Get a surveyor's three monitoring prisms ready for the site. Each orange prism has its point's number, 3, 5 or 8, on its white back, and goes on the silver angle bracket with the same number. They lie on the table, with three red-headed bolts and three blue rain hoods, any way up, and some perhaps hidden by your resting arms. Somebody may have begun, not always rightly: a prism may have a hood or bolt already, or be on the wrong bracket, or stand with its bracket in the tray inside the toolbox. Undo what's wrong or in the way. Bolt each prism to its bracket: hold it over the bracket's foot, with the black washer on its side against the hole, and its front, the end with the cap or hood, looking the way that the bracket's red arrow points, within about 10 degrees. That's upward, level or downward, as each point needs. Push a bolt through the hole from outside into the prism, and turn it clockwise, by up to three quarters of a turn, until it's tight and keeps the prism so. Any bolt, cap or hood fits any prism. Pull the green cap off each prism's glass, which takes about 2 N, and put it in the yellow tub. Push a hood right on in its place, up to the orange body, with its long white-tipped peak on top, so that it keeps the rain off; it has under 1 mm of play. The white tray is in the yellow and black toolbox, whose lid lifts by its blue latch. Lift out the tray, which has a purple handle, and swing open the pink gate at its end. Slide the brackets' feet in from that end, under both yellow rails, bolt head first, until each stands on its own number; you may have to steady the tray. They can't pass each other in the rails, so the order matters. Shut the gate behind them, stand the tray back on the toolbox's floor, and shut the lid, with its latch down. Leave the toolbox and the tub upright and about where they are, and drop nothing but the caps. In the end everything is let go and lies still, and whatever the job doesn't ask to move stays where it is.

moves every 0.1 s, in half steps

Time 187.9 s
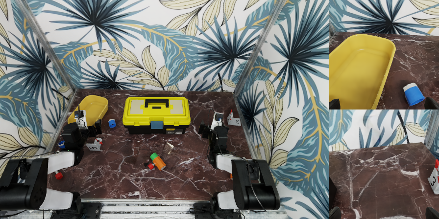C552 R567687383511530595599502487096 L408686384498533594600496503097

R499498497496500500500 L499498497496500500500
R500498496491500500500 L501496494491500500500
R498470490487500500500 L499470488487498500500
R499438488487500500500 L499440488485498499500
R495412475479502500500 L504414475479492498500
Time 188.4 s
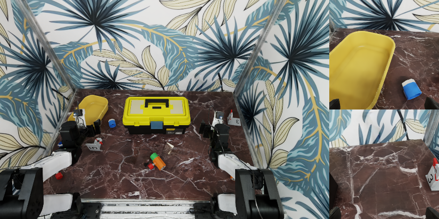C552 R567681381511534593599502487096 L408681382498538593600496504097

R490416456468502501500 L510416456468488496500
R481432429454502501500 L519428426454486498500
R480446410445502500500 L522440408446488499500
R480450389440500497500 L520444386442490503500
R481446374438500497500 L520442370441490505500
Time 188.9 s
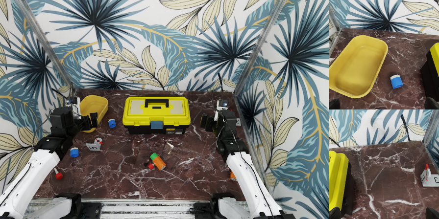C552 R561658371508549587600501490096 L414657372496552585600495507097

R482440359442496494500 L517438357443494508500
R485436349445494493500 L514432351447498510500
R490436345449492493500 L508434345452504513500
R491436343454490493500 L506432344457508513500
R493438349460486494500 L503434350464514512500
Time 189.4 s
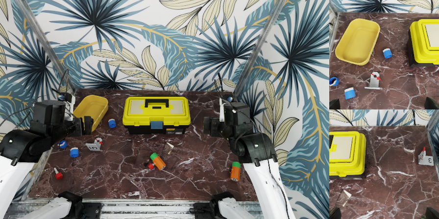C552 R555636348501566575600498500096 L422635348500568574600500500097

R495438357466484495500 L502432360470518509500
R499454393477488497500 L498450394478514507500
R500466423485490499500 L496466427486510504500
R503498456486496497500 L493498462487502507500
R505508478488500498500 L493508483489498508500
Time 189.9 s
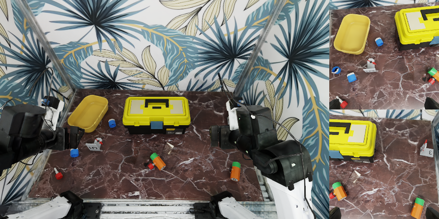C552 R554624332495570571600499509096 L424623332509571570599499489097

R502510488492500498500 L492508494493496505500
R502504492 L492502498496496503500
R501500494 L494498499
R503498495 L496496500
R502498496 L496496500
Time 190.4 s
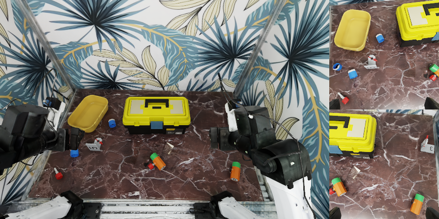C552 R554626331495573568600499509096 L424624331507573568599500489097

R504496497 L497498501
R503496499
hold
hold
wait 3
L518504517507514508500
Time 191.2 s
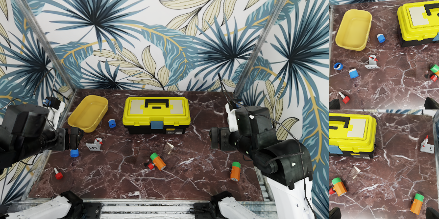C552 R554626331495573568600499509096 L423624331506573568600501490097

L536510535513528518500
L570536560521550534500
L596552579528566545500
L615562586538572552500
L622556590548572551500
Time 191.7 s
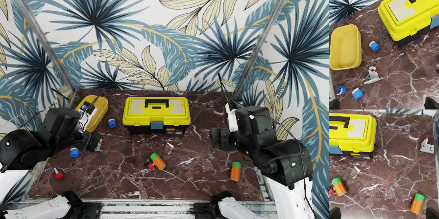C552 R554626331495573568600499509096 L438638341511571569587526459097

L626550588557568551500
L626546588562562549500
L628546582568556548500
L628546578569550546500
L624542569571544540494
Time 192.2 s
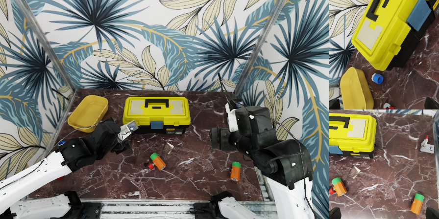C552 R554626331495573568600499509096 L462659353518557580548566442095

L619536561573540537494
L612532549572534532500
L605526541571530529500
L597518531569526523500
L588512527568524521500
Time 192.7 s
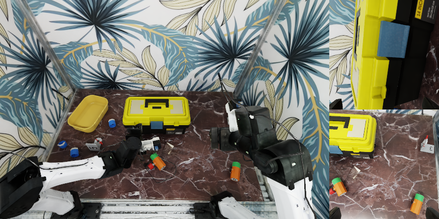C552 R554625331495573568600499509096 L480677360525537589515590458091

L576512523565520519500
L568510521564518516500
L558510531551514511500
L548508542539510507500
L535484541529506497500
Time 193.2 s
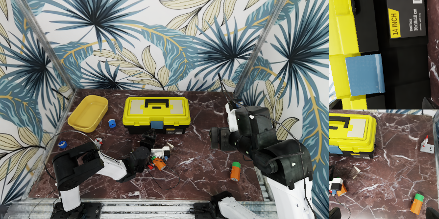C552 R554625331495573568600499509096 L493693366530518594491598484091

L528462540521504491500
L516458525516504488500
L512468511511506492500
L510484503507508495500
L509490500505506496500
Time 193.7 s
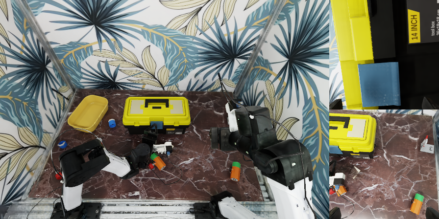C552 R554625331495573568600499509096 L494689370530511595494599490091

L506492501505506496500
L506494501504506497500
L504496500
L503498499
hold
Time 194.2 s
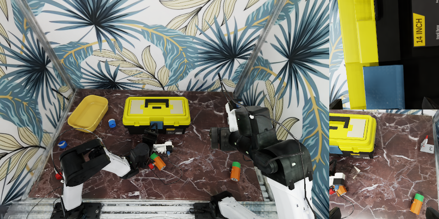C552 R554625331495573568600499509096 L495687370532509594495600492091

hold
L498504499
L498504499
L497504501
L499500506502500496500
L502496513506500494500
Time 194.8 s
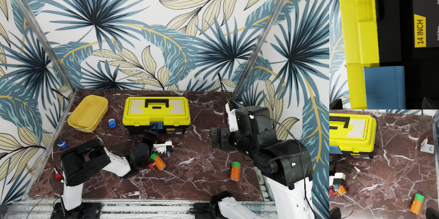C552 R554625331495573568600499509096 L495687370533508594496600493091

L504496522508500493500
L507490529512500490500
L510484532512500490500
L510478532512500490500
L507478524511500492495
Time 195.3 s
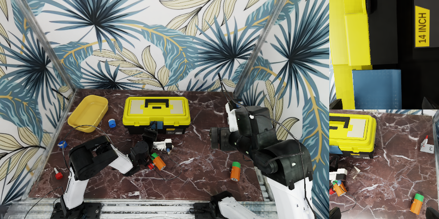C552 R554625331495573568600499509096 L495690376532504595498600497090

L506482519508500493495
L506486510505500496475
L508488506505502496477
L509486505505502496471
L507490504504502497483
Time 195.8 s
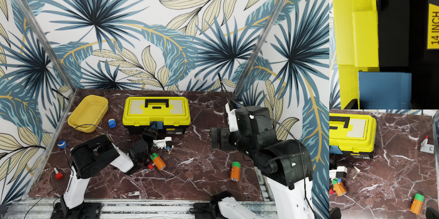C552 R554625331495573568600499509096 L495688377532500595500600500056

L505498503500500500491
L505500503500500500492
L505500503500500500492
L505498503500500500492
L504510500489500503490
L505520498479500505490
L503524495466500504490
L501526489454502505490
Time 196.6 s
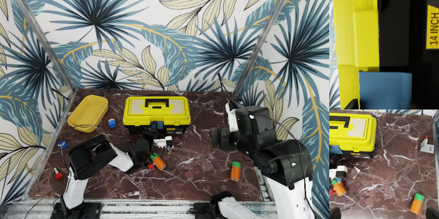C552 R554625331495573568600499509096 L495688377532506595501600494056

L500528484447502506490
L499528481445502505490
L497526480445502505490
L495522479448502504490
L498512483456502501490
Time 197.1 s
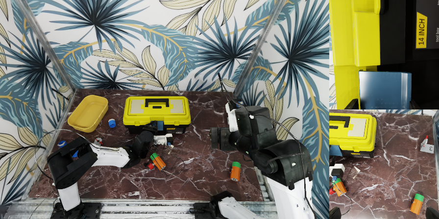C552 R554625331495573568600499509096 L496687376532529590501595469055

L500502487462502498490
L501484494490502502507
L503466499516502504500
L502454501539504507514
L502440501558504511500
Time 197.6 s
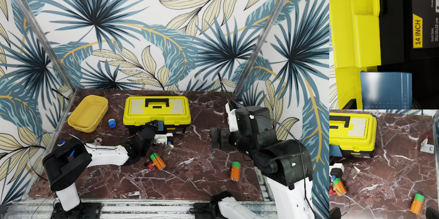C552 R554625331495573568600499509096 L496686375533531589497595468063

L500434500558500502488
L495434497554496493479
L491420500546494486477
L491408500539494482482
L490402497533494481472
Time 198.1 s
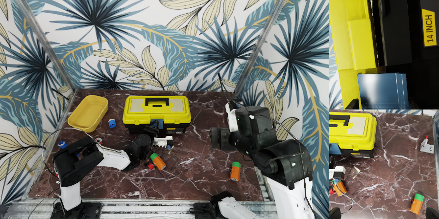C552 R554625331495573568600499509096 L496684376534514593491599488054

L490402493528494481472
L490402488521494482465
L491400484518494483465
L491390484516494483464
L491380484516494483490
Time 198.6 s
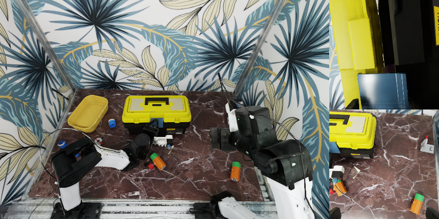C552 R554625331495573568600499509096 L496681376534513593491599489054

L493366492517496484490
L496354503520496484490
L499336520522496485490
L497320535525498484490
L499330545522500485490
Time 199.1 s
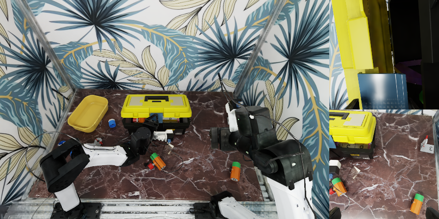C552 R554625331495573568600499509096 L496673379532516593491599486053

L499330552525502484490
L499326561526502482490
L497336564524502481483
L492396562509502491500
L494434562
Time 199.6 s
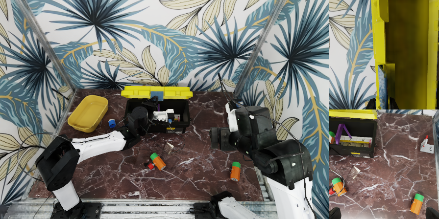C552 R554625331495573568600499509096 L496649393533503594499600497017

L495460568493502501492
L497482573486502506492
L499492574480502508494
L498494572478502507500
L496502571474502506500
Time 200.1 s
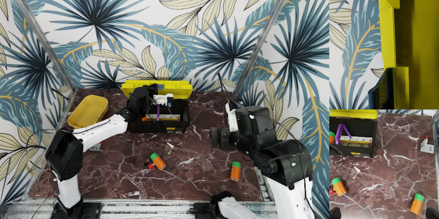C552 R554625331495573568600499509096 L495644409532511594496599490007

L495514572470502509500
L494522574467502512500
L492528575466502513500
L491522559476500512500
L491514543484498509500
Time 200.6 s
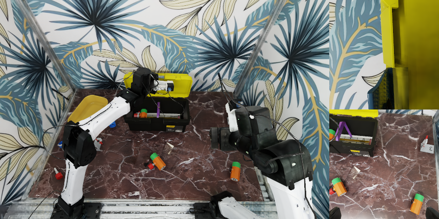C552 R554625331495573568600499509096 L496642423534526590495596474007

L490516522491496509527
L488516514495496509527
L487528507495496509516
L491544504490496510500
L491544504488496510500
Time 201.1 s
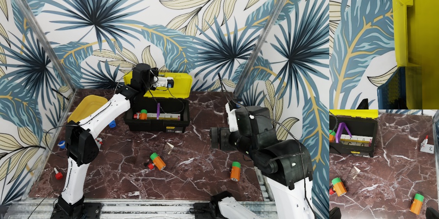C552 R554625331495573568600499509096 L496638425534524591494597476033

L491544504489496508500
L486538492489496508500
L483532482490496506500
L477528463489496508500
L471520444488496510500
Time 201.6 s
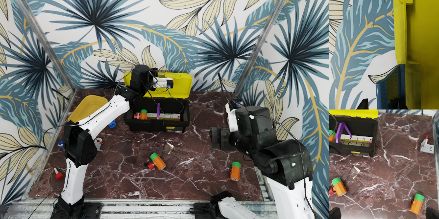C552 R554625331495573568600499509096 L494638423534523591495597478033

L474518443486496509500
L481516451487498507500
L491518466490498506500
L498500474
L501468478
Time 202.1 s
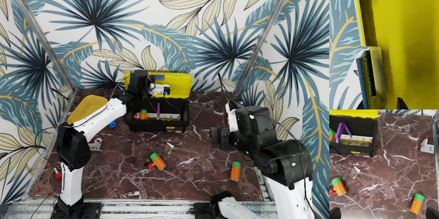C552 R554625331495573568600499509096 L491646419530532590489595469034

L501460480505500496500
L501460480505500496500
L501460480505500496500
L500460482506500494500
L501462485506502494500
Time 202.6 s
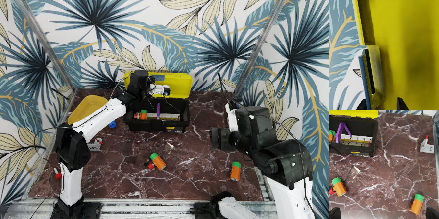C552 R554625331495573568600499509096 L490645417529534589488594468034

L503464490506502492500
L504470497506502492500
L504482500506502494500
L505490503
L505492503
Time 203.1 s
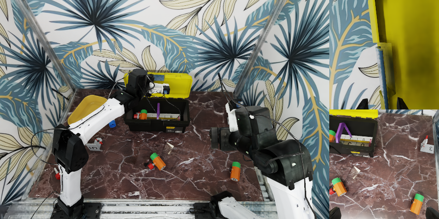C552 R554625331495573568600499509096 L490642416530531590491595470034

L504494502
hold
hold
hold
hold
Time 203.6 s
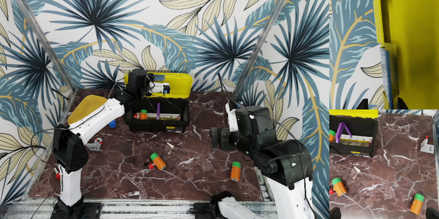C552 R554625331495573568600499509096 L490641417530529591492596472034

L498498487
L493494476
R465520540495496502500 L460504431474496484500
R432538581490492502500 L429508396451492465500
R406562613484492500486 L397514375437482453500
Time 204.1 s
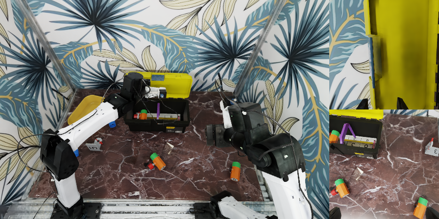C552 R548628336492574566599499513093 L485642405533538587500592460034

R396578626483496498486 L380520372434474449500
R397576620490500497481 L369544380431466452500
R400568610496502498488 L369570385427462454500
R405556601506506501483 L373580382427456454500
R405560601508508502489 L375578378429452455500
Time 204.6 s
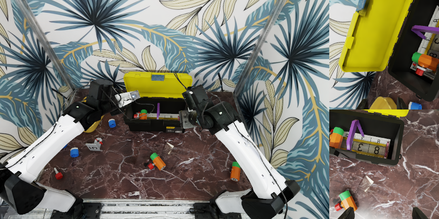C552 R529642357493581558599497517066 L462642384531554578535570438034

R403568600511510501484 L376570375434446453500
R404570598512512502489 L376566375438440451500
R405570597516512504488 L377566373441432450500
R408568596518514505493 L380568372442428451500
R412570593519516508500 L384568370449420452500
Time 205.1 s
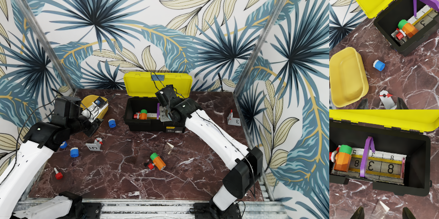C552 R510657375495578563599496513045 L436648361522568570576533445034

R415572591520518509500 L383568367453414452500
R428574584519516508500 L395562378464418458500
R440576579517516507500 L405552393473424465500
R465562556512512504500 L445542430478450477500
R485548537506508501500 L475532462480474487500
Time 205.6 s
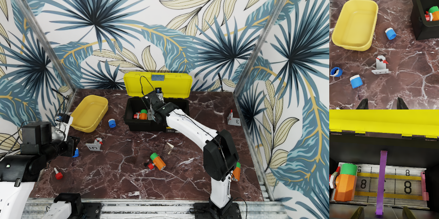C552 R496674391498572569600498505045 L414654339504571570599504489034

R497524519504506500500 L494530486480490494500
R502516510 L498528492483496498500
R505520503 L497524494485498499500
R506524501497504494500 L497522494487500500500
R507526499497504494500 L498518495488500501500
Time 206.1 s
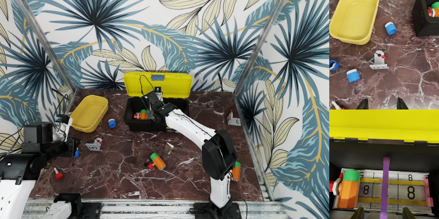C552 R495674393498570571600500504045 L414656339505575566600501492034

R507524499497502494500 L497512496493500501500
R505522498496502495500 L497504496
R504516497
R504510497
R504506497
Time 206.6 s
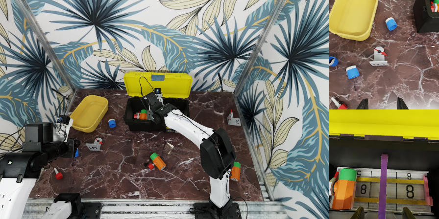C552 R495677393500571570600498503045 L414658338504577564600500492034

R504504497
hold
hold
hold
hold
R498504512506502501500
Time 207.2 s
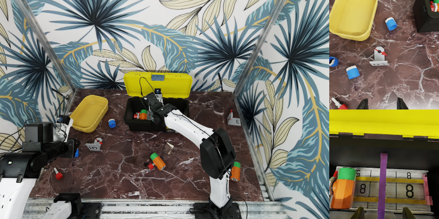C552 R496677393500571570600497503045 L413658338504577564600501492034

R493508526512504504500
R490522544518506505500
R486534556522508505500
R489546555519506503500
R496548554514504503500
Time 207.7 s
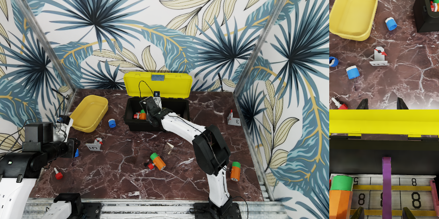C552 R494686398502567574600498499045 L413658338504577564600501492034

R501530544510504503500
R502516535508502502500
R498500524508500502473
R496492516506498501473
R496492512506498501486
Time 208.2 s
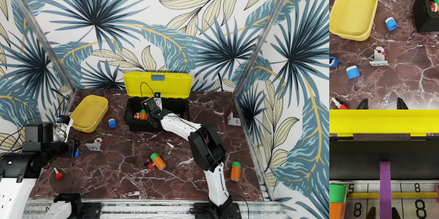C552 R495690402503566575600498497018 L413658338504577564600501492034

R499492511
R499494511
R500494509
R501496507503498499482
R499498506503500499482
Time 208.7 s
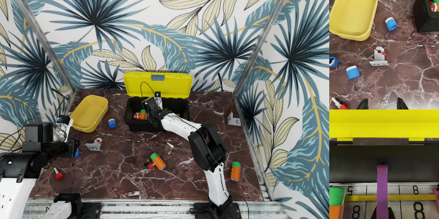C552 R495690403503565576600498498009 L413658338504577564600501492034

R495498502502498501492
R495498502502498501492
R495498502502498501491
R495498502
R495500502
R496500503
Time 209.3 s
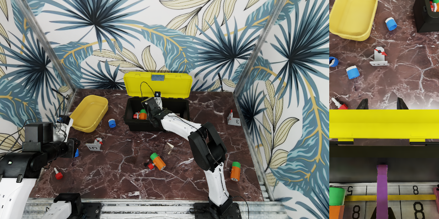C552 R495690403503564577600498498010 L413658338504577564600501492034

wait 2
R497496501
R497492501
R495480504502502505491
R496470507503502506491
R494456508507502508491
R491444509508504511491
R489434512510504512491
R491422513511504513491
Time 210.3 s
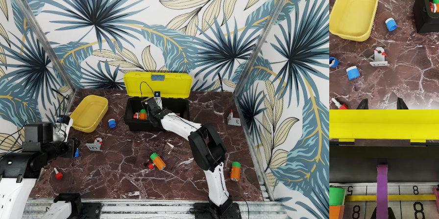C552 R495689403503565576600497499010 L413657338504577564600501492034

R494396511510504512491
R496372507508504511491
R498346508510504512491
R496330507513504514491
R498328504514504516491
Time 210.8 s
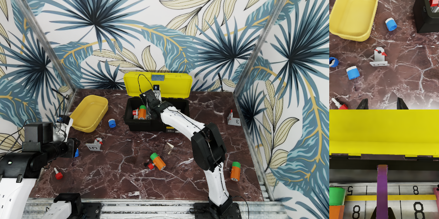C552 R494678404504566575600495499010 L413657338504577564600501492034

R500328500512504516491
R505336496513504514491
R505344496513504514491
R505362496513504514491
R505372496511504513491
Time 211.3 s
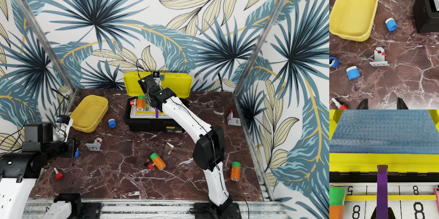C552 R494658405503565576600497499010 L413657338504577564600501492034

R502386496513506514491
R501394498514506516491
R503414495514506516491
R504428493515506515491
R504434493515506515491
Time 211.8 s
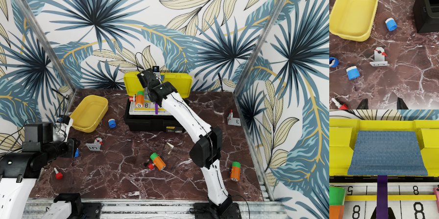C552 R494652405503565576600497499010 L413657338504577564600501492034

R503432495515506515491
R503432495514506516491
R502432496514506516491
R502432496517504516491
R501436498515504515491
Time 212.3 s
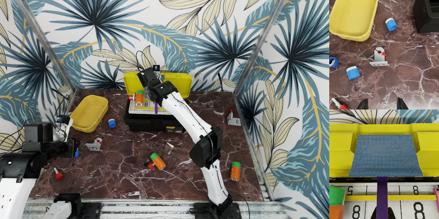C552 R494650405502565576600499498010 L413657338504577564600501492034

R502448496512502511491
R502452496510502510491
R502458496510502507491
R501468498508502506491
R500480500505500503491
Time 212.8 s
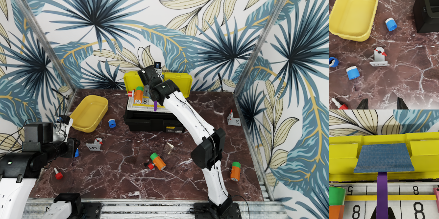C552 R494645404500562579600503497010 L413657338504577564600501492034

R501490503
R500498504
R499502506
R500504504
R500504504
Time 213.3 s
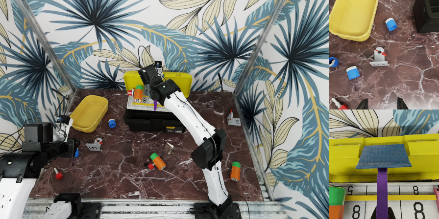C552 R494643404500561579600504497010 L413657338504577564600501492034

R500504504
R500506504
R500506504
R501506503
R501508503
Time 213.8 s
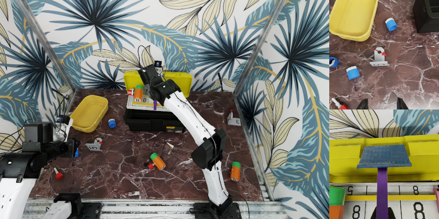C552 R494643404500560580600504497010 L413657338504577564600501492034

R501508503
R499508502
R499508502
R500508500
R500500491
R500494484
R508484464495492497491
R515474442492484494491
R531474421489476492491
R542480409485470490491
R546496409482470488491
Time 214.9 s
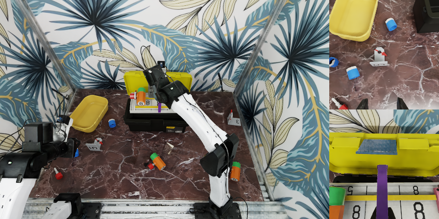C552 R499637395495561579600501505010 L413657338504577564600501492034

R549512417479470489491
R550532423477472488491
R554546425476474485491
R554546425476474485491
R550542423477474488491
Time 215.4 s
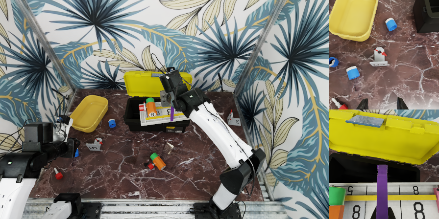C552 R510637383489566575598496518010 L413657338504577564600501492034

R549542422479474489491
R550546420478476490491
R549552422478476490491
R548558423478476490491
R547564425477478492491
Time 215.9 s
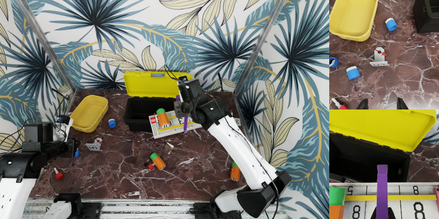C552 R521638372486568572596493525010 L413657338504577564600501492034

R542568425477478492491
R540574430478478495491
R537580431477478497491
R532586440478480499491
R526586448481480501491
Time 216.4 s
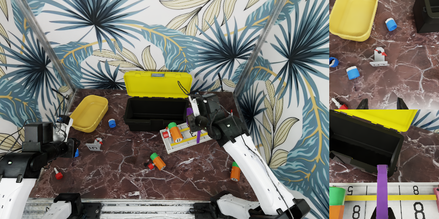C552 R535647360485572568595491531010 L413657338504577564600501492034

R517590459484480505491
R513592466486480509491
R510594473490478510491
R505594478493476512491
R498594483497474514491
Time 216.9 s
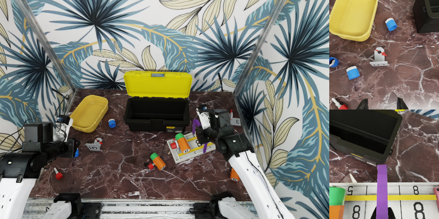C552 R544662355482572567594492534010 L413657338504577564600501492034

R493592487501472514491
R490592490505470516491
R487590491509468516491
R484592492508472515491
R480592491506474514491
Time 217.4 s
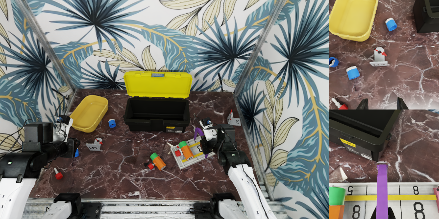C552 R549679354476567571592492538010 L413657338504577564600501492034

R474586489499478515491
R472580485494480515491
R470560484492482514491
R468548483491484513491
R471538482488484514491
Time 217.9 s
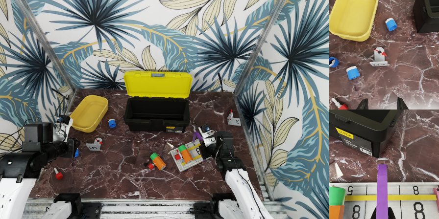C552 R549688354474564573591491540010 L413657338504577564600501492034

R472536480486484513491
R471536478484484514520
R472540476482486513520
R473542474480486512516
R477556463472488510500
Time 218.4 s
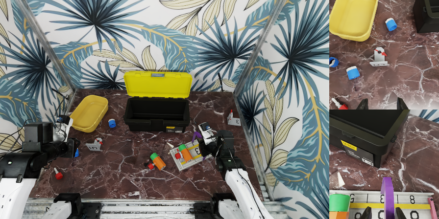C552 R548685357470558576590491543028 L413657338504577564600501492034

R482562461469490506500
R485560460470492505500
R487556461472492505500
R491552461473494504500
R493548462476496503500
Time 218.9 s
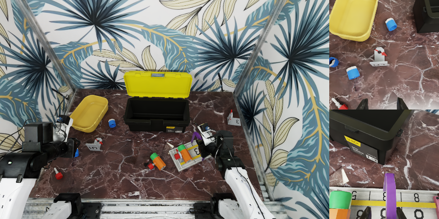C552 R546688356466561572589496545029 L413657338504577564600501492034

R495538468479498500500
R499526477485500499500
R500514487492500498500
R501506494
hold
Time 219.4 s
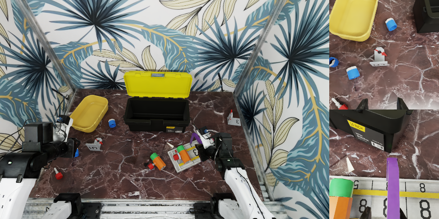C552 R546692352465566566589500546029 L413657338504577564600501492034

hold
R500496504
R502494505
R502494505
R502494505
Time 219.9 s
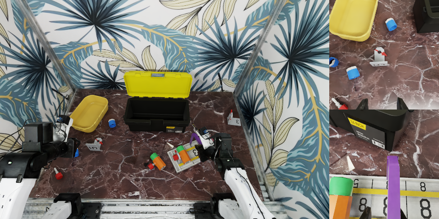C552 R546693351465567566589500546029 L413657338504577564600501492034

R502494505
R503494506
R503494506
R502494505
R502494505
R502494505
R502494505
R502494505
R502494505
R502494505
R502494505
R502496505
R503494495498500499500
R506490485494500499500
R514466469489502499500
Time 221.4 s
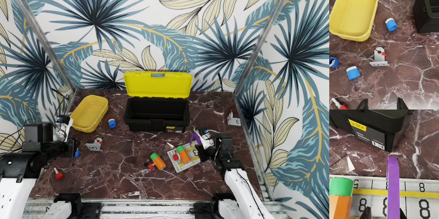C552 R546692351466567566589499546029 L413657338504577564600501492034

R523444458484504500500
R561440483467522489490
R597458509448538479490
R607520521425538471484
R603580515408532469489
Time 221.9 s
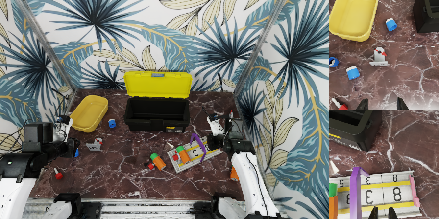C552 R557679356480577561595499532014 L413657338504577564600501492034

R589614495404522471493
R578610490409514472500
R565598494422508476500
R549594497431502481500
R535570485452500488500
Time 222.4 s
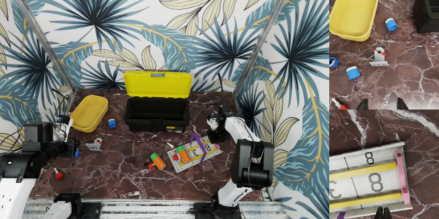C552 R570704361498600510597500523003 L413657338504577564600501492034

R523544478471500491500
R516514474484500496500
R512506477488500498500
R510506478489500499500
R510506478489500499500
R510506478489500499500
R508506477488500498500
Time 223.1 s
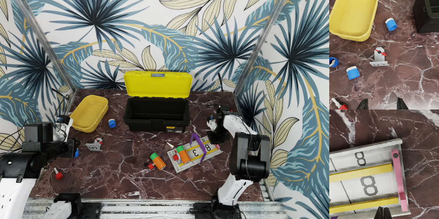C552 R572707361500600505597499523003 L413657338504577564600501492034

R507506479489500499500
R503504481491498500500
R503504486493500501500
R500504491
R498504495
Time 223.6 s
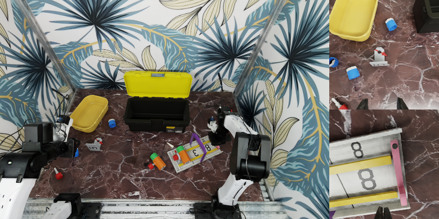C552 R572708359501600501597499523003 L413657338504577564600501492034

hold
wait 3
R504508505503506499500
R511514508504512500500
R512524507504512500500
R513530509505512498500
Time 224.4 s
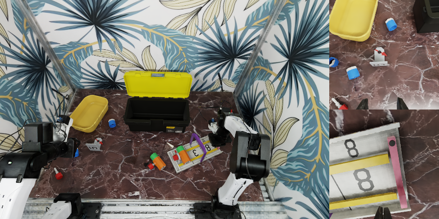C552 R573710358500600499598500521003 L413657338504577564600501492034

R507528508505508498500
R504524509504506500500
R517512516505504498500
R529506518504502500500
R547502527
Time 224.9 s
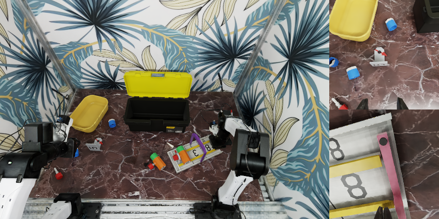C552 R575714357500600498598500518003 L413657338504577564600501492034

R558496540507500499500
R557490558507498499500
R554488565507498499500
R541490572
R531492573
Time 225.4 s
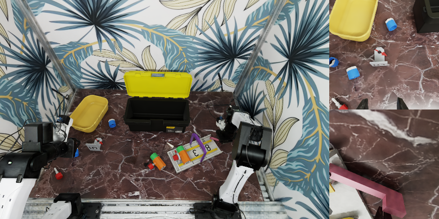C552 R586715367500600499599500516003 L413657338505577564600501492034

R520492569
R511492565
R502492556
R496492550
R491492543
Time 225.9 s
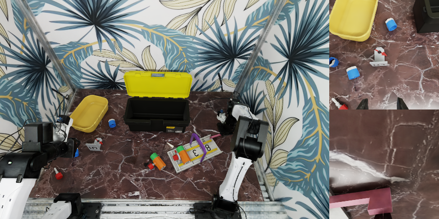C552 R589715378500600500599500517003 L413657338505577564600501492034

R485492542
R481494535
R484494530
R491488513
R497484501
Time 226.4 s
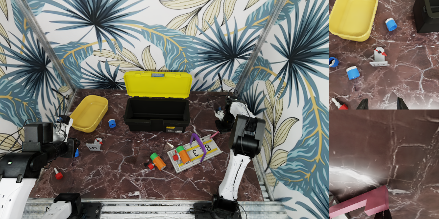C552 R588715381500600499598500518003 L413657338505577564600501492034

R497462496
R499442493
R498436499
R501430512510502498500
R502440517513502498500
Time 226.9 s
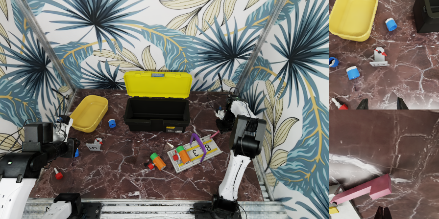C552 R587711380500600497598501518003 L413657338505577564600501492034

R500454513511502497500
R500462509510502498500
R501466512510502498500
R501466512510500498500
R501464512510500498500
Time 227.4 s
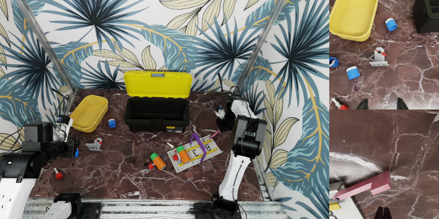C552 R587710380500600497598501518003 L413657338505577564600501492034

R501468512510500498500
R501476512507502499500
R499492506
hold
R498506499
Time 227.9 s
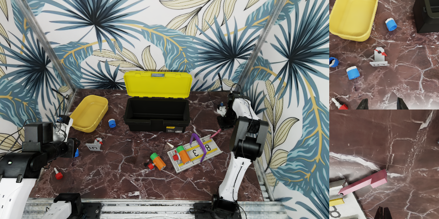C552 R588705381501600502598499517003 L413657338505577564600501492034

R498506499
R498506499
R498506499
R498506499
R500506500
R501506498
R501506498
R498506499
R498506499
R498506499
R501506498
R500504500
R500506500
R498504499
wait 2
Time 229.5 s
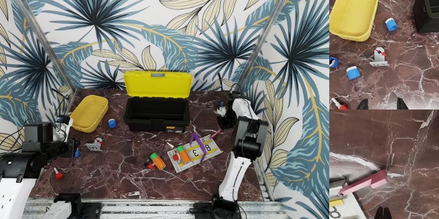C552 R588705381501600501599499517003 L413657338505577564600501492034

hold
R500488500
R500476500
R496472498510500507500 L552516514503524495500
R493472496518502517500 L600528529507548490500
R491478484523506521500 L643548533508566486493
R493472478529508522500 L657556532507568483493
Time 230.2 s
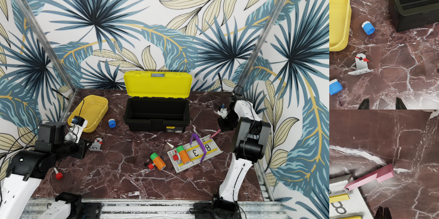C552 R586706377493600502599507513003 L428662340523575562595498468029

R494470481533508522500 L661554530508566484490
R492472485534506521500 L663550526513562484494
R492478485534506521500 L664544520518558483491
R491482484534504521500 L666542516522556480494
R490484481536506522500 L667536510525552479491
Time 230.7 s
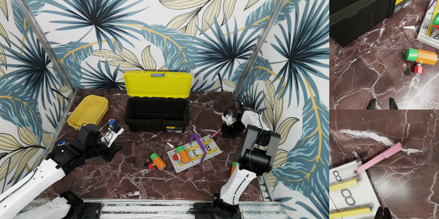C552 R585706368479597514598520507003 L460676342551572547573493433015

R492482482539506521500 L667534506528550477493
R492482482540506519500 L669530498532546474494
R491484484542506518500 L669524493534542471500
R491488484543506516500 L665528488535538469500
R492492482544506515500 L660532488536532467500
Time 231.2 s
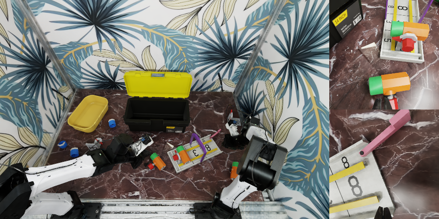C552 R583708359468590530594533502003 L491689338570561536549495413005

R495500488538504509500 L634550492528522474500
R498506495534502505500 L612564499522514480500
R501502507527500501500 L571546506516506486500
R502496513522498498500 L546526511513502489500
R504486518520496497500 L527492512513500489500
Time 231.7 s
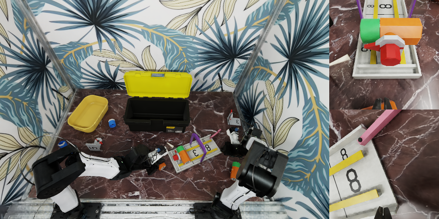C552 R582713355465585539593538502003 L507704336576556533541498409005

R505484516517496498500 L520482509510500490500
R501486512514496499500 L516486504508502493500
R502486510513498498500 L513492500506502497500
R501486507511498497500 L512496499
R501488507510498498500 L510498498
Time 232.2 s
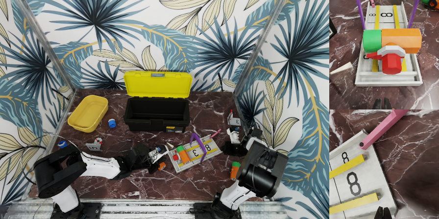C552 R582712356465584541593537503003 L508702337578552535541500409005

R501488507510498498500 L507500499
R502488505508498498500 L504502500
R501492503
R502496501
hold
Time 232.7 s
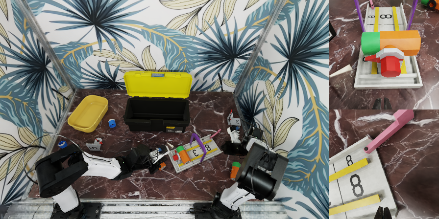C552 R582710357465582545593536506003 L509702337578551535540501409005

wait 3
R500506500 L504500500
R499510502500498500500 L511500501501498498500
R499518502 L518502500
R496526500501496498500 L523506499501496498500
R494534499 L525506500
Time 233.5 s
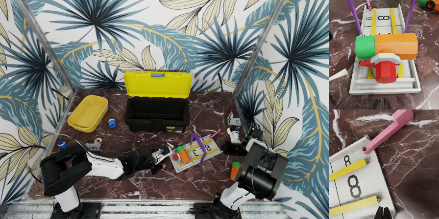C552 R582711357466582546593535507003 L512702337579551535540502408005

R492538498 L524504502
R492538498 L520502506
R492538494495498502500 L516500508
R495534488491500500500 L513498509
R495536479486500501500 L510500507
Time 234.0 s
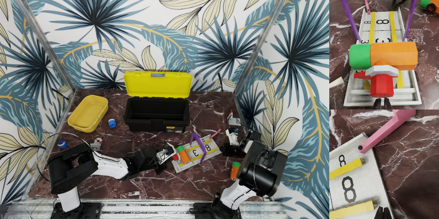C552 R582715357465581548593535509003 L516703337579550536540503408005

R494534477484500500500 L511500506
R493534476482500500500 L511502506496498498500
R494534474482500500500 L519500508
R495532475482502500500 L524498511497498496500
R495532475482502500500 L527494512
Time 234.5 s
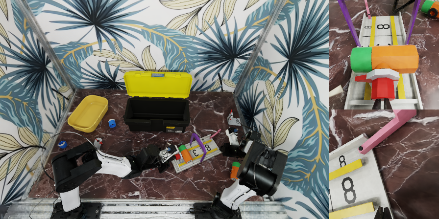C552 R581715358464580548593536509003 L520702339579549537540503409005

R494532474482502500500 L527494512
R495530475482502500500 L533496515
R496528473482502500500 L537500515
R496528473482502500500 L544504519
R496528473482502500500 L547512518495498504500
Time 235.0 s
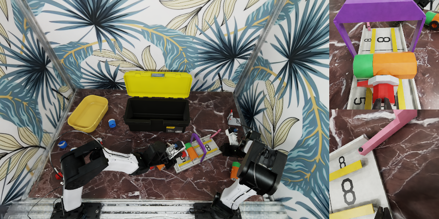C552 R581716358464580548593536510003 L529699343581546537540503409005

R496528473482502500500 L549516519495498504500
R496528473482502500500 L548520521493498505500
R496528473482502500500 L548524521492498507500
R496528473482502500500 L548524521491498509500
R496528473482502500500 L546528520491498509500
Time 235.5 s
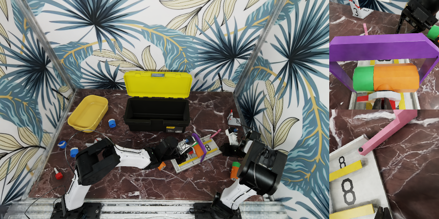C552 R581716358464580548593536510003 L542698349582544538540503409005

R496528473482502500500 L543528516493498510500
R496528473482502500500 L537532515492498511500
R496528473482502500500 L532534513492498511500
R496528473482502500500 L527532510490498510500
R496528473482502500500 L521534507491498509500
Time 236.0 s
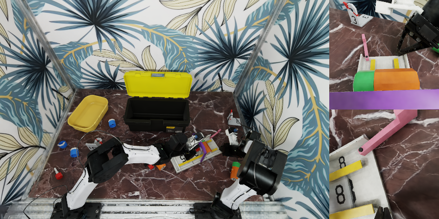C552 R581716358464580548593536510003 L552697354582543538541503409005

R496528473482502500500 L512534504491498509500
R496528473482502500500 L506534501493498510500
R496528473482502500500 L501528498494500508500
R496528473482502500500 L497526496494500508500
R496528473482502500500 L497524496494500506500
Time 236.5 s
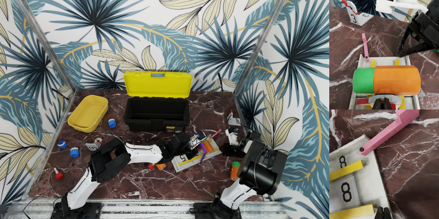C552 R581716358464580549593536510003 L554698354581545538541503409005

R496528473482502500500 L497524496494500506500
R496528473482502500500 L497524496494500506500
R496528473482502500500 L497524496494500506500
R496528473482502500500 L497524496494500506500
R495528472482502500500 L496524495494500506500
R495528470482502500500 L496522495495500504500
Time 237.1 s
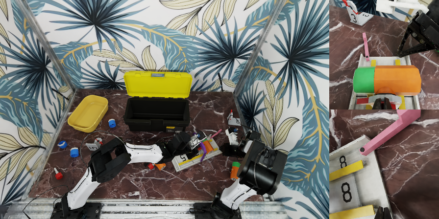C552 R581716358464580549593535510003 L554698355581545538541503409005

R495526470482502500500 L494524494495500504500
R495526470482502500500 L494522494495500504500
R495526470482502500500 L501520498497500501500
R495526470482502500500 L507516499498500495500
R495526470482502500500 L511520501499500493500
R494526469481502501500 L512522502501500494500
R491526470481502501500 L507522499
R491526470483502502500 L501522498
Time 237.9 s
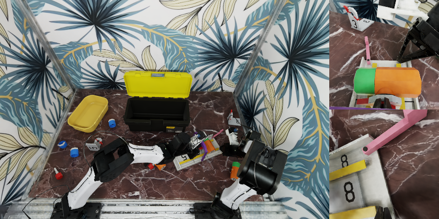C552 R582716359466580549594534510003 L556698356583540539542502409005

R491516479489500503500 L486516492497500505500
R491506491495500504500 L473508488497502510500
R491494491495500504500 L451504478496502512500
R492482494495500504500 L430498469498502512500
R493470492495500504500 L414498465496502512500
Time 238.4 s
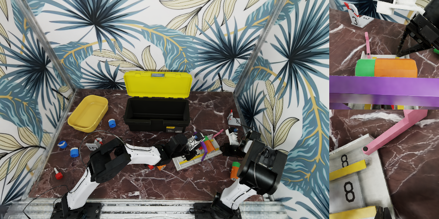C552 R582716358466580549594534510003 L552698354583541539542502409005

R493458492495500504500 L411496466498502508500
R496448500 L433474478
R501438512505498498500 L456442488507502490500
R512404499532496483520 L468442496505502496500
R518374480555492470520 L463458494500502504500
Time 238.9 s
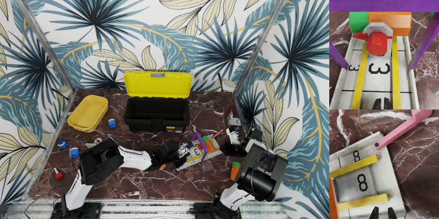C552 R581708355467581548594533510017 L539707346577553535540501409005

R494376456568484462540 L456480493495502513500
R466398445570476463530 L450500491491502520500
R423456461558460468515 L456508497492502519500
R405492483552452471500 L465506502494502515500
R423506504536462483500 L479496505497502505500
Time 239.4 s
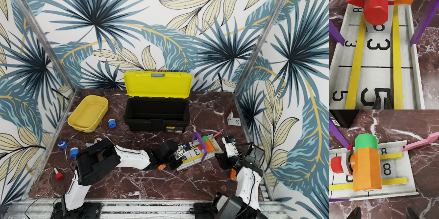C552 R571700343473568568595506532051 L532713344569566530540500408005

R448500517525476491500 L489490508
R482478529521490495500 L495482509
R494470528518496496500 L497480510505502496500
R501470523515500497500 L496480512505502496500
R501474519514500499500 L496480512505502496500
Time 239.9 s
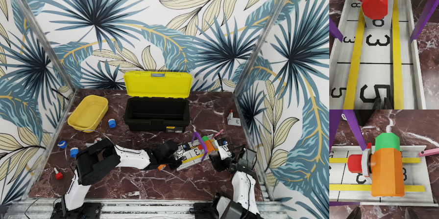C552 R567702344469566569592503539051 L532714343569567529539500408005

R502474517513500498500 L496480512503500495500
R503476515512500499500 L496480512503500495500
R501478514510498498500 L497480510503500495500
R499482511509498500500 L499482506505500496500
R498484508506498501500 L502482501
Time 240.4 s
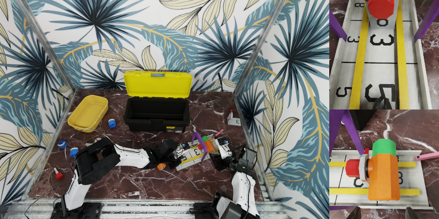C552 R567700345470563572592500538051 L531714345569566530539500408005

R499488506 L503482499
R498492504 L502482501
R500494504 L504482502
R501496503 L504486500
R501496503 L503494499
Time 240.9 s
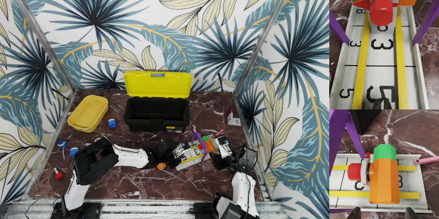C552 R567699346469562572592500539051 L531711345570565531539501408005

hold
hold
hold
hold
R501504503501502498500 L503504504500502500500
R502506508 L506506506501502498500
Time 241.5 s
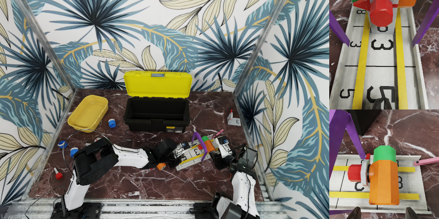C552 R567699346469561573592500539051 L531711345570564531539501408005

R503512511503504499500 L510514510502504496500
R505518512503506499500 L516522513503506495500
R505526512503508499500 L514534512501506498500
R502534510501508498500 L510546512
R501536512499508497500 L505550507495502504500
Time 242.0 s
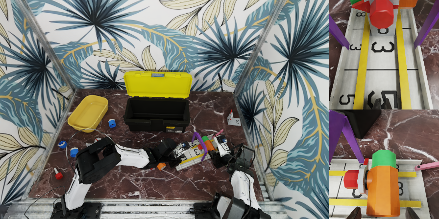C552 R566701349468560574592500539051 L532713346572563531538502407005

R500530513499506497500 L503546504495502504500
R502526513499506497500 L500542500494502506500
R503524511499506497500 L496544498494502508500
R503524504497506496500 L496542498494502508500
R503522499497506496500 L495544497494502508500
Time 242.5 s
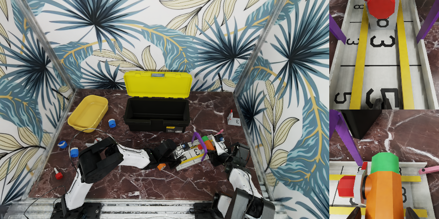C552 R564704352468559574592501539051 L532716346571564530538502407005

R506520494497506496500 L496540498494502508500
R506518492496506498500 L496538498494502508500
R505518491496506498500 L496536498494502508500
R505518491495504497500 L496536498494502508500
R506518489495504497500 L496536498494502508500
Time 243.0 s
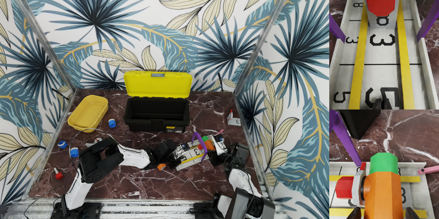C552 R564704352469559574592500538051 L532716346571564530538502407005

R505516491496504498477 L496536500494502506500
R504512493496502498477 L494536499494502506500
R502506496498502499487 L490534497495500509500
R502504496498502499489 L489534494495500509500
R502504496498502499489 L488534493495500509500
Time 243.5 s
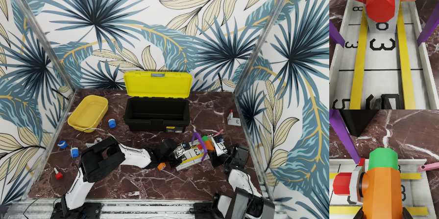C552 R565705352470560574593500538040 L533716347572563529537501407005

R502504496498502499489 L486534492494500511500
R502504496 L484534492494500511500
R502504496 L484534492494500511500
R501504498 L484534492494500511500
R499504497 L482534491494500511500
R499504497 L484534492494500511500
R501504498 L484534492494500511500
R501504498 L484534492494500511500
R501504498 L482534491494500511500
R501504498 L482534491494500511500
R501504498 L481534492494498511500
R501504498 L482534491494498511500
R501504498 L482534491494498511500
R501504498 L481534492494498511500
L481534492494498511500
R499504497 L481534492494498511500
R501504498 L482534491494500511500
R501504498 L482534491494498511500
R501494503503502495490 L482534491494498511500
R502482508508504489490 L482534491494498511500
R510482512509506487490 L482534491494498511500
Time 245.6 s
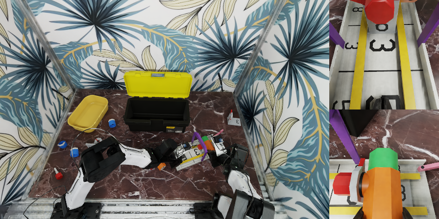C552 R564705352471560575593498537040 L534716347572563529536502407005

R518480514510506485490 L482534491494500511500
R523480517510502490490 L481534492494498511500
R530480521510500490490 L481534492494498511500
R540480526511500488490 L482534491494498511500
R554476531512500486490 L482534491494498511500
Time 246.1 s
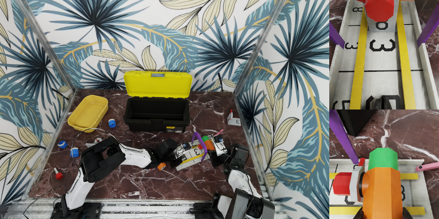C552 R565705352472560575593498537040 L534716347572563529536502407005

R563474536512500486490 L482534491494498511500
R565476535512500486490 L481534492494498511500
R564476532512498486490 L482534491494498511500
R563476531512498486490 L482534491494500511500
R562476533511498488490 L482534491494500511500
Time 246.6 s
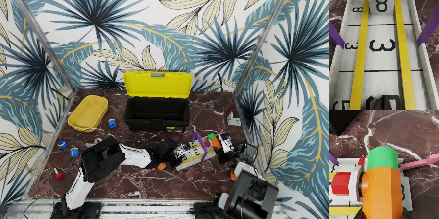C552 R575706356473561575593497536040 L534716347572563529536502407005

R560476532511498488490 L481534492494498511500
R560476532511496488490 L482534491494498511500
R561476530509496487490 L482534491494498511500
R561478530509496491490 L482534491494498511500
R559480529506496497490 L482534491494498511500
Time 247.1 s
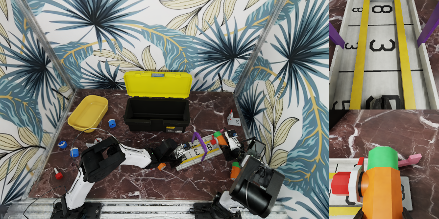C552 R583706359473561575593497536040 L534716347572563529536502407005

R559482529507496499490 L482534491494498511500
R557482528505496503490 L482534491494498511500
R550482525507496499490 L482532491494500511500
R542482520506498497490 L482534491494500511500
R528480515508498493490 L482532491494498511500
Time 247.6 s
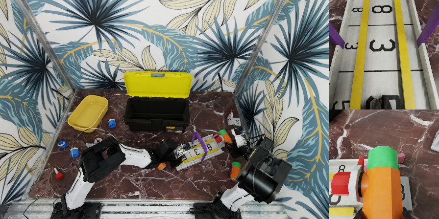C552 R591706363469561573593503537040 L534716347572563529536502407005

R522480514508498493490 L482532491494498511500
R522480514508498493490 L482532491494498511500
R522480514508498493490 L482532491494500511500
R520480513510500494490 L482532491494500511500
R520480513510500494490 L482532491494498511500
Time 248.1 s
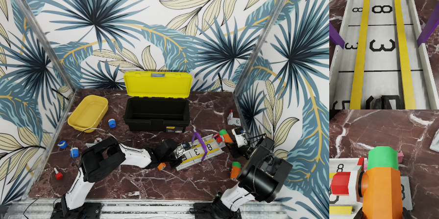C552 R592706363470561573593502537039 L534716347572563529536502407005

R518480512510500494490 L481532492494498511500
R513480514509500496490 L482532491494498511500
R504480514510498498490 L482532491494498511500
R498482512509496500490 L482532491494500511500
R498482512509496500490 L482534491494500511500
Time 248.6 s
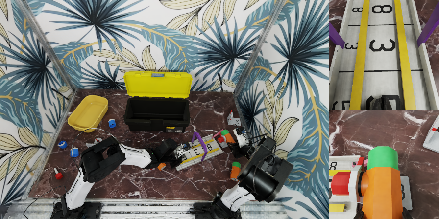C552 R595706363472562573593500536039 L534716347572563529536502407005

R496482512509496500490 L482532491494498511500
R496484512509496500490 L482532491494498511500
R494486508508496502490 L482532491494498511500
R492488507505496503490 L482532491494500511500
R491490504505496503490 L482532491494500511500
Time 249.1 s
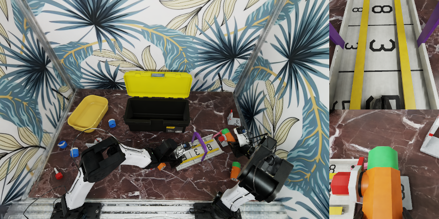C552 R595705364472561575593498536039 L534716347572563529536502407005

R494492503 L482532491494500511500
R496494500 L482532491494498511500
L482532491494498511500
L482534491494500511500
L482532491494498511500
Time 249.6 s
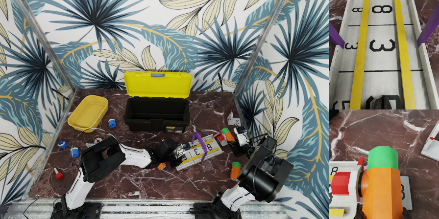C552 R594704364471559575593498537039 L534716347572563529536502407005

L482532491494500511500
R497478501 L477526488493500512500
R492458502503502499490 L473520488492500514500
R479424532509496496490 L460496481490500515500
R463402562512490495490 L450472475489500517500
R446420601506482497490 L419444473474492518500
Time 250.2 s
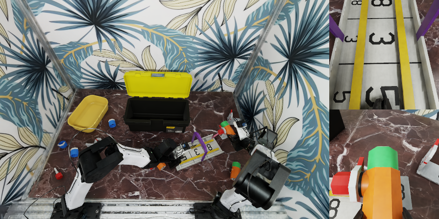C552 R590691371469554578590492542039 L530716345568568527536501407005

R441448618499482502490 L402418475461484513500
R445504627485490503490 L378406494447466510500
R456556629472498505490 L364404509440452506500
R463594623465506502490 L354414515436442504507
R471606618464510499490 L348428509435438506507
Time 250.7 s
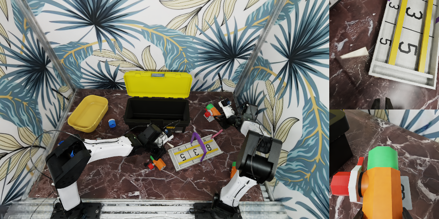C552 R576691398456557569583498555039 L504704349555582519560478423010

R489602580475512496490 L348438505437434507509
R508594545486512492490 L350442501438430505505
R518574512492512494490 L352440500442424503507
R523558508496512491490 L354436501445420500500
R520548501497510494490 L358432503448416499506
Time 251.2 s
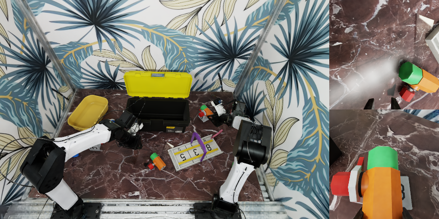C552 R573703405456562565584502554039 L471700353540591508590463475021

R518544500495508493490 L359432504451412499500
R517540498495508493490 L364434504452406497507
R515538497495508493490 L364438500452402497505
R515534497495508493520 L368442497453400495506
R515534497495508493520 L370446496455400494500
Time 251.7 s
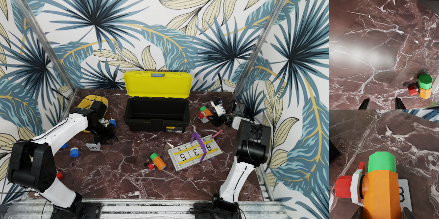C552 R573704406456561566584502554044 L443695357534594501587468539030

R514536494494508494514 L375452497456398493500
R513540489489508494500 L378462494455398492500
R513536480486508497500 L386476493453400486500
R512526473483506498500 L392488494450400483500
R520494450478508499500 L412506496452412479500
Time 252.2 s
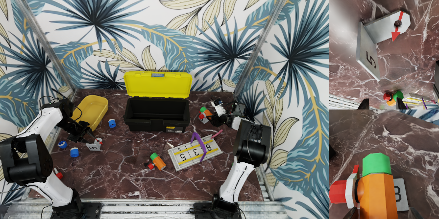C552 R574705406458562567585501553058 L411693357541591496533489594032

R526464426475512500500 L428518498458422477500
R540456379460528499500 L470518497473450483500
R548458342448542495500 L499512497487472491500
R544486315437550496500 L515494501498488495500
R539512303428554498500 L515490501502494496500
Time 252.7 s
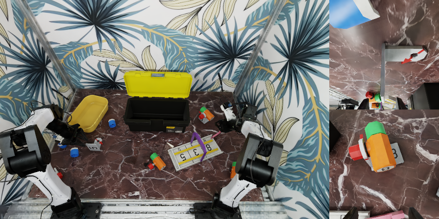C552 R582695384472575560594508534058 L404699356549587493507504600032

R534528296424554498500 L513486500
R532530292425554496500 L512486499
R529526289427554493500 L512488499
R526522287430554492500 L512488499
R522520289430554490500 L510488498
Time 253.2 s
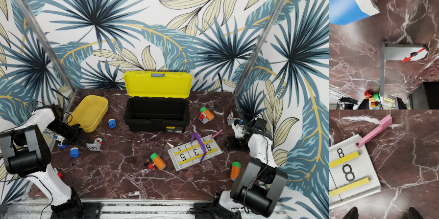C552 R589697353490592538599511500058 L405700356550587494506504600032

R518520292431552488500 L504486500
R509536310433548494500 L502486501
R500550326437544498500 L499488502
R495554377452530501500 L500494500
R494546422468516501500
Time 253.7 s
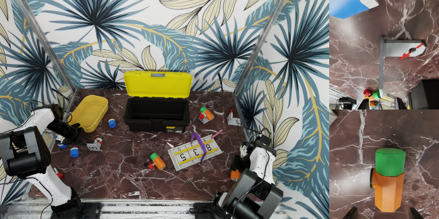C552 R592705323500600506595502468058 L405698356550587495505502600032

R495524459480506499500
R497512471487504500500
R501506478489502499500
R498504478489502499500
R496504478488500501500
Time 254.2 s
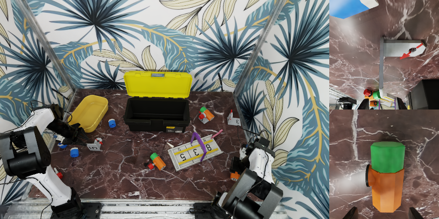C552 R592706321501600504594501466058 L405698356550587495505502600032

R494504477488500501500
R495504479490500502500
R493502483492500502500
R494502486494500503500
R496500491
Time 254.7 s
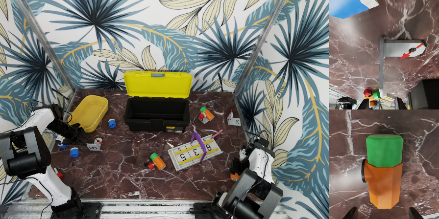C552 R591707319501600500594499466058 L405698356550587495505502600032

R498500495
hold
hold
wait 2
R503508506504498497500
R506514510506498497500
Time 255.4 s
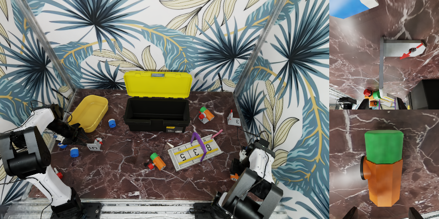C552 R591707318500600499594499465058 L405698356550587495505502600032

R507528508509498496500
R510538510509498496500
R510542512509498496500
R510542515506498497500
R508530515506498497500
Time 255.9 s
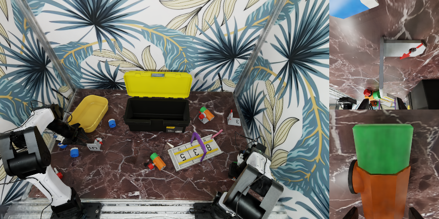C552 R591714316500600499594500465058 L405698356550587495505502600032

R506522514506498497500
R506510514506498497490
R507506513506498497490
R505502512506498497494
R503502511505498498500
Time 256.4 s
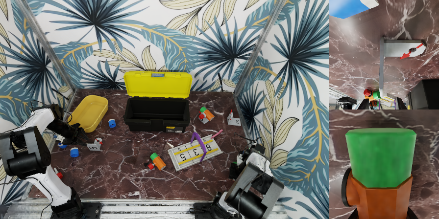C552 R591717317500600499594499465049 L405698356550587495505502600032

R502502508
R503500511
R502500508504498497480
R501500507503500499480
R498500504502500501489
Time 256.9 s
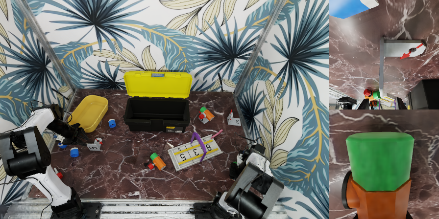C552 R592717318501600501594499466039 L405698356550587495505502600032

R499500502502500501490
R497500501502500501490
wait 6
R493490496498500504490 L504506502502500501500
R489478492495500504490 L508512502504498502500
R486448497496524503490 L514522503
R485420503497548496490 L517528507508496502500
R465418527501568494490 L515530510510496503500
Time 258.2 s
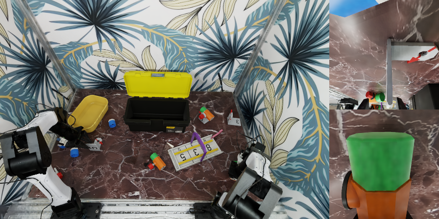C552 R589713317499600500591501459039 L408702354550586493506505600032

R440434540504580493490 L511530513508496502500
R413470531497610501490 L508522515509496500500
R407490521493640505490 L503516515507498499500
R426516515495630502490 L501508514507498499480
R440538511496608498490 L501504514505498498480
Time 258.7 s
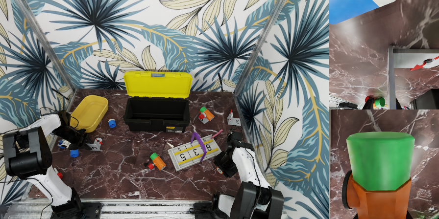C552 R570708324498600501557502418039 L410706354549587494506503600018

R467554503496576495490 L501502512504498500477
R495554504498552492490 L502502508503498499488
R512536511503532490490 L502502505
R516520513503518490490 L500502504
R516508513503510490490 L500502504
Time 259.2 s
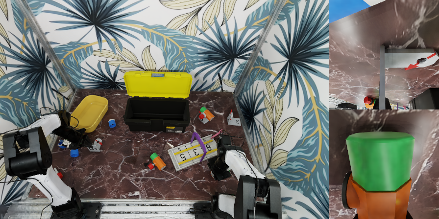C552 R566716322496600497535498406039 L410706354549587495506502600005

R516506508501508489490 L500502504
R515506506500506491520 L500502504
R516506504500504491520 L500502504
R516504504500502491514 L500502504
R515502501498502490500 L498502504
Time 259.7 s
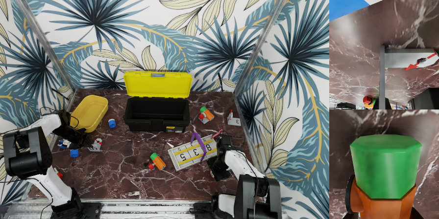C552 R566717324497600499533500406058 L410706355550587496505502600005

R513500500498502490500
R512500499498502492500
R509498500
R504498500
hold
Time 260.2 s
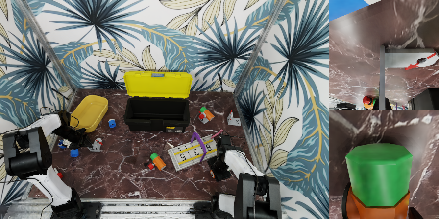C552 R568718323501600498532498405058 L410706355550587496505502600005

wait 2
R499496502
R499496502
R499498502
hold
R497488494497500501500 L501502503
R496480486495500502500
R495450484492500502500
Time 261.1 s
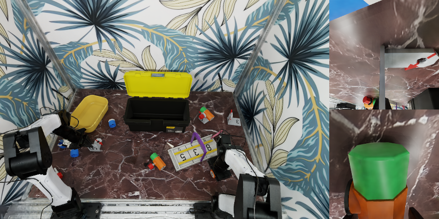C552 R568716323501600497532497405058 L410706355550587496505502600005

R496426482492500502500
R529394484497500464500
R562378481497500426500
R551394482505490410500
R536414488510484410500
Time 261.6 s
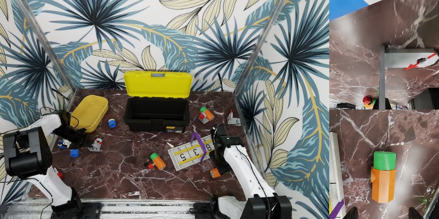C552 R570696325529596504539492408058 L410706355550587496505502600005

R502474488518492428500
R480514494528506443500
R476564494537522461500
R478594495540534476500
R500576500536532488500
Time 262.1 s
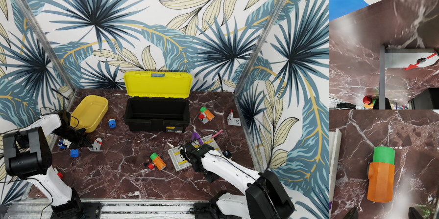C552 R564703322557581514539488409058 L410706355550587496505502600005

R512548507528524495500
R513522509520516497500
R512510507511508497500
R512506502506506494500
R514504499503504495500
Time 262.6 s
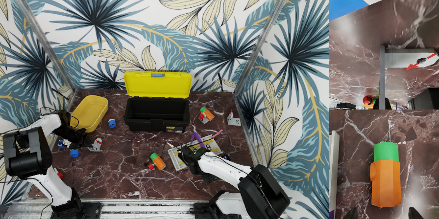C552 R564707324557580518533498405058 L410706355550587496505502600005

R515504497501504494500
R514504496501502494500
R512504495
R509504496
R505502498
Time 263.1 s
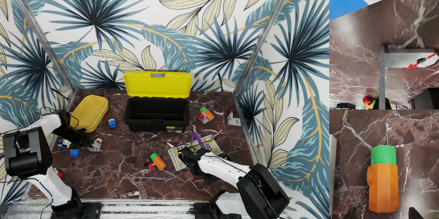C552 R566708323559579518532498405058 L410706355550587496505502600005

hold
hold
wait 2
R498512504502500501500 L502490496498500499496
R494524511505498503500 L502480492496500498496
R499538511 L499456497499500502496
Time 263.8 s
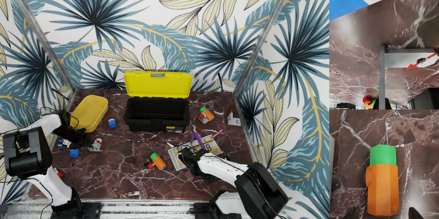C552 R566710323560578518531498405058 L410706355550587496505502600005

R504546514503498504500 L497432501501500503496
R508538511501498503500 L497432494507508522496
R507528508500498500500 L497440480511516540496
R500512509502496501490 L502446467513520552496
R498506508502496501490 L500452462515518556496
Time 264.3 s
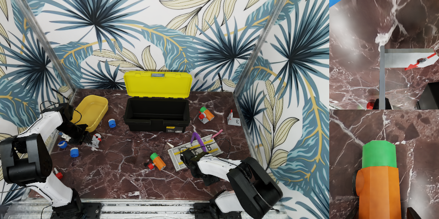C552 R568716323560578517530498405051 L411698356534594500516495599005

R496500507502496501474 L493462462516514559496
R497500505500496500479 L486470467518512560496
R498500504500496500489 L482474474522512561496
R498500504500496500489 L477476479524510561496
R498500504500496500489 L475478480528508563496
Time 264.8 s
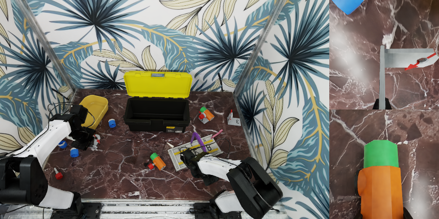C552 R568716324560578518531498405040 L414695351502600508532492594005

R496500503 L473478483531506562496
L471480487534506564496
L469480490537504563496
L468482492539504562496
L467482494543504559496
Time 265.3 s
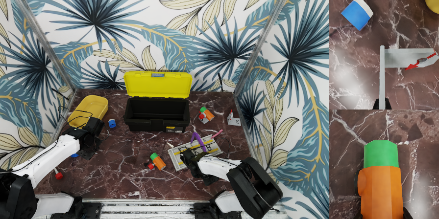C552 R568716324560578518531498405040 L414697346474594522546492589005

L469482495546506559496
L471482496547508557496
L473484495549510556496
L476486494551512552496
L480492494553514549496
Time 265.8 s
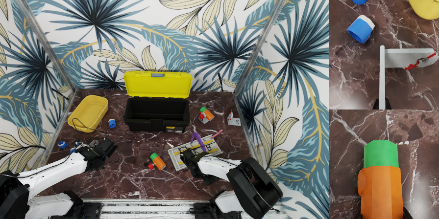C552 R568716324560578518531498405040 L414703340451574546563494578005

L485492494553518544496
L490504497550516534496
L493516501543514525496
L490520506532504517496
L490518510526500511496
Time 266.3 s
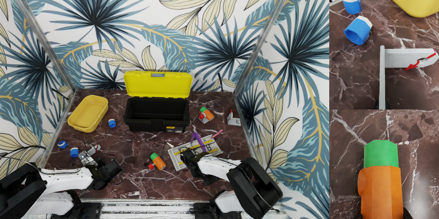C552 R568716324560578518531498405040 L413711336447557563574494567005

L492506511519498508496
L489506503511498506496
L492502498
L491500495
L492500494499500502520
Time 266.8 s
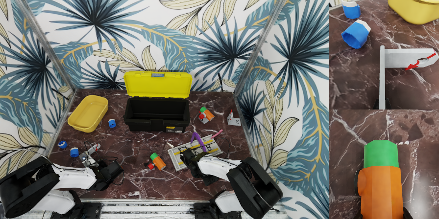C552 R568716324560578518532498405040 L413712338445550567573491568005

L492498494498500504520
L492498494498500504515
L491496495
L491494495
L493494496
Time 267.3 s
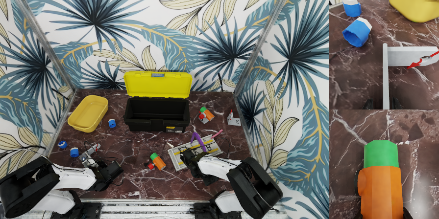C552 R568716324560578518532498405040 L412713338445551566573491568023

L494494499
L497494501
L497496501
L499496502
L499496502
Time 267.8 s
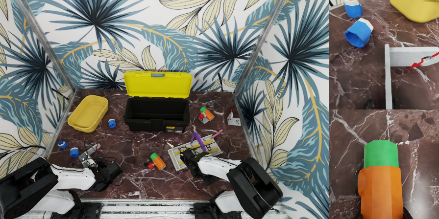C552 R568716324560578518532498405040 L412712337444551566573492568023

L499496502
L499496502
hold
hold
L494490490498498504500
L489480478494496506500
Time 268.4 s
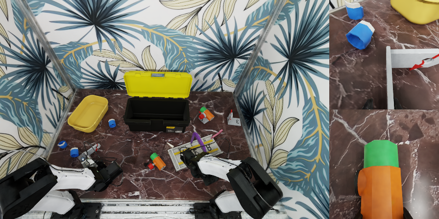C552 R568716324560578518532498405040 L411711336443550566573493568023

L501450469494498508500
L515424467493500510500
L521430482455512528500
L511450492418520551500
L502472505387528559500
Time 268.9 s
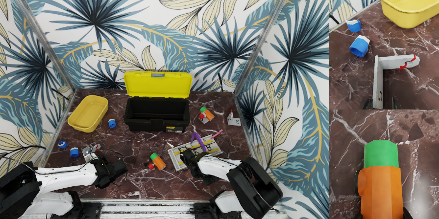C552 R568716324560578518532498405040 L417699337441554561577513563023

L502486513371534558500
L502496517364542543506
L504500518359548531506
L505504521359556513507
L507508522360562498500
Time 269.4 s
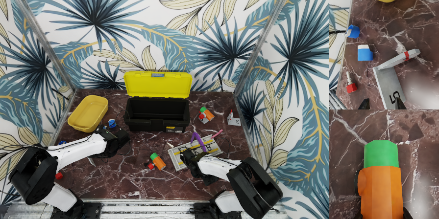C552 R568716324560578518532498405040 L418696346436572525576563515031

L507510524365568480500
L510512528370572467500
L511518531381578452500
L513522532388580442500
L509532525406572443500
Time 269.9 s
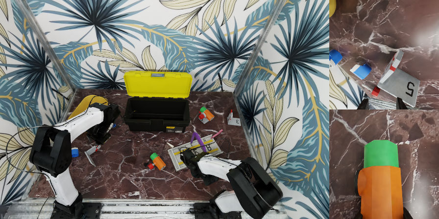C552 R568716324560578518532498405039 L416698356451587492578540452032

L509538525423564445500
L510542503447544458500
L512542490466528470500
L516528486482514479500
L516522488488506484500
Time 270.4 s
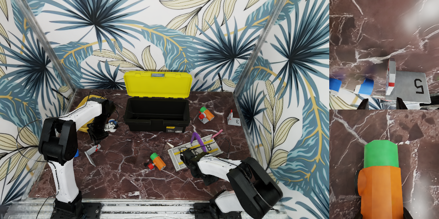C552 R568716324560578518532498405039 L415703359463590476566507425032

L514518494491500486500
L514516496492498489500
L514516496494498490500
L512516495494496490500
L511514497495496493500
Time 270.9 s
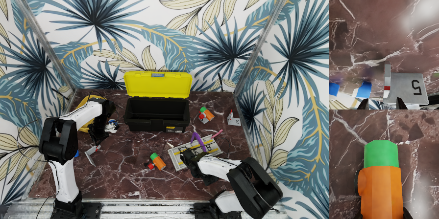C552 R568716324560578518532498405039 L416704358466591474565503424032

L508510498497496494500
L504506500
hold
hold
hold
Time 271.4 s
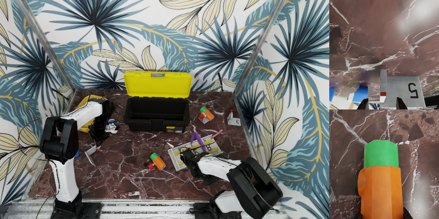C552 R568716324560578518532498405039 L417705358469591472567500425032

hold
L497510505504506502500
L495524509504510502500
L490542502504512502500
L488556493501510503500
L487550491500508504500
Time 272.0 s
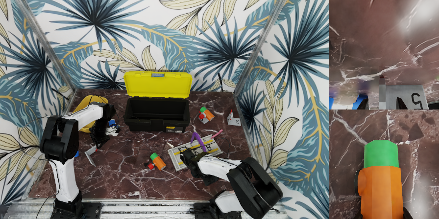C552 R568716324560578518532498405039 L417710357469591474564500423032

L487536495500504504500
L491518500501502503483
L491508500501502503483
L492504498500502504490
L493504496
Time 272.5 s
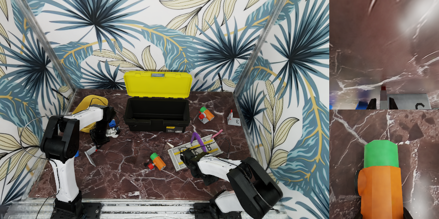C552 R568716324560578518532498405040 L416714357469592475563500423016

L494504494
L494504494
L494502494498502504485
L496502498499502502485
L498500499499502502494
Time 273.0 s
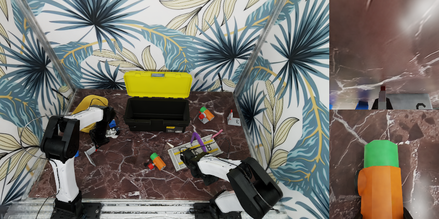C552 R568716324560578518532498405040 L415715357467591474563501422007

L498500499499502502494
L498500499499500502494
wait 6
L500488496
L500478491496500500494
L500454496498500499494
L502430501501500498494
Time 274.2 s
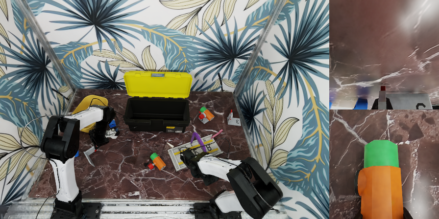C552 R568716324560578518532498405040 L415714356466590472563500422007

L507424508520482501494
L511426508534466505494
L514426503546456504494
L517430502548452503494
L523436503551452502494
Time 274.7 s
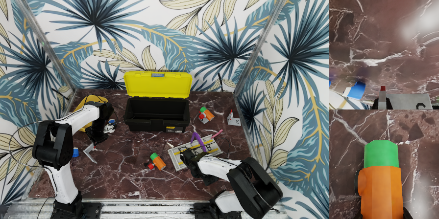C552 R568716324560578518532498405040 L416705357467592480574512434007

L527442510555452500494
L532444513557454499494
L534444516560456498494
L540446519565458496494
L543448521568460496494
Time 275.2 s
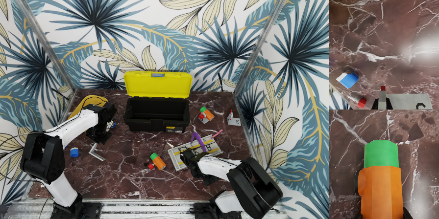C552 R568716324560578518532498405040 L422697356467594502587531462007

L548450521570462492494
L551452527572464489494
L553456528573464487494
L553458528575464483494
L556460527577464480494
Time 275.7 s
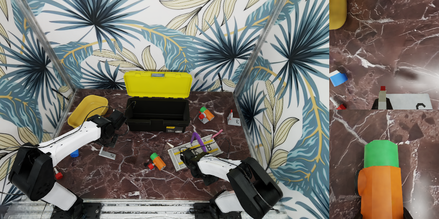C552 R568716324560578518532498405040 L432693356466590527591538487007

L557460528578466478494
L560460528578466474494
L562462529578466469494
L562464524580468466494
L565466523581468464494
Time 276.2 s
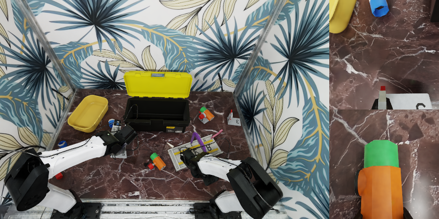C552 R568716324560578518532498405040 L441694355466580550594534509007

L567470520583470460494
L570474517582472458494
L568492509578478460494
L568508505572482464494
L548522508555486470494
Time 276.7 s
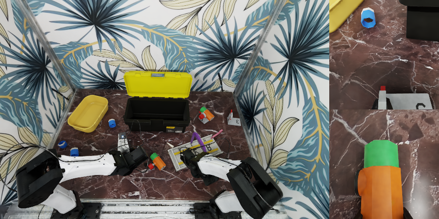C552 R568716324560578518532498405040 L453700351471559575595515525007

L530526516541486474494
L516512520530488478494
L509518514517492484494
L505512507508498489494
L504512502504500493494
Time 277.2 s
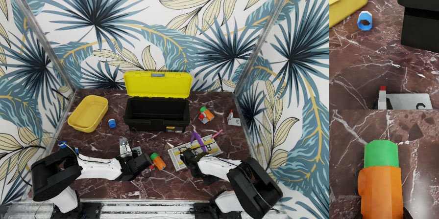C552 R568716324560578518532498405040 L455704353471550582595503532007

L502510501
L503510499
L501508498496502498520
L501508498496502500520
L501506498496502498516
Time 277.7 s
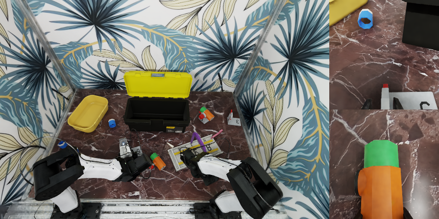C552 R568716324560578518532498405040 L455706352470550581595504532025

L504500500
L505496503
L507494504
L506492506
L504492505
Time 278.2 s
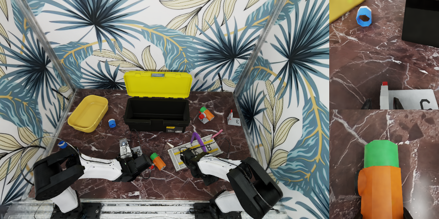C552 R568716324560578518532498405040 L455706352471551581595504531026

L503492504
L501494503
L501494503
L500496500
L500498500
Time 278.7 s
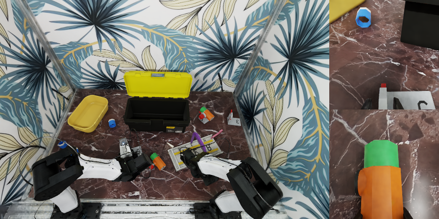C552 R568716324560578518532498405040 L455706352472551581595502531026

hold
R505488496496502498490 L496494491498498504500
R507478490493500496490 L492486482496498507500
R498448483486500504490 L497458467492500507500
R487422482484502509490 L507432456488504505500
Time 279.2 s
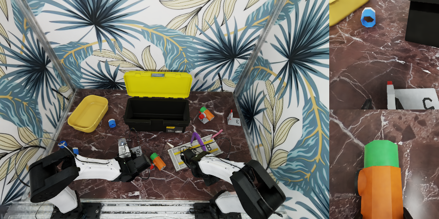C552 R567713322558580515531495405040 L454703350470552580595505532026

R430410478475494543490 L520426458474512493500
R383414469461484572490 L518438462457520486500
R356422459463460587490 L511448467450522483507
R350430454467442591490 L509452471450526483507
R356440468490418583490 L511454472455528483507
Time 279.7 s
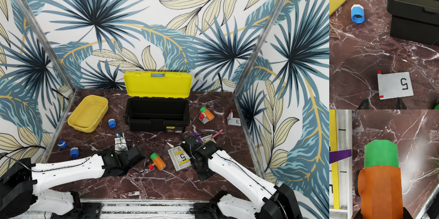C552 R545696319514599509548501412040 L458688346488570570597495522033

R356442493510406578490 L512454470459530483500
R360444520533396570490 L513456471464530483506
R359442543550392568490 L515454472468530483505
R361444557565392562490 L515452472472530480506
R365446562575392556490 L515448472475530480500
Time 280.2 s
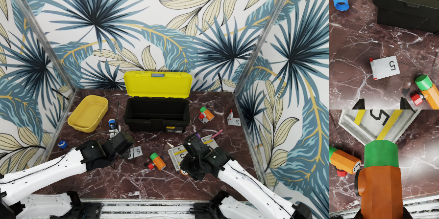C552 R525689319469593517582536456040 L458678342507582557598484510042

R368442565585394552490 L515444472478532477506
R367434570595396551490 L517440473481532476505
R369424571607400550490 L518440471484534475507
R372414570613402551490 L518438471486534475500
R377408568621406549490 L518436471489536474506
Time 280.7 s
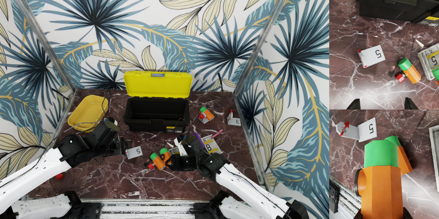C552 R507687326437574524577558526040 L459667339528584546595470497052

R381402566626410549490 L518432471492536473500
R388396560633416548490 L521432470495536472500
R395388557637422549490 L521432470496538473500
R405382551642428549490 L522434471498538474500
R414376547645432551490 L521432473499538472500
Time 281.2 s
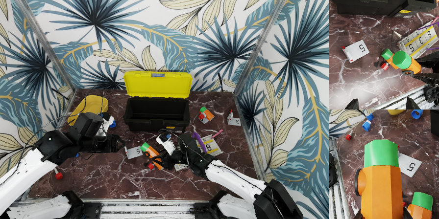C552 R493684332416549523544539581040 L459657336546580539589457484055

R422376540648438550490 L525436475501536473500
R430376533650444551490 L524438477501536473500
R441390525634452547490 L525452484500532475500
R451404519621460542490 L524464493500526479500
R470412513590474535490 L531484496499520486500
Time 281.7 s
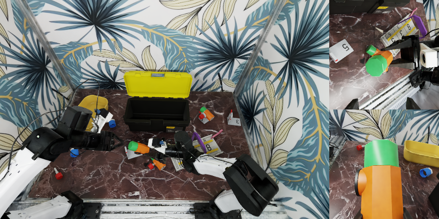C552 R480679338403521513510482598040 L460649333561573530579445472055

R481414510567484531490 L538496502499516488500
R489414508548490528490 L534496505500510491500
R493424510537492524490 L527494505502508492500
R494436508530494521490 L523494503502508492500
R494440511528496520490 L520496504501506494500
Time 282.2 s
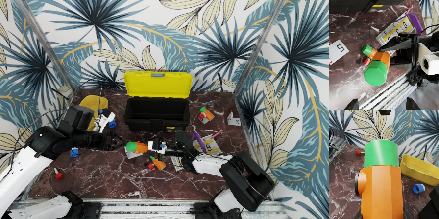C552 R479674338401512511506467594040 L462649333563572528577444470055

R494446511525498518490 L519496503501506494500
R496456507519498515490 L519496503501506494500
R498468504513500509490 L516498504500504496500
R499480502510500507490 L512500502
R499488502505500503490 L506498501
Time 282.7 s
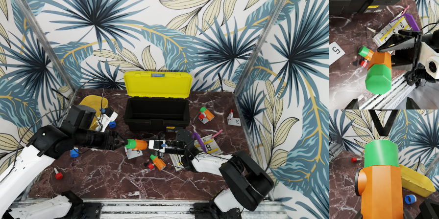C552 R478669339401505510507459591040 L464648334566571527575442468055

R501492503
hold
hold
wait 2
L503504506503498499500
L509510509504498497500
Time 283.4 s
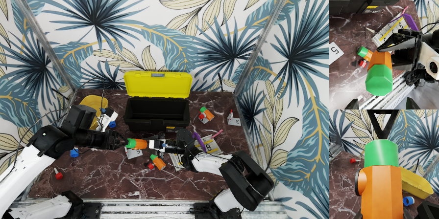C552 R478668339401504510507458590039 L465648334566570527575442468055

L516524513505498496500
L519532515506496497500
L523532517506496497500
L525524518508496498500
L520514518507496499500
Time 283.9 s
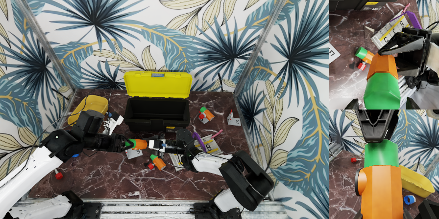C552 R478669339401505510507459591039 L469656335567570526574441468055

L515510515
L507508513504496502490
L502506510504498502490
L498504508502498501494
L497504505
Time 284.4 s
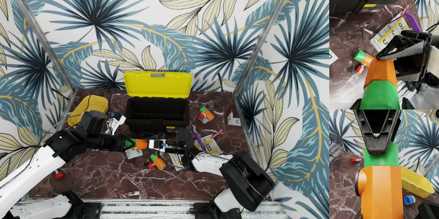C552 R478668339401505510507459591039 L471657336568569527573441467045

L497504505
L498506504
L498504504501498503484
L498502504501498503484
L498502504501498503492
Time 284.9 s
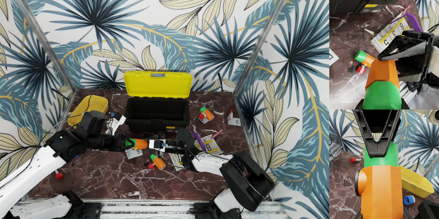C552 R478668339401505510507459591039 L471657336567569527574441468036

L498500504502498501494
L498500504502498501494
L499500502502500501494
L499500502500500500504
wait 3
L496498495
L492494494
L485488490499502502500
L478482486
L470476484
L466472482
L464466483
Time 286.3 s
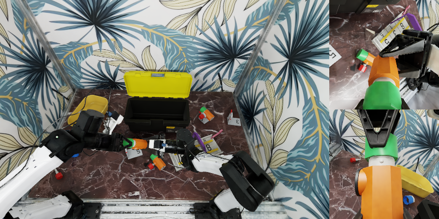C552 R478668339401505511507459591039 L468655335566570527575442468036

L466464484500500500500
L454466501509492500500
L441470516516484504500
L435480533519476508500
L433492544519474510500
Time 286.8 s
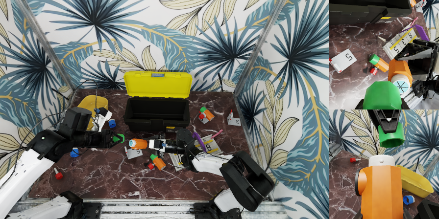C552 R478668339401505511507459591039 L459652339561570537579445472036

L437508550516474513500
L439516556512474516500
L442522557512474516500
L445522561512476516500
L445528561509476516500
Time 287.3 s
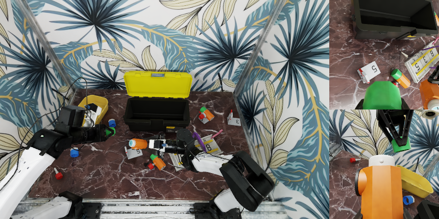C552 R478668339401505511508458591039 L447656349546572551588455485036

L444526563509478516500
L444526563509480516500
L444528563509480516500
L445528561509480516500
L445528561508480515500
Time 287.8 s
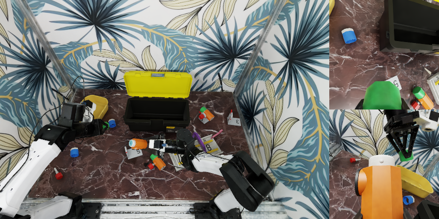C552 R478668339401505511508458591039 L435664362529576559594466499036

L443526560508482515500
L442526562509482516500
L441528559509482516500
L442528557509482516500
L439526558509482516500
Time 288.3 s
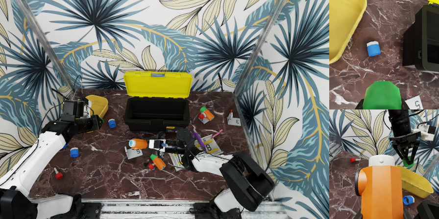C552 R478668339401505510507458591039 L424672372513577562596475510036

L439526558508484515500
L437526559508484515500
L438526557509484516500
L438526557509484516500
L437526555509486516500
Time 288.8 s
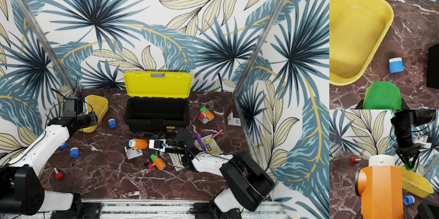C552 R478668339401505510507458591039 L413679383499577564597484520036

L434528555509486516500
L435528554508486518500
L435528554510486519500
L437528555511486517500
L436530552511486517500
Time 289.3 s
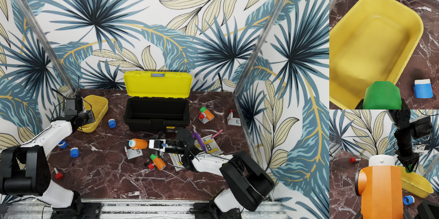C552 R478668339401505510507458591039 L401688392486575565596493528036

L436532552509486516500
L443538547508488515500
L448540542508490515500
L463530530506494510500
L477520517505496507500
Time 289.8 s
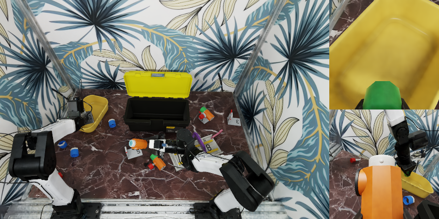C552 R478668339401505510507458591039 L393699398477574564594501534036

L486506509504498505500
L489502503
L490502502
L491504500
L491504500
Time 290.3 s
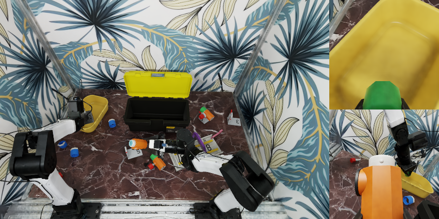C552 R478668339401505510507458591039 L393699399476572565594501534036

L492506498
L494506499
L496504498
hold
hold
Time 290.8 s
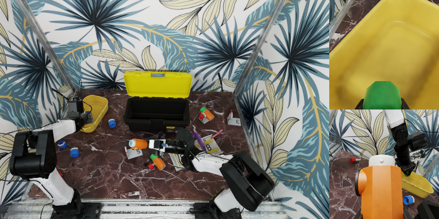C552 R478668339401505510507458591039 L392699399475572565594502534036

hold
L500500500500500500524
L500500500501500498524
L500500500501500498515
hold
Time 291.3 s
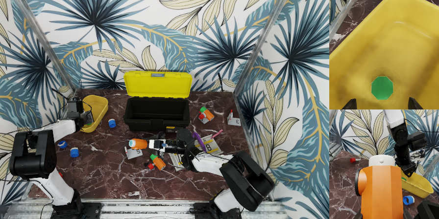C552 R478668339401505510507458591039 L391699399475572565594502535059

L503492495496500498500
L503484490494500499500
L473466454496468491500
L441442419500434484500
L415440387503408481500
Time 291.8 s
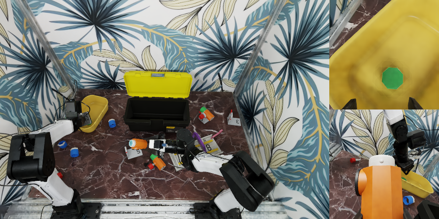C552 R478668339401505510507458591039 L387697392468575558587499549059

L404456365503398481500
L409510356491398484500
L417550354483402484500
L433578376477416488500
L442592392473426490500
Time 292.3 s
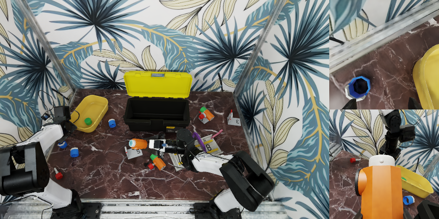C552 R478668339401505510507458591039 L369700370448580530546496589059

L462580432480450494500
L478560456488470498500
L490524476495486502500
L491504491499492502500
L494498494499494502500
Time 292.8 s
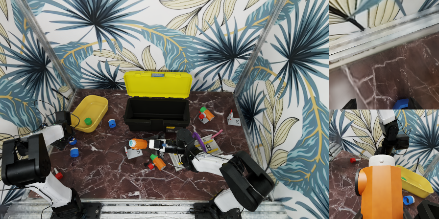C552 R478668339401505510507458591039 L366709364447583517533501595059

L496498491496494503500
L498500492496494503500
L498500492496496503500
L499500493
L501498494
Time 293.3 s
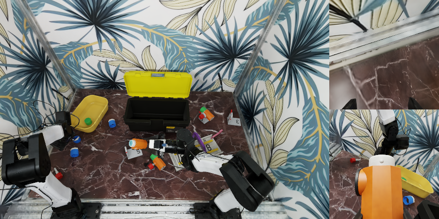C552 R478668339401505510507458591039 L365709363446582516530502595059

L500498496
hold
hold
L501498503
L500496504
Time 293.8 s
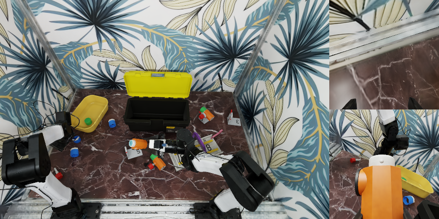C552 R478668339401505510507458591039 L365709362445583514530504595059

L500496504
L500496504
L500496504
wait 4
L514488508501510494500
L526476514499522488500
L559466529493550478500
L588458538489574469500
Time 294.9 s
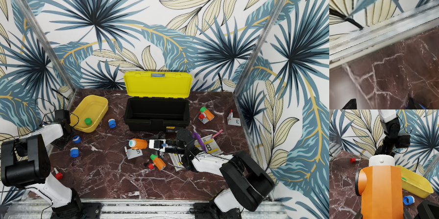C552 R478668339401505510507458591039 L368706365451585518540504591059

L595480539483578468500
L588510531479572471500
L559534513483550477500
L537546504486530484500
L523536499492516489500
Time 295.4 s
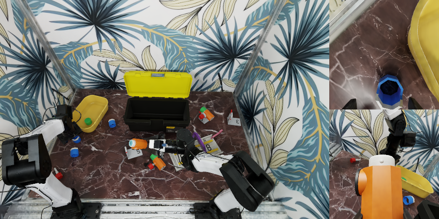C552 R478668339401505510507458591039 L379707371469592524567503574059

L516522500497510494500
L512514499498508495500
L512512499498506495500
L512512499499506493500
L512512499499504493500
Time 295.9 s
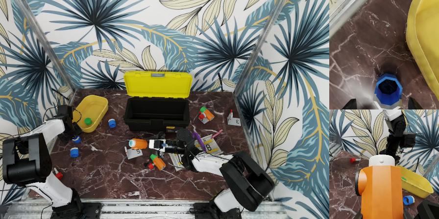C552 R478668339401505510507458591039 L379707371471593524569503572059

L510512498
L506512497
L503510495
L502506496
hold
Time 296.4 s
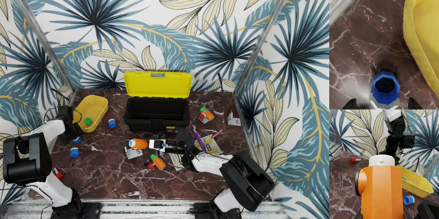C552 R478668339401505510507458591039 L381709371474593524570502571059

hold
hold
L500504504504512502500
L501510512505526503500
L498520512505534503500
L492522516508536502500
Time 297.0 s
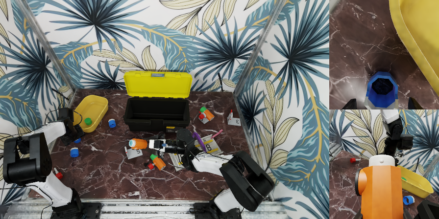C552 R478668339401505510507458591039 L382711371476593527577502564059

L487530516506526501500
L490536515504516502500
L495530513502510501500
L495520509
L494506508504502500486
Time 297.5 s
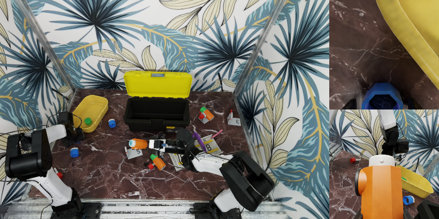C552 R478668339401505510507458591039 L381719372479593529584501555056

L494498508504500500486
L493498505502498501492
L494498503
L495498502
L494496503
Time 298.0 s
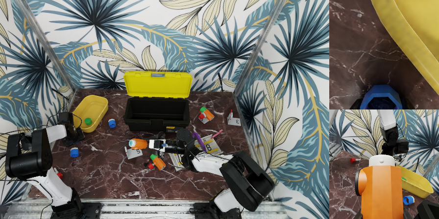C552 R478668339401505510507458591039 L381719372479593530584501555046

L494496503502498501484
L494496503502498501484
L494496503502498501491
L495496504502500501494
L498496504502500501494
L498496504502500501494
L500496504502500501504
L498496504
L498496504
L500496504
L498496504
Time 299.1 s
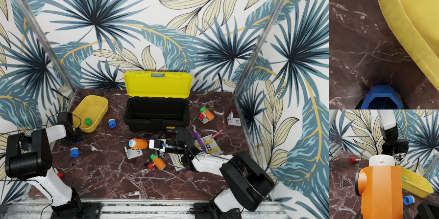C552 R478668339401505510507458591039 L380719372479593530583501555036

hold
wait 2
L501492494498500499500
L503484490496500498500
R499506502496502498490 L511450479493494492500
R502512505494504499490 L521418468491490486500
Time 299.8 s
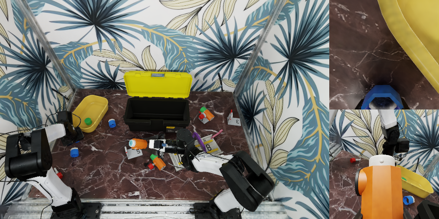C552 R478668339401505510507459591039 L381716372480594528583501556036

R505532512483510493490 L558392456496476466500
R508550520477516488490 L593386441498464449500
R510566524470520484490 L634412436490462434500
R512578524467522480490 L661438436482464424500
R513584523466522479490 L678460448473468420500
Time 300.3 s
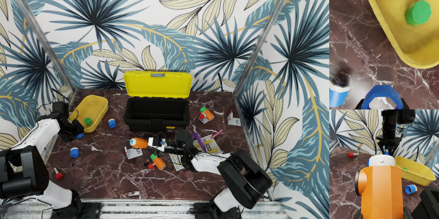C552 R479674342402511517513468594039 L397696367501596528569479570036

R513582523466522479490 L679468453468470419500
R513582523467522480490 L679466458461472425500
R512580524468522479490 L677466461456472426500
R512580524468522479490 L677472461446474431500
R509578525470522479490 L675478457437474435500
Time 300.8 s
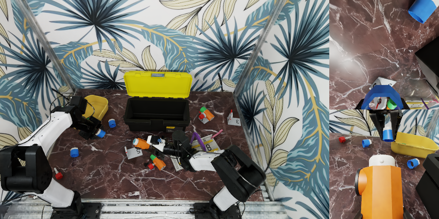C552 R481687347407526526522484596039 L429690365537592513548469582036

R505574530473522479490 L675482457430476440500
R503568533476522481490 L671480460427476445500
R498554529482518483490 L653494460432480457500
R496546520484514487490 L636508457439482470500
R497530510491508491490 L594512460454488480500
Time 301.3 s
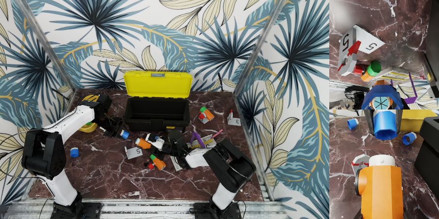C552 R481698352414539532532493595039 L458691361558580489535487593036

R495516504494504494490 L561508467471492487500
R497508501 L533500477481494490500
R496504500 L517498482486496492500
R496504500 L511500479485498494500
R494504499 L510500478487498495500
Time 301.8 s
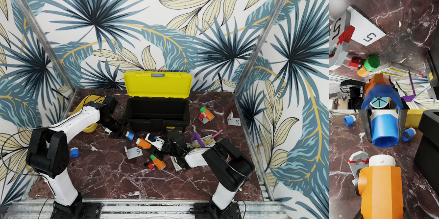C552 R482699352415541533533494594039 L463691361561578487532491594036

R496504500 L510500478487498495500
R496504498 L510500478487500495500
R500504500 L508502477488500496500
L504504480489500499500
L502506483491500500500
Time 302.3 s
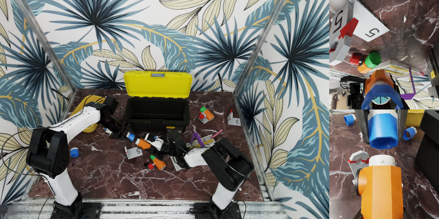C552 R481700352415542532533495594039 L464691359563576484531494595036

L499504488
L498502495
L499502497
hold
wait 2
L504498500498504499500
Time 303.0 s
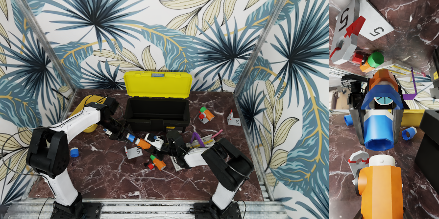C552 R481700352415542532533495594039 L464691358563576483531496595036

L509496500496506500500
L513498500496506498500
L518494505499506497500
L518494505
L520496509
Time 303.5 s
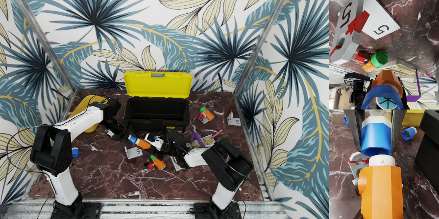C552 R481700352415542532533495594039 L466693356562575478533500594036

L519498508
L520500509
L515498510
L513500509
L510500507
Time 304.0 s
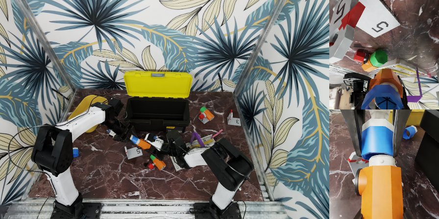C552 R481700352415542532533495594039 L468693356562575478534500594036

L508500506
L508500506
R498496499 L507500504504500497490
L507500504503500499504
L505500503
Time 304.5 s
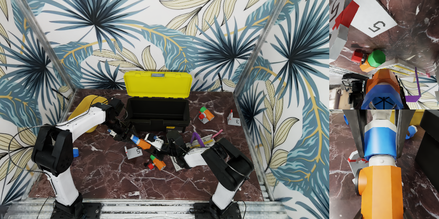C552 R481701352415542532533495594039 L469693357562575479533499594036

R498496499
R498496499
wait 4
L503500499498502499500
L504504497498504499500
L511504497
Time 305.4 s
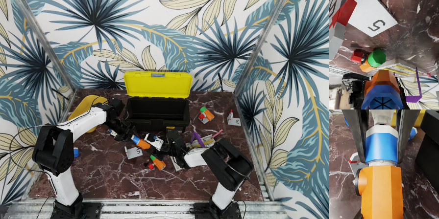C552 R481700352415542532533495594039 L470693356562575478534499594036

L513506500499502497500
L517508498
L518508496498502495500
L513508498500500500500
L515510497502500505500
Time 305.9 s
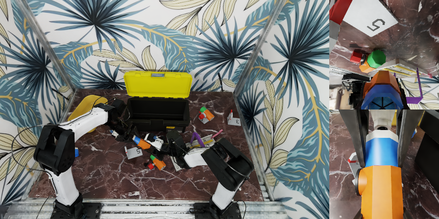C552 R481700352415542532533495594039 L471694356562575478534500594036

L514508494503500506500
L514506494503502506500
R497494501 L514502494501502494500
R496492503 L514498496497504485500
R496490503 L512498495497504485500
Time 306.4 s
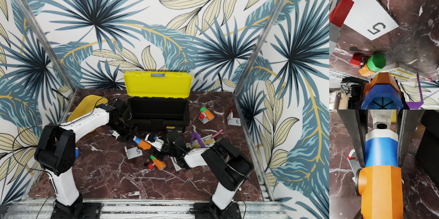C552 R482701352416543532534496594039 L472695356559578478534500594036

R496490503 L512498495497504485500
R495490502 L506494497499502488500
R495490502 L501492498499502493500
R495490502 L501492498499502493500
R496490503 L501492498499502493500
R496490503 L501492498499502493500
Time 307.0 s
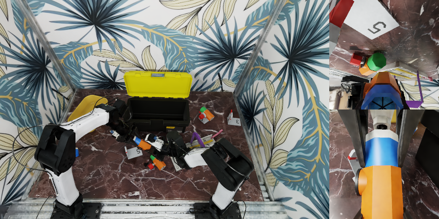C552 R482701352416543532534496594039 L472695356560577478534501594036

R496490503 L501492498499502493500
R496490503 L503492499501502494500
R496492503 L502494501501502494500
R498494504 L502496501
R498494504 L503496499
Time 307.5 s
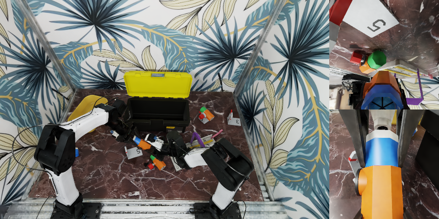C552 R481701352415542532533495594039 L472695356562575477535500594036

R499496502
R499496502
R499496502
R499496502 L498502499500500500534
R499496502 L496506500500500500534
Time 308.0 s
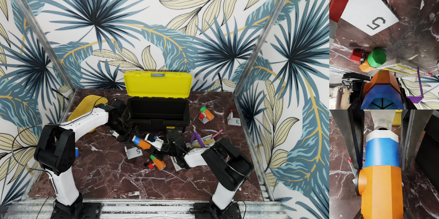C552 R481699352414541532532494594039 L472694356564574477535499594059

L488504501499502502521
R506514497496502495490 L478504499
R512526490493504492490 L464496503500500509500
R512528490491504491490 L453488507500500509500
R512528490493504492490 L444480515500498509500
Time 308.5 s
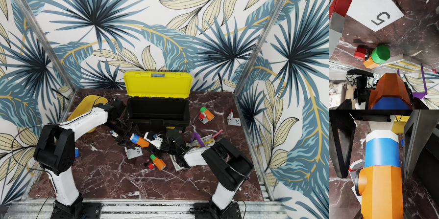C552 R480697353413538532532493594039 L471693355565572474537500593070

R512526490493504492490 L441472521502496510500
R510520494494502494490 L446472521502496508500
R506512497 L449476518502496510500
R503504499 L403486507527508517500
L356494493551518523500
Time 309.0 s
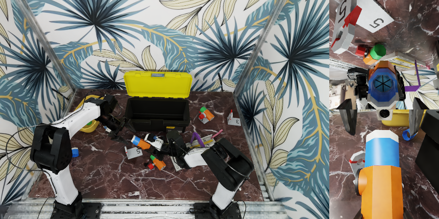C552 R481700352415541532533494594039 L464688358566572477537496593070

L317508468562522533495
L306516451561524542495
L313530443555526550493
L316544438548526555500
L316552433541524563494
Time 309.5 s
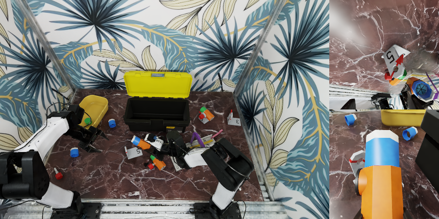C552 R481700352415542532533495594039 L429690347551586500548472583061

L315550430538522568500
L313546429534522577494
L311542426529522581500
L310542423521522588500
L309540420514520593500
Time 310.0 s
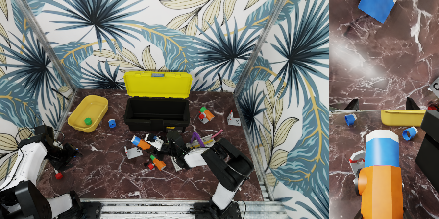C552 R481700352415542532533495594039 L398698332518597517563475574054

L325548424506516590500
L338554429503512583500
L386552450495510561500
L425540471492508541500
L448516491493506530500
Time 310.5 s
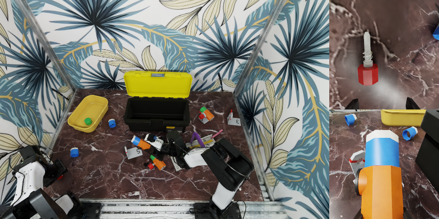C552 R481700352415542532533495594039 L382708321491598520571492570054

L458506493494502524500
L464500492494498520500
L466498491493496517500
L470500488493494517500
L470498488493494517500
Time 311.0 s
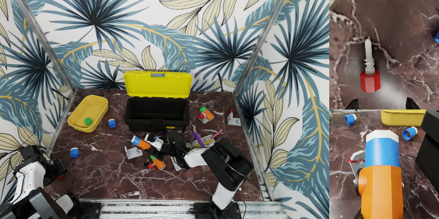C552 R481700352415542532533495594039 L380709321488597521574495567054

L473498488494494515500
L481498490494494511500
L486498492496496507500
L492500494
L497500496
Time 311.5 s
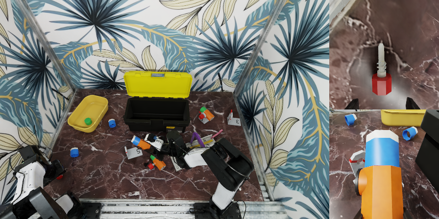C552 R481700352415542532533495594039 L377709320482597517573501569054

hold
hold
hold
hold
L494510506502500501500
L487518511505500503500
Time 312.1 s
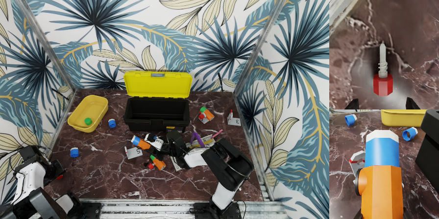C552 R481700352415541532533494594039 L376710320481597518572502569054

L485536510
L485550510
L493546510501502498500
L495534509501502498500
L493514510502502501480
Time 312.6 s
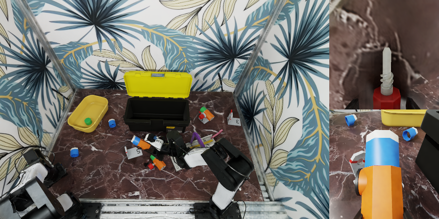C552 R481700352415541532532494594039 L375718320482597516572502570050

L495506509502502501480
L497502505502502501489
L500502504
L501502503
L502504501
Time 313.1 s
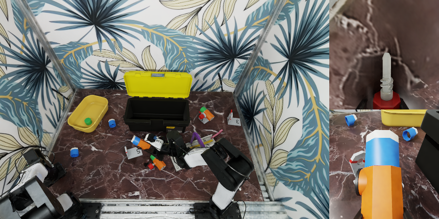C552 R481700352415541532532494594039 L375718320481597517572502569034

L502502501499502497480
L502502501499500497480
L502502501501500498489
L502502501501500498489
L502502501501500498490
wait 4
L506492497497500496490
L512484490494500494490
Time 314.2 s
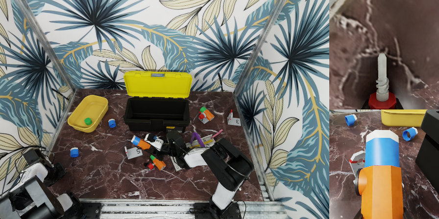C552 R481700352415541532532494594039 L375718320481597517572502569025

R501500503498502499490 L514458491494502494490
R501500503498506499490 L513434493496506495490
R502500505493520496490 L519426508498526499490
R504500509490534493490 L533436515496546498490
R502494508488538493490 L553456515490558493490
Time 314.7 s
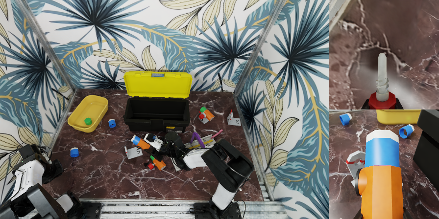C552 R481700352417543535537496593039 L377710321484597517578502563025

R503492506488540493490 L564466516490562490490
R508496506488540493490 L563468518492562489490
R507500504489540492490 L562470520495562488490
R507500504490538493490 L561472521496562486490
R509500505492538494490 L563474522497562485490
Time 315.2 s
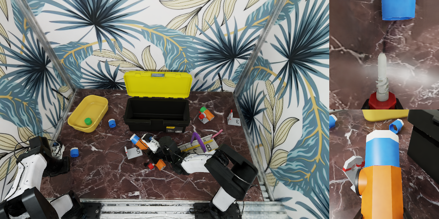C552 R479699350427548548554500584039 L390705325498599515597498524025

R508496506494538494490 L565476523497562485490
R508494506494538494490 L566478524499562486490
R505490507496538495490 L568480525499562486490
R504486509497540496490 L565482526500562484490
R501482512499540497490 L565482526500562484490
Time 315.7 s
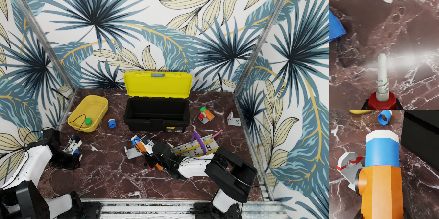C552 R479701348438554557568500574039 L402704330512599510598490484025

R501480512501540498490 L567482527500562482490
R501484514501542498490 L570482526500562482490
R502488513501542498490 L571484524500562482490
R502494513502542496490 L573484525502562483490
R503504511501542494490 L574484524502562483490
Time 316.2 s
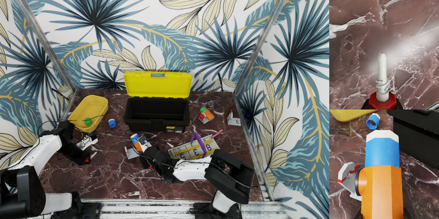C552 R476699347447553566579501562039 L413704335522598502585482451025

R503512511499542493490 L574484524502562483490
R503516511501542494490 L575486522503562481490
R501516512502542492490 L576488520503562481490
R499518511504542493490 L576488518505562482490
R496518512506542494490 L575490517504558484490
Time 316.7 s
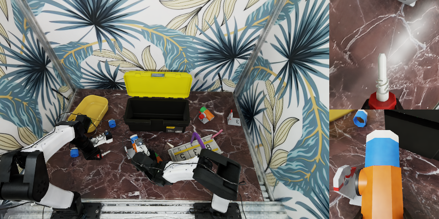C552 R473702346461555574588501547039 L426704340529596493558477422025

R497518510506540497490 L572492518503556486490
R498524508507534495490 L564500516502544488490
R495528504506528494490 L557506517501534489490
R495528504506520492490 L544508510500520491490
R494526503506514492490 L538508509502510492490
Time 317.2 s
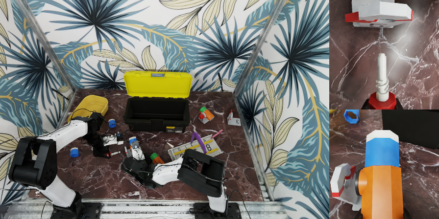C552 R469708346470555578594501535039 L437707342530594485533475409025

R498516504506512492490 L528500506501504494490
R500508504508512493490 L523498503499502493490
R501498507509510496490 L517496498497500494490
R505496507509510496490 L515494497496500495490
R507496508507510495490 L514492494
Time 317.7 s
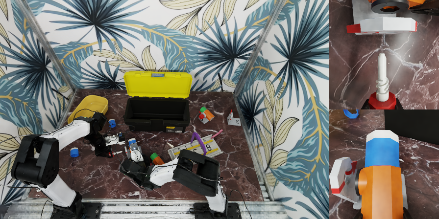C552 R467711345472556578594500534039 L439709344530594486531477408025

R507496508507510495490 L514490494
R507496508507510495490 L514490494
R507496508507510495490 L514490496
R508498506507508495490 L511490497
R509500505506506494490 L506492497
R510502503503504495490 L503496495
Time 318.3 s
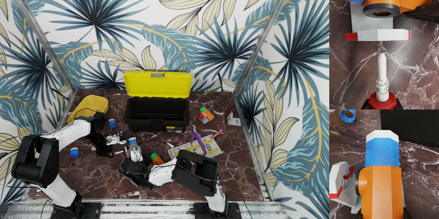C552 R468710346475554581595498531039 L440708344532594486530476408025

R506502501 L500498496
hold
hold
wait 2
R493498496 L501498503503500499490
R487498495496498503490
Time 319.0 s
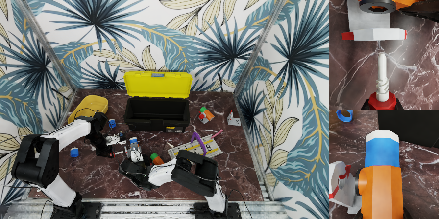C552 R468710346477554581595497530039 L441707343532593485530474408025

R481496492495498504490 L501494503505500496490
R480498491494496503490 L502492505505498496490
R481500492494496503490 L503492506505498496490
R484502492494496503490 L506492506505500496490
R489506492494496503490 L507492508506500497490
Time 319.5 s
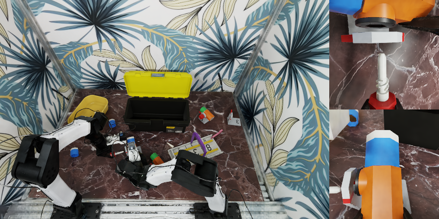C552 R465708346475553581596499530039 L441707343534593484530474408025

R490508493495496502490 L507492508506500497490
R492508494495494502490 L504494509505498498490
R494508494496494500490 L504494509505500498490
R494506494496496500490 L504494509505500498490
R494506494496496500490 L504494509505500498490
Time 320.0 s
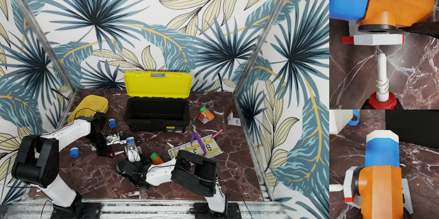C552 R465708345475554580595500530039 L442707343534593485530474408025

R496506495 L503494506
R496504495 L502494505
R498504499 L502494505
L501496503
L501496503
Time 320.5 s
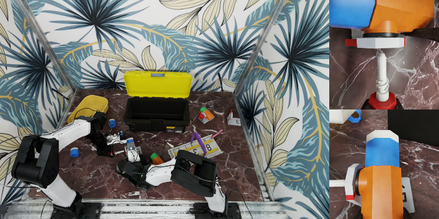C552 R464709345474555579595500531039 L442707344534593486530475408025

L501496503
hold
hold
hold
R498498499 L504504502502498496490
R498498499501498503490 L507506504504498493490
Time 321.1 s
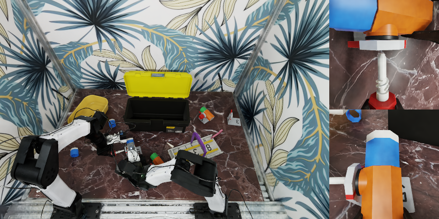C552 R464709345474555579595500531039 L442706345535593487530476408025

L514506503504498493490
L516508500
L520510497
L526508498
L523508499
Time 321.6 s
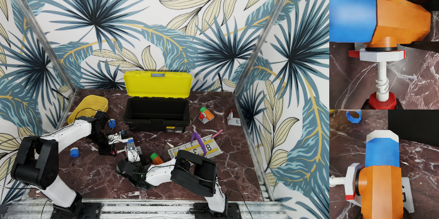C552 R464709345474555579595500531039 L444706345536593489531477408025

L519508503
L508508502
R504502500 L506508501
R504502500 L504508500
R504502500 L504510500
R504502500 L504508500
R504502500 L504510500
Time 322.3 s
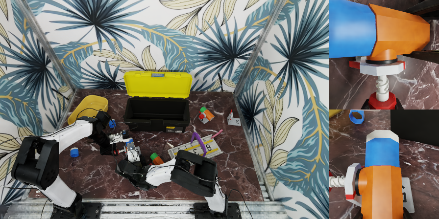C552 R463709345472555579595502532039 L446706345537592490531477408025

R504502500 L504508500
R504502500 L504508500
L503506499
L501504498
hold
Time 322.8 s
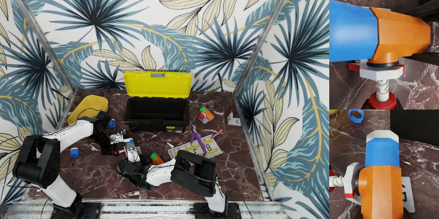C552 R464709345472555579595502533039 L447707346538592489530476408025

hold
L496502498
L496502498
L496502498
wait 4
R499498502 L498500499499498502490
R499496502 L499498502498498504490
L502498501
R497496501 L504498502
R493494501 L510496507
R489492499501498503490 L514494512502498501490
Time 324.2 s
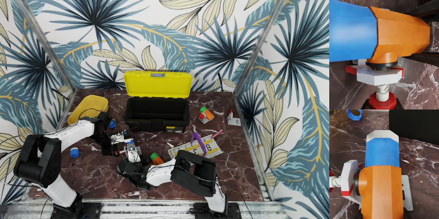C552 R464710345473556579595500533039 L448707345538592488531475408025

R481490497499496506490 L522490519505498498490
R475488496500494509490 L527488521506498497490
R471486491499492511490 L531486526509498496490
R464484490498490512490 L538486531510500494490
R464484490498490512490 L535486532522500498490
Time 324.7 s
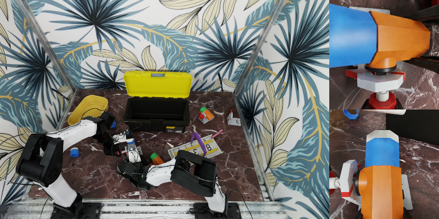C552 R466710345475556579595497531039 L450708345536592487533474409025

R464484490498490512490 L530486532535502503490
R464484492499492515490 L524486527533502502490
R465484493499492515490 L521488520530502500490
R464486492497492514490 L519488519520502497490
R464486492497490514490 L519488519516502495490
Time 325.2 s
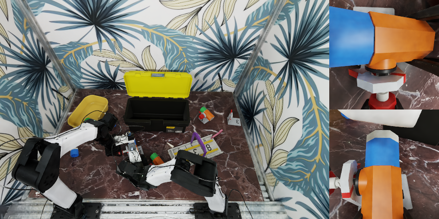C552 R467710345477556580595496530040 L451708346532595496534484407025

R464486492497490514490 L520488518514502494490
R464486492497490514490 L520488518513502493490
R464486492497490514490 L520488518513502493490
R464486492497490514490 L520488518513504493490
R464486492499492515490 L519488519513504493490
R465486493499492515490 L519488519513504493490
R467486494500492513490 L515488515511504492490
R471486496498494512490 L510490512508504493490
R472486497499494511490 L501490507506504492490
R474488497499496511490 L491490504504504493490
R478488499500496509490 L485492499501504494490
R484488500501498507490 L482492495498504495490
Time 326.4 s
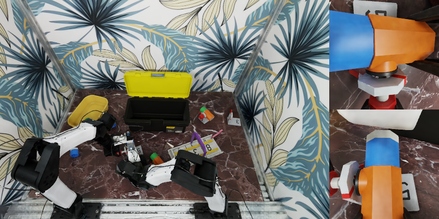C552 R464710345473556578594500533040 L449708346532595495533483407025

R492492502 L488492498491502491490
R499494502 L496492500485502490490
R499494502504502502490 L511490508490502488490
R496492500504502502490 L524488519501502489490
R492492498503500504490 L531486523511502492490
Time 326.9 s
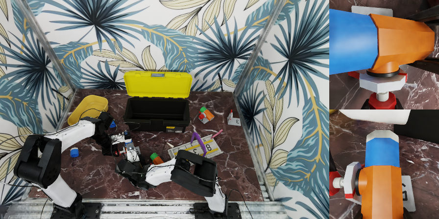C552 R463710344471557577594502534040 L447708345535593489533476409025

R487490495502498505490 L537486529516502491490
R485490494502498505490 L544484533520502492490
R483488493502498505490 L550484538524502493490
R485488494502498505490 L548484533529504493490
R483488493501496507490 L546486529531506494490
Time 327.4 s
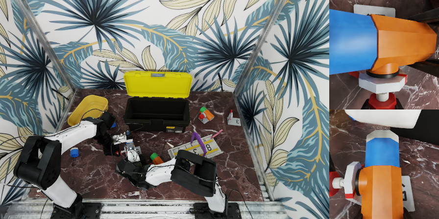C552 R464710345473556578594500533040 L448707346532594491535480409025

R479490493500496509490 L542486527528506490490
R479488493500496509490 L540486526523506487490
R479488493500496509490 L540488526519506485490
R477488492500496509490 L540488526517506484490
R479488493500496509490 L540488526517506484490
R477488492500496509490 L540486526517506484490
R477488492500496509490 L540488526517506484490
R479488493500496509490 L540488526517506484490
R480488494500496509490 L535488523515506485490
R482488495501496507490 L529488518512508486490
R488490498502498505490 L520488513509506487490
R491490500 L513488509507506488490
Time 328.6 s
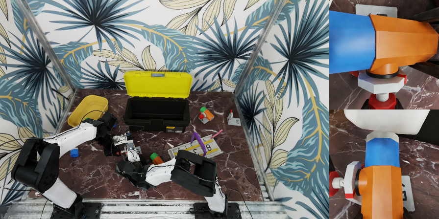C552 R464710345473556578594499533040 L449707346529596495535485408025

R495490502503500504490 L504490505502506488490
R496490503503502504490 L496490498499506488490
R498490504 L496490498491504486490
R503490504 L499490502486502484490
R501490503 L513488509490502485490
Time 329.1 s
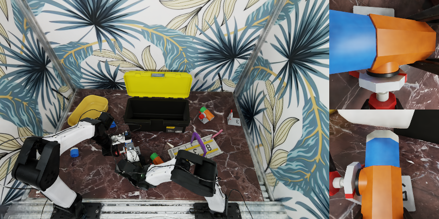C552 R463709344471557577594502534040 L447708345533594492534480408025

R497490501504502502490 L526486519499502488490
R495488497503500504490 L533484522509502491490
R488486496503498504490 L539482530515502490490
R488486493 L546482533521502491490
R485484494502498505490 L550480538525504491490
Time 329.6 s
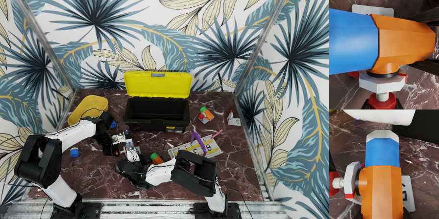C552 R463710344472557578594500534040 L448708345533594489535477409025

R485484494501498507490 L547480534530506491490
R483484493501496507490 L544482528532506492490
R480484494500496509490 L542482527529506488490
R479484493500496509490 L540482526524506485490
R479484493500496509490 L540482526519506485490
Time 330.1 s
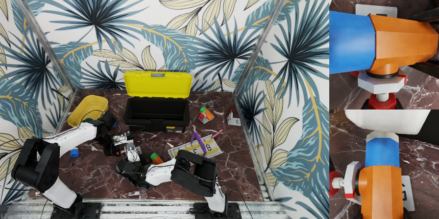C552 R464710345473557578594499533040 L449707346529596495535484408025

R479484493500496509490 L540482526517506484490
R479484493500496509490 L540482526517506484490
R479484493500496509490 L540482526517506484490
R479484493500496509490 L540482526517506484490
R479484493500496509490 L540482526517506484490
R482484495501496507490 L535484523516508483490
R484484496501498507490 L531484519513508484490
R488484498502498505490 L522484514510508485490
R492484498 L513484509508506486490
R495484502503502504490 L504484505505506487490
R498484504 L497484496500506487490
R501484503 L498484499492504485490
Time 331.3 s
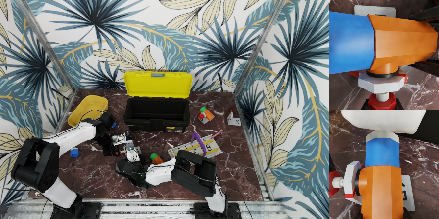C552 R463710344472557577594500534040 L448707346530595494534484407025

R503486504 L501484503486502484490
R503486504 L512484511491502486490
R504486502504502500490 L523486517498502490490
R501488498503502499490 L528484520509502491490
R497486496502500501490 L534482525514502491490
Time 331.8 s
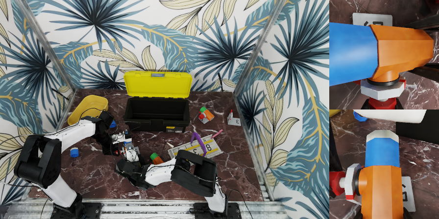C552 R462709344470557577594503535040 L448707346535593489534477409025

R494486494 L539482528518502492490
R492484494503498504490 L546480533524502493490
R491484495 L541480529526504494490
R491484495 L540482523531506494490
R489484494502498505490 L537482524528506490490
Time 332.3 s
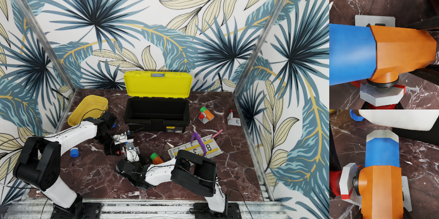C552 R463709345472556578594500533040 L449707346530595494535483408025

R488484493502496505490 L535482523522504489490
R488484493501496507490 L536482522516504486490
R488484493501496507490 L536482522516506486490
R488484493501496507490 L536482522516506486490
R488484493501496507490 L536482522516506486490
R488484493501496507490 L536482522515506485490
R488484493501496507490 L534482521515506485490
R489484494502498505490 L531482519512506486490
R493484496 L526484514509506487490
R498486499501500503490 L518484509507506488490
R502486501502502501490 L510486503502506488490
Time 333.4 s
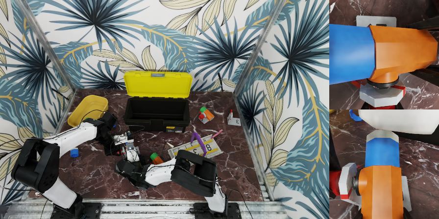C552 R463709345472556578594500533040 L449707346530595496535485407025

R505488503 L503486499498506487490
R507488504503504499490 L498486495491504486490
R505488503 L507486499488502484490
R507488504504504497490 L516486508485502485490
R507488504503504499490 L525484518496502486490
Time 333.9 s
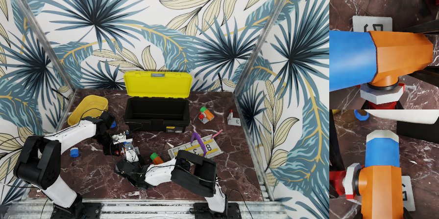C552 R462709344470557576594502535040 L449707346534594489534477409025

R502486501502502501490 L532484521503504486490
R494482499503500504490 L535482528514504487490
R487480495502498505490 L540478535517502484490
R483480493501496507490 L545476538525502486490
R480478491501496507490 L546474541534504487490
R481478492501496507490 L542476536535504489490
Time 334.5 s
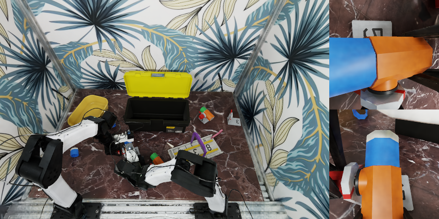C552 R462709344471557577594501535040 L450707346533594490534478409025

R480476494502496510490 L538476531533504488490
R480478494502496510490 L538476531529506488490
R480478494502496510490 L536476531524506485490
R480478494502496510490 L536476531522506485490
R480478494502496510490 L536476531520506484490
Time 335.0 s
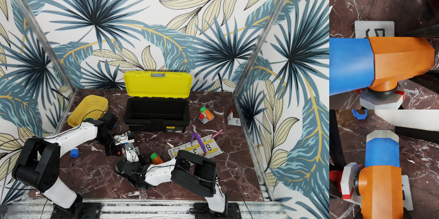C552 R462709344471557577594501535040 L450707346531595495535484408025

R480476494502496510490 L536476531520506484490
R480478494502496510490 L536476531520506484490
R480478494502496510490 L536476531520506484490
R480478494502496510490 L536476531520506484490
R489480499501498512490 L531480523513504493490
R498482504499502515490 L524482515504502500490
R510484510496504520490 L518482509493502512490
R523484517493508526490 L512484504484500521490
R528478520487506541490 L520472509482500534490
R528472520485506553490 L523460512484500546490
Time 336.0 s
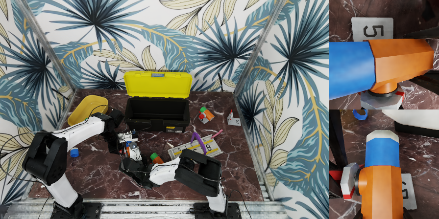C552 R464709344464558573593515535040 L453705347518597486536480409025

R533474520487508550490 L533458520491502543490
R532482517489508542490 L533464522495502536490
R519488510492506528490 L518476514499498522521
R511492506496504516490 L507484508501498512521
R508492506497504510490 L491486504503498506515
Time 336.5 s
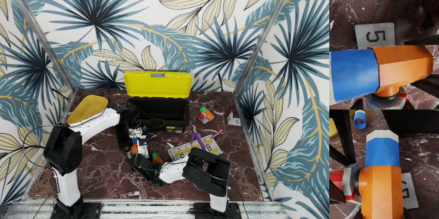C552 R467707345454555570589533532040 L458701350502598482537483409045

R512492511501506507490 L486488501
R516492513502508505490 L484482496495494484500
R519492515503510504490 L483474489487488466500
R519492515503510504490 L489466492473464431500
R520496513503510499490 L499456497463446403500
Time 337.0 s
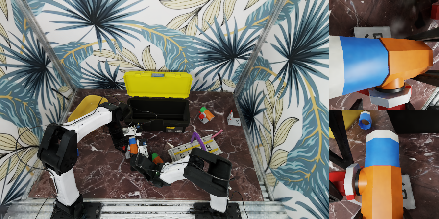C552 R466705345451553569587537533040 L455700349523594473544466417045

R518502512502508496490 L508458506459424394500
R518506509503508495490 L517462516459412394500
R519510508501508494490 L515466524460402409500
R517510507501506494490 L510464532461394420500
R516514500490500490490 L504464539467400439500
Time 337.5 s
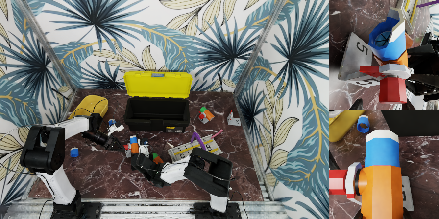C552 R467705345452553570587537532040 L454699348579558480549421464046

R515516492479494484490 L500464543473408456500
R511512488471488482490 L501462544478422465500
R500506484466482487490 L505458541476428469500
R493504476459476487490 L502466530461428472500
R495506468452474483490 L500474521446426473500
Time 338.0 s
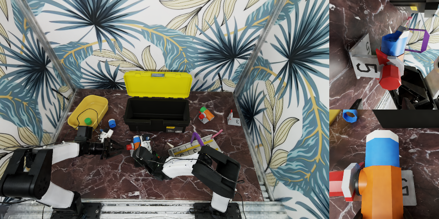C552 R472706347456566560590534528040 L453698348590541517539409515046

R501502460436468479490 L499476522420430471500
R506496455423462475490 L498478529400432467500
R507488461418460474490 L498480533387436465500
R507484461416456475490 L499488522379438463500
R498500465429462480490 L501494514401452470500
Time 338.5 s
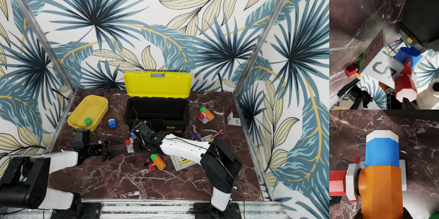C552 R471696351456585529589536527040 L453697350589538526505436576046

R497520467440468481490 L502496510425464478500
R503532456454474484490 L501498507456476488500
R500528453467478489490 L499500506476484494500
R499520454475482496490 L499500506489490499500
R495514463480484499490 L499498506497494501500
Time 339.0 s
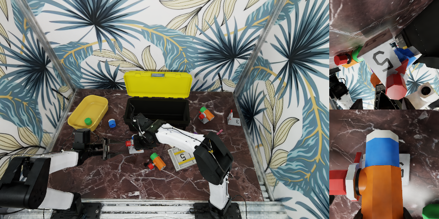C552 R472698350462592513590534527040 L453697350589537526491458590046

R489510469484486500490 L499500506
R490510472484488500490 L499500506
R490510476486490501490 L497500505
R492508482490492502490
R493504487493496501490
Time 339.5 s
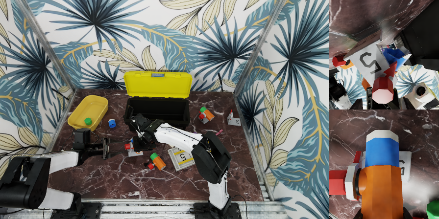C552 R471700347461592505589536529040 L453698351588538527490458590046

R497500494
hold
hold
hold
hold
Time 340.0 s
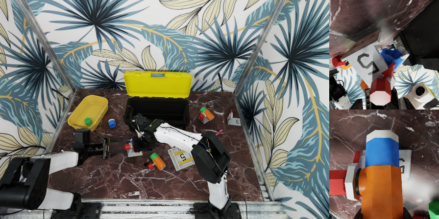C552 R471699346461592504588536529040 L453697351588538528490458590046

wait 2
L507500495502498501500
R499498502 L514500491504498502500
L522502496
L526504507
L522506514
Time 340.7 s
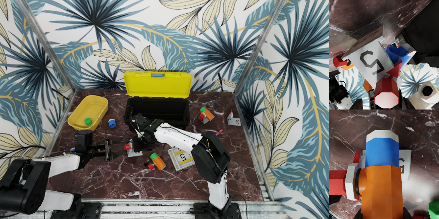C552 R471699346461592504588536529040 L456697349588538528491455589046

L515510515
L508512511
L502510508
L502508505497498501488
L501508503496498500488
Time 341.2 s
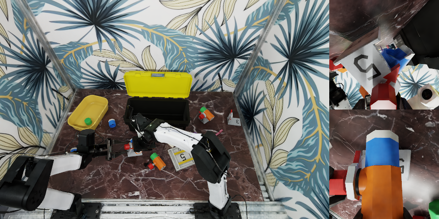C552 R471699346461592504589536529040 L458698351588538529490454588041

L502508501496498500494
L502508501
L502508501
L500506500
L500502500500500500480
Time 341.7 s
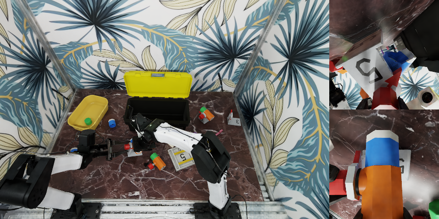C552 R471699346461592504589536529040 L458699351588538530489456589034

L500500500500500500480
L501500498500502500488
L501502498500502500489
L501502498500502500489
L501502498498502499490
R500500500504500502490
R500500500507502504490
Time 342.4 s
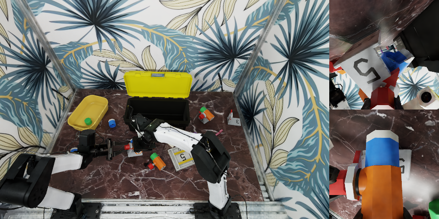C552 R471699346461592503589536529040 L458699351588538530489456589025

R494496499508500506490
R488492498507500508490 L503500499
R483482498508498511490 L503496499
R482480500508496511490 L504494502
R482480500508496511490 L504494500528512508490
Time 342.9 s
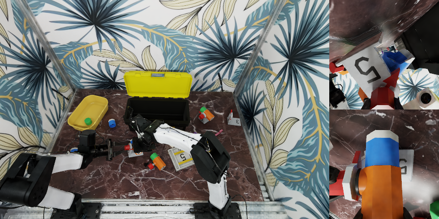C552 R471700346461592504589536529040 L458700351587539529490456589025

R484480500508496511490 L504494500552522517490
R484480500508496511490 L504494500589536529490
R484480500508496511490 L506494501615548539490
R484482500508496511490 L506496501635556545490
R484482500508496511490 L506496501645560548490
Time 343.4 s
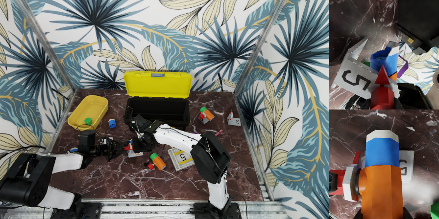C552 R471701346461592505589536529040 L458699351587539530515421560025

R485484499506498510490 L506496501650562551490
R487484500504498509490 L508496502654564551490
R487486500502498508490 L509496500655564554490
R487488500502498508490 L509498500655564554490
R488490498502498508490 L509498500655564554490
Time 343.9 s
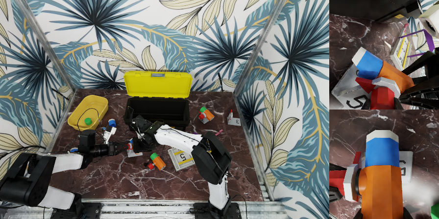C552 R471700346460591506588537530040 L459697352587538532549422461025

R488490498501498507490 L507498499655564554490
R488492498502498505490 L507500499655564554490
R488492498500496504490 L507500499655564554490
R488492498500496504490 L507502499655564554490
R488494498 L509502500655564554490
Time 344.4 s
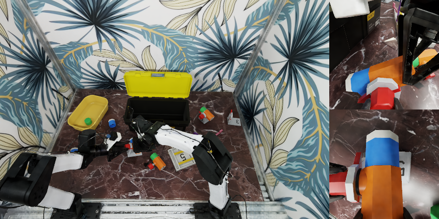C552 R471700347459591507588537531040 L459697350587536533535501406025

R488494498 L509502500657566554490
R488494498 L509502500656564556490
R488494498 L510502498654564555490
R488494498 L510504498652562554490
R488496498 L509504500626552545490
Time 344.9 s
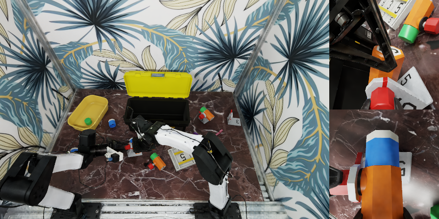C552 R470700346459591508587537532040 L459698349588535532490579440025

R489496499 L509504500599542535490
R489496499 L509502500565526523490
R489496499 L509504500539516516490
R500500500500500500490 L500500500500500500490
L500500500500500500490
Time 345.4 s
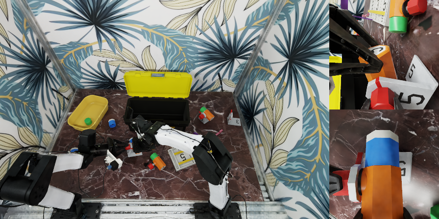C552 R470700346459591508587537532040 L459698349588535531475591468025

hold
hold
L500500500500500500524
L500500500500500500524
R504502502 L500500500500500500516
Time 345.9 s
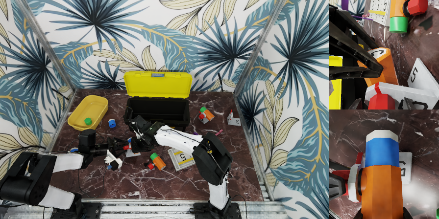C552 R469699346457590507586539532039 L459698349589534531476592468047

R514506503
R512506502
R512506502
R520498501499500493490 L493502492496500500500
R526490498498500492490 L483502484491500500500
R562458499499500486490 L481496481482500500500
R598428500502502479490 L481488481476498498500
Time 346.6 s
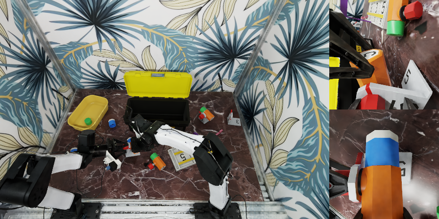C552 R469696345456590506585539534039 L459697347590535528476591465048

R636408496507500474490 L499488486467498498500
R666396503514500474490 L508504493453494502500
R689396511520500472490 L519532490438490510491
R696396516525500475490 L525554479425488517491
R688420514528498474490 L542534481434494517489
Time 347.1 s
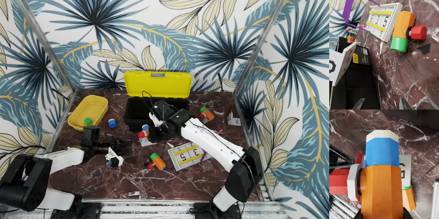C552 R493670349457588520586533539039 L464695345590540516474580446038

R678450507521494468490 L551510493447496515493
R676470510522498464490 L554504497450496517490
R678476518523502462490 L556510493449496518493
R680482524523506460490 L557510494452496522490
R679488526520510458490 L560510494454494523493
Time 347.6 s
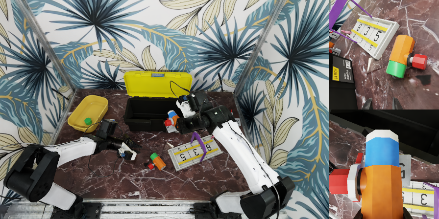C552 R523655356466584541589516542039 L478694343587550500465560428023

R680508524512514456490 L560510494457492525490
R680522524503516456490 L561510492458492527493
R678542518490520459490 L561512492462490529491
R677558513481522463490 L562514495462488532494
R667582506471512464490 L559522491465486536500
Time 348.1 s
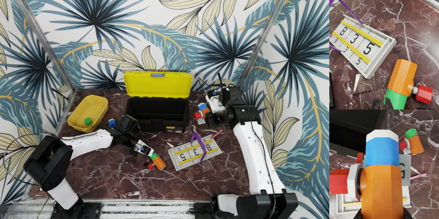C552 R554654363486584552596497529039 L492694341580559487458540419008

R661604504462502466490 L557528492469484538500
R651622497456492472490 L553538490469482540500
R643630491454488480490 L549546490472480544500
R631638484456484493490 L549556492475478548500
R617646481458480502490 L548564494478476549500
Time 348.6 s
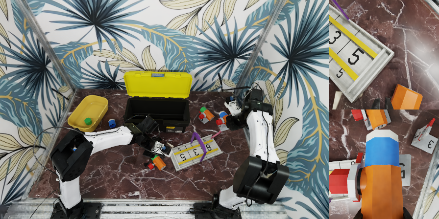C552 R584670367500593538595489528039 L506700338566572479455515412008

R573648473464482508490 L539570498483480541500
R534642466469486511490 L528572503487484532500
R500608457474490511490 L510558507493488521500
R485580456476494510490 L505538512498490512500
R487556461479496509490 L501514514502492505500
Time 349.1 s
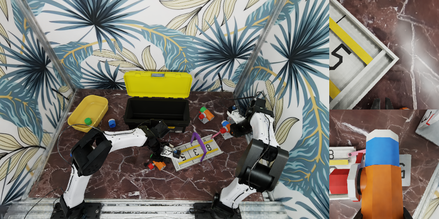C552 R594689367496596529593493536039 L513713336553581475459498409008

R489548460479500509490 L504502514504494502500
R491544457477500508490 L504502514504496502500
R491546454476502510490 L504500514
R489546453475502509490 L504500514
R487546452475502509490 L503502511
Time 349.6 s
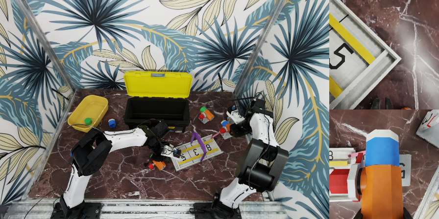C552 R594690368495596529593494537039 L513712337553582476460499408008

R488540455477502508490 L502504510
R490530463481502506490 L499504506
R495514475486500504490 L500502504
R500504487493500501490
R504500493
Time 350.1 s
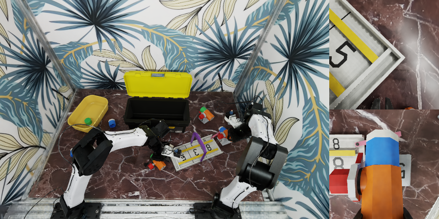C552 R592695363491598520593501537040 L513713337552582477461499408008

R505498498
R506496501
R505496503
R504496502
R503496504
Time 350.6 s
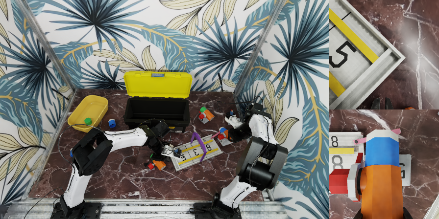C552 R592695362492598519593501537040 L513713337552582477461499408008

R503496504
R501496503
R501496503
R501496503
R501496503
R501496503
R501496503
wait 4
R496510500510502503490 L502502501
R491520500518502505490 L504502502
R487528495518502505490 L505506503
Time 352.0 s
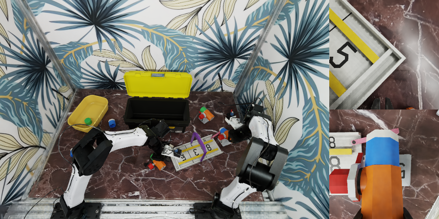C552 R593697361492597522593500536040 L514713338552582477461499408008

R481524497513502505490 L507510504
R483516507512500504490 L506514501501500498500
R485512510510500503490 L506516501
R485512508508500502490 L507516504
R482514504507500504490 L504520500
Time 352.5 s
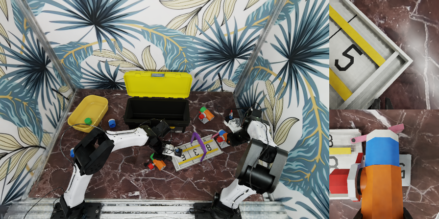C552 R592701360492597524593499536040 L515714339553582478461501408008

R481516501505500503490 L503520499497502501500
R481514501504500505490 L504514500
R480508503505500503490 L504514500
R480504503505500503490 L503516499
R478504499504500505490 L499516497
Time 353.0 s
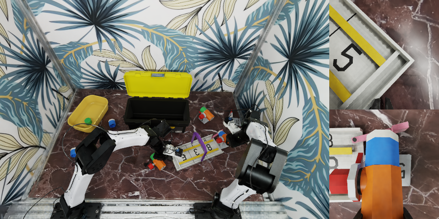C552 R592703360492597525593499536040 L516715339554581478461501408008

R476502498504500505490 L499516497
R475502496503500506490 L499516497
R472502494502500505490 L499516497
R468502492500498509490 L499516497
R464504490499498511490 L499516497
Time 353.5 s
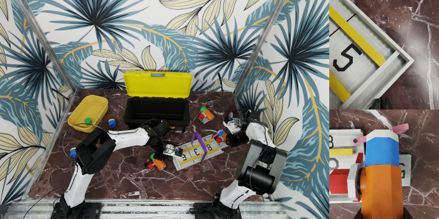C552 R591702360492596526593498535040 L516715339554581478461501408007

R462506486497498514490 L497516496
R459506483495498518490 L497516496
R451504481494498520490 L497516496
R443502479493498521490 L497516496
R436500475493496521490 L499516497
R428496473494496520490 L499516497
R423500470494496520490 L497516496
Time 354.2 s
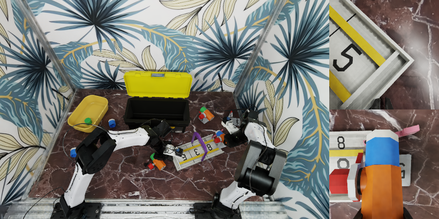C552 R587702359489596525593501536040 L516715339554581477461501408007

R432502470494500515490 L496516498
R432502470497502514490 L495516497
R420504466497500514490 L495514497
R415506464496500516490 L495514497
R423502470497500514490 L495514497
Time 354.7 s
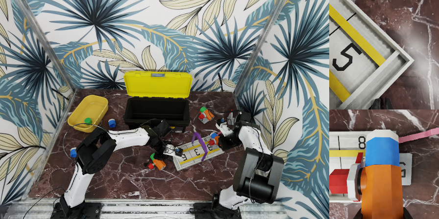C552 R579701356489596524593501536040 L516715339554581477461500408007

R428502473499502511490 L496514498
R429502476500502509490 L496514498
R437504478500500509490 L495514497
R449502482500500509490 L495514497
R464504487500502509490 L495514497
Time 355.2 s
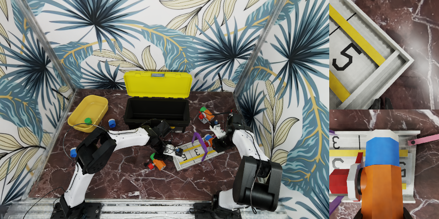C552 R572702353490597524593501537040 L516715339554581477461500408007

R470502488500500509490 L495514497
R473502490502500510490 L495514497
R475502491502500510490 L495514497
R475502491502500510490 L495514497
R475502491502500510490 L495514497
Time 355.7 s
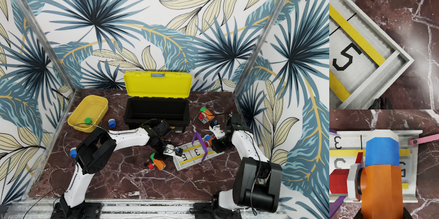C552 R571702352490597524593501536040 L516715339555581477461500408007

R476500494500498509490 L495514497
R480500496500498509490 L495512497
R483500498500498509490 L495514497
R486500497500498509490 L495512497
R488500498501498507490 L495512497
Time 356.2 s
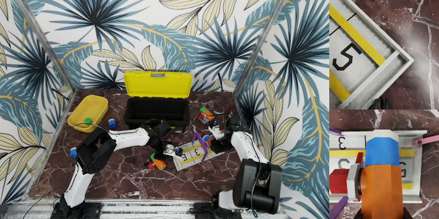C552 R570702352489596524593502535040 L517715339555581477461500408007

R489500499499498506490 L495512497
R489500499499498506490 L495514497
R491500500 L495512497
R491500500 L495512497
R496502503501500503490 L495514497
R501504503501500498490 L495512497
R502504501495500497490 L495512497
R500506496488500496490 L495512497
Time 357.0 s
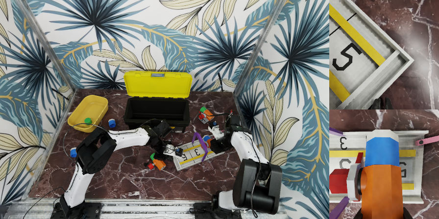C552 R569702352488596524593503536040 L517715339555581477461500408007

R502504496485500494490 L495514497
R503504499481502492490 L495512497
R508504498481502490490 L495512497
R510504494479502489490 L495512497
R510502494479504489490 L495512497
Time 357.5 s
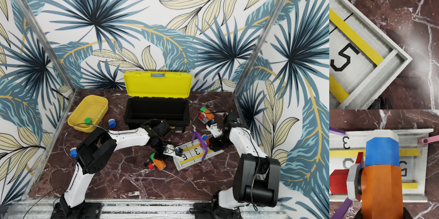C552 R568702353488597519593504537040 L517715339555581477461500408007

R510502494477504488490 L495510497
R511502492482504488490 L494510499
R513504489483504489490 L497504501
R519508485486504488490 L502490501
R519508485486504488490 L502490501
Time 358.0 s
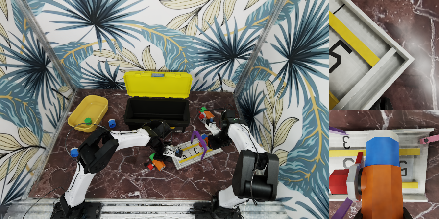C552 R567701355488598516593505537040 L516718339552582476461498408007

R520508484486504488490 L502490501
R519508485486504488490 L502490501
R520508484488504489490 L502490501
R520510484490504490490 L502490501
R520510484490504488490 L502490501
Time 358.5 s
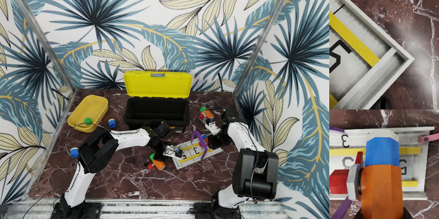C552 R567701354489598514593505537040 L516718339552582476461498408007

R516508486491502491490 L500490500
R516508488493502492490 L500490500
R515508490495502493490 L500490500
R514508491497502494490 L501490498
R510506494498502495490 L499490497
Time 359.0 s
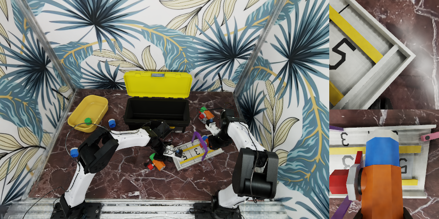C552 R568701353491599511593504536040 L516718339553582477461500408007

R509506496 L499490497
R506506497 L499490497
R504506497 L499492497
R504506497 L497492496
R504506497 L499492497
R504504497 L500492500
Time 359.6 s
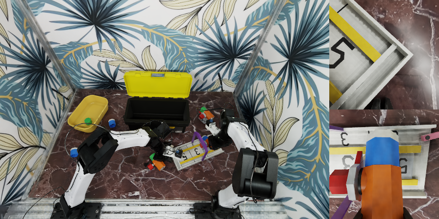C552 R568701353491599511593504536040 L516718339553582477461500408007

R504506497 L502494501
R504506497 L502494501
R504506497 L504496502
R504504497 L504496502
R504506497 L504496502
R503502499 L504496502
R500502500500500500490 L504496502
R500502500500500500514 L504496502
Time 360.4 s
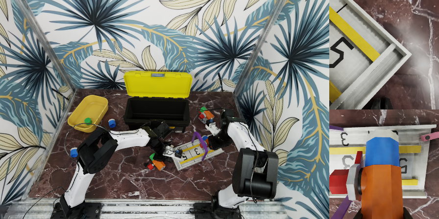C552 R568701353491599511593504536041 L515717339552582477461499408007

R500502500500500500512 L504496502
R500500504502500501509 L504496502
R499494520509498500500 L504496502
R500492525511498501500 L504496502
R500492525511498501500 L504496502
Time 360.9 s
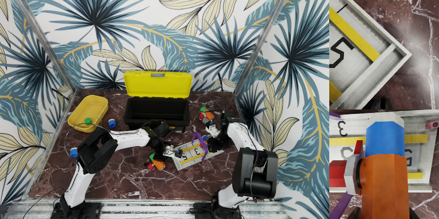C552 R568702350492600506594505535051 L515717339552582477461499408007

R502482513508498502500 L496488498
R502474501504496502500 L491480495497500501500
R514440496508502502500 L480450491
R524408493512506502500 L468428487495498504500
R549394540527522501500 L431416497489476508500
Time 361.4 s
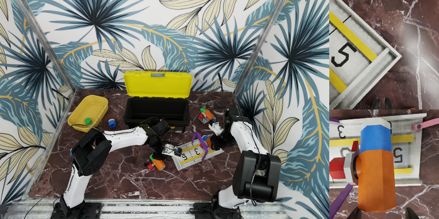C552 R572695351493599511595503531051 L514708338553582478461500408007

R565398587538534500500 L395416510480454512500
R576440625537538499491 L354446519473434522508
R582478644535536498491 L332480521467426528508
R586506653532534499490 L327514514466424534513
R590512659535532498495 L326528511467424537509
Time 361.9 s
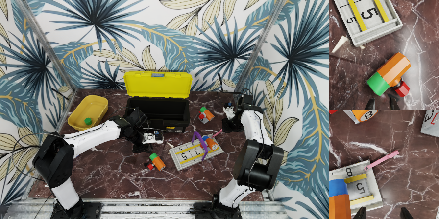C552 R585688371499596528599498512040 L491693343556582489495490401019

R591506664538532497495 L325534509471422537514
R594506668542532498500 L324532510474420536509
R587518655538528500500 L322532507478418533513
R581532641534526500500 L323532505480416533509
R552532598524516502500 L323534500483414532513
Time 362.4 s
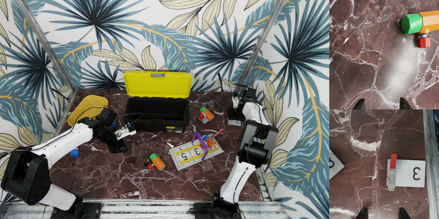C552 R603698400506590543600498491036 L455694348543590506552481416042

R527526560517510502500 L324534499485412533508
R512502533513504500500 L325534497489408533513
R508486527514502499500 L323534496492406532509
R507486522510502498500 L320532492496402529507
R506488519509500500500 L319530494499400527500
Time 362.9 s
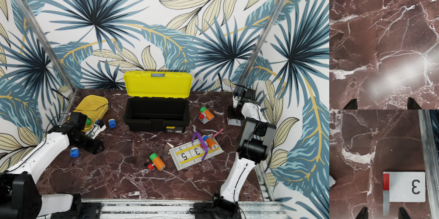C552 R604701404507589545599498488036 L422696350521595525592490462058

R505490516507500499500 L321532495503398524500
R505490516507500499500 L325534497506398523500
R506490514507500499500 L341550496506406519500
R505492512507500499500 L355566495506412514500
R504496509 L404568492500440509500
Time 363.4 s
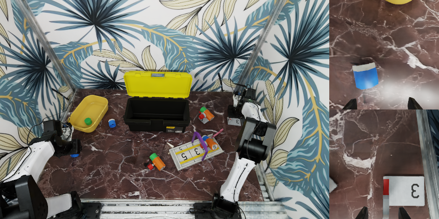C552 R605700406507588548599498489036 L393700349496594534599499516059

R503500504 L447566492494466506500
L475548496494484503500
L483536493494490503500
R502502496 L486528492493492505500
R499504497 L488528489493492505500
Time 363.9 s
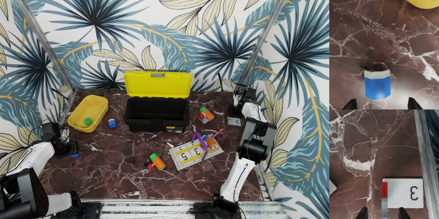C552 R605700407507587549599498488036 L388705350491593535596499528059

R499504497 L490528485491494504500
R499504497 L491524486492496502500
R499504497 L493514492494498503500
R499502497 L493506496
R499504497 L495502497
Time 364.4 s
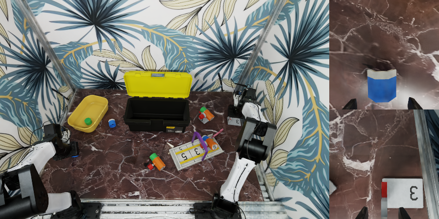C552 R605700407507587549599498488036 L387708349489594531595501530059

R499504497
R499502497
hold
R499502497
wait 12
R501508503 L498508508504500500500
R502516508497502501500 L494518515508500502500
R501528514 L492536519508500502500
R503534520 L490544522508502502500
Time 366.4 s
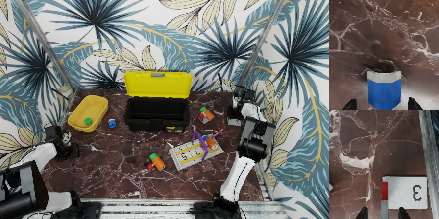C552 R605703406506588547599499488036 L386712348489595530595501531059

R505520521 L493536521505502503500
R504504522506502497500 L494524520506502501500
R503490524509500496479 L496506520508502502486
R504486522509500496479 L498498517508502502486
R503488520509500496490 L498496512506500501492
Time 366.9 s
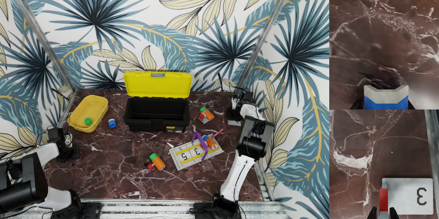C552 R605708406506589545599500488016 L386718349489595529595502531045

R501488519507500495500 L499496511
R502490517506500497500 L500496509
R501490514506500497500 L500496509
R502490513506502497485 L501498507504500500484
R503492511504502497485 L501498507504500500484
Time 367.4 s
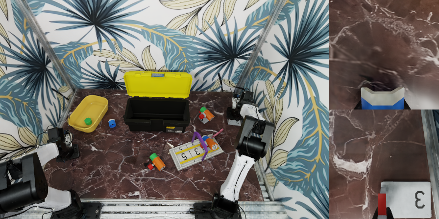C552 R606707408506588547599499488006 L385718350488595531595502531038

R503494506503502499495 L503500504502500501492
R502494505503500499494 L502500501500500500494
R502494505503500499494 L502500501500502500494
R500496504 L502500501500500500494
R500496504 L502500501500502500504
R500496504
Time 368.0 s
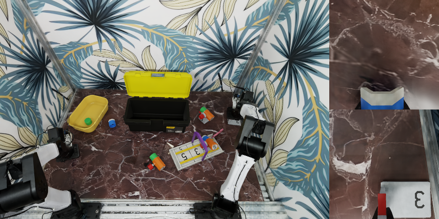C552 R606707408507588548599499487007 L385718350488594531595502531036

R501496503
R499496502
R499496502
R499496502
R499496502
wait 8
R499488497497500501494 L503492495496498498500
R498482492495500502494 L504486488495498497500
R488448480491508500494 L510456490496508500500
R479422468487518500494 L516426491497516501500
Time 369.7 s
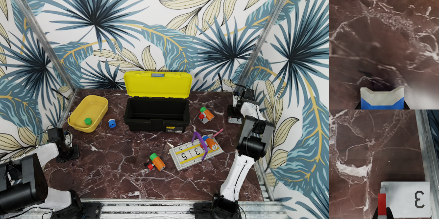C552 R606704409508588547599499486007 L386716348489595529596502529036

R440396455486528497494 L555422500504550502500
R409370445489534494494 L593438504506582501500
R381366434492532494494 L623476491501600498500
R373378428492528494494 L629498483496604498500
R377404421490524493494 L597526484498580499500
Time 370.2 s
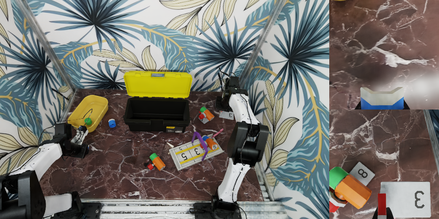C552 R582682403515589543597495476007 L405708350505594534598502479036

R382424414489520492494 L567548488500558500500
R383434413490514493494 L532552492500532500500
R381434413495508493494 L513548500501516498500
R381434413499504493494 L508528506504508497500
R382436416502500492494 L506516506504504497500
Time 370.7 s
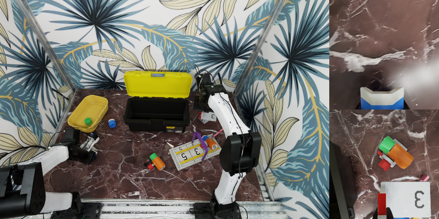C552 R551671391516590541597492479007 L411718347512595529592501461036

R382446416501494494494 L504506505
R382456416503492495494 L504506500
R382472414502490496494 L504504497501502498520
R382480416501488498494 L504504497498502499520
R382494419500486500494 L505504496498502499513
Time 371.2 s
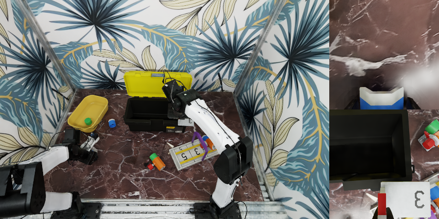C552 R519666376508589545600494495007 L411718347512594531592501461055

R385504423501486503494 L504502497
R383520431501486503494 L504500497
R379536438499484502494
R375560449500484500494
R370574460502484501494
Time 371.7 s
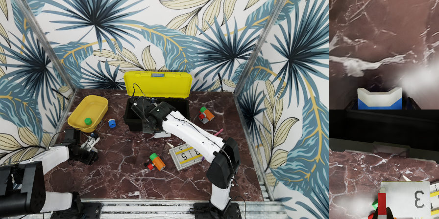C552 R489671361495590544599499513007 L411718347512594530592501460055

R370580467505484503494
R372580472510484503494
R379588476512484504494
R383596481514484503494
R407600487513488500494
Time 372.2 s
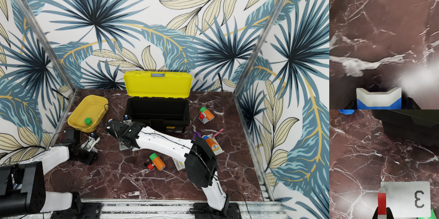C552 R461688352485588544596502529007 L411718347513594530592501460055

R430606492513492498494
R469594499509498496494
R499578506508502493494
R515556510506504492494
R518540512506506492494
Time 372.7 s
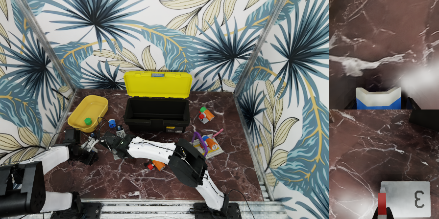C552 R454702349483588545594501533007 L411718347513595530592500460055

R518534509506504492494
R523536508505504491494
R524534506503504490494
R524530506501504489494
R524526506501504489494
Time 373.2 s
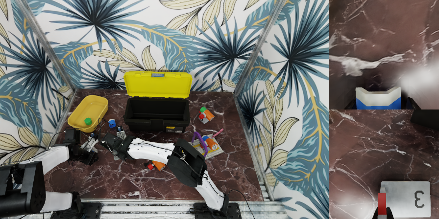C552 R453704350482587546594502533007 L411718347513595530592500460055

R524526506501504489494
R524524506501504489520
R524524506501504489520
R524524506501504489515
R525524504502504488500
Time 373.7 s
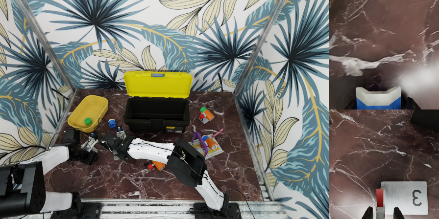C552 R453704350482587547595502533025 L411718347513594530592501460055

R523524503501504489500
R522522501500502491500
R516516500499502493500
R507506499
hold
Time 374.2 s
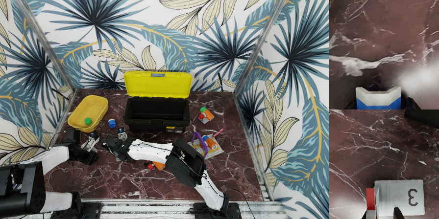C552 R456707350486587547595498532025 L411718347513594530592501460055

hold
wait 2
R505490496
R509480491497500496500 L500502500
R515444481500496500500
R518406471504494505500
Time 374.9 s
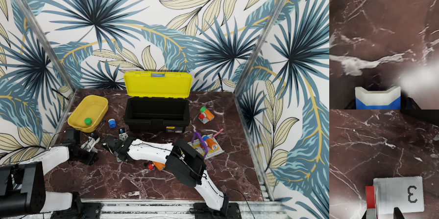C552 R458707349489588546595495531025 L411718347513595530592500460055

R546394457516480508512
R573396444527466512512
R610432439532460508521
R614460448535458507515
R611482453537458511518
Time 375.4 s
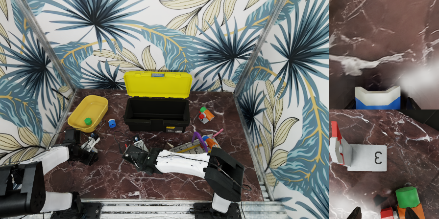C552 R480699338484584552589489544051 L411718347513595530592500460055

R607490453539458512511
R590506460537462520506
R573520466537466524500
R532526487525478520500
R500520504516486513500
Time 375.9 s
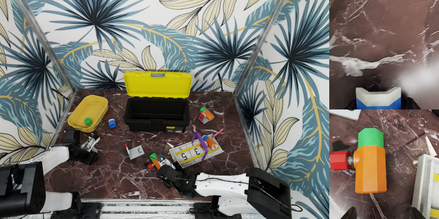C552 R508709327474576560579481559061 L411718347513594530592501460055

R466490516512490516500
R467482512509492516500
R477480508507494513500
R484484505503496511500
R486486504504496509500
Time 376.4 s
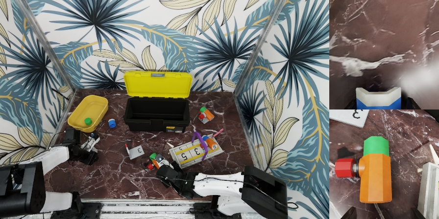C552 R505710329470572562577481560061 L411718347513594530592501460055

R486486504504496509500
R487488502502496508500
R491492500501498507500
R494494499
R496496498
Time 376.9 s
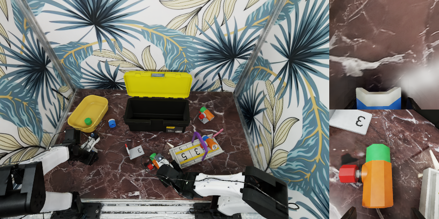C552 R503708329466570563577483561061 L411718347513594530592501460055

hold
hold
hold
hold
R491506504502500501500
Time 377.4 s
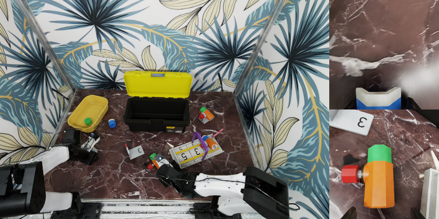C552 R503708329465570562577484561061 L411718347513594530592501460055

R481510510505500503500
R478528515
R478540520505500498500
R488538518504500497500
R494528515502500496500
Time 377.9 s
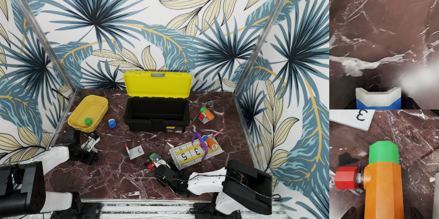C552 R501715331467571563577482561061 L411718347513594530592501460055

R495512509502500501487
R495506504502500501487
R497504501500500500492
R500506500
R500508500
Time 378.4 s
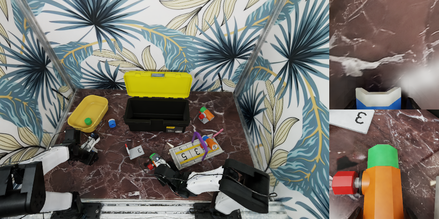C552 R500715332466570563577482561048 L411718347513594530592501460055

R500508500
R500506500501500498480
R500502500500500500480
R498500499500500500489
R498500499500500500489
R498500499500500500489
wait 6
R505496498499500497490 L500492491496500498500
R511490497498500495490 L500484482494500499500
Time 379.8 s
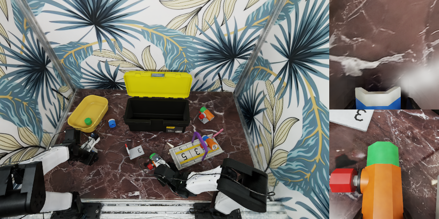C552 R501716332467570563577482561040 L411719346513595529592500460055

R503458499500496496490 L503450472492506498500
R493428501503492499490 L504414471496512498500
R453416495516464508490 L552388475503548486500
R417416490526438516490 L600386470505582473500
R404440480532424513490 L638414449495602459500
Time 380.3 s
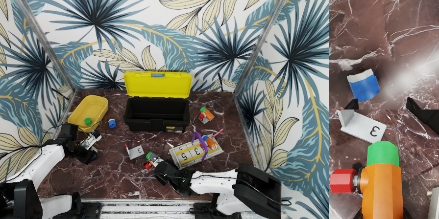C552 R498708331460569561569479569040 L417705344521594528583498445055

R399452473536418513490 L658434433489608449500
R402464468539416512490 L659448424485606442500
R403472464542416511490 L655450422485604440500
R414482465538424509490 L640462430483592443500
R423488466534432509490 L627472436483580448500
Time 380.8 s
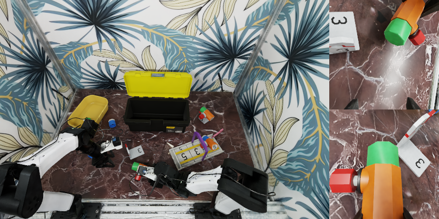C552 R483710324434562543525465590040 L449697330558581488520471406055

R444478477526452511490 L589486452489552462500
R459468487518470517490 L559492470495526475500
R468458496513482518490 L531486489500508484500
R474462497508488518490 L516488495499502488500
R480468499506492514490 L510488494498500492500
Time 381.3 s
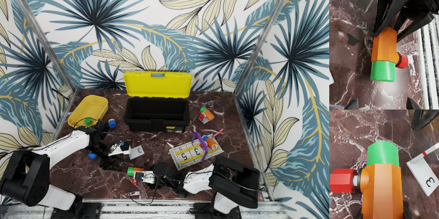C552 R479710322428559536511458590040 L457698326563574476501468405055

R482470500506494514490 L506488492497500494500
R486474501505496512490 L506490492497500494500
R490480502504498509490 L505490491497500494500
R495488502 L504490493496500495500
R499492502 L501492494
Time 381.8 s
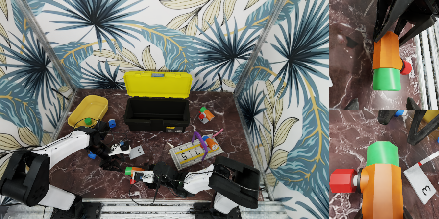C552 R477707322424554536511457589040 L458697326564572475500467406055

R500496500 L500494496
L499496497
hold
hold
hold
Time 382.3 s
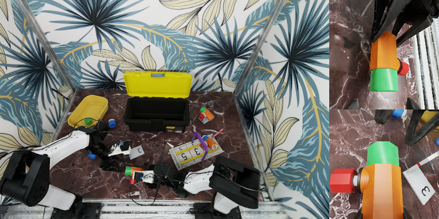C552 R477707322424554536512457589040 L458697325565572474500466406055

hold
hold
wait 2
L507506504504498497489
L511512506506498497489
L520524501506496497494
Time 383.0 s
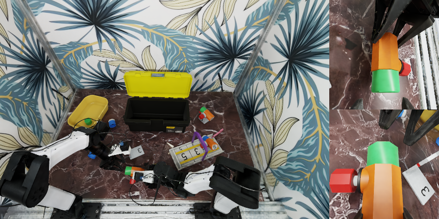C552 R477707322423553536512457589040 L459697325565572475499468405045

L525534495504496497500
L531536494
L531534496
L526526498501496498500
L517522498
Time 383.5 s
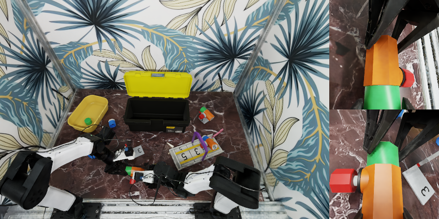C552 R477707322423553536512457589040 L463702322565572476498469405045

L511514501
L506512501
L505508503497498501484
L504508500497498501484
L503508499497498501492
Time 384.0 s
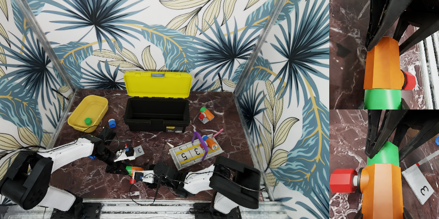C552 R477707322424553537512456589040 L464703322566571476499469405037

L503508499497498501493
L503508499497500501493
L501508498497500501493
L501506498
hold
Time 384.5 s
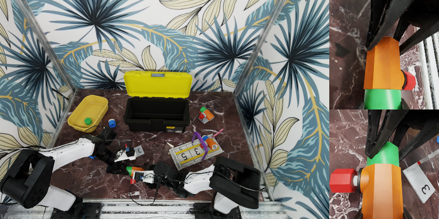C552 R477708322424554536512457589040 L464704322566571476500468405037

R497496501
R497496501
R497496501
R497496501
R497496501
R497496501
R497496501
R497496501
R497496501
R497496501
R497496501
R497496501
R497496501
R497496501
R497496501
R497496501
R497496501
R497496501
R497496501
R497496501
R497496501
R497496501
R497496501
R497496501 L494500499
R497496501 L488500498
R497496501 L476498498500502500490
R497496501 L468496496
R499496502 L462496500
L460496499501502503504
L460494503
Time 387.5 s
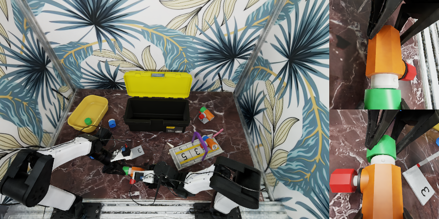C552 R477706322423552536512457589040 L460704322567570475500467406037

R502504501 L460492503501500503490
R507512499497502494490 L451492524502484510490
R508518498497502494490 L441488546504468518490
R508518498497502494490 L438484565508458523504
R508518498497502494490 L439476576513454523500
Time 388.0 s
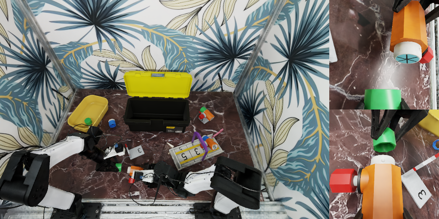C552 R476705322422551536513456589040 L450704328564575485517467407037

R508518498497502494490 L443472585516454520490
R508516498497502494490 L445470591517454518490
R507514499497502494490 L446470593521454516490
R506512501 L445466595521454516504
R504508500 L443464599524454515500
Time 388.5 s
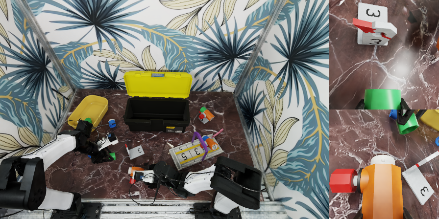C552 R477707322424553536512457589040 L440703341557582506545475414037

R500504500 L442460600525454513490
L439458601526456511490
L437456600526456511490
L436452602528456511504
L436454599527456510500
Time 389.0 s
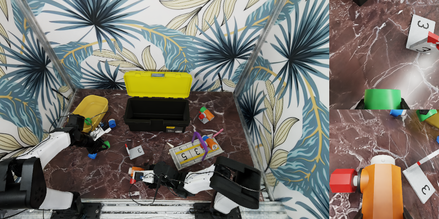C552 R477707322424554536512457590040 L430700356547584527567486427037

L434454598527454510490
L432454602527454510490
L430454601525454509504
L427454602526454507500
L424452600528454508490
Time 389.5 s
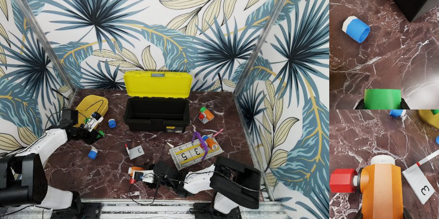C552 R477707322424554536512457590040 L421697368536583543582493443037

L421452601528454506490
L421452601528452506504
L418452602528452506500
L417456601528452506490
L413460599529450504490
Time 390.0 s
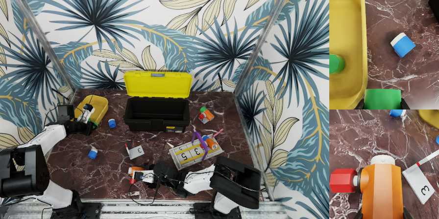C552 R477707322424554536512457590040 L408696383520579557595499468037

L411468598528450503504
L411472595528450503500
L417478592526452503490
L423484584526456503490
L441486564521466502504
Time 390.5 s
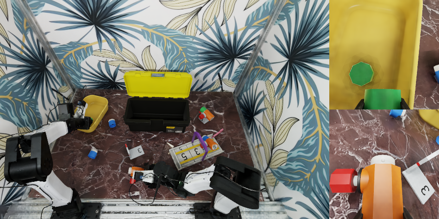C552 R477707322424554536512457590040 L398702393506577563600498493037

L455486546519476503500
L464472537518484505490
L469466533518490505490
L471466528515492506504
L472468526515492506500
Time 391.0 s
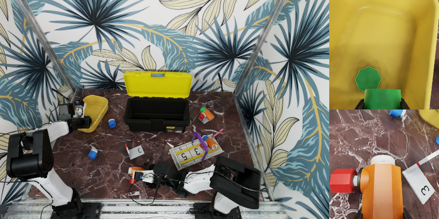C552 R477707322424554536512457590040 L395703396503576565600498498037

L476470523512492507490
L476470523512492507490
L480472521511494506504
L483474518510496503500
L491482513508498502490
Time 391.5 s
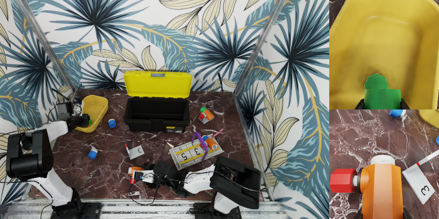C552 R477707322424554536512457590040 L393701398499573568600500501037

L496490507
L502496501502500501504
hold
L503500499500500500490
L503500499
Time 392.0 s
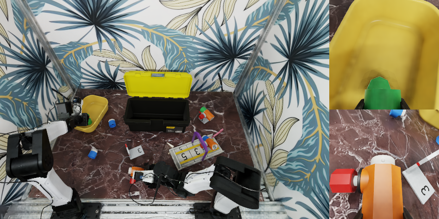C552 R477707322424554536512457590040 L392700399498572570600501502037

L503500499500502500504
L503498499
L503500499500502500490
L503500499
L503498499500502500504
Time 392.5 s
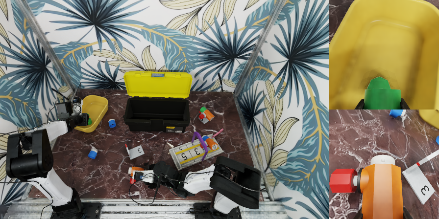C552 R477707322424554536512457590040 L392700399498572570600501502036

hold
L503500499500502500490
hold
L503500499500500500504
hold
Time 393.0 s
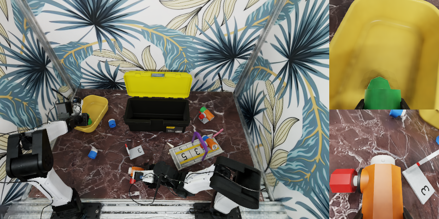C552 R477707322424554536512457590040 L392700399498572570600501502037

L503500499500500500490
L503500499500500500524
L501500498500500500524
L501500498498500499516
hold
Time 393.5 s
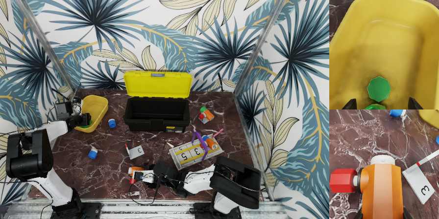C552 R477707322424554536512457590040 L392700399498572570600501502059

L503492495496500498500
L504484488494500499500
L515476447466502500500
L525468407441502505500
L540468370420508509500
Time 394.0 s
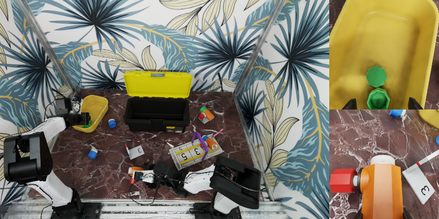C552 R477707322424554536512457590040 L393696395499578562600500501059

L554488336405514513500
L558526311390522516500
L556548298380526517500
L547558305378534521500
L542566316376540524500
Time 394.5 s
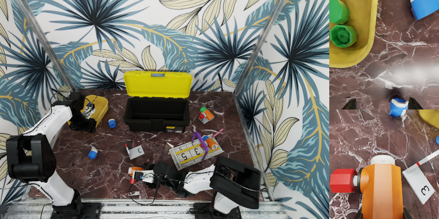C552 R477707322424554536512457590040 L407694372498599516599504484059

L531572340387542525500
L523568367401542524500
L504550404431528520500
L490534434457516513500
L483512455475508509500
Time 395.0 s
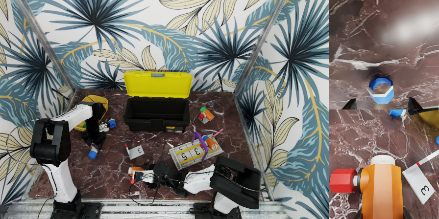C552 R477707322424554536512457590040 L415708355486595471592501460059

L482504461480504508500
L484504462480502508500
L486502463481502506500
L486502463481502506500
L486502463481502506500
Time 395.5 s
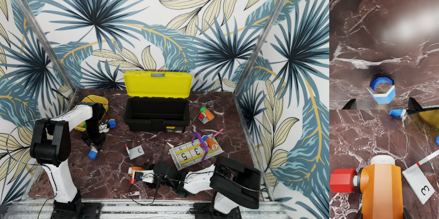C552 R477707322424554536512457590040 L414709354485594469591501459059

L487502466481502506500
L490502472486500504500
L493502483489500503500
L497502489495500502500
hold
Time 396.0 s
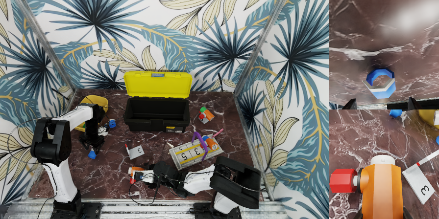C552 R477707322424554536512457590040 L413709349482591463591501459059

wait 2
L498512504503488499500
L494524506504476500500
L492544502504474500500
L493558501505476498500
L501552498504484497500
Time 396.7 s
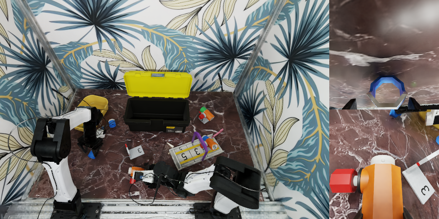C552 R477707322424554536512457590040 L409715347484590459594501467059

L505538503505488498500
L508522511508492498486
L508512511508494498486
L508508511506496497492
L509506509505496498500
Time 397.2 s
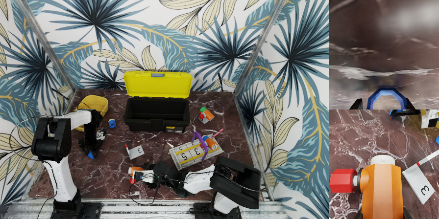C552 R477707322424554536512457590040 L409718347485590459595502469046

L509506509505496498500
L509506509504496497500
L508504506504496497484
L506504506504498497484
L503502504503498499491
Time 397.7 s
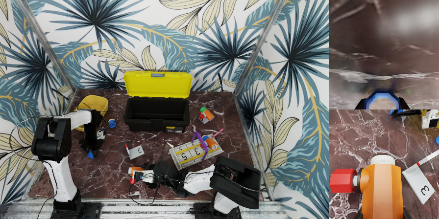C552 R477707322424554536512457590040 L410718347486591460596502471036

L503502504501500498493
L504502502501500498493
L503502504501500498493
L503502504501500498504
L503502504501500498490
L503502504
L503502504501500498504
L503502504
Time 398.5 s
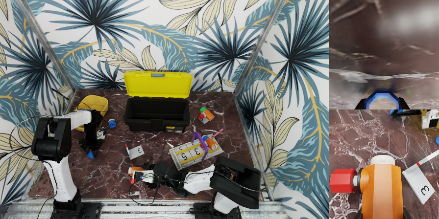C552 R477707322424554536512457590040 L410718347486591460596502471036

L504502502501500498490
L504502502
L503502504501500498504
hold
hold
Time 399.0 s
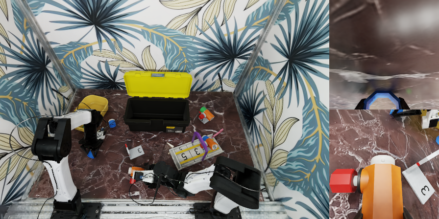C552 R477707322424554536512457590040 L410718347486591460596502471036

L501488498500500500490
L503476495498500499490
R503486515506504506490 L512438507508488502504
R505470530510510510490 L519400519520476506500
R509442559520522518490 L544368549546460507500
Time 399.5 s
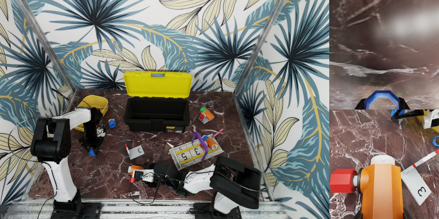C552 R477705324424552539515456588040 L413713351490593465598502478036

R515418583529532522490 L570350569565448505490
R518402598531538526490 L590350578571442495490
R515394603533540527490 L596360583571438486504
R513398607532540524490 L597370586566436474500
R513404607530540521490 L600370590565436467490
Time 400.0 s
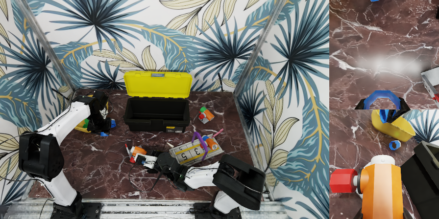C552 R479693340428536560537446576040 L430691366502600503600498506036

R515414608530540516490 L605364592562438456490
R518428607527542512490 L608358594561438449504
R521436609525542509490 L614358593554440438500
R525434611525542509490 L619358591548442432500
R524436604522538510490 L617384565536452437490
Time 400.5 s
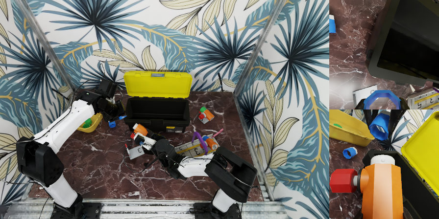C552 R480678363445517582559439553040 L455670383527588538585459534036

R521442593522534510490 L615412543525460445490
R515464558515524506490 L579450517514474465504
R511480531510514503490 L545470508510482481500
R510488510504508502490 L513480509509486491490
R508490506504504502490 L495486509508488498490
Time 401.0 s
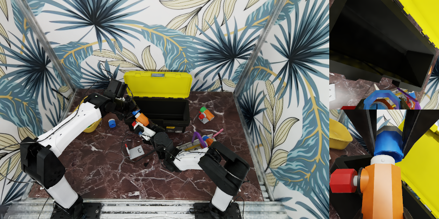C552 R481674372454510588565437542040 L469664384539580545572443540036

R508490506 L491484509509490500504
R506490506 L488482510511492501500
R506492506 L489482508510492503500
R505494503 L489482508510494503490
R504494502 L490480506510494503490
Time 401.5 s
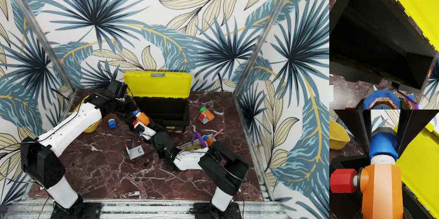C552 R482673373455509589566437540040 L469665385538580546570442542036

R502496501 L491480504508496502504
L495482502506498501500
L496484498
L498490499503500499490
L501496498
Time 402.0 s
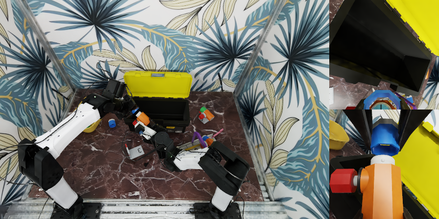C552 R482673373455509589566437540040 L468662385537579550570441541036

L503500499500500500504
hold
hold
L500502500498500499490
hold
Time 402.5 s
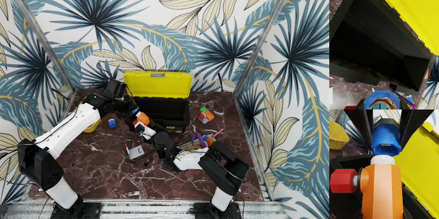C552 R482673373455509589566437540040 L468662385537579550570441541036

L500502500503494499504
L501504498508488498500
L504508493507490499500
L510506490507492499490
L508498498505496498490
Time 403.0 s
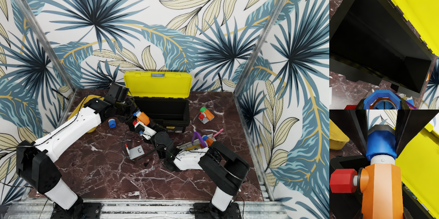C552 R482673373455509589566437540040 L469664383535578552569441542036

L505500498504498500504
hold
hold
L500498500502498501490
hold
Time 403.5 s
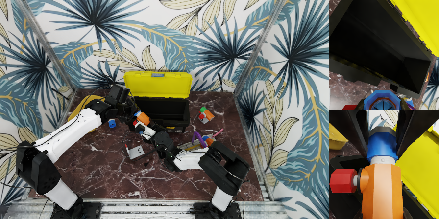C552 R482673373455509589566437540040 L470665383534577553568440542036

L500498500500498500504
hold
hold
L500500500500500500490
L503500499499504497490
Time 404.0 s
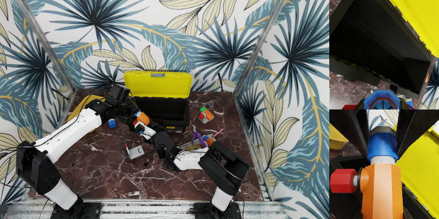C552 R482673373455509589566437540040 L470664383534577554568440542036

L505502498497508496504
L509504496496508495500
L515508492496508495500
L518512492496508495490
L519514490493510496490
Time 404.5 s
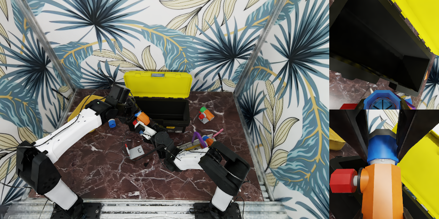C552 R482672373455509589567437540040 L471665383536577553568440542036

L515514492498504499504
L516514491502500501500
L516514491
L514514487501500503490
L516514488492508498490
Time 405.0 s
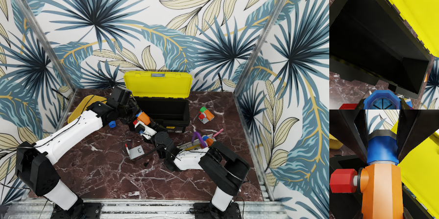C552 R483673373456509589567437539040 L472665383534576556568439541036

L514516487487514495504
L512512490485512494500
L512512490487512495500
L510508494492508498490
L503506499496504503490
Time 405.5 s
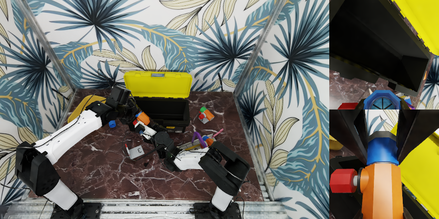C552 R483672373455509589567437540040 L472665382536576554567438542036

L503506499496504503504
L503506499496504503500
L505506498495506502500
L505506498495506502490
L505506498495506502490
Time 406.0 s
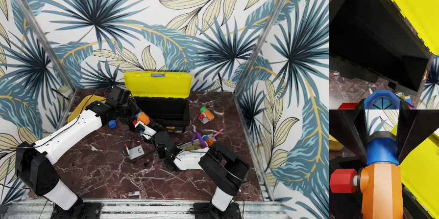C552 R482672373455508589567437540040 L471665382536576554567439541036

L504508500497504501504
R500504500 L505510498
R500504500 L505510498
R500504500 L505510498496502500490
L503508499
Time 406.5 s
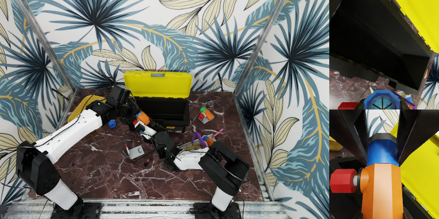C552 R483672373455509589567437540040 L472665382537577552568439541036

L502506501498500499504
hold
hold
L500500500500500500490
L496502495500500500534
L491504491500500500534
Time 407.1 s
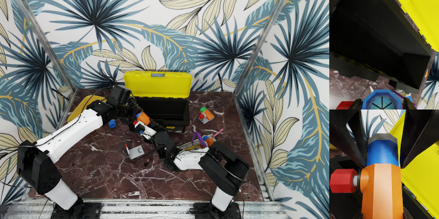C552 R483673373456509589567437540040 L473666382538577551568439541058

L485502490499500502522
L480496491
L470476493
L461464493
L454452493
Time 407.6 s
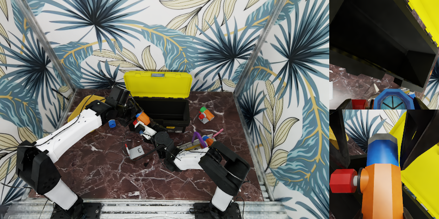C552 R483673373456509589567437540040 L470667380538579548569442542069

L453438495506498501500
L457430500510498498500
L459430501510498498500
R504516484483484502490 L457434484531520530500
R507534465464466503490 L453436466556542561500
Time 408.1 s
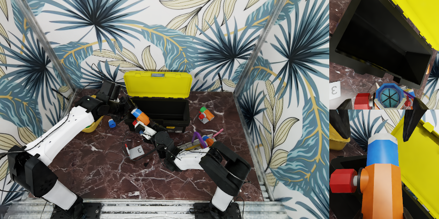C552 R482673373454509588566437541040 L465660381538579549571441540069

R520544454452458506490 L460444443568560582500
R531558446444458507490 L469458427569568591500
R528576443440462502490 L483478430565570594494
R526588439435464499490 L489494435562570597494
R524588438434466496490 L499506438558572595493
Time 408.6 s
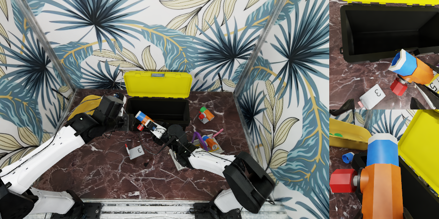C552 R488672368436524573559454566040 L465655364528574561596479482064

R527584437436470497490 L504506441559572593500
R525580436437472496490 L511508442560572591495
R523574435438474494490 L516508445561572589500
R521568436440476493490 L519510447560572587495
R519554440444478495490 L522512451561572585500
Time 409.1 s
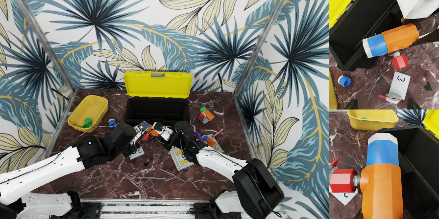C552 R494682360427546551548480586040 L474664345525569568560544433056

R517544439448478495490 L523512453561570585495
R517540439449476493490 L525514454564570584500
R517538434449476493490 L528514456565568582495
R516538432451476494490 L527518458567566583500
R518540428449476493490 L530520461568562582500
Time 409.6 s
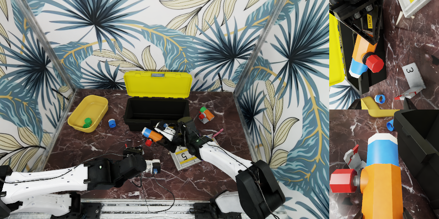C552 R497684354425556534540498592040 L481673331530561573494578437049

R518542424449476493490 L532526465568560584500
R520540424446476494490 L531534471571554588500
R518544424444476495490 L532534479574550587500
R517546430441478496490 L532538490572544586500
R515546433440480497490 L534542500570538585500
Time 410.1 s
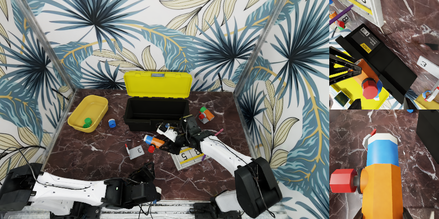C552 R500688347424564512531519593040 L489688322531549581425565489049

R512558443451484499490 L525530525555522563500
R511570449460488499490 L513520543542508541500
R508566452466490500490 L504498543527498517500
R508558452470492500490 L495490538520494504500
R507542456474492502490 L491486525513494500500
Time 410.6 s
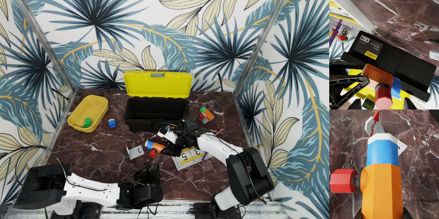C552 R501695345425566502528530591040 L492694326529542586411545508049

R506530460478492502490 L489488517510494498500
R505526462478494502490 L486490513510492498500
R505526462478494502490 L485492510508492498500
R505526462478494502490 L484492512507492499500
R505526462478494502490 L483494511507490499500
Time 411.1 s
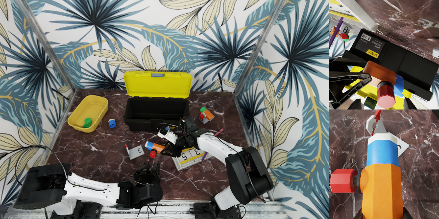C552 R501696344424566500527532591040 L492694327529540587411545509049

R505524464479496500490 L485494510505492498500
R506518472484496500490 L489494508505494498500
R503508481491498500490 L494496503
R503504490 L499496502
R500502496
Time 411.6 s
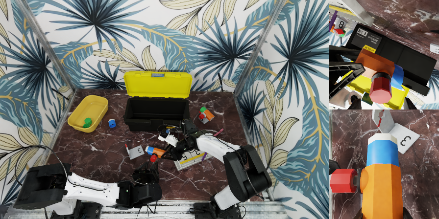C552 R502698340424565493525538589040 L491693328527538589411545508049

hold
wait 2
L506496506493504501500
L510490512486506501500
L516494525488506501500
L523492528492506498500
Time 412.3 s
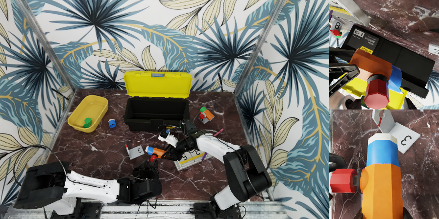C552 R502698340424565493525539589040 L490694331525541588410544505049

L523496524495506497500
L522502519496506498500
L522502510496506498500
L521500502496506498500
L521496500496506498485
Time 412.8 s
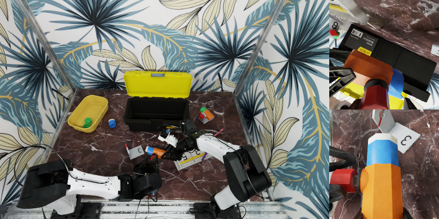C552 R502698340424565493525539589040 L490694335525542587411545504049

L519496499498506499485
L519496499498506499492
L514500499497506501500
L514498499
L510498498
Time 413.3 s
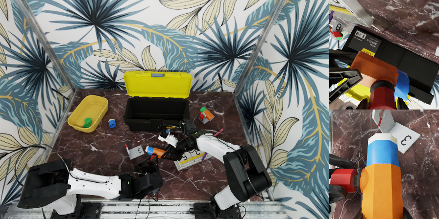C552 R502698340424565493525539589040 L492694334527542586411545506034

L505498498500502500480
L501502498500500500480
L503500499501500498487
L503500499501500498488
L503498499501500498488
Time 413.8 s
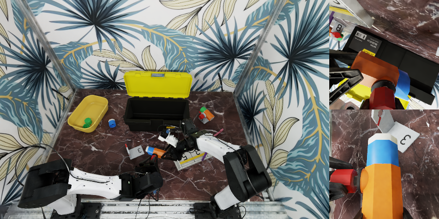C552 R502699340425565494526538589040 L493694335527543586411545506027

L501498498493488476490
L501498498485478451490
L501498498474458413490
L502496496465446384490
L502496496459436365490
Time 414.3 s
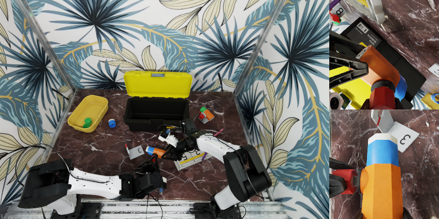C552 R503699340425566494526538589040 L493694334527542587428568489027

L502496496456432354490
L502494496454428348490
L502494496453428346490
L502492496454426344490
L502490496455426342490
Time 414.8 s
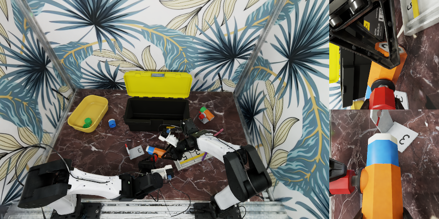C552 R503699340425565494527539588040 L493693334525542587511588454027

L502490496455426342490
L502488496455426342490
L502488496455424342490
L500488496455424342490
L500486496455426342490
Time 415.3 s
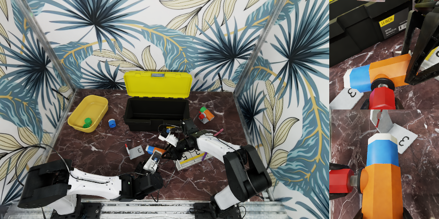C552 R502698340424565494526538588040 L493692335524543587589526462027

L499486497456426345490
L499486497455426347490
R502500496 L497486496457426348490
R502500496 L495486497458428353490
R502500496 L495486497460430358490
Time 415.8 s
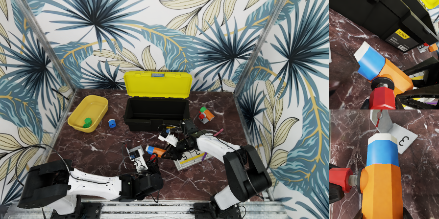C552 R502698341424565495526538589040 L492692335525545586579439509027

L492486498468444390490
L492486498477458420490
L491488500487474452520
L489488499494484474520
L489488499499490488515
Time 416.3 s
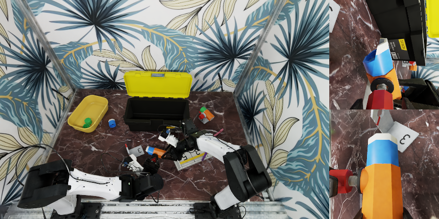C552 R503699340425566494526538589039 L492692334526545585535413535045

L489488499500494496500
R499496502 L489488499
R499496502 L489488499
R499496502 L489486492507500499500
L485484485512504499500
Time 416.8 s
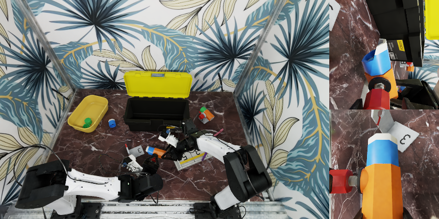C552 R503699340425566494526538589039 L492690334527544586531412535046

L481488472513510514500
L477492463512514529500
L487502466513542561500
L494518474512568588500
L491528484497586594500
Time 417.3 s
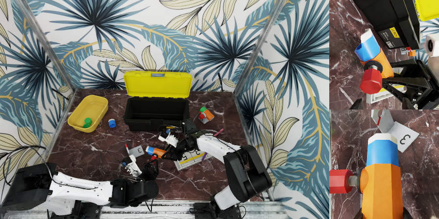C552 R503699340425566494526538589039 L492686328534543584550416523046

L485538485482594593500
L485532494480574571500
L497522496483554550500
L505520491488536530500
L503520490491522520500
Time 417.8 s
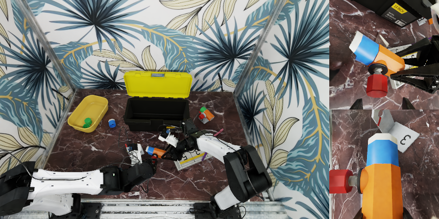C552 R503698340425565494526538589039 L491687329542564565581442504046

L500520491495514513500
L500514496495510509500
L501510498497506505500
L502508501498506504500
L502506501
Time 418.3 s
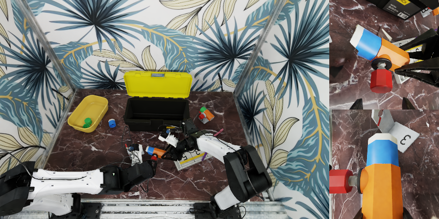C552 R503698340425565494526538589039 L491689328542567561584445502046

L502504501
hold
hold
hold
hold
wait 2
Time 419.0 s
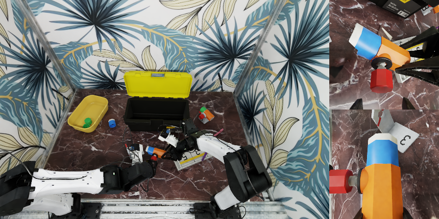C552 R502698340425565494526538589039 L491689328543567561584446501046

hold
hold
L504506509
L508512515499502502500
L509516525
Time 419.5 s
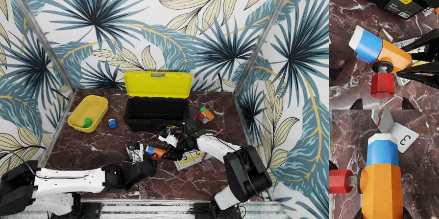C552 R502698340425565494526538589039 L491691330542568561584446502046

L513514530
L514508525501502498500
L512504520
L511496508501502498488
L509492505501502498488
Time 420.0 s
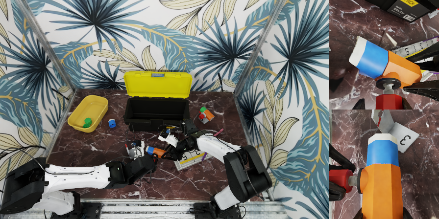C552 R502698340425565494526538589039 L492694334541568561585447502038

L509492500501502498493
L507496499
L505496498
L505496498
L505494498501502498480
L504496500500502500480
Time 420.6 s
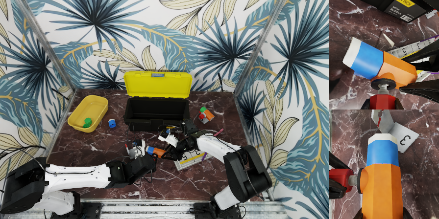C552 R502698340425565494526538589039 L493693335542568561585447501026

L501500498500500500489
L501500498500500500489
L501500498500500500489
R502502508505502498490 L502500496498502499490
R505504516510504498490 L501502494
R507508524511506497490 L502502492497504501490
R510512532511506497490 L503502490
R511516538507502499490 L500502496497502501490
R512522545504496502490 L498502499500500500490
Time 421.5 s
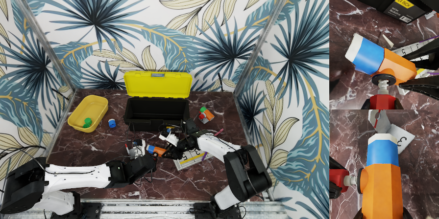C552 R503699342424565496527537589039 L493692335542567561584446501025

R510526549 L498504499
R508526540 L498504499
R508522523500496500490 L498504499
R508520511 L496504498
R505520503 L496504498
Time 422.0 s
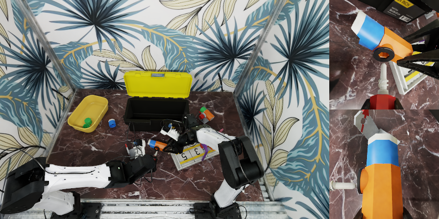C552 R504700350423564497525535590039 L493692335542567561584446501025

R505520498 L496504498
R506520497 L496504498
R506520497495500497490 L496504498
R506520497495500497490 L496504500
R506520497495500497490 L496504500
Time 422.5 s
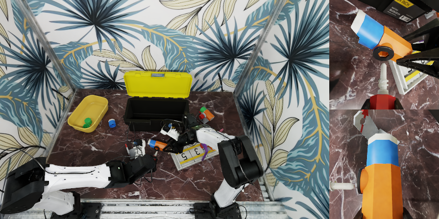C552 R504700350423564497525535590039 L493692335542567561584446501025

R505518496 L497504501
R505512496 L498502499
R503508495
R502506496
R502506496
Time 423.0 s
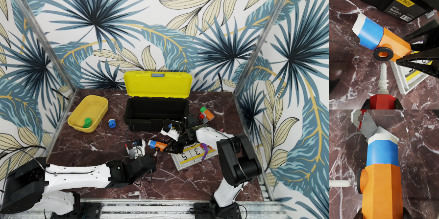C552 R505702350423564496525536590039 L493693335542568561585447501025

R502506496
R502504496
R502504496
R502504496
R502502496
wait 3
R501490503 L495494493499500502490
R503482506498500499490 L490488485497500505490
R504472514506502494490 L480480474494512511490
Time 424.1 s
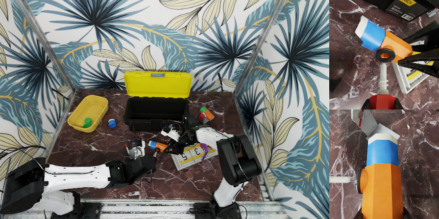C552 R505702349424565495526537589039 L492693334541569560586448501025

R502462526514504491490 L477468463492522516490
R494462533530506487490 L471472466489538521490
R485464537543510482490 L464482469483552527490
R474468536551512482490 L450498475481558531490
R469478529552516483490 L439506479479562532490
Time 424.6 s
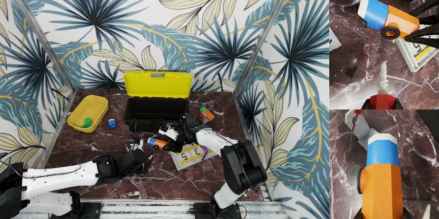C552 R503699352429570507529520594039 L485690330543578545590459485025

R468486530550522486490 L433510473476564528490
R466484534554526488490 L429510471475566525490
R462474541556530493490 L427508470474566518490
R459466544557534499490 L427506470473564513490
R458458545558538506490 L429504471474564506490
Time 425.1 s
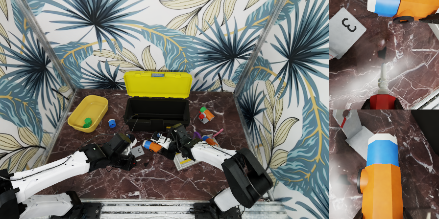C552 R498703350437573526536497593039 L470694330541589521588468465025

R455454546560542511490 L432504470473564499490
R453446545559548518490 L434504471473564490490
R450438546559554525490 L435508470473562483490
R450436543555562534490 L439506474475558471490
R454442539551566541490 L442500481476552460490
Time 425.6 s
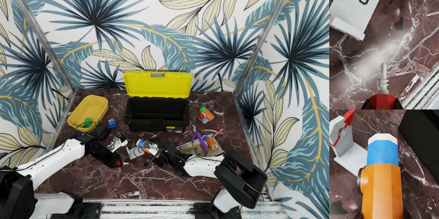C552 R488705348444561556552473581039 L452699329546588493573457446025

R461446536544570549490 L452494492484540449490
R464442533541572556490 L458490502491530441490
R465440531538570561490 L469484511500520432490
R465440527534566564490 L478480524509512428490
R465440527531562564490 L489476533516504427490
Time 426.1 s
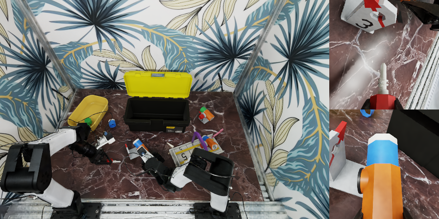C552 R481709347455545577574471561039 L441703333567573484553438442025

R462438525530556566490 L496470541524496426490
R465440520529552565490 L502470542524490429490
R470448513526548562490 L506470544524484429490
R473460508521542554490 L513478539520484441490
R475470505517536548490 L519486537517484448490
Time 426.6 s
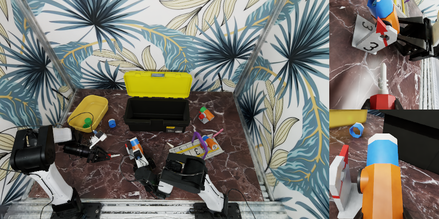C552 R472710348464527589589483541039 L438704340589546496532431435025

R478480502513528539490 L525490529510486464490
R479488500511522531490 L529496522502488476490
R487484500509518525490 L526492511496492482490
R490480502508516523490 L523490503491494484490
R496472503509514521490 L516488500488494484490
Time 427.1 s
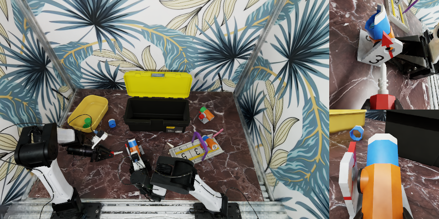C552 R468714347467522592593489536039 L441706345593538502528435429025

R499472502508514520490 L514486496485494485490
R499472502507514517490 L513486493482494486490
R500472500507514517490 L511486492482494486490
R499472502507512517490 L511486492482494486490
R500474500507512517490 L512486490483494484490
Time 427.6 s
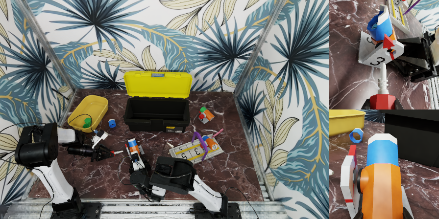C552 R467713347468520593594491534039 L441706345593536503528435430025

R502478501506512514490 L510486490484496487490
R504484502503510511490 L506488492487496491490
R505492503502506505490 L505490496491498495490
R505496503 L501496498
hold
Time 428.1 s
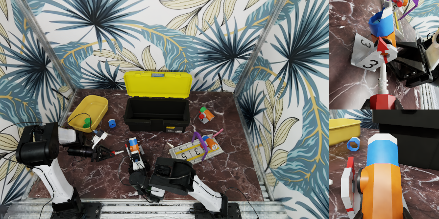C552 R468710347472516595596496529039 L442704344595531503525429435025

hold
hold
hold
R494500499500490500490 L503504506504494500490
R488500496498482504490 L508506511504488500490
R488500496498476504490 L512504507504482500490
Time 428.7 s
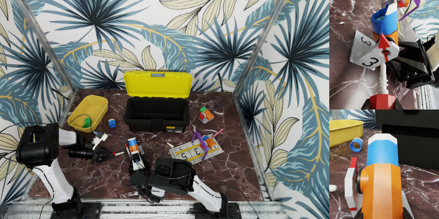C552 R467710347468516593594498533039 L443706343595531504527426439025

R489502494498472504490 L514496512509480500490
R494502499499476502490 L515490515512482499490
R496500500499480502490 L517490516512484499490
R494498499500484500490 L513492518512490499490
R494498499500488500490 L509490521513494500490
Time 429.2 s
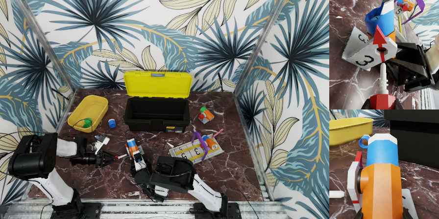C552 R467711346459517589591500542039 L447707340594531511532425443025

R496496500501492498490 L502488526514496499490
R496496500501494498490 L500488521513498500490
R498496499 L500488516513500500490
R498496499 L500488513513500500490
R498496499 L500488513513500500490
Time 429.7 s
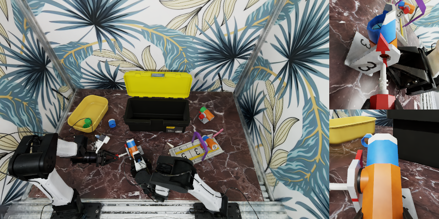C552 R466712346457518588590499544039 L447706342594531513533426442025

R497494501 L501488512512500499490
R499494502 L500492509509500500490
R499494502 L500496504
R500494500
R500494500
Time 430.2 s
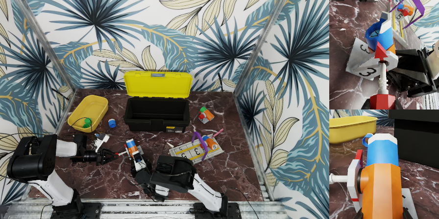C552 R466712346456518588589498545039 L447705343594531514533428439025

R500494500
R500494500
R500494500
R500494500
R500498500
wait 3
R499500502 L502498508501496498490
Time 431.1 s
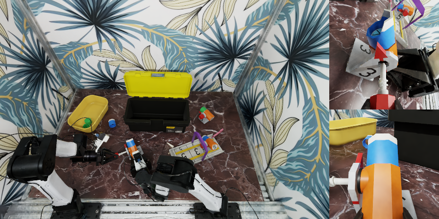C552 R466711346456517588589499545039 L447705343594531515533428439025

R496500503500498500490 L508496515502492496490
R496500503 L515496515502492496490
R496500503 L518496517502494496490
R496500503 L514496516
R496500503 L511498513501498498490
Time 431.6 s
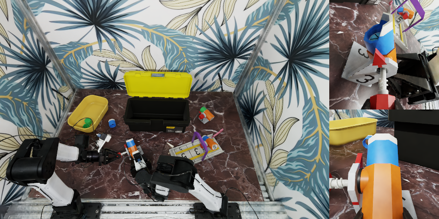C552 R466711346456517588589499545039 L450705343594529516533427440025

R496500503 L504498509
L501500507
L499502506
L500502504
L500502504
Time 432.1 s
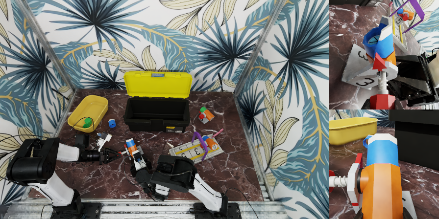C552 R466711346455518588589499546039 L450704344594529517533427440025

L498502504
hold
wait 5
L500502500500500504490
R500502500503498499490 L502502501499500506490
L504500505
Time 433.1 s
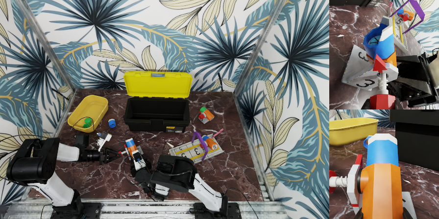C552 R466711346455517588589498546039 L450704344594529517533427440025

L507500508
R499504497 L510498510501500503490
R496504495501496503490 L514498512
R490504490499492502490 L518496514
R486504488499490502490 L520498513501500503490
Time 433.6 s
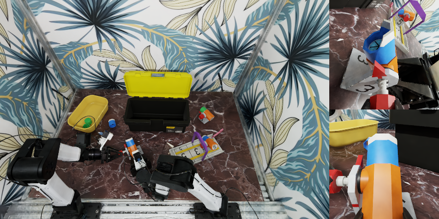C552 R466710347455516588589499546039 L452704346594530517534428439025

R483504484500490500490 L521498516505498503490
R479502480500488500490 L523496517508500502490
R476504478498486499490 L518498521542498520490
R472502476498482499490 L515498526575496538490
R468502471497480501490 L511492526608494553490
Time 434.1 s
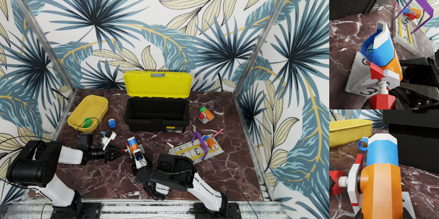C552 R467711348457516589590498544039 L455704348590536524541446427025

R468500471499480502490 L505484528628494562490
R477500479499488502490 L498476529639492563490
R478500481499488502490 L498466529643492563490
R483500484499490502490 L499466522634494558490
R488498489499494502490 L501466519626496554490
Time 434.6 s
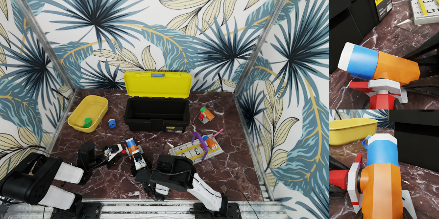C552 R466711347455516588589498546039 L456705347575539553549520415025

R490498493 L504482509592500540490
R492498494 L505496498560502528490
R490498493 L505496498534502516490
R490498493 L505496496518502509490
R490498493 L505496496509502505490
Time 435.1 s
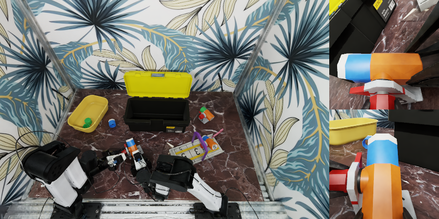C552 R466711347455517588589498546039 L456705347569531565540559430025

R490498493 L505496496
R492498494 L506498497
R492498494 L506498497
R492498494 L506498497
R492498494 L506498497
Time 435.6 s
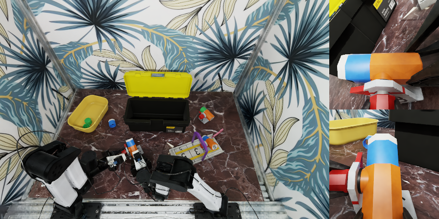C552 R466711347455517588589498546039 L456706347568531566540560431025

R492498494 L506498497
R497496496497498505490 L508496498496504503490
R501496498495500509490 L510494498494502506490
R505494503492502514490 L511492501490502510490
R514492508489504517490 L514492503487502516490
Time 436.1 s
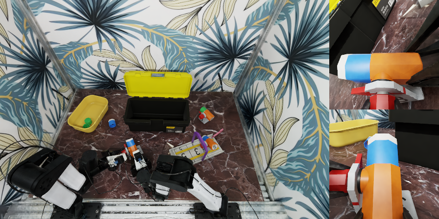C552 R466711347454516587589503546039 L456705347566535566538560430025

R516490508485504524490 L519488508484504521490
R515486510481504531490 L520484509482504525490
R516480513480504537490 L523478512481502531490
R516480513478502541490 L525476513479502534490
R518480514481502535490 L523478512479502534490
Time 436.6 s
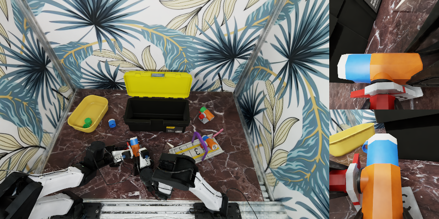C552 R468710347453517586587522544039 L459702349560551561527559424025

R516480513485502528490 L519478510482500529490
R510482510490502519490 L511482506490500519521
R507482508495502513490 L505484503495500509521
R506482510498504508490 L495486502498500504515
R509484509500504504490 L486478509
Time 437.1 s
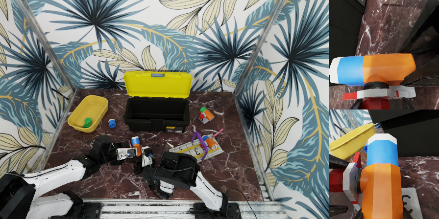C552 R469710348449517584584534543039 L461702348553565554518554418045

R510484510500506504490 L475472505490496490500
R512484511500508504490 L465464497477494479500
R518484514501510503490 L470464497449480452500
R523492517502514501490 L481468492420468430500
R523500517501514498490 L497480489400458412500
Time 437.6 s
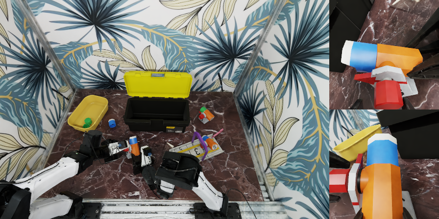C552 R467707347446516582581536546039 L455698348562565545536527411045

R521506516501514498490 L508484486391452403500
R517506511501510498490 L515484485388444399500
R512506507501508498490 L515476492391436399500
R508504506 L511476497393428404500
R504502505502504501490 L506474506394424409500
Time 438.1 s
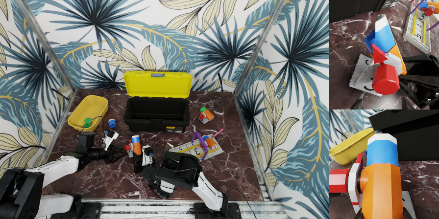C552 R469707348450515585583536542039 L456699345580550533558443442045

R501502503504502502490 L502470517392422417500
L498468524387422423500
R497504501505500503490 L496470525378424428500
R496508500506500501490 L495476522372428429500
R496510500506500501490 L495484518367430431500
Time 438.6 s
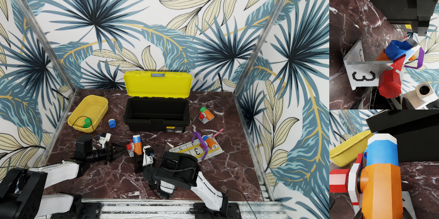C552 R470708348452515586584535541039 L456697347584540538533409523045

R493504501507500504490 L494490515364432432500
R492490502508500506490 L495496513383442442500
R490482502508500511490 L496498512401450452500
R493480501508500511490 L494500511436466468500
R493480501508500511490 L494500511462476482500
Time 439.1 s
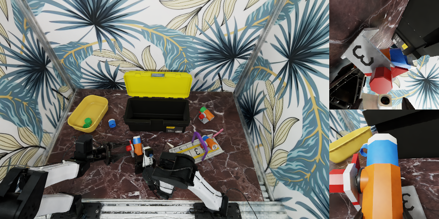C552 R470710349453515587585533541039 L456697348584538538496434575045

R495480502506500510490 L493500510480484491500
R493480501506500510490 L494500508491488495500
R493480501505500512490 L491500509495490497500
R493480501505498512490 L491502509498492499500
R496480500505498512490 L493500510499494502500
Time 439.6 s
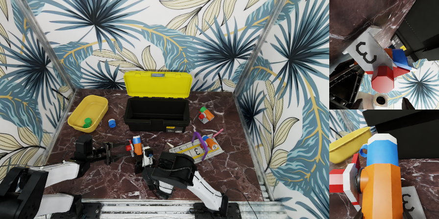C552 R470710349453515587586532540039 L456697348584538538490441580045

R496480500505498512490 L494500506
R496480498505498512490 L495500504
R496480500505498512490 L496500503
R496480500505498512490
R496480500505498512490
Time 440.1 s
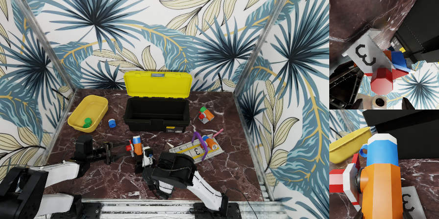C552 R470710349453515587586532540039 L456698348583539539489441580045

R496478500505498512490
R496478500505498512490 L499496502
R496478500505498512490 L500496504
R496478500505500512490 L501496503
R497478501505500512490 L500496504
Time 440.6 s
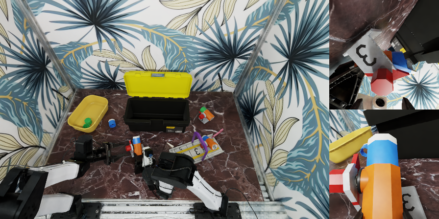C552 R470710349453515587585532541039 L455698348583539539489442581045

R497478501505500512490 L500496504
R497478501505500512490 L501496503
R497478501505500512490 L501496503
R497478501505500512490
R497478501505500512490
R497478501505500512490
R497478501505500512490
R497478501505500512490
R497468501505500512490 L503508504503502495500
R500460500505500512490 L503514506506504489500
R500460500505500512490 L513516509506504489500
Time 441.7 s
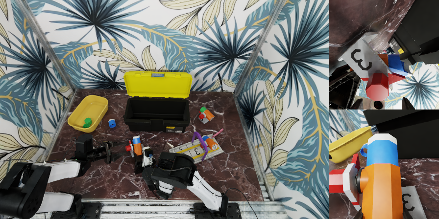C552 R470710349453515587585532541039 L455699350584538540489441580045

R500460500505500512490 L523512508503504490500
R500460500505500512490 L522500501504504493500
R500460500505500512490 L522500498503502495500
R497464501503500511490 L518502500
R497472501504500509490 L513506500
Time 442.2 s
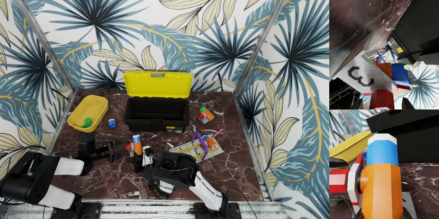C552 R469707349452513587584534541039 L458700352585534539488439578045

R497484501503500506490 L508508498
R500492500 L505506498498500499489
R500492500 L505506496498500499489
R500492500 L505506496496500498494
R500492500 L505506496
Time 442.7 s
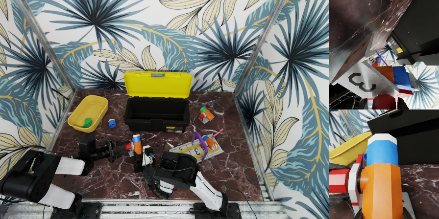C552 R469707349452512587584534541039 L459700352585534540488439578035

R500492500 L505506496
R498492499 L503506495
R498492499 L500504496497500501479
R497492501 L499504497499500502479
R497490501502500505490 L498506495497500501489
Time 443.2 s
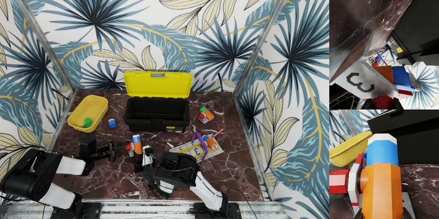C552 R470707349452513587584534542039 L459700352586533540487439578025

R497490501502500505490 L498506495497500501489
R499490502502500505490 L498506495497500501489
R494486499502498508490 L500506496
R488482496502496508490 L502506496
R486478492503494511490 L502506496
R483476493503494511490 L502504496
R483476493503494511490 L503504499523510512490
R485476494505494512490 L503504499547518523490
R485476494505494512490 L503504499583532540490
R485474494504494514490 L504504500610542552490
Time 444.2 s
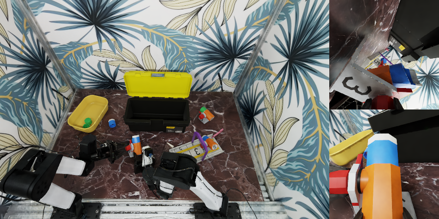C552 R469707348452514586584533542039 L459700352585534540497426568025

R487474495504496514490 L505504498630548563490
R487474495504496514490 L505504498639552567490
R488470498504496514490 L505504498644554570490
R488470498505496516490 L505504498646556571490
R488468498505496516490 L505504498648556570490
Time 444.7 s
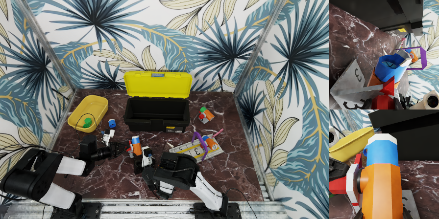C552 R469708348451515586585531543039 L460699353584534542541409492025

R489466499504498518490 L505504498650558571490
R489466499506498519490 L505504498649556573490
R488464501506498519490 L505504498649556573490
R489462499506498519490 L504504500649556573490
R489462499505496521490 L504506500649556573490
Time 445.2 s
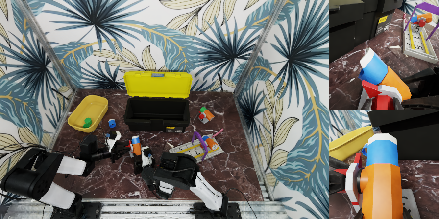C552 R469709348452516586586530542039 L461698351585532542551473418025

R489462499505496521490 L504508502649556573490
R500500500500500500490 L500500500500500500490
R500500500 L500500500500500500490
L500502500487496495490
hold
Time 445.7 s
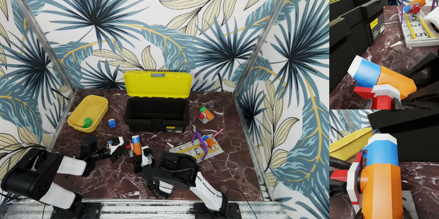C552 R469708349453515587586530541039 L462697351586530542541510409025

hold
L500502500526510514490
L500502500550518525490
L500502500587530542490
L502504501614538554490
L501504503632544564490
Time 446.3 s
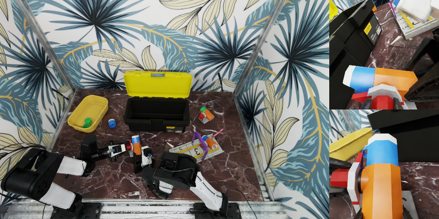C552 R469708349453515587586530542039 L462698350586529541523550417025

R501504498 L500502504643548567490
R501504498 L499502506643548567490
R501506498 L498502508643546567490
R501506498 L501500507614538554490
R501506498 L500498509587528540490
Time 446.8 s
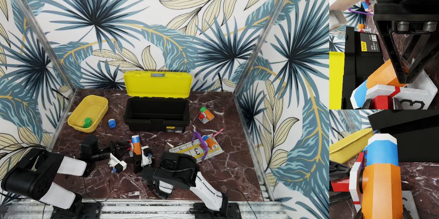C552 R469708349452515587586531542039 L462700349587530539478595476025

R501506498 L499496511555516525490
R501506498 L499496511534508513490
R501506498 L499494511521504507490
R501508498 L499494511513502505490
R501508498 L499494511510500503490
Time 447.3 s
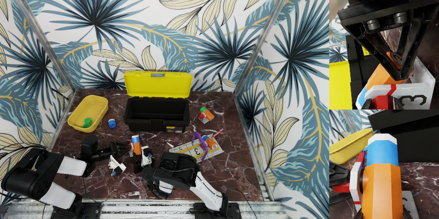C552 R469708349452515587585531542039 L462700349587530539470595492025

R501506498 L499494511508500502490
R503508499 L501494512506498501490
R503506499 L501494512
R503508499 L502494510
R501506498 L500498504502500501490
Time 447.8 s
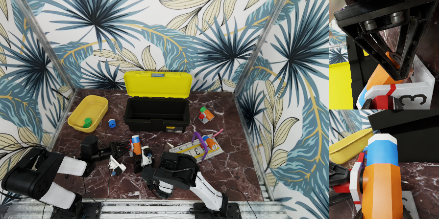C552 R469708349452515587585531542039 L462700349587530539469595494025

R501506498 L499502497
R501506498 L498502499502502501522
R501506498 L500502500500500500521
R504508500 L501502498498500499515
R506506506499506497490 L502502496
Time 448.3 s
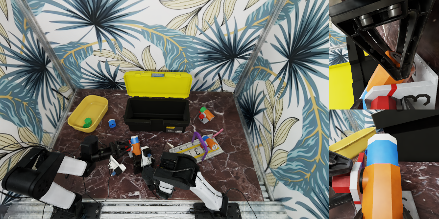C552 R468708348450514585584531544039 L462700349587530539468595497045

R506506506499506497490
R506506506
R506506506 L499502497472492489500
R506506506 L499502497449482477500
R506506506 L497502496410470461500
R506506506 L499500493383462447500
R506506506 L499500493364456436500
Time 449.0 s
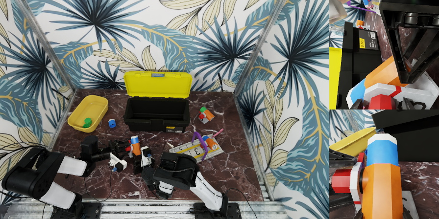C552 R468708348450514586585531544039 L462700349586531541488590458045

R506506506 L500498491355452432500
R506506506 L499498493352450430500
R507506504 L497502494346448431500
R505506503 L492508494342446431500
R504506502 L495504493344448430500
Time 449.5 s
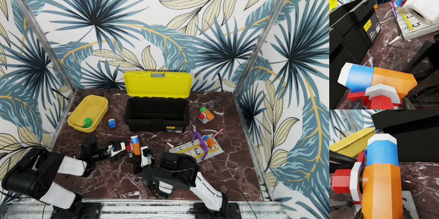C552 R468708348451514586585530543039 L462698350586531541535523409046

R504506502 L495502493348448432500
R504506502 L495498493356450434500
R504506502 L495498493385460448500
R504506502 L496494495417470460500
R504506502 L496492495450482475500
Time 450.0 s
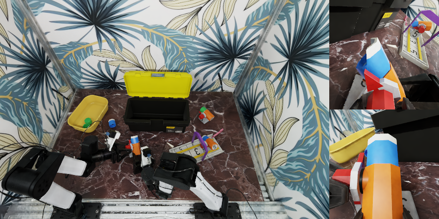C552 R468708348451514586585530543039 L462700350585534540553448433046

R504506502 L496490495472490485500
R504506502 L497490496487496491500
R504506502 L497488496494498494500
R504506502 L497488496
R504506502 L497488496
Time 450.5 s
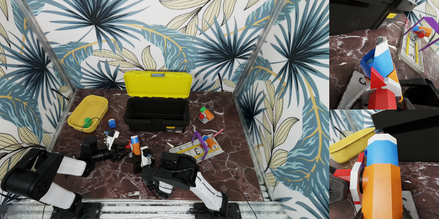C552 R468708348451514586585530543039 L461699350585534541553440440046

R504504502 L499490497
R504504502 L500496496
R504504502 L501500494
R504504502 L501500494
R504504502 L500500496
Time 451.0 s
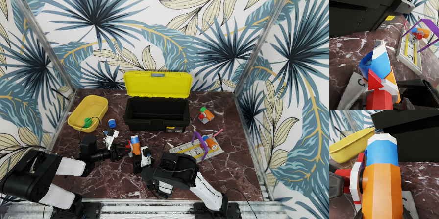C552 R468708348451514586585530543039 L461698350585533541552439440046

R503504499
R503504499
R503504499
R503504499
R503504499
R503504499
R503504499
R503504499
R502504501
R504504502
R503504499
R503504499
R503504499
R503504499
L497500505502496501500
R503502499 L494500511504492502500
L493500512504492502500
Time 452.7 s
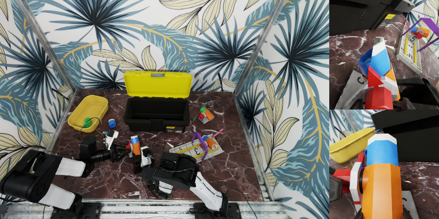C552 R468708348451514586585530543039 L461699350585534541553439440046

L491496513504492502500
L488494510504494500500
L491494509504494500500
L494496506
L499496506504498502488
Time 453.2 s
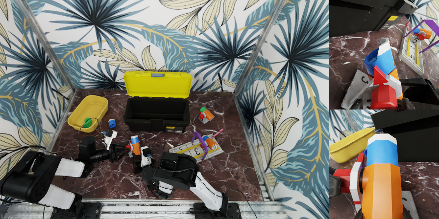C552 R468708348451514586585530543039 L459699350584534543554439442046

L499494506504498502488
L499494506504498502493
L499496506
L499500506
L499500506
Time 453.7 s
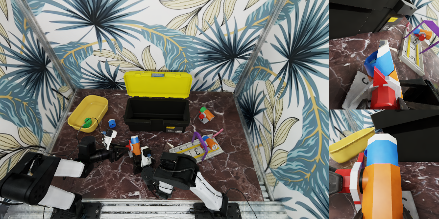C552 R468708348451514586585530543039 L459698351584533544555441441034

L500500504500498500480
L501498503500500500480
L500498504500498500489
L500500504500498500490
L500500504500498500490
L500500504524508511490
L500500504549516524490
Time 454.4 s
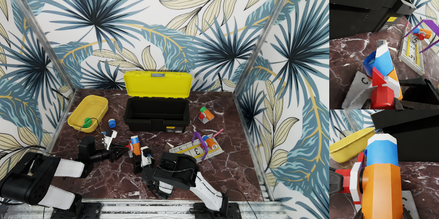C552 R468708348451515586585530543039 L459698350584533543554441440025

L500500504573526537490
L502500505591532546490
R500500500 L500500500500500500490
L500500500500500500490
L500500500493498496490
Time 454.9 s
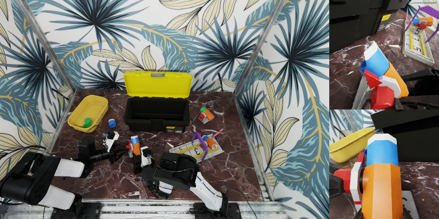C552 R468708348451515586585530543039 L460698350584533543554463424025

hold
hold
R500500500500500500514
R500500500500500500509
R498498499502500501505
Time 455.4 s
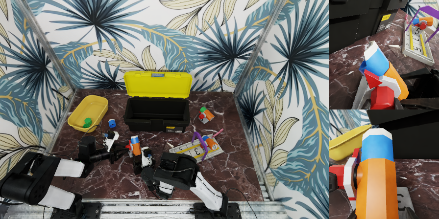C552 R469709348452517586586530542049 L460698350584533543554463424025

R493488501
R495488502
R495488502
R493490501
R495504497492494494500
R494518494480490487500
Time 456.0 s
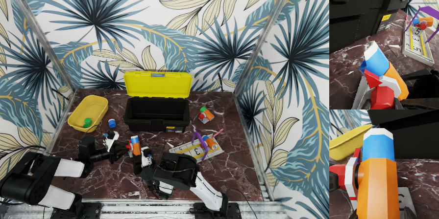C552 R469710348452518586586529542048 L460698350584533543554463424025

R497524489464484478500
R499524486452478475500
R502520483446476473500
R502524479440476472500
R500524479440476472500
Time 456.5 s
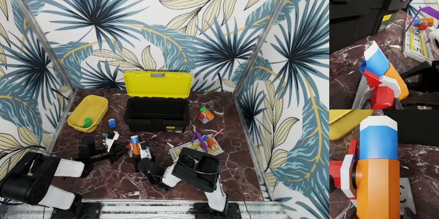C552 R469710347449545574586527543048 L459698350584533544554463424025

R499518481442478473500
R497508485455482483500
R494496490466486491500
R495496488479490498500
R494494490485494499500
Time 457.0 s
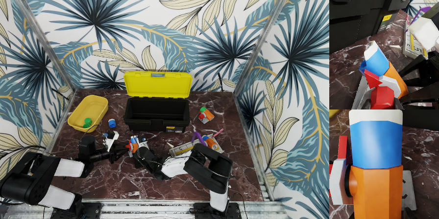C552 R469711347450563559586527544048 L459698350584533544554463425025

R496492491490496502500
R494488494494496503500
R496486495495498504500
R495486497495498504481
R494484499497498505481
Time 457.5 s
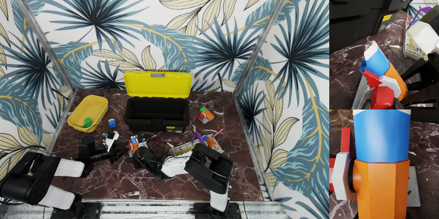C552 R468711346449565556585529545039 L459698350584533543554462425025

R501488503498502504489
R500488504500502504490
R500490504501502503490
R497490505 L499500502504500502524
R497490505 L499502502504498502524
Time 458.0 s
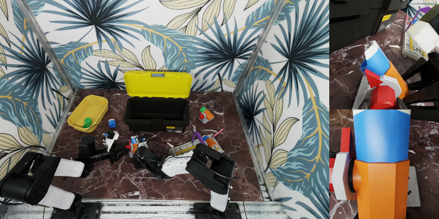C552 R469711346449566555585529544039 L460698350584533543554462425032

R496490507 L500500500502500501516
R491492504
R490492502 L502500496
R492492502 L502500496
R492492502 L502500496
R492492502 L502498496
R492492502 L502498496
R491492504 L502498496
R493492505 L502498496
R493492505
R493492505
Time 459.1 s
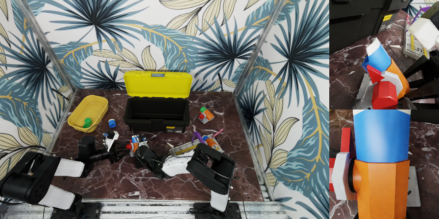C552 R469711346450566556586529543039 L459698351584533544554463425048

R494494503
R496496503
hold
hold
hold
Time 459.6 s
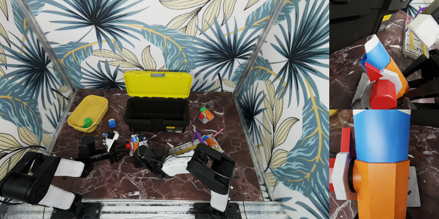C552 R469710347449565557585530543039 L459698350584533543554463424048

R503498499 L492502489497502501500
R505496498497498496490 L485502481495504502500
R520480497495496493490 L461490472499502502500
R531466494493492487490 L442482464503502504500
R569434489492482482490 L469492465503510504500
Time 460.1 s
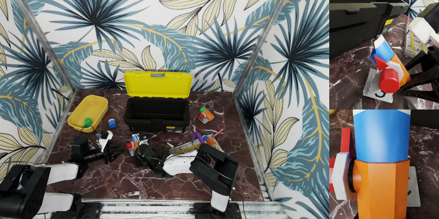C552 R471707347450567555586528543039 L452693349583531547556467424048

R600410488492472477490 L507508465497520505500
R623402486493472478490 L543528466492528507493
R633414480494472477490 L554522475494530506493
R636436475494474477490 L562512486502532505490
R637452473494478477490 L564510491503530506494
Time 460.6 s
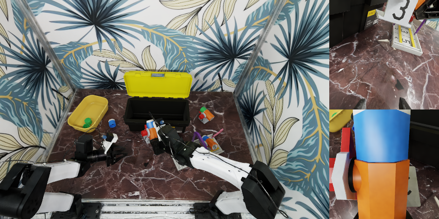C552 R494682352450566556584522549039 L460696344588534532543467416037

R636454482499484477490 L566510492505530507491
R633450489504488480490 L566510492508530506494
R630450499510492481490 L565512494508528506491
R628450507512496482490 L567516493507526508494
R628460512512500482490 L569516494510526507490
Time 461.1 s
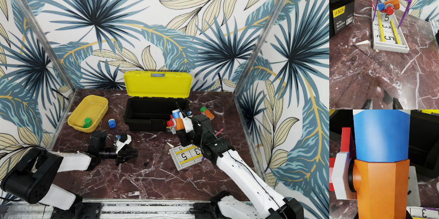C552 R525668359462564567590508544039 L474697342592535514525472407023

R628468514511502483490 L571516495511524508493
R628486514507504483490 L570520497513524509490
R627500513502504483490 L570520497514522508494
R620518512497500485490 L572522498514520508493
R616532512494496486490 L571524495516520508495
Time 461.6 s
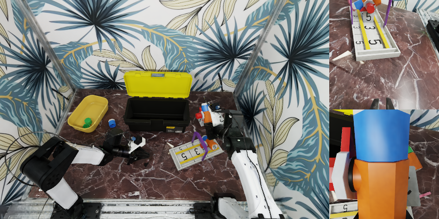C552 R558666366484564575596493527039 L488699340593537500508480402008

R611558509490490490490 L573522496519520508500
R603572507489486494490 L573522498520518506500
R593582504493478501490 L572526498517516507500
R582588503496472503490 L571530495517514507500
R565594496500468509490 L565530496517514507500
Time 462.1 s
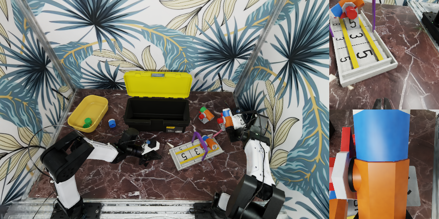C552 R588681368492571570597489522039 L503702338592539491494491401005

R549600492503464515490 L562530499517512507500
R524600485505466521490 L553534503515508506500
R503598481506470523490 L546540504512506507500
R471576482507474522490 L532546504508502506500
R453554486509478521490 L526544507504500505500
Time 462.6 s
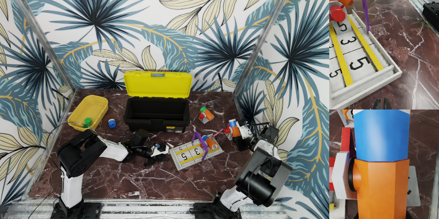C552 R600700366485573567595492530039 L512707337590541488488497401005

R445534489508480520490 L519534508
R447526490507484522490 L517526507
R448522488504486522490 L515518506
R447522485500486525490 L513516505
R448520483498488524490 L512514504
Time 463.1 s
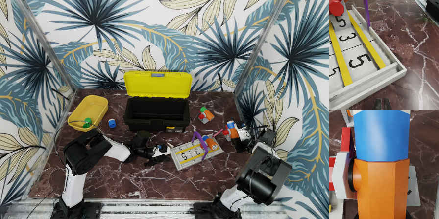C552 R599702366485571569594490532039 L513711338590542488488498401005

R449518484498488524490 L510512503
R449516484498488524490 L509510500
R450518483497488526490 L509512500
R449518482497488526490 L506510501
R453516482497490523490 L502508501
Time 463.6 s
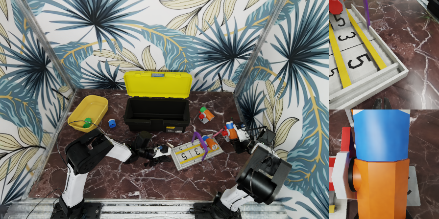C552 R597704365481570569594493533039 L514712338590542489488499401005

R460508485499492520490
R472500492500494513490
R483496498502494510490
R490496502502496505490
R496498503
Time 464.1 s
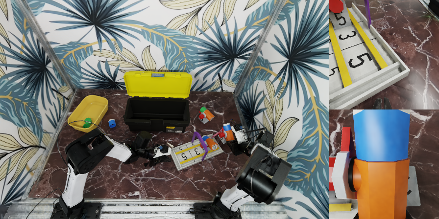C552 R593704364473569567593500536039 L514712338590543489488499401005

hold
R504498502
R504498502
R504498502
R504498502
R504498502
R504498502
R504498502
R504498502
R504498502
R504498502
R504498502
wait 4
R501512498504500497490 L502502501
R499522497509498496490 L504502502
R496538495506498497490 L507504504
R487552491 L509506505
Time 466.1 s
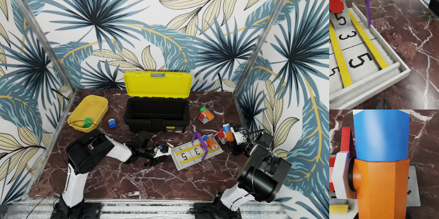C552 R593707364474568568593498537039 L515712339590543489488499401005

R486544492 L512510504503500499500
R488532493502498501490 L513510505
R490522497 L512512507
R490520497 L513510509
R488522493 L510508510503500499500
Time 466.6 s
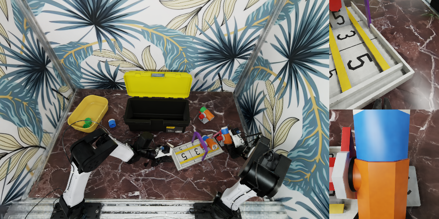C552 R592712363474568569593498537039 L516714339590542488488499401005

R484522492 L511508508
R484516492 L508508506
R481512492 L506506506
R481510492 L504504505
R482510491 L503504504
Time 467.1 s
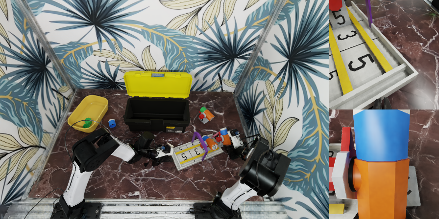C552 R592714363474567569593497538039 L517715339590542488487500401005

R479510489499500506490 L503504504
R475510487496500507490 L503504504
R472510485494498511490 L503502504
R468510483493498512490 L503502504
R458512477492496519490 L503502504
R447512472489494524490 L503504504
R436512468489494526490 L503502504
R427510463487492529490 L503502504
R421508462488492527490 L503502504
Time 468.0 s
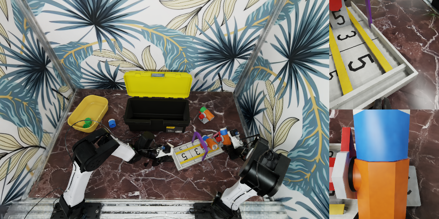C552 R592714363475567569593496537039 L517715339590542488487500401005

R413506458488494527490 L503504504
R405506454489492528490 L503504504
R396508453489492533490 L503502504
R383510451487488536490 L503502504
R390516450487490532490 L502504505
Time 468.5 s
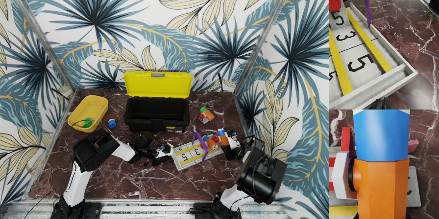C552 R587713361477568570593495536039 L517715339590541487486499401004

R391516449488488530490 L502502505
R395514451490490527490 L502502505
R419512457491494520490 L502504505
R429512460491498518490 L500504504
R437512464492500514490 L501502503
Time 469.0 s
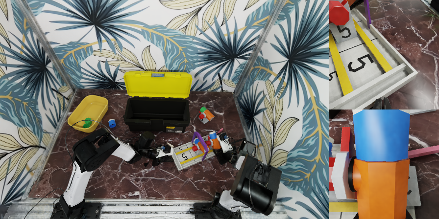C552 R575713356470567568591500540039 L518715339590541487486499401004

R441510466493500512490 L501502503
R454510471493500512490
R467510478493502512490
R474510481493502512490
R474510481493502512490
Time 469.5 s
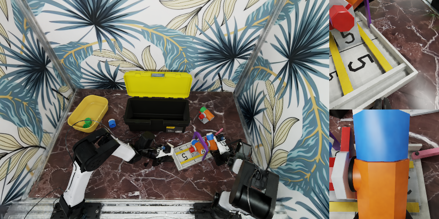C552 R571713355470567568591500540039 L518715339590541488487500401004

R475510480493500512490
R475510480493500512490
R476510481493500512490
R479510484494500511490
R481508485494498511490
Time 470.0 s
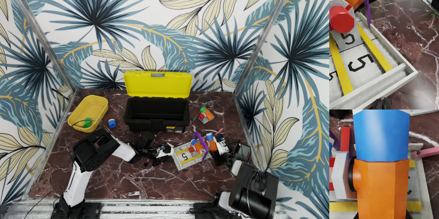C552 R570713354471567568592500539039 L518715339590542488487500401004

R481508485493498510490
R484508487493498510490
R484508487494496508490
R486508488494496508490
R486508488494496508490
R496504495498498504490
R504500505501500498490
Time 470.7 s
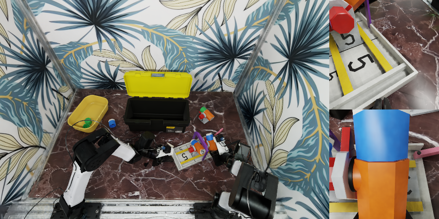C552 R570713354471567568592500539039 L518715339590542488487500401004

R504500505501500498514
R504500505501500498513
R509500505503500495509
R520502509503502486500
R523502508504502484500
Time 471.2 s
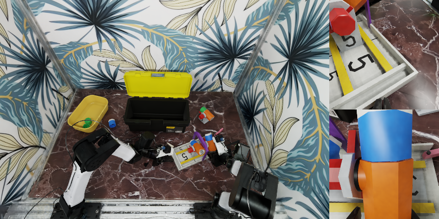C552 R568713353466566567591507540052 L518715339590542488487500401004

R523502508503502486500
R520500497500500487500 L492496498
R517496484496500491500 L485488494
R527466471497504496500 L449470493485490510500
R535434460497508501500 L414450490474480518500
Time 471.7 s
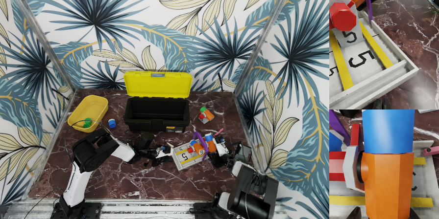C552 R569712350467567566591505541052 L515715339589545490490498401004

R555396500508512502500 L374440507459460526507
R569374544516514500500 L349438537452440531507
R569388587518508500506 L334462552448428533514
R567406608516506500506 L326488545446424537511
R552440632510500498507 L325502535449424536515
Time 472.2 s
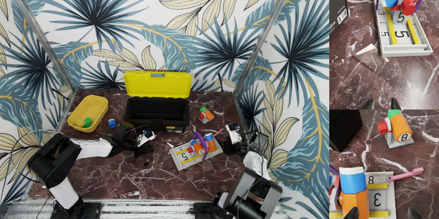C552 R580692363468560573593504538058 L489703352579559515532481407023

R539458648510494494500 L325504531452424535510
R517480659510488490500 L324502528454422535515
R507496660511490488500 L325502526457422534510
R501516650508492489500 L328498528460418533515
R500528640507496490500 L332490535462416532510
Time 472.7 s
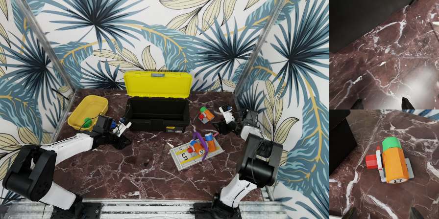C552 R576695391456560567586505551060 L455703365550579535578478441047

R509524598507502490500 L335490546460408533514
R516518563507508490500 L337492551458400532509
R524498536508510489500 L361502573457390529505
R529486531510510490500 L383518583458382527500
R529486527510510490500 L432534588468394526500
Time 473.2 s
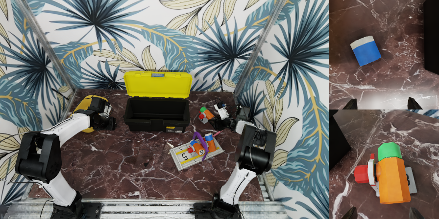C552 R574701398455560566585506553060 L430701387508592538600491502058

R530486525507510490500 L465544586478406524500
R528488524507510490500 L482544542484436517500
R527488521507510490500 L486540504488460510500
R525488520506508492500 L478520477491476504500
R519490515506506494500 L480506478493484501500
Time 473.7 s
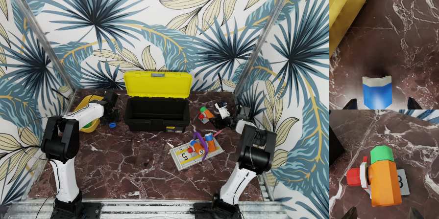C552 R576699400458560569586501551060 L429709398488594533595501532058

R513492509502504496500 L484504480493490501500
R505498503 L486504479492492498500
L487506477492494498500
L489506478492494498500
R497504496 L490504481492496498500
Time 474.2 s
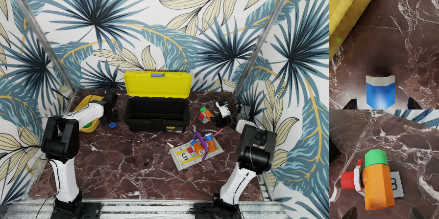C552 R577699401460559570587499550060 L428709397486594532594502534058

R497502496 L491504484494498499500
R497502496 L493502487
R499504497 L500500491
R497504496 L504494497
L504492502
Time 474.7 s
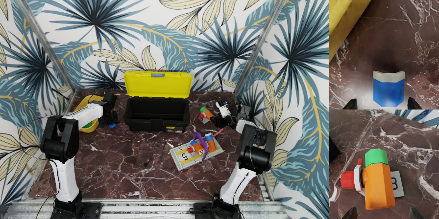C552 R577699401460560570587500550060 L426710395486595528593504535058

L503490504
L503490504
L503490504
L503492504
L501494503
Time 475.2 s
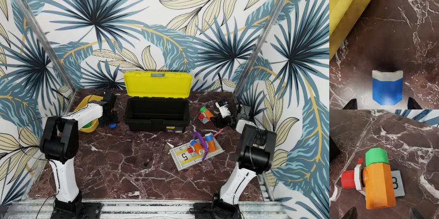C552 R577699401460560569587500550060 L426710395486595529594503535058

L501496503
hold
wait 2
R493508505504490500500 L502508508503502499500
R485514510509480500500 L504518514505502498500
R481530522510478498500 L503536515
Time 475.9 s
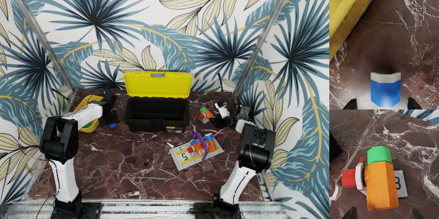C552 R576701401458560568586501552060 L427709396487594530594502535058

R479536530513480498500 L500552513
R483526527513486498500 L500554509
R486514522511490497500 L497556505495502502500
R488496518511492497488 L496550500494502503487
R492488516511494497488 L496542500492502502487
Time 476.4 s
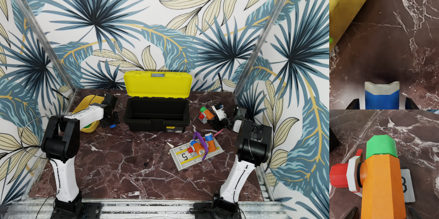C552 R575709403454560566583502556052 L427713398488594533594500535049

R494488515511494497493 L495534497494500503492
R493490512511494497500 L495534497494500503500
R494490511508494498500 L495534497494500503500
R494492511508494498500 L495534497494500503500
R494494508505496498479 L495528497495500502484
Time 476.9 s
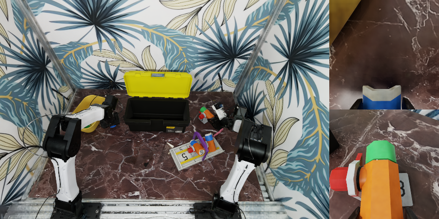C552 R574708404453558567582500558044 L427716397487594532594501534041

R494496506505496498479 L495516497496500503484
R498498504503498499489 L496504500499500502492
R499496502503498499489 L497502501500500500494
R499496502503500499489 L497502501500500500493
L497502501500500500493
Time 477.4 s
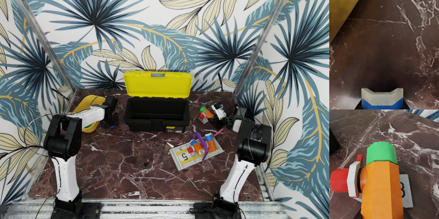C552 R574708404453557567581499558039 L427717398487594531594502534036

L499502497499500502504
L501502498
L501502498497500501490
hold
L501502498498500499504
hold
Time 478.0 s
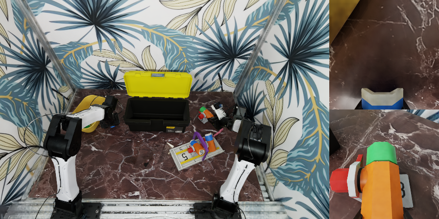C552 R574708405453557567581498559039 L426717398487594531594502534036

hold
L501502498497500501490
hold
L501502498500500500504
hold
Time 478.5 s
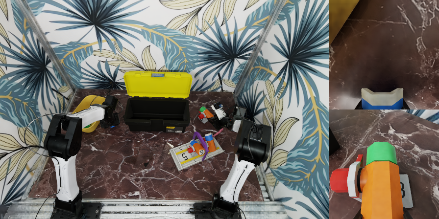C552 R574708405453557567581498559039 L426717398487594531594502534036

hold
L501502498500500500490
hold
L501502498500500500504
hold
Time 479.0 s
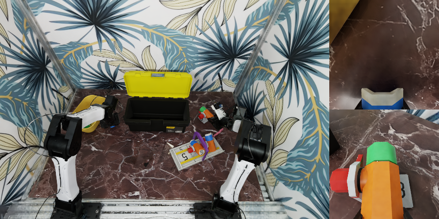C552 R574708405453557567581498559039 L426717398487594531594502534036

hold
L501502498500500500490
L499494493
L498484490496500500504
L492454480497488496500
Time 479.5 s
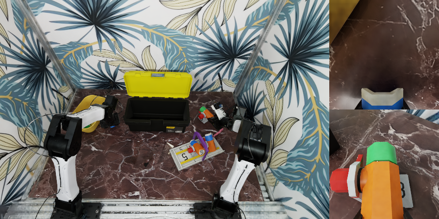C552 R574708405453557567581498559039 L426717398487594531594502534036

L487422468498476492500
L470412425498448490490
L456406395504424488490
L445422369507414495504
L442446358504412502500
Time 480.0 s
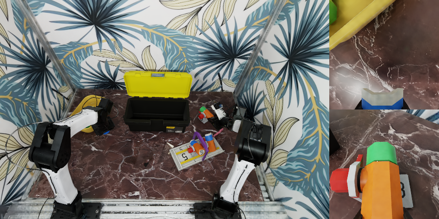C552 R574708405453557567581498559039 L420709378481596521578502563036

L444470359504412505500
L447482361506412506500
L453498371510418507500
L461510382511426508500
L477524429513448505500
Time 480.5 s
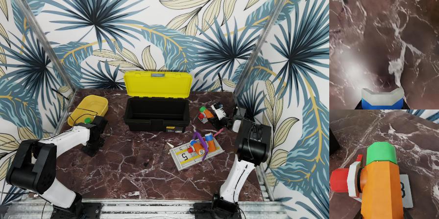C552 R574708405453557567581498558039 L410713349470595506540507591036

L486532475514468503500
L495522509515484501490
L500514516512492502490
L499506511508494502504
L499506506504496500500
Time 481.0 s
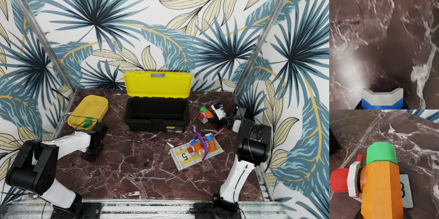C552 R574708404453557567581498558039 L409717346467594506532505595036

L499506506
L500506504503498499490
L502506505503498499520
L502506505503498499520
L501504507504498497514
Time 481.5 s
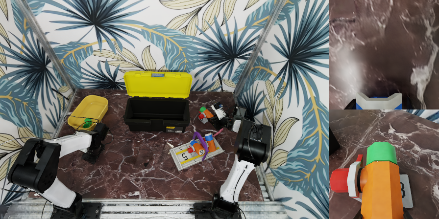C552 R574708404453557567581498558039 L409719347467594507532505595055

L500492504
L500492504
L501492503
L501492503
L501492503
L501484498500498500500
L500474491498496499500
L505446487497498501500
L509416482495498502500
L518404492481506463500
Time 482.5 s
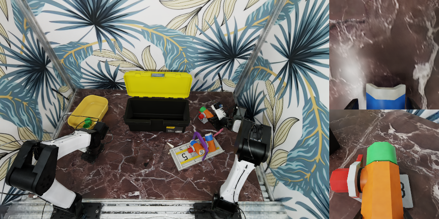C552 R574708404453557567581498558039 L410714346468595504531506595055

L524410497467514426500
L507430499463512403500
L503444495466514393500
L505482487472510403500
L506504485478504413500
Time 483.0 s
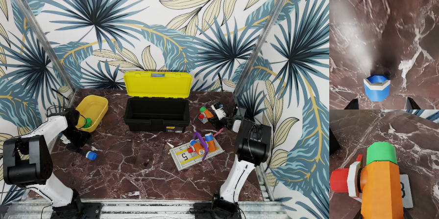C552 R574708404453557567581498558039 L404707350518598489529506596055

L519510485487504439500
L527504492496506461500
L528486499504508480500
L523480499505506487500
L519482499503504490500
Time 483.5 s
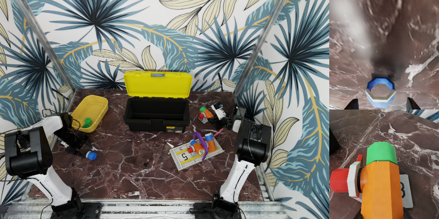C552 R574708404453557567581498558039 L405711348535592485530504595055

L515482497502502492500
L515484497501502494500
L514484496501502494500
L512484495500502496500
L507484495
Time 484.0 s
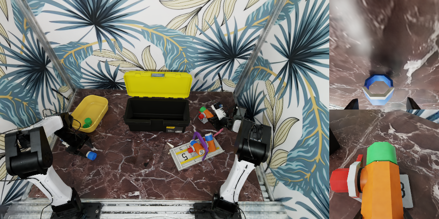C552 R574708404453557567581498558039 L407711348537591485531503595055

L505486496
L501490498
L500494500
hold
hold
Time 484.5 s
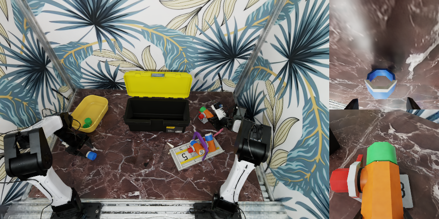C552 R574708404453557567581498558039 L407709348538591485531503595055

L498500504
L498500504
hold
hold
L498500504
L498500504
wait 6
L500512500503502499500
L503524499504504500500
L507544495
L513560484499506497500
L514556482496504498500
L511548483495502497500
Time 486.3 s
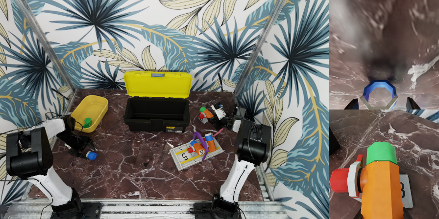C552 R574708404453557567581498558039 L408715347537592486533501594055

L509534487495502497490
L507526488495500497490
L505520487495500497494
L506520485493500496500
L507520483493500496500
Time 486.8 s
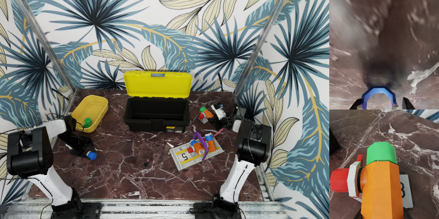C552 R574708404453557567581498558039 L409716348537592487534500594046

L505518482492500498500
L505516487493500496484
L504508493496500498484
L502504496498500499491
L501502498498500499494
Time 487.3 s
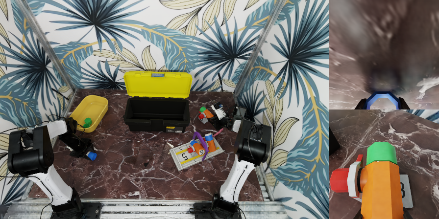C552 R574708404453557567581498558039 L409718346538591484534502594036

L501502498498500499494
L501502498498500499493
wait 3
L501502498498500499504
hold
L501502498498500499490
hold
L501502498500500500504
hold
hold
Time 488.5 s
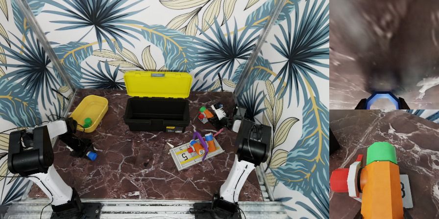C552 R574708404453557567581498558039 L409718346538591484534502594036

L501492494498500499490
L503480490496500500490
L502454496504504497504
L504430502512508495500
L502428522540520489500
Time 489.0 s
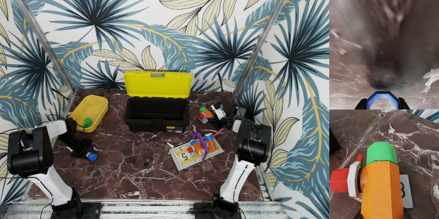C552 R574708404453557567581498558039 L410716344540590482535503594036

L502434539565528485490
L500448538575534483490
L500464534578536485504
L499468536581538489500
L499464540585538493500
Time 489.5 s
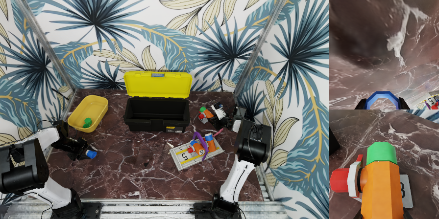C552 R574708404453557567581498558039 L412710347549587509550463578036

L496462546589538500490
L495462547591540503490
L495462547591540508504
L494462545591540512500
L493460544591540517500
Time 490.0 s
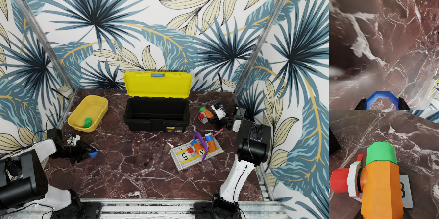C552 R574708404453557567581498558039 L413709349555577533563436543036

L491460543593540520490
L489460542593538525490
L489460537593538529504
L487460536593538534500
L486460535593538538500
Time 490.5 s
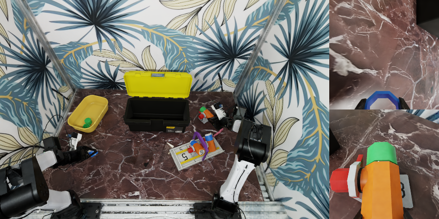C552 R574708405453557567581498558039 L414708350557564552575434499036

L485462533593536543490
L485462528591536546490
L483464527591534551504
L481464526592534554500
L482466525590532557500
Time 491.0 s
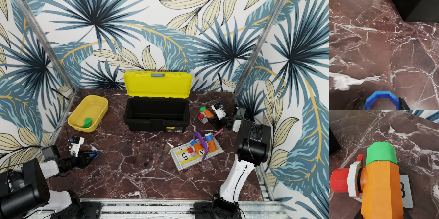C552 R574708405453557567581498558039 L414709349556552565583460461036

L481466524588530561490
L481482522574524553490
L481496524562518545504
L483510523545512531500
L484516521534508521500
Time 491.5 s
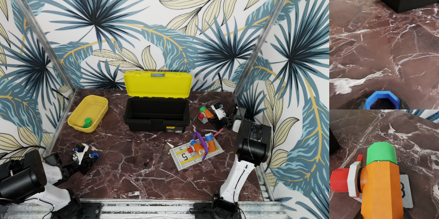C552 R574708405453557567581498558039 L415715347555545571582489443036

L483502523528504515490
L484504517517500511490
L482502513508496511504
L481504510503494511500
L481504510502492510520
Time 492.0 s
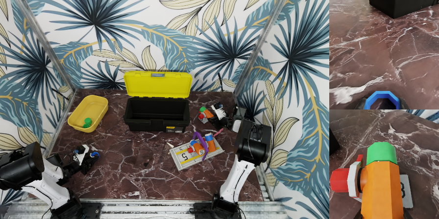C552 R574708405453557567581498558039 L416715348557539572580495440040

L481504510500492509520
L483500511502492508513
L484492514505494507500
L486492513505496507500
L490490510504498505500
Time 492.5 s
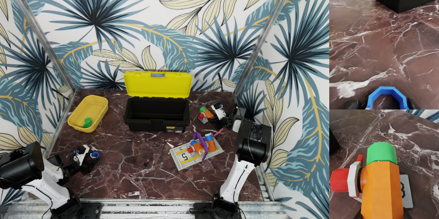C552 R574708405453557567581498558039 L414717348554542573581497442055

L491490509505498503500
L494492508
L497494505
L498496504
L499496502
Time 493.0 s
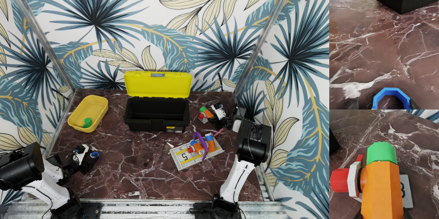C552 R574708405453557567581498558039 L413716349552542574582499443055

hold
R498494499497500501490 L504494488497504496500
R497488496 L508490477492506494500
R499468497 L505470469493506492500
R500450500500500500490 L505454462494506490500
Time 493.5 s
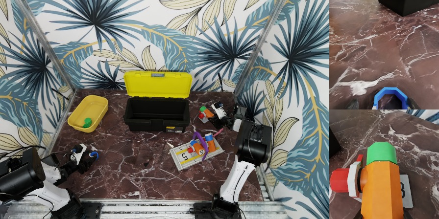C552 R574706404453558567581499558039 L412713348551542575583499444055

R491418495517488493490 L511432474506512494500
R481394490534476487490 L521418491514520496500
R460370477553462476490 L556416510517536498500
R446360469566452470490 L580416525519546499500
R425370458573444466490 L607420537515554501500
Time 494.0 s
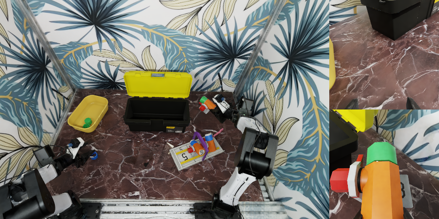C552 R570679403447543573569471566039 L416695351561535571572513432055

R411382455575442465490 L611424543512552502500
R384412454573436464490 L615424552512546507500
R365432455571434465490 L615430557511540508500
R352462466564434466490 L616438562510534510500
R349484473561438467490 L614440568512526511500
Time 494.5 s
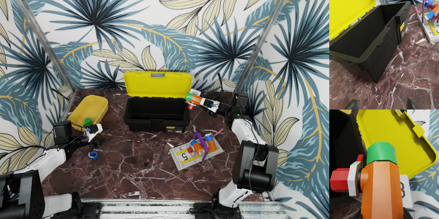C552 R549660396427525564535433565039 L439680360580531551545524414055

R347508481555444468490 L617440569512518511500
R347520489554450472490 L617438569515514510500
R351540495548456474490 L616442571514508508500
R355556504543460475490 L615446573514502508500
R368566509534468479490 L612462567511498506500
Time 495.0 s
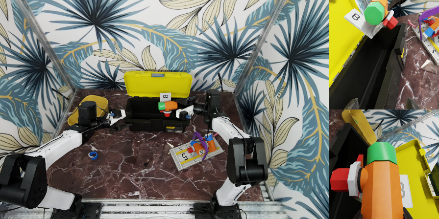C552 R512661390409520536498411545039 L467666374586530540528537411055

R379564510530474482490 L607474562509496505500
R428548516520488488490 L577492548505494503500
R468534521514500491490 L549504535502494501500
R497524526508506493490 L523506521502494501500
R507520529506510494490 L511500517
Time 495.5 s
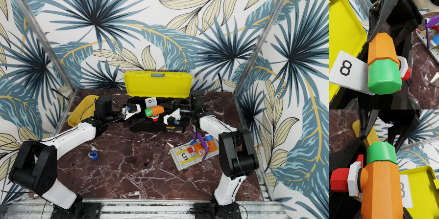C552 R498665388406521526489407535039 L479665379586531540527538412055

R506522526503510495490 L507496513
R507528524500510496490 L508494511
R505526521500508496490 L508496511
R506520514499506497490 L507496508
R505510507 L508498506
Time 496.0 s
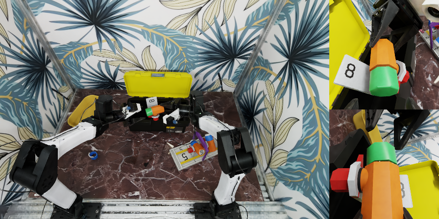C552 R499668391407523530488407535039 L480665381585531542529539413055

L505500503
L504500502
hold
R497502496
R497502496
R499502497
R499502497
R499502497
R499502497
R499502497
R499502497
R499502497
R499502497
R499502497
R499502497
R499502497
R499502497
R499502497
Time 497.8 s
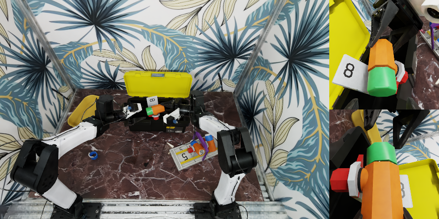C552 R499668391408522531489407534039 L480665381585531542529540413055

R499502497 L509500509498496499489
R499502497 L516500517498492499489
L532506524498492499494
L539510528501494498500
L534510525
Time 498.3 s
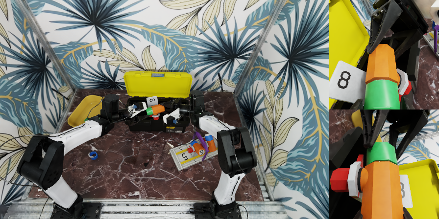C552 R499668391407522531489407534039 L486666383585531543530539413045

L522508519
L507500513
L502492510
L500492509503498499484
L499494506502498501484
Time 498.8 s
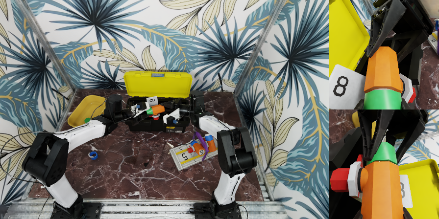C552 R499668391407523530489407534039 L488667385585531544531539413038

L500496504500498500492
L498498504500498500493
L498498504500498500493
L498496504502498501493
L498498504
L498498504502498501504
L498498504
L498498504501500498490
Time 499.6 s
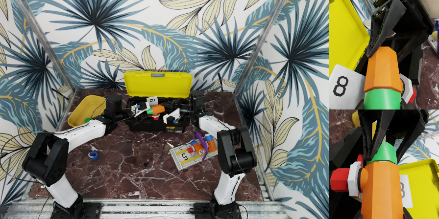C552 R499668391407523531489407534039 L488667385584531544531539413036

hold
L499498502501500498504
hold
hold
hold
L501498503502500501490
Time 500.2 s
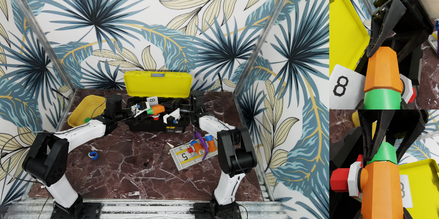C552 R499668391408523531489407534039 L488667385585531544531538413036

L496498498
L491498495502500501504
L481498492
L473498488
L463498485
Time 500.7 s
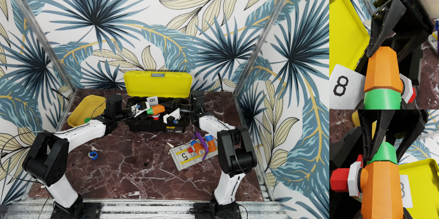C552 R500668391408523531489407535039 L488667385585531543531538413036

L456500481500502500490
L447500481499500502504
L445500480
L412512482482482500500
L378526491464462499490
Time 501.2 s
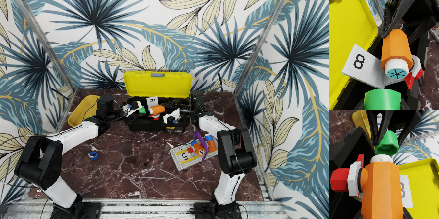C552 R500668391408523531489407535039 L479667386582531548536539415036

L350536504455446499490
L340542514453438500504
L342554515453434500500
L343566514452434497500
L344572507452432497490
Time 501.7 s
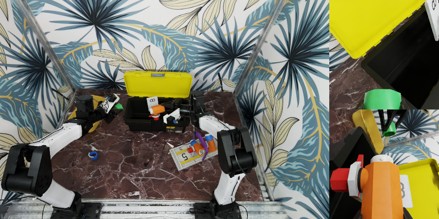C552 R500668391408523531489407535039 L444672395555543571571519433036

L344574503454432496504
L346578499457432495500
L345582497457430495500
L347590493458430493490
L348596491458430493490
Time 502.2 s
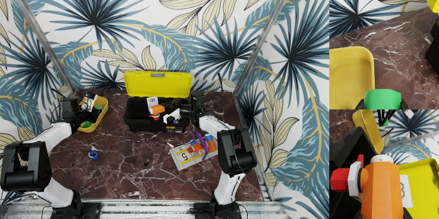C552 R500668391408523531489407535039 L413684400521558579595507469036

L360592491461434493504
L372586493465440493500
L414574490473458495500
L453564486480474494500
L484542483487488495490
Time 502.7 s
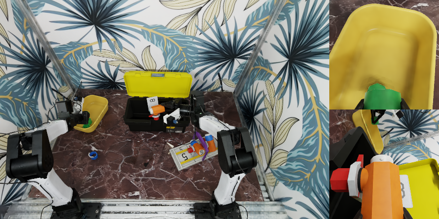C552 R500668391408523531489407535039 L393697401500569572600502499036

L495522484490496497504
L497514485494498499500
L499514486494500499500
L499512486495500497490
L500512487495500497490
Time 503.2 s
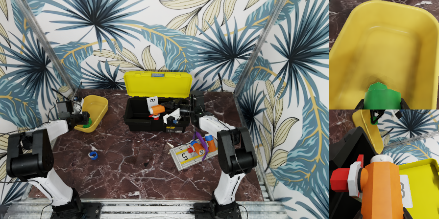C552 R500668391408523531489407535039 L393698401498570571600502501036

L500512487495500497504
L503514486495500497500
L503512486495500497500
L504512488495502497500
L505506491
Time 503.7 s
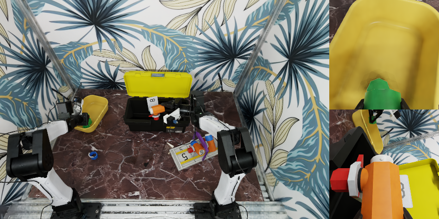C552 R500668391408523531489407535039 L392700399498572570600501501036

L502502496
L504500497
hold
hold
hold
L499496502
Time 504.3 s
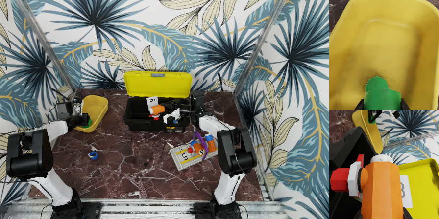C552 R500668391408523531489407535039 L393700399500572569600500501036

L499496502502500501524
L499496502502500501524
L499496502502500501515
L499496502
L500488496497500501500
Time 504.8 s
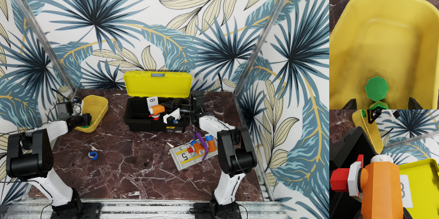C552 R500668391408523531489407535039 L393700399500572569600500501059

L502480492494500499500
L521468443473522524500
L540452404456544549500
L553456379443564565500
L561476369435576570500
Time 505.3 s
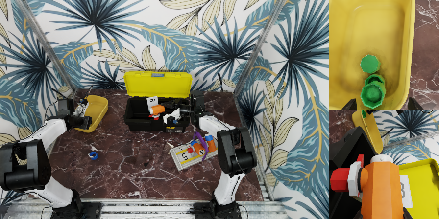C552 R500668391408523531489407535039 L400693387497583556596518479059

L549512361427580568500
L538534353421580567500
L530530359421582562500
L526516371425586560500
L518514385428586554500
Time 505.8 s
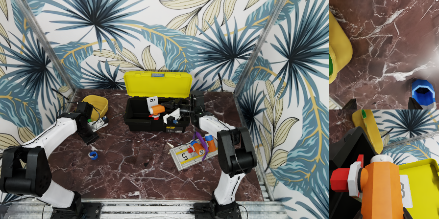C552 R500668391408523531489407535039 L411698365487596524566526430059

L512522393428586554500
L506542408429578548500
L500556423433568544500
L489552444451546533500
L482544461468526521500
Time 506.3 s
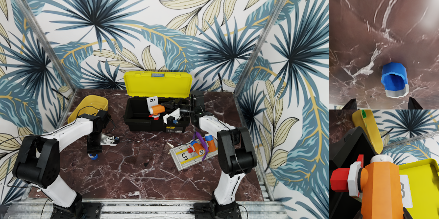C552 R500668391408523531489407535039 L415707350469595500520506402059

L481524472481514515500
L486512484487508511500
L489508487490506510500
L490506485488504510500
L491508484489502508500
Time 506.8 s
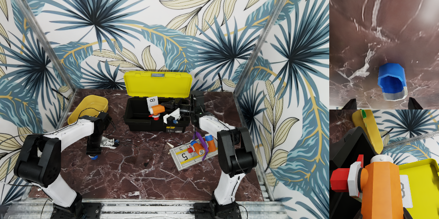C552 R500668391408523531489407535039 L414709349466594499516505401059

L492508482489502508500
L492506482489502508500
L492502485490502506500
L495500488494502503500
L498500492
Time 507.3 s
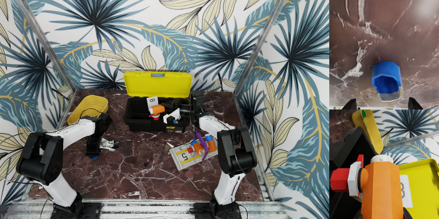C552 R500668391408523531489407535039 L413710348463593495515501401059

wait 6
L501498503
L503498504
L503498504
L503498504
L503498504
L501498503
L501498503
L501498503
L501498503
L502510508504508497500
L502522513506516497500
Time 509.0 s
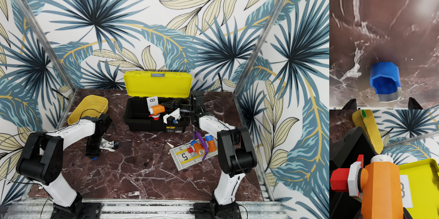C552 R500668391408523531489407535039 L413710347463593495514500401059

L497540510505518498500
L494552506505514498500
L493546505503508499500
L491536504502504501500
L493524505499502502486
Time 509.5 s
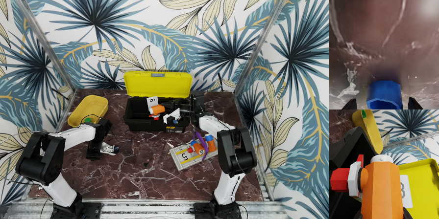C552 R500668391408523531489407535039 L413716347465594500506502400056

L493520501498500504486
L492518498496500503492
L490516497
L491514495
L491514495
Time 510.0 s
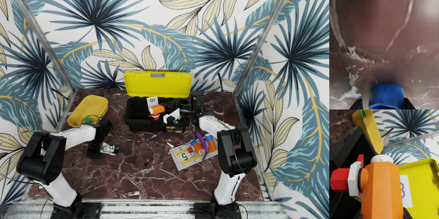C552 R500668391408523531489407535039 L413718347464593500505502400046

L491512495496498503484
L495508497497498501484
L496502498499500502491
L498502499500500500493
L498502499500500500493
L498502499500500500494
L498502499500498500504
L498502499500498500490
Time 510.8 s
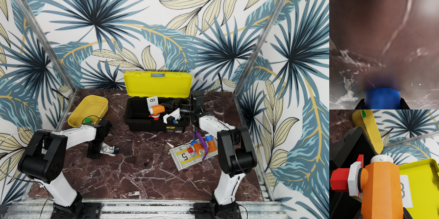C552 R500668391408523531489407535039 L412719347464593499505501400036

hold
L498502499500498500504
L497490494497498501500
L495478488495500502500
R498492495 L509442487500486491500
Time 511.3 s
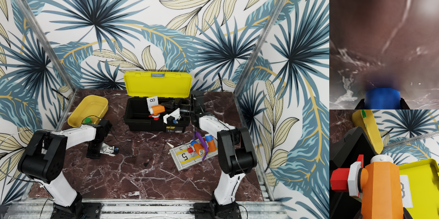C552 R500668391408523531489407535039 L411718346463593498506500400036

R498486490503500504490 L523408487508472481490
R497470476504500509490 L565372505527446453504
R496452461507500513490 L599354514541426431500
R494430452509500516490 L621350511538420412500
R490414447515500519490 L636352505531422403490
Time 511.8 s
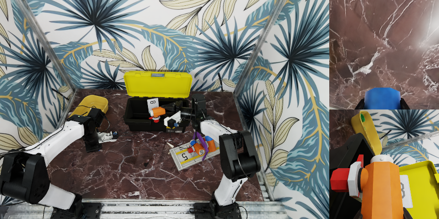C552 R500667387407520531492407535039 L421698349486599509534513407036

R488416446515498519490 L641350499519430397490
R488424446513498518490 L644346498511438395504
R491432450513498518490 L648338495503448393500
R493434449513500518490 L649330493498456390500
R493432449513500518490 L648322486489468390490
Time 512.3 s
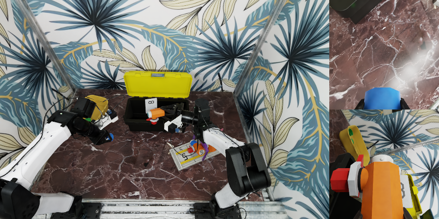C552 R499656375405508531501404528039 L444671351540589523571485432037

R494428447513500518490 L645314483483476389490
R497426446514500521490 L643306483474488391504
R498428444514500521490 L642304481469498393500
R500440450512500520490 L637334489468508408490
R499446456511500517490 L633370501468516424490
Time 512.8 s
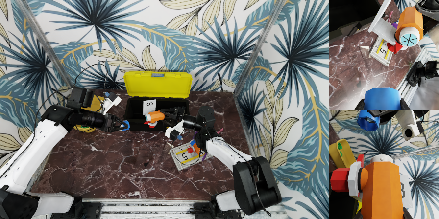C552 R498646364404496527510403521039 L467645351580558517557437447037

R500460475507502513490 L603416503477516449504
R500470491504506509490 L572438500490512468500
R501480503501506507490 L540440492502508476490
R500486504500508504490 L525440491508508481490
R500488504500508504490 L520444492511508483504
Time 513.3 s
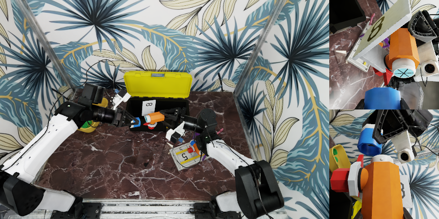C552 R498643361404492525513403519039 L476643353586549509548425455036

R500490504500508504490 L518448492512508486500
R502490508501508503490 L516448491512508486500
R504490509501508503490 L516450491512508486490
R503492506501506503490 L515456490511508488490
R503494504 L509468491507506490504
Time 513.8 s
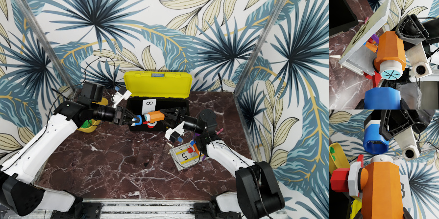C552 R498642361405491528515403519039 L478638352589545508543424451036

L504480493505504496500
L500488496
L497494496503500499490
L497500496
L497502496500500500504
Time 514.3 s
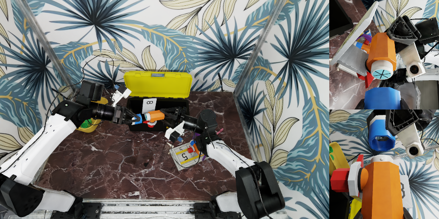C552 R498641362405490529516403519039 L479635352590543508540424449036

L498506499
L500508500
L500510500499500502490
L500510500
L499510502499500502504
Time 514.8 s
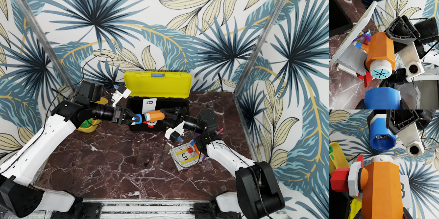C552 R498641361405490529516403519039 L479635351590543508540424449036

L499508502
L499504502
L499504502
L499504502499500502490
L499504502
L499504502499498502504
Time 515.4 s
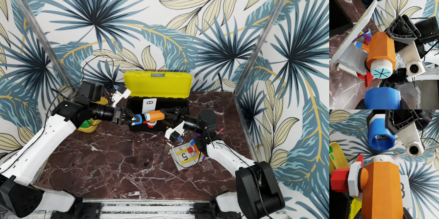C552 R498641361405490529516403519039 L479635351590543508540424448036

hold
L504502505498500499500
L511500508497500496490
L517502511
L522502514497500496504
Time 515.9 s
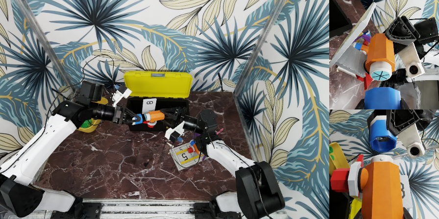C552 R498641361405490529516403519039 L480635352590542508540424448036

L524506515
L525506518
L523506517498498499490
L523506517
L519504515498498499504
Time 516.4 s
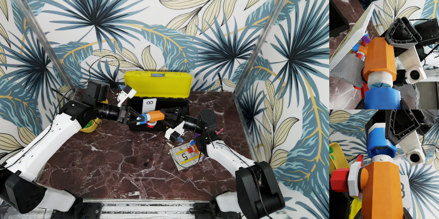C552 R498641361405490528516403519039 L483637353591541506538423448036

L515502515
L509502514
L507500513500496500490
L506498510
L506498510500498500504
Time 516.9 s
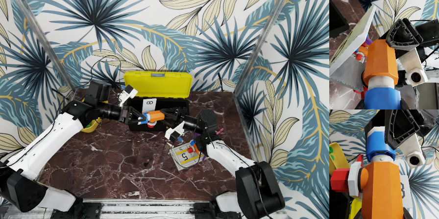C552 R498641361405490528516403519039 L484637353591541506538423449036

L504498509
L504498509
L504496509503498499490
L503496506
L503496506503498499504
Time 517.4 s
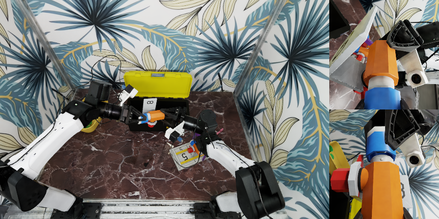C552 R498642362405490530516403519039 L485637354591542506539423450036

L503496504
L501496503
R497498496 L502496501503500499490
R497498496
R497498496 L496496503500502500504
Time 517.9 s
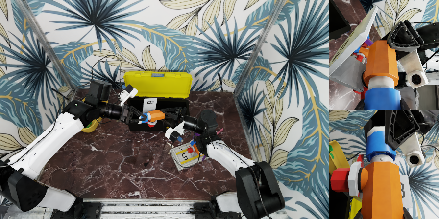C552 R498642362405490530516403519039 L485637354591542507539423450036

R497498496 L490496502499504502500
R497498496 L496496503
R496498495 L501498503500504500490
R496500495 L502498501
R496498498 L502500501500502500504
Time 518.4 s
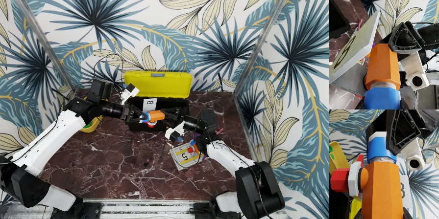C552 R498642362405490529516403519039 L486637355590543505539422451036

hold
L497498501
L496498500502500501490
L496498500
L496498500503500499504
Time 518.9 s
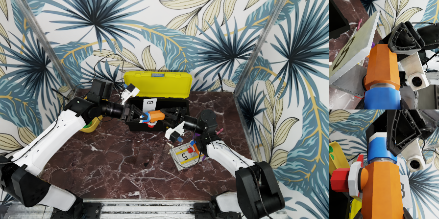C552 R498642362405490529516403519039 L486637355590543505539422451036

L496498500
hold
L496498500502500501490
hold
L498498499503496499504
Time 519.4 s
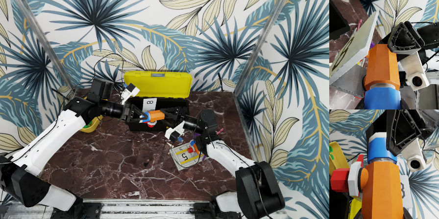C552 R498641362405490529516403519039 L486637355590542505539423449036

L500498500501490498500
L504502500500492500500
L509502505500492500490
L514504508
R500504500 L519506510501498498504
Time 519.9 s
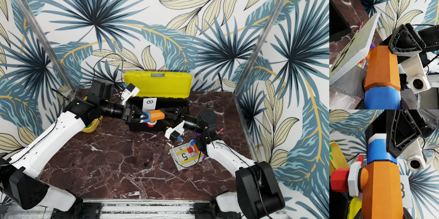C552 R498641362405490529516403518039 L486637355590542508540424450036

R500506500 L519506510501492498500
R500506500 L518510512500486500500
R500506500 L516510508500486500490
R497506496 L515508501500490500490
R496504495 L513508500498502499504
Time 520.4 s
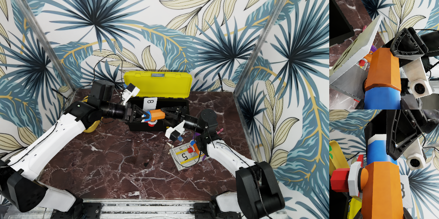C552 R499641362405490530516403518039 L487637356589543513544424452036

R496504495 L513510500499512497500
R496504495 L512508499497514496500
R496504495 L512508499496512498490
R496504495 L506506497496508498490
R497502494 L500504496497504501504
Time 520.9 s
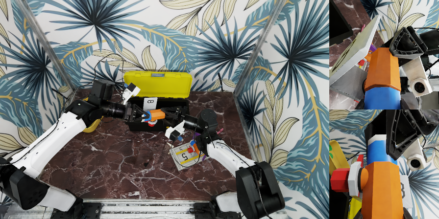C552 R499641363405490530516403519039 L487637357590543511542424451036

R497504494 L500504496
R497504494 L501504494
R496504495 L501504494496504498490
R496504495 L501504494
R497504496 L502504496496504500504
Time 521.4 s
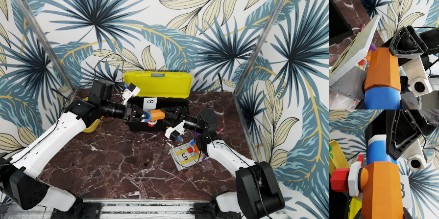C552 R498641362405490530516403519039 L487637356590543510542424450036

R497502496 L503504495
R497504496 L502504496
L503504499498502499490
L503504499
L504502502498500499504
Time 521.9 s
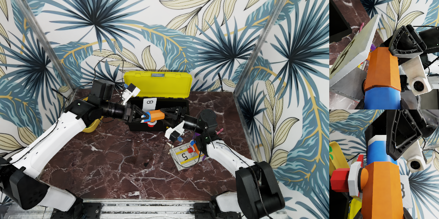C552 R498641362405490529516403518039 L487637356590543509541424450036

L504504502
L504502502
L504502502500500500490
hold
L502504501500500500534
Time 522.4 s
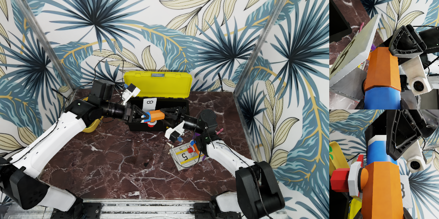C552 R498641361405490529516403518039 L487637356590543509541423451042

L503508499500500500534
R504502505 L494506494498500499522
R514498516500508500490 L486508488496502503500
R516498520498510499490 L471506482494502503500
R513498518498510499490 L459500476494502503500
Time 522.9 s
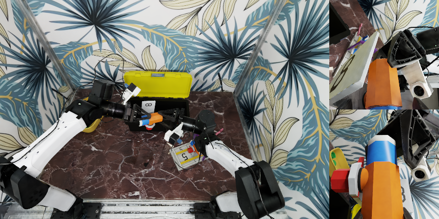C552 R496642359403490524514403519039 L487637356591541508539424448069

R511498517498508499490 L446494473494500503500
R509498514500508500490 L442486469
R504498509 L445476468
R502496505 L448472470500500500500
R507542513453506495490 L445508471507474524500
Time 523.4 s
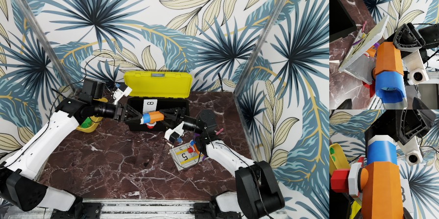C552 R497643361404491528515403520039 L478637356589544510542424451069

R512584520407508491490 L441542466517448550500
R513604514376508490490 L452580449523440562494
R512604502366508492490 L469604443523440562494
R502596479365502494490 L481628456526444557490
R497592460364498495490 L487636470533446554494
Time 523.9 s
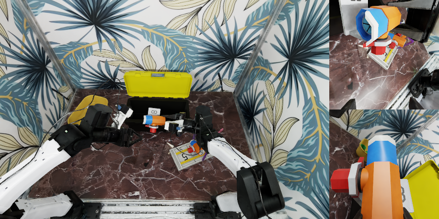C552 R500659364407519532513436575039 L478654339567567533573451452060

R489596444363494497490 L492626482541446542491
R481604433361492496490 L497608489551444532494
R470622434364494491490 L498594508560428511493
R461632438370496485490 L500582525566416495500
R451628456391496483490 L495574556566402474500
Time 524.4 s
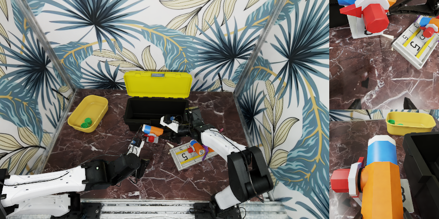C552 R497682359412546511515504599039 L484683329541566563590481461049

R452622472411498480490 L491560577565394460500
R464600483437498487490 L483532586554408454500
R472580485456498493490 L482512584544428456500
R480552478470496500490 L479490564531452467500
R481532476481494506490 L475486550519470481500
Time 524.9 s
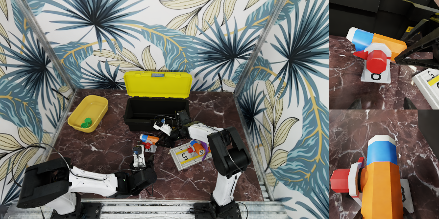C552 R494702359419559498521532592039 L485695341520543588596472492049

R481514476485492510490 L470486534514478491500
R481506476489492512490 L469492524508484498500
R482506474487492511490 L468500513507488504500
R483504473487492511490 L468504510505488507500
R484504471485492510490 L467506507504490509500
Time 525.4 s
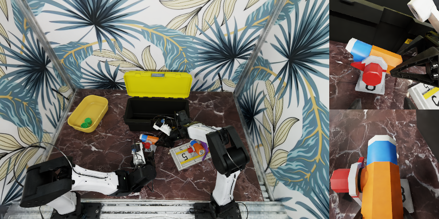C552 R493703360419559499522531592039 L486693343519539590594466495049

R485504469485492510490 L467508507503490511500
R485504469485492510490 L467508507503490511500
R487504470486492509490 L465508506503490511500
R489504469486492509490 L469508506502490510500
R494504474488494505490 L478506504502494508500
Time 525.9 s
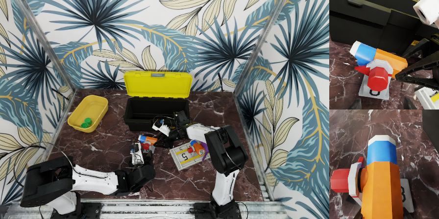C552 R492703358417556496518534592039 L482694344515539591595469498049

R497502480491496504490 L487502502
R500502487493498501490 L494500499
R502502492
R502502496
R504502497
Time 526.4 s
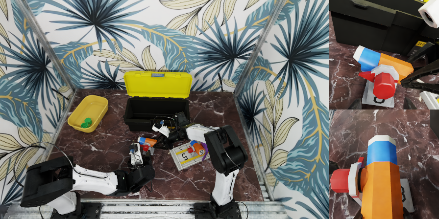C552 R491703356416554493516538591039 L481694344513538591596471499049

hold
hold
hold
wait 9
R501502503 L504502509498502499500
R501502503 L507502517496504498500
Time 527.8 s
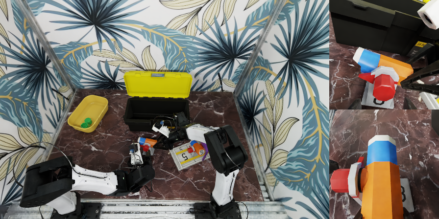C552 R491703356416554492516538591039 L481694345513538591596471499049

R501502503 L508506527
R501502503 L510510532
R501502503 L513512527
R501502503 L513518523498502499500
R501502503 L513516514
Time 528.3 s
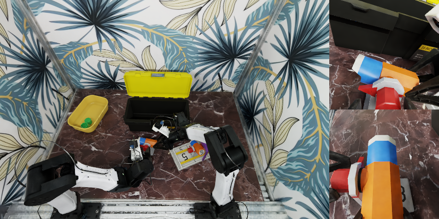C552 R491703356416554492516538591039 L480695349513539591596471499049

R501502503 L511510508
R501502503 L512504507499502497485
L512504507499502497485
L512504507499502497492
L508504506
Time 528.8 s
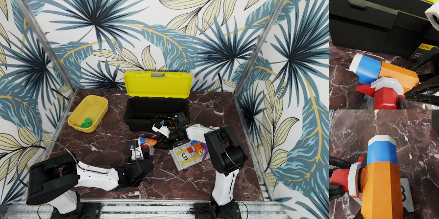C552 R491703356416554492516539591039 L481696349514540591596471498034

L506504506
L506502506
L505500503501500498480
L504498500501500498480
L498500499500498500488
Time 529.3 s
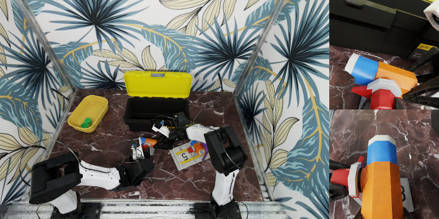C552 R491703356417555492517538591039 L482696350514540591595470498027

L498500499500498500488
L498500499500498500488
L498500499495488475490
L496500498491478450490
L496500498485460410490
L496500498479448382490
L497500496477442365490
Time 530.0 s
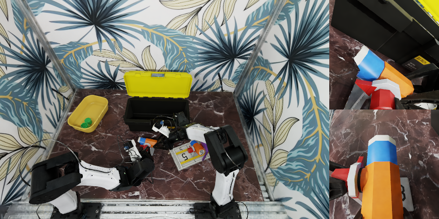C552 R491703356417555492517538591039 L482696350515540590580442513026

L497498496477440361490
L496498498482450386490
L494496499485460413490
R501498498501498498490 L494496499493474446490
R502500496498496495490 L496496500496484469490
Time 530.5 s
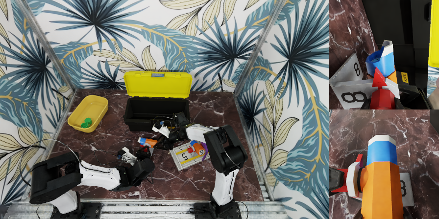C552 R492704356418556492518539590039 L481698350516542589522410538026

R500498500499494493490 L494498499500490484490
R498496504500494491490 L494500499500492491490
R497496501501494494490 L494498499503494495490
R497496501 L494498499502496496490
R497496501 L493496501
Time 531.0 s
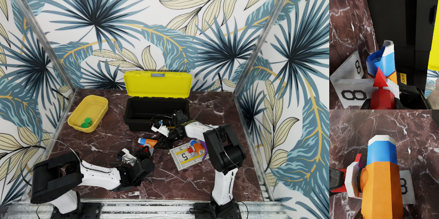C552 R492705356420560490518539590039 L481698350516542589517410540026

R497496501 L493496501
R497496501 L494496499
R497496501 L494496499
R497496501 L494496499
R497498501 L493496501
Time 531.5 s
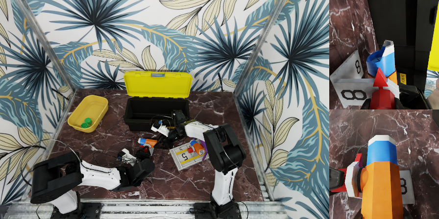C552 R492704356421560489517538591039 L481698350516542589516410540027

L493496501
L493496501
L495496502
L495496502
L497496501
L497496501
L497498501
L497498501
L497498501
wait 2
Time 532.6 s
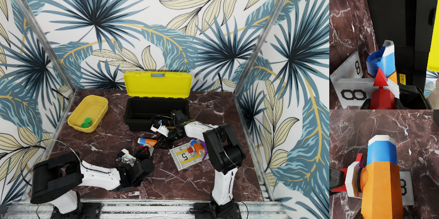C552 R492704356421560489516538591039 L481698350515542590516409539027

R499500497501502507490
R499502497502506513490
R497502489500504513490
R497498485495500509490 L504500502
R498492483494498506490 L504498505
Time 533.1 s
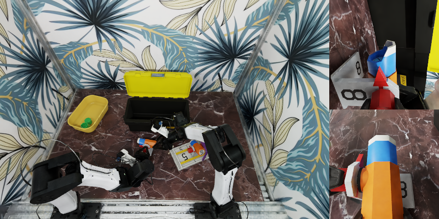C552 R491705356418556491515537592039 L480698349514541590516409539027

R500492484494498503490 L504498505506510523490
R500492484494498503490 L504498505509522550490
R500492484494500503490 L504498505516538588490
R501492485494500503490 L506498506522550616490
R501494485494500503490 L506498506523558635490
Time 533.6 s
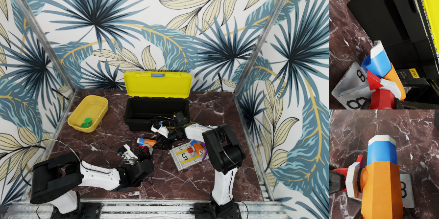C552 R490705356417555490515538591039 L480698350513541590557422527027

R503496486 L506500506525562645490
R502498488 L506502506525566652490
R503498490 L506504506525566656490
R503498490 L506504506524568658490
R502500492 L506506506524568658490
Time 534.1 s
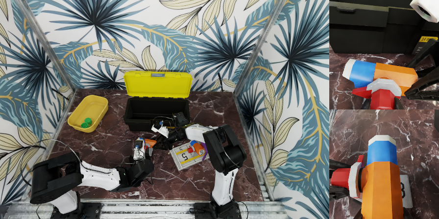C552 R490704356416554491515538591039 L482697350513539591599496487027

R502500492 L505506507524568658490
R502500492 L505506507524568658490
R501500494 L505506507524568658490
R501500494 L505506507526568659490
R500500496 L506506510524568658490
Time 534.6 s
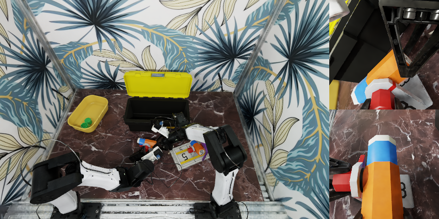C552 R491704355416554491515539591039 L483698349515538592558571461027

R500500496 L506508510524566658490
R500500500500500500490 L500500500500500500490
L500500500500500500490
L497502501497494489490
R498498504 L497500505
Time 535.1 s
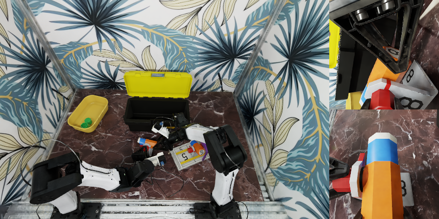C552 R491704355417554490514538591040 L484698349516537592524588460026

R498498504 L497500505
R498498504 L497500505501498498522
R498498504 L497500505501498498522
R497498505 L498502504499500497516
R496500507 L510506498496506498500
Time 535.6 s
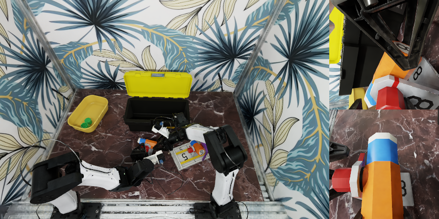C552 R491704354417554489514540591040 L481697350512535593525589463047

R498500508 L514506494495508497500
R498500508 L514506494495508497500
R500496504 L507504483495504497500
R500490504501500498490 L498502474496502500500
R509466509503502499490 L495488450496502498500
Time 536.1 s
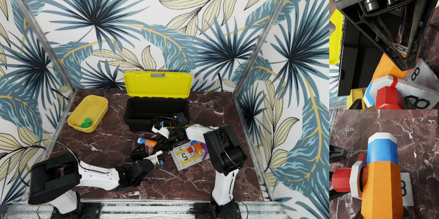C552 R491704354417554489515541590040 L482696349514536592526588461047

R517440516503504499490 L496478427497504496500
R549398519512514507490 L503490438491504484500
R575360529524522515490 L507506461485502474500
R601336527536528526490 L512526482479502471493
R608338515538526531490 L522532485477504472493
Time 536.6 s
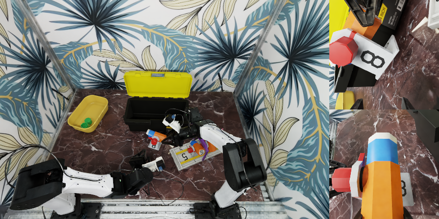C552 R505685355414551504526537589040 L485693339524538589537581455043

R613362509544526528490 L533530486474508468488
R619380516549526522490 L540528489472508463492
R631400531555534511490 L547528493469508461488
R639412545557540503490 L551532493469508461492
R650436551552546492490 L556534493466508461488
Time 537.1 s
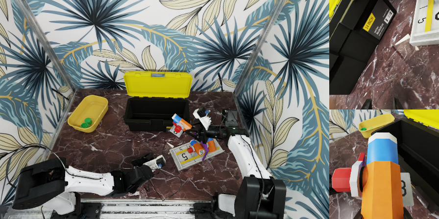C552 R533667360418540541551519584040 L491697338536545582551563442024

R658452557548550483490 L560530494466508461492
R663474556538552475490 L564524496467508460488
R669492554532554470490 L566520495467508460492
R671520546522554464490 L566522495466508461493
R672538540514552462490 L568522496466508461500
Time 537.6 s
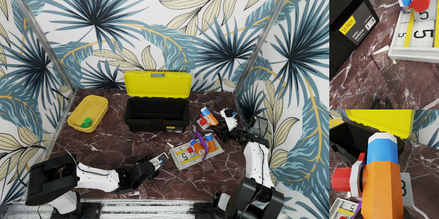C552 R564668366443542571580506560040 L500701338549551571560539430007

R664566529502546462490 L567522497463508462500
R657588520495542463490 L565522496463508462500
R630612506486530467490 L562520499464508465500
R610626498482520470490 L560520498466508466500
R579606497487508477490 L555532502472506471500
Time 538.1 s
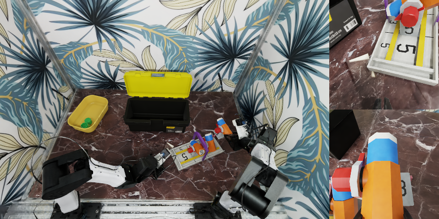C552 R586691364464559572592508539040 L508705339560554559564512424005

R558584497492502482490 L551544507477504479500
R544538507503498481490 L540544506486504488500
R534508516510498481490 L529536504490502493500
R533492520513498480490 L523516503497502494500
R531490519512498482490 L519506503498502495500
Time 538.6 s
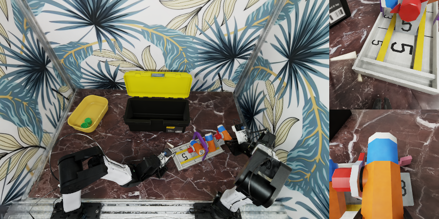C552 R589700362465564568592510538040 L512712339563555555564503423005

R529490518511498483490 L517504502
R527490517511498483490 L512506502
R526490516509500487490 L512508502
R520492513507500490490 L511508501
R514492512506500494490 L509508500
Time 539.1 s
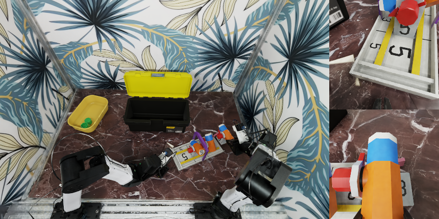C552 R591700363468563571592503539040 L514712340564554555564502423005

R509492509 L504506500
R505492507
R503494504
hold
hold
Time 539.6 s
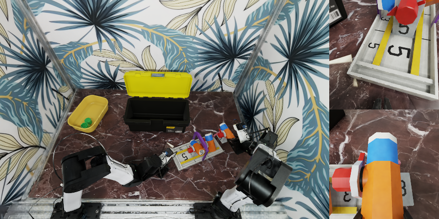C552 R592699365469563572592500540040 L514713340564554554563501423005

hold
R497508494500502500490 L502502501
R497516489502504496490 L504502502
R493528487 L505504503501500498500
R488538484 L507506504
R488532489 L509508505
R490526493499502502490 L512508507499502497500
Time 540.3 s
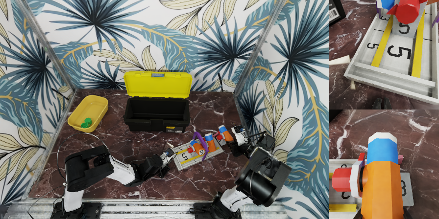C552 R592703363471562573592498539040 L515714340565554554564501423005

R489526494 L512506507
R486528492 L512506507
R482528491 L510508503
R483526489495502504490 L510506503
R485522490 L506504501
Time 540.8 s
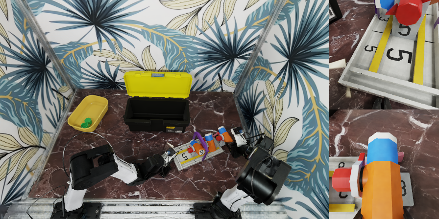C552 R592705363472562573592497538040 L517716342565553554563500422005

R482520491495502504490 L504504500
R481518490495500504490
R479516489495500504490
R477516488494498506490
R475514487495498509490
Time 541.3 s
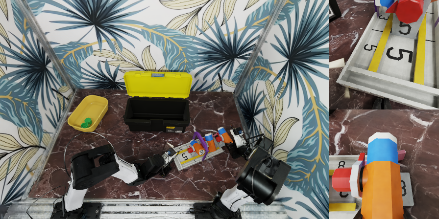C552 R591706362472562573593498538040 L518716342565554553563500422005

R471514487493498512490 L502496501
R466516484491496518490
R450518475489494526490
R431518468485492533490
R424516464485492533490
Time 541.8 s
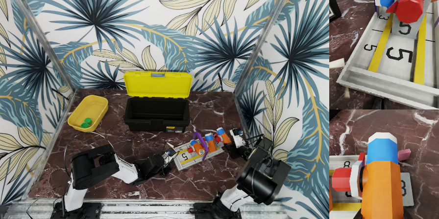C552 R589707361468562572592502539040 L518716342565554553563500422005

R419516461485490533490
R421514460485492528490
R420512459486494526490
R414512456487494525490
R407512453486492526490
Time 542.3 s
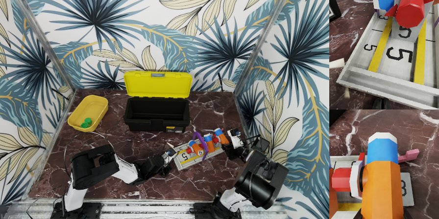C552 R586706360469562572592502539040 L518716342565554553563500422005

R399514451487492529490
R398514450486492531490
R396516449486492531490
R398516450484492530490
R401514452485492528490
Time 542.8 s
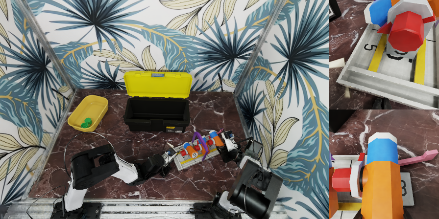C552 R578706357469563571592500539040 L517717342565554553563500422005

R407514453486494526490 L503496499
R420512459489496524490 L503496499
R430512465491496520490 L503496499
R441512471491496520490 L503496499
R450512475491494520490 L503496499
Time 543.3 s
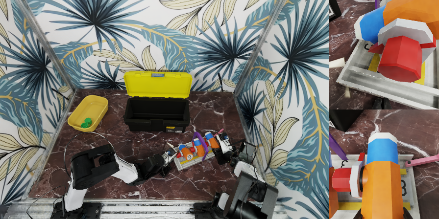C552 R572706354471564571592499539040 L517717342565554553563500422005

R454512475491494520490 L503496499
R456512476491494520490 L503496499
R456512476491494520490 L503496499
R456512476491494520490
R458512477491494520490
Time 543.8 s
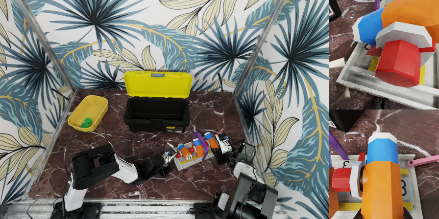C552 R571706354471563572592500538040 L517717342565554553563500422005

R463512480491494520490
R466510482492492519490
R468510483492492519490
R468510483492492519490
R468510483492492519490
R482506491497496510490
R499500502502500501490
R497500501502500501514
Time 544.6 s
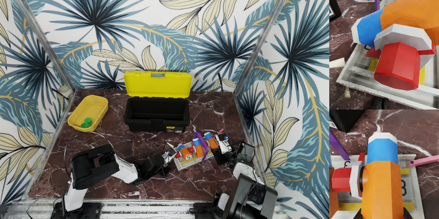C552 R570706354470563572593501538041 L517717342565554553563500422005

R496502500499500502512
R500502500500500500509
R512504499499502493500
R510506498500502491500
R510506498500500491500
R508502489497500494500
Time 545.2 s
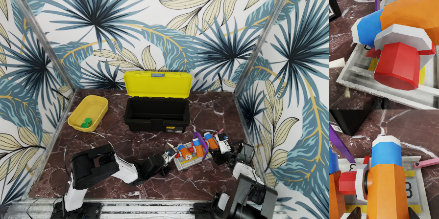C552 R569706353467562572592505538051 L517717342565554553563500422005

R506500476493498496500
R515472458489502499500
R527446449486504504500
R548418499479508498485
R571410549470510488485
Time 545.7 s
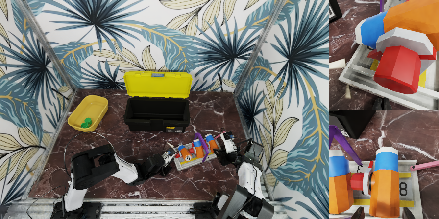C552 R572694351466563570592508537041 L518716342565553554563500423005

R580456597457506475471
R584510615446504465479
R575564615439506458480
R576576616440508452490
R569580612449508450500
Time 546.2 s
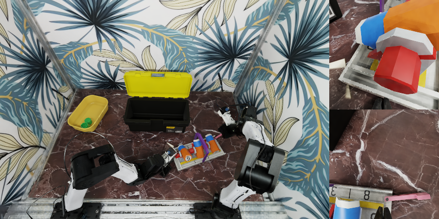C552 R578696378469584545590510543003 L518716342565553554563500423005

R563582606457506452500
R556570564471508462500
R553554528480510469500
R554528501489512474500
R553512503494510477500
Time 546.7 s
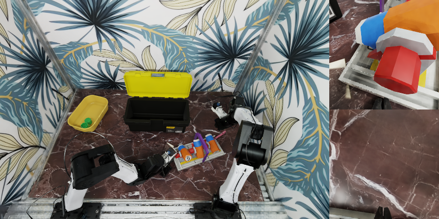C552 R579707388477592532590508543003 L518716342565553554563500423005

R550510504496510478500
R549508506498508478500
R547508505498508478500
R547508505497508480500
R542508507499508481500
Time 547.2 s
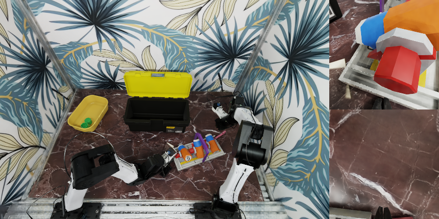C552 R581707389481593531591505542003 L518716342565553554563500423005

R533506506499506486500
R528504503499504488500
R520502504500504491500
R514500503
R506500501
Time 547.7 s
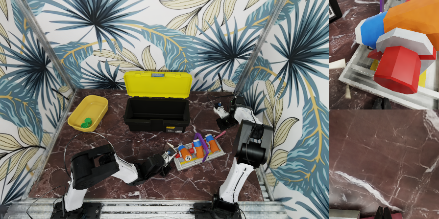C552 R585708389488594531592499540003 L518716342565553554563500423005

hold
hold
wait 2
R506504497502504501500
R514510494502510501500
R517522489500510500500
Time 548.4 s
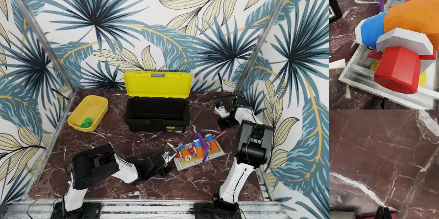C552 R587708390489594533593498537003 L518716342565553554563500423005

R516532483498510499500
R507534483497506501500
R500532487
R506524480
R512518473497498501500
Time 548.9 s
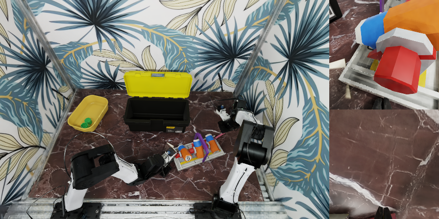C552 R589712387490594533594498534003 L518716342565553554563500423005

R525512454
R529504441
R519498426
R508486422503494499500
R490480426505494498500
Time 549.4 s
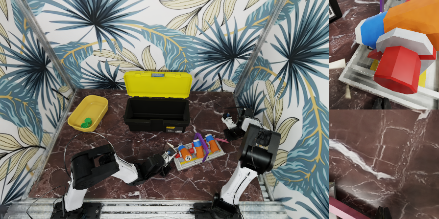C552 R595715375491595530595499531003 L518716342565553554563500423005

R480482428507494499500
R469486436506494501500
R465490443504494502500
R462490457504494502500
R462492466
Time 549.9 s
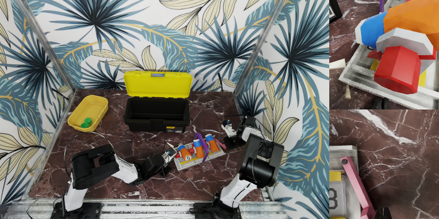C552 R592714364492595531595498531003 L518716342565553554563500423005

R459492471
R457494475
R460494481
R465494486
R481490490501498503500
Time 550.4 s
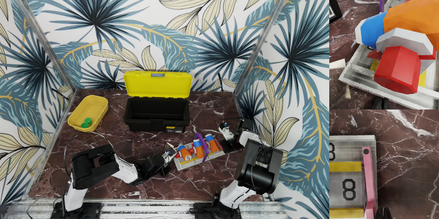C552 R587714360491594531595498532003 L518716342565553554563500423005

R491486491498496504500
R495466488
R496446486
R498442490502496501500
R499446493504496500500
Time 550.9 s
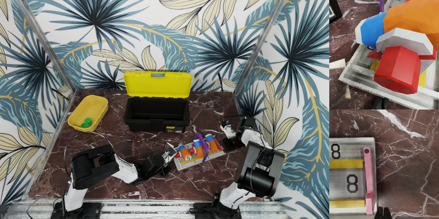C552 R588708360491594532595498532003 L518716342565553554563500423005

R493466492
R490480490
R489486492
R489486494
R491486495
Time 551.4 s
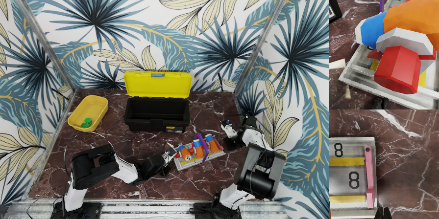C552 R588707359491595531595498532003 L518716342565553554563500423005

R491486495
R492486498
R494490499
R496496500
hold
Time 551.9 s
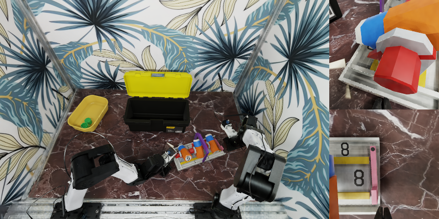C552 R587705358490594532594499534003 L518716342565553554563500423005

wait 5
R498496499 L490496497
R499492497497500501500 L483490493
R496472498503504499500 L452476479496512500500
R496454498506508497500 L421464465490522502500
R480432494516510495507 L382458487486528501506
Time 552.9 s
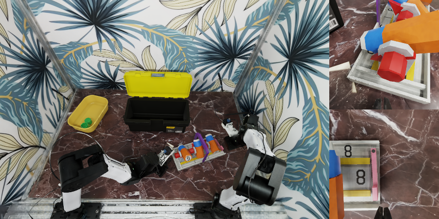C552 R587700359491593535594496533005 L513707340572549549558496419006

R466418491523512494507 L360466511480532503506
R447420485527510496513 L349484528480530503512
R436436475524510502509 L349496524478528502509
R434456467518512509513 L357504509481526501513
R435462470518516514509 L362502503483522498509
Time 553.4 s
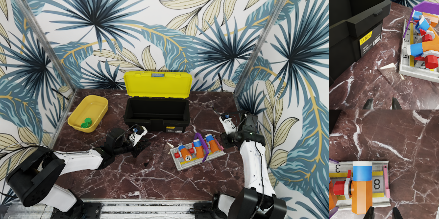C552 R576681357494583556595487529024 L484689356580541544552489415025

R434468471517512518514 L363498502489516494513
R434470471519510519509 L366496501494512494509
R434480471516506520509 L366496501498506495509
R433490473515502522505 L368494504501502494500
R435508477510498519500 L371492513505496496500
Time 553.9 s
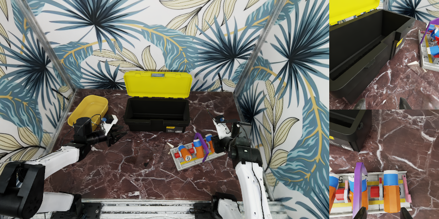C552 R561672350486572568595492528039 L454679366580531551556493417040

R439522483507494517500 L373486521506492497500
R450538496505494512500 L384484526507490499500
R461548509505496507500 L395486527507488499500
R481548519502500505500 L439508508
R496542525 L476530494488502498500
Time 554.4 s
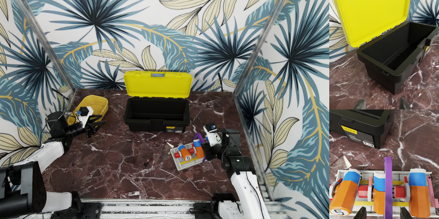C552 R552679347477571566593498536039 L431669374574522564565505424040

R505522525504506500500 L500544487483506498500
R505514521504506500500 L505544487481504497500
R504508518504506500500 L505544487481502497500
R506508514503506499500 L504542488481500497500
R505510512 L503540490481500497500
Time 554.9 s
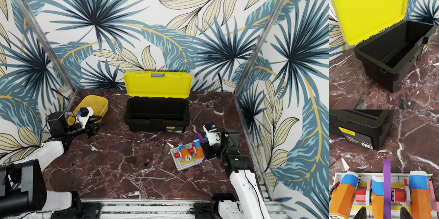C552 R552681349477570567594498535039 L431671374575524562563503422040

R505510512 L503532490486500497500
R504510509 L500522491490500497500
R503506506 L501514494
R503502504 L502506496
hold
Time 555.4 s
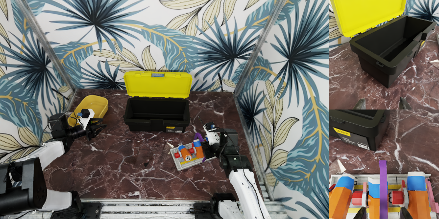C552 R552682350479570568595497533039 L431675373575526560563498422040

hold
hold
hold
R494508511502498501500
R493514521
R489530533
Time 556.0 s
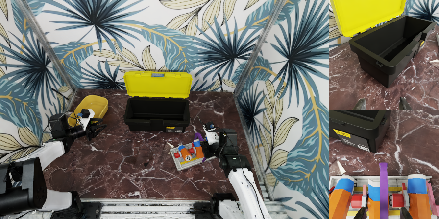C552 R552683351478570568594497533040 L432675373575526560563498422040

R487540536
R489540528499500502500
R494528520
R498502517
R499496511
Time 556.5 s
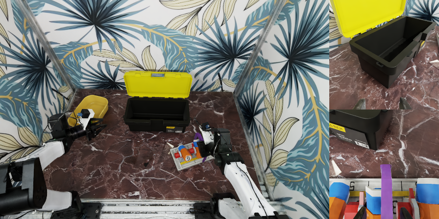C552 R550691355477572566594499534040 L432674373575526560563498422040

R499496506503502499478
R501498503500500500478
R501500503500500500488
hold
hold
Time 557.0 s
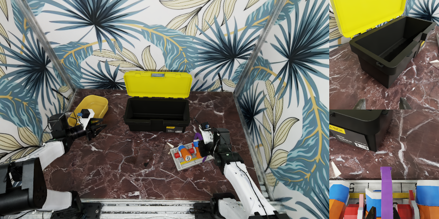C552 R550691355478571567594498534018 L432674373575526560563498422040

hold
R500498500500500500482
R500496500500500500482
R494498499499498502492
R496498500499498502491
R496498500499498502491
R496498500
R496498500
R496498500
R496498498
R496498498
R496498500
R496498498
R496498498
R496498498
R496498498
R496498498
R496498498
hold
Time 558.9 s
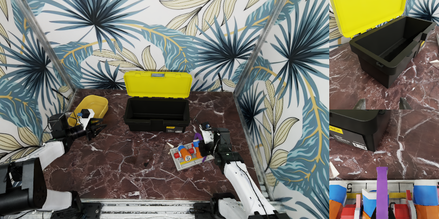C552 R550691355479571567594498533010 L432674373575526560563498422040

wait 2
R499494497
R498490495497500501491
R499472493496500500491
R500456491
R502428492497502501491
R503402499
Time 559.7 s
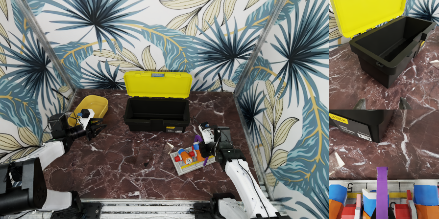C552 R550689351478579558594500535010 L432674373575526560563498422040

R502374505512504504491
R502352517523506503491
R504334531530506503491
R504328539535506503491
R506334544535506503491
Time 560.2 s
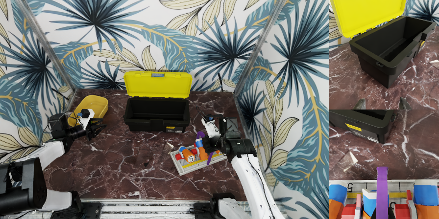C552 R549673348477581554593503535010 L432674373575526560563498422040

R505346546531506501491
R508376545530506500491
R508394545531506501491
R508418540531506501491
R509430539530506500491
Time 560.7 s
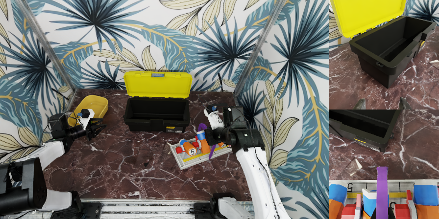C552 R549659349476580555593503536010 L432674373575526560563498422040

R508434540531506501491
R509432543534506500491
R507428547536506501491
R507426547538506500491
R507432547536506501491
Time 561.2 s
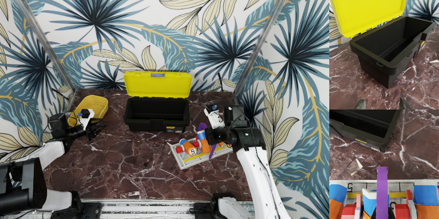C552 R549658349476580555593503536010 L432674373575526560563498422040

R507444542531506501491
R505454537528504499491
R505462532525504500491
R505468528521504500491
R504474522516502500491
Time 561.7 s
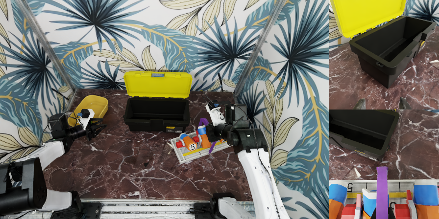C552 R549653352477575562594501534010 L432674373575526560563498422040

R503482520512502499491
R501488514509500500491
R502492510
R499496506
hold
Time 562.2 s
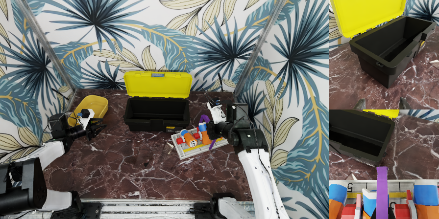C552 R550650355478572566594499533010 L432674373575526560563498422040

hold
R496502498
R496502498
R488498510498500499491
R479494518497502501491
R455484542497506501491
R435476563497508501491
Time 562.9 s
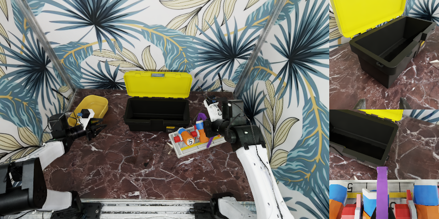C552 R547649356477572566594498534010 L432674373575526560563498422040

R421476576497512501491
R421476580500516500491
R424480578503524499491
R425484576504528500491
R426488574507532499491
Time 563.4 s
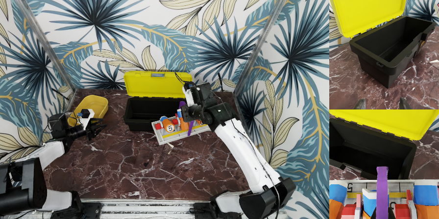C552 R524646371477573564594500533010 L432674373575526560563498422040

R426488574509536500491
R427488577513540500491
R429486578518544500491
R433490578522548501491
R435494579526552503491
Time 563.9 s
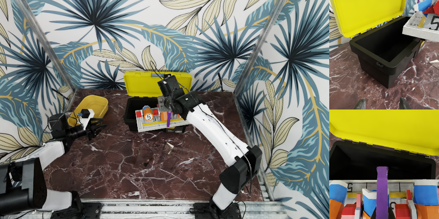C552 R503647384485571569598501520010 L432674373575526560563498422040

R445508582525550500491
R455518585524550497491
R486514581521540495491
R515502574518532492491
R535482553516526491491
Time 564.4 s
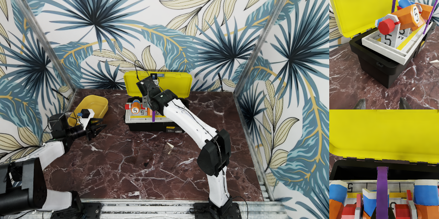C552 R490656397493568573600503507010 L432674373575526560563498422040

R541468538518524492491
R542470527515522492491
R538476518515520490491
R535478514512518490491
R534478513512518490491
R534478513512518490491
R534478513512518490491
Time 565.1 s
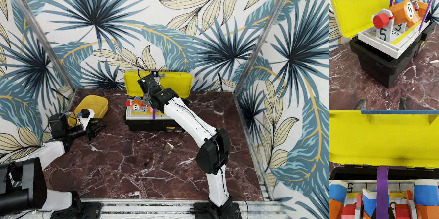C552 R491655399494566575600503505010 L432674373575526560563498422040

R532478513512518490491
R530482512509516491491
R525488509509514491491
R520496506504510493491
R514502503503508495491
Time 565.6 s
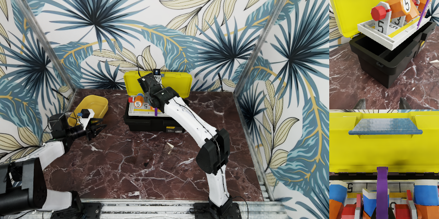C552 R494652401501562578600500499010 L432674373575526560563498422040

R508504502
R504504500
R501506498
R499506497
R498506499
R498508499
R500510500
R504514500498498499491
R507520499
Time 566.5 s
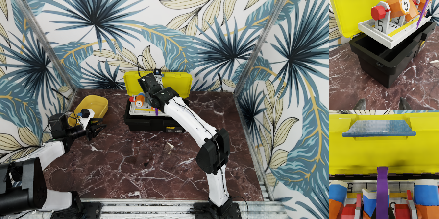C552 R495652401503562579600500497010 L432674373575526560563498422040

R507528499
R507528499
R505522496
R502516492503496504491
R500508496497494505491
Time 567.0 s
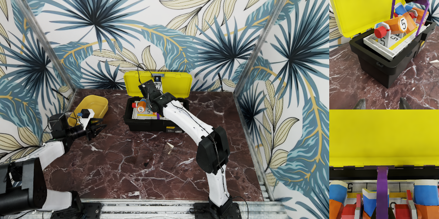C552 R496663401506565576600496496010 L432674373575526560563498422040

R501498498494494508491
R498494504494494508491
R497502505492494507491
R493510505492494507491
R491522504489494503491
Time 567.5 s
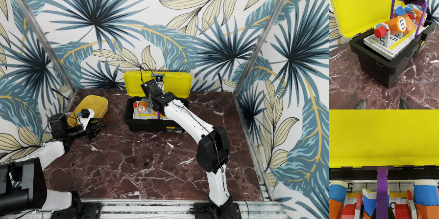C552 R497665403505566575600498496010 L432674373575526560563498422040

R490524502489494503491
R493518501491494504491
R495508497494496503491
R496498495495496504491
R494496494495496504491
R494496494495496504491
R494496494495496504491
R494496494495496504491
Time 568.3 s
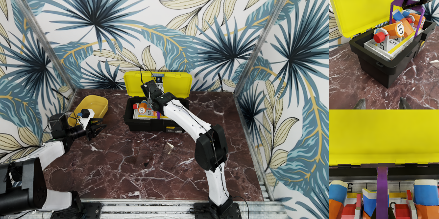C552 R497668404504568573600498496010 L432674373575526560563498422040

R494498494495496504491
R496498495496496503491
R498502495
R500502496
hold
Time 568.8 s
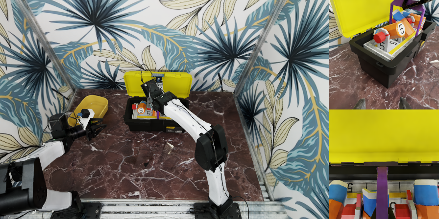C552 R496668403502570572600499498010 L432674373575526560563498422040

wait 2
R501502503
R498506504502500501491
R497522505
R496538507
R496556507
R497570505497498501491
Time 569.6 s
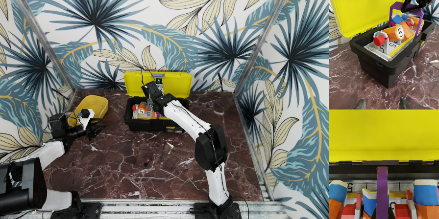C552 R496672403502570571600499498010 L432674373575526560563498422040

R497572505
R495568509497498501491
R492568511
R490572510
R493574505
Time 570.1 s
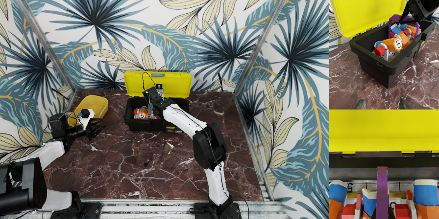C552 R496680404502571570600500498010 L432674373575526560563498422040

R495574502
R496566500
R496556500500500500491
R496544500
R496536500500500500491
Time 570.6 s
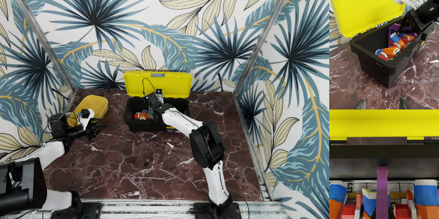C552 R496689404502572569600499498010 L432674373575526560563498422040

R498530499
R499528497
R500528496
R500528496
R500530496
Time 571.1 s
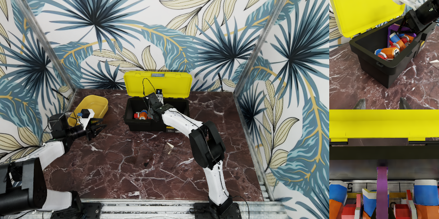C552 R496690404502571570600500498010 L432674373575526560563498422040

R500526496
R500526496
R501526494
R501524494
R501524494494498499491
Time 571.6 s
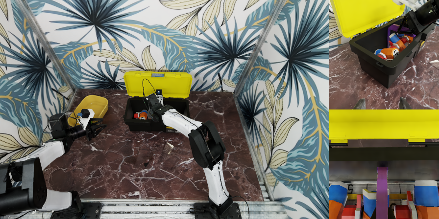C552 R496690405502570572600499498010 L432674373575526560563498422040

R500522491493498501491
R500522491493498501491
R500522491491498500491
R500522491491498500491
R500522491491498500491
R500522491491498500527
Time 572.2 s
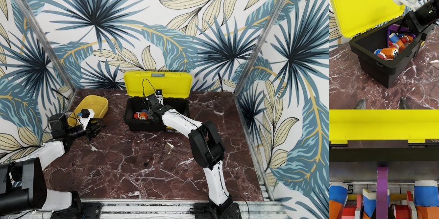C552 R496690405502569572600500497013 L432674373575526560563498422040

R500522491491498500527
R504522488491498495520
R514532478484498487500
R518536475483498484500
R518534475484498483500
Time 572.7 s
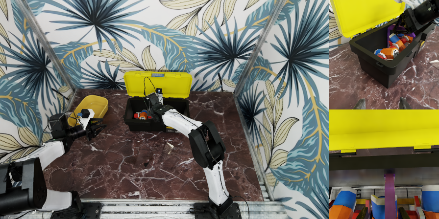C552 R494688407498567574600506497035 L432674373575526560563498422040

R519526469484498483500
R518514466485500485500
R517482450487500486500
R516448436490500488500
R539418405485484490500 L534480530531502530500
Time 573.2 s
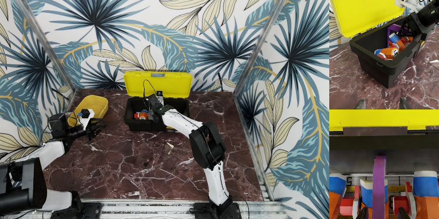C552 R497690401502574568600500498035 L432675373575526560563499422040

R561396381480470494500 L567462561564506559500
R595402369475466496500 L595440580583508574500
R613422370472466494500 L593422593594502575500
R628452371471472491500 L583424594591492571500
R625474365471472491500 L581428591588486568500
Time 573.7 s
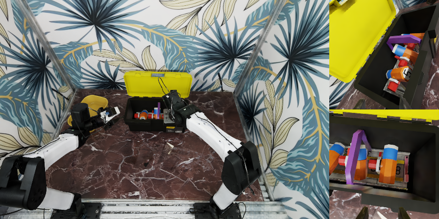C552 R516671380492580560599501512035 L455666383572527564543554428040

R620478360475474496500 L578424587586480564500
R617474361480478499500 L577420584585474561500
R617470363488482501500 L576414582583468558500
R612472363493486501500 L576410579581462557500
R609476363499494497500 L573410575578456553500
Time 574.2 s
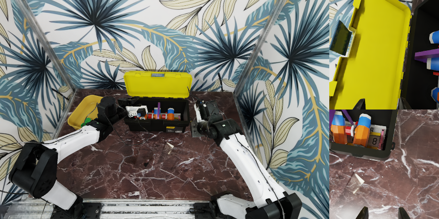C552 R542663357488582556599503516035 L478657394559519578517592465040

R607478364505500496500 L570410572575450551500
R594484380508506493500 L565424573561452539500
R582488394511510492500 L557436576550456529500
R544500431504504493500 L528450567534466516500
R515510460496496495500 L505460555523476508500
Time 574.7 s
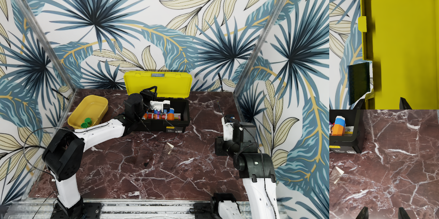C552 R561656339497574568600499504035 L495651406543506590497600494040

R494514481492490498500 L487464534515482501500
R491516486491492500500 L486464522513488498500
R491512486494494499500 L487470516509490496500
R494510486496494500500 L488474514507492495500
R496508486 L488474514507492495500
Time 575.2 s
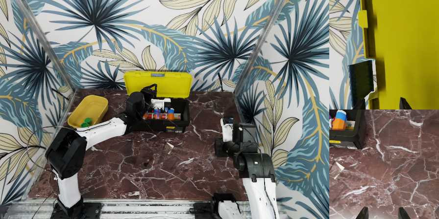C552 R561658338496576565600499507035 L495650408540505591495600497040

R496504491 L489474512507492495500
R497502494 L492478511507494495500
R498500499 L493486510505496496500
R500500500 L494496506
hold
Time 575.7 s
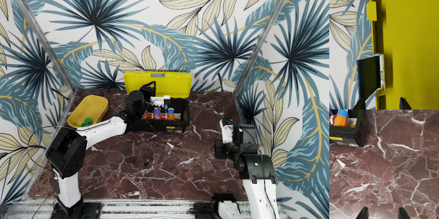C552 R560658337495576565600499509035 L493646409537501593497600500040

hold
hold
hold
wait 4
L502506501491500504500
L502508505483500507500
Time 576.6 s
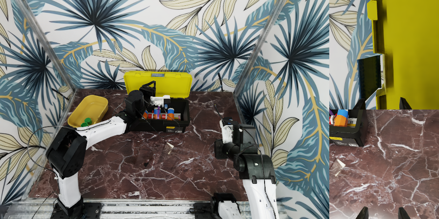C552 R560658337495576565600499509035 L493646410537501593498600500040

L501494514477500508500
L501484519473500508500
L503486529478500507500
L507502533481500506500
L512528536483502507500
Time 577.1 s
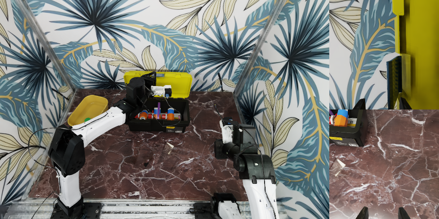C552 R560658337495576565600499509035 L494637415536507593497600494040

L517540536486502506500
L515536526488504505500
L511522517492504502500
L505508507495504502475
L504500502497502501475
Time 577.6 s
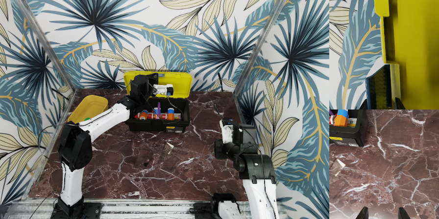C552 R560658337495576565600499509035 L496641420536512593495599490022

L503502499497502501487
L503506499
L503508499
L503508499
L503506499497502501491
L503506499497502501491
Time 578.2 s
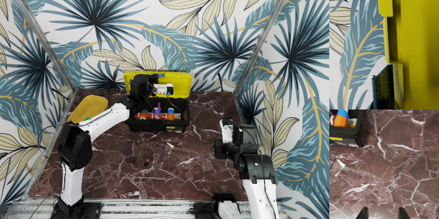C552 R560658337495576565600499509035 L496641420536512593495599489008

L503508499
hold
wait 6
L499498493503500499500
L499494486506500497500
L498494465512498495500
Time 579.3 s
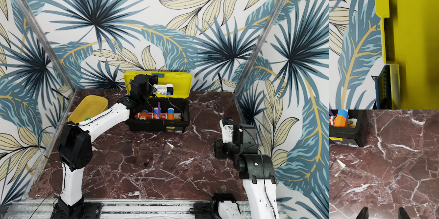C552 R560658337495576565600499509035 L496642420536512592495599489005

L496494444515498492500
L490498422517496493500
L490504408516496495500
L489516406514496496500
L488524408512494495500
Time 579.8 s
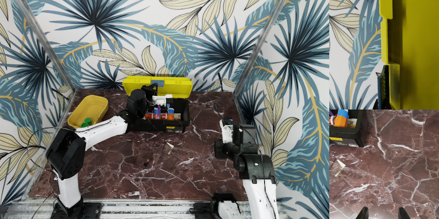C552 R560658337495576565600499509035 L496644406538501593499600499005

L489534410506494497500
L490540413502494496500
L490548417500494496500
L490556422499494497500
L490564426499494497500
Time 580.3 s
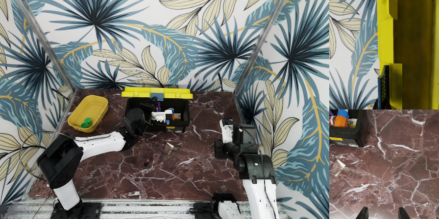C552 R560658337495576565600499509035 L495652391537497593500600503005

L489570431
L490580438494496499500
L491588441493496501500
L493598449490498502500
L494606456487498502500
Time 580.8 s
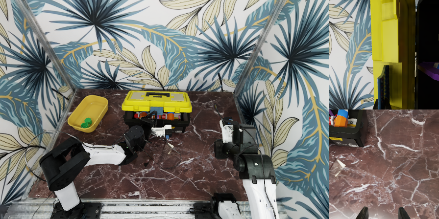C552 R560658337495576565600499509035 L495665380537498593500600503004

L494598469485498503500
L493592478482498504500
L492582485484498505505
L491572486486498506505
L490556488488498505500
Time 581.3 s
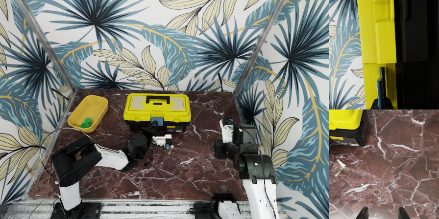C552 R560658337495576565600499509035 L496680376538507592495600495009

L490534488493496501500
L490528490493496501509
L490536490491496500509
L487536491491496500515
L487532491491496500510
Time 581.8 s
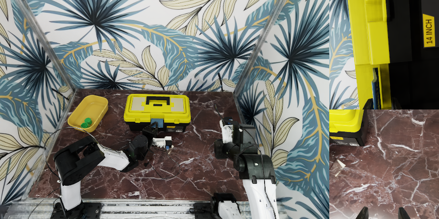C552 R560658337495576565600499509035 L496684376538510592494599491025

L488538498494496499505
L491544504497496496500
L492554514496498498500
L491560525495498502500
L489546533494498503500
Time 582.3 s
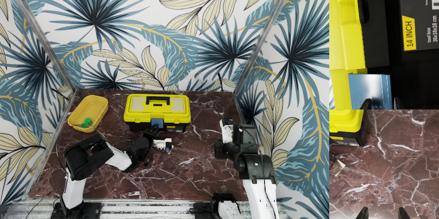C552 R560658337495576565600499509035 L496693378538513591492599489027

L489520537
L491498529500496496500
L487492529501492494500
L483490527501490494500
L481490524501490494500
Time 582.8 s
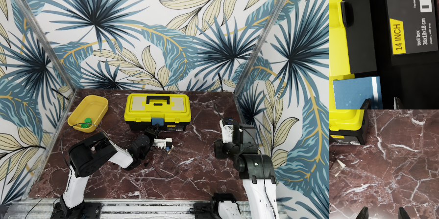C552 R560658337495576565600499509035 L498695380541514590491599488027

L474486511503488495500
L467480498503488495500
L458474480503486495500
L452466463503486495500
L460456460504490493500
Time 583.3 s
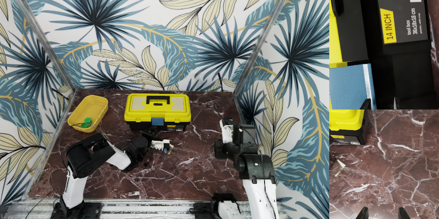C552 R560658337495576565600499509035 L494696377538517591489598486027

L472448467506492489500
L483458477506494489500
L483474484502494492500
L485478490502494492500
L487478491502494492500
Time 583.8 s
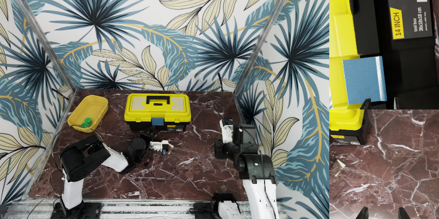C552 R560658337495576565600499509035 L493693375539515591490599487027

L487476491502494492500
L487476491502494492500
L489478492504494493500
L493486496503496495500
L496496498
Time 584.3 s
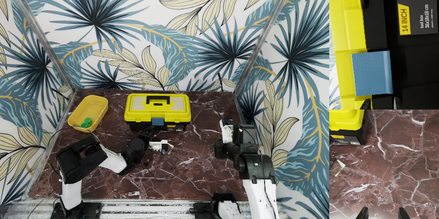C552 R560658337495576565600499509035 L491691374537514592493599488027

L498496499
L500496500
hold
hold
hold
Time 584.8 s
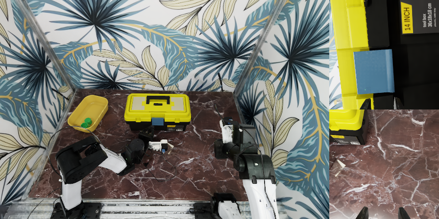C552 R560658337495576565600499509035 L491690374536513592494599489027

hold
hold
hold
L496502503497500501540
L491500504496500503540
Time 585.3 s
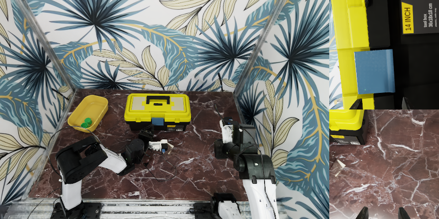C552 R560658337495576565600499509035 L491690374536512592495599489046

L481494510494498503540
L472488514493498505529
L465484520491496504520
L461488522490496506506
L462494520489496508500
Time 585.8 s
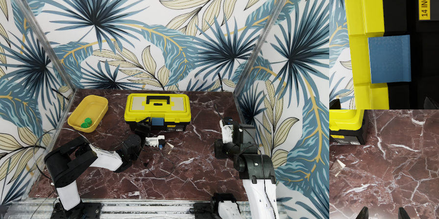C552 R560658337495576565600499509035 L486684376534513593495599487096

L466496518489498508500
L472500514490498506500
L480500512494500503500
L489506508494500503500
L493508505495500504500
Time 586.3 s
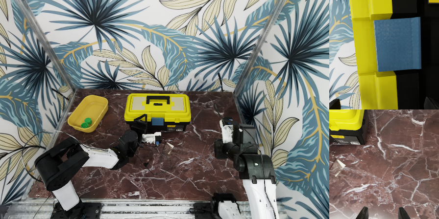C552 R560658337495576565600499509035 L482682378532516593494599485096

L494508503
L495504504
L495504504
L495504504
L495502504
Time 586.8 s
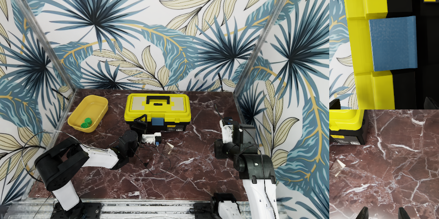C552 R560658337495576565600499509035 L482683378532517593493598484096

L495500504
L498498504
hold
hold
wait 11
L503498506
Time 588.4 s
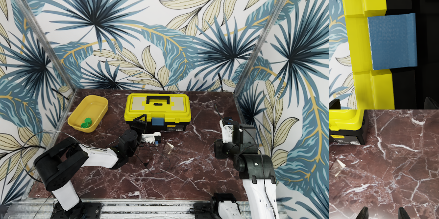C552 R560658337495576565600499509035 L481683379532518593493598483096

L505500512
L508504520
L511514526
L512526529495502504500
L513536527494502506500
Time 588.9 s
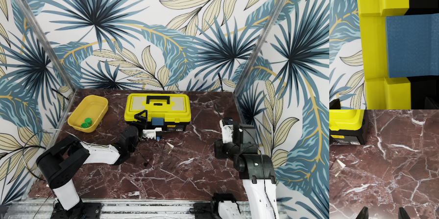C552 R560658337495576565600499509035 L483680383532515594496599486096

L509536521494502506500
L505530521495500504500
L500524518495498504486
L495522518498496504486
L493516517499496502492
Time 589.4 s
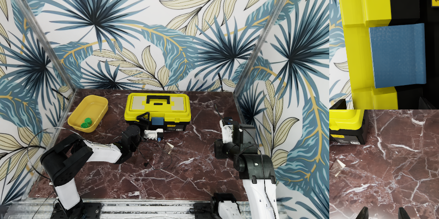C552 R560658337495576565600499509035 L485683384534519592493598483082

L494508515
L494508515
L493508517
L493508517502496501490
L493508517502496501490
L493504517503494499494
L493502517503494499500
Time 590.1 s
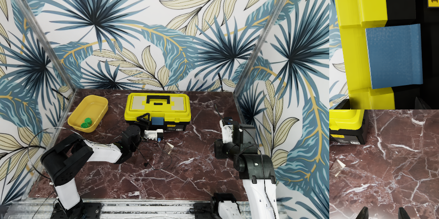C552 R560658337495576565600499509035 L485684384535520592492598482074

L493502517503494499500
L494502515
L494502515
L494502515
L494502515
L494502515
L494502515
L494502515
L494502515
L494502515
L492502514503496499511
L492502514503496499511
L489502503503494499506
L485504490
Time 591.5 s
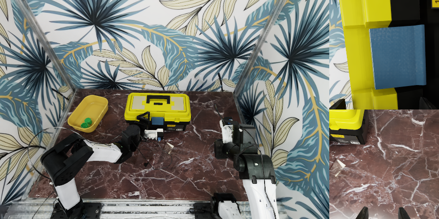C552 R560658337495576565600499509035 L485683384535519592493598483084

R494506520499500506500 L479502455496508491500
R488512539498498512500 L472504421492520482500
R479542586492494528495 L458526400470540463486
R473568622489492542495 L456538399454558446486
R474586642489490551488 L441566423430548431472
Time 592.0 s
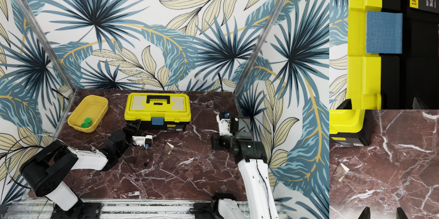C552 R558668348485581557599512509029 L473687374548523585507595470065

R470584645496488554491 L435590431413540426479
R471568634507488554489 L442594447400522419472
R471552625516486551493 L443592458392510417482
R473544617519486549490 L447586476389498415476
R475544611519484549493 L449584489385490414484
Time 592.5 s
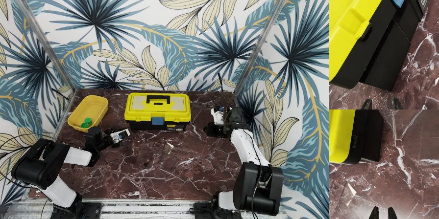C552 R555688372458576550590542512011 L453699375562535570548555431022

R476542605525482547494 L457560513387484410481
R477538603527480546500 L462542529390480409489
R470530602535474546500 L474530545389480407500
R466524602542470545500 L486528552387480406500
R460518601548466542500 L507524558392488413500
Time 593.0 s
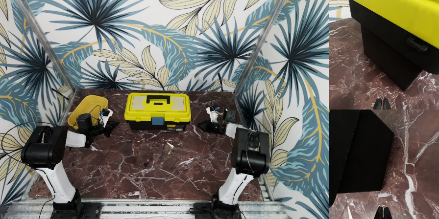C552 R551703388435556551574562526004 L441701393569536563572481433004

R456518599553464537500 L522520564399494421500
R442510578541470529500 L548524546419500439500
R429502560527478521500 L566534524435502456500
R434486535517482516500 L568542491452506472500
R448482525512488511500 L561540478466508484500
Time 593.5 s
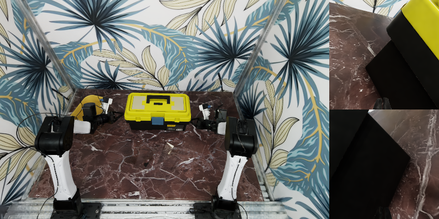C552 R542709400422539549561566544004 L444702407576533556563441450004

R476488515507494508500 L543530475476508489500
R489496508503496506500 L527524478483506493500
R494502503500496504500 L522522480487506495500
R495504502500496504500 L521524477488508498500
R495504502500496504500 L520524479489508499500
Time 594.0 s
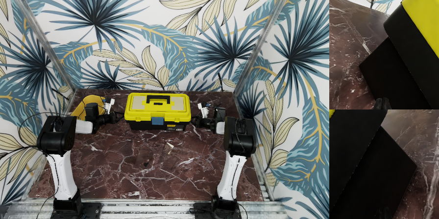C552 R540707401421536550560565547004 L447703407578534553560436453004

R495504502500496504500 L520524479489508499500
R496504503 L518522480489506499500
L514516482492506498500
R497496501 L509510487
L502506492
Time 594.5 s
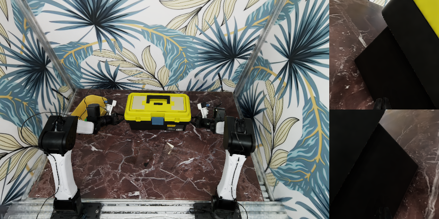C552 R539708402420535548558567548004 L449705405579535550559434453004

L500506496
L500504496
L499504497
L499504497
L499504497
L499504497
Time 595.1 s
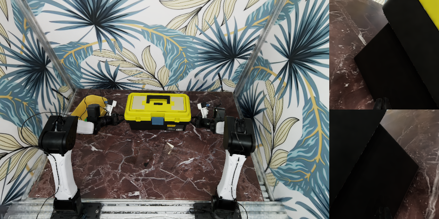C552 R539708402420535548557567548004 L449705404580535549558433454004

hold
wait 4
R497500501 L504498502
R494500499 L506498501
R491500500 L511498501
R489500499 L513498500
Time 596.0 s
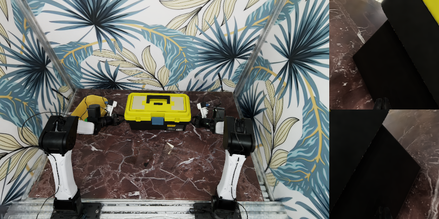C552 R538707402419534548557567548004 L450706404580535549558433454004

R489502499 L514498503
R491504500 L512500504
R491504500 L511500506
R488504498 L510500507
R484504496 L510500507
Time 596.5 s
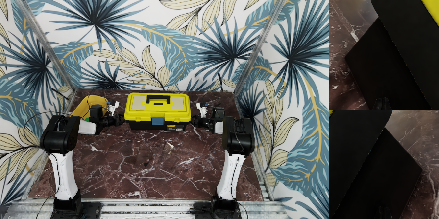C552 R537707402420534549557567548004 L453706403581535547557432453004

R484504496 L505500507
R482504495 L505500507501494503500
R478504495 L505498507501494503500
R474502493 L510498507
R474502493 L507498508
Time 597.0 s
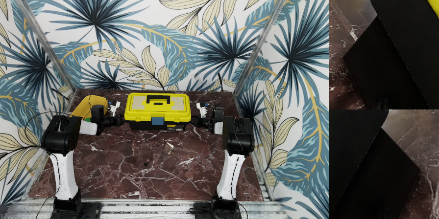C552 R537707403421535550559566547004 L454706403580536548558432454004

R475502491 L506496506
R475500491 L506496506
R475500491 L507496504
R475500491497494501500 L507494504
R475500491497494501500 L507494504
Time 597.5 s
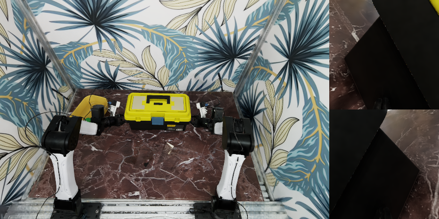C552 R537708403421535551559566546003 L454706404579536549559433455004

R476500489499494502500 L505496503
R476500489499494502500 L506494501
R476500489499494502500 L506494501
R476500489499494502500 L504494500
R476500489499494502500 L505494498
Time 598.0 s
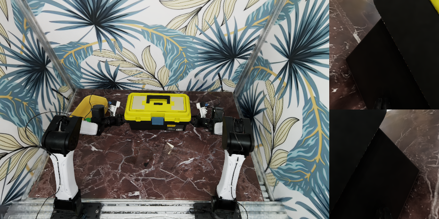C552 R537708403421535551559566546003 L454706404578537550560433456004

R476500489499492502500 L505494498
R476500489499492502500 L505494498
R473500490499492502500 L507494499
R469500490500492500500 L510496498
R467500489499492502500 L512496499
R464500490499492502500 L514496499
R460498490499492502500 L517496498
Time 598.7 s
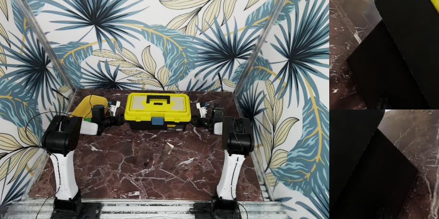C552 R537708403422536552560566545003 L454706405578537551560433456004

R457498486499492502500 L519496494
R455498483499490502500 L519496490
R452496475499488502500 L520496484503506499500
R451494469498488504500 L521496477501506498500
R448494461498488504500 L522496471501508498500
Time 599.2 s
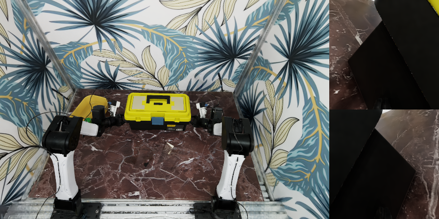C552 R537708404424537554562565544003 L454706405577536553561435456004

R444494456497486505500 L521496466499508497500
R442494455496482507500 L522494467497510496500
R439492454495480509500 L525490466496510495500
R434492449494478511500 L526488464496512495500
R433492448493478510500 L529488463496512495500
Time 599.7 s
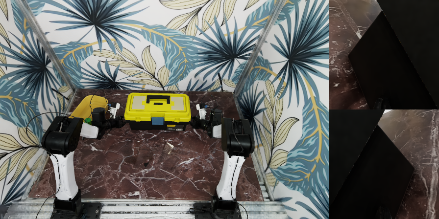C552 R537709403427537558566562543003 L454707403575536555563436457003

R430492444492476511500 L530488461496514495500
R426492442492474511500 L531486460496514495500
R424492443492474514500 L534486462496514495500
R425490446492472514500 L537486465497516494500
R425490449492470514500 L537484470497516494500
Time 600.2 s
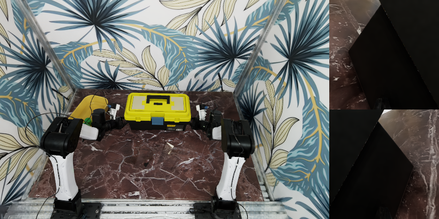C552 R537709401430538560568561541003 L454708401574537556565436458003

R423490450491470513500 L537484470497518494500
R423490450491470513500 L539486469497518494500
R421490449492470514500 L541486470497518494500
R421490449492468514500 L541486470497518494500
R421490449492468514500 L541484470497518494500
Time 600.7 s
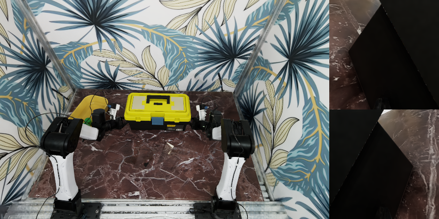C552 R537709401430538561568561540003 L454708401573537557565436458003

R421490449492468514500 L539484469497518494500
R421490449492468514500 L539484469497518494500
R421490449492468514500 L541486470497518494500
R421490449492468514500 L541486470497518494500
R421490449492468514500 L539484469497518494500
R421490449492468514500 L539486469497518494500
R420490446492468514500 L539484466497518494500
R419490443492468514500 L540484463497518494500
R418488438492468514500 L541484456497518494500
R417488431490466515500 L542484452497520494500
R416488428492466516500 L543482448496520491500
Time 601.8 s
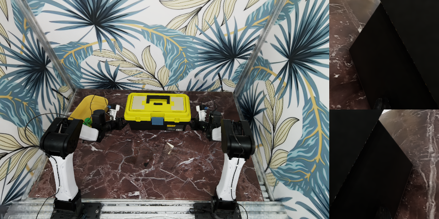C552 R537709400432539562570560539003 L454708400572538558566437459003

R414486427492464516500 L544482447496522491500
R415486425492464516500 L545480445496522491500
R414484424492464516500 L545480445498524492500
R413484429492464519500 L547480450498524492500
R411484430492462519500 L548478449498524490500
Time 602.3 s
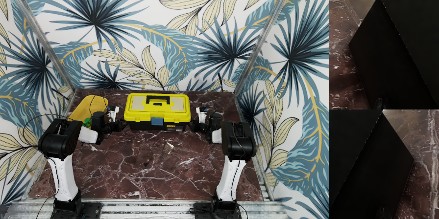C552 R537709397433540562571560538002 L454708397571539559567437461003

R409482429492462519500 L552478446498526490500
R408482430493462517500 L551480448497526489500
R409482429492460519500 L552478449497526489500
R407482428492460519500 L554478445497528489500
R408482430492460519500 L556478446497528489500
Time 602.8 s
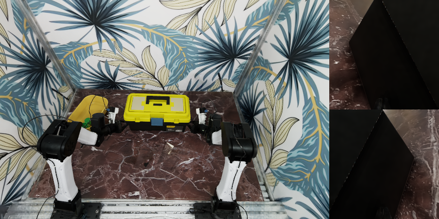C552 R537709395434540563571560537002 L453708396570539560568437462003

R407482432494458520500 L556478451497528489500
R410482436494458520500 L557478453497530489500
R407482437494458520500 L559478454497530489500
R407482437494458520500 L559478452497530489500
R405482436494458520500 L561478453497530489500
R404482437494458520500 L561478453497530489500
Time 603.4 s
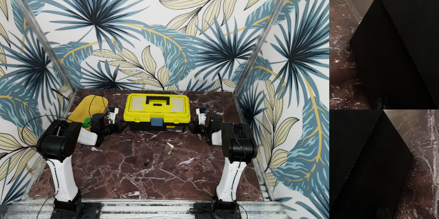C552 R537709395434540563571560537002 L453708395569539561568437462003

R405482436494458520500 L561478453497530489500
R407482437494458520500 L561478453497530489500
R404482437494456520500 L561478453497530489500
R404482437494456520500 L561478453497530489500
R405482436494456520500 L561478453497530489500
R405482436494456520500 L561478453497530489500
R407482437494456520500 L561478453497530489500
R404482437494456520500 L561478453497532489500
R401482438494456520500 L566478454497532489500
R398482436494456520500 L568478453497532489500
R394482436494456520500 L574478451497532489500
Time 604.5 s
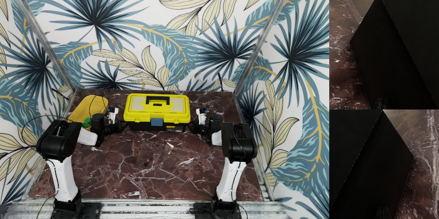C552 R537709395434540564572560536002 L453708395569539561569438463003

R390482434494456520500 L577478450497532489500
R388482433495456518500 L579478449498532487500
R385480431495456518500 L580478448498532487500
R383480431495454518500 L583476447498534487500
R380480427494452520500 L585476443498534487500
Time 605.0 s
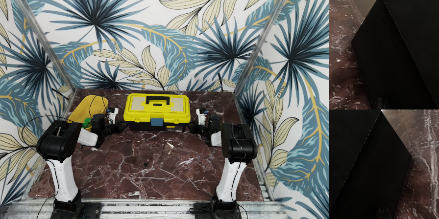C552 R537709395437541566573559534002 L453708395567540563570438464003

R380480424494450520500 L587476440498536487500
R378478419493450521500 L587474435498538487500
R375478420495448522500 L589474436498540487500
R372478420495446522500 L593476436498540487500
R370478421494444524500 L596476436499542486500
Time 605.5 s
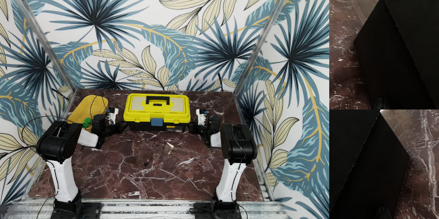C552 R537709395439541568575558532002 L453708395565540565572439467003

R368478420494442524500 L598474436499544486500
R365478421494442524500 L600474436497544485500
R364478420494442524500 L600474436497544485500
R361478421494442524500 L602474437497546485500
R361478421494442524500 L605476436497546485500
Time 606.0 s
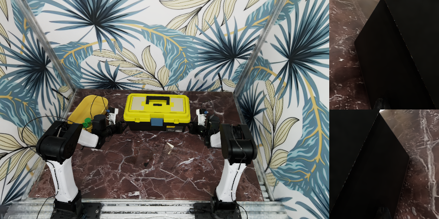C552 R537709395440541568575558531002 L453708395564541565572439467003

R359478420494440524500 L605476436497546485500
R356478421494440524500 L606474437497546485500
R356478421494440524500 L607476435499546486500
R356478421495440522500 L607474435499546486500
R356478421495438522500 L607474435499548486500
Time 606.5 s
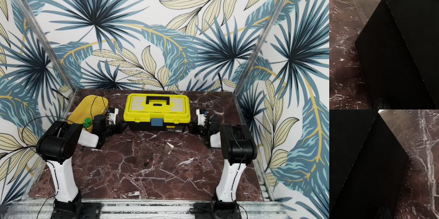C552 R537709395441542569576558530002 L453708395563541566573439468003

R500500500500500500500 L500500500500500500500
hold
R495500497 L505498496
R491498495 L507498495
R491498495 L507498495
R491498495 L508498493
R486498492 L512498490
R481498490 L517498489
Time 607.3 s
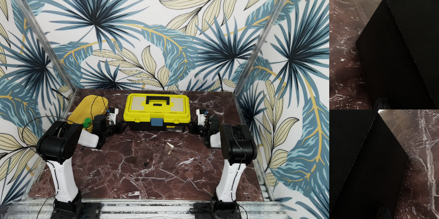C552 R537709395441542569576558530002 L453708395562541567573440469003

R476498489 L520498488
R472498485 L524496485
R466496482 L527496483498506499500
R461494479499492502500 L530496478499508497500
R459494476498490504500 L532494474497510496500
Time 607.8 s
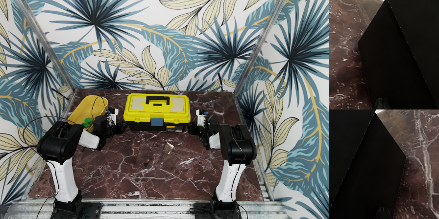C552 R537709395445543572578556527002 L453708395559541569575441471003

R453494470500488504500 L535492469497512496500
R449492464499486506500 L539492464496512495500
R447492460499484506500 L542492459496514495500
R442492455496482507500 L546492457496516495500
R438490455497478510500 L550490454497520494500
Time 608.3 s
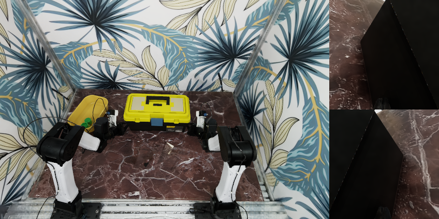C552 R537709394449543574581554523002 L453708394556542572577442474003

R433488451497476510500 L553490451497522494500
R431488456499474511500 L556488455496524491500
R427488454498472512500 L559488452496524491500
R423488452498472512500 L561486449496526491500
R419486452498470512500 L563486450496528491500
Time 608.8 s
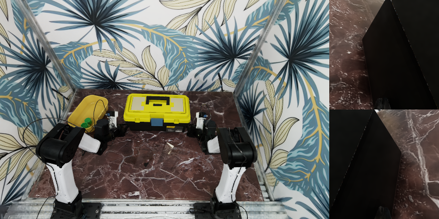C552 R537709392453544577583553520002 L453708392552542574579444476003

R417486451498468512500 L568486450497530489500
R414486449497466514500 L570486449497530489500
R414486449497464514500 L569486451497530489500
R412486453496462516500 L571486452495532488500
R408486455498462517500 L575486454495534488500
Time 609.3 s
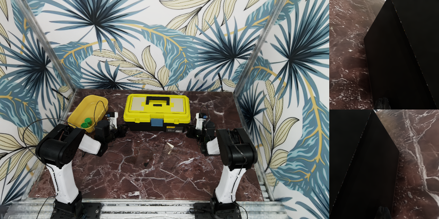C552 R537709391456545578584551518002 L453709391550543575580444478003

R405486456498460517500 L576486455495534488500
R405486456498460517500 L576486455495536488500
R405486456498460517500 L576486455495536488500
R405486456498460517500 L576486455495536488500
R405486456498458517500 L576486455495536488500
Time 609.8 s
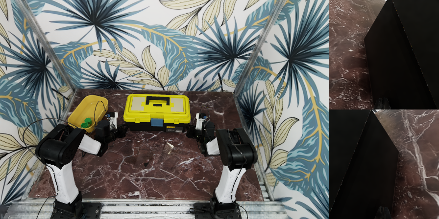C552 R537709391457545578584552516002 L453709391550543576580445479003

R405486456499458515500 L576486455495536488500
R405486456499458515500 L576486455495536488500
R405486456499458515500 L576486455495536488500
R405486456499458515500 L576486455495536488500
R418486458499458515500 L564486457496536486500
R430488460499458515500 L552486458496536486500
R449488464498458517500 L534488462496538486500
R468490467498458517500 L514490465496538486500
R486490467497460514500 L497488464495536488500
R505490473498466512500 L479488468498528492500
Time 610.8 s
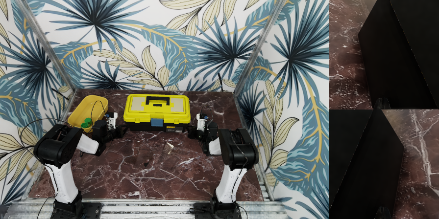C552 R537709388447544573579556524002 L453708389559541569575440472003

R522480464500474509513 L463480460498520495512
R538470459502482505513 L447472456499510497512
R540450442504488502527 L440454447500502500527
R542442430503494499521 L441442441501498503521
R538444429501498498530 L451442442500498504531
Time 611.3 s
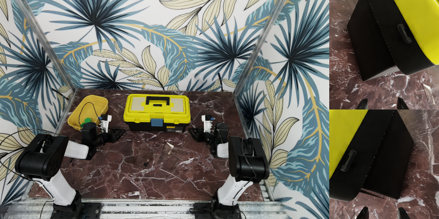C552 R541702380438540568574559532035 L449701379567538564570438465035

R532452436497500496520 L459450446497496505520
R525472450495502497516 L462474461493494505515
R521486461490502497506 L466492470490492506506
R519506474489504499500 L467510485488490505500
R520512484490504497500 L468516492490490506500
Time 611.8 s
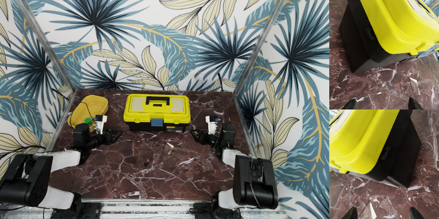C552 R542692372437539567573559535060 L447691370568537563569438462060

R520512492495506497500 L469516499493490505500
R521510495497506496500 L469512504495490504500
R522506498499506497500 L469508506497490505500
R522504498499506497500 L469508506497490505500
R516504500 L475506505498492504500
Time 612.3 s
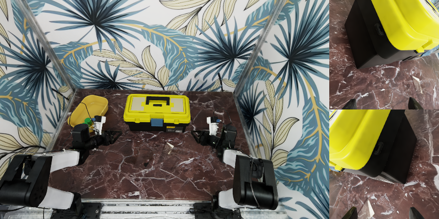C552 R544694371438540567574559532060 L445692370567539563570438465060

R507502499 L485502503500494504500
L492502502
L496502503
L496502503
hold
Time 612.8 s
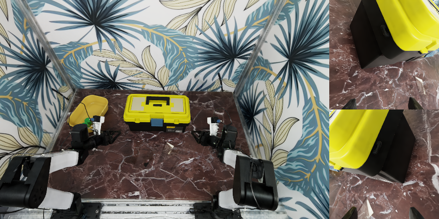C552 R545694371438541567574559532060 L443692370565540565572439466060

hold
hold
hold
hold
hold
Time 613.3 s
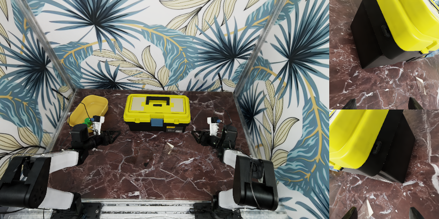C552 R545694371438541567574559532060 L443692371564541565572439467060

hold
hold
hold
hold
hold
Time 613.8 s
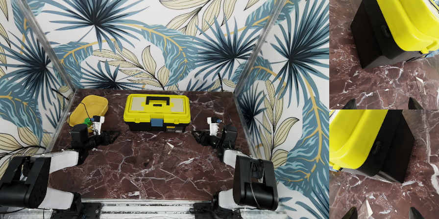C552 R545694371439541568574559532060 L443692371564541565572439467060

hold
hold
hold
hold
hold
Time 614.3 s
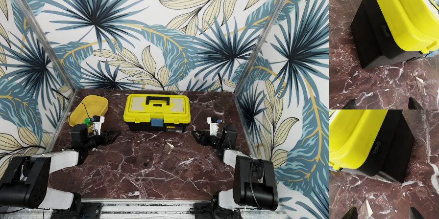C552 R545694371439541568574559532060 L443692371564541565572439467060

done
